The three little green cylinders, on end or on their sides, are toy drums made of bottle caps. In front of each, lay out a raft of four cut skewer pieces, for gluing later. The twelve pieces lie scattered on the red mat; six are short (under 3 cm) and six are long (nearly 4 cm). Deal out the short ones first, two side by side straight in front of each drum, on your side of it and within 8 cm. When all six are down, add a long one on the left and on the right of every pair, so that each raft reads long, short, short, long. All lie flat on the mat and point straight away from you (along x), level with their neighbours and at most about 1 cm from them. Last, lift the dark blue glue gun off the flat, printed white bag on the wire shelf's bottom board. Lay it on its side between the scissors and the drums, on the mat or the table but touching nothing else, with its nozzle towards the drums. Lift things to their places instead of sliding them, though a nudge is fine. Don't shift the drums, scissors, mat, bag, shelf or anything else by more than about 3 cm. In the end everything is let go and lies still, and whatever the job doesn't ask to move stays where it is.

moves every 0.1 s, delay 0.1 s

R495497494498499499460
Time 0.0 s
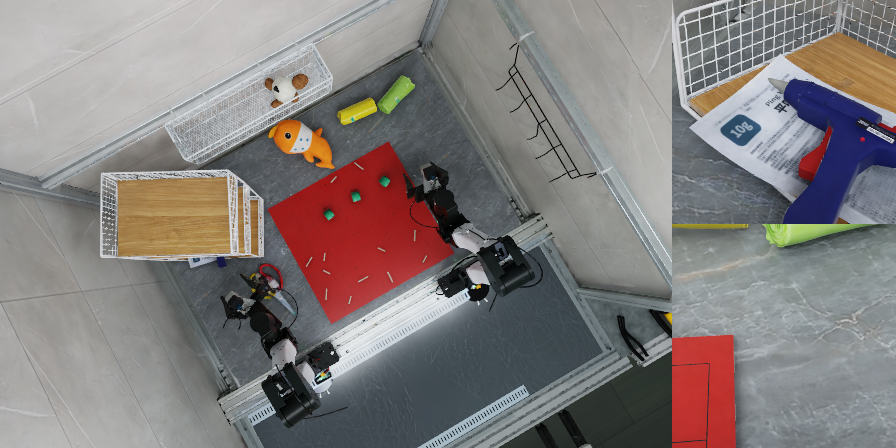C585 R568848322465540585592497539088 L419843230428529563565495576088

R489494488496497499460
R472491468490492496460
R457487452485489495473
R447490438480486492483
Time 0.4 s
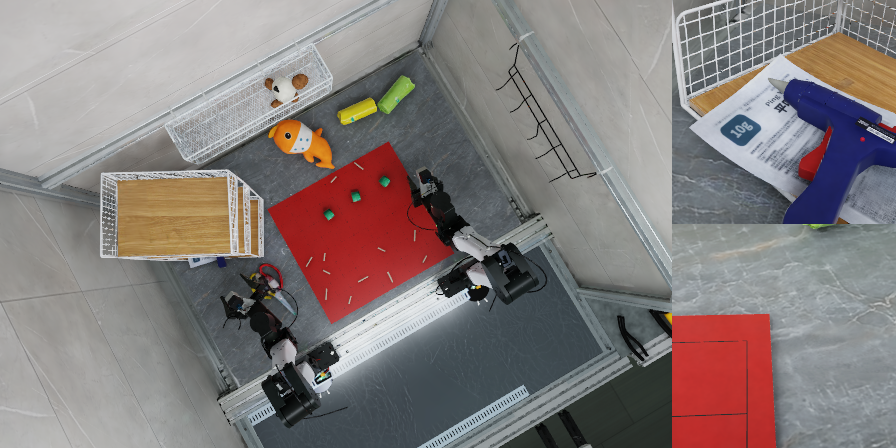C585 R562847316461545580589497546033 L419843230428529563565495576088

R449500431476487488500
R455511427474488482500
R458514425473489480500
R460513427475489478500
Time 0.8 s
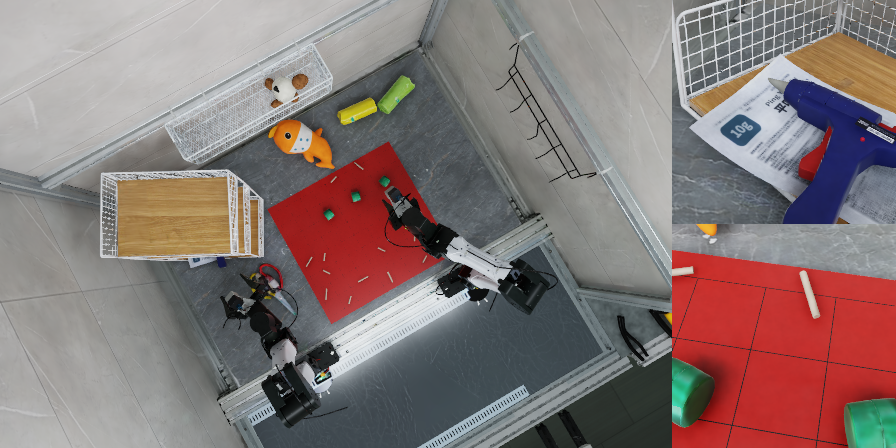C585 R539841294448561559576501565023 L419843230428529563565495576088

R461513427476489477500
R461512427478489476500
R461510427479488476500
R461509427481487476500
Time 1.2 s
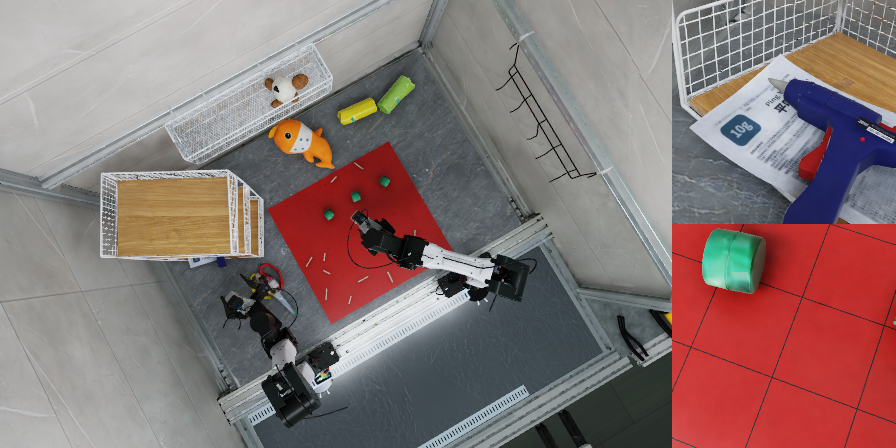C585 R517842268455583532562503578023 L419843230428529563565495576088

R463509428482486475500
R468508432484486475500
R473508437485487476500
R484507448488489478500
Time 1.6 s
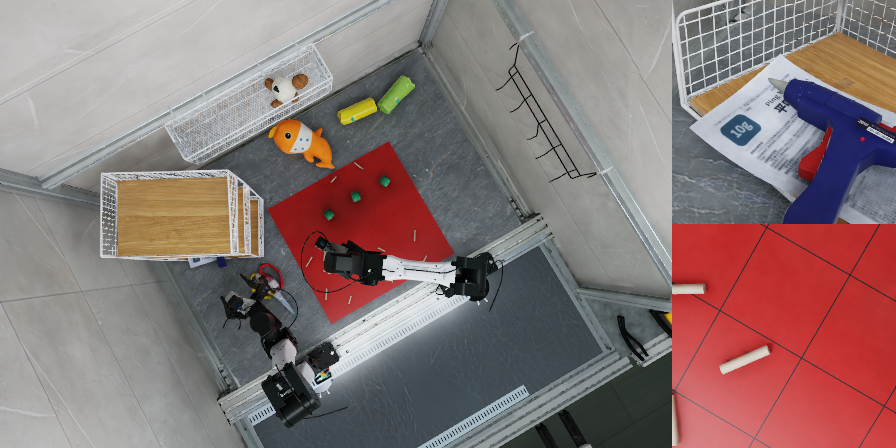C585 R500843249465593514550506587023 L419843230428529563565495576088

R492506457490491480500
R504505471493494483500
R510505482496496487500
R515504490498498490500
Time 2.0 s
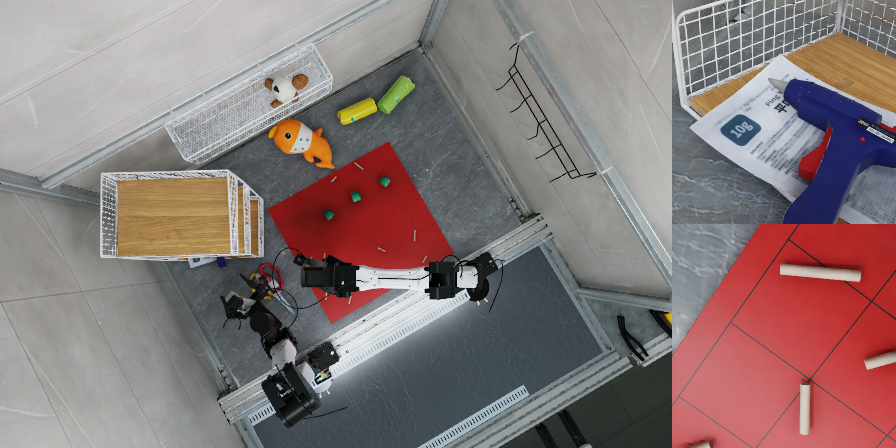C585 R492843238477597503542508590023 L419843230428529563565495576088

R513504494499499492500
R509503495499499495500
R506503495499499496500
R505503496499499496500
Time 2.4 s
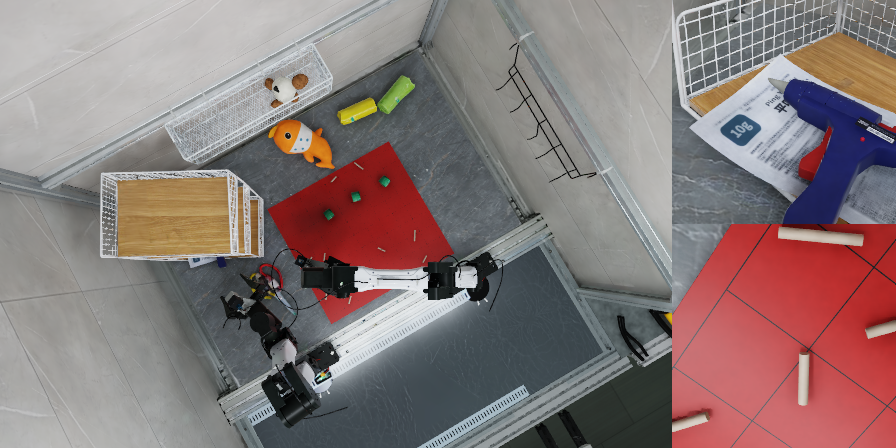C585 R494844237481598502542507590023 L419843230428529563565495576088

R505503496500499496500
R504502496500499497500
R503501497
R502500499
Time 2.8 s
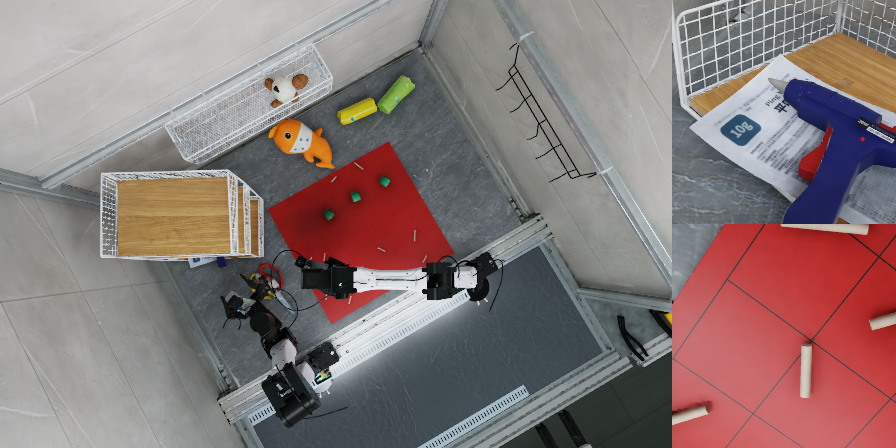C585 R495844236483599501542506591023 L419843230428529563565495576088

hold
hold
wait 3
R490515506500501498500
R482530512500500496500
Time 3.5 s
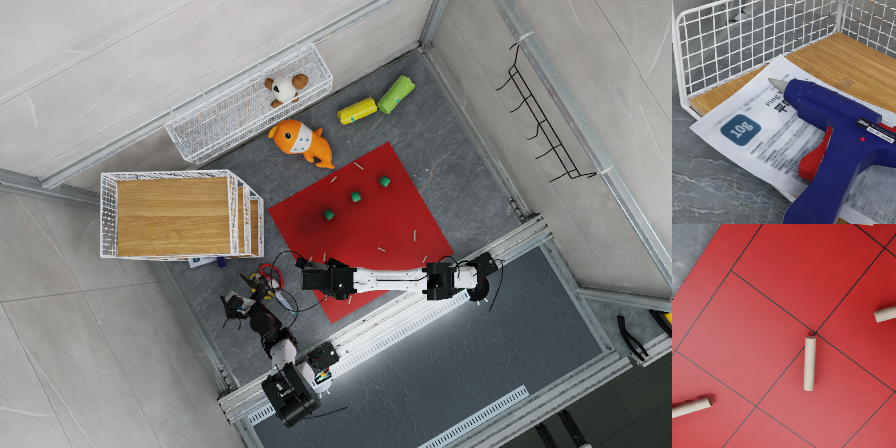C585 R495844235484599501541506591023 L419843230428529563565495576088

R487545511500500492500
R500553508500500489500
R507546506500500489500
R507537503500499491500
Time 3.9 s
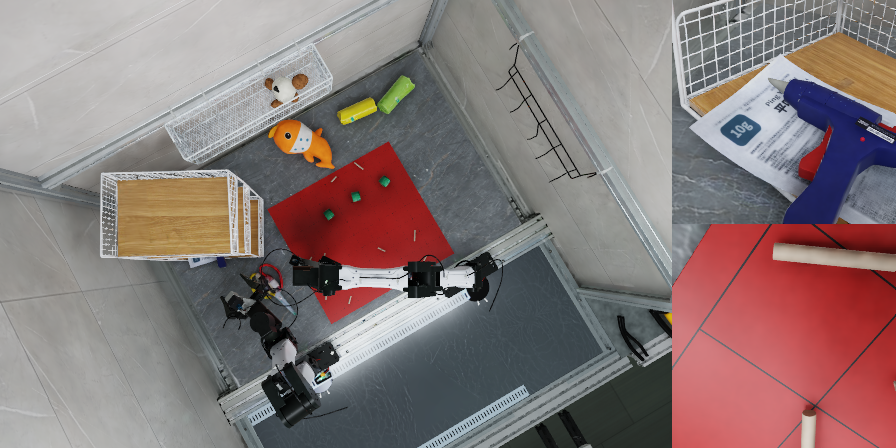C585 R491858237493600501542503591023 L419843230428529563565495576088

R505528503500499493500
R504521503500499495500
R501512503
R501507503
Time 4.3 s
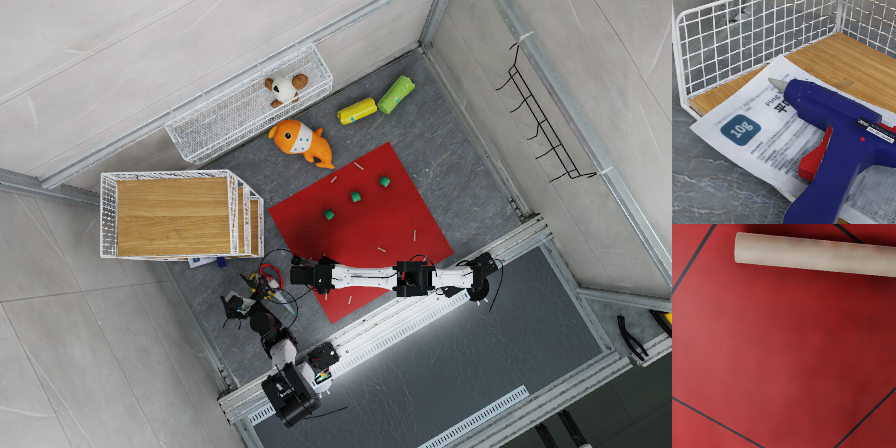C585 R493868237501600501542499591023 L419843230428529563565495576088

R500504503
R500503503
R501503503
R501503503
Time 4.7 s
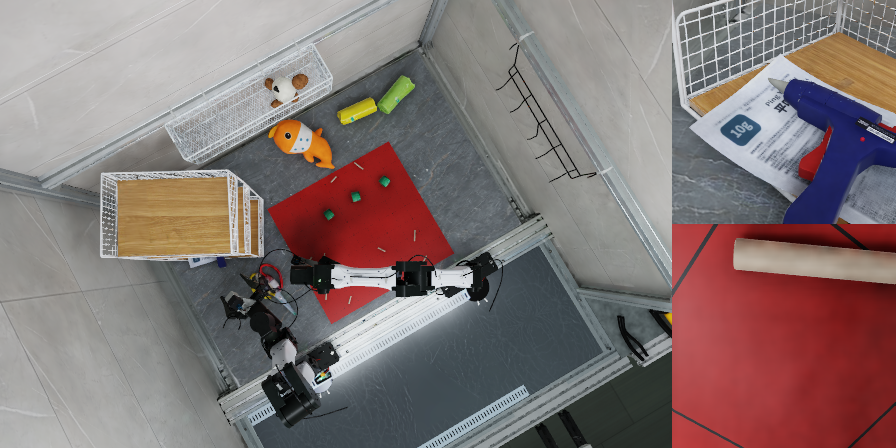C585 R493868237500600501542499591023 L419843230428529563565495576088

R501503503
R502503503
R502503502
R502503501
R503503500
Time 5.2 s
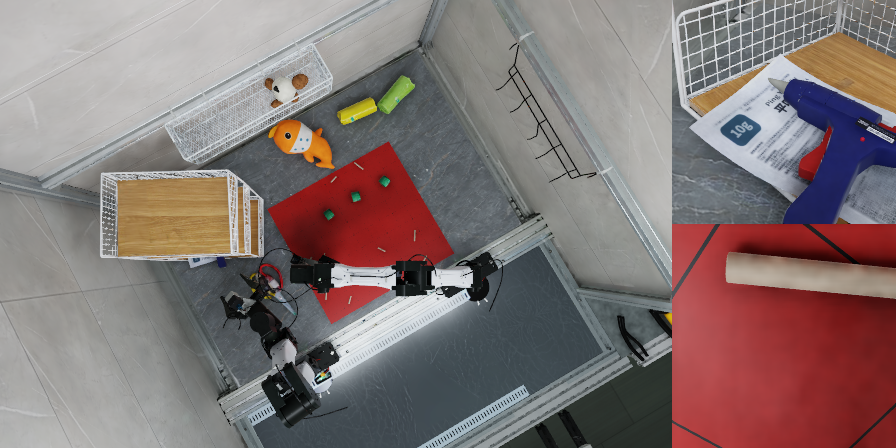C585 R493868237500600501541500591023 L419843230428529563565495576088

R503503500
R503502500
R502501500
R502501500
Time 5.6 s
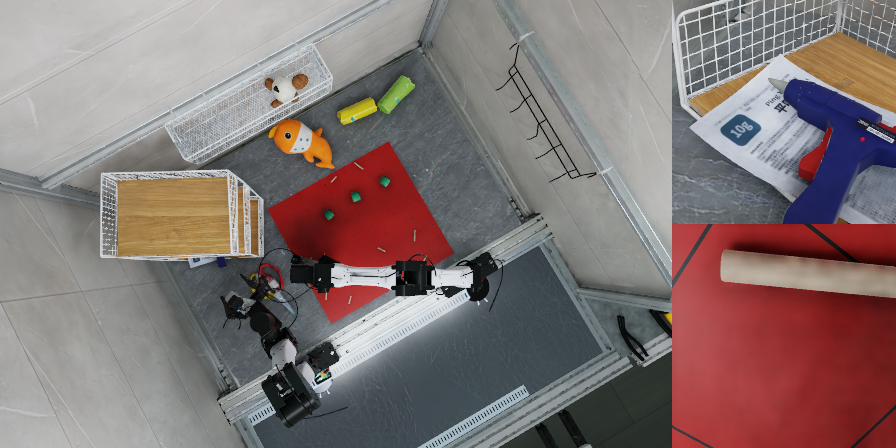C585 R493869238500600501541499591023 L419843230428529563565495576088

R502501500500501499483
R502501500500501499483
R502501500500501499493
R502501500
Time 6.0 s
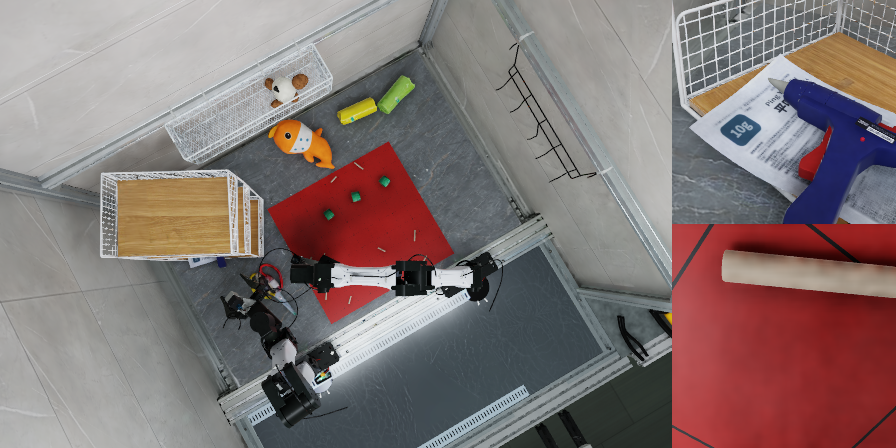C585 R493869237500600500541500591004 L419843230428529563565495576088

R502501500
R502501500
R499489500500500502500
R496476500500500505500
R494464500500500508500
R491452500500500511500
R492442502500501511500
R493437503500501510500
R504443518500506507500
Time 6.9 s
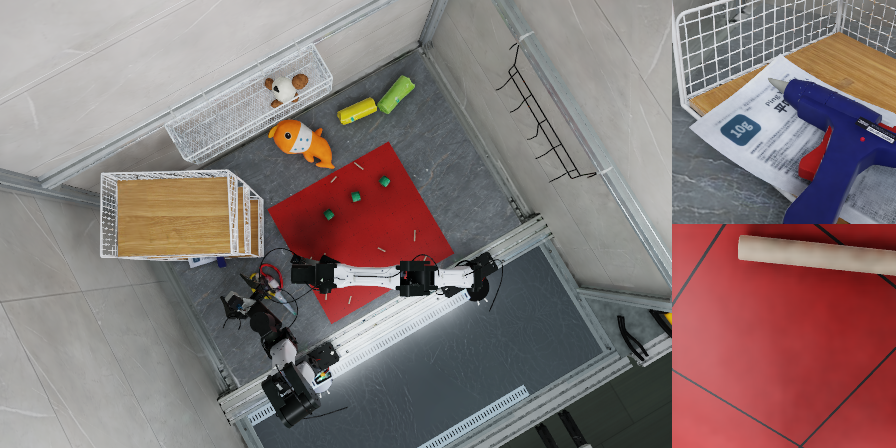C585 R493863238497600500541501591004 L419843230428529563565495576088

R514450533500512505500
R529460551500518503500
R537468562500522501500
R540477565500524501500
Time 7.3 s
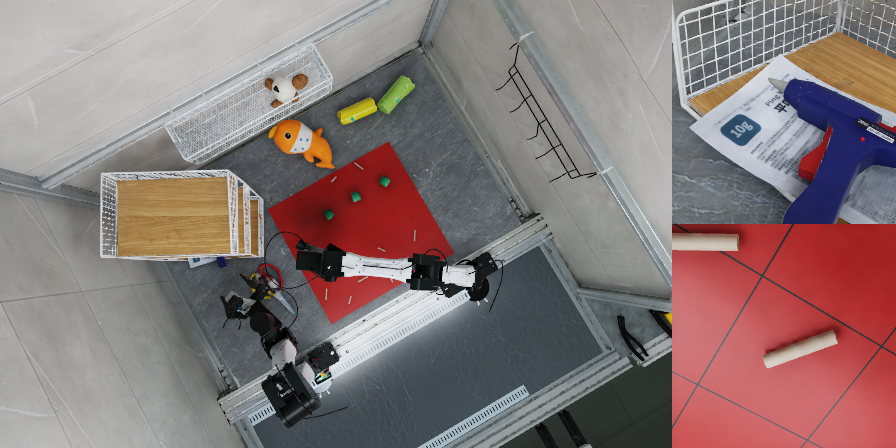C585 R499854249498600501552501585004 L419843230428529563565495576088

R538482564501524502500
R537487563501524502500
R534489563501524503500
R528489558502521504500
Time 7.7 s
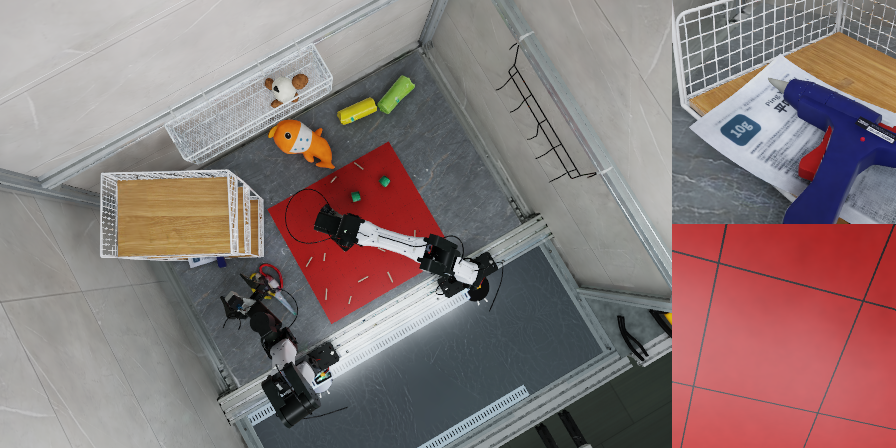C585 R514855271504600499573498568004 L419843230428529563565495576088

R525488552502519504500
R513484535503512505500
R504482521503507506500
R496481508503503506500
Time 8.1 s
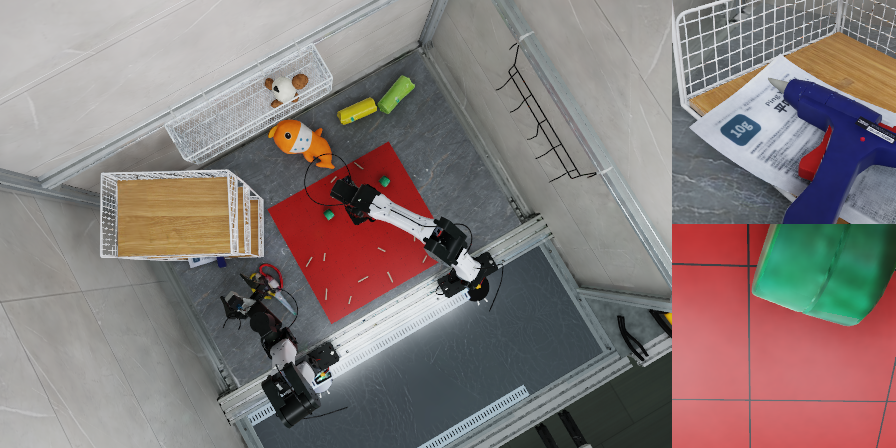C585 R525857287506600497586496551004 L419843230428529563565495576088

R494481503503501506500
R493481502503501506500
R493481502503501506500
R493481502503501506500
R493481503503501506500
R494483503503501505500
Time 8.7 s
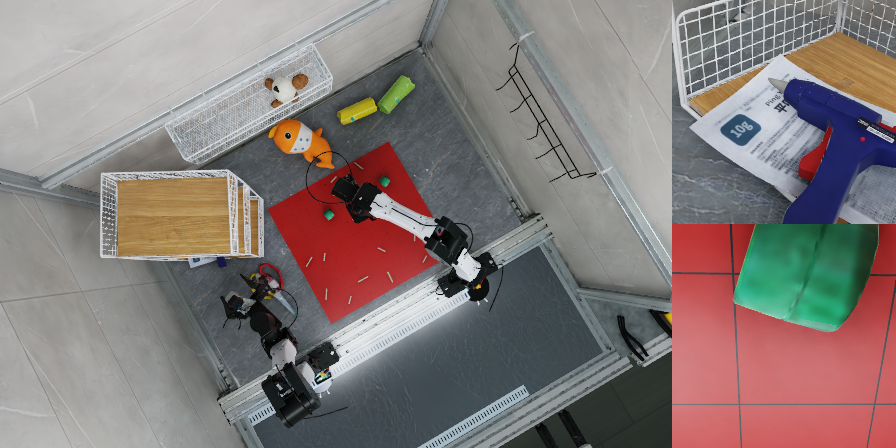C585 R525856288505600497586497550004 L419843230428529563565495576088

R495487503503500504500
R496493502502500503500
R497497502
R498499501
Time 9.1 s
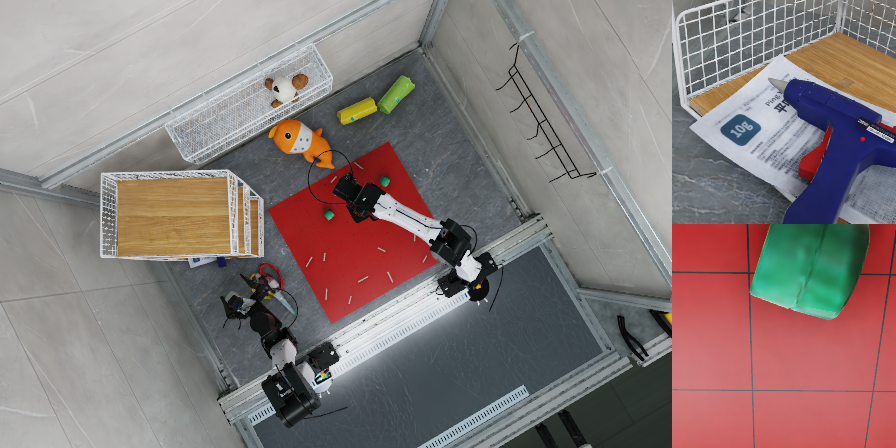C585 R524852288502600499587499550004 L419843230428529563565495576088

hold
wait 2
R499509502
R499519504
R500531503
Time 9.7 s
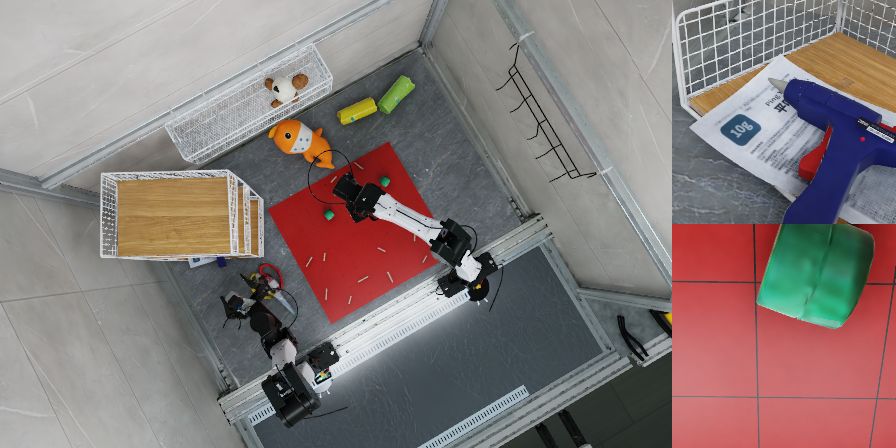C585 R523852289500600500587500550004 L419843230428529563565495576088

R503542501
R504545499498499497500
R503544500498499497500
R503539499498499496500
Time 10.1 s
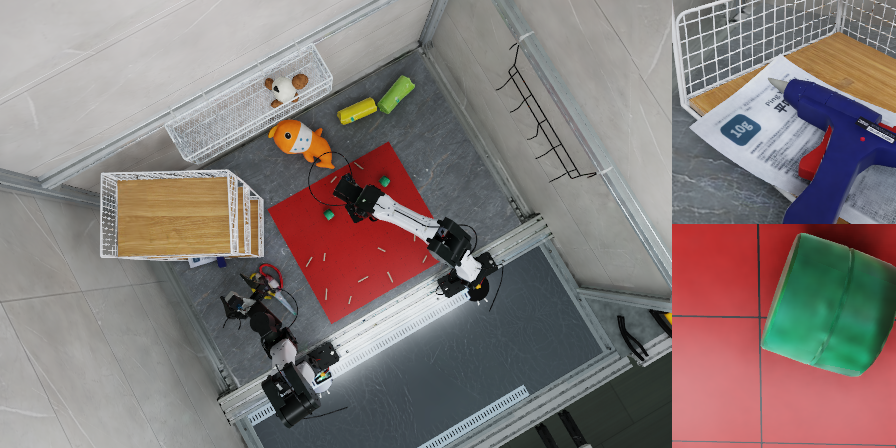C585 R522858290498600501587501550004 L419843230428529563565496576088

R505535498498499496500
R506528497498499496500
R507524497498499496500
R507521497497499495500
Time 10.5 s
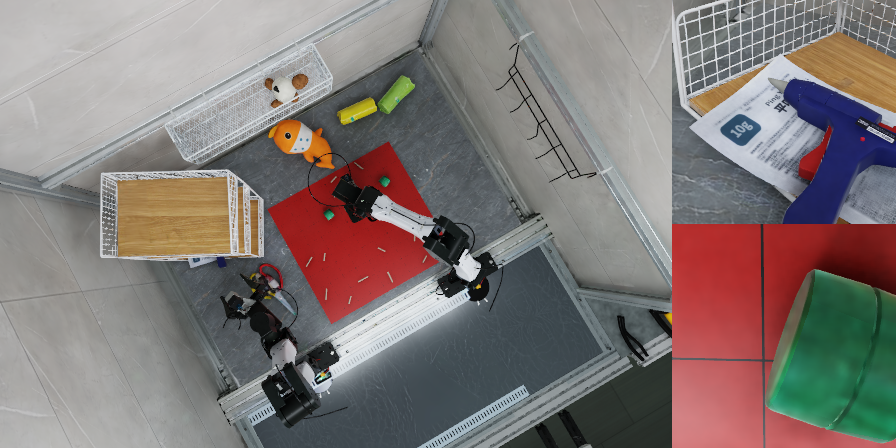C585 R521863290497600502587502550004 L419843230428529563565496576088

R508521496497499495500
R509521496497499494500
R509520496497499494500
R509518496497499495500
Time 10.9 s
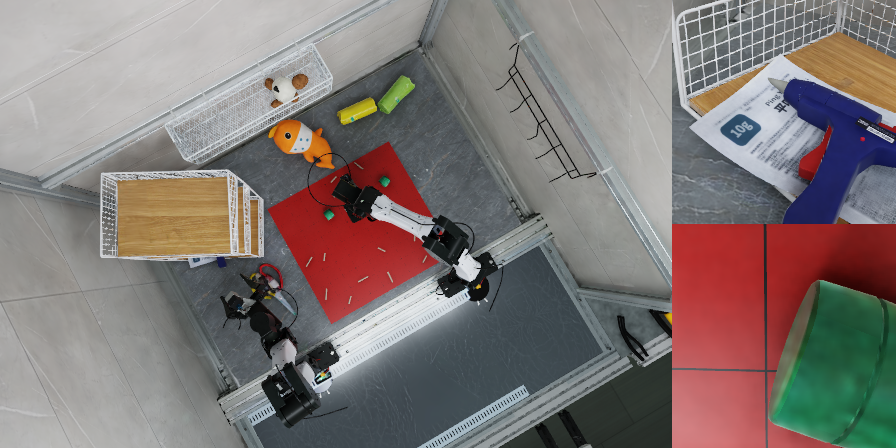C585 R521864290497600502587501550004 L419843230428529563565496576088

R507512497498499496500
R503504499
hold
hold
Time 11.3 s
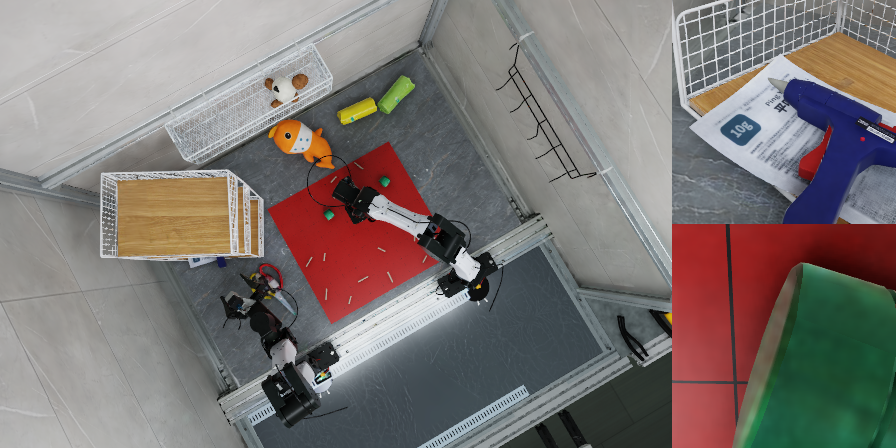C585 R523868289501600499586499550004 L419843230428529563565496576088

hold
R500499501500500500506 L500500500500500500460
R500499501500500500506 L500500500500500500460
L500500500500500500460
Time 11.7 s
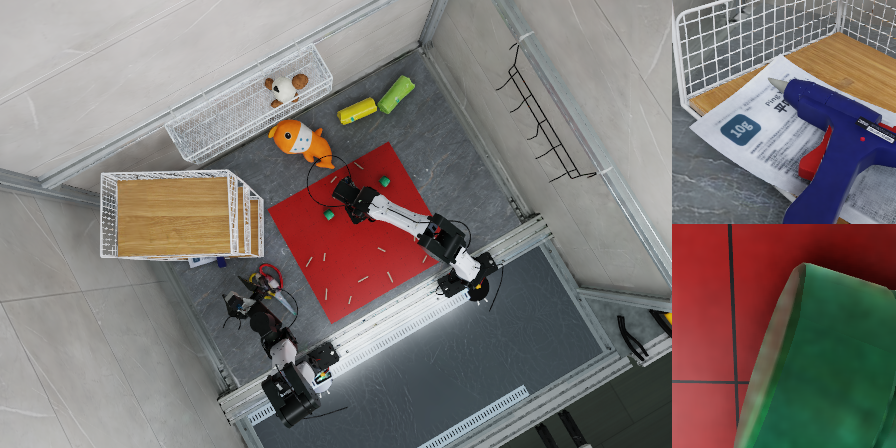C585 R523868289501600499586499551006 L419843230428529563565496576059

L500500500500500500473
L500500500500500500481
L500500500500500500495
hold
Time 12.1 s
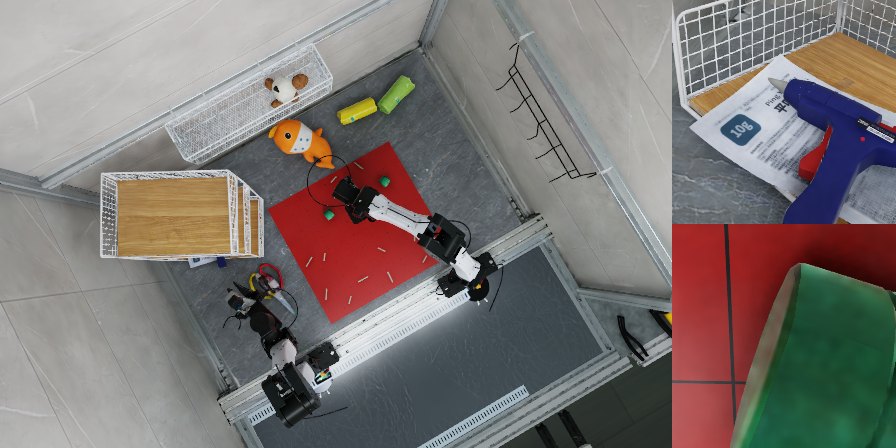C585 R523868289501600499586499551008 L419843230428529563565496576022

hold
hold
R497489502502500503500 L507494499498503498500
R495478503504500505500 L514489498497505496500
R493467504505500508500 L537487495491514491500
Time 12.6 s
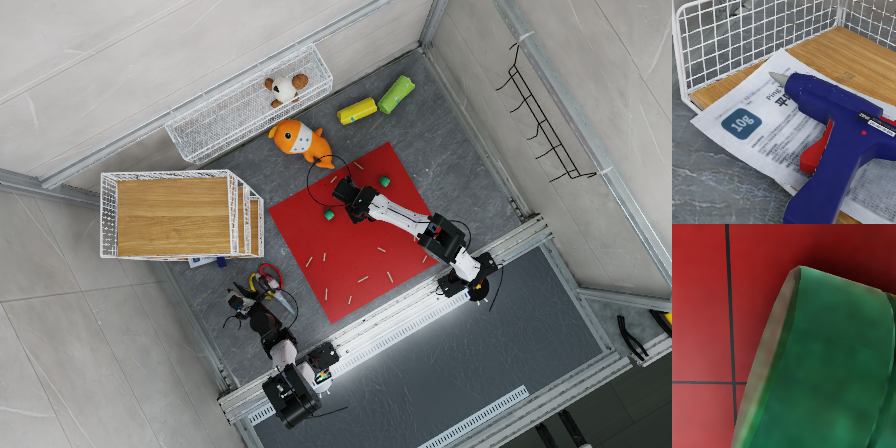C585 R523868289501600499586499551008 L420842229429530563565496576022

R491457506507500511500 L558494493484522485500
R491447506507499510500 L577510491475529480500
R493445505506498508500 L587528487467532477500
R491452514508486506500 L592543481459533477500
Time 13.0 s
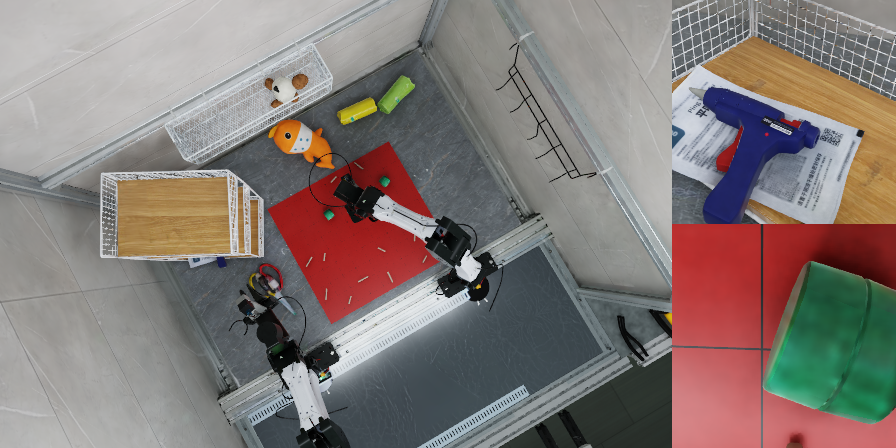C585 R521859290495600503586503551008 L436830229445535575579494561022

R490460521511474506500 L593546475456533479500
R487471532515458508500 L591540470457532484500
R484479539518448510500 L587531468460530488500
R478484544519440515500 L583528468461528492500
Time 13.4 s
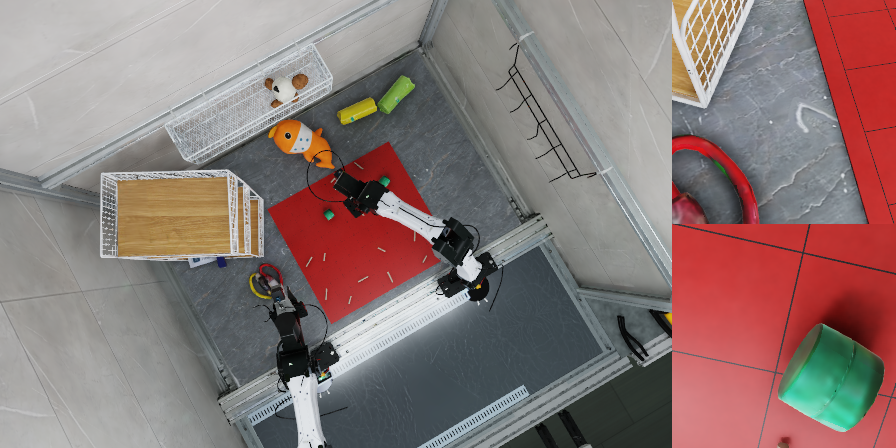C585 R519851297489599509571501571008 L466838227483569570596497527022

R470486545519435520500 L579526469462526495500
R465489544517432524500 L575523470464524499500
R462493542514430526500 L571518473466523502500
R463496534510436525500 L562512477471520503500
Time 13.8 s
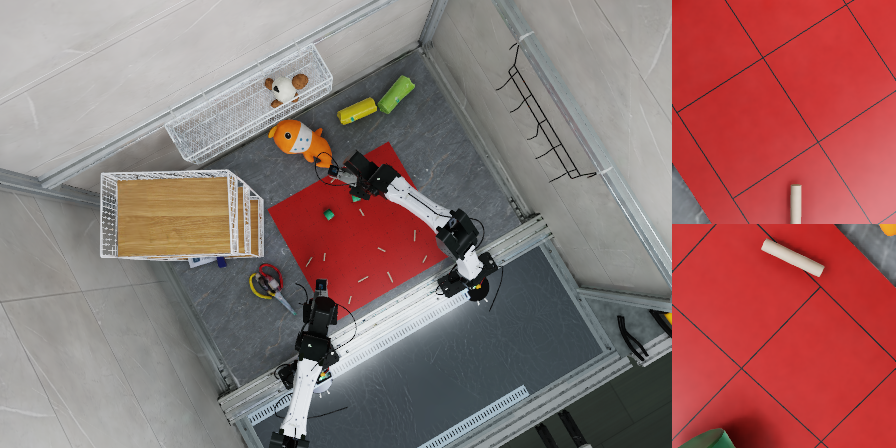C585 R515850313469595510522497598008 L495847219506592538600497491022

R467496523507443523500 L555507481475517504500
R475493506504458518500 L536502485483510503500
R483491494501471513500 L521500488488505502500
R488492485499482509500 L505498489493501501500
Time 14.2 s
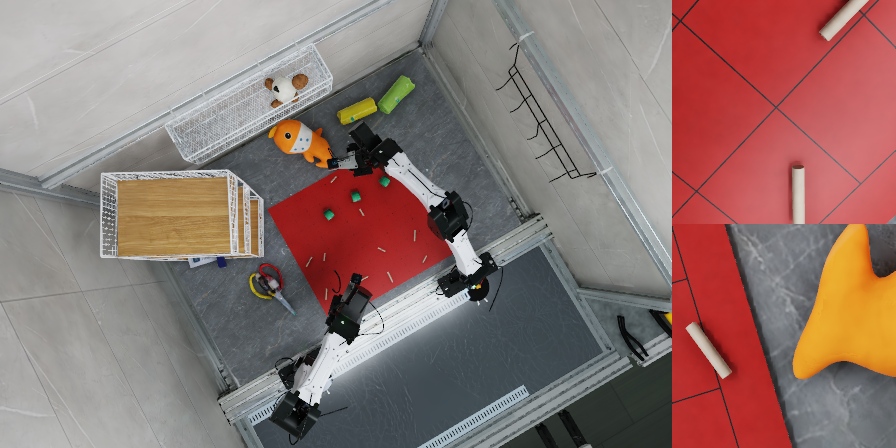C585 R509851325451587497474489596008 L514851215508599513595496469022

R490493487498489507500 L499497492495499501500
R492495490498494505500 L498497494497498501500
R493496492498496504500 L499496495498498501500
R493496493498497504500 L499497496
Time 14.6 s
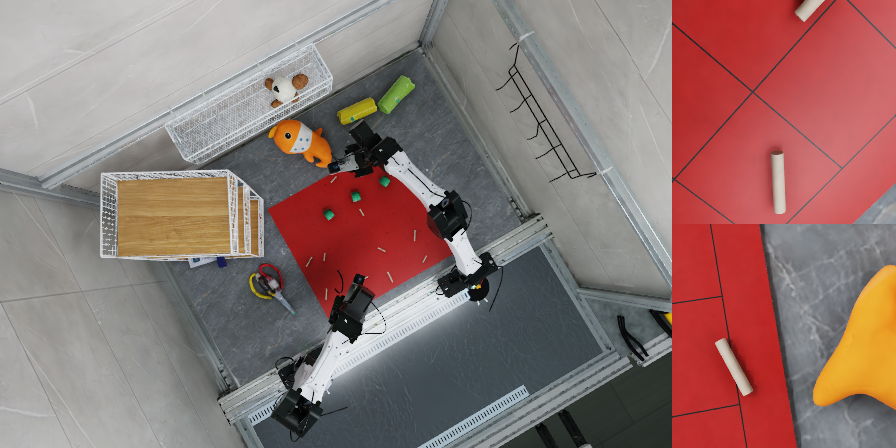C585 R508850323449586493467488594008 L514851214507599511595496469022

R494496494498498504500 L499496497
R495497496498498503500 L499497498
R496498497 L499498498
R497499499 L499499498
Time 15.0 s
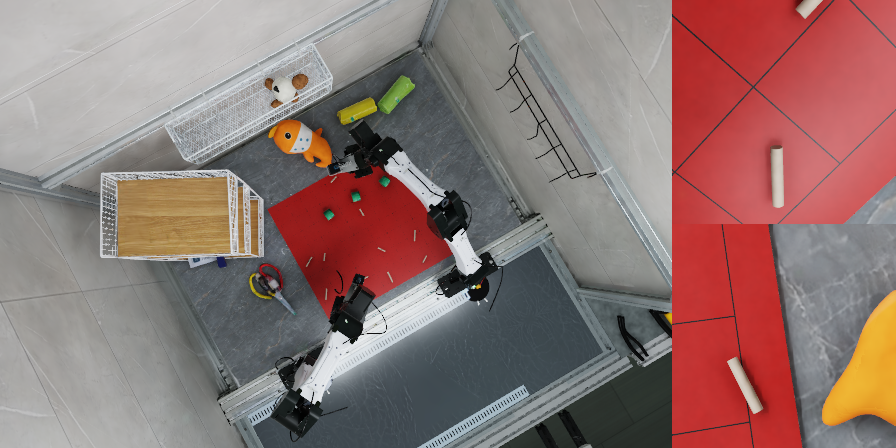C585 R507849322446584490466489593008 L514850214507599510595496471022

hold
hold
hold
hold
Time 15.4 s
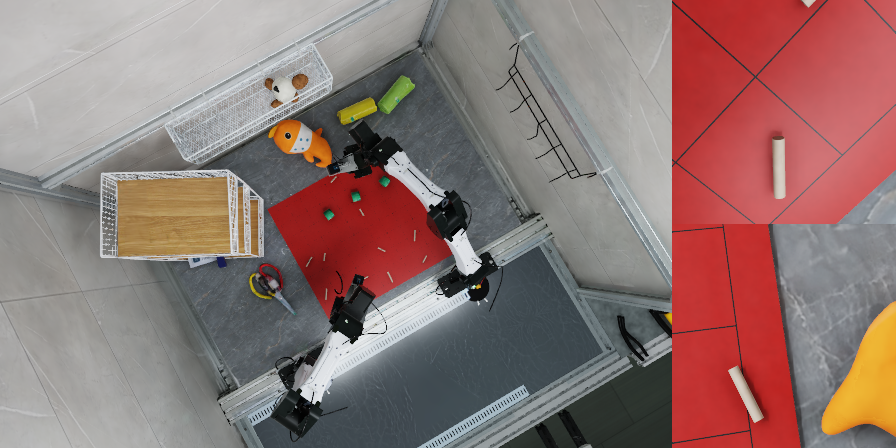C585 R506849322446583490465489593008 L514850213506599509596497471022

hold
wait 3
R490512494499501498520 L504511507498500500500
R478523489497501496520 L507522514496500502500
R474536486496502494511 L504534510493500504500
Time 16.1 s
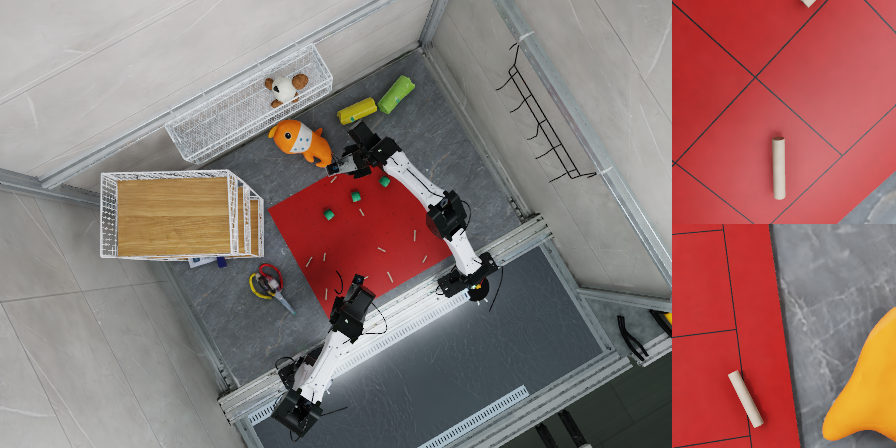C585 R505850321446583489464489593022 L514851214506600508596497471022

R476543486495503493500 L502540504493501504500
R491540493495504492500 L498535500495500503500
R500532502496505493500 L496534496495500503500
R504520507498505495500 L495529494495500503500
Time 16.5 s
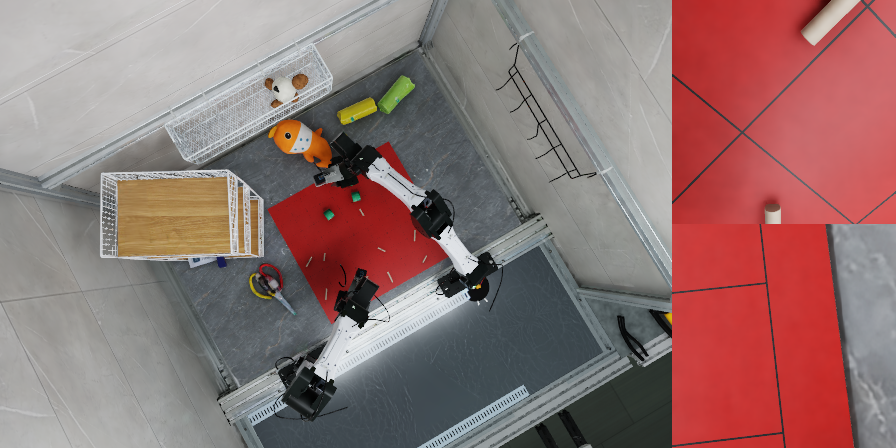C585 R497865315452586482462498593028 L515862216501600501596499471022

R506512506499504496500 L495525494495500502500
R506506506500503497500 L495518495496500502500
R505503506501503498500 L495515495497500502500
R505502506501503498500 L494512494497500502500
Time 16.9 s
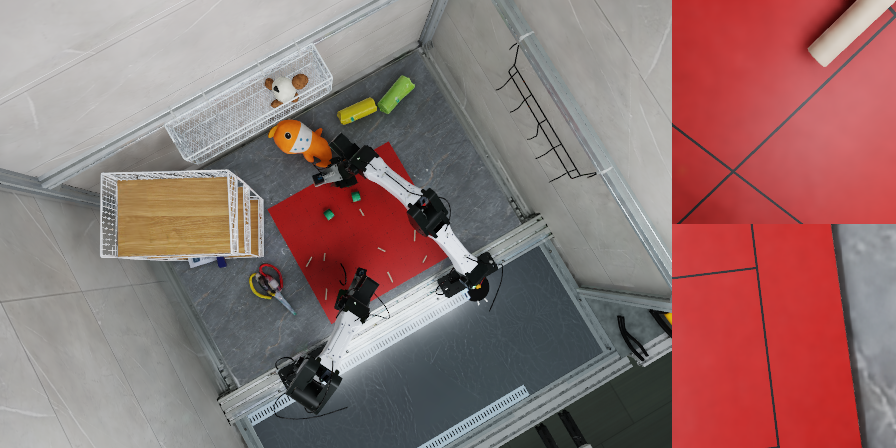C585 R497867315453586481463500593028 L515866216500600500596499471022

R506503506500503498500 L494511494497500502500
R506503505500503498500 L494510493497500502500
R506503505500503498500 L493510493497500502500
R505502504500503498500 L493510493497500502500
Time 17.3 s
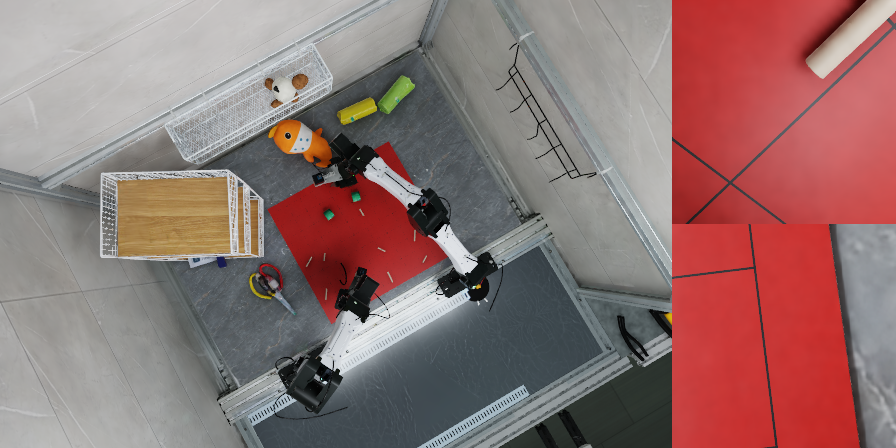C585 R497867315453586482463500593028 L516866216501600500596499471022

R504502502 L494508494497500502500
R503502501 L496505497
R503501501 L498502500
R502501500
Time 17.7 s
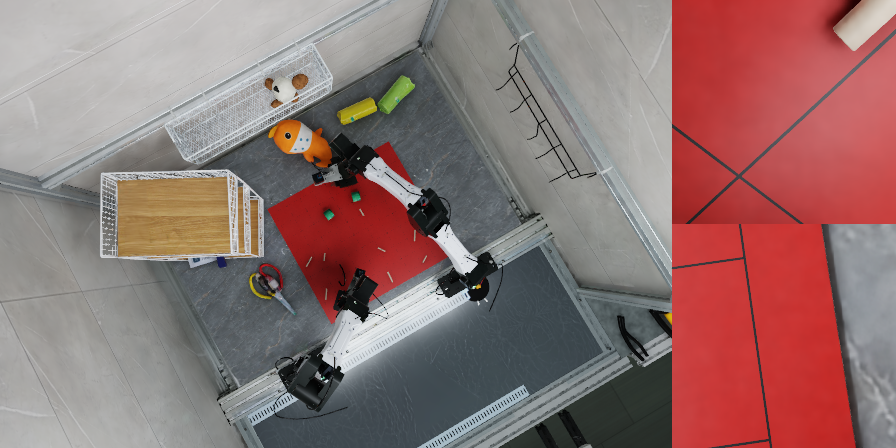C585 R497868316454587483465500594028 L514869214499600497596500471022

R502501500
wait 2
L500502499
L500504499
L500504499
L500504499
L499504498
L499504498
L499504498
L499504498
L499504498
L499504498
L499504498
L499504498
R500500500500499500478 L499504498499500500483
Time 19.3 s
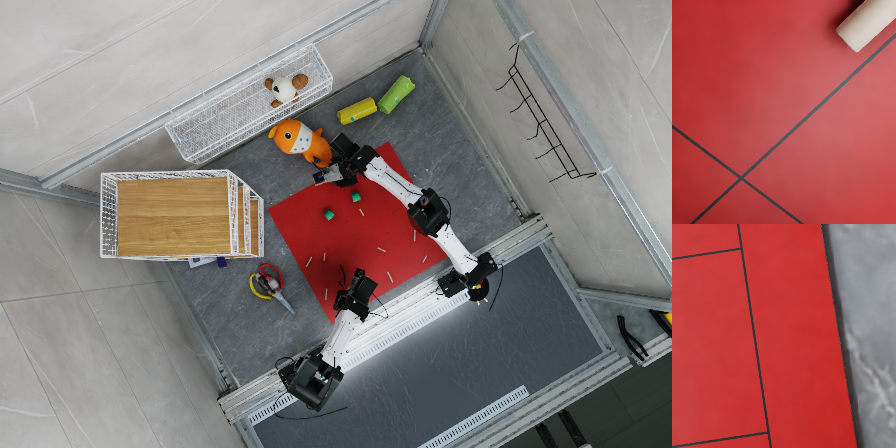C585 R498868316454587483465500594028 L514869214499600497596500471022

R500500500500499500478 L499504498499500500483
R500500499500500500490 L498504498499500501492
L498501498
L498501498
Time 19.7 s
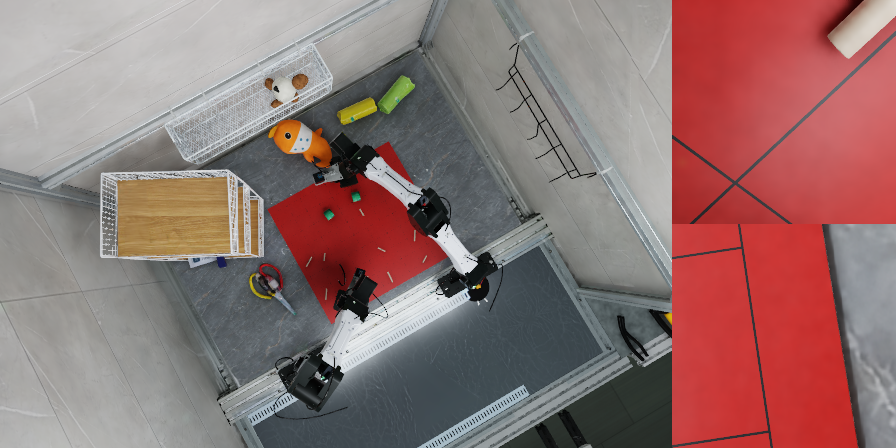C585 R498868316454587483465500594004 L514869214500600497596499471004

L498502497
R498487501502500502500 L501495501502500499500
R497475503504500504500 L503489504505500497500
R495463505506500506500 L504482506507500495500
R493450507508500507500 L506476509509500494500
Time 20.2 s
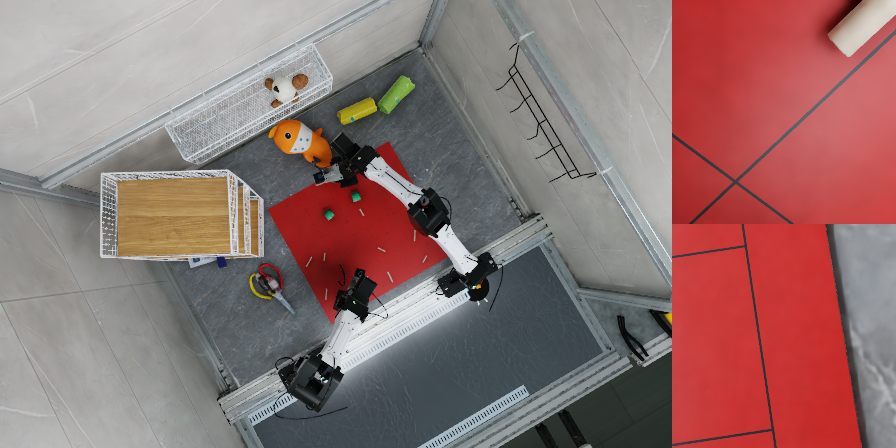C585 R498867315454587483465500594004 L514868214501600499596499471004

R493438507508500507500 L506459511508499495500
R494432506506501506500 L503447510506499496500
R501436503505505505500 L498444527503491497500
R510444498503510503500 L493448542502484498500
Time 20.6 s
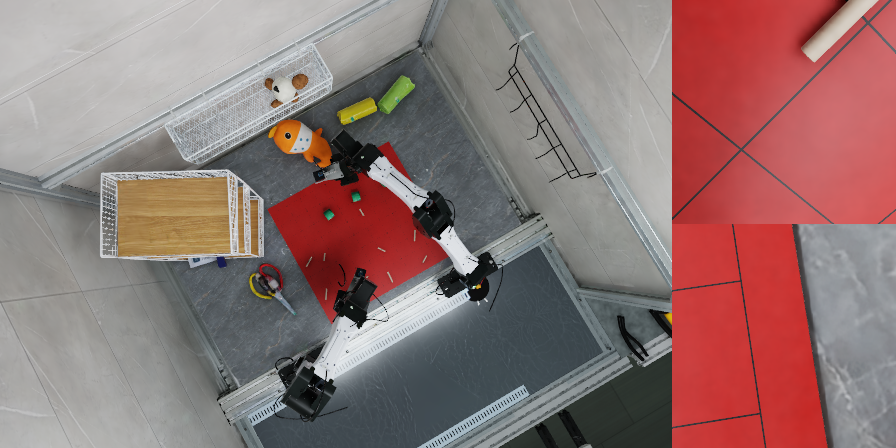C585 R497856317451586486466495594004 L516859218505600505596497472004

R524459491502519502500 L486467559499475498500
R529470490501526502500 L483484567497470499500
R535479490502534502500 L482495572497467498500
R534478497505540505500 L484495576499465497500
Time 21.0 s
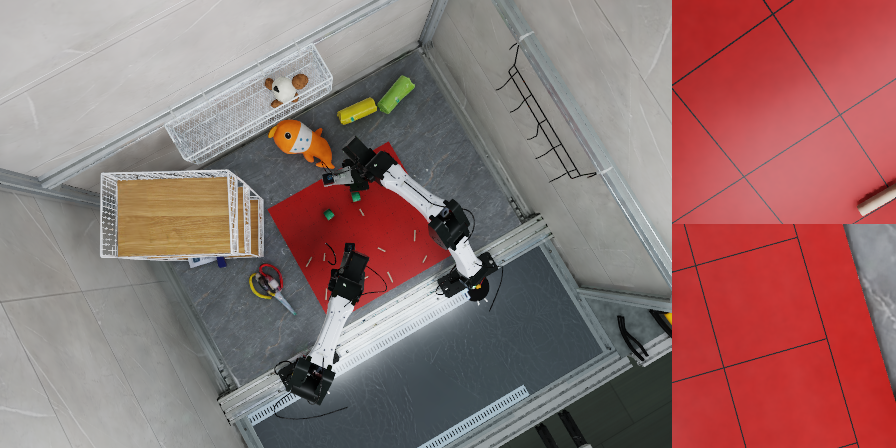C585 R510849309454589493485500599004 L510850243505600507600495501004

R542484496506548505500 L487495574500466497500
R549487496506555506500 L488495572501466497500
R555493494506562507500 L490496557500471497500
R558497493506566507500 L491496545499474498500
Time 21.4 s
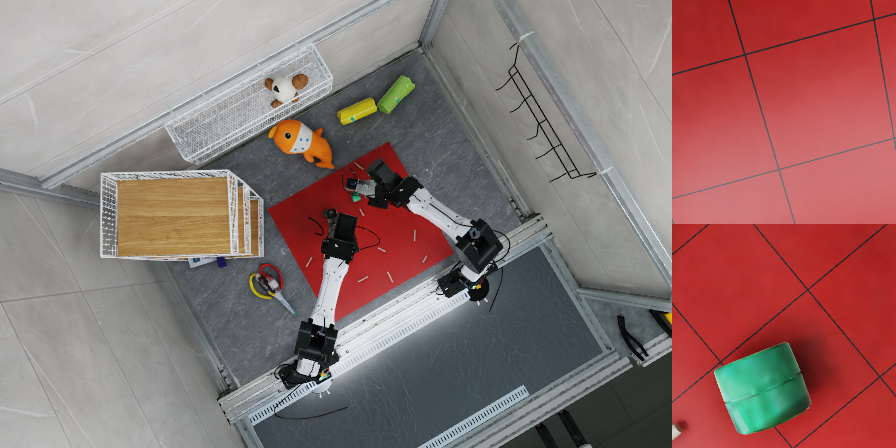C585 R529851301460591511526499597004 L506852266505599510595492530004

R553495495506564508500 L494494526499482499500
R547491498507560508500 L497493514499487499500
R529486506508545508500 L498493503499493500500
R516485509507532508500 L499492501499495500500
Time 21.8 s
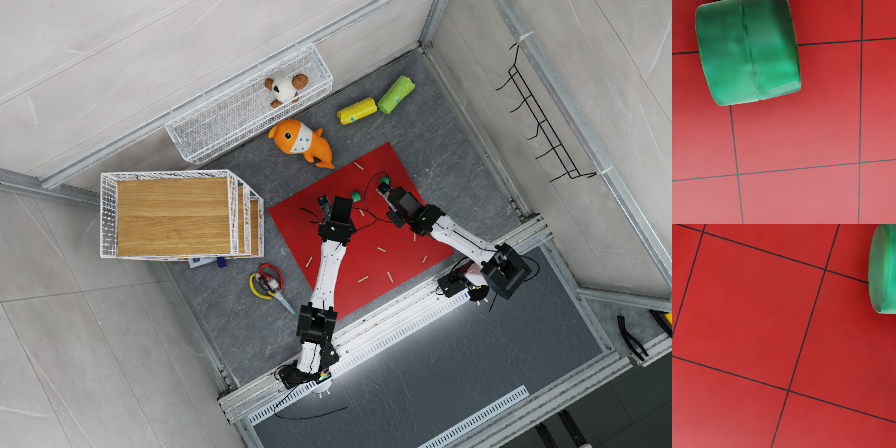C585 R551855293476591534577497564004 L504853275505599510588491546004

R504485512506519507500 L499493501500497500500
R498487510506511506500 L500493502
R495487509506507505500 L500493502
R494488509506504504500 L500493502
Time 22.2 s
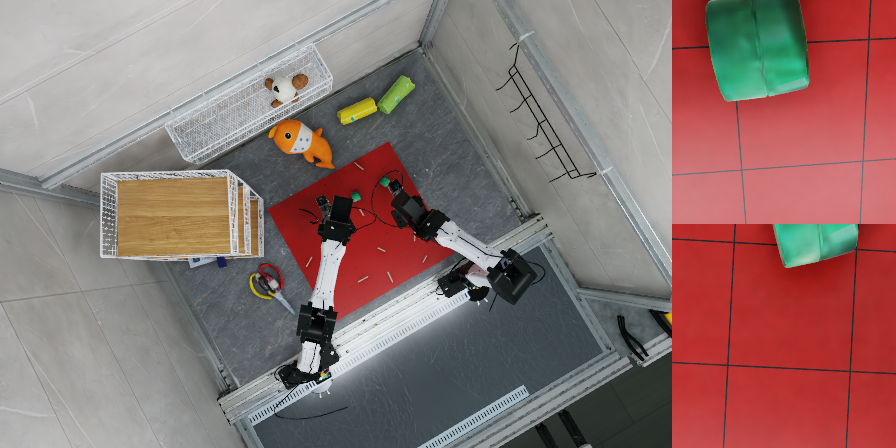C585 R553854294479590538586498552004 L504852275505599509588491547004

R493487508505503504500 L500494502
R492487508505502504500 L500497501
R492488507505501504500
R493489506504501503500
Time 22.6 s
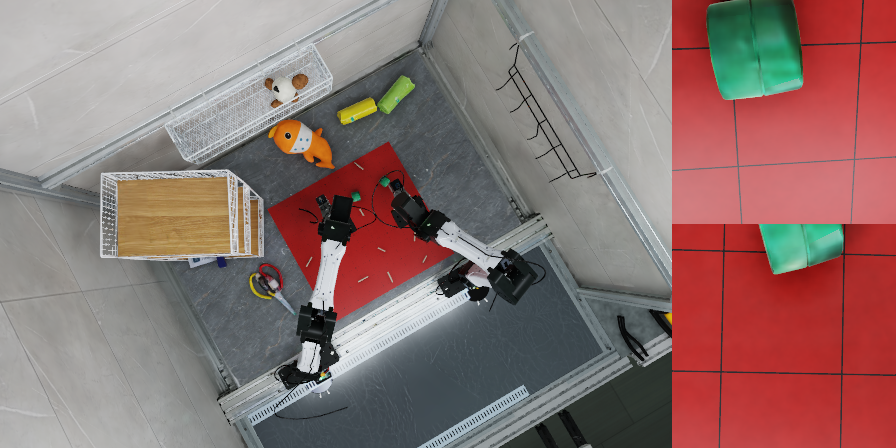C585 R553853294479589540587498550004 L504851276505599510587491548004

R495492505503500502500
R497495504
R497496503
R498497502
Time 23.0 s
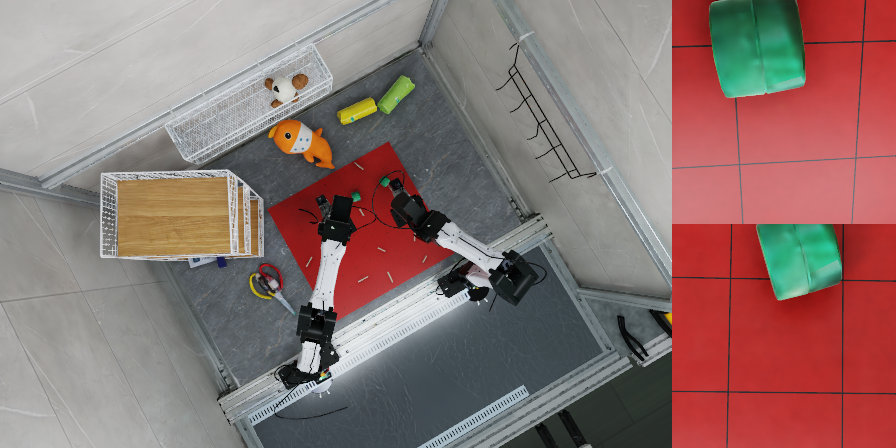C585 R552852295478588543587498550004 L504851276505599510587491548004

hold
hold
hold
hold
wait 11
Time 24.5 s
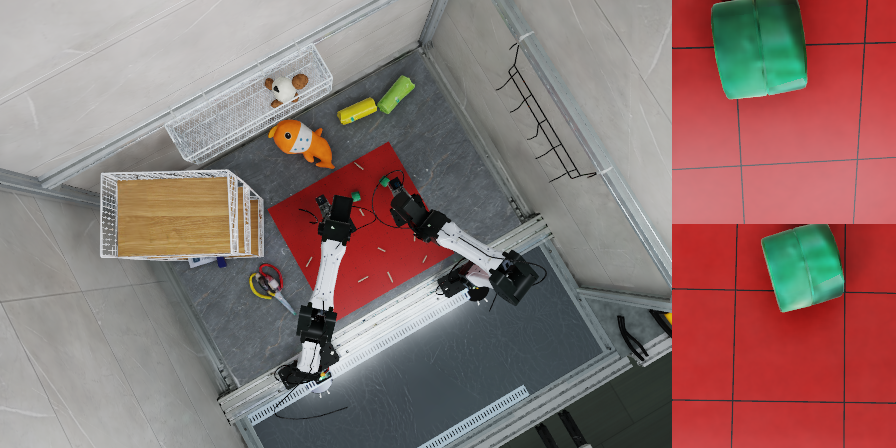C585 R551851296477587543587498550004 L504851276505599510587491548004

R496511508 L496510503498500501500
R492521518 L492521507496500501500
R488531522 L492532503493500502500
R487536523 L492538497491500502500
R488530516501499503500 L494534494492500502500
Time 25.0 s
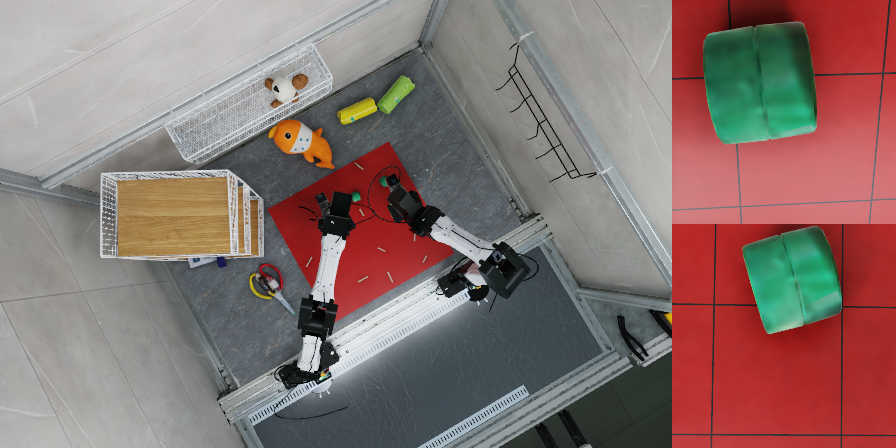C585 R550859300480589541587496549004 L503860277503600504587496549004

R490526511502499504500 L496528494493500501500
R494520505502500504500 L496519496496500501500
R498519501 L496514497497500501500
R500514499 L497507498
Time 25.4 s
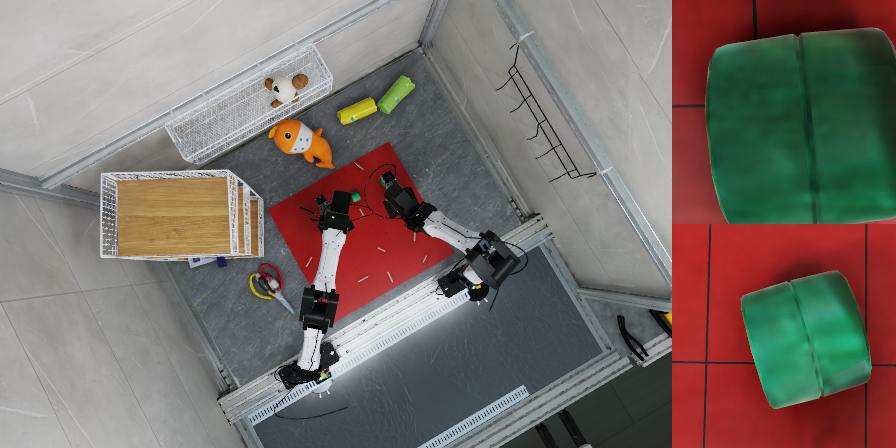C585 R548864303478587543587497550004 L502867276502600498587500549004

R500511498 L497505498
R502510497 L497503498
R503511496 L497503498
R504511495 L497503498
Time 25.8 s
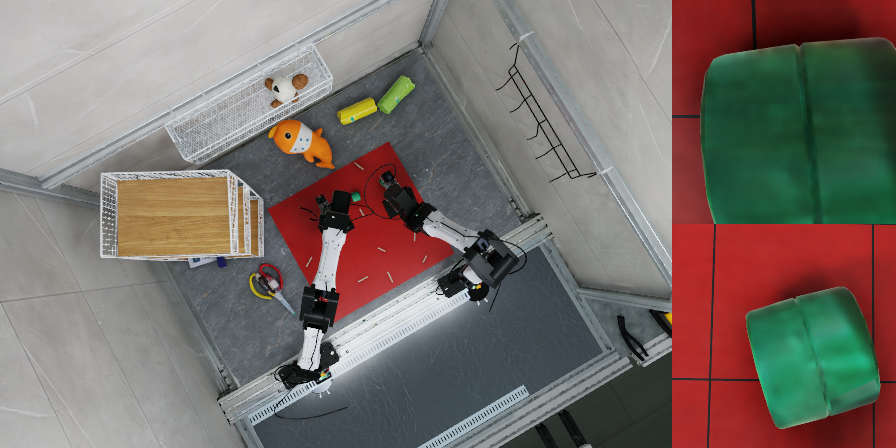C585 R547864304476586545587498550004 L502867276501600498587500549004

R504512495497500499500 L497503498
R504510495497500499500 L497503498
R502506497 L497503498
R501502499 L498502498
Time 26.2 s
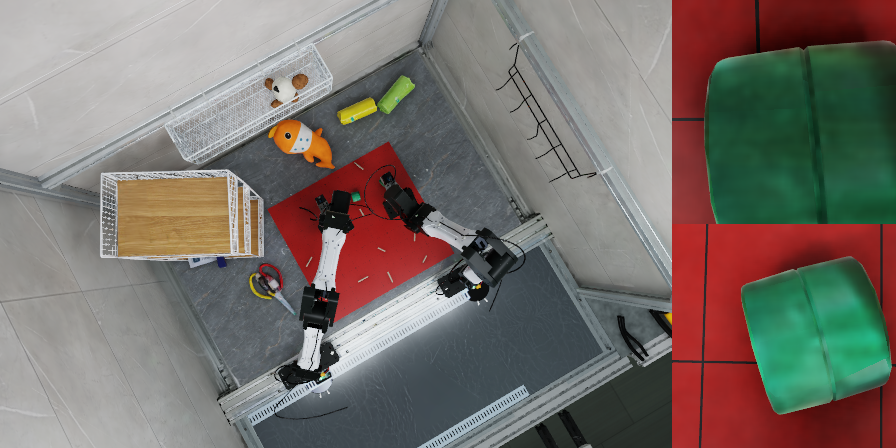C585 R548867303477587543587498550004 L502867276501600498587500549004

L499502498
L500502497
L500502497
L500501498
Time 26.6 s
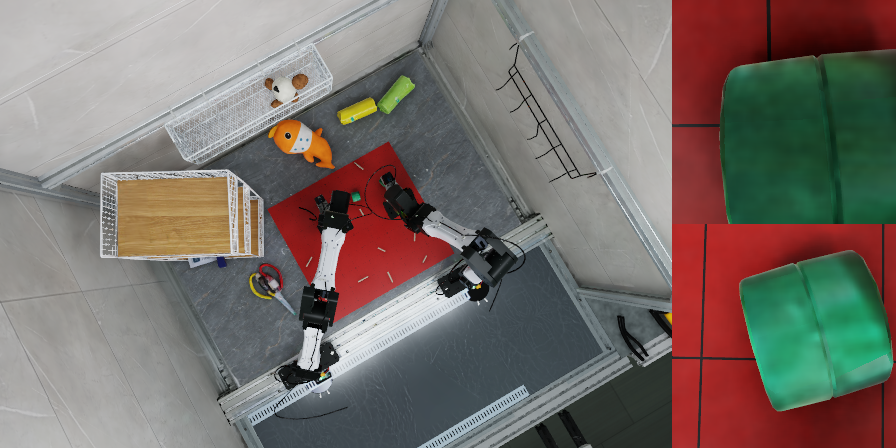C585 R548867303477587543587499550004 L501868275501600497587501549004

hold
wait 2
R500500500500500499506 L500499501500500499505
R500500500500500499506 L500499501500500499505
hold
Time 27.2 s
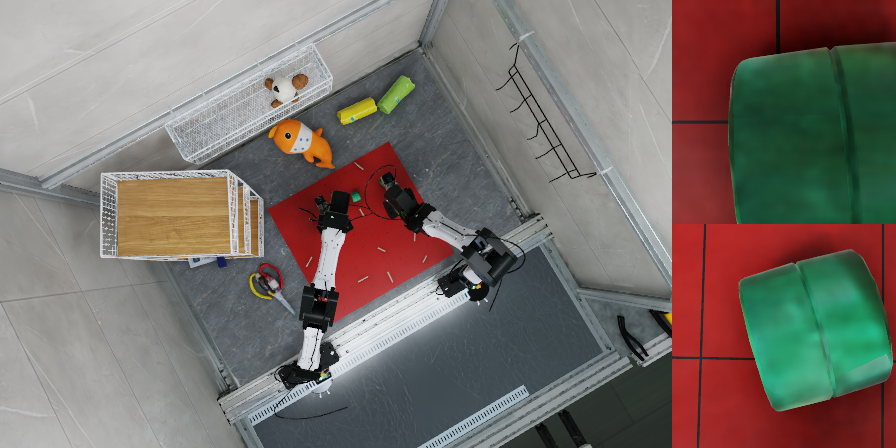C585 R548867303477588542587499550008 L501868275501600497587501549007

hold
hold
hold
R498489503503500502500 L502487503503500499500
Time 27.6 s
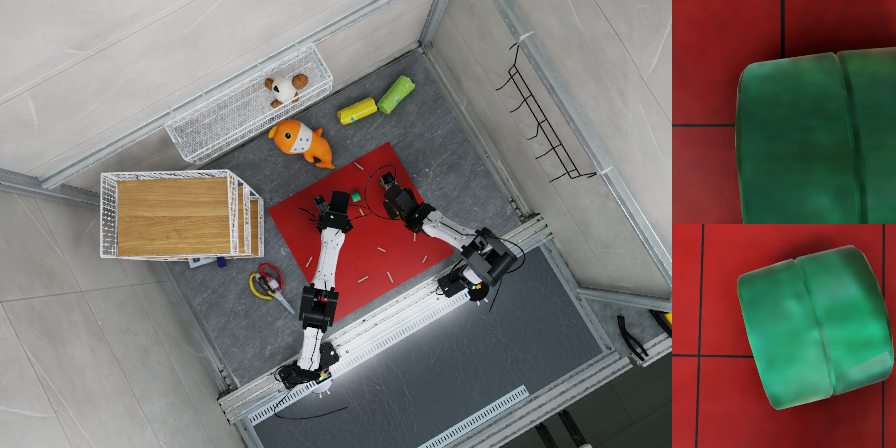C585 R548867303477588542587499550008 L501868275501600497587501549007

R496479505505500505500 L503475506506500498500
R494470507507500507500 L503463508509500498500
R492461508509500509500 L503451511512500497500
R493454504507499507500 L503441509512501497500
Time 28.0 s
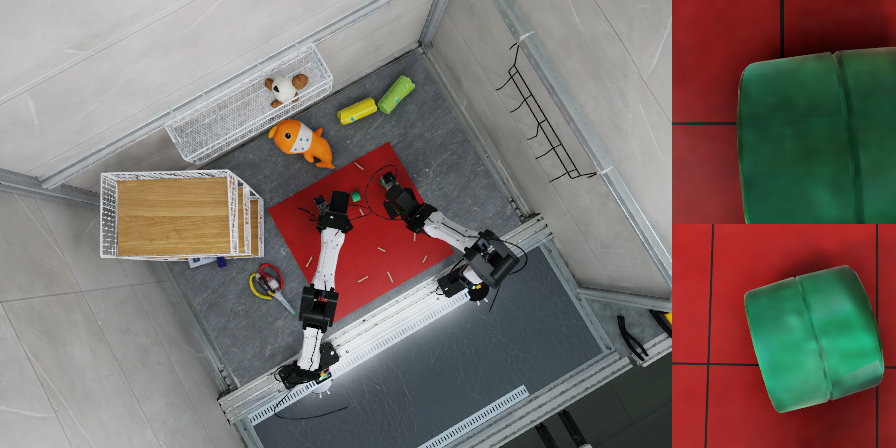C585 R547864304475586544587500550008 L501867275501600498587500549007

R495451501504499504500 L502437506510502498500
R494454482498492499500 L498445491507510500500
R492459463493486496500 L493455475504517501500
R491476435486477490500 L487471455503529503500
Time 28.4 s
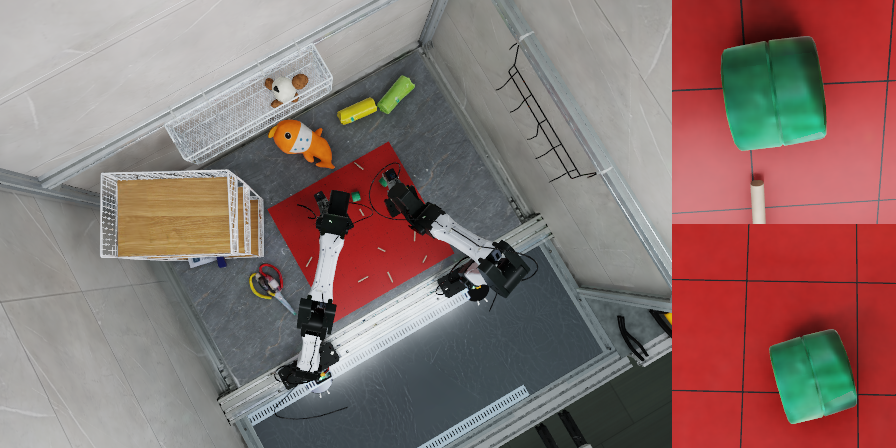C585 R545851303471583547586501552008 L501853277503600506589494545007

R492489418482471485500 L482483444504538505500
R494502410481468481500 L481494447506542504500
R496508409481467480500 L484498458510543503500
R498510418484470481500 L490496479511533502500
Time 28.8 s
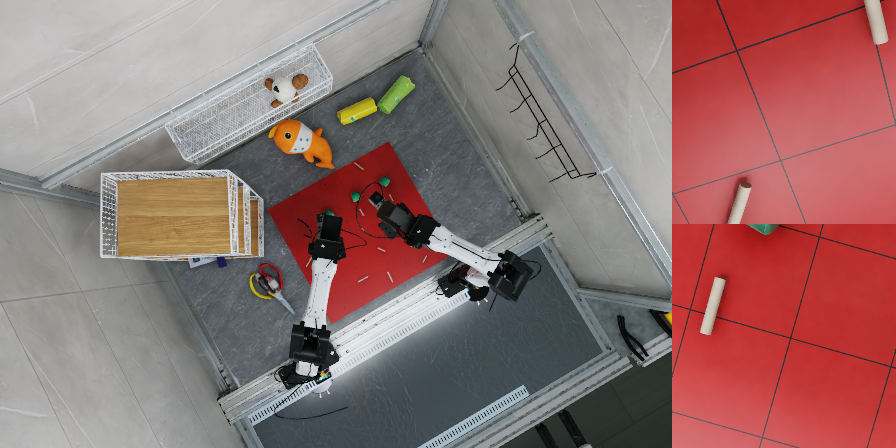C585 R540847280472593525568500574008 L495851255501600501599498514007

R499511427486474481500 L495494492511524501500
R502507450490482485500 L500491506510515500500
R503502468493488490500 L501491507508508500500
R505498485496494495500 L501491506506504499500
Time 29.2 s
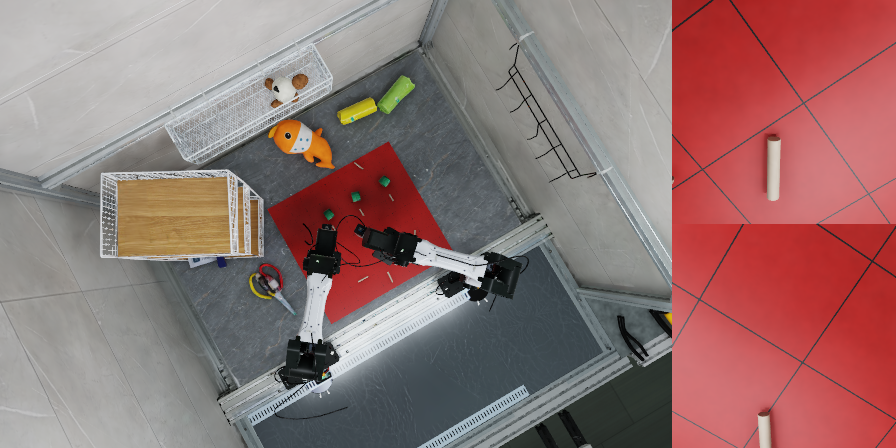C585 R538851260485599508547501588008 L493852250502600505600499490007

R504497491498496498500 L501491504505502499500
R502497493498497499500 L501491503505501499500
R500497494499497500500 L501491503505501499500
R500496495 L501492502504501499500
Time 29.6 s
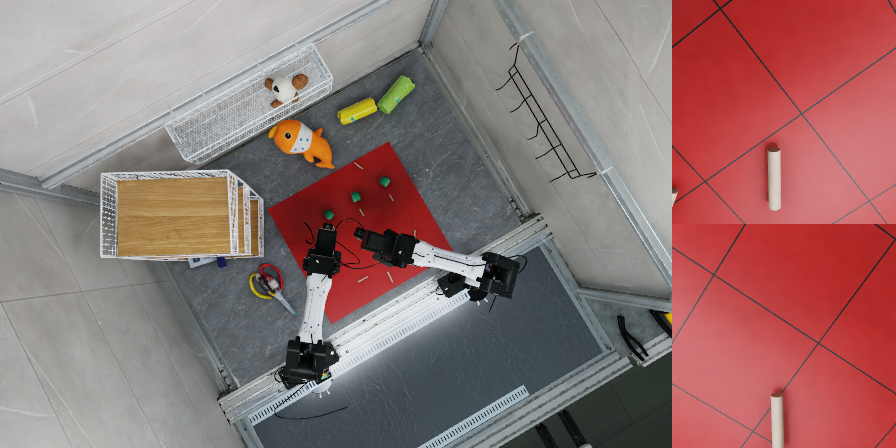C585 R539851258487599506545500589008 L493851251502600507599499488007

R500496495 L500495501
R500497496
R499496497
R498496499
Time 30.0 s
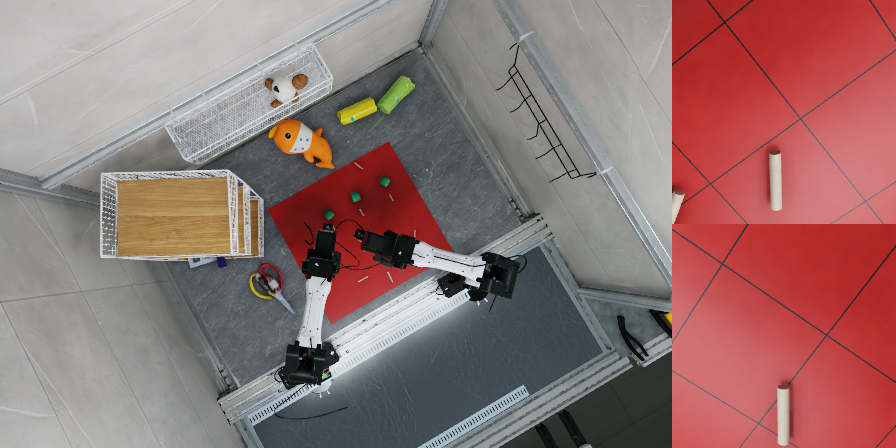C585 R539851257488599505544501590008 L493850251502599510599499487007

R498496500
R499497500
hold
hold
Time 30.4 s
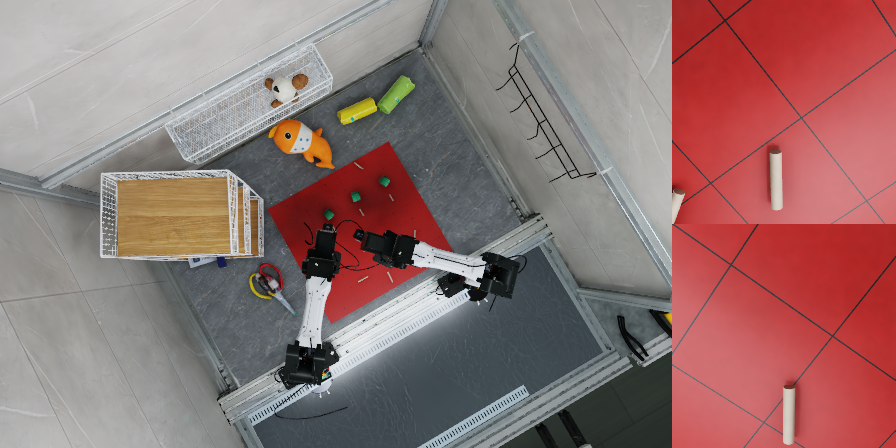C585 R539850257487599505543501590008 L493850251502599510599499487007

hold
hold
hold
R497512502499500497514
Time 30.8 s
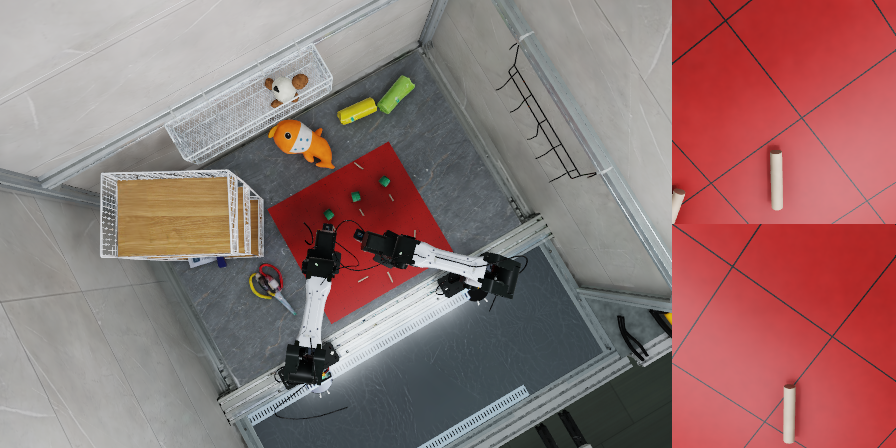C585 R538850257487599505543501590008 L493850251502599510599499487007

R495523504498500495514
R498536503498500492507
R502545502497500490500
R505543501497500491500
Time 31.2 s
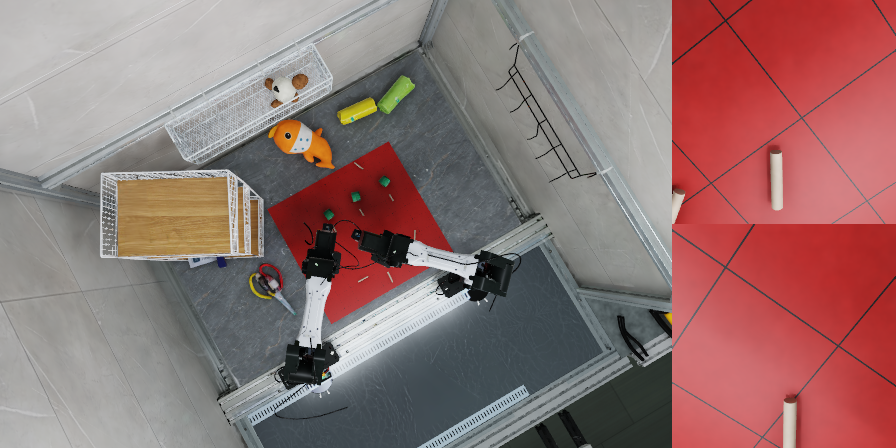C585 R538855257492600503543500590022 L493850251502599510599499487007

R508542500497501491500
R509533500498501492500
R508526500498501494500
R507518501499501496500
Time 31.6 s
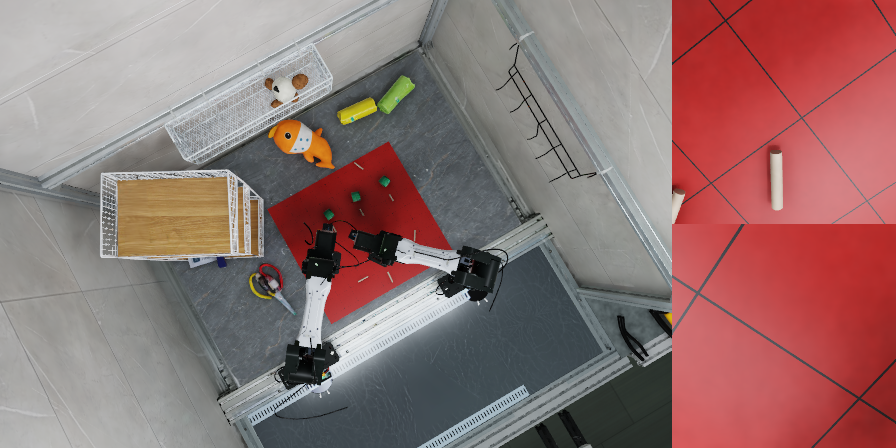C585 R538864257498600501542500591022 L493850251502599510599499487007

R507515501499501496500
R508514501499501496500
R509514500499501496500
R509513501499501496500
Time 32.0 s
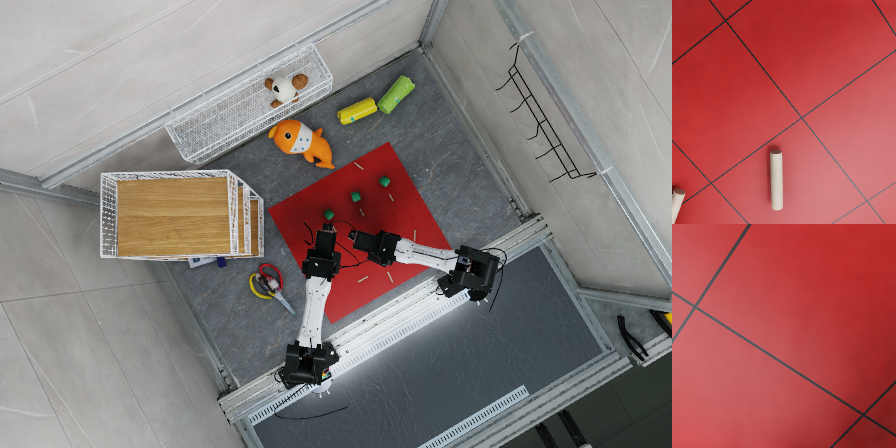C585 R538865257497600502542500591022 L493850251502599510599499487007

R509513500499501495500
R507510500499501496500
R504506500
R503503501
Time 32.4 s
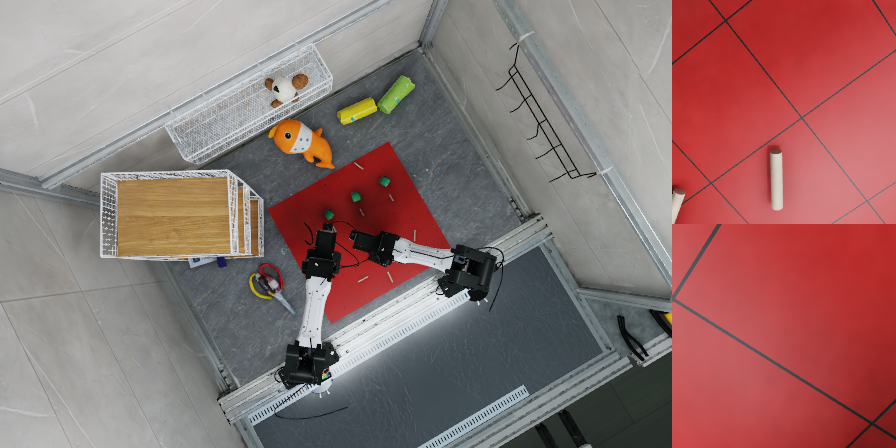C585 R539868257501600501542499591022 L493850251502599510599499487007

R501501501
hold
hold
R500500500500500500484
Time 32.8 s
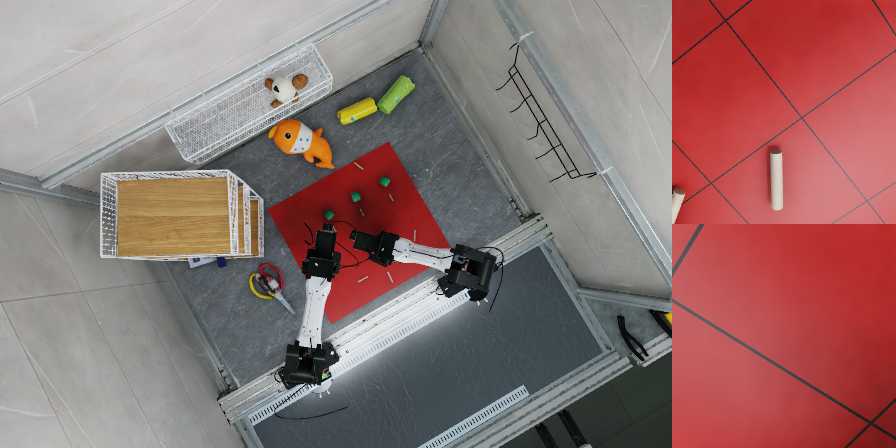C585 R540868257501600500542499591022 L493850251502599510599499487007

R500500500500500500484
R500500500500500500493
hold
hold
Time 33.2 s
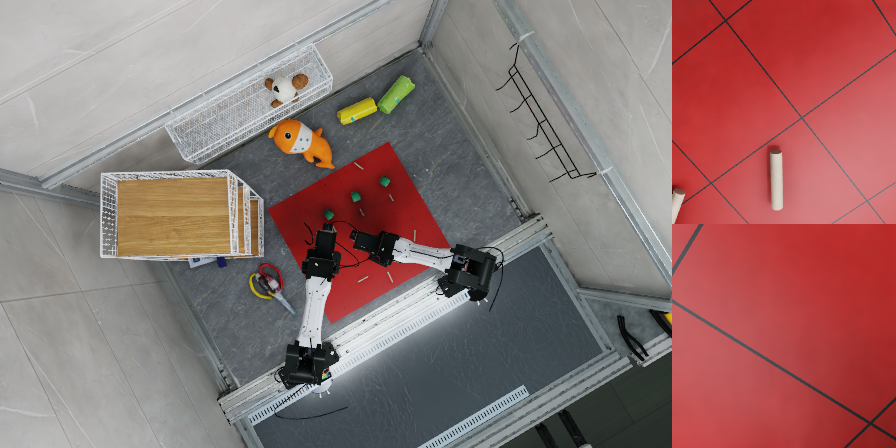C585 R540868257501600500542499591004 L493850251502599510599499487007

hold
R497492501501500503500
R494484502502500506500
R491477503503500509500
R489469503504500512500
R490460504503501509500
R493455505502502506500
R490457524500512501500
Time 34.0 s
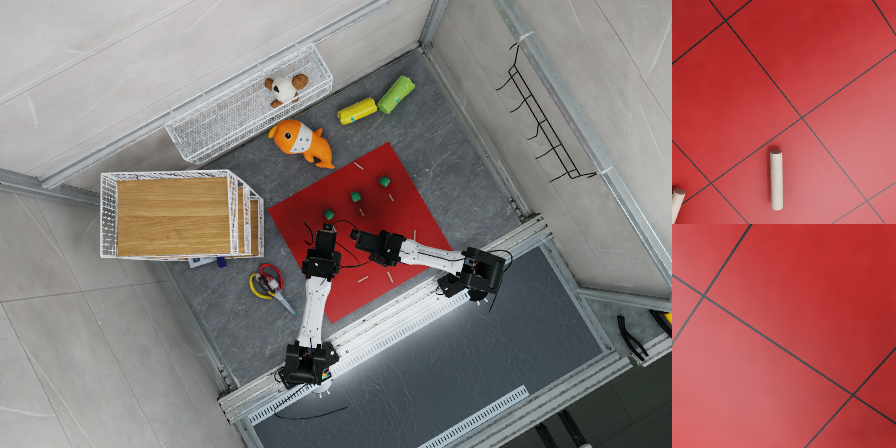C585 R538861257493600503543500590004 L493850251502599510599499487007

R486459543499522499500
R482473563498534496500
R484490569495540492500
R489502560494537491500
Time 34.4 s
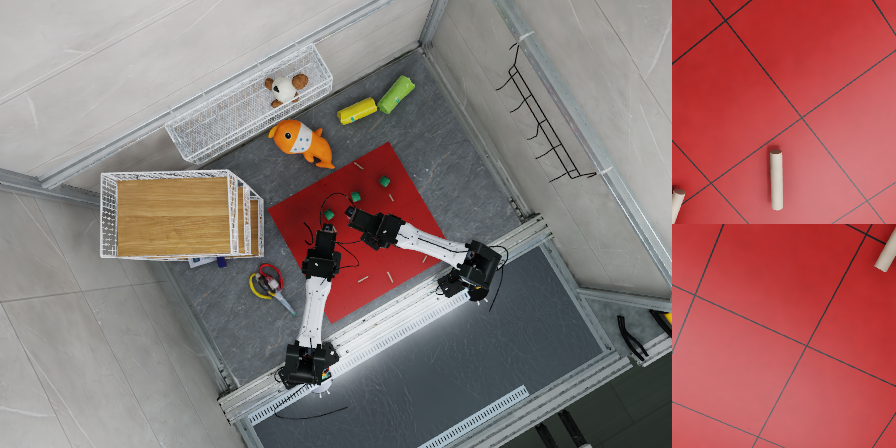C585 R530850274492600504562501578004 L493850251502599510599499487007

R493502549494533492500
R497498527496523495500
R499494513497515497500
R502494500498508498500
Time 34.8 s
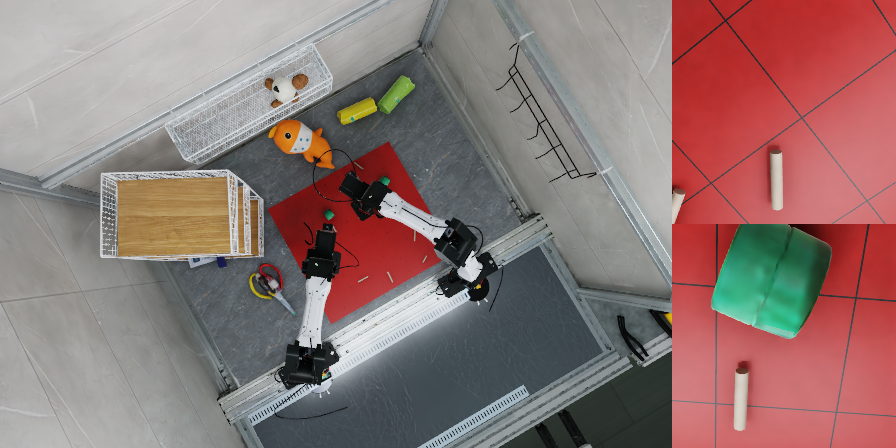C585 R527853291500600501584500554004 L493850251502599510599499487007

R501494498499505498500
R499496498
R498496499
R498496500
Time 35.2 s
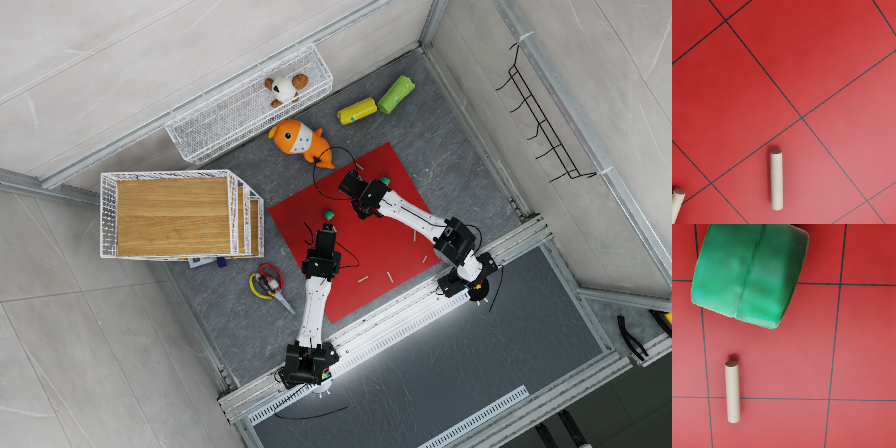C585 R528852291502600500586499551004 L493850251502599510599499487007

R498496500
R498496500
R499498500
hold
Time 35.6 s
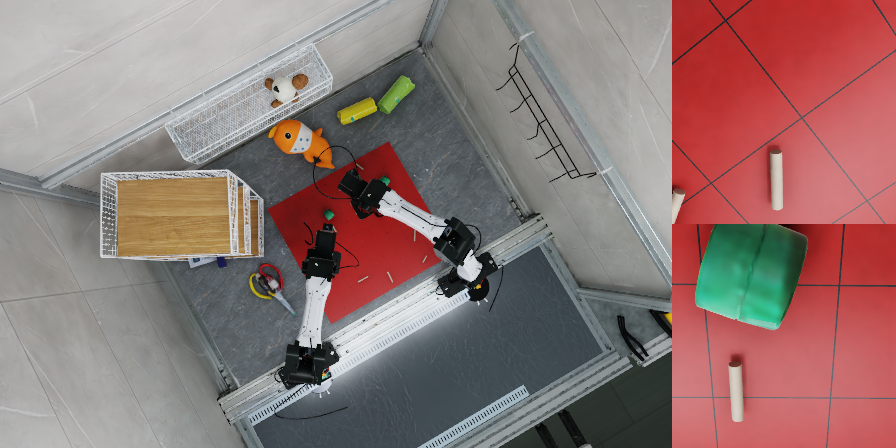C585 R527851292501600500587499549004 L493850251502599510599499487007

hold
hold
hold
hold
R499509499 L499511503498500501519
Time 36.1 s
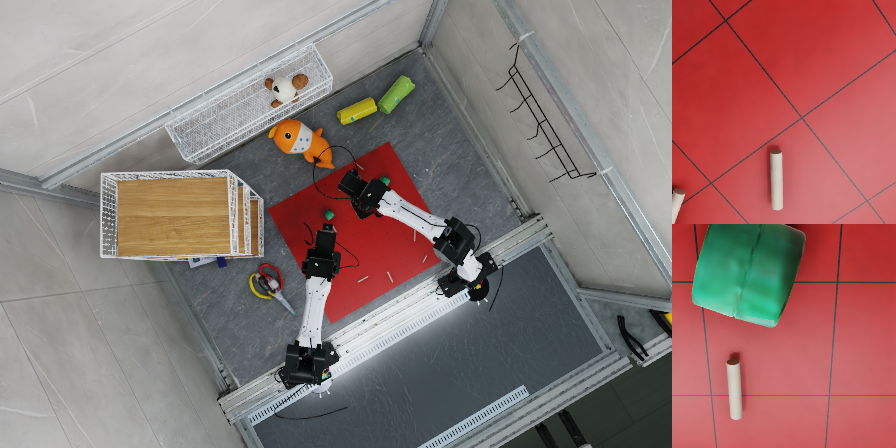C585 R527852291502600500587498549004 L493850251502599510599499487007

R498520498 L497522507496500501519
R498531497 L497536504492500501510
R500539497 L498546501490500501500
R499537499 L500542499492500501500
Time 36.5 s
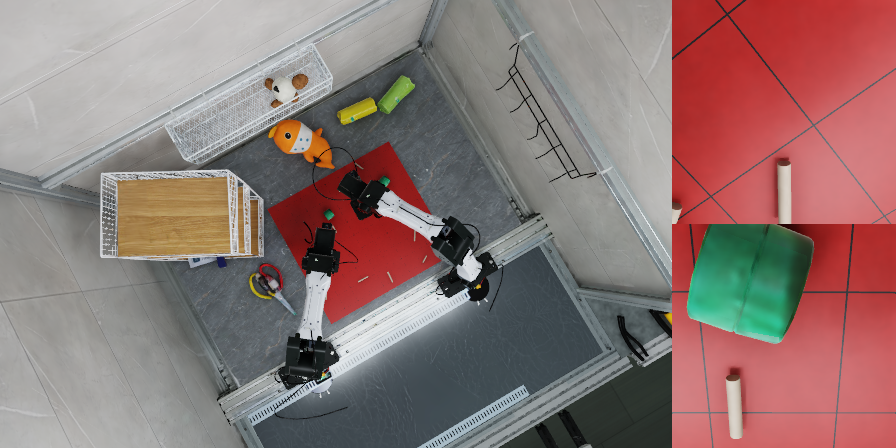C585 R527856291503600499587498549004 L492856251501600505599499488025

R497532501 L500537498493500501500
R495523501501499503500 L501527499495500501500
R495518500 L501521500496500501500
R495513499 L501514501
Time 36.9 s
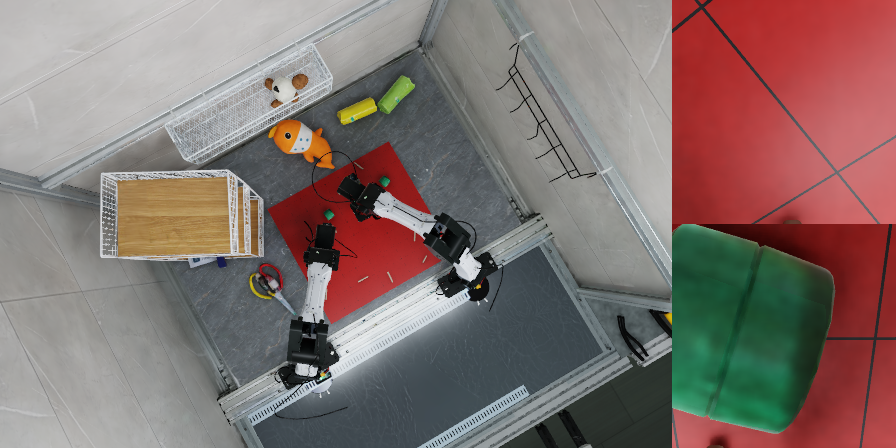C585 R527865291503600499587498549004 L492865250500600498599499488025

R495511497 L501510500
R497509497 L501508501
R499507496 L501508500
R501505497 L501508500
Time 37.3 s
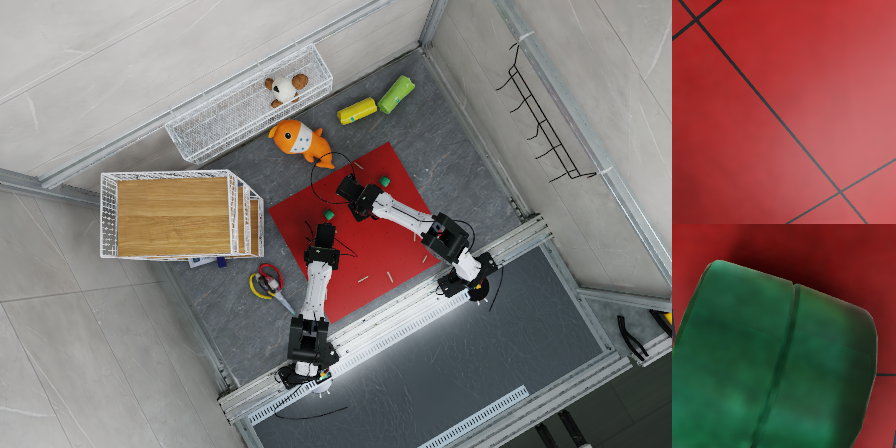C585 R526867291501600500587499550004 L492867250500600497599499488025

R501505497 L501508500
R501505497 L501507500
R501505497 L501503501
R501504497
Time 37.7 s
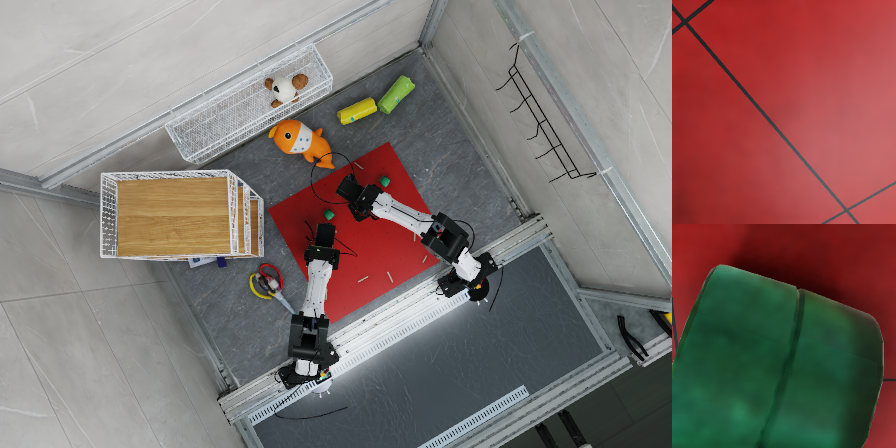C585 R526867291501600500587499550004 L492869250500600496599499488025

R501503498 L501499501
L501499501
hold
hold
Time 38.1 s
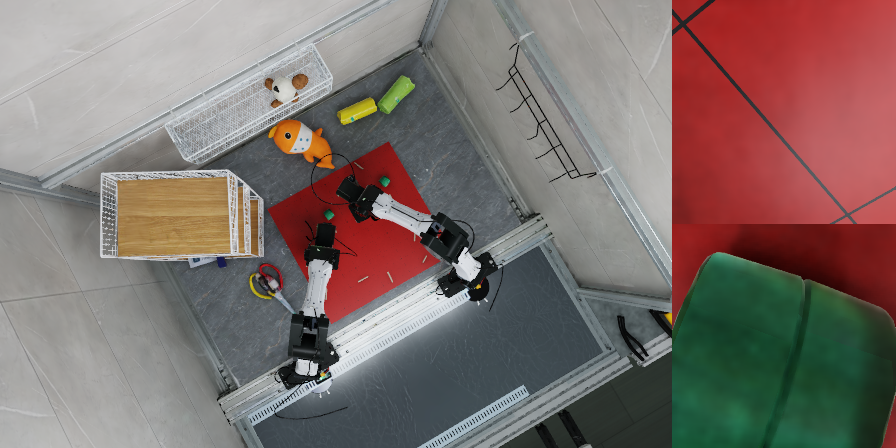C585 R526868290501600499587499550004 L492869250500600496599499488025

hold
R501500500500500500506 L501499501501500500480
R501500500500500500506 L500499501501500500480
L500499501501500500490
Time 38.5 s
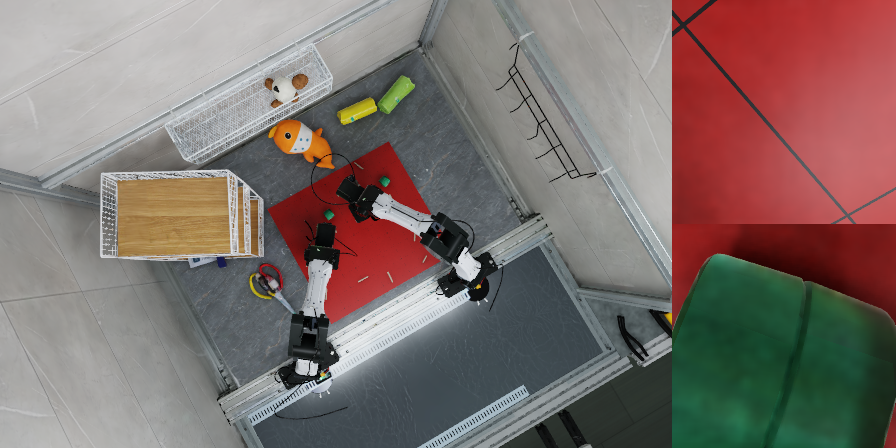C585 R526868290501600499587499550006 L492869250500600496599499488009

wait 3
R497488502502500503500
R494477504504500505500
R493467505505500508500
R490457506507500510500
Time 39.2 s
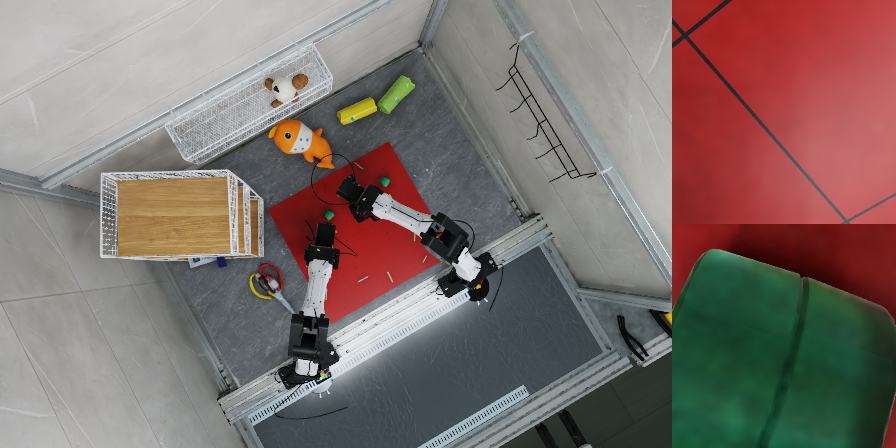C585 R526867290500600500587500550008 L492869251500600496599499488004

R493442504506501509500 L500490502503500499500
R497434501504502506500 L501481505506500499500
R513437488501511504500 L501471508509500499500
R529443475499519503500 L502466510511500498500
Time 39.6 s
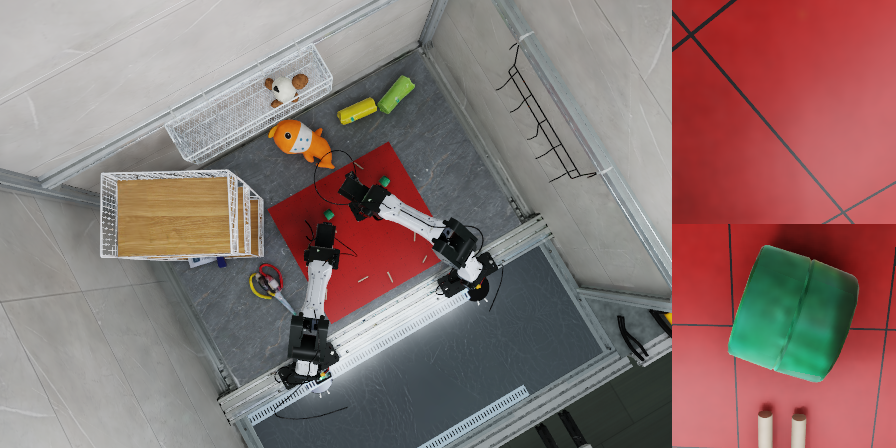C585 R524855291494600504587503549008 L492867251501600499599499488004

R551461457496529502500 L502463508508499499500
R562476447495537502500 L502462506504498499500
R566492443494542502500 L511465517501487498500
R562497446495545504500 L520468530500477497500
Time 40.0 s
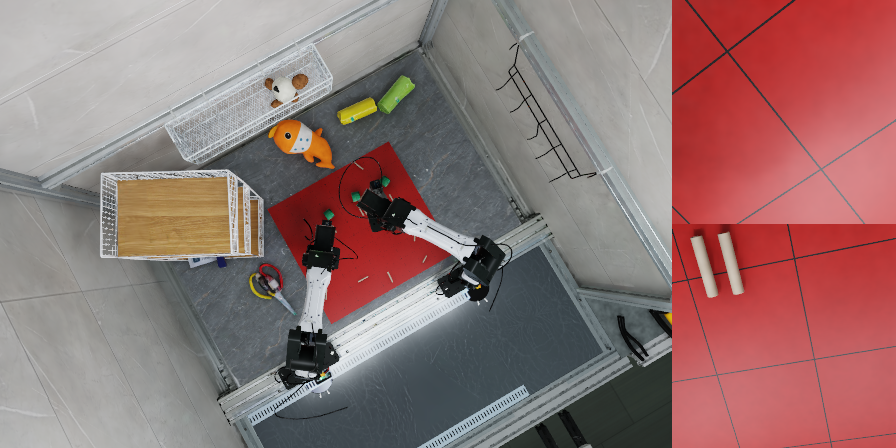C585 R543844275494600502598505520008 L493855255502600507600499490004

R558507449497547506500 L530481542499465495500
R555514451498548508500 L534499544496458493500
R549515456498545508500 L529511535494457494500
R541511463499541508500 L524511529494460494500
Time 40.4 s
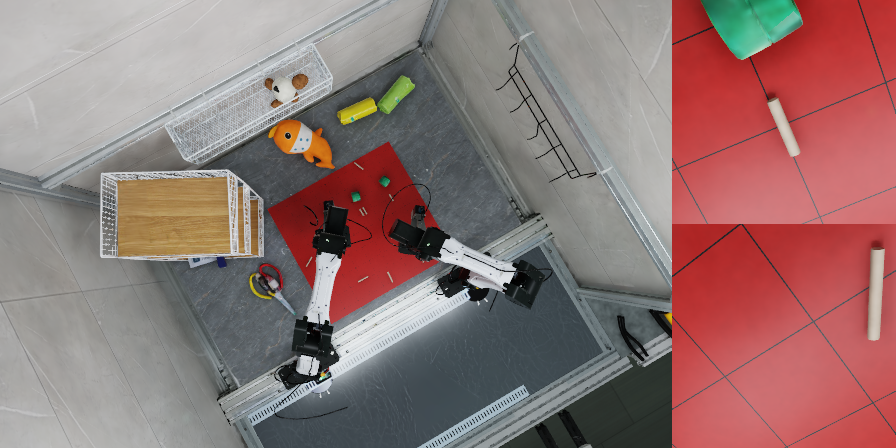C585 R562849258493600501598507483008 L502849271504599513598494518004

R524504478500532507500 L516506517496470496500
R514500488500523505500 L509503509497479497500
R507498498500515502500 L504503500496487499500
R505499501501509500500 L502504499496493499500
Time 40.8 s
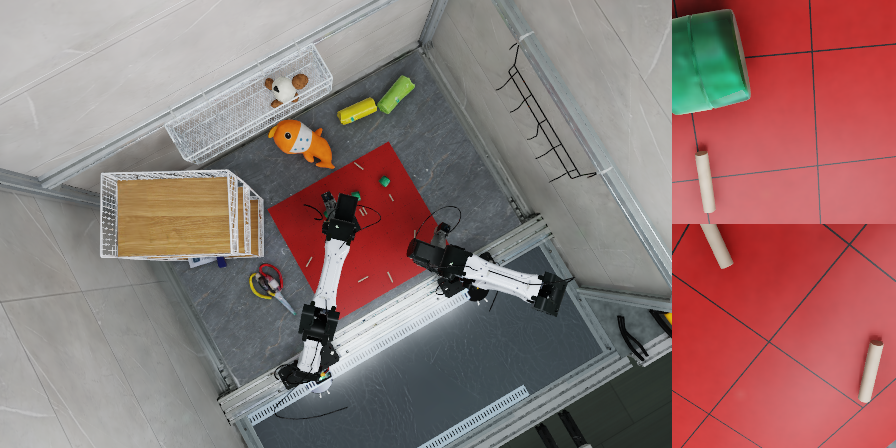C585 R570851250486599503588514455008 L507850278505599512588490546004

R504499501501505499500 L501505499497496500500
R504499501502503499500 L501506498497498500500
R504498502 L501506498
R504498502 L501506498
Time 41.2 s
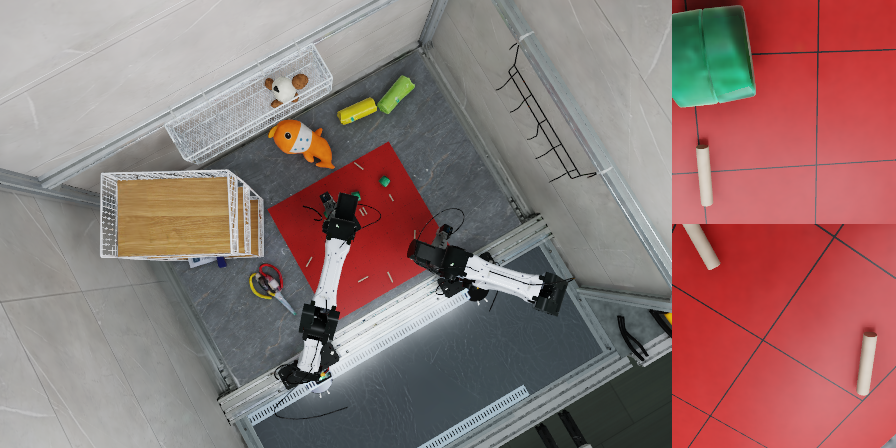C585 R571851249486599503586513451008 L507850278505599511587490548004

R504499503 L501505499
R503499502 L501503500
R502500501
R501500501
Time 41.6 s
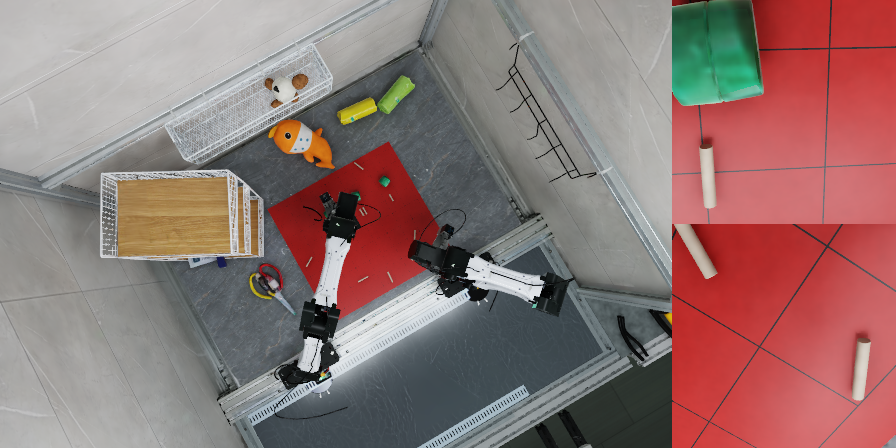C585 R571850250487599504586514451008 L507851278504599509587492549004

hold
hold
hold
R505511499499499498514 L497510502498500501500
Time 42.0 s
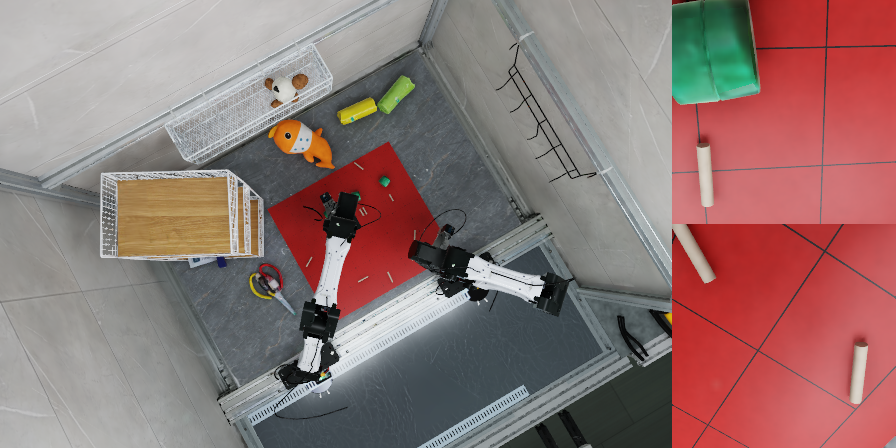C585 R572850250487599505586514451008 L507851278504599509587492549004

R510522499498499496514 L493520505496500501500
R511533498497500493508 L493531502494500502500
R507537498497499493500 L494537496492501502500
R501534499497499495500 L493532494493500502500
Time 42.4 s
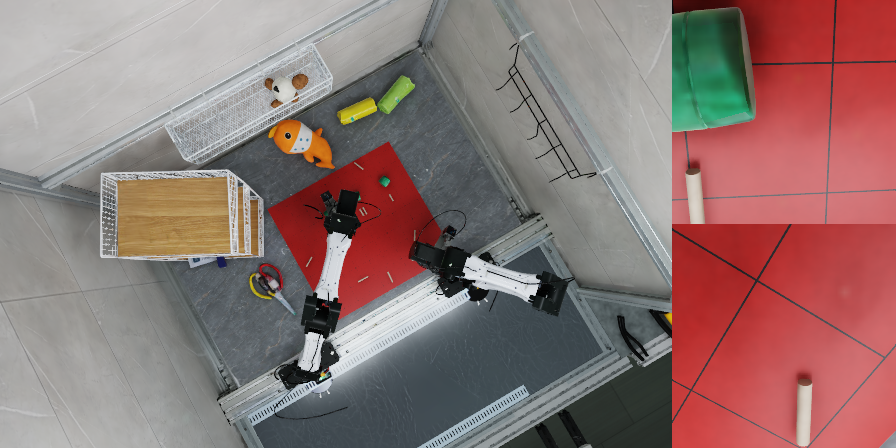C585 R576858249495600502587505451022 L507857278503600505587494549004

R499531501498499497500 L493528495494500502500
R494520502499499500500 L492523495495500501500
R493514502 L491520495496500501500
R492507503 L491515496497500501500
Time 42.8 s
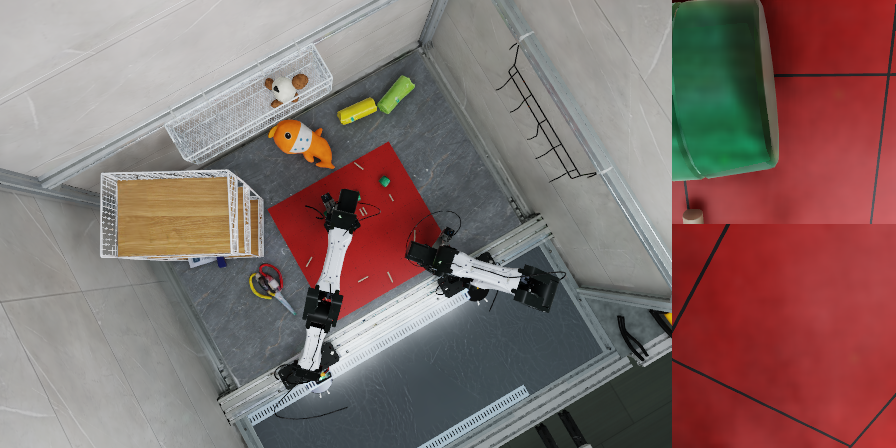C585 R579867248503600499587497451022 L507865277502600499587499549004

R494504502 L490512496
R496502501 L491510497
R497502501 L492509496
R498502500 L493508497
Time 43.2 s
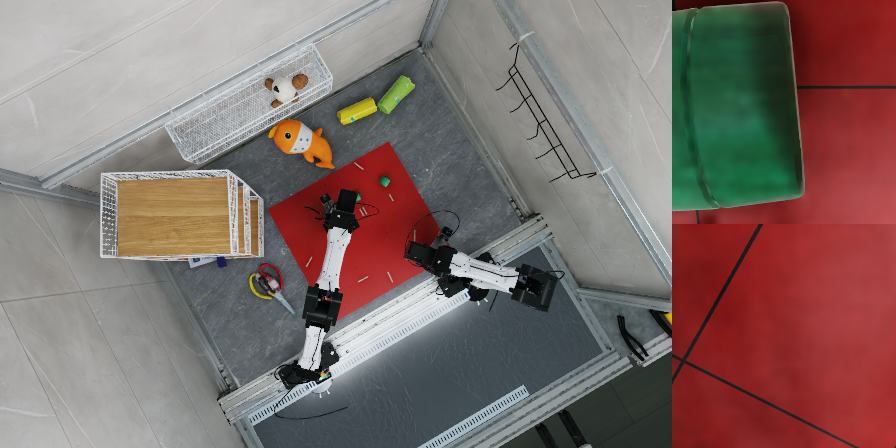C585 R577868248501600500587499451022 L506866277502600498587499550004

R499502500 L494508497
L494507497
L494507497
L494505498
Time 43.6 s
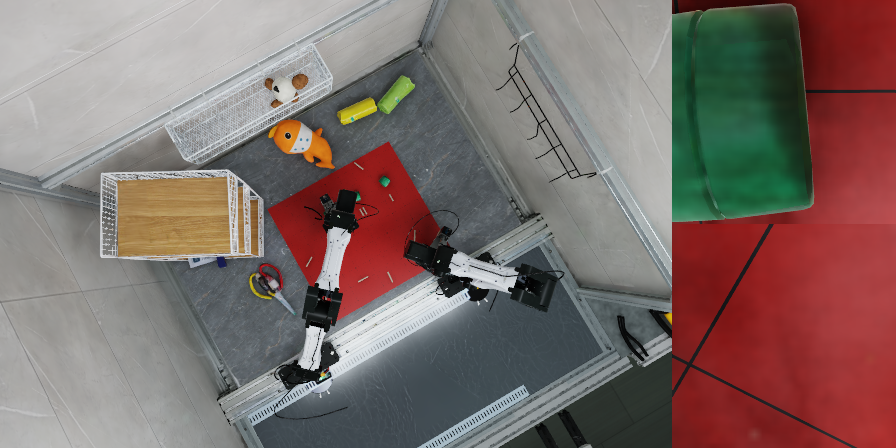C585 R577869248501600500587499451022 L506868276502600497587500550004

L496502500
L498501501
hold
hold
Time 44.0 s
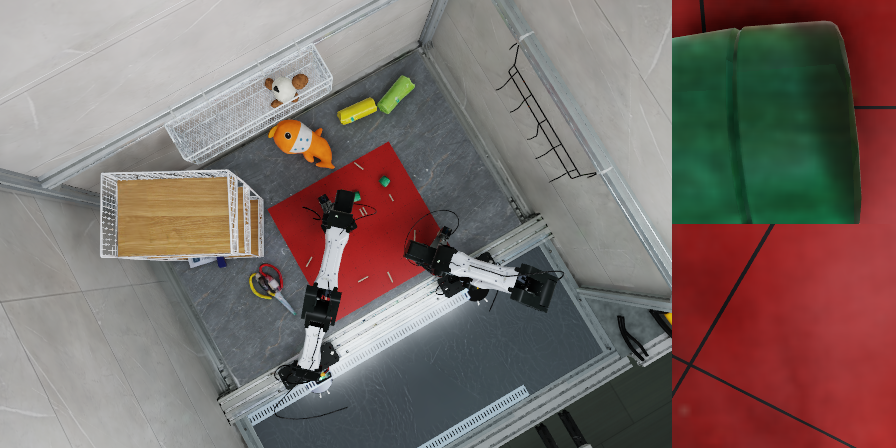C585 R577869248500600500587499451022 L505868276502600497587500550004

hold
R499500500499500499484 L500501499499500500505
R499500500499500499484 L500501499499500500505
R500500499499500499492
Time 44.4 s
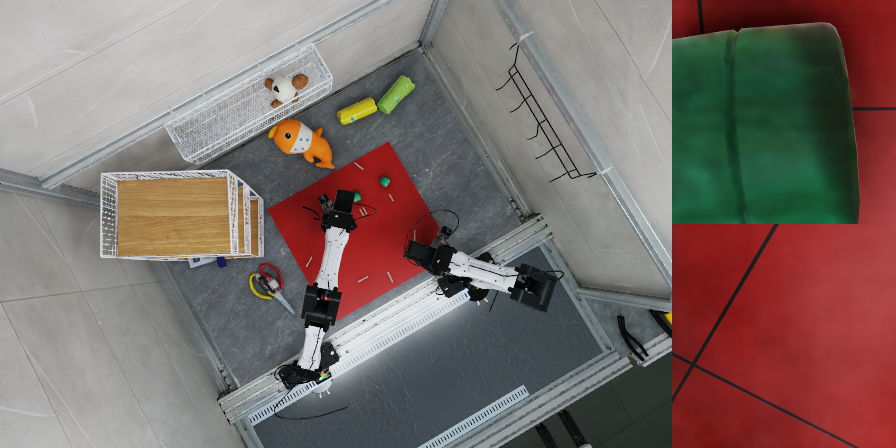C585 R577869249501600500587499451009 L505868276502600497587500549005

R501497499
R501497499
R501497499 L500498500
R498494500501500502500 L500485503503500499500
R494490501502500505500 L501473506506500499500
R492487502503500508500 L502461508509500498500
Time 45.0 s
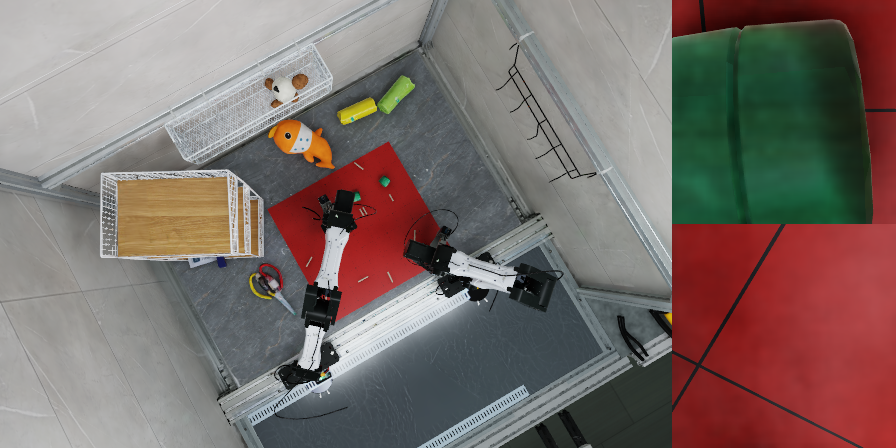C585 R577868249500600500587500451004 L504869276502600496587500549007

R490484504504501510500 L502449511513500497500
R492467504503500507500 L501438510512501498500
R495450504501499504500 L500434507510502498500
R489445520500489501500 L489443492506513500500
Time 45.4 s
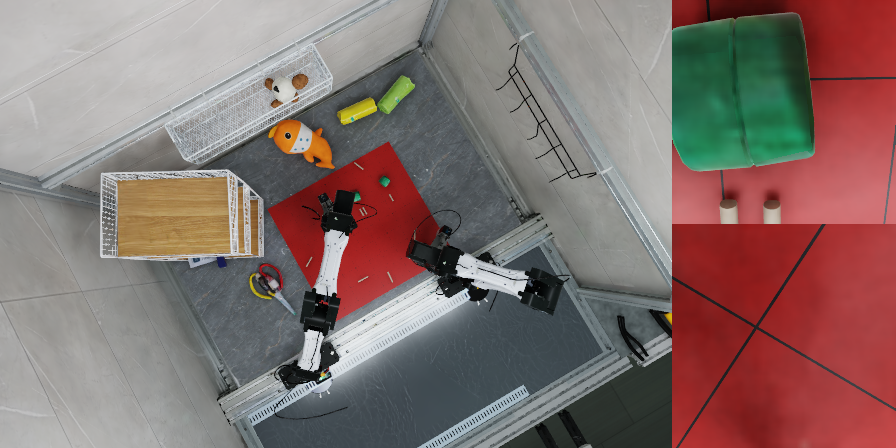C585 R574863250492600503587508452004 L505859278503600503587496549007

R487451534499480498500 L479453477503523503500
R485472550499468494500 L465465459502537505500
R480487558499457493500 L457474452503547506500
R475495564499450495500 L454488451506554507500
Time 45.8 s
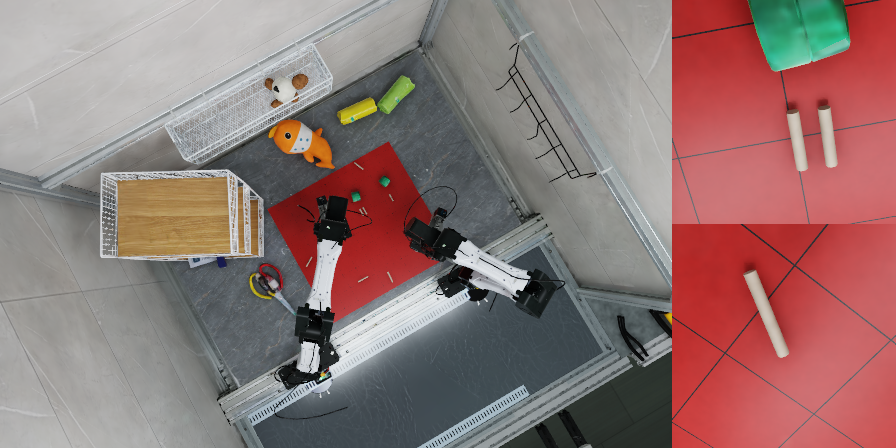C585 R568850263493600501593507464004 L498849269502600502596497528007

R470495568501447498500 L454497459510558506500
R468496569502447499500 L460501468512556506500
R468498568502447499500 L465501478513553505500
R474499559502453498500 L478496492513540504500
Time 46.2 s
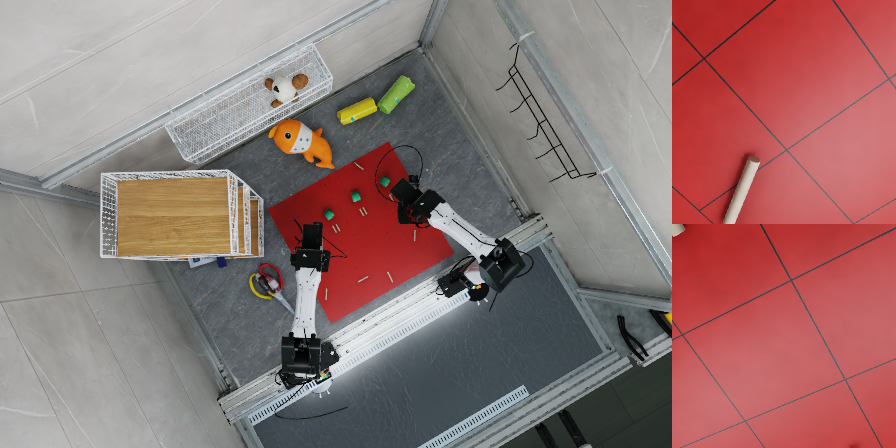C585 R559851286498600497600502508004 L483851248500600499598500479007

R479498551503459498500 L487492502512529502500
R489496532502470498500 L496490509511518501500
R495495519502479498500 L499491509509510501500
R499495507501488498500 L500491508507505500500
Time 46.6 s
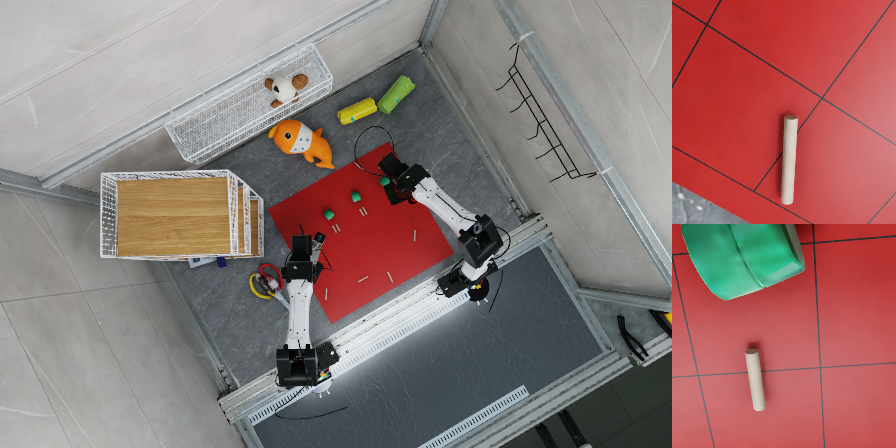C585 R552852302500600499590501543004 L479852245499600505588503453007

R500495503501493499500 L500490507507503500500
R499495503501497499500 L500490506506502500500
R499496503 L500490506506501500500
R498496503 L500491505505500500500
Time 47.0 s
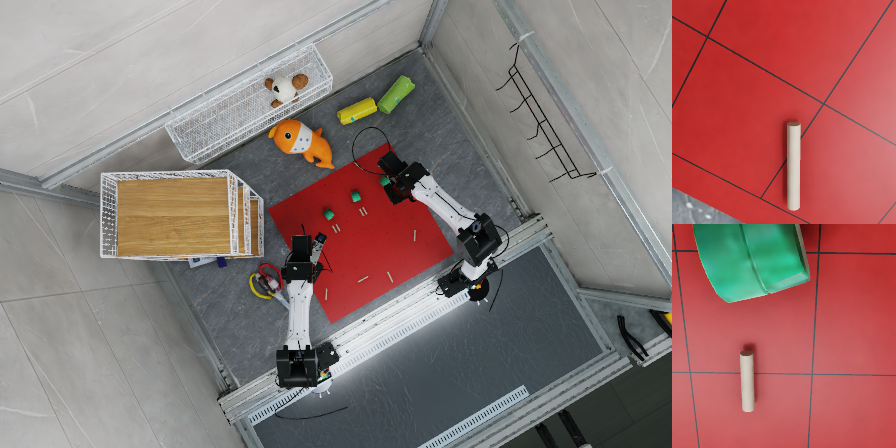C585 R553852302501600498587500550004 L479852246499600507586504450007

R498496503 L500495503504500500500
R498496503
R499498502
hold
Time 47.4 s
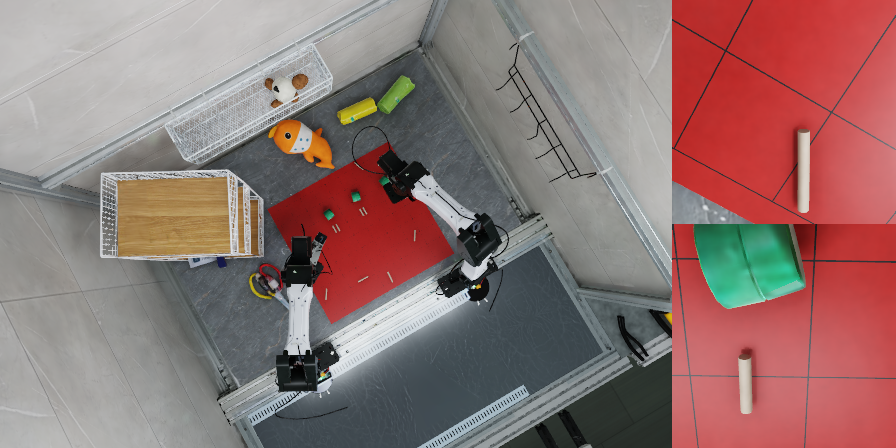C585 R552851303501600499587499550004 L479850247499599511586506450007

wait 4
R499510500
R499521499
R500532499
R501540499
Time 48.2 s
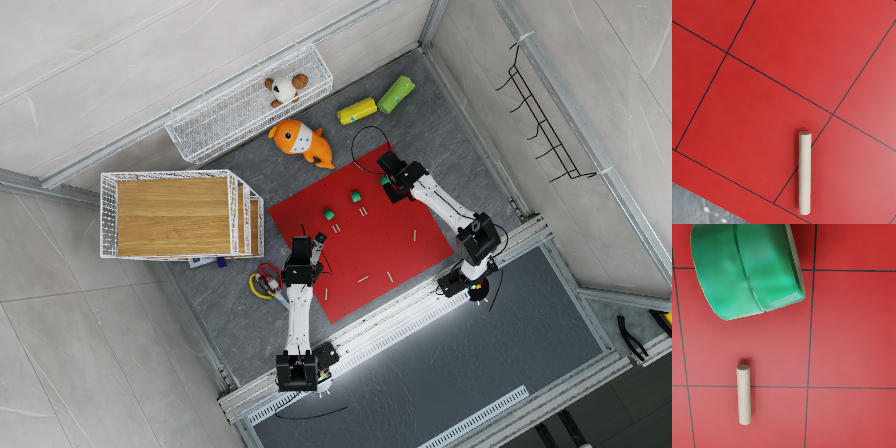C585 R552853303501600499587499550004 L479850247499599511586507450007

R499537501
R497532502
R496524503502500503500
R496519501
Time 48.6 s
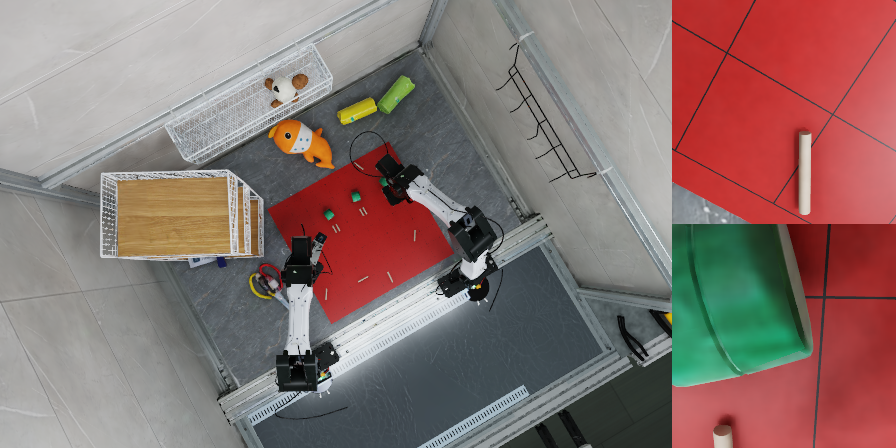C585 R553864303503600498587499550004 L479850247499599511586507450007

R495513500
R495510498
R497508497
R498507496
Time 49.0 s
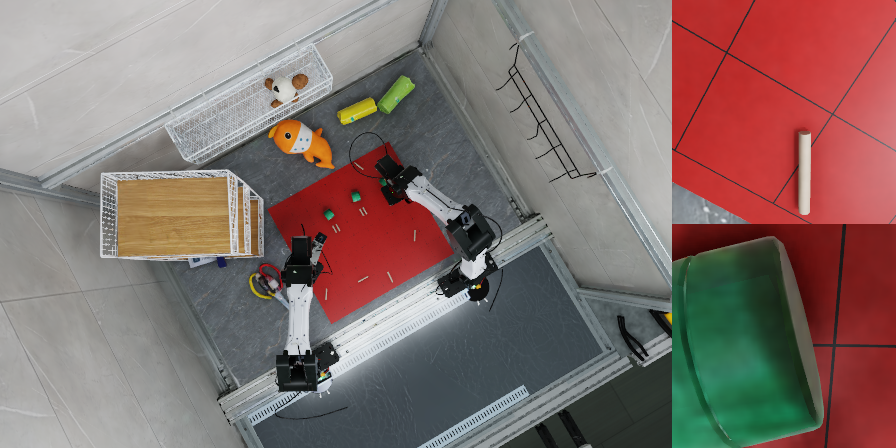C585 R552867304501600500587499550004 L479850247499599511586507450007

R499506495
R499506495
R499506494
R499506495
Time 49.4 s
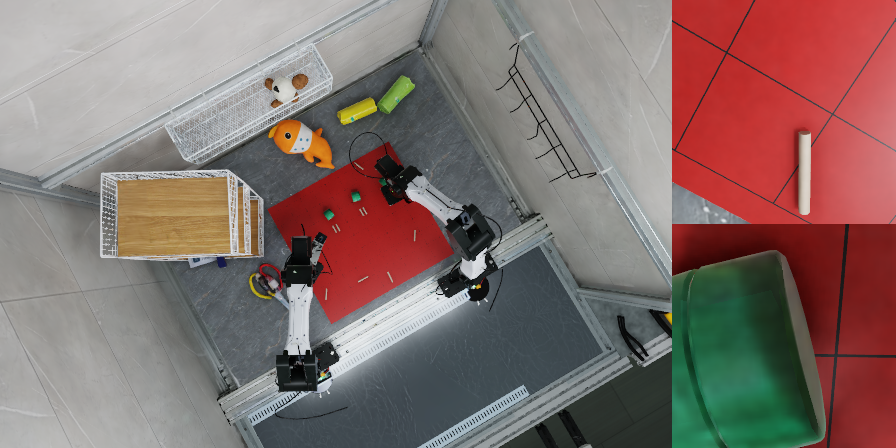C585 R552867304501600500587499550004 L479850247499599511586507450007

R499505495
R499503497
R499501498
hold
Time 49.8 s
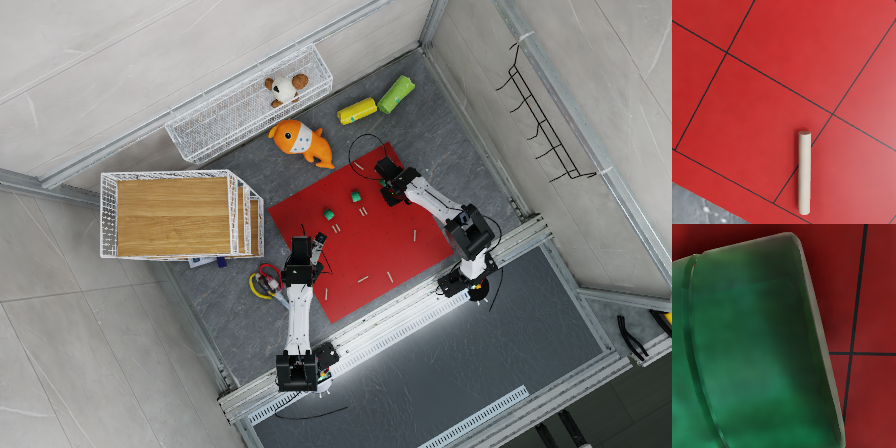C585 R552868303501600500586499550004 L479850247499599511586507450007

hold
hold
R500499500500500500506
R500499500500500500506
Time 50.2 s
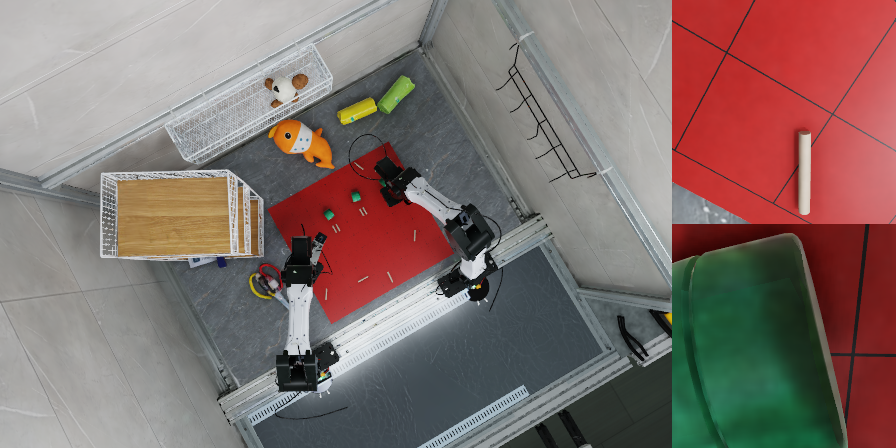C585 R552868303501600500587499550004 L479850247499599511586507450007

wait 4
R498490502502500502500
R496480504504500504500
R494471506507500506500
R493462508509500508500
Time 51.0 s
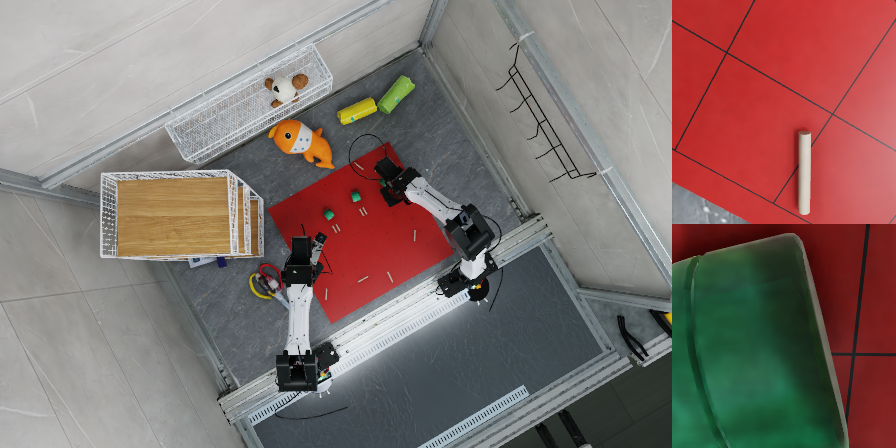C585 R551868303500600500587499550008 L479850247499599511586507450007

R495449505508501507500
R498443501505502505500
R508446481502510504500
R516450463500518504500
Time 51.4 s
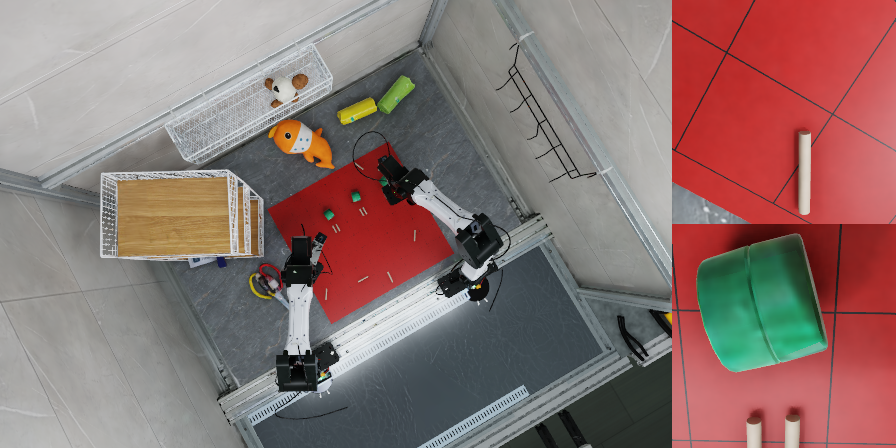C585 R550856304495600506587501549008 L479850247499599511586507450007

R529469437498528505500
R536488423496536505500
R535505425496538505500
R528511437498538506500
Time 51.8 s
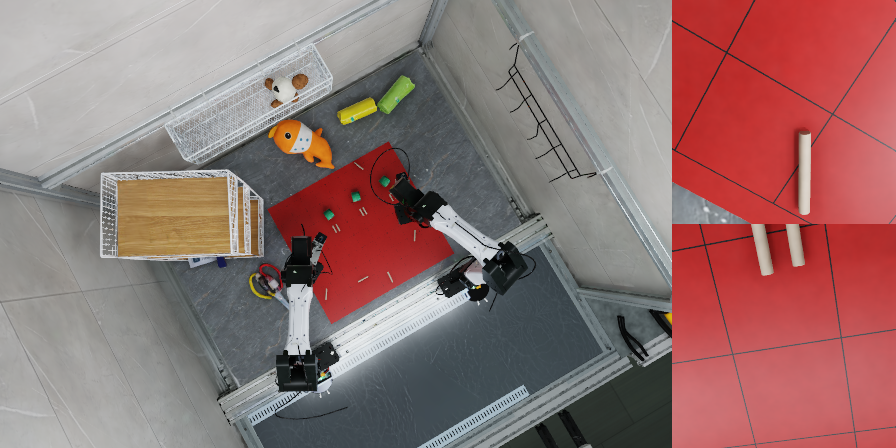C585 R559848283493600506596505528008 L479850247499599511586507450007

R516506463500530506500
R507501482502523506500
R498496499503515505500
R497496503503509504500
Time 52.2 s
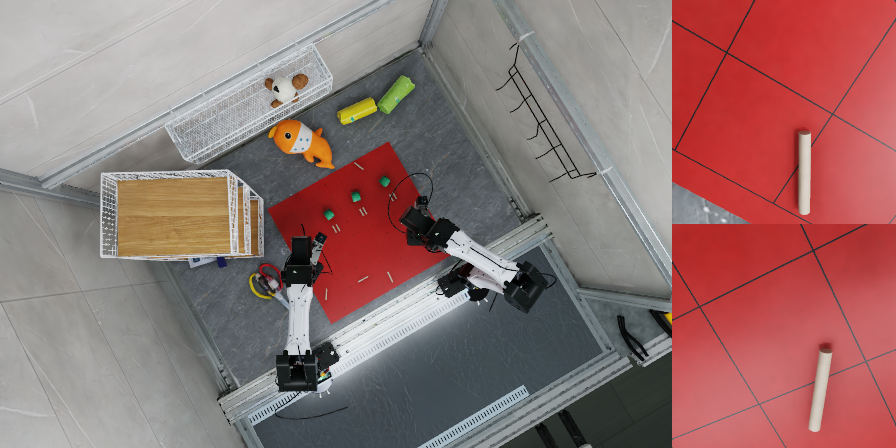C585 R566851268492600505600508500008 L479850247499599511586507450007

R498496504503505503500
R499496504503503502500
R499496504503502502500
R499496504503501502500
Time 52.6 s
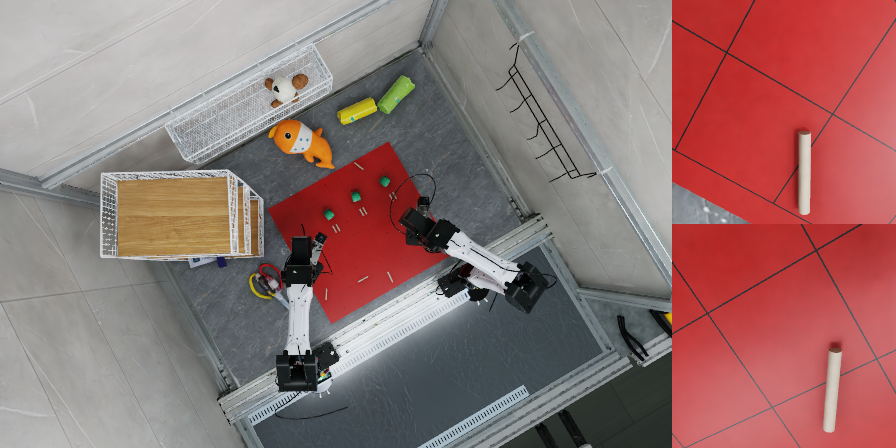C585 R565851268491599505599509496008 L479850247499599511586507450007

R499496504503500502500
R500498503
R501499502
R501500502
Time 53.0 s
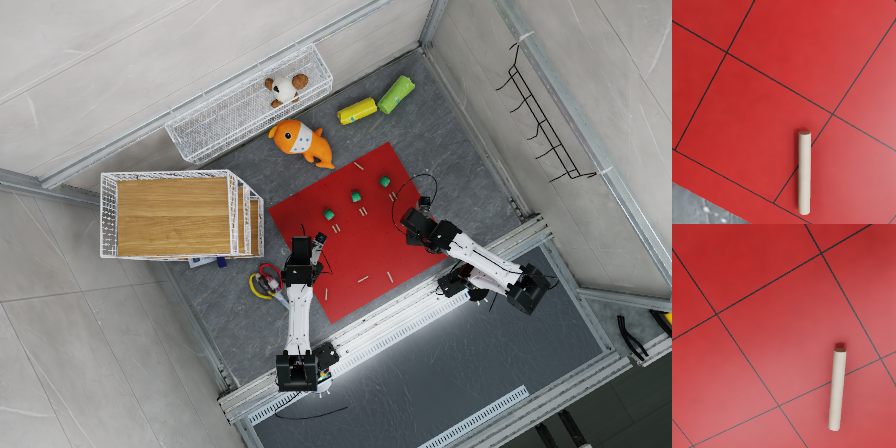C585 R565850269489599507599511496008 L479850247499599511586507450007

hold
hold
hold
R503511504499500497514 L503511503497499500515
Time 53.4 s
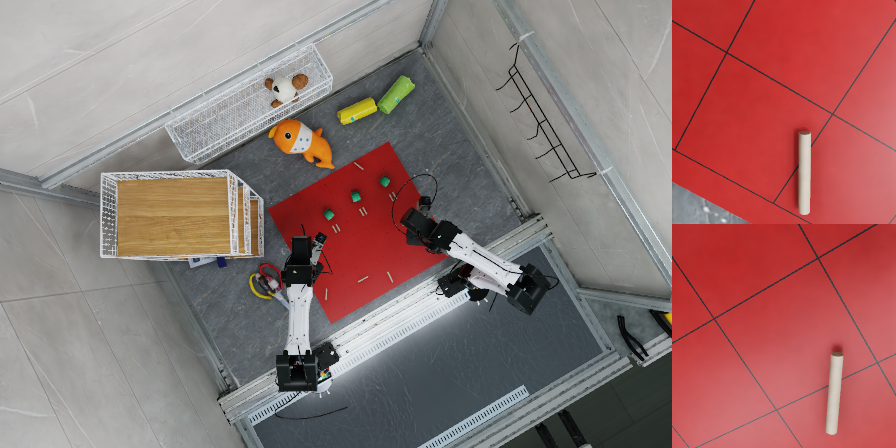C585 R565850269489599508599511496008 L479850247499599511586507450007

R506522508498500495514 L505523507495499500515
R508536504495500493508 L505536504492499500508
R509543500494500492500 L504543502491499500500
R506539497494499493500 L503539500493500500500
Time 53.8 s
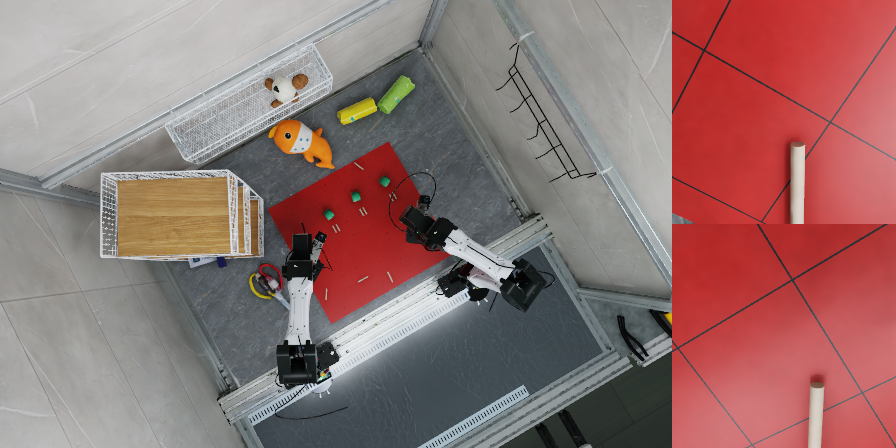C585 R567857270494600505600506495022 L479857247499600504587503450021

R503533498496499495500 L503536498493500500500
R500523501497499497500 L503528499495500500500
R500517501 L503521500496500500500
R500510501 L503512501
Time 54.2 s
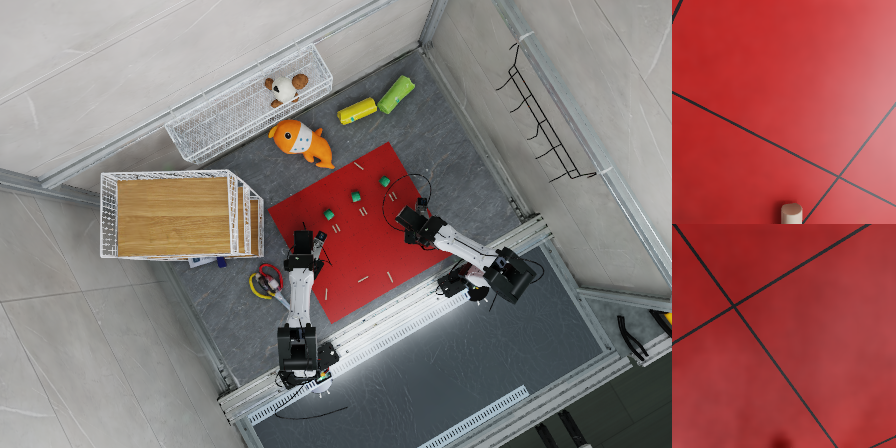C585 R569866269500600500600500495022 L479866246499600498587500451021

R501506500 L503508501
R501504499 L503507501
R502504499 L503507501
R502504498498499498500 L503507501
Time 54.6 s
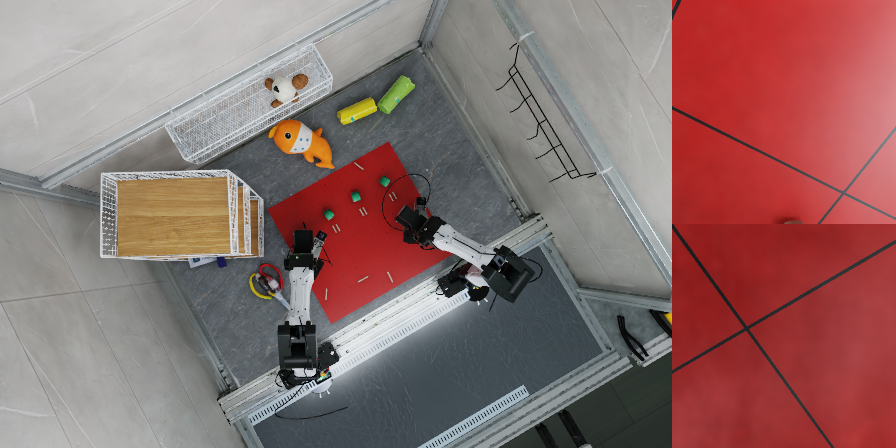C585 R568867269499600501600501495022 L479867246499600497587499451021

R503504498498499498500 L503506501
R502503498 L502502501
R502501499
hold
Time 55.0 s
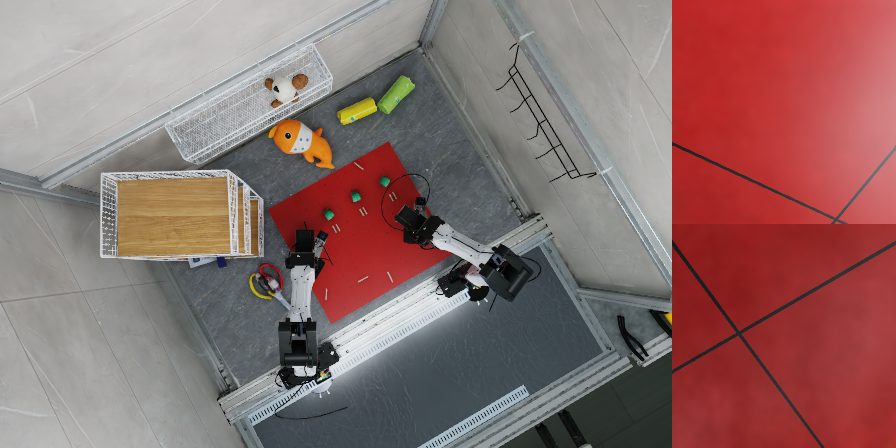C585 R568868269501600500600499496022 L479869246499600496587499450021

hold
hold
R500500498499500499483 L500499501501500500484
R500500498499500499483 L500499501501500500484
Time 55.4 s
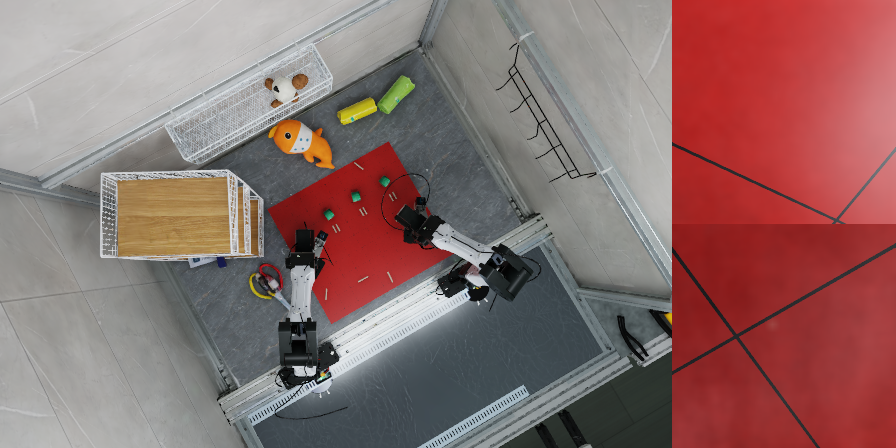C585 R569868269501600500600499496017 L479869246499600496587499451017

R500500499499500500494 L500499501501500500493
hold
hold
hold
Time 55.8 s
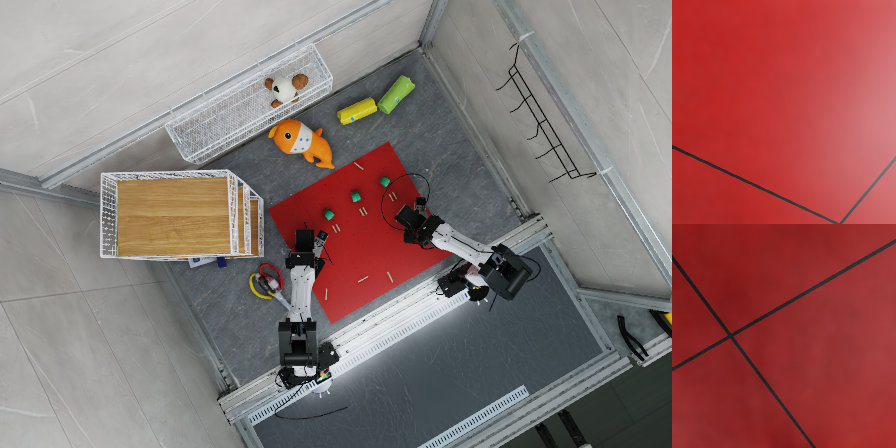C585 R569869269501600500600499496004 L479869246499600497587499451004

R497494501502500502500 L500490503503500500500
R494488503504500505500 L500482506506500500500
R492483505505500507500 L500473509509500500500
R490478508507501510500 L500466510512500500500
R490466508506500508500 L501461508509499500500
R491454507504499505500 L501459506505498500500
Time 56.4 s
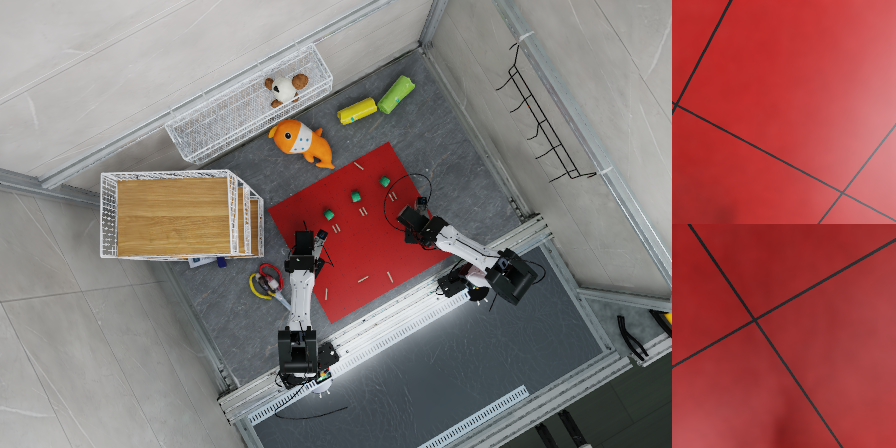C585 R568865270497600503600503496004 L479862249499600505587503451004

R483452518502492502500 L508463511500486500500
R477458528500485500500 L515467517497475500500
R471476537498477497500 L523479524495461499500
R468491541496471494500 L525495525491450499500
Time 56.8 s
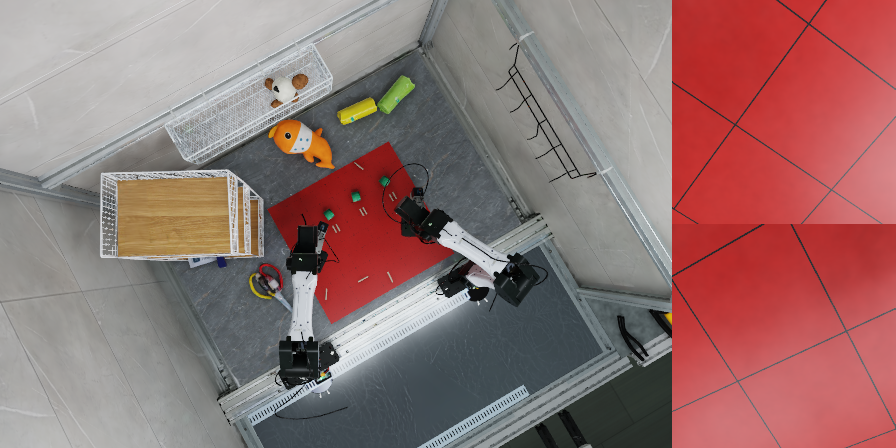C585 R561851277493600506600507503004 L483850256500599510593504462004

R467500541497467494500 L525507524488443498500
R466501542498467495500 L524508524489439497500
R471500537499470497500 L520506520491444498500
R474500533499473497500 L517504515492449498500
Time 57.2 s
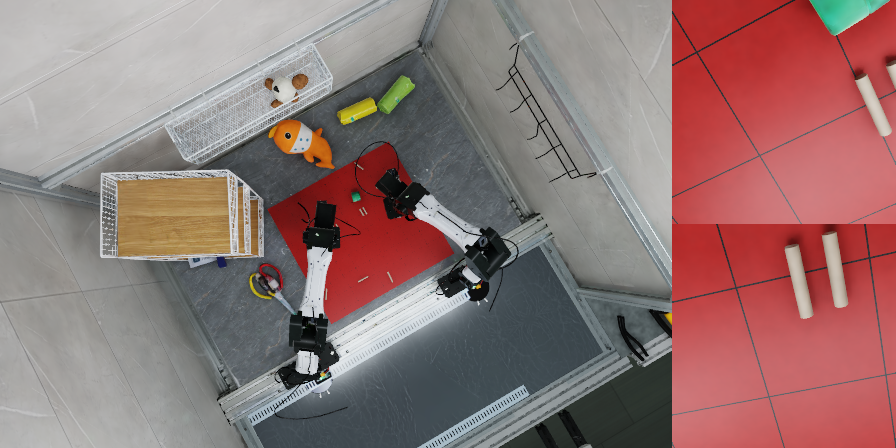C585 R550851292499600500595501531004 L493851269501600504599499511004

R485499521500480498500 L510503506493463499500
R492498512500486498500 L505503500493474499500
R499498505500492499500 L501503494494485500500
R500497504501496499500 L499502494495492501500
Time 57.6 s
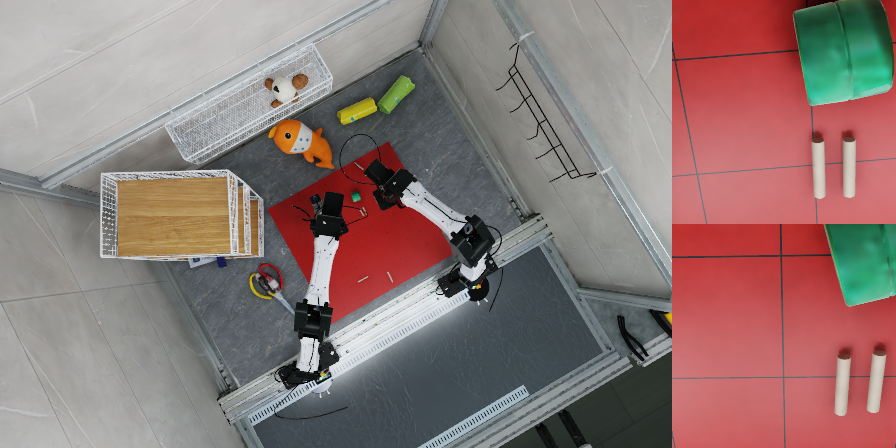C585 R544852298501600498587500549004 L497851274502600500589498546004

R499498504 L498503494496496501500
R498498505 L499503496496498501500
R498499505 L499503496497499501500
R497499505 L499503497497499501500
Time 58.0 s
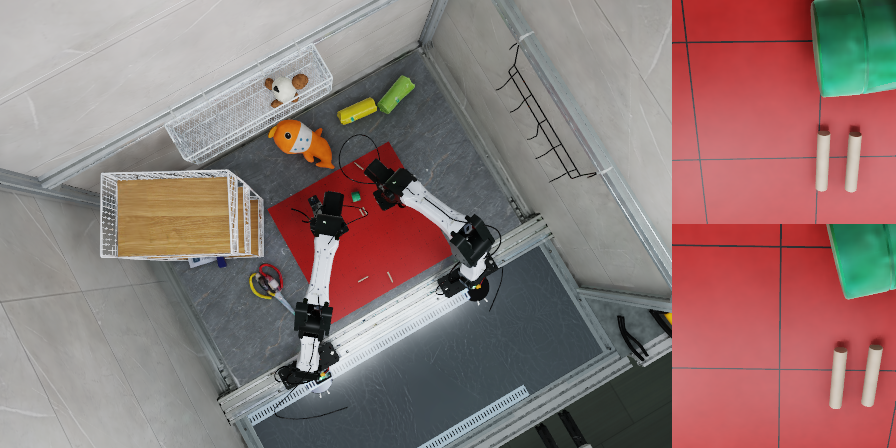C585 R545852298502600498587500550004 L497851273502600499587498549004

R498499505 L499504497
R498499504 L499503498
R498500503 L499501499
R499500502
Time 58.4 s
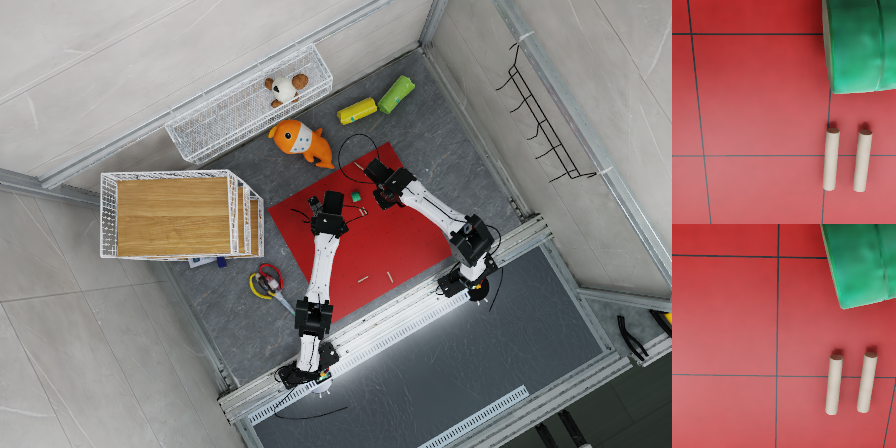C585 R544851299502600499586499550004 L497852272502600496587500550004

R498500501
hold
hold
hold
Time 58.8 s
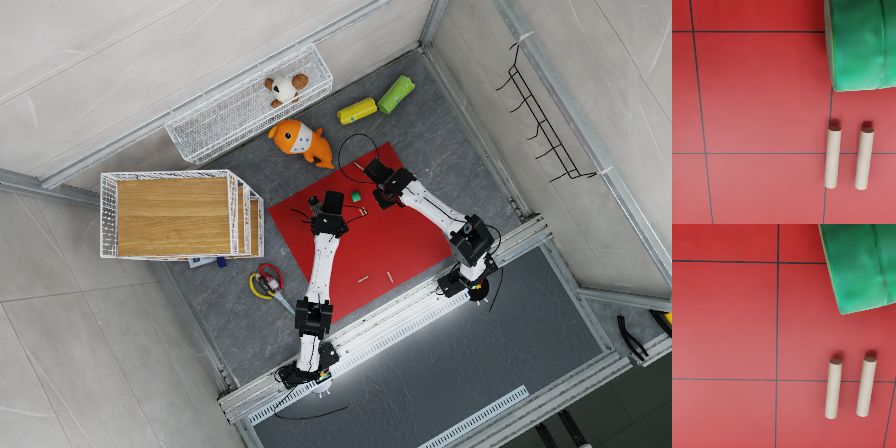C585 R544851299502600499586499550004 L497852272502600496587500550004

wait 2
R502510502 L502510501
R504520504 L504520501
R505531502 L504531501
R506539499 L502539500
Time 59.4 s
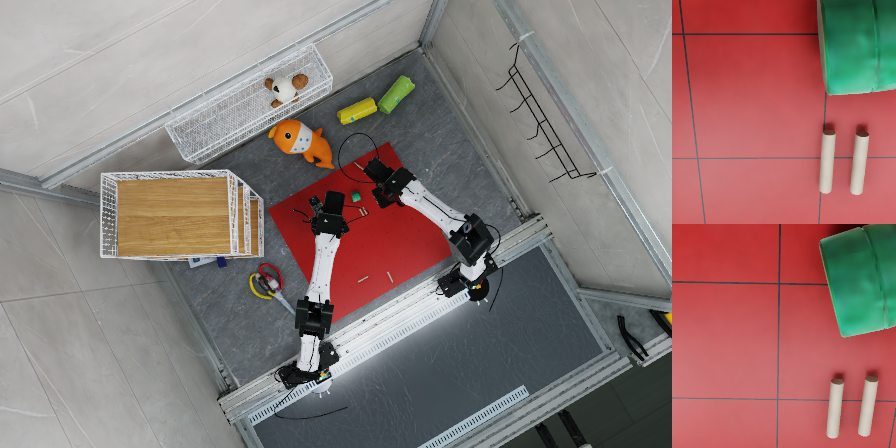C585 R544854300501600500587499550004 L498853272502600496587500549004

R504537498 L500538503
R501532500 L500535504
R501523501 L501527506
R502518501 L501521505
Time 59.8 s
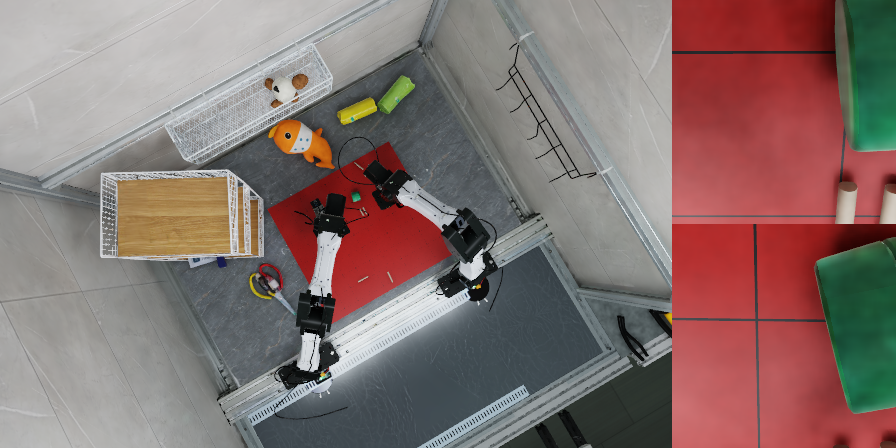C585 R545864300502600499587499550004 L499863271502600495587501549004

R505513501 L502515505
R507510500 L502513503
R507508498 L502511500
R506507496 L501509499
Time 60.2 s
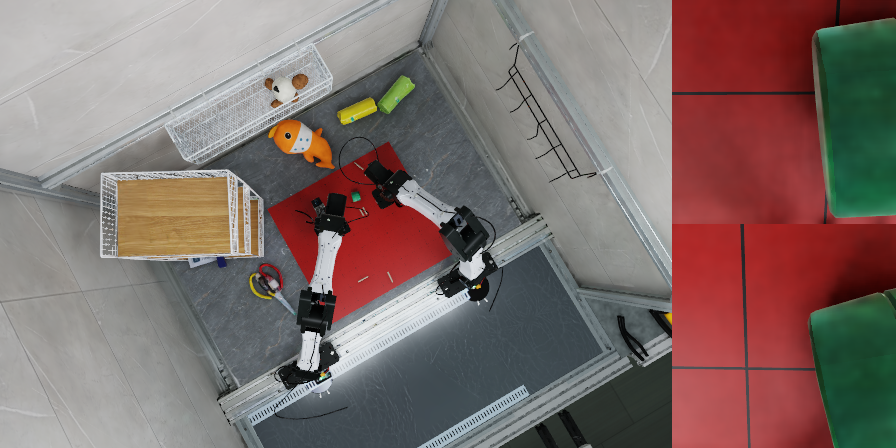C585 R545867301500600501587499550004 L499866273502600497587500549004

R506506495 L500507499
R506506495 L499507499
R505504495 L499507499
R503502498 L499506498
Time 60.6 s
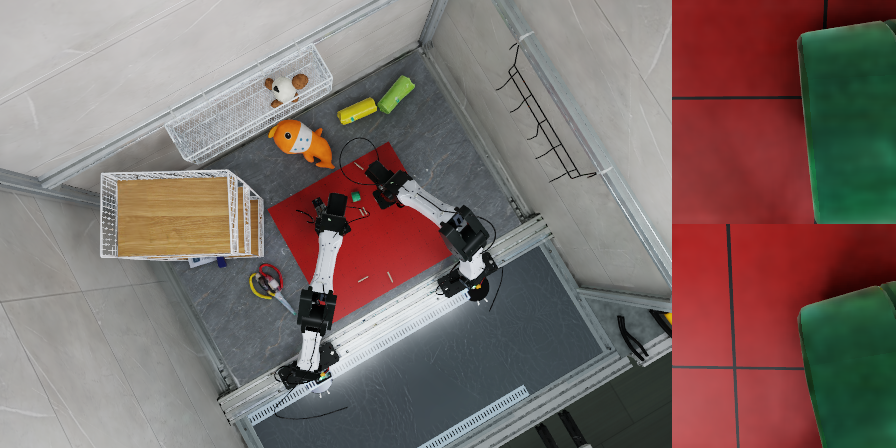C585 R546868301501600500586499550004 L500867273502600497587500550004

R502501499 L499505498
L499503499
hold
hold
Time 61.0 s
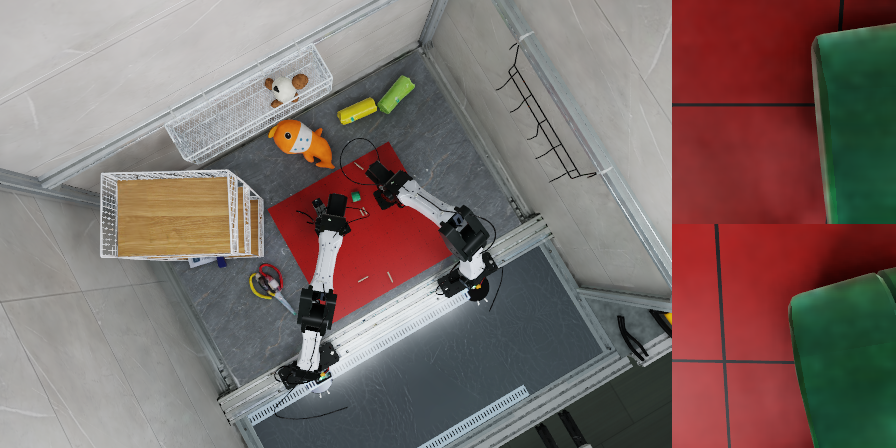C585 R546868300501600500586499550004 L500868273501600497587500550004

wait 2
R500500499500500500505 L499500499500500500505
R500500499500500500505 L499500499500500500505
hold
L500498501
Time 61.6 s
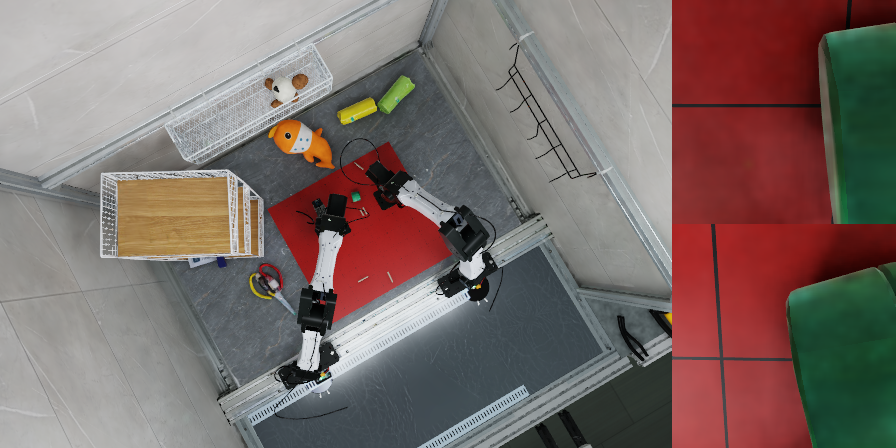C585 R546868300502600499586499550007 L499869273501600496587501550007

L500498501
L500498501
R497489503502500503500 L501486504504500499500
R495480505505500505500 L501474507507500499500
R493470506507500507500 L502463509510500498500
R492461508509500509500 L502451511513500498500
R492449506508500508500 L502439509511501498500
R495443501505500506500 L501434505508501498500
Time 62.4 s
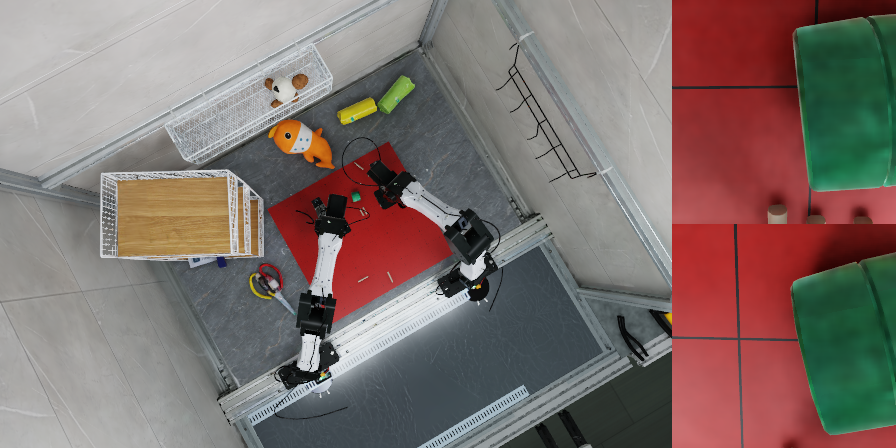C585 R545863301497600504586500550007 L500862274502600502587497550007

R496446479502501504500 L499440488505505499500
R497450458500502504500 L497447471503509500500
R498464430498503504500 L495461447501515501500
R500479412496504504500 L495473436502520502500
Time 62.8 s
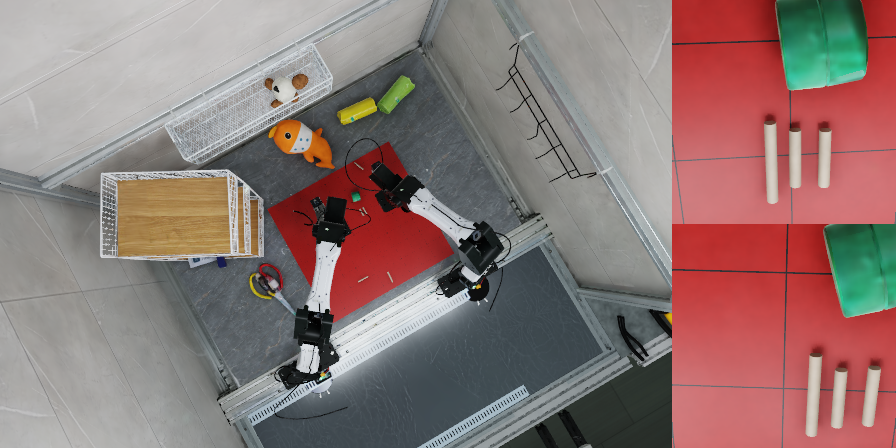C585 R544849295493600507586502551007 L499848271503600507588494546007

R501492406495506503500 L495487428503525502500
R499496408496508504500 L497493431506527502500
R496500411496510506500 L497502434508529501500
R495504413496512507500 L497510436509529500500
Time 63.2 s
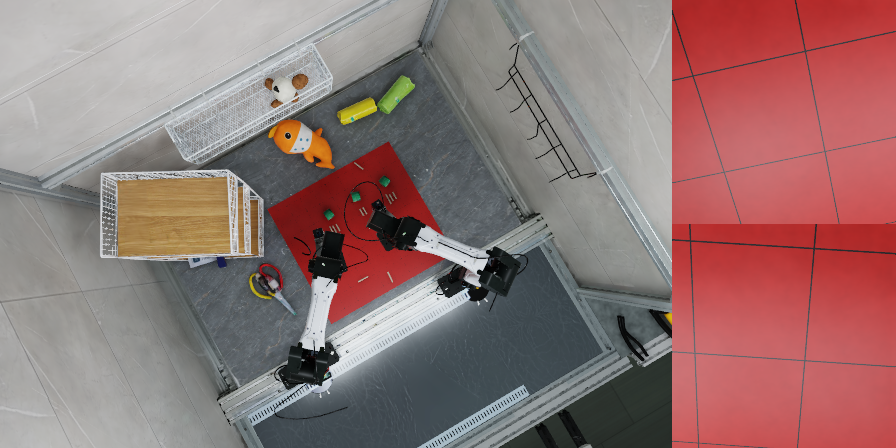C585 R545848264494600503584504553007 L496846243502600502596498527007

R494504423496513508500 L497511444509527500500
R492503432497513508500 L498508452509525500500
R491498455497512508500 L501500474509519499500
R491495473498511507500 L502496488508514499500
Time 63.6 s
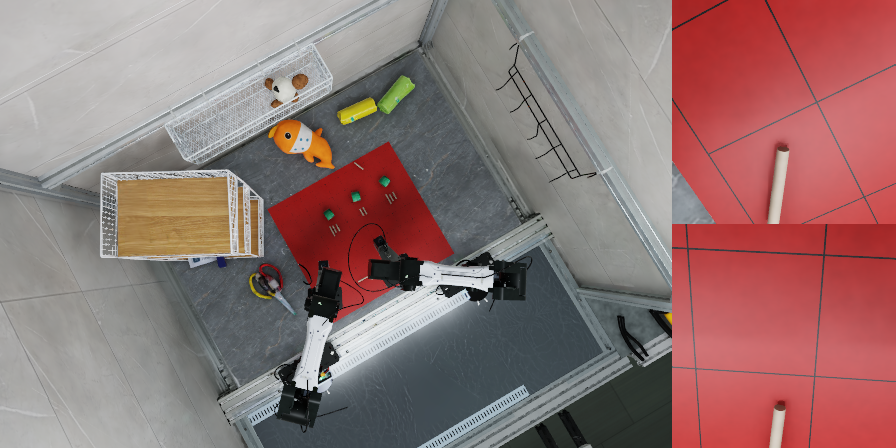C585 R545852238492600500586507551007 L494851221502600505600498503007

R492493490499510506500 L503495500506509499500
R494492496499507505500 L503496503504506499500
R495492498500504504500 L503496503503504499500
R496492499500503504500 L502496503503503499500
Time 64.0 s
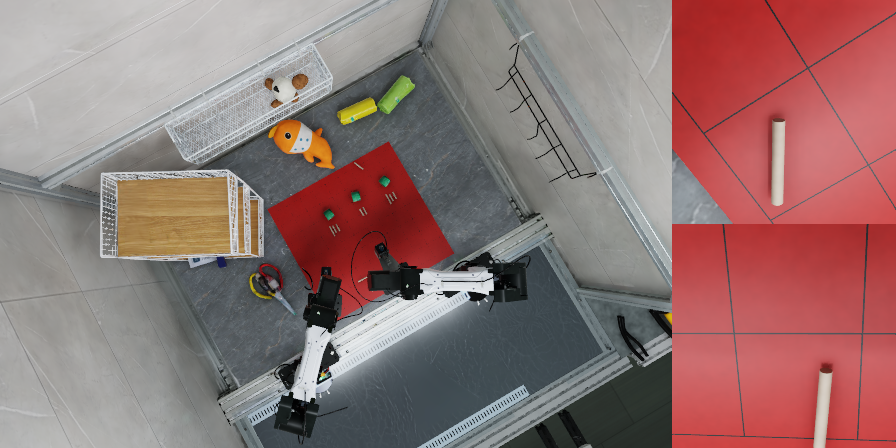C585 R544852234490600499589509544007 L494851218503600508600498495007

R496492499500502504500 L502496503503502499500
R496492499500501504500 L502496503503502499500
R496493499500501504500 L502496503503502499500
R496496499 L502497502
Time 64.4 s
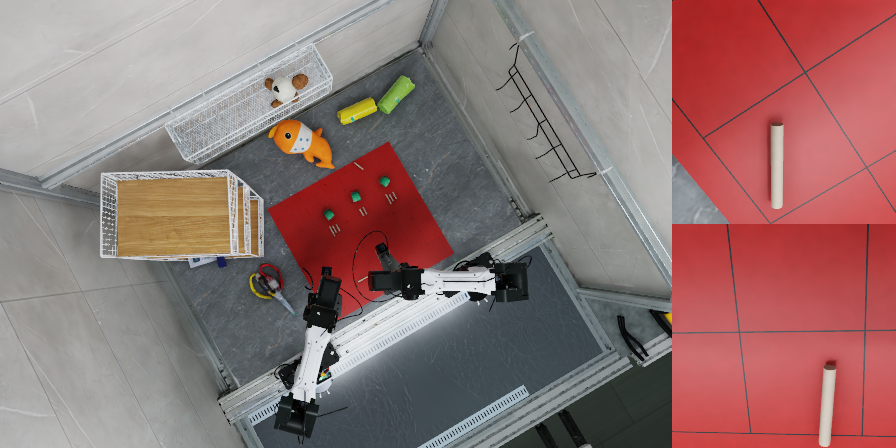C585 R544851234488599499590511543007 L495850219503600509600498494007

R497498499 L502498501
hold
hold
hold
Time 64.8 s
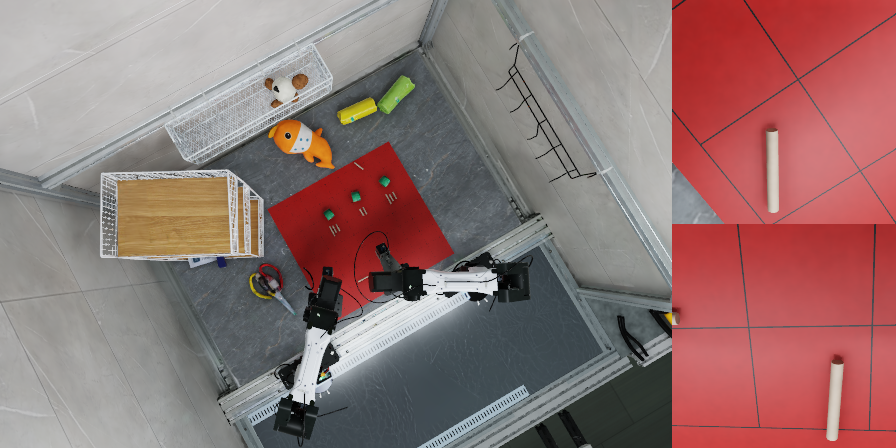C585 R544850233487599499590512543007 L495850219503599511600498492007

hold
R501511501501499497516 L499512506498500500515
R503522502501499495516 L499523513495500501515
R507536502501499492508 L498537508492500501508
R511546501501499488500 L497543501490500502500
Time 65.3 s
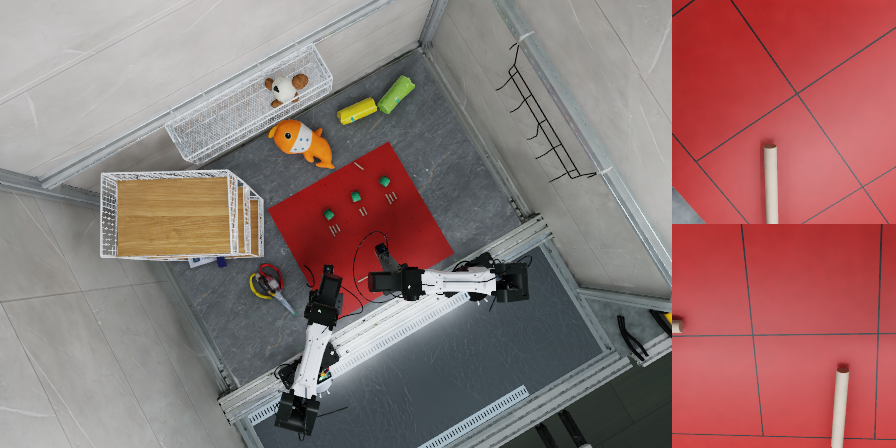C585 R543854234488599500590511543022 L495855221502600506600499491021

R512545501501499488500 L497538497492499501500
R508539501500500491500 L498534497493499501500
R506528501500500494500 L498525499496499500500
R505521501500500495500 L498518500497499500500
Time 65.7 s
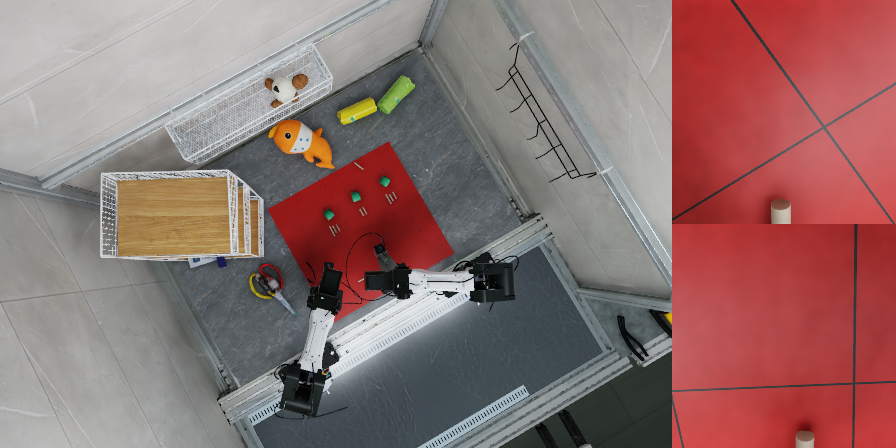C585 R546864234498600500590502543022 L495865219500600499600500491021

R504513501500499496500 L498510500
R506510501500499496500 L498507500
R507508501500499496500 L498505498
R507508501500500496500 L497505497497499500500
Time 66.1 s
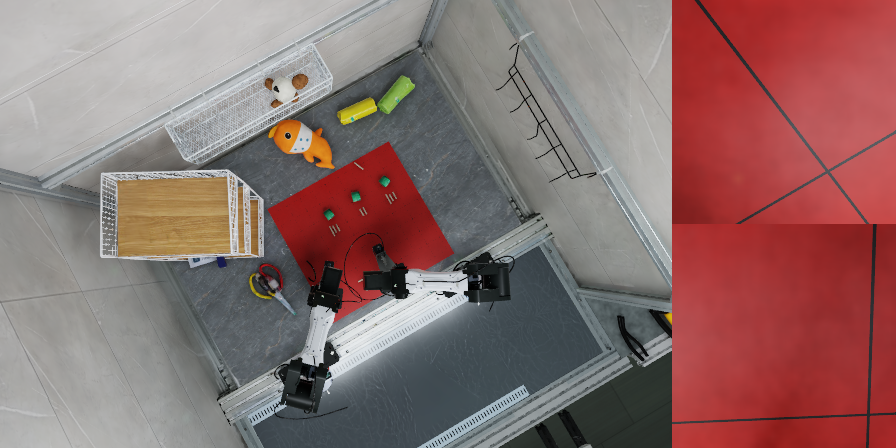C585 R545867234498600500590502543022 L495868220500600500600500491021

R508508501500500496500 L497505496497499500500
R508508501500500496500 L497505496497499500500
R507507501500499496500 L498504497497499500500
R505505501 L499502498
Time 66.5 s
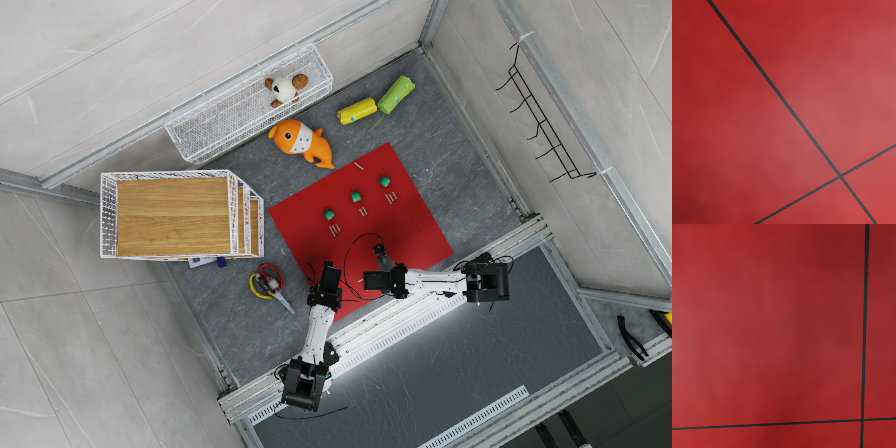C585 R546868234500600500590500543022 L494868220500600498600500491021

R503502501
R502500501
hold
hold
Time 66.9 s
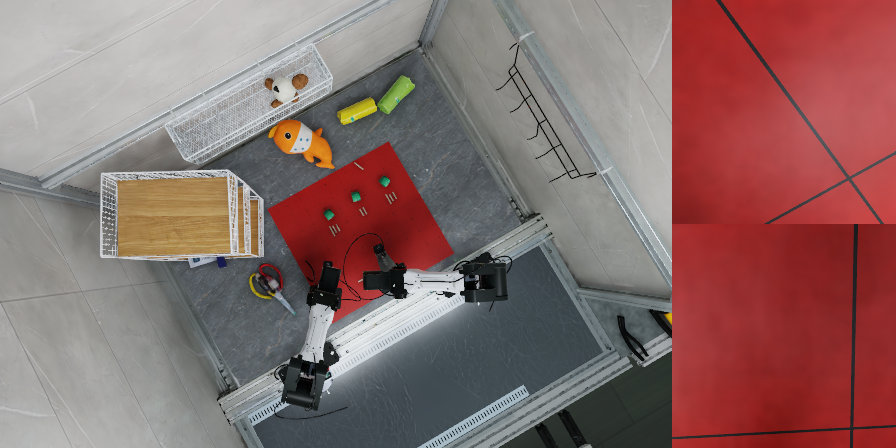C585 R547869234501600500590499543022 L494869220500600497600500492021

R501500499500500500484 L501500499499500500484
R501500499500500500483 L500500499499500500484
R501500500500500500493 L500500499500500501492
hold
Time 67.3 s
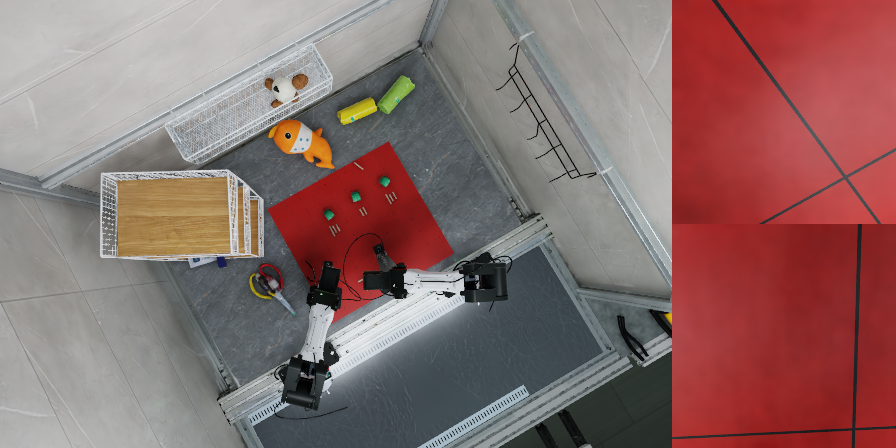C585 R547869234501600500590499544004 L494869220501600497600499492004

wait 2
R498493500500500503500 L501494503503500500500
R495487500500500506500 L502488506506500499500
R492480500500500509500 L502482509509500498500
R488475500499500512500 L503476512511500497500
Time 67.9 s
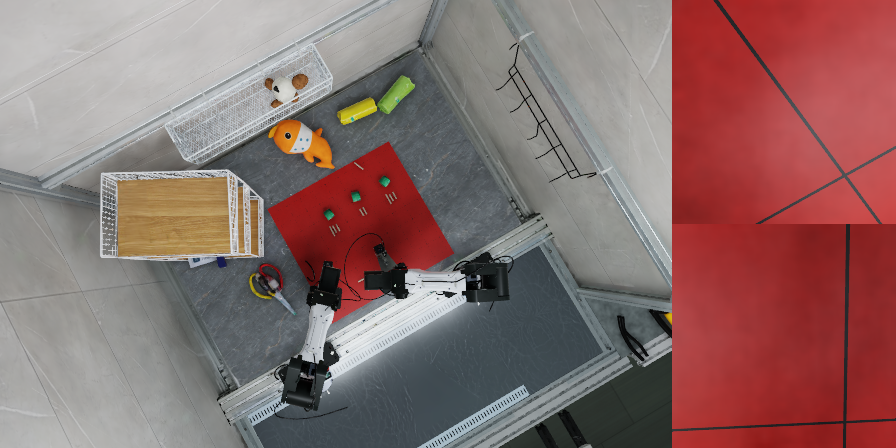C585 R547867234500600500590500544004 L494868220501600498600499492004

R490464502500500509500 L503463512509499498500
R493456503500500505500 L503451510506498499500
R497455520 L508449530504492498500
R499457538500499502500 L513454546503486498500
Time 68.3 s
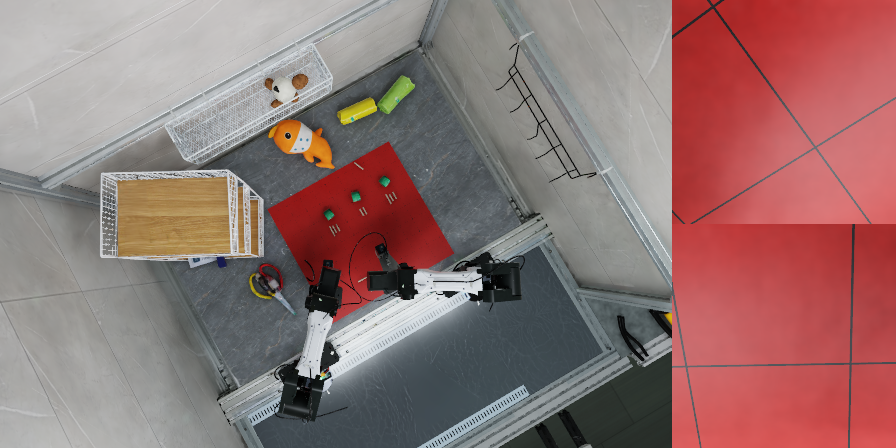C585 R545857235492600500590507544004 L495855225503600506600498493004

R507471558500498499500 L518473564500479497500
R511482566499495497500 L521489573498474497500
R510489570499492498500 L522498575498472497500
R508493571499489498500 L523498575500471496500
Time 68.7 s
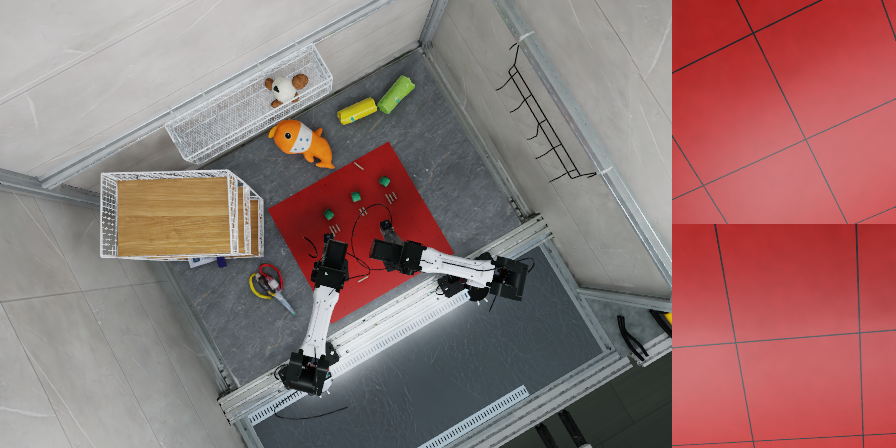C585 R548851255495600501592504538004 L500850247503600507599496511004

R506496571499488499500 L521498569501473496500
R504497572499488499500 L520499564501474496500
R503498573499488500500 L517501550500478497500
R502499574500488500500 L514501539500481498500
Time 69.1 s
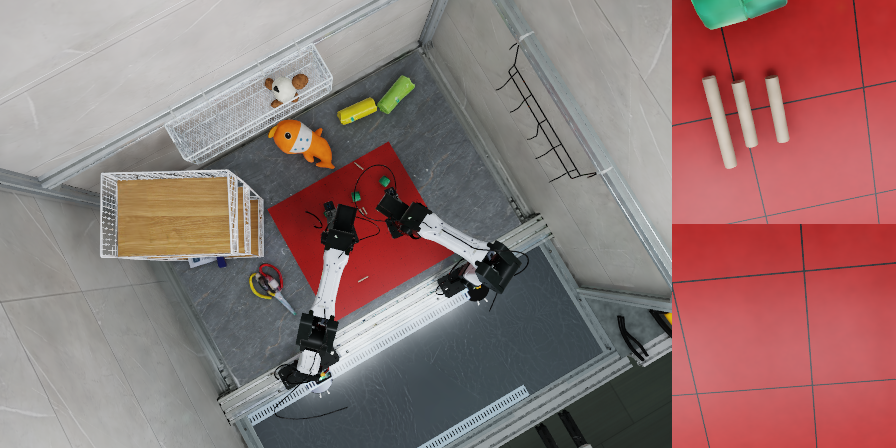C585 R553851279500600500591500541004 L507851272504599510593492535004

R502499568500489500500 L509499521499487499500
R502498561501490500500 L506497511499491499500
R500497542501492500500 L503497502499494500500
R499496526501493500500 L502497501500497500500
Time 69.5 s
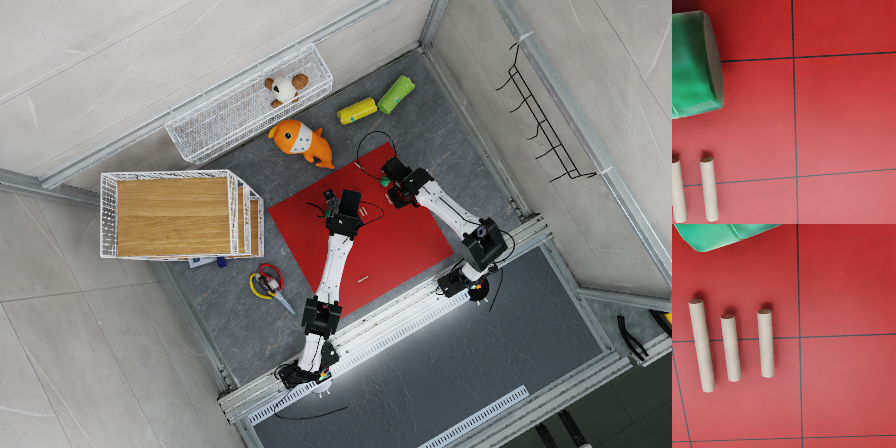C585 R556852301501600499589499546004 L509852280505599509588491547004

R498496512500495500500 L502498501
R496497506500497501500 L503498502
R495497505 L503498503
R494497505 L502498503
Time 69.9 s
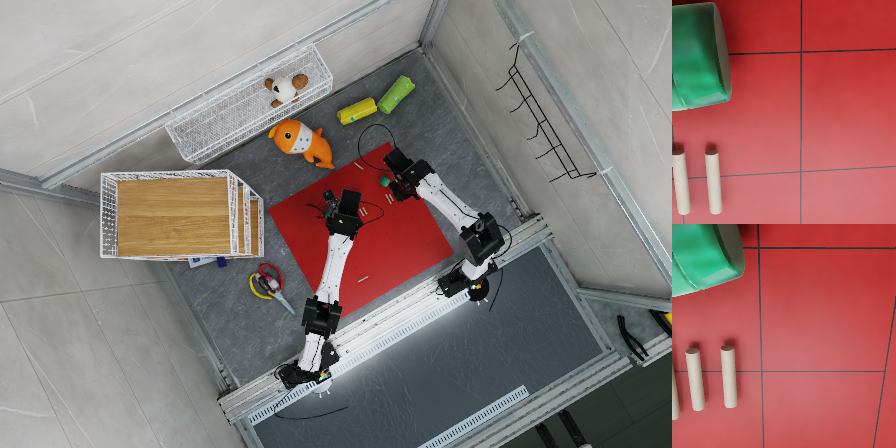C585 R557852304503600499587498549004 L509852279505600509587492548004

R494497505 L502498503
R494497505 L501498503
R495498505 L501498503
R496499503 L500499502
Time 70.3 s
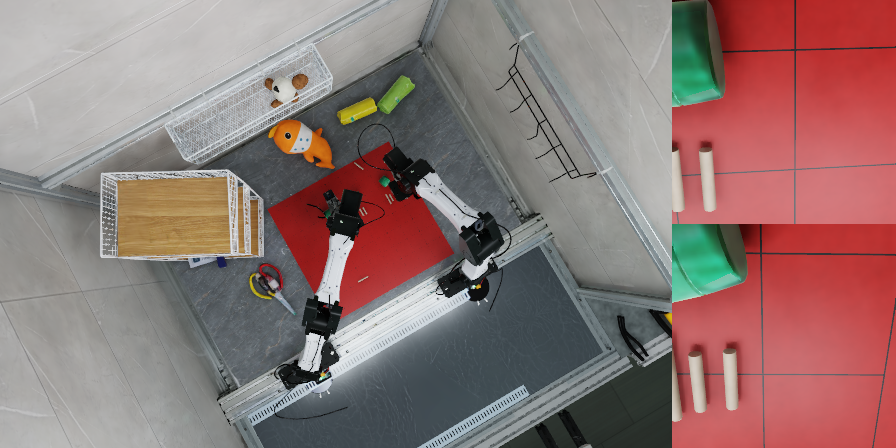C585 R556852305502600499587498550004 L510852280505599509587492549004

R497500502
R497500501
R498499501
hold
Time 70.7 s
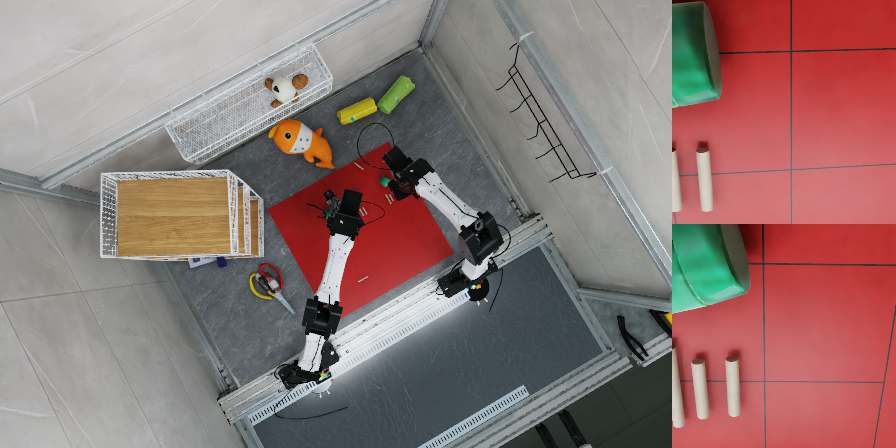C585 R556851306502600500587498550004 L510851280505599509587491549004

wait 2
R497510499 L496511502498500501500
R496520498 L492521504496500501500
R497531498 L492531502493500502500
R500540496 L493536498492500502500
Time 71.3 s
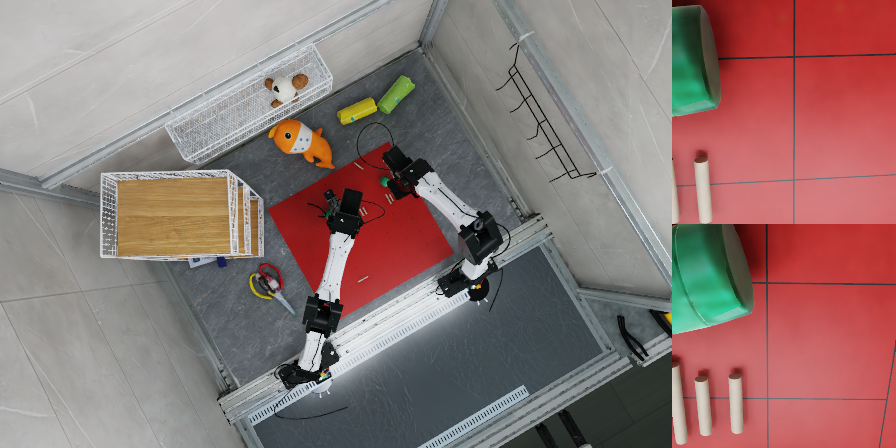C585 R555853307501600501587499550004 L510855280504600507587493549004

R499538497 L493531497493500502500
R498532498 L494525497494500501500
R496523499 L493519498496500501500
R496518497 L493515498497500501500
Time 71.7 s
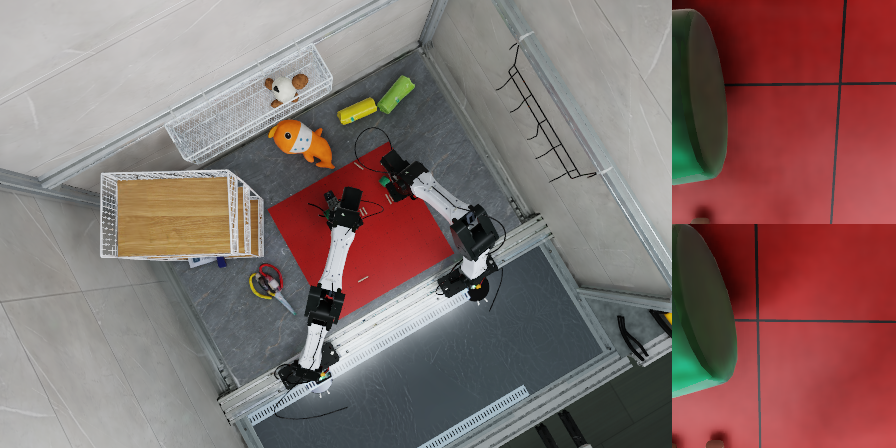C585 R556864306502600499587499550004 L509865279502600499587499549004

R496514496 L492509499
R496512493 L492507498
R498509493 L492507497
R500507493 L493506496
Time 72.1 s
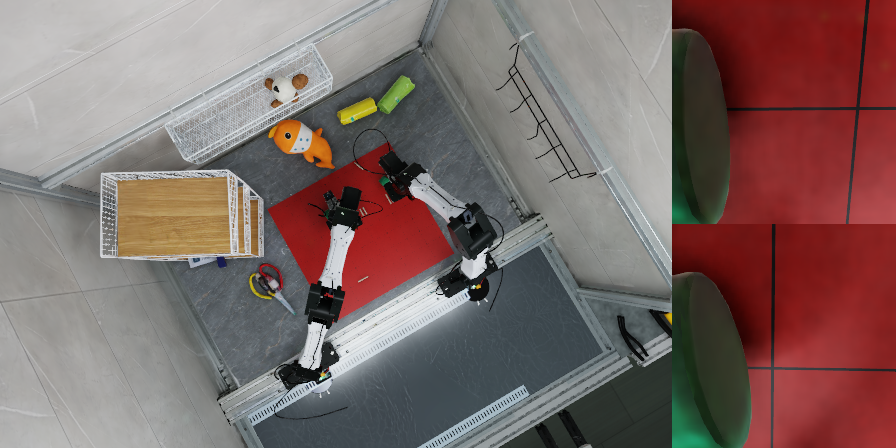C585 R554867307501600501586499551004 L509867279502600499587499550004

R502507493 L494503497
R502507492 L494503497
R502506492 L494503497
R502505493 L495501498
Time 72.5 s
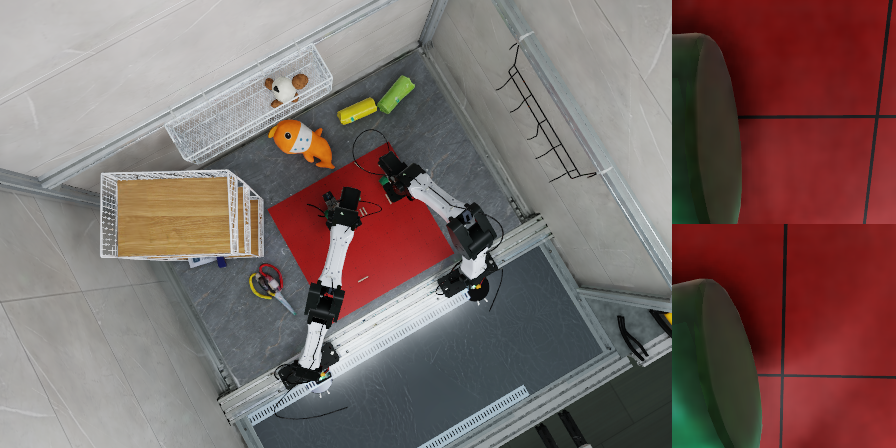C585 R554867306501600501586499550004 L508868278502600498587500550004

R501503496 L497499500
R501502498
hold
hold
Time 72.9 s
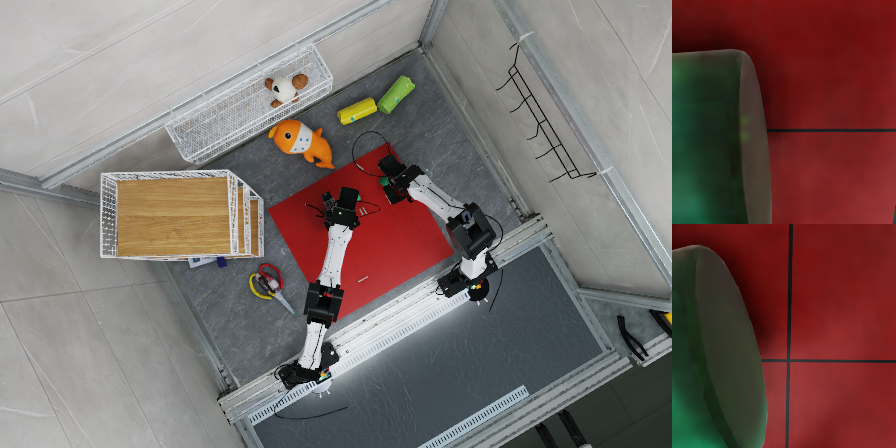C585 R554868305501600500587499550004 L507869278501600497587500549004

hold
hold
R500500500500499500506 L500499499499500500505
R500500500500499500506 L500499499499500500505
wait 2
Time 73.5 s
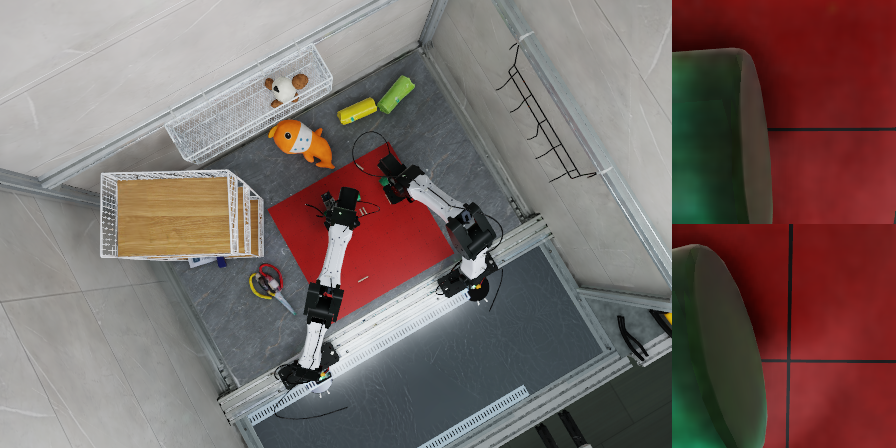C585 R554868305501600500587499550008 L507869278501600497587500549007

hold
hold
L501486504503500499500
L502474508507500498500
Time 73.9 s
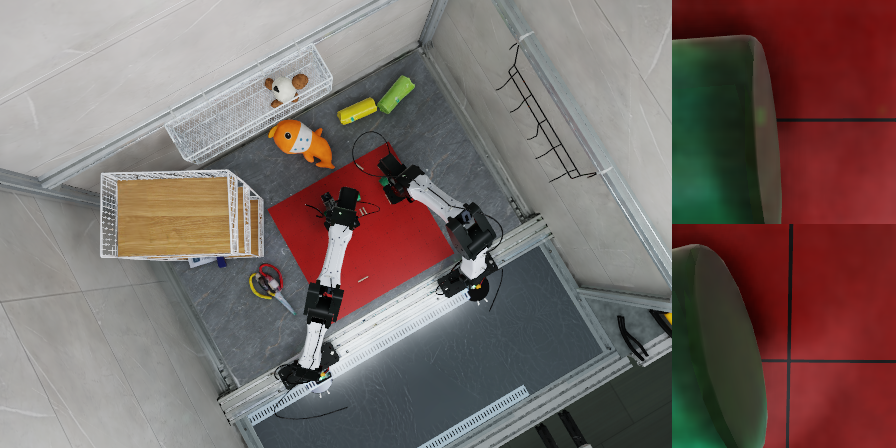C585 R554868305501600500587499550008 L507868278501600496587501549007

L502463509509500497500
L503452511512500497500
R498490503503500502500 L502443509511500497500
R496481505505500504500 L502441506508500498500
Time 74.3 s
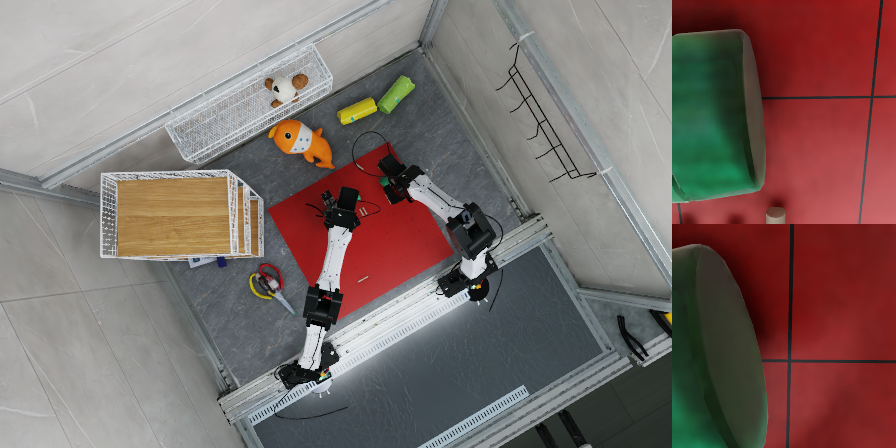C585 R554868305501600500587499550008 L507862279502600501587497549007

R494471507507500506500 L499449494507500500500
R493462509510500508500 L496459480506501502500
R493451506509499507500 L491473463507501504500
R494445502506498505500 L490481460511501505500
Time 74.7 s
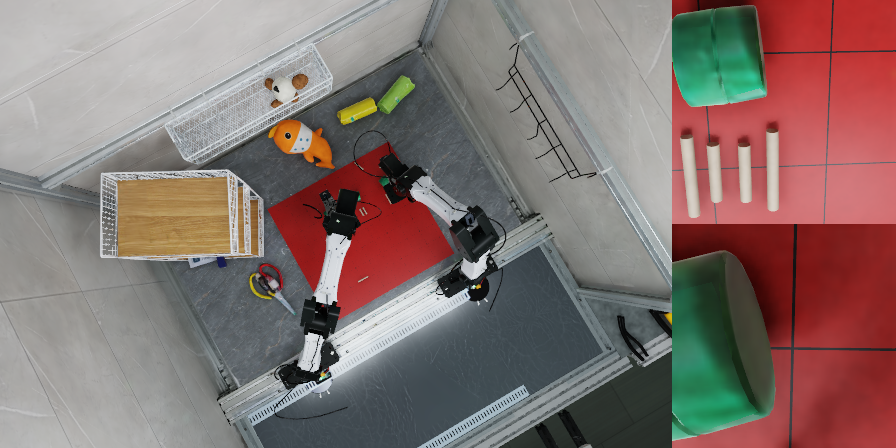C585 R553864306498600504587500550008 L506849276502600507587495549007

R489450482504487503500 L487488460516502507500
R484453465504477502500 L486490464520502507500
R478466440503464501500 L478490467524502508500
R476477427503456499500 L471489468526502509500
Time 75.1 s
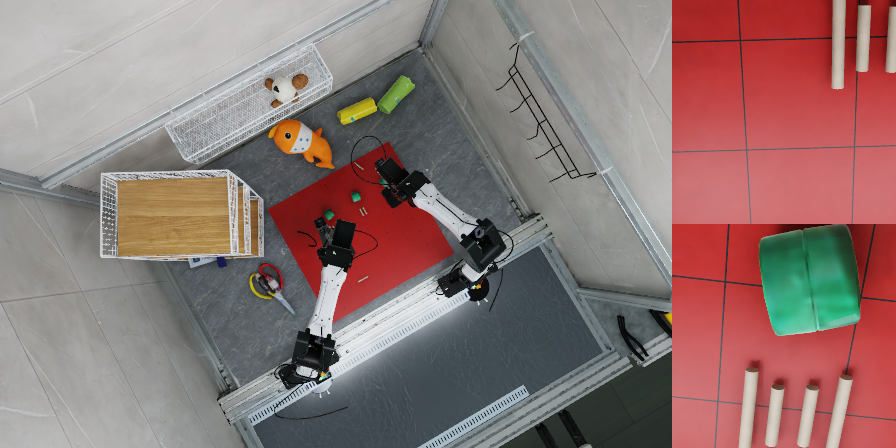C585 R548852300494600508578500562008 L500847256494599512588499547007

R477488421503452499500 L458489468528503510500
R476492423504451499500 L449490469529504511500
R475492426504451501500 L436492474530504512500
R472492429505451503500 L427492479531504513500
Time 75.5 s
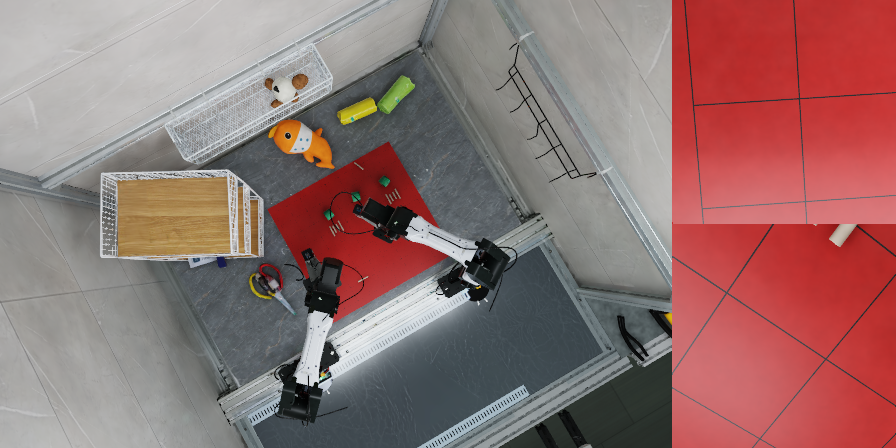C585 R539850272493600504536498593008 L486847238486594531590498544007

R471495429505451504500 L421494489530506514500
R470496430505451505500 L418495496529508514500
R471496438504456506500 L418496508527511514500
R473497446503461505500 L420496516527515514500
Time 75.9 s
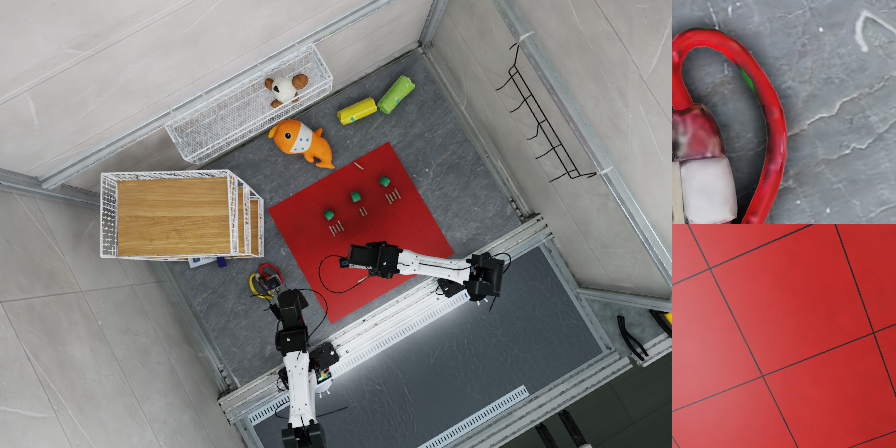C585 R530851246490600502483496598008 L457849226474583549587498550007

R477496466502473505500 L421493526527518515500
R481493481502482505500 L420489533529520517500
R486491494501492505500 L427483538528520518500
R489490499501496504500 L432474540528519519500
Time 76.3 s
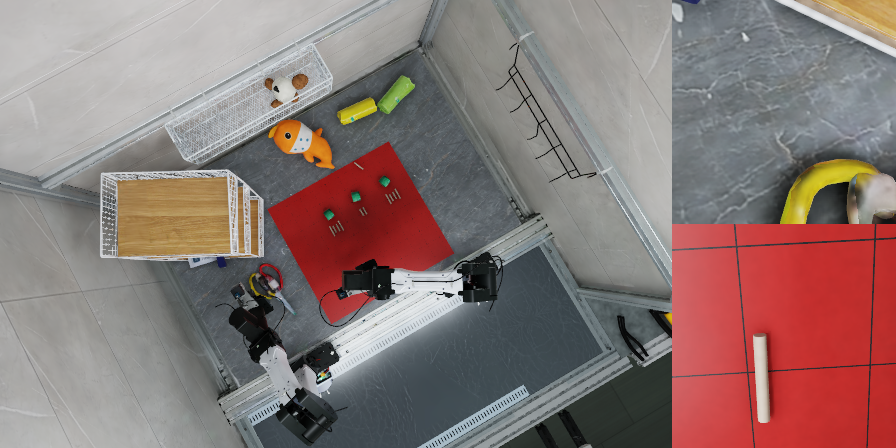C585 R526852234489599500454494589008 L427860224473575561587492548007

R491492500500498504500 L450463540525516519500
R491492501500499503500 L466462533521513517500
R492492501500500503500 L486469524515510513500
R492492501500500503500 L495477517511508510500
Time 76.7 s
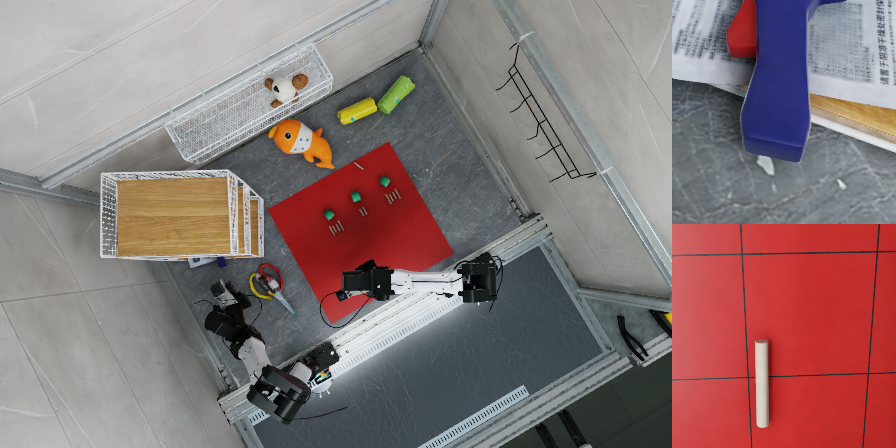C585 R525852234488599500452494588008 L414856231472562573591495540007

R494493501 L497482512509506507500
R496496501 L497484510508505506500
R498497501 L498486509507504505500
R499498501 L497486508506504505500
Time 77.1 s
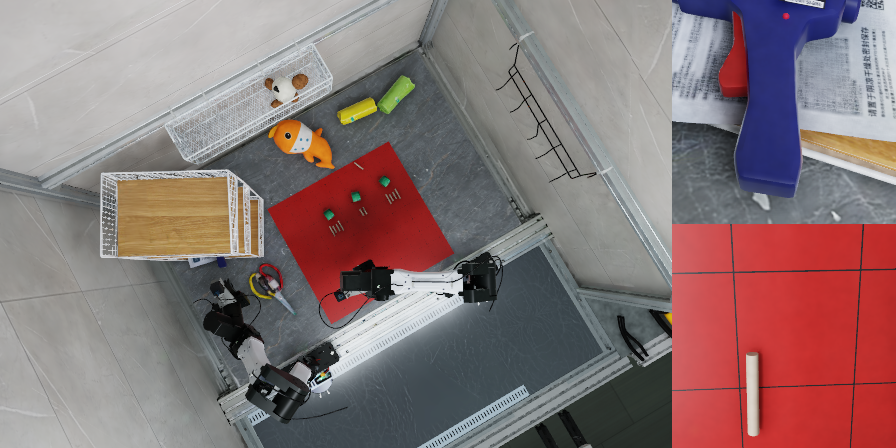C585 R524850234487599500452493588008 L414854233472559576593496537007

L498487507505503505500
L498490505504502504500
L498493504503501503500
L499496502
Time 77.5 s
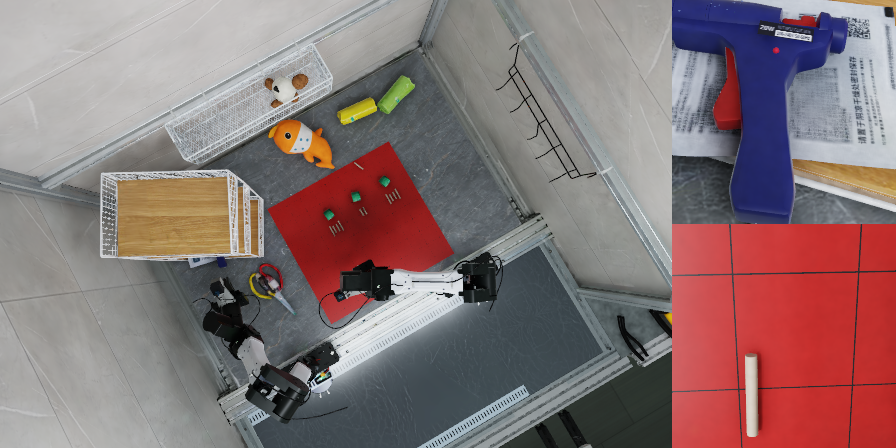C585 R523850234486599500452493588008 L413851235473555579594498534007

hold
hold
hold
hold
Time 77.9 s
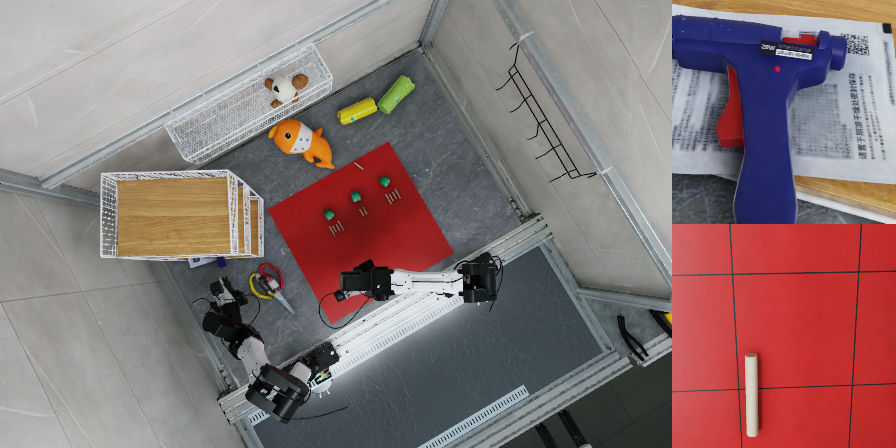C585 R523850234486599500452493588008 L413850235472553580594498534007

hold
L500502499
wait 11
R496510495500500498514
R492522490500500496514
R495535491500500492507
R502549493501500488500
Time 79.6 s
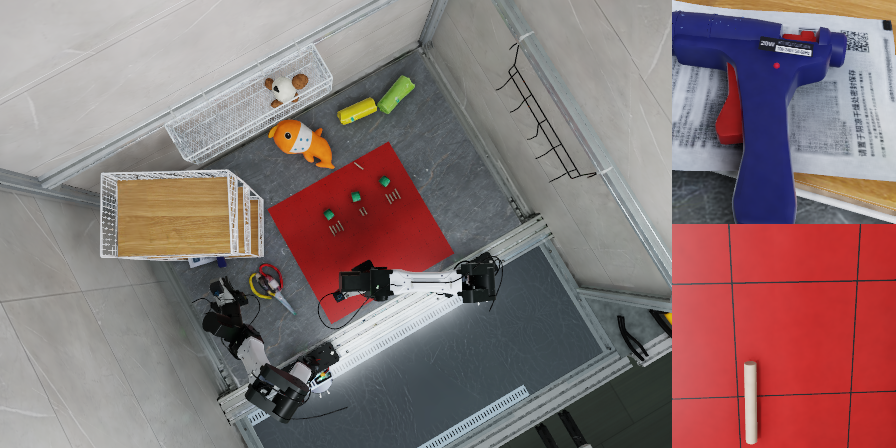C585 R522851233487599500452493587022 L413851235472553580594498534007

R507549496501501488500
R509544498501501490500
R510535498501501492500
R511530498501501492500
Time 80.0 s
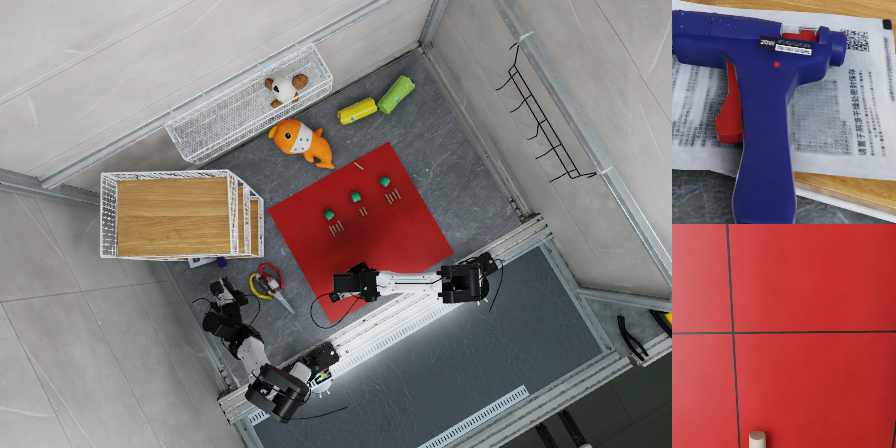C585 R522863232495600500451497587022 L413851235472553580594498534007

R510523498501501493500
R510519498501501494500
R510517498501501494500
R510516498501500494500
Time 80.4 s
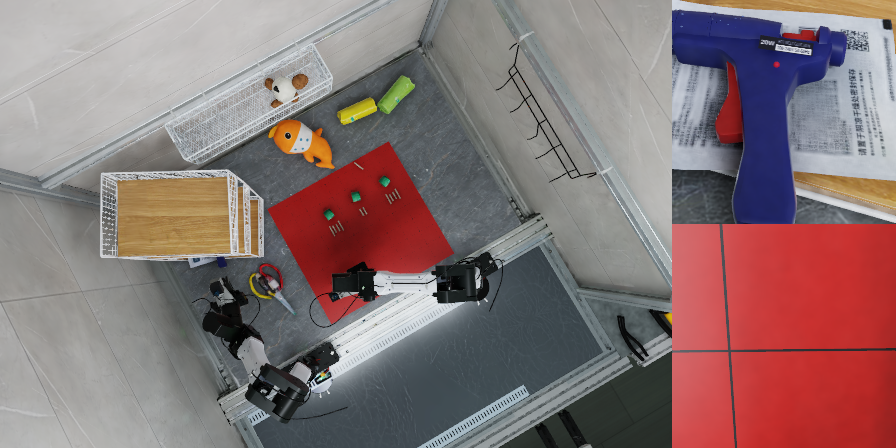C585 R521865232496600500452497587022 L413851235472553580594498534007

R510516498501500494500
R510516498501500494500
R510514499501500495500
R507509500500501497500
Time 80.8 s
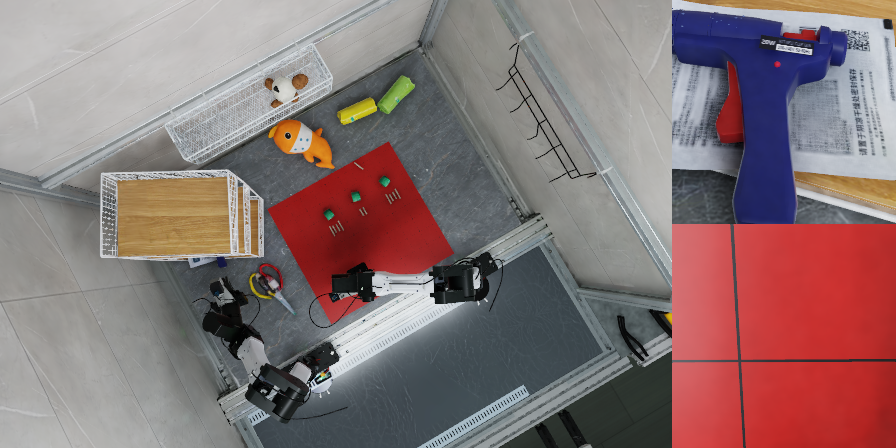C585 R523868232499600501451499587022 L413851235472553580594498534007

R504503501
hold
hold
hold
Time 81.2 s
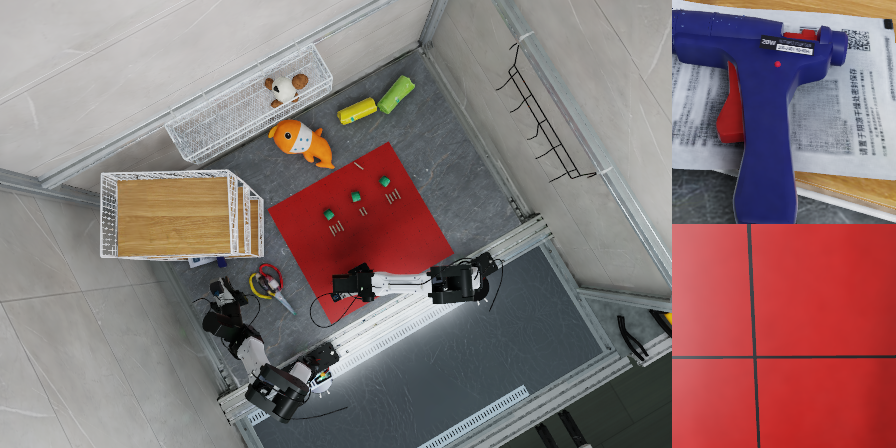C585 R524869232500600501452500588022 L413851235472553580594498534007

R500500501500500500484
R500500501500500500484
R500500500500500499493
hold
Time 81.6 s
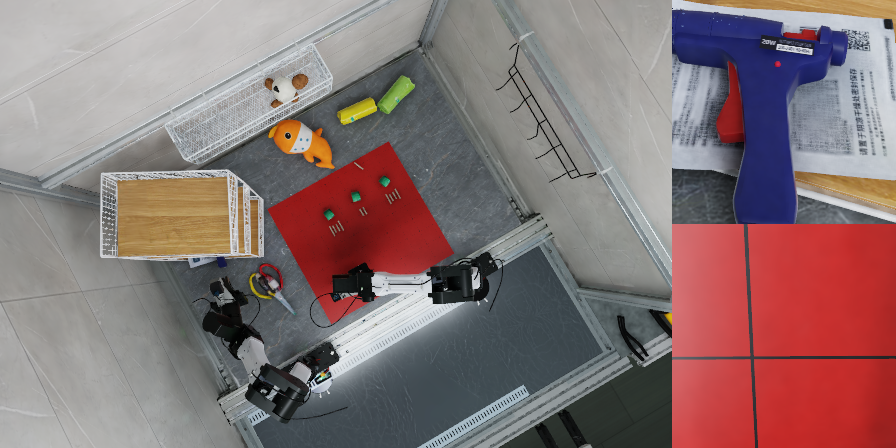C585 R524869232500600501452499588004 L413851235472553580594498534007

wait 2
R497491500500500503500
R494481500500500506500
R491472500500500509500
R489463500500500512500
R490454501500501511500
R493450503500503508500
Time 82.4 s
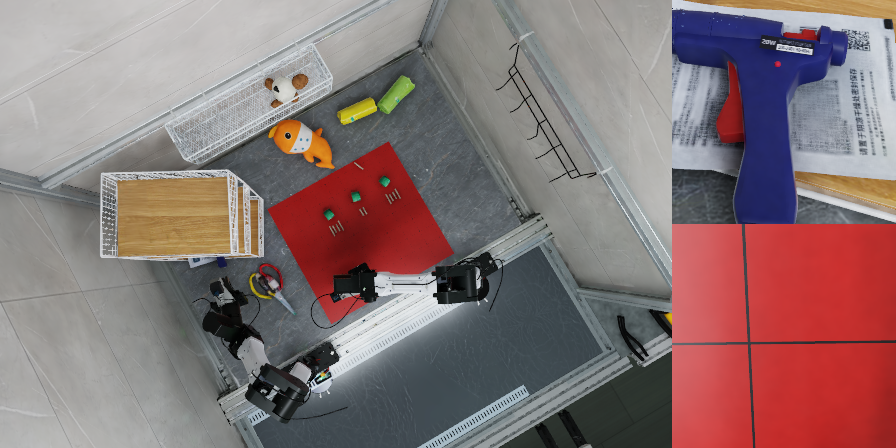C585 R523864232495600501452497588004 L413851235472553580594498534007

R494454519500516504500
R495459535500528502500
R498470556500544500500
R500479567500555498500
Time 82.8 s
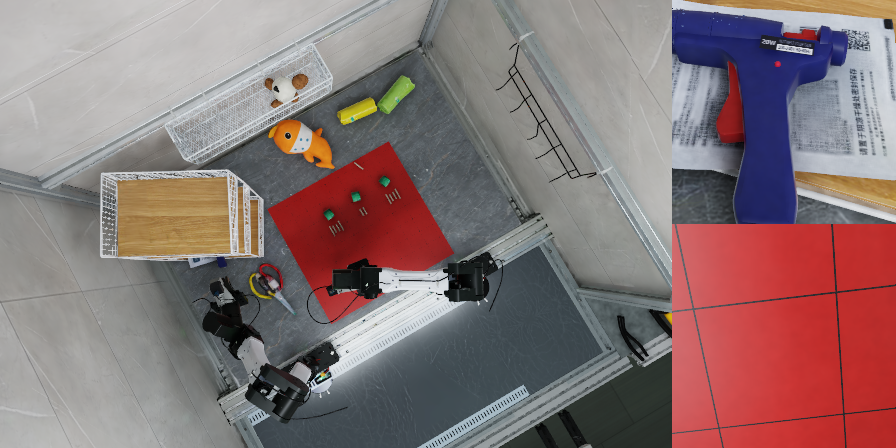C585 R520854238493600501467496594004 L413851235472553580594498534007

R500488571499561497500
R499495570498563496500
R499501569497564496500
R499502568497564497500
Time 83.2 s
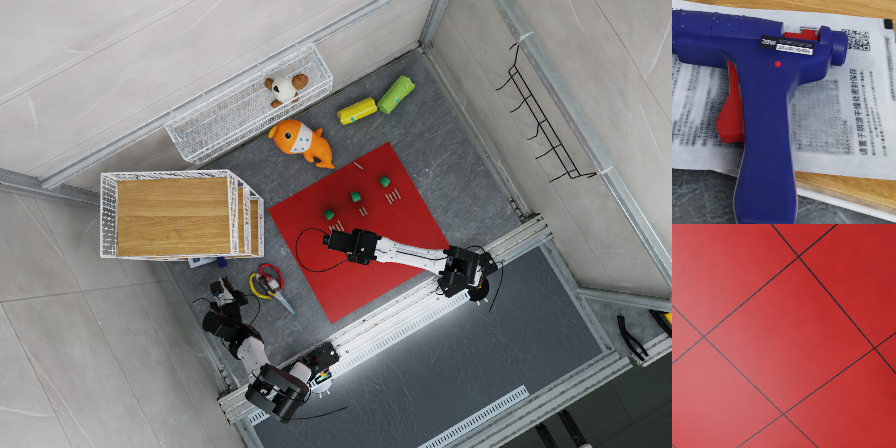C585 R519851262497600503527498596004 L413851235472553580594498534007

R499500561497559499500
R499499554497553499500
R499497534497538500500
R499496519498526500500
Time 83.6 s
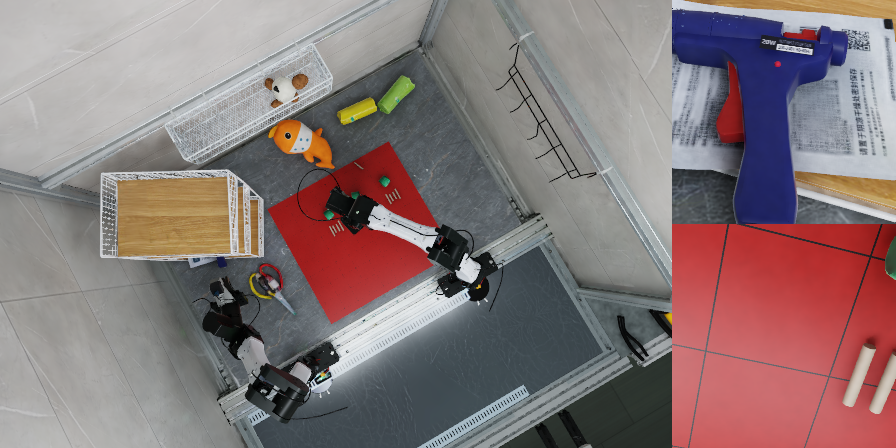C585 R519853284501600502577498564004 L413851235472553580594498534007

R500495503498513500500
R498495498499507500500
R498495499499503501500
R497496499
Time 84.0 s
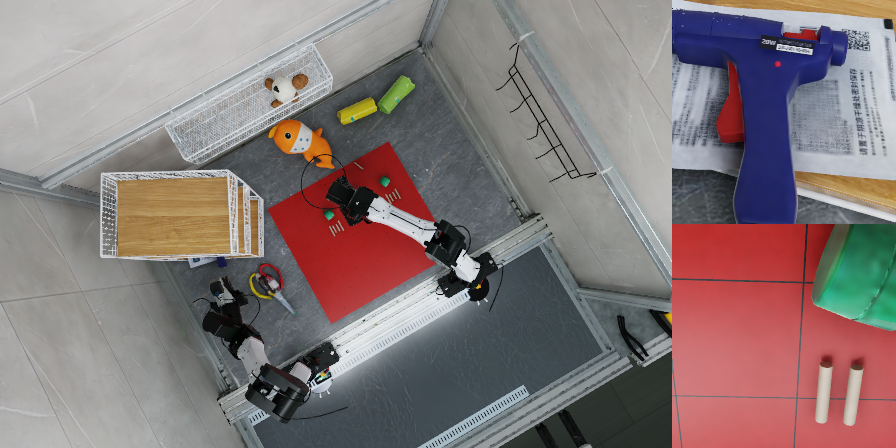C585 R520852287502600500586498551004 L413851235472553580594498534007

R497496500
R497496500
R497497500
R498498500
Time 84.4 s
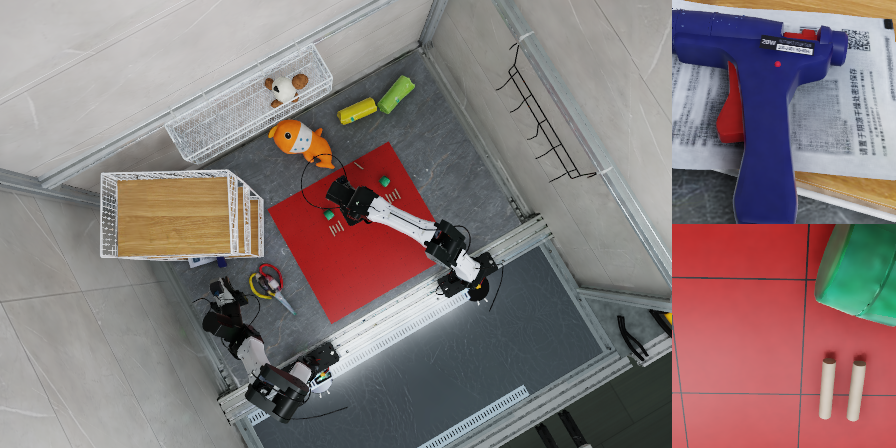C585 R519852286502600499586499550004 L413851235472553580594498534007

hold
hold
hold
hold
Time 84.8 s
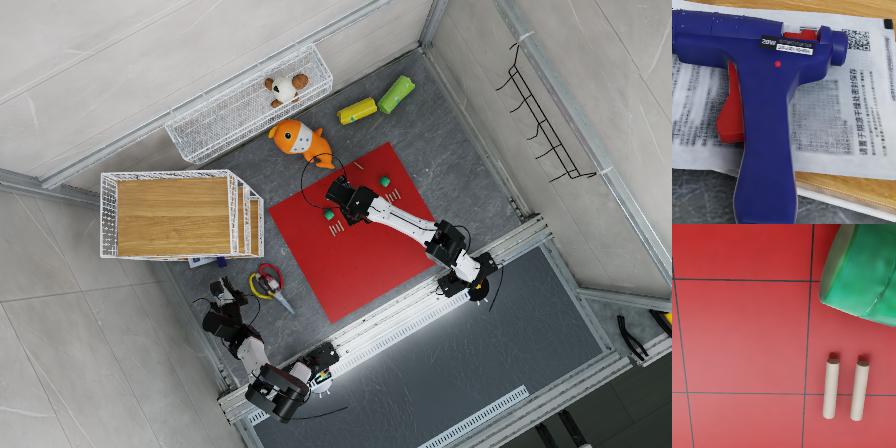C585 R519851286501600499586499550004 L413851235472553580594498534007

R502510501
R503521502
R503532502
R502538502
R499535503
R498532503
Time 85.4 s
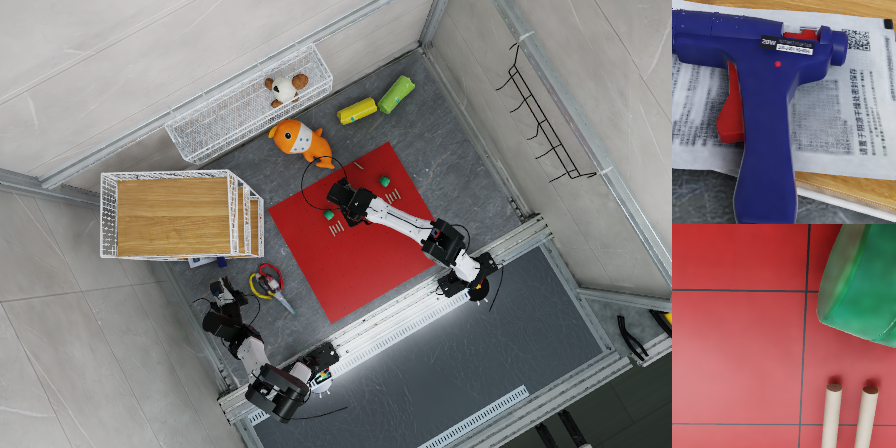C585 R520859286503600498586498550004 L413851235472553580594498534007

R498524504
R499519504
R501513504
R503511504
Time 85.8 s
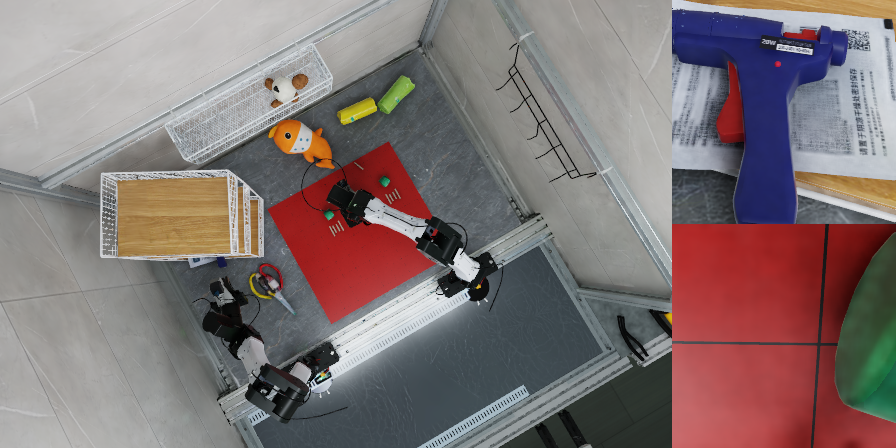C585 R520866286502600499586499550004 L413851235472553580594498534007

R504508504
R504506503
R504506501
R504506500
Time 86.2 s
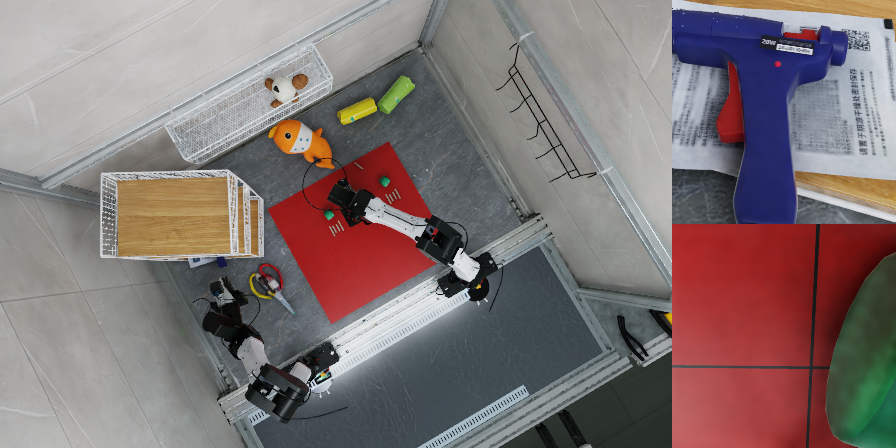C585 R520867287501600500587499550004 L413851235472553580594498534007

R504505500
R502503501
hold
hold
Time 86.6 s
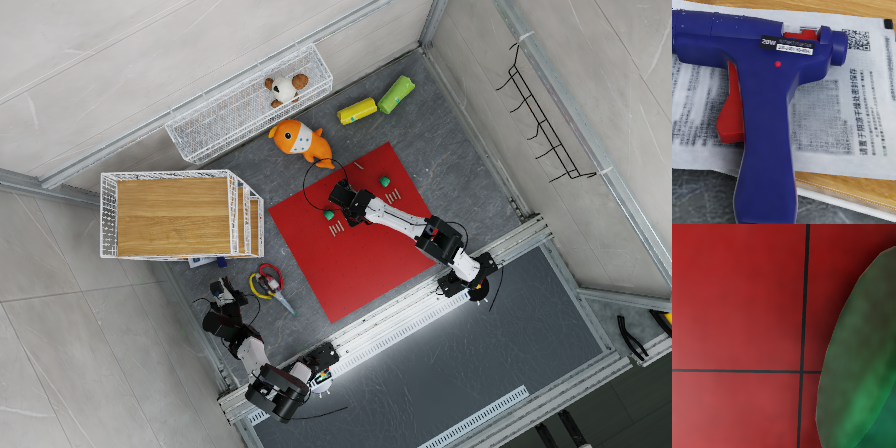C585 R521868287501600499586499550004 L413851235472553580594498534007

hold
hold
hold
R501500500500501500506
R501500500500501500506
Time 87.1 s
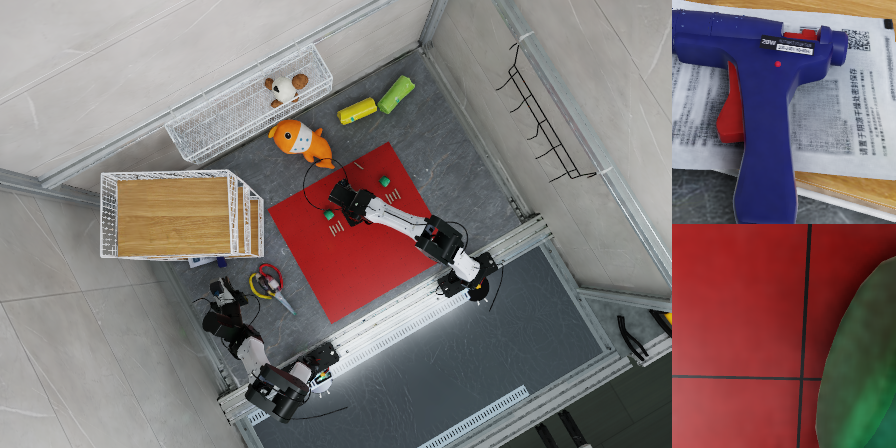C585 R521868287501600499586499551005 L413851235472553580594498534007

hold
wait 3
R497488501502500503500
R495477503504500505500
R493466504505500508500
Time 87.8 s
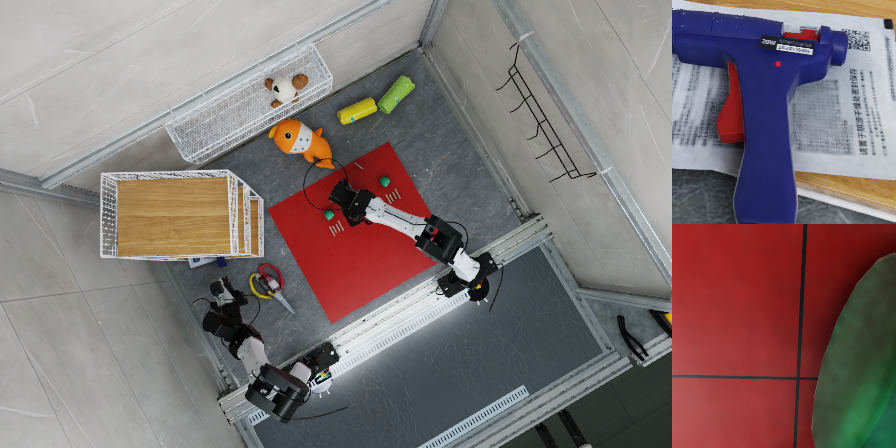C585 R521869287501600499586499551009 L413851235472553580594498534007

R490456505507500511500
R492449507506500509500
R494448507505499506500
R500454525507493505500
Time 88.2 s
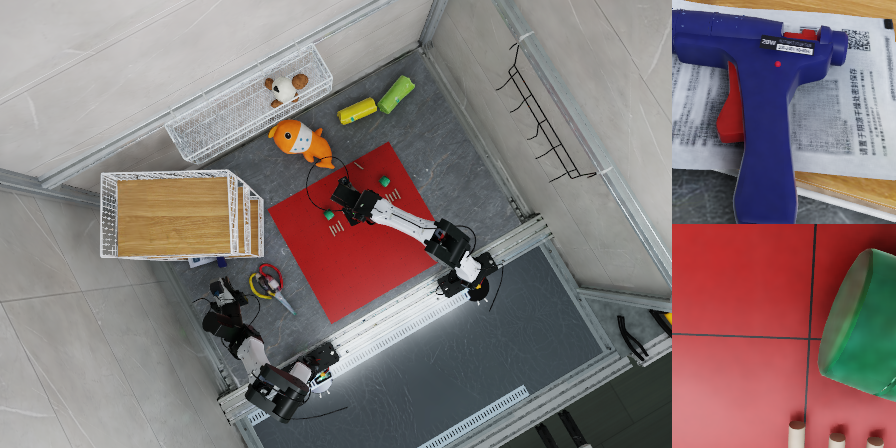C585 R519859288494600503586503551009 L413851235472553580594498534007

R505458543510488505500
R512469566515480506500
R513476581518474507500
R509483580519472508500
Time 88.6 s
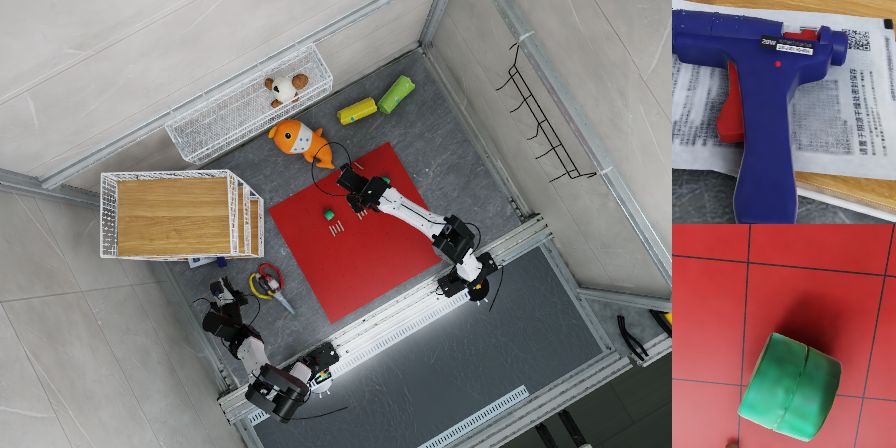C585 R522853301490599508581503558009 L413851235472553580594498534007

R502486575520471510500
R494490553516476508500
R489494534511481506500
R485495516507486504500
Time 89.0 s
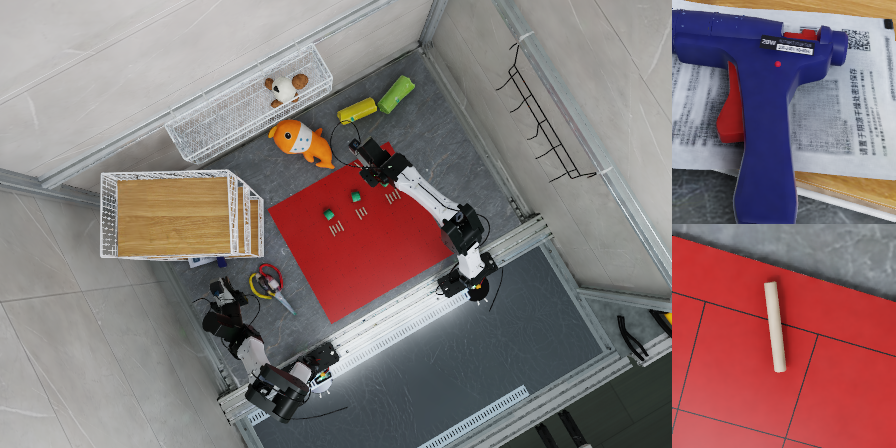C585 R529850323482596520569498573009 L413851235472553580594498534007

R485494509505491504500
R488493506504494504500
R489493506503496504500
R490493505502497503500
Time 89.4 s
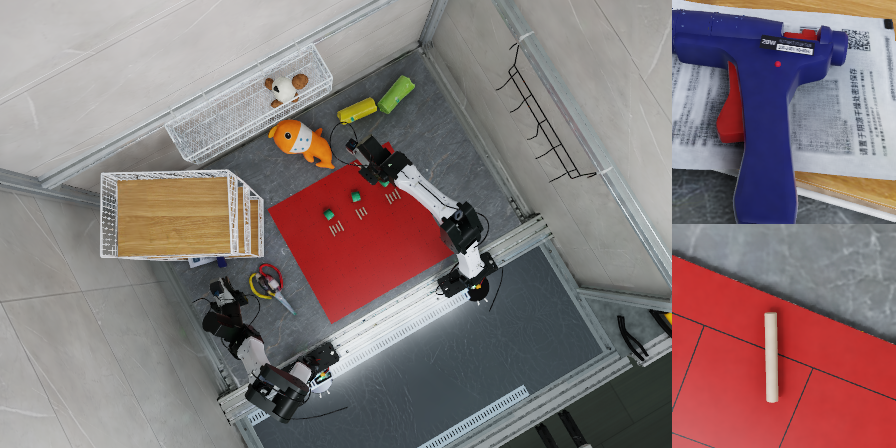C585 R527851324479596521563497578009 L413851235472553580594498534007

R491493504502498503500
R492494504502499503500
R495498502
R497499501
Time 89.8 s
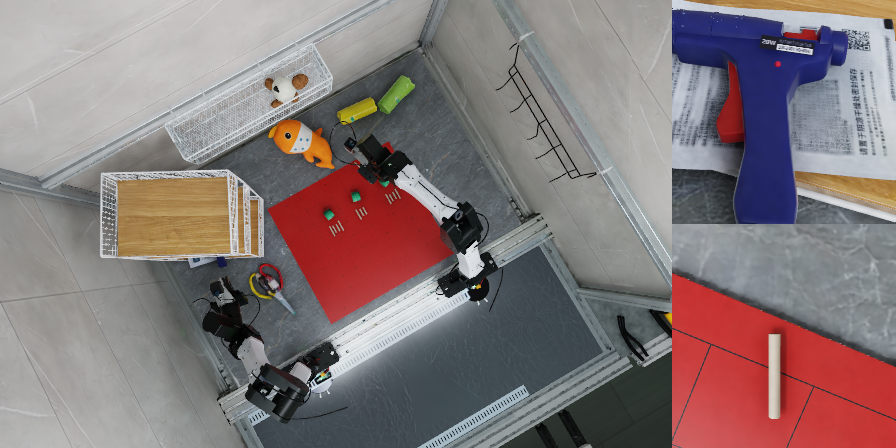C585 R526849326476595522562497579009 L413851235472553580594498534007

R498499501
hold
hold
hold
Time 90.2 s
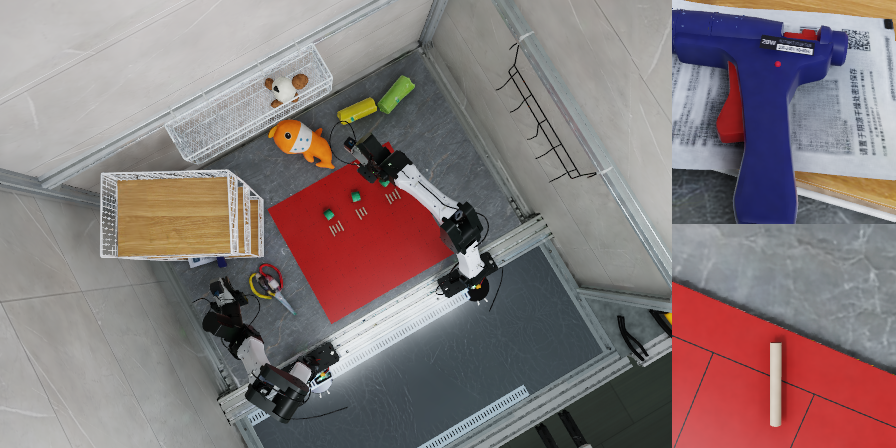C585 R525849326476594522561497579009 L413851235472553580594498534007

hold
R492512505498500498514
R485523511497500496514
R484537511494500494507
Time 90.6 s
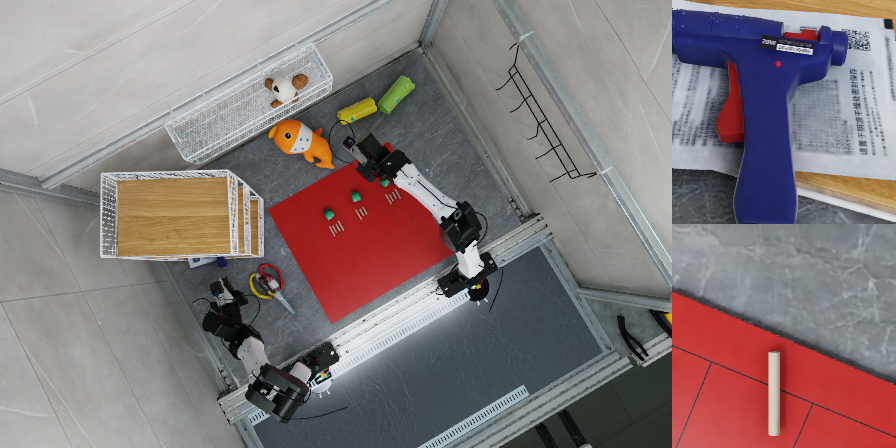C585 R523850328476594523561497579019 L413851235472553580594498534007

R489545504492500492500
R499541496491500491500
R504533492492500492500
R506521491494500494500
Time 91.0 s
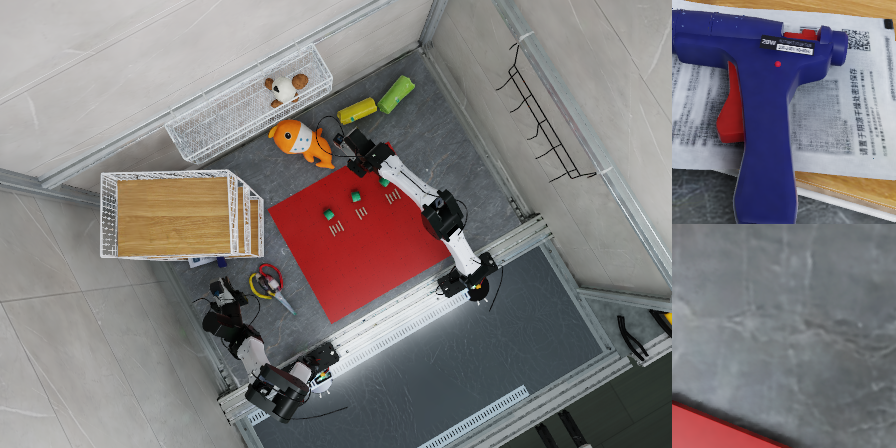C585 R519864331481597516561498579022 L413851235472553580594498534007

R506513492496500496500
R504506494498500497500
R503503495
R503503495
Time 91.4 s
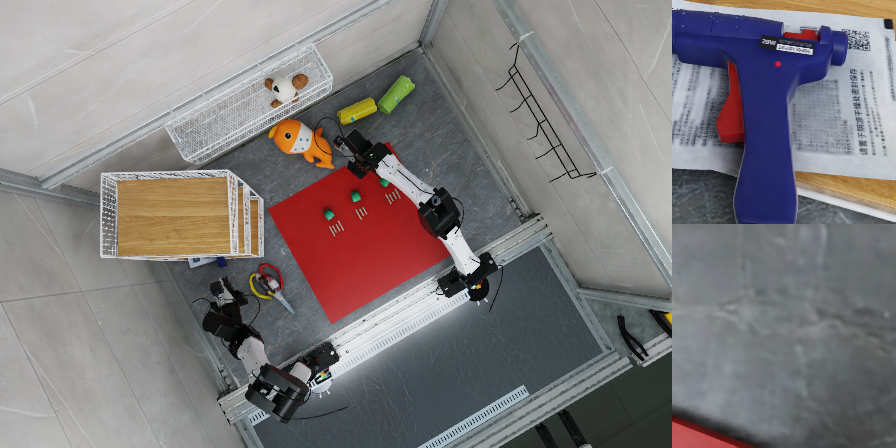C585 R520867330484598514561499579022 L413851235472553580594498534007

R503503495
R503503495
R503503495
R503503495
R504503496
R504502498
R503502499
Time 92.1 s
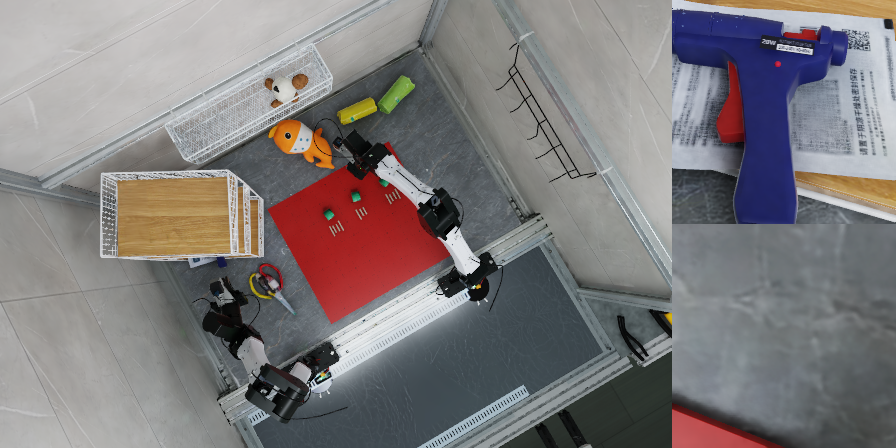C585 R520868329484598513560499580022 L413851235472553580594498534007

R502502499
R502502499
R501502500
R501502500
R501502500
hold
R501501500499501500484
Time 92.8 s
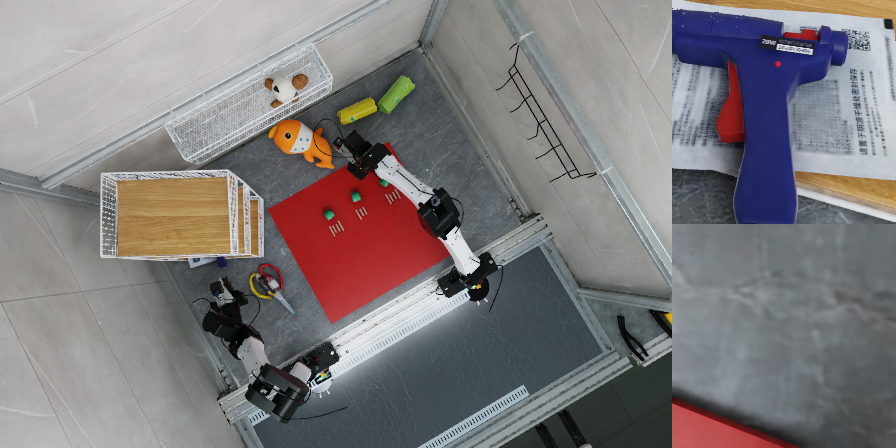C585 R520868329485598512560499580022 L413851235472553580594498534007

R501501500499501500484
R500500500500501500493
hold
hold
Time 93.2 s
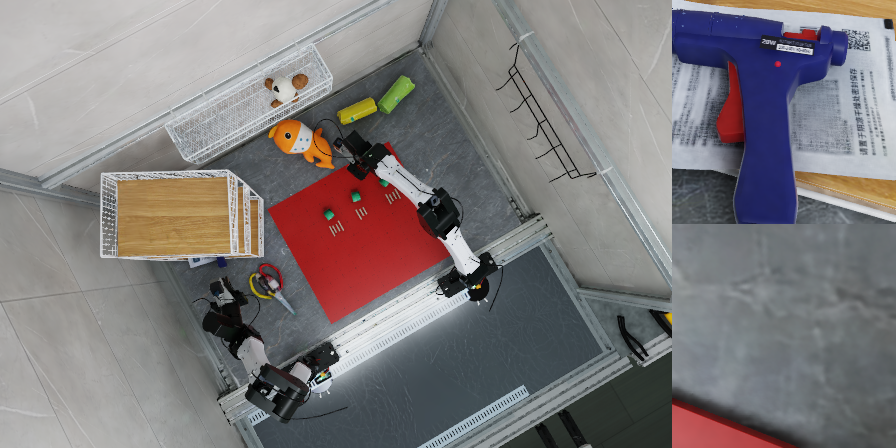C585 R520868329485598512560499580004 L413851235472553580594498534007

hold
R498487502502500502500
R497474504504500504500
R495462505506500506500
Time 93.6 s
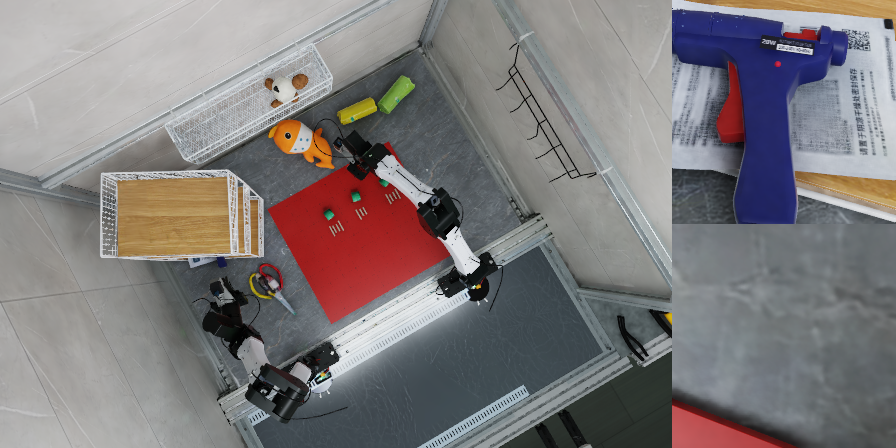C585 R520868329485598512561499579004 L413851235472553580594498534007

R494450506508500508500
R495438505508500508500
R496433503507500507500
R501440489504504504500
R505447476503508503500
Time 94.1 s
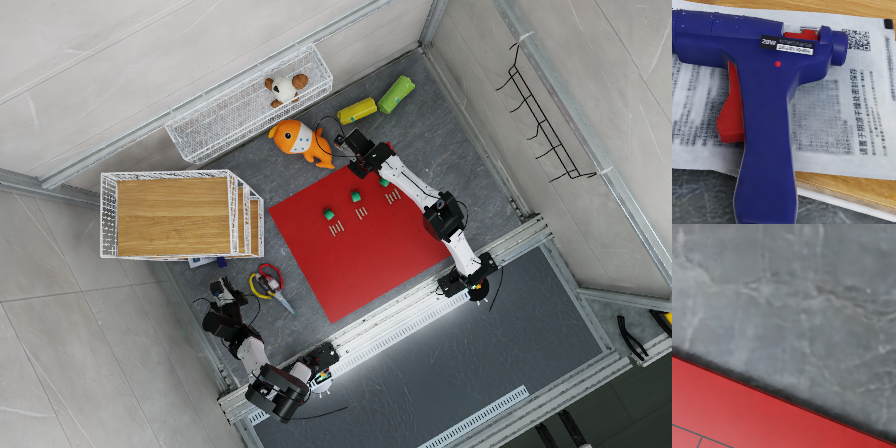C585 R520858329482597516561499579004 L413851235472553580594498534007

R512458454501513501500
R517469439500517500500
R518482435500521501500
R517492438501523502500
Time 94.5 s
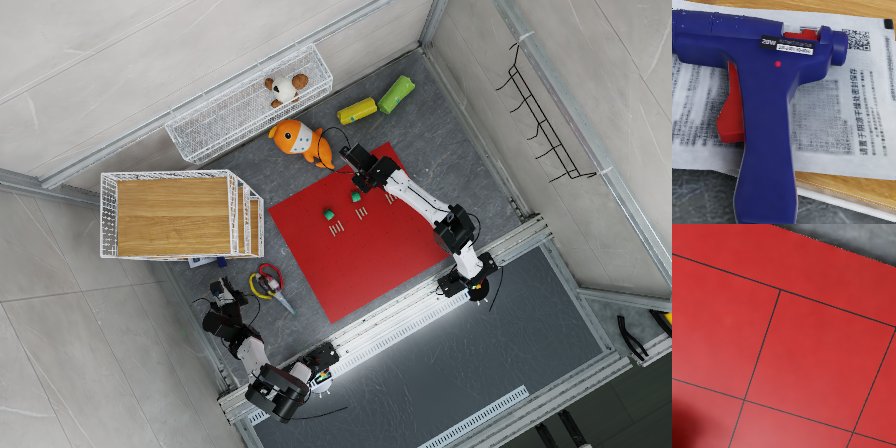C585 R525851313488598514569498572004 L413851235472553580594498534007

R514496449502523503500
R510496457503523504500
R503490476504518506500
R500486488505513506500
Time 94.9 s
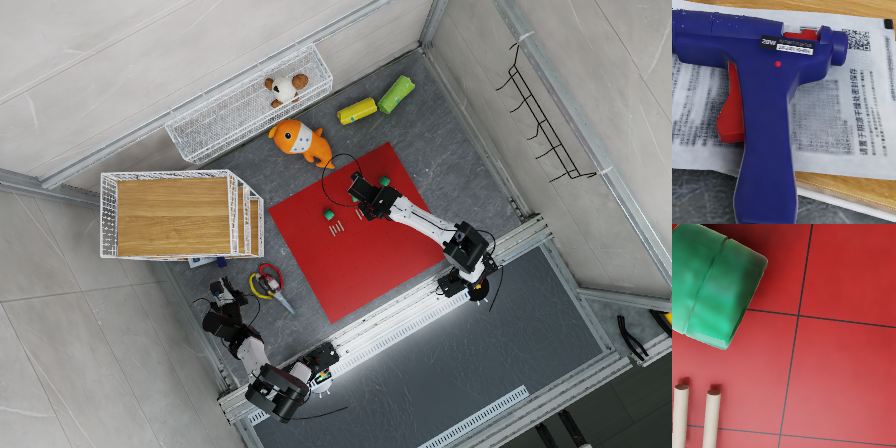C585 R532855292496599512581496558004 L413851235472553580594498534007

R496483501505509506500
R496484504505505506500
R496485504505502505500
R496485504505501505500
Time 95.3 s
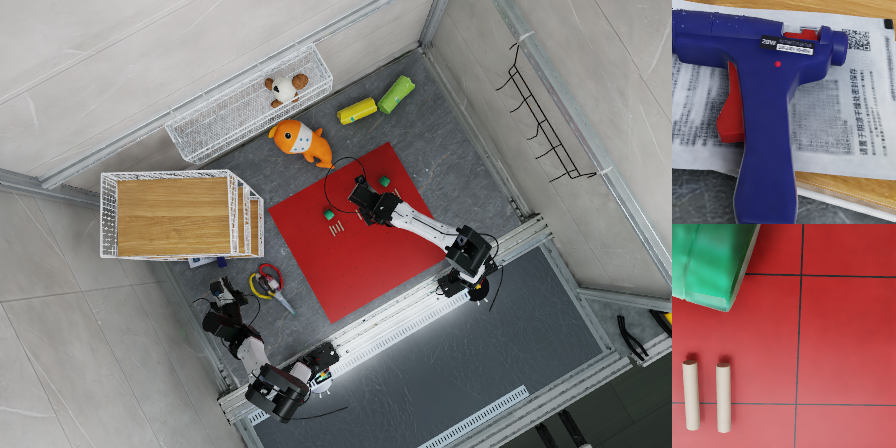C585 R532855290496599513586497551004 L413851235472553580594498534007

R497484503505500504500
R497484503504500504500
R497486503504500504500
R498492502502500502500
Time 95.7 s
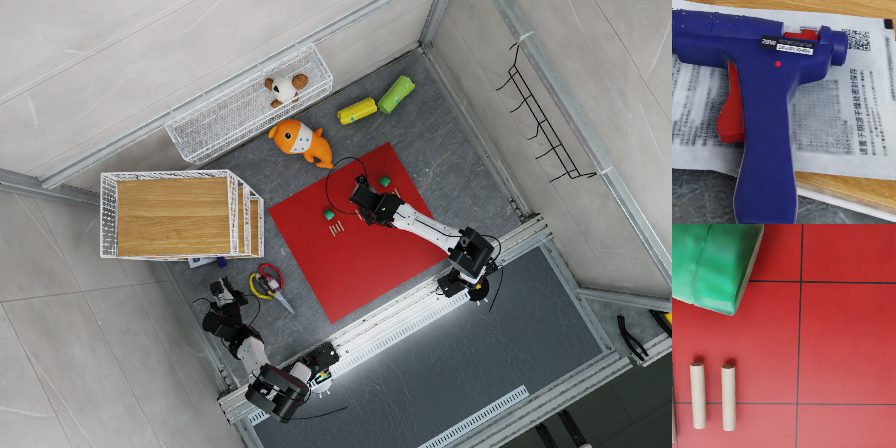C585 R532852291493598516587498550004 L413851235472553580594498534007

R499498501
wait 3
R496511503
R491521506
R492532506
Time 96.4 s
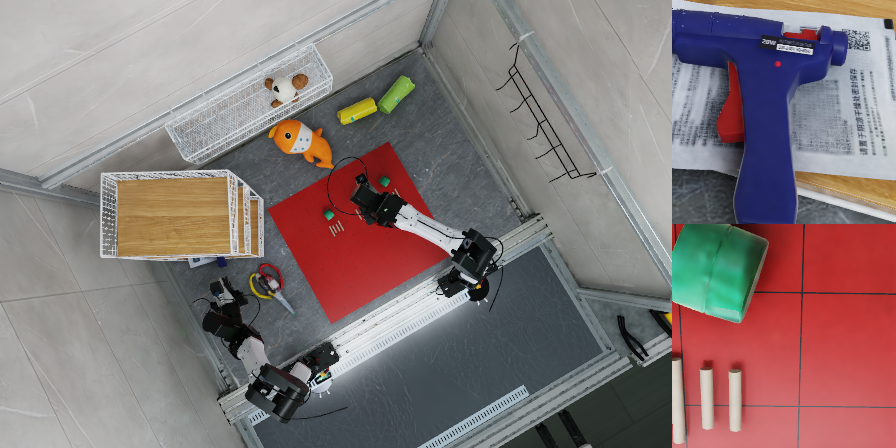C585 R531851291491598518587499550004 L413851235472553580594498534007

R494541505
R497540502
R498535502
R496527502
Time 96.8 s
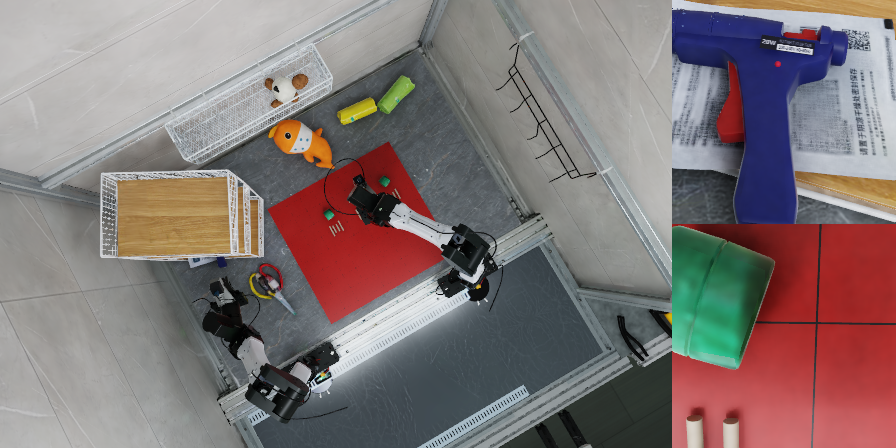C585 R530862292492598517587498550004 L413851235472553580594498534007

R495522502
R495518501
R496516499
R498514498
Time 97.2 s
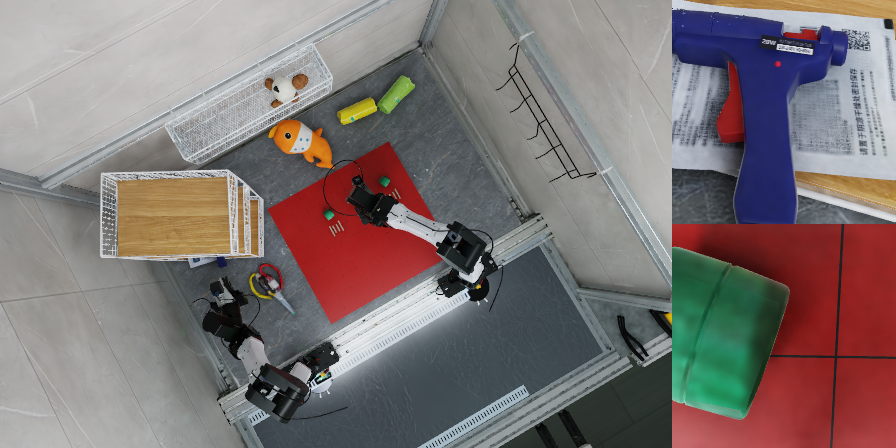C585 R528864293491598518587499550004 L413851235472553580594498534007

R500512498
R502511499
R503511499
R503511499
R503511499
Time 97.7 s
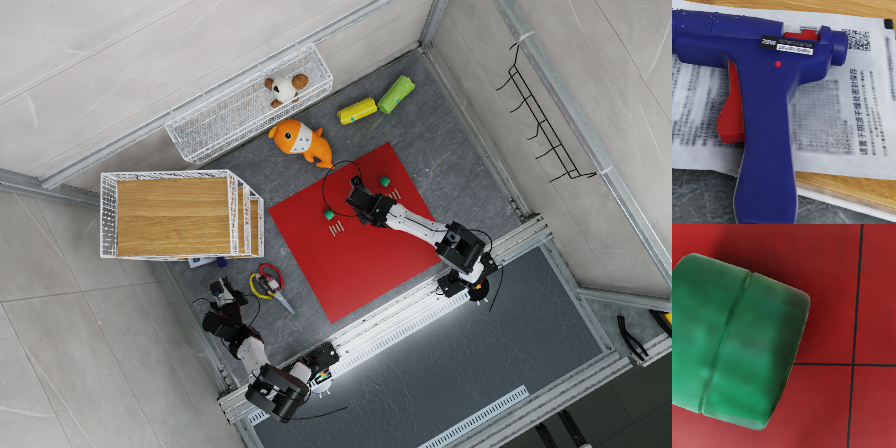C585 R527865292490598518587499550004 L413851235472553580594498534007

R503510499
R502506499
R501503500
hold
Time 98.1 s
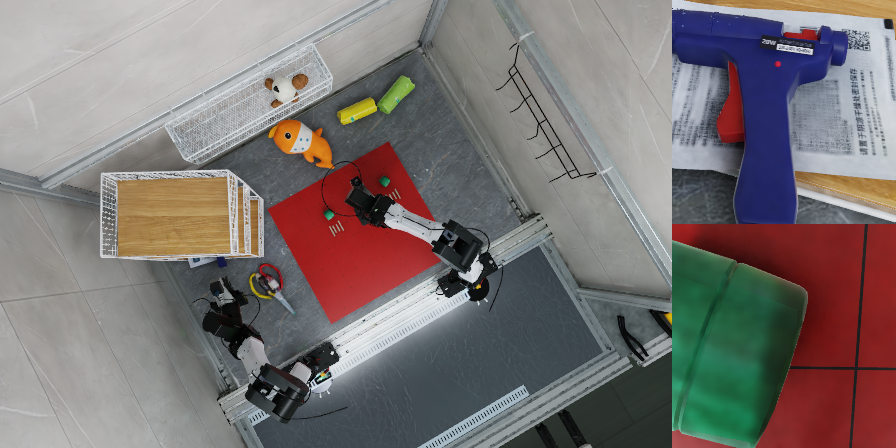C585 R528868292492598517587498550004 L413851235472553580594498534007

hold
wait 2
R501500500500500500506 L501500500500500500540
R501500500500500500506 L500500500500500500540
L501500500500500500531
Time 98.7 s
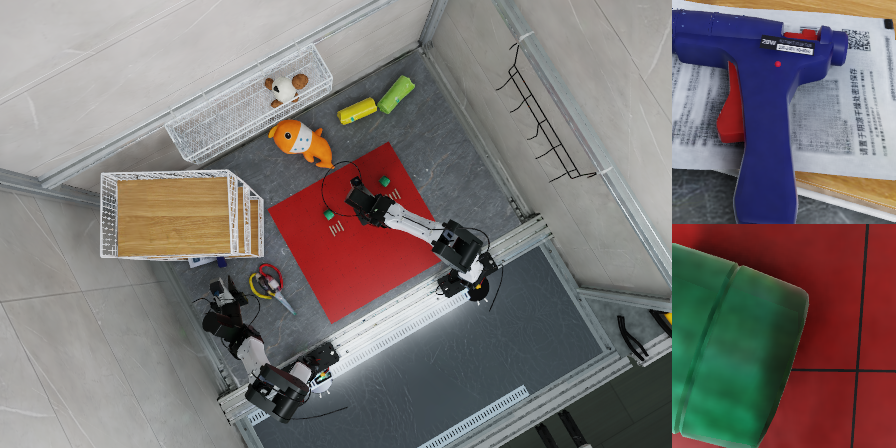C585 R528868292492598517587498550007 L413851235472553580594498534035

L501500500500500500510
L500500500500500500505
hold
hold
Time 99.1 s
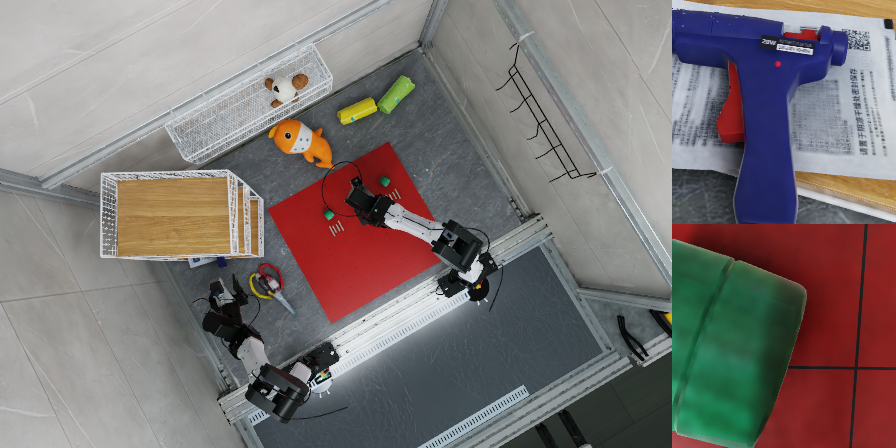C585 R528868292492598517587498550008 L413851235472553580594498534055

hold
R497488502502500503500 L498502504498500499500
R494478503504500506500 L496504508496500498500
R493467505505500508500 L490512518490500497500
R491457506507500511500 L486520527486500495500
R493451506506500509500 L487528528485500494500
R497450506504500506500 L490535523486499494500
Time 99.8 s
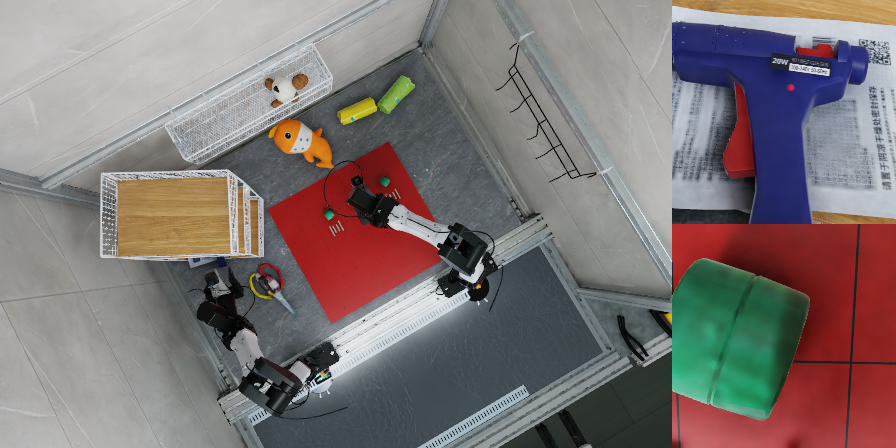C585 R527862293487597521587501550008 L409853242474559576594499534055

R515456518501500502500 L495534513489499496500
R529460530499500500500 L497529509492499497500
R550469544497499497500 L498518505495499499500
R560477550495497496500 L497509505
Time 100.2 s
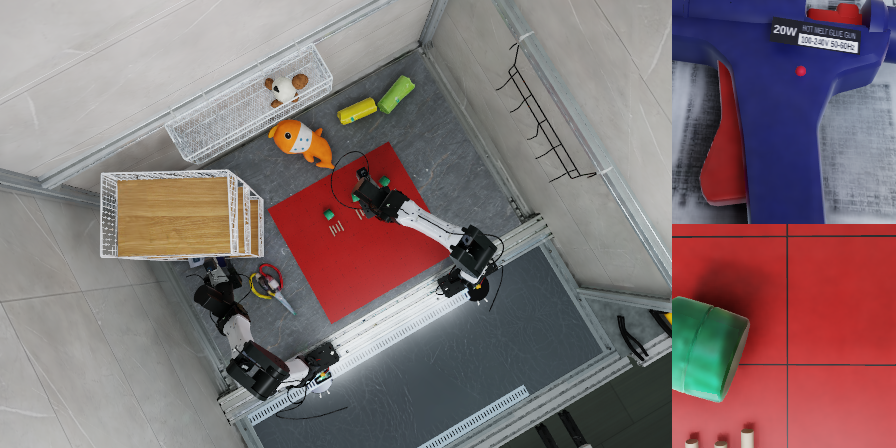C585 R532852300487597522588502547008 L407863247476568570594498534055

R562485550494494496500 L498503504
R561491549494492496500 L498501504
R552496543494491496500 L499500504
R545502538493491496500 L499500504
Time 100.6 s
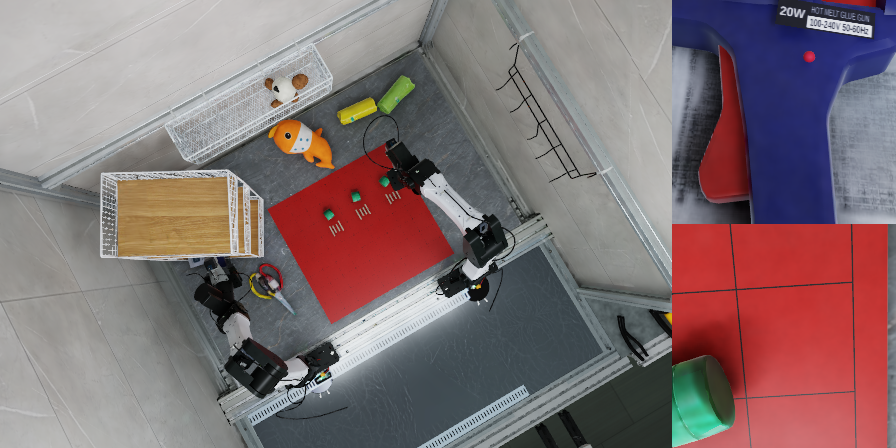C585 R555849319493598519590499543008 L407864247476569568594498535055

R528502522494491498500 L499500504
R514499511496491499500 L499500503
R501496501497492501500 L499500502
R496495499498494502500
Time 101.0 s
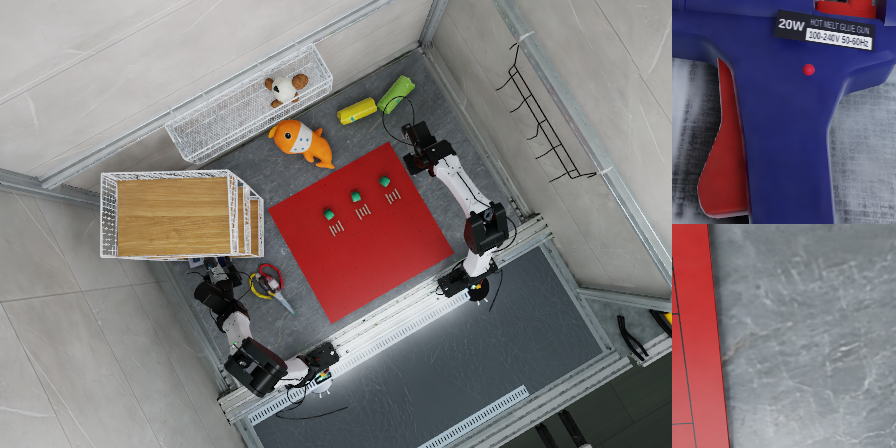C585 R566850328496599514589496546008 L406864248476569568594499534055

R495495499498495502500
R495496499498496502500
R495496500499497502500
R495496500499498502500
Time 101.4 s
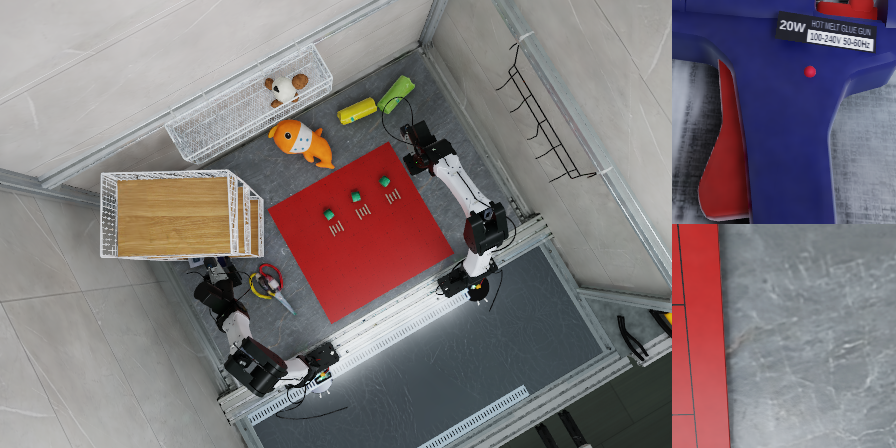C585 R566850328496599514587497548008 L406864248476569568594499534055

R496496500
R497498500
hold
hold
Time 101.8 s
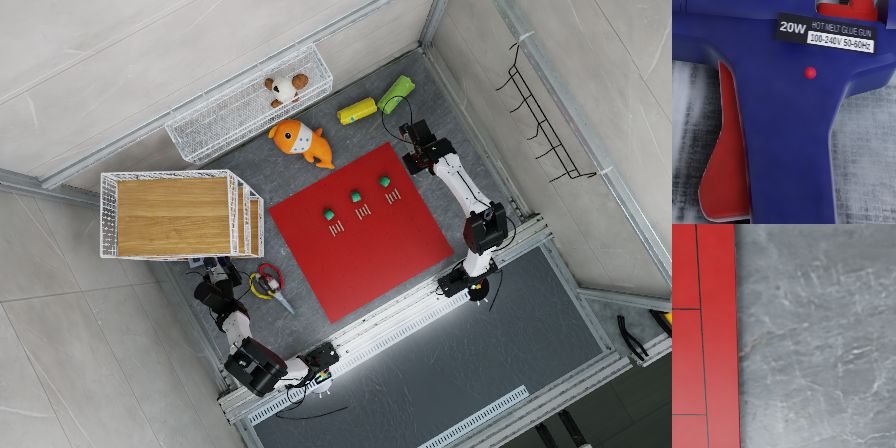C585 R565849328494599513587498550008 L406864248476569568594499534055

hold
hold
hold
L500502501500500499460
L500504502500500499460
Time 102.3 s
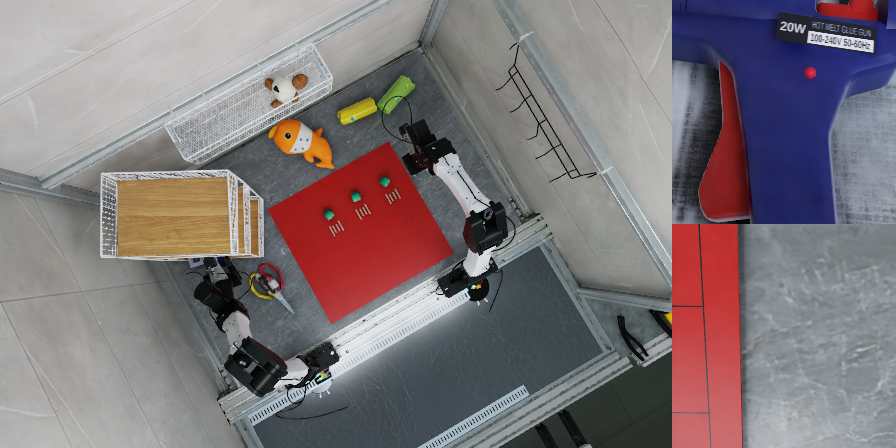C585 R565849328494599512587499550008 L406864248476569568594499534046

L500503502500500499462
L501503501500500499472
L500492501502500502472
L498480503504500504472
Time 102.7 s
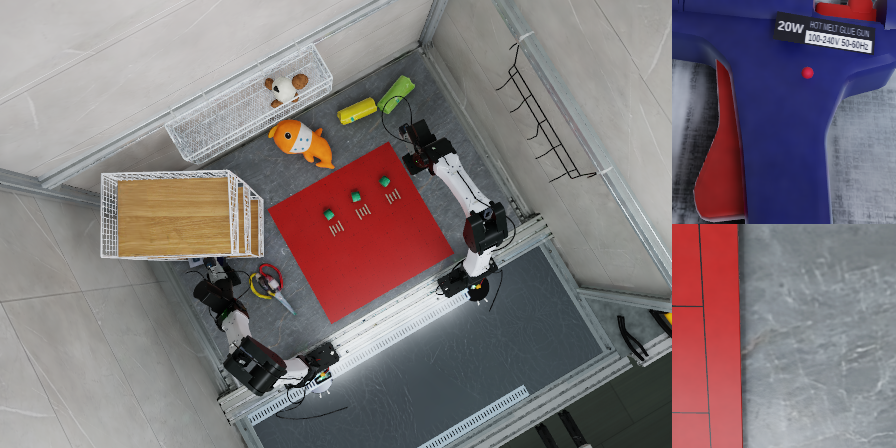C585 R565849328494599512587499550008 L406864248476569569594499534028

L496469504506500506490
L495458505508500508490
L496458502508500508490
L498464498507500507490
L506469481504499504490
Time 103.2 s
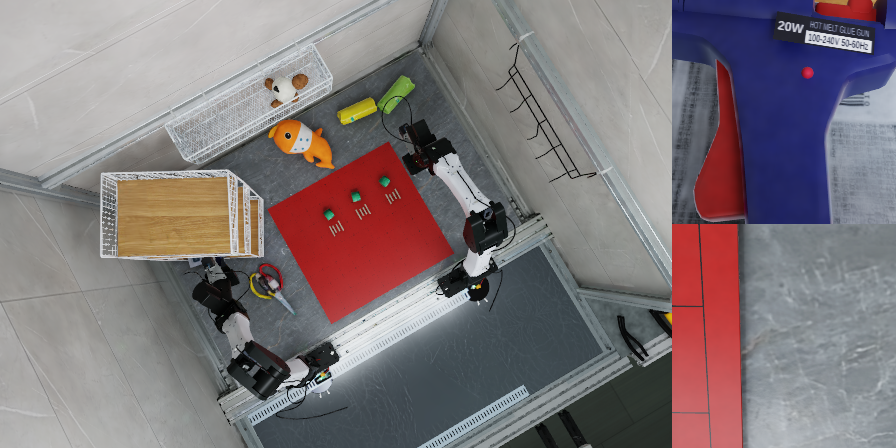C585 R565849328494599512587499550008 L405858249473565571594502534028

L513471466503499502490
L524471449502499501490
L529470442503499502490
L542479443502501502490
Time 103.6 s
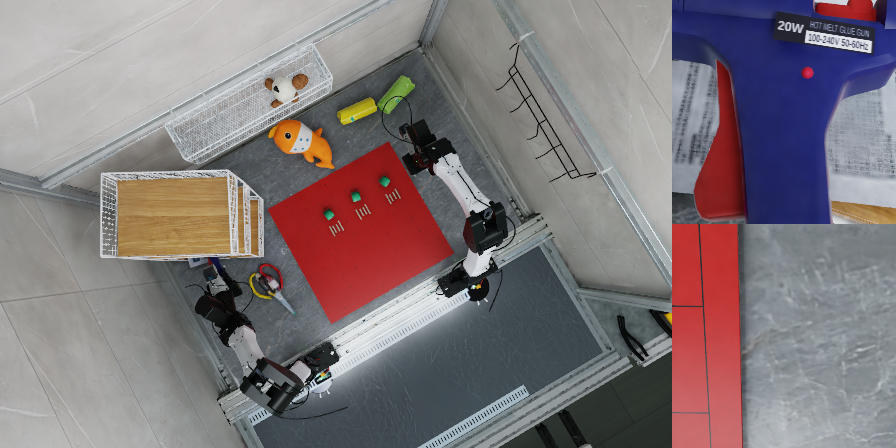C585 R565849328494599512587499550008 L409851238470565570592502538028

L551487448502503501490
L560494457501504499490
L565497462501505498490
L570498473501506498490
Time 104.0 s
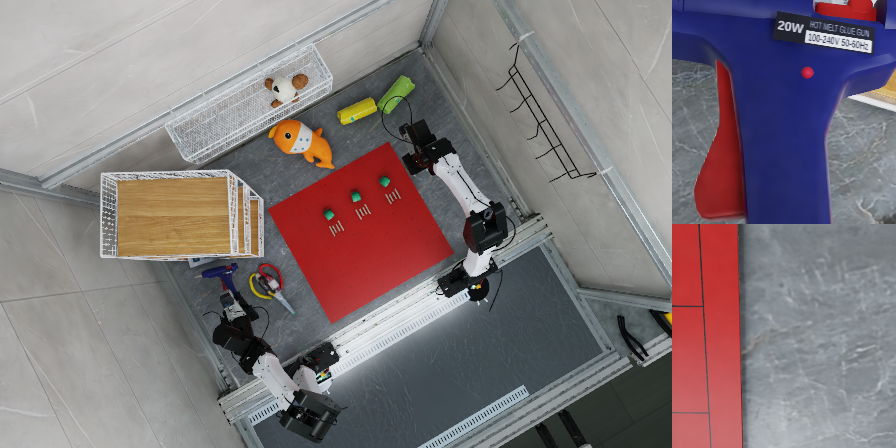C585 R565849328494599512587499550008 L424847221467564569592504540028

L574501481500507497490
L576505491499508496490
L574510494497506494490
L564514497496503493490
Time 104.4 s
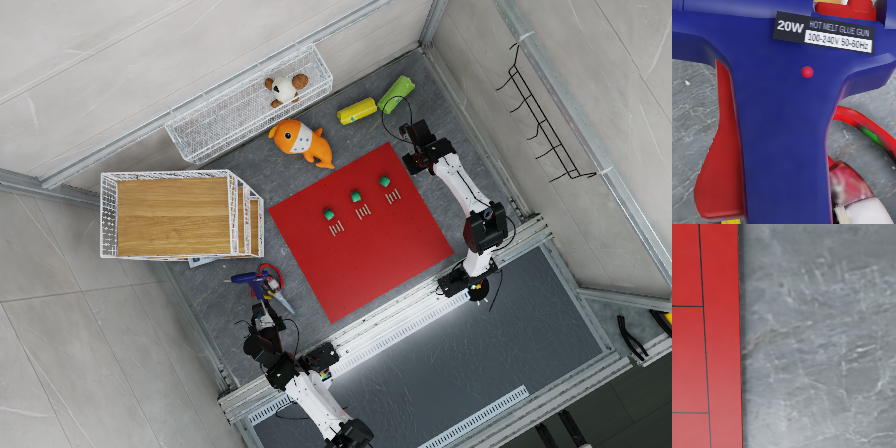C585 R565849328494599512587499550008 L451842217476560576596506526028

L554514499495501493490
L545518504494499494490
L541516510496500497490
L539518521499504498490
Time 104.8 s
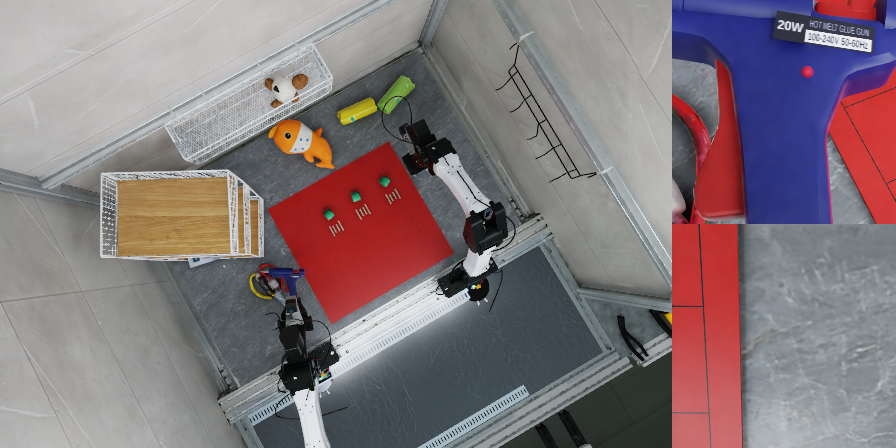C585 R565849328494599512587499550008 L472846219491566574599502511028

L537517532502508499490
L528512542506516498490
L524504550510525497490
L514492547514528496490
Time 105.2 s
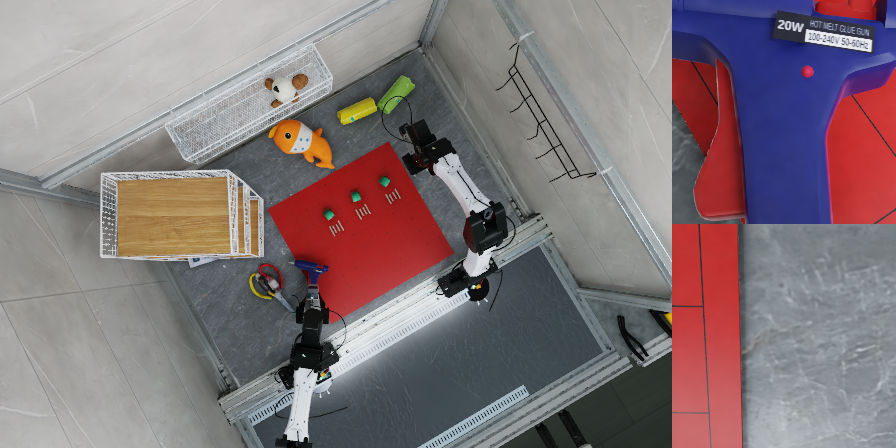C585 R565849328494599512587499550008 L484859223502577563600501495028

L510484540516531496490
L510473533518526496490
L510474525516521498490
L510476518514515499490
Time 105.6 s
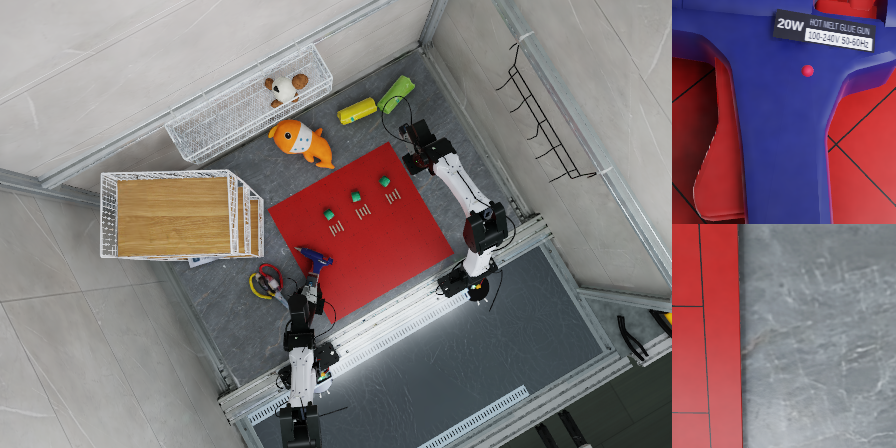C585 R565849328494599512587499550008 L485862230519576562597496476029

L507480513511510499490
L504483512510506500490
L503484511509504500490
L502485511509503499490
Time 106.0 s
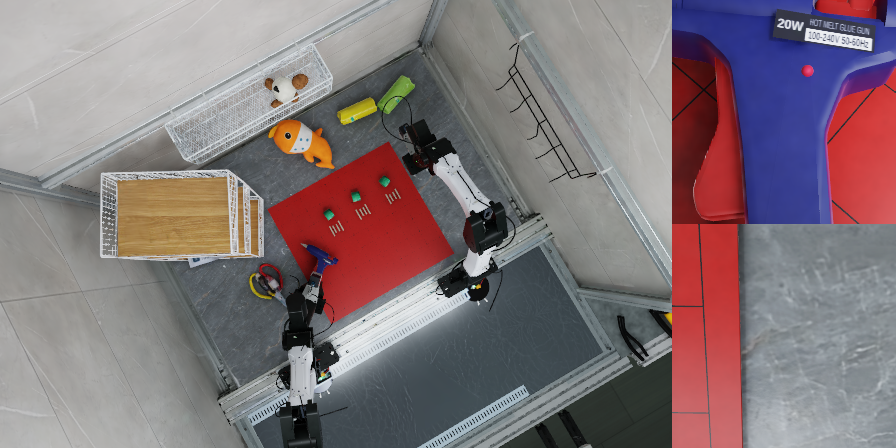C585 R565849328494599512587499550008 L487860231524573563594497467029

L501486509507502499490
L500489507506501499490
L500492505504501500490
L500496502
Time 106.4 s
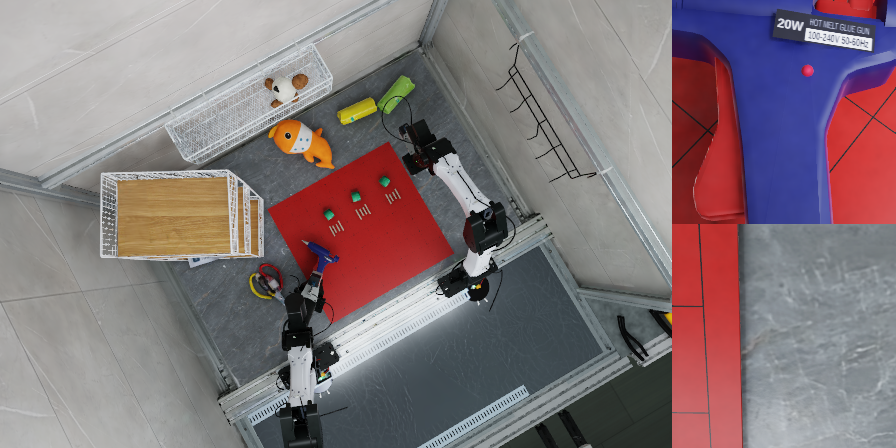C585 R565849328494599512587499550008 L487857234527569567594498465029

hold
hold
hold
hold
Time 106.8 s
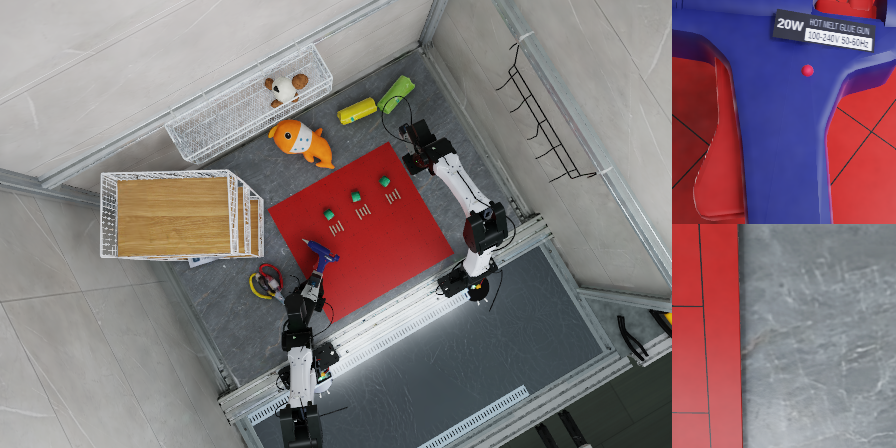C585 R565849328494599512587499550008 L487856234527568568593499464029

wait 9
L500508499
L500516499
L500523499
L500528497
L500523499
L499515502
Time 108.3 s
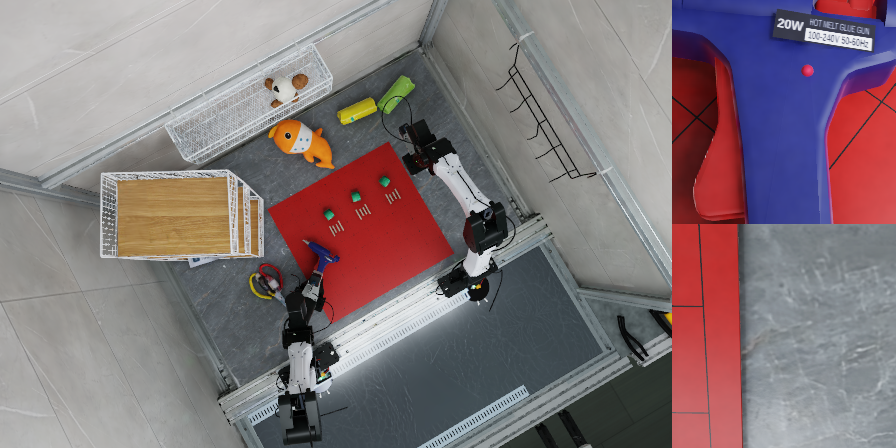C585 R565849328494599512587499550008 L487864233527571565593497464029

L499508503503499501490
L499506502503499501490
L500505500
L500506497
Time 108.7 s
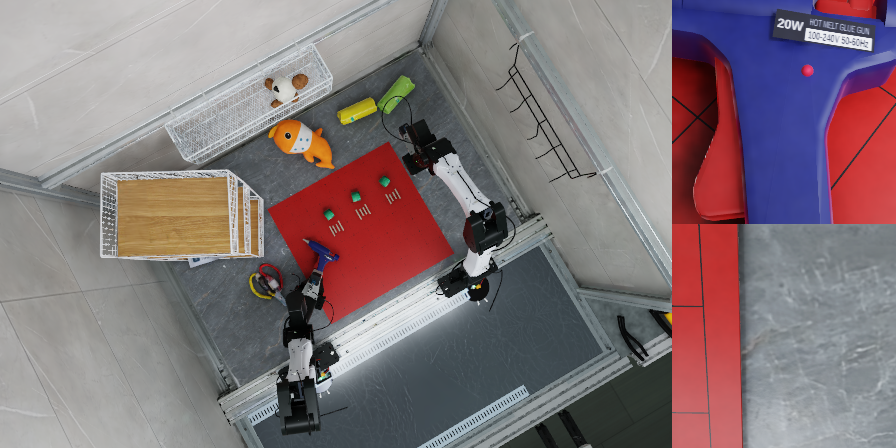C585 R565849328494599512587499550008 L487865235527569568593498464029

L500506496
L500506495
L501507495
L501507495
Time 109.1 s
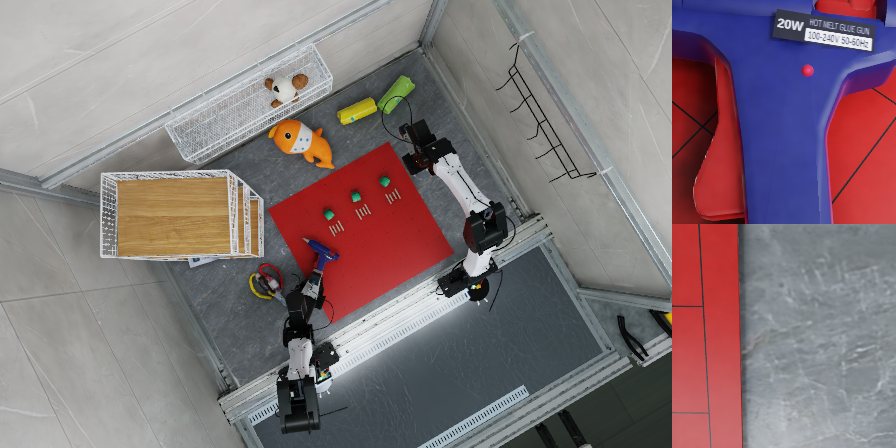C585 R565849328494599512587499550008 L487865235527568569593499465029

L501506495
L500504497
L500502499
hold
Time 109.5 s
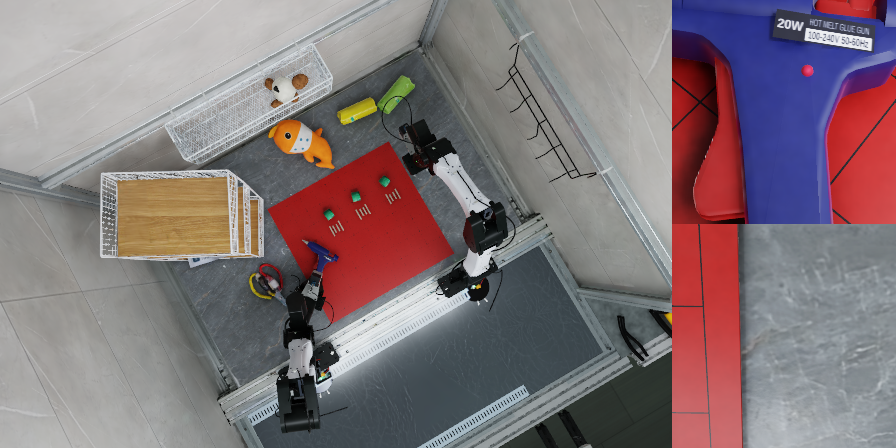C585 R565849328494599512587499550008 L486866234526569568594499465029

hold
hold
hold
L501501500500500499525
L501502500500500499525
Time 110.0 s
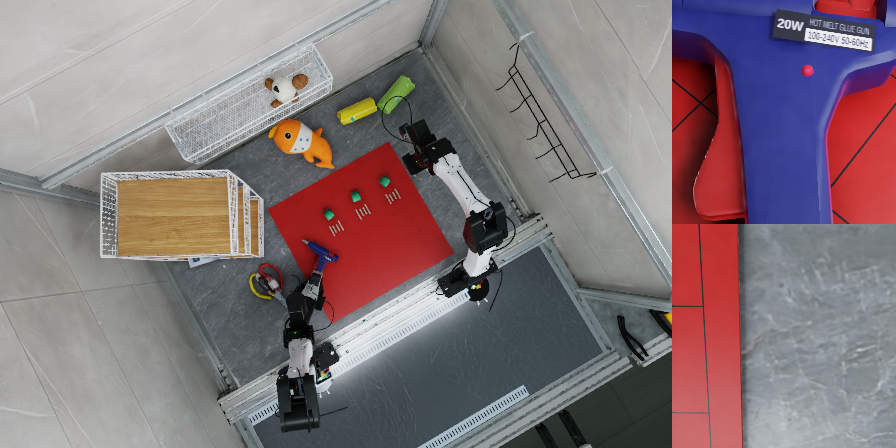C585 R565849328494599512587499550008 L486867234526569568594499466029

L501499499496501501522
L501498496492501502500
L501497496480501506500
L499498496470500510500
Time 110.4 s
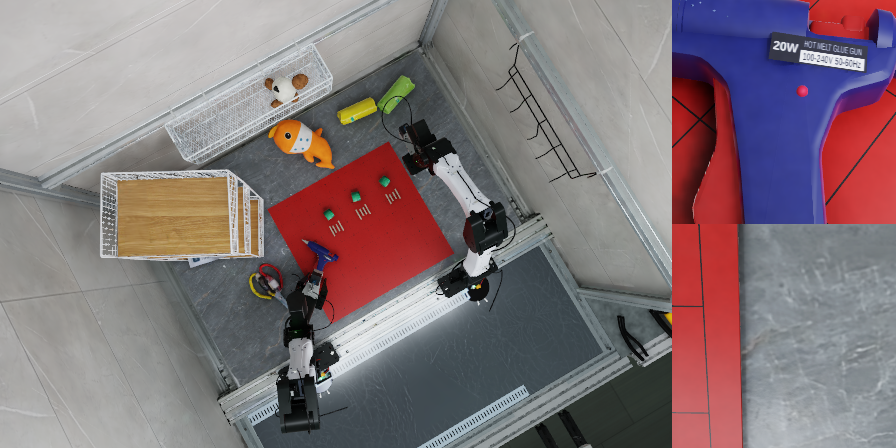C585 R565849328494599512587499550008 L487865236526569568594500465052

L498505491459499514500
L495516479450498516500
L493527467445497518500
L490526461444497519500
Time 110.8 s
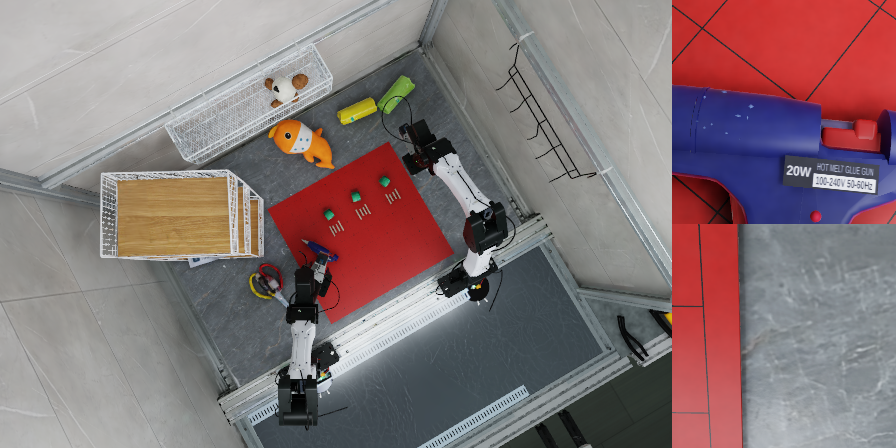C585 R565849328494599512587499550008 L489860244518586548593501463052

L490522460450497517500
L489516461456498515500
L489513462467498512500
L490509465475498509500
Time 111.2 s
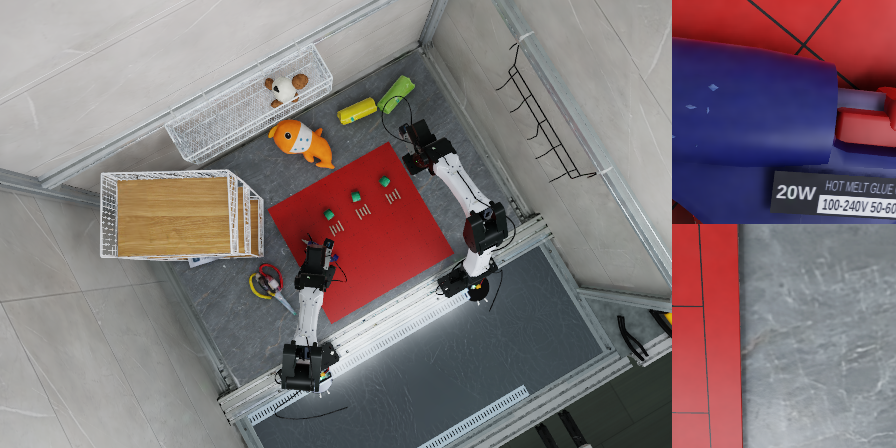C585 R565849328494599512587499550008 L489866242505599511593499464052

L491504470483499506500
L493501476487499504500
L494499481490499503500
L495499483491499503500
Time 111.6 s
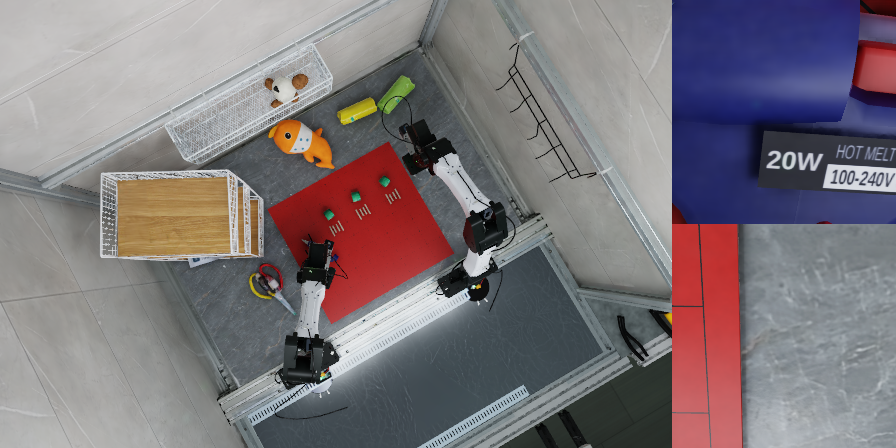C585 R565849328494599512587499550008 L488868238501600501593499464052

L495499484491499503500
L495499484491500503500
L496499485492500502500
L497500486493500501500
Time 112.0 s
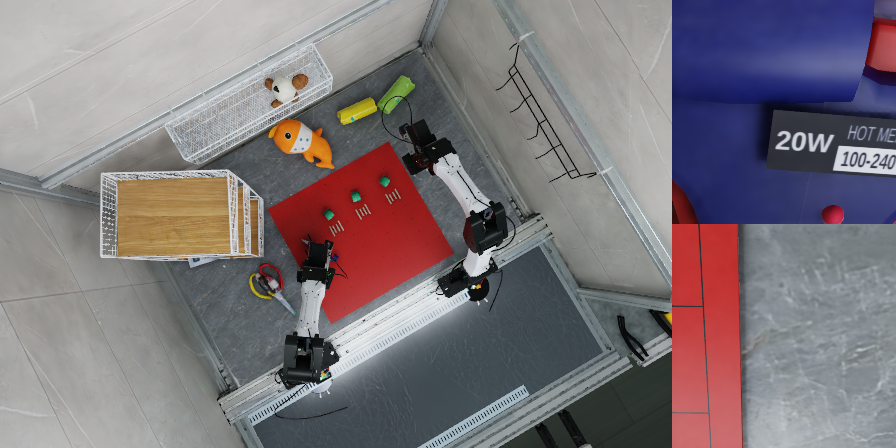C585 R565849328494599512587499550008 L487868237500600499594500465052

L498500489495500501500
L499500493497500500500
L499500497
hold
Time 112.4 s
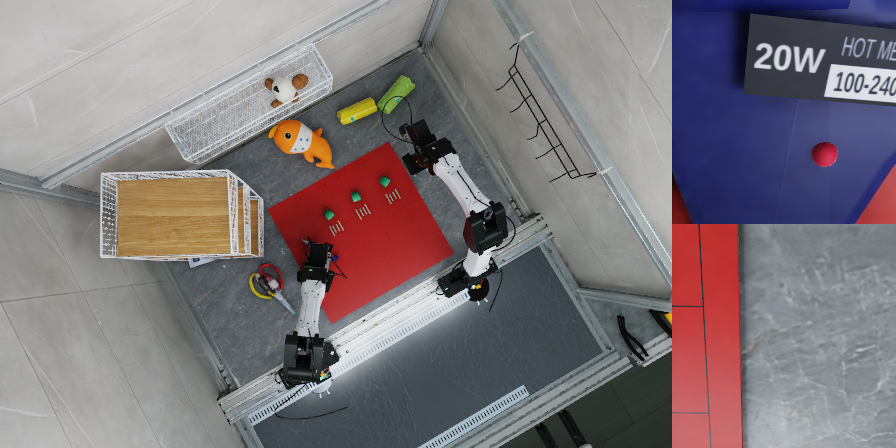C585 R565849328494599512587499550008 L487868234499600493594499465052

hold
hold
hold
L501500501500500500460
L501500501500500500460
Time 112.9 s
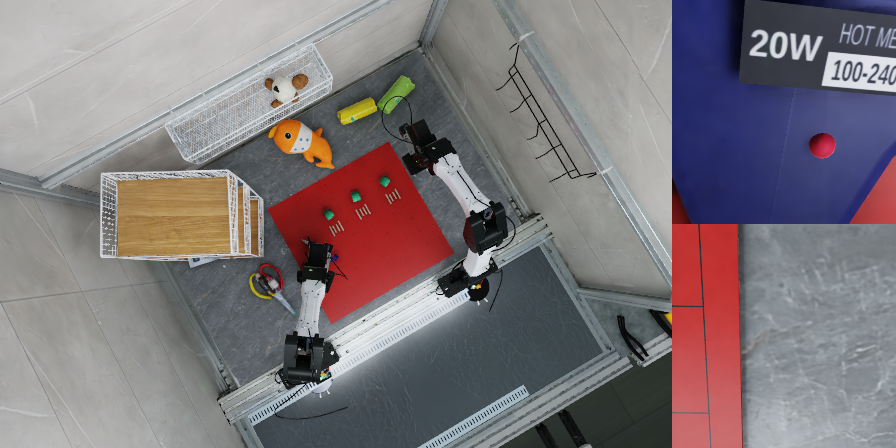C585 R565849328494599512587499550008 L487868234499600493594499465043

L500500501500500500465
L500500501500500500471
L500500501500500500471
L501500501500500500471
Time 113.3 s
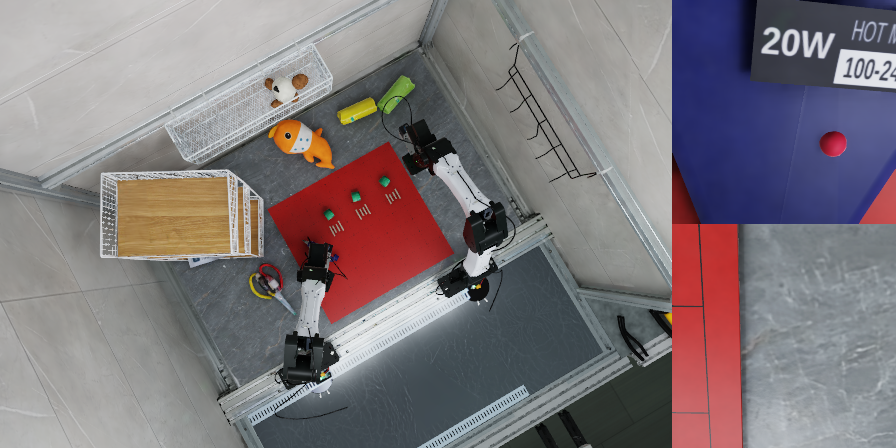C585 R565849328494599512587499550008 L487868234499600493594499465030

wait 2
L500493500
L500487500
L498480500500504500490
L496476500501507500490
L490477499502521500490
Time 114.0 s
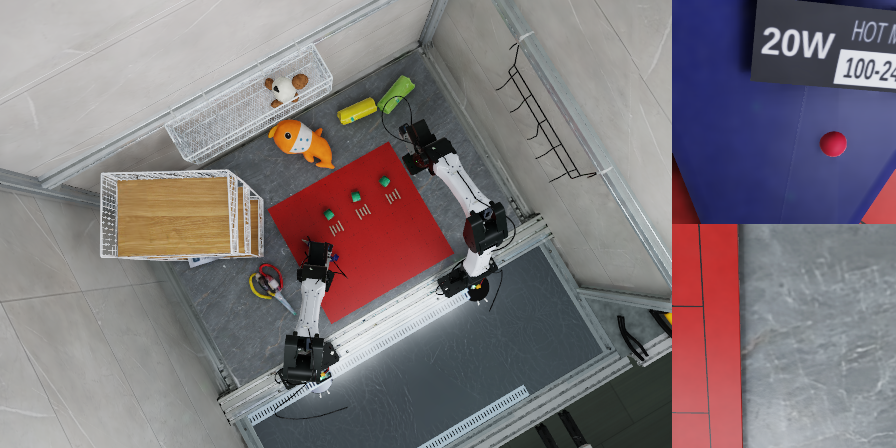C585 R565849328494599512587499550008 L487866234498600491593498464030

L483478498502534499490
L477483501502547499490
L474487504503555499490
L475490509503561499490
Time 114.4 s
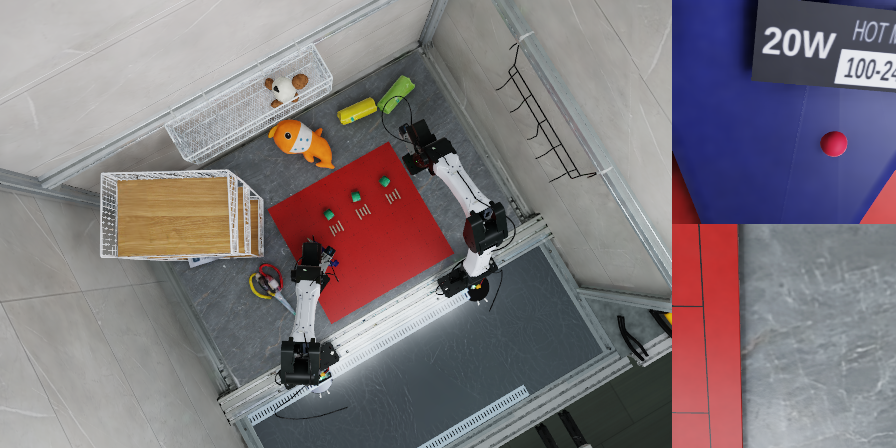C585 R565849328494599512587499550008 L482863233497600491579497438030

L476490512503564499490
L479491518504565499490
L481494520503565499490
L486502520502561499490
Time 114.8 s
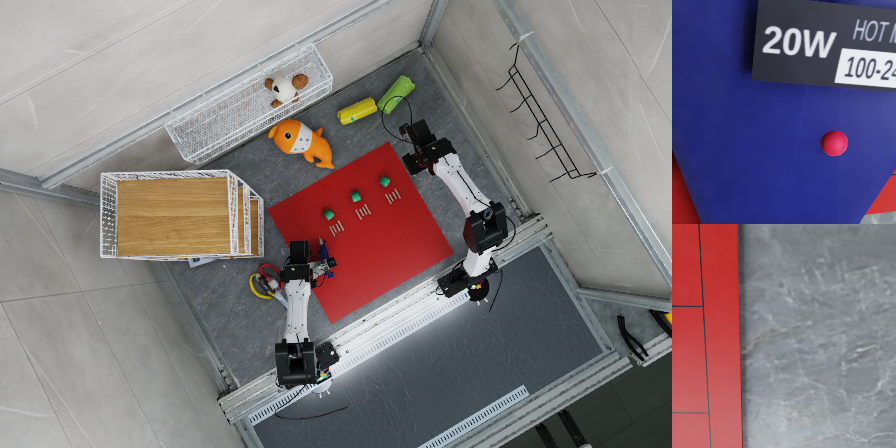C585 R565849328494599512587499550008 L474861236495600495532497405030

L489507520501557499490
L493511516501544499490
L496512512502533499490
L498512508502520499490
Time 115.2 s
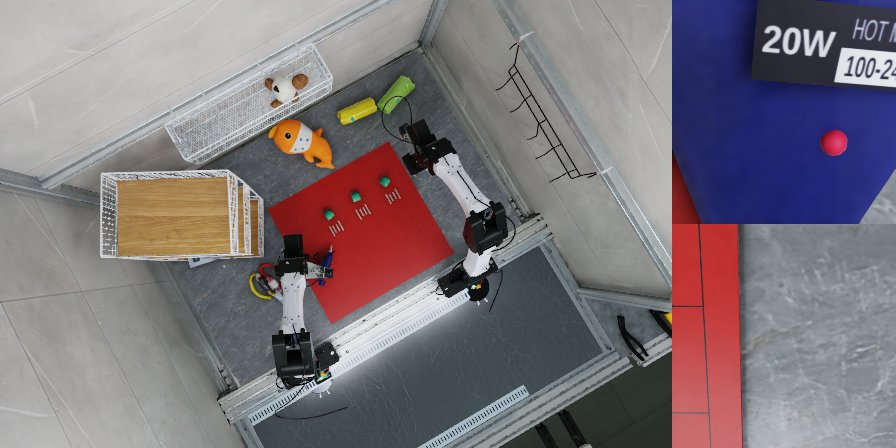C585 R565849328494599512587499550008 L470864241494600497483496402030

L499512505502512499490
L499511502501506499490
L499510499501503499490
L499508496
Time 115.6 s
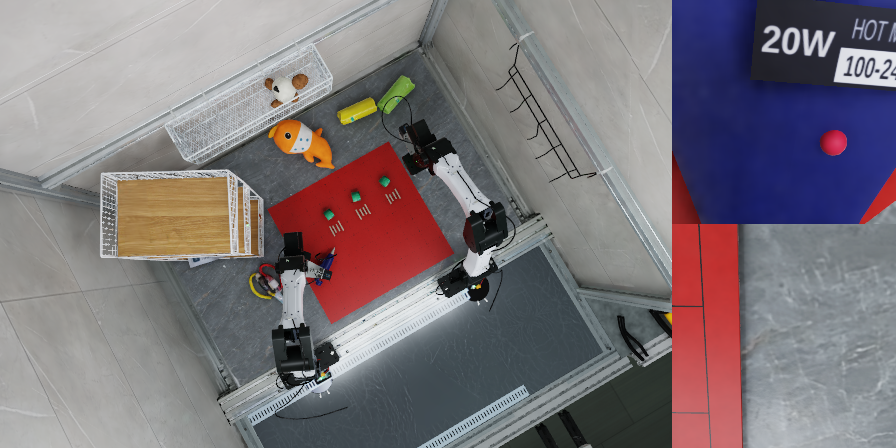C585 R565849328494599512587499550008 L470867243494600500470498405030

L500506495
L500504495
L500503495
L500503494
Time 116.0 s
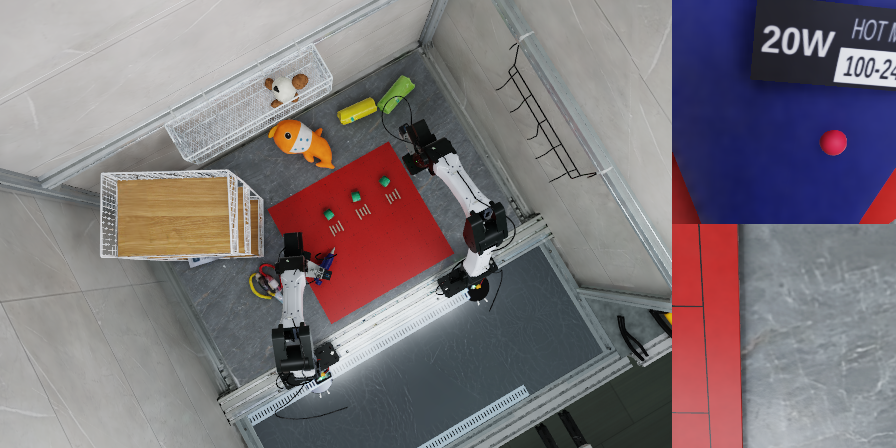C585 R565849328494599512587499550008 L470867244494600501470499405030

L500504494
L500503495
L501501497
hold
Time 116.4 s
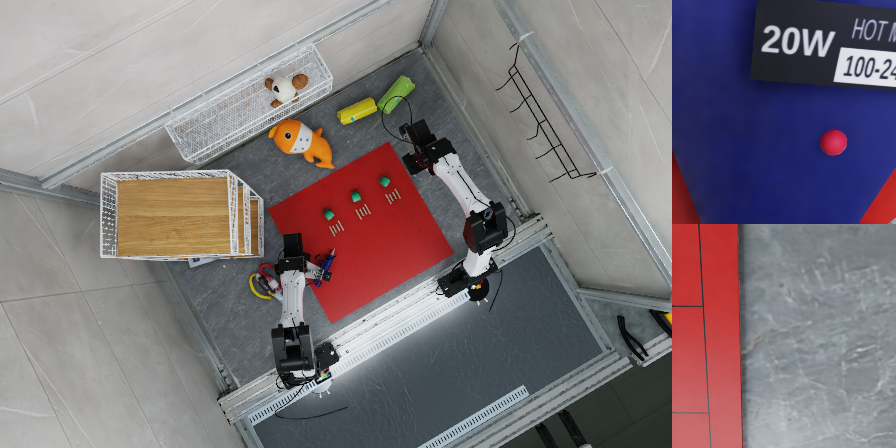C585 R565849328494599512587499550008 L470868243494600500469498405030

hold
hold
hold
hold
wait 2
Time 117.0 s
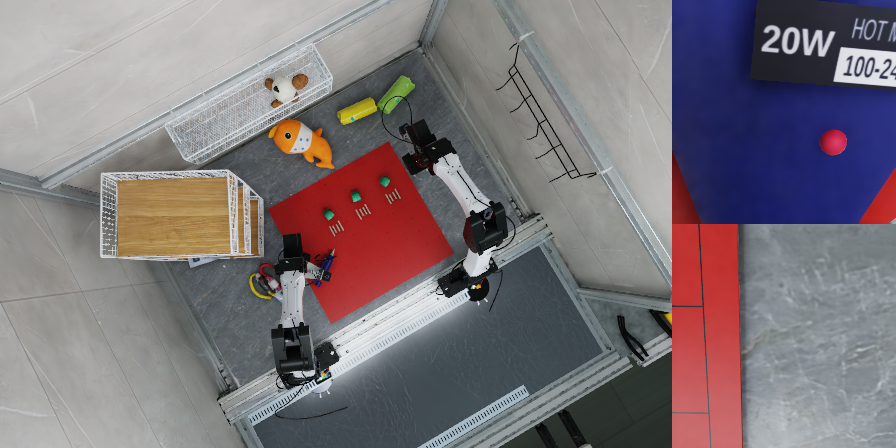C585 R565849328494599512587499550008 L470868243494600500469499405030

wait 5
L501500499499500500523
L501500499499500500523
L501500499499500500520
hold
L498499502
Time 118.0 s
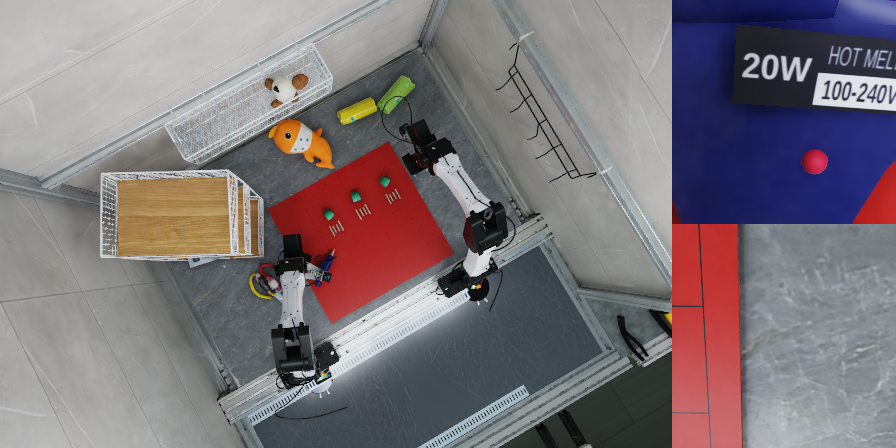C585 R565849328494599512587499550008 L470869242496600499469498405051

L498499502
L498499502
L498499502
L498490502
L498481502
L498464502
L498451502
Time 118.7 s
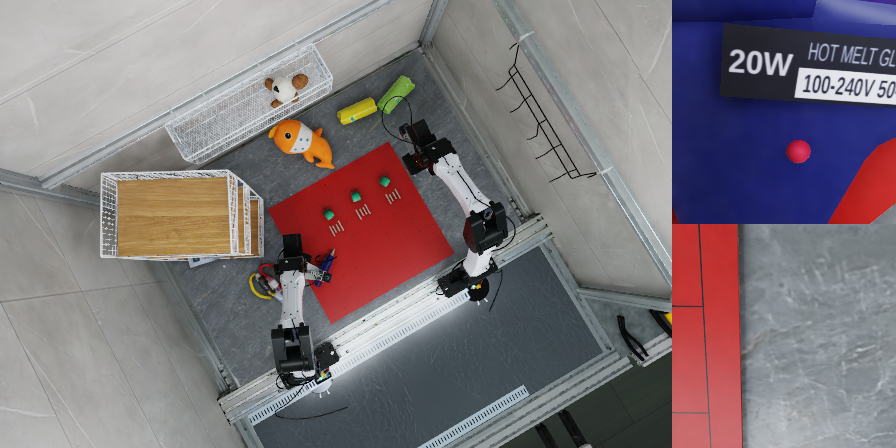C585 R565849328494599512587499550008 L470866242496600497469496405051

L495444486502493499500
L493445468500486496500
L490457443497476492500
L489468429496469488500
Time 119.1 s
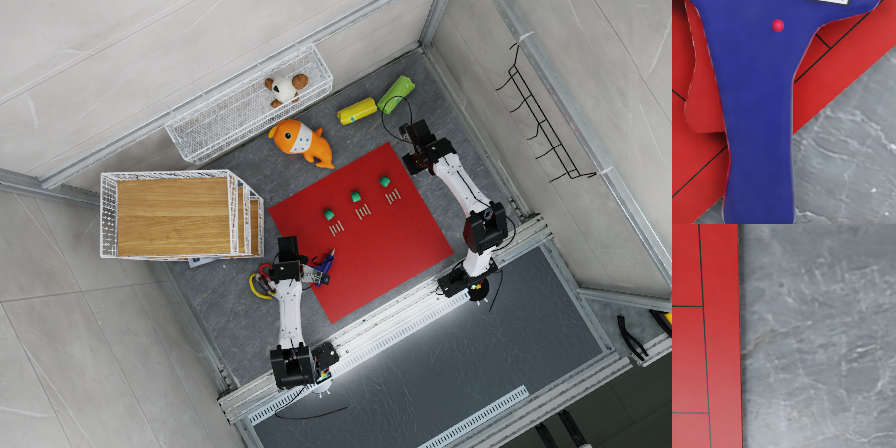C585 R565849328494599512587499550008 L467849237497600502479501402051

L493483427496468486500
L496491435497470486500
L502496457499479489500
L504499474500487492500
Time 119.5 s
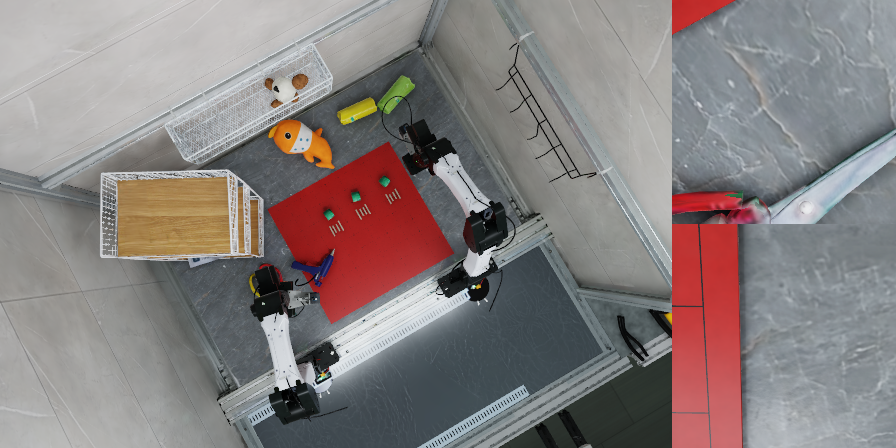C585 R565849328494599512587499550008 L463844215508600499511498401051

L506500490500493495500
L505500496501496496500
L504500498501497497500
L504500498501498498500
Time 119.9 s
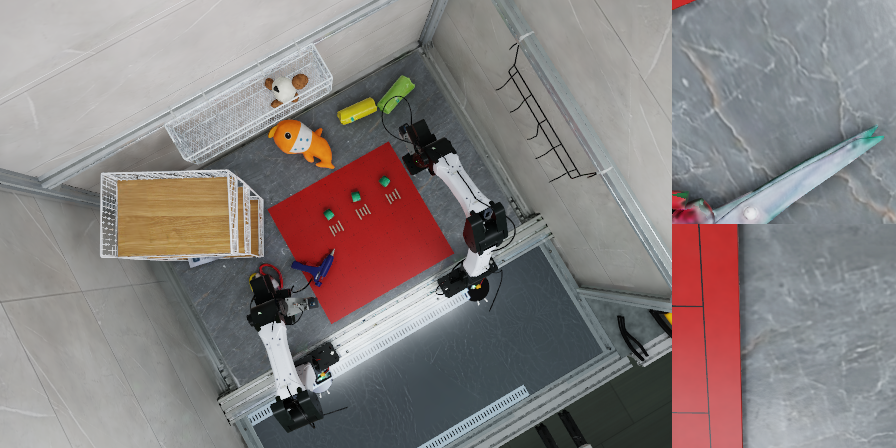C585 R565849328494599512587499550008 L464844213510599499515498401051

L503500498
L503500498
L503499499
hold
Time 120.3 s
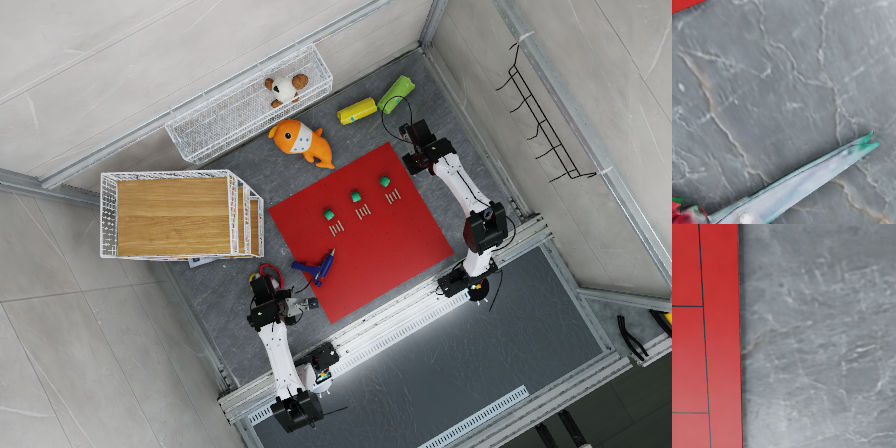C585 R565849328494599512587499550008 L464844213511599499515498401051

hold
hold
hold
hold
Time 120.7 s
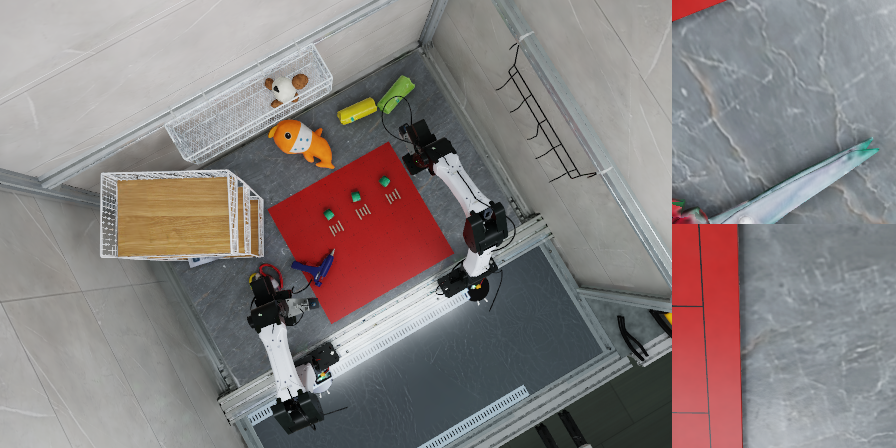C585 R565849328494599512587499550008 L465844213512599500516498401051

hold
hold
hold
hold
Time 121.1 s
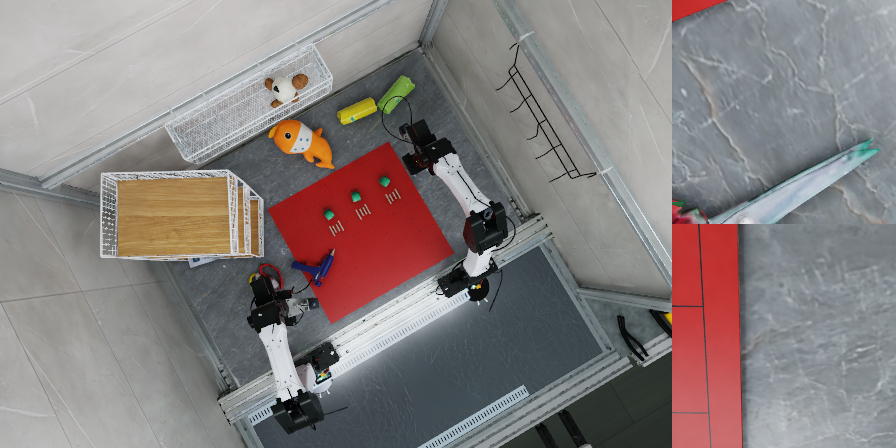C585 R565849328494599512587499550008 L465844213512599500516498401051

hold
hold
hold
hold
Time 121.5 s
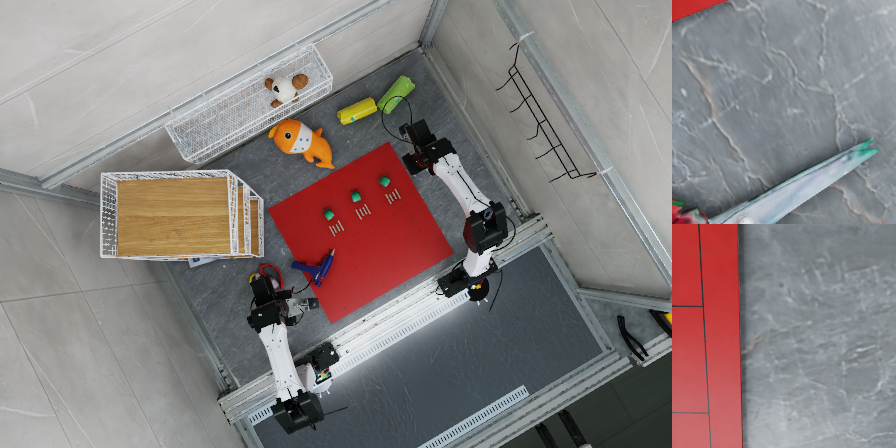C585 R565849328494599512587499550008 L465844213512599500516498401051

hold
hold
hold
hold
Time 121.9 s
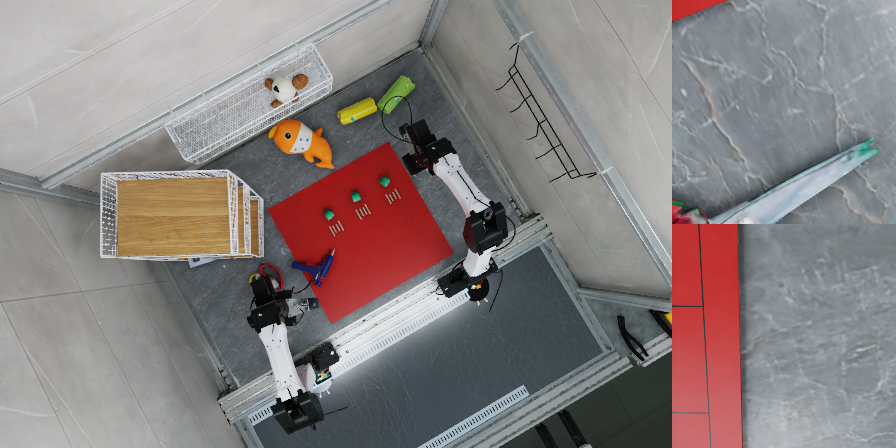C585 R565849328494599512587499550008 L465844213512599500516498401051

done
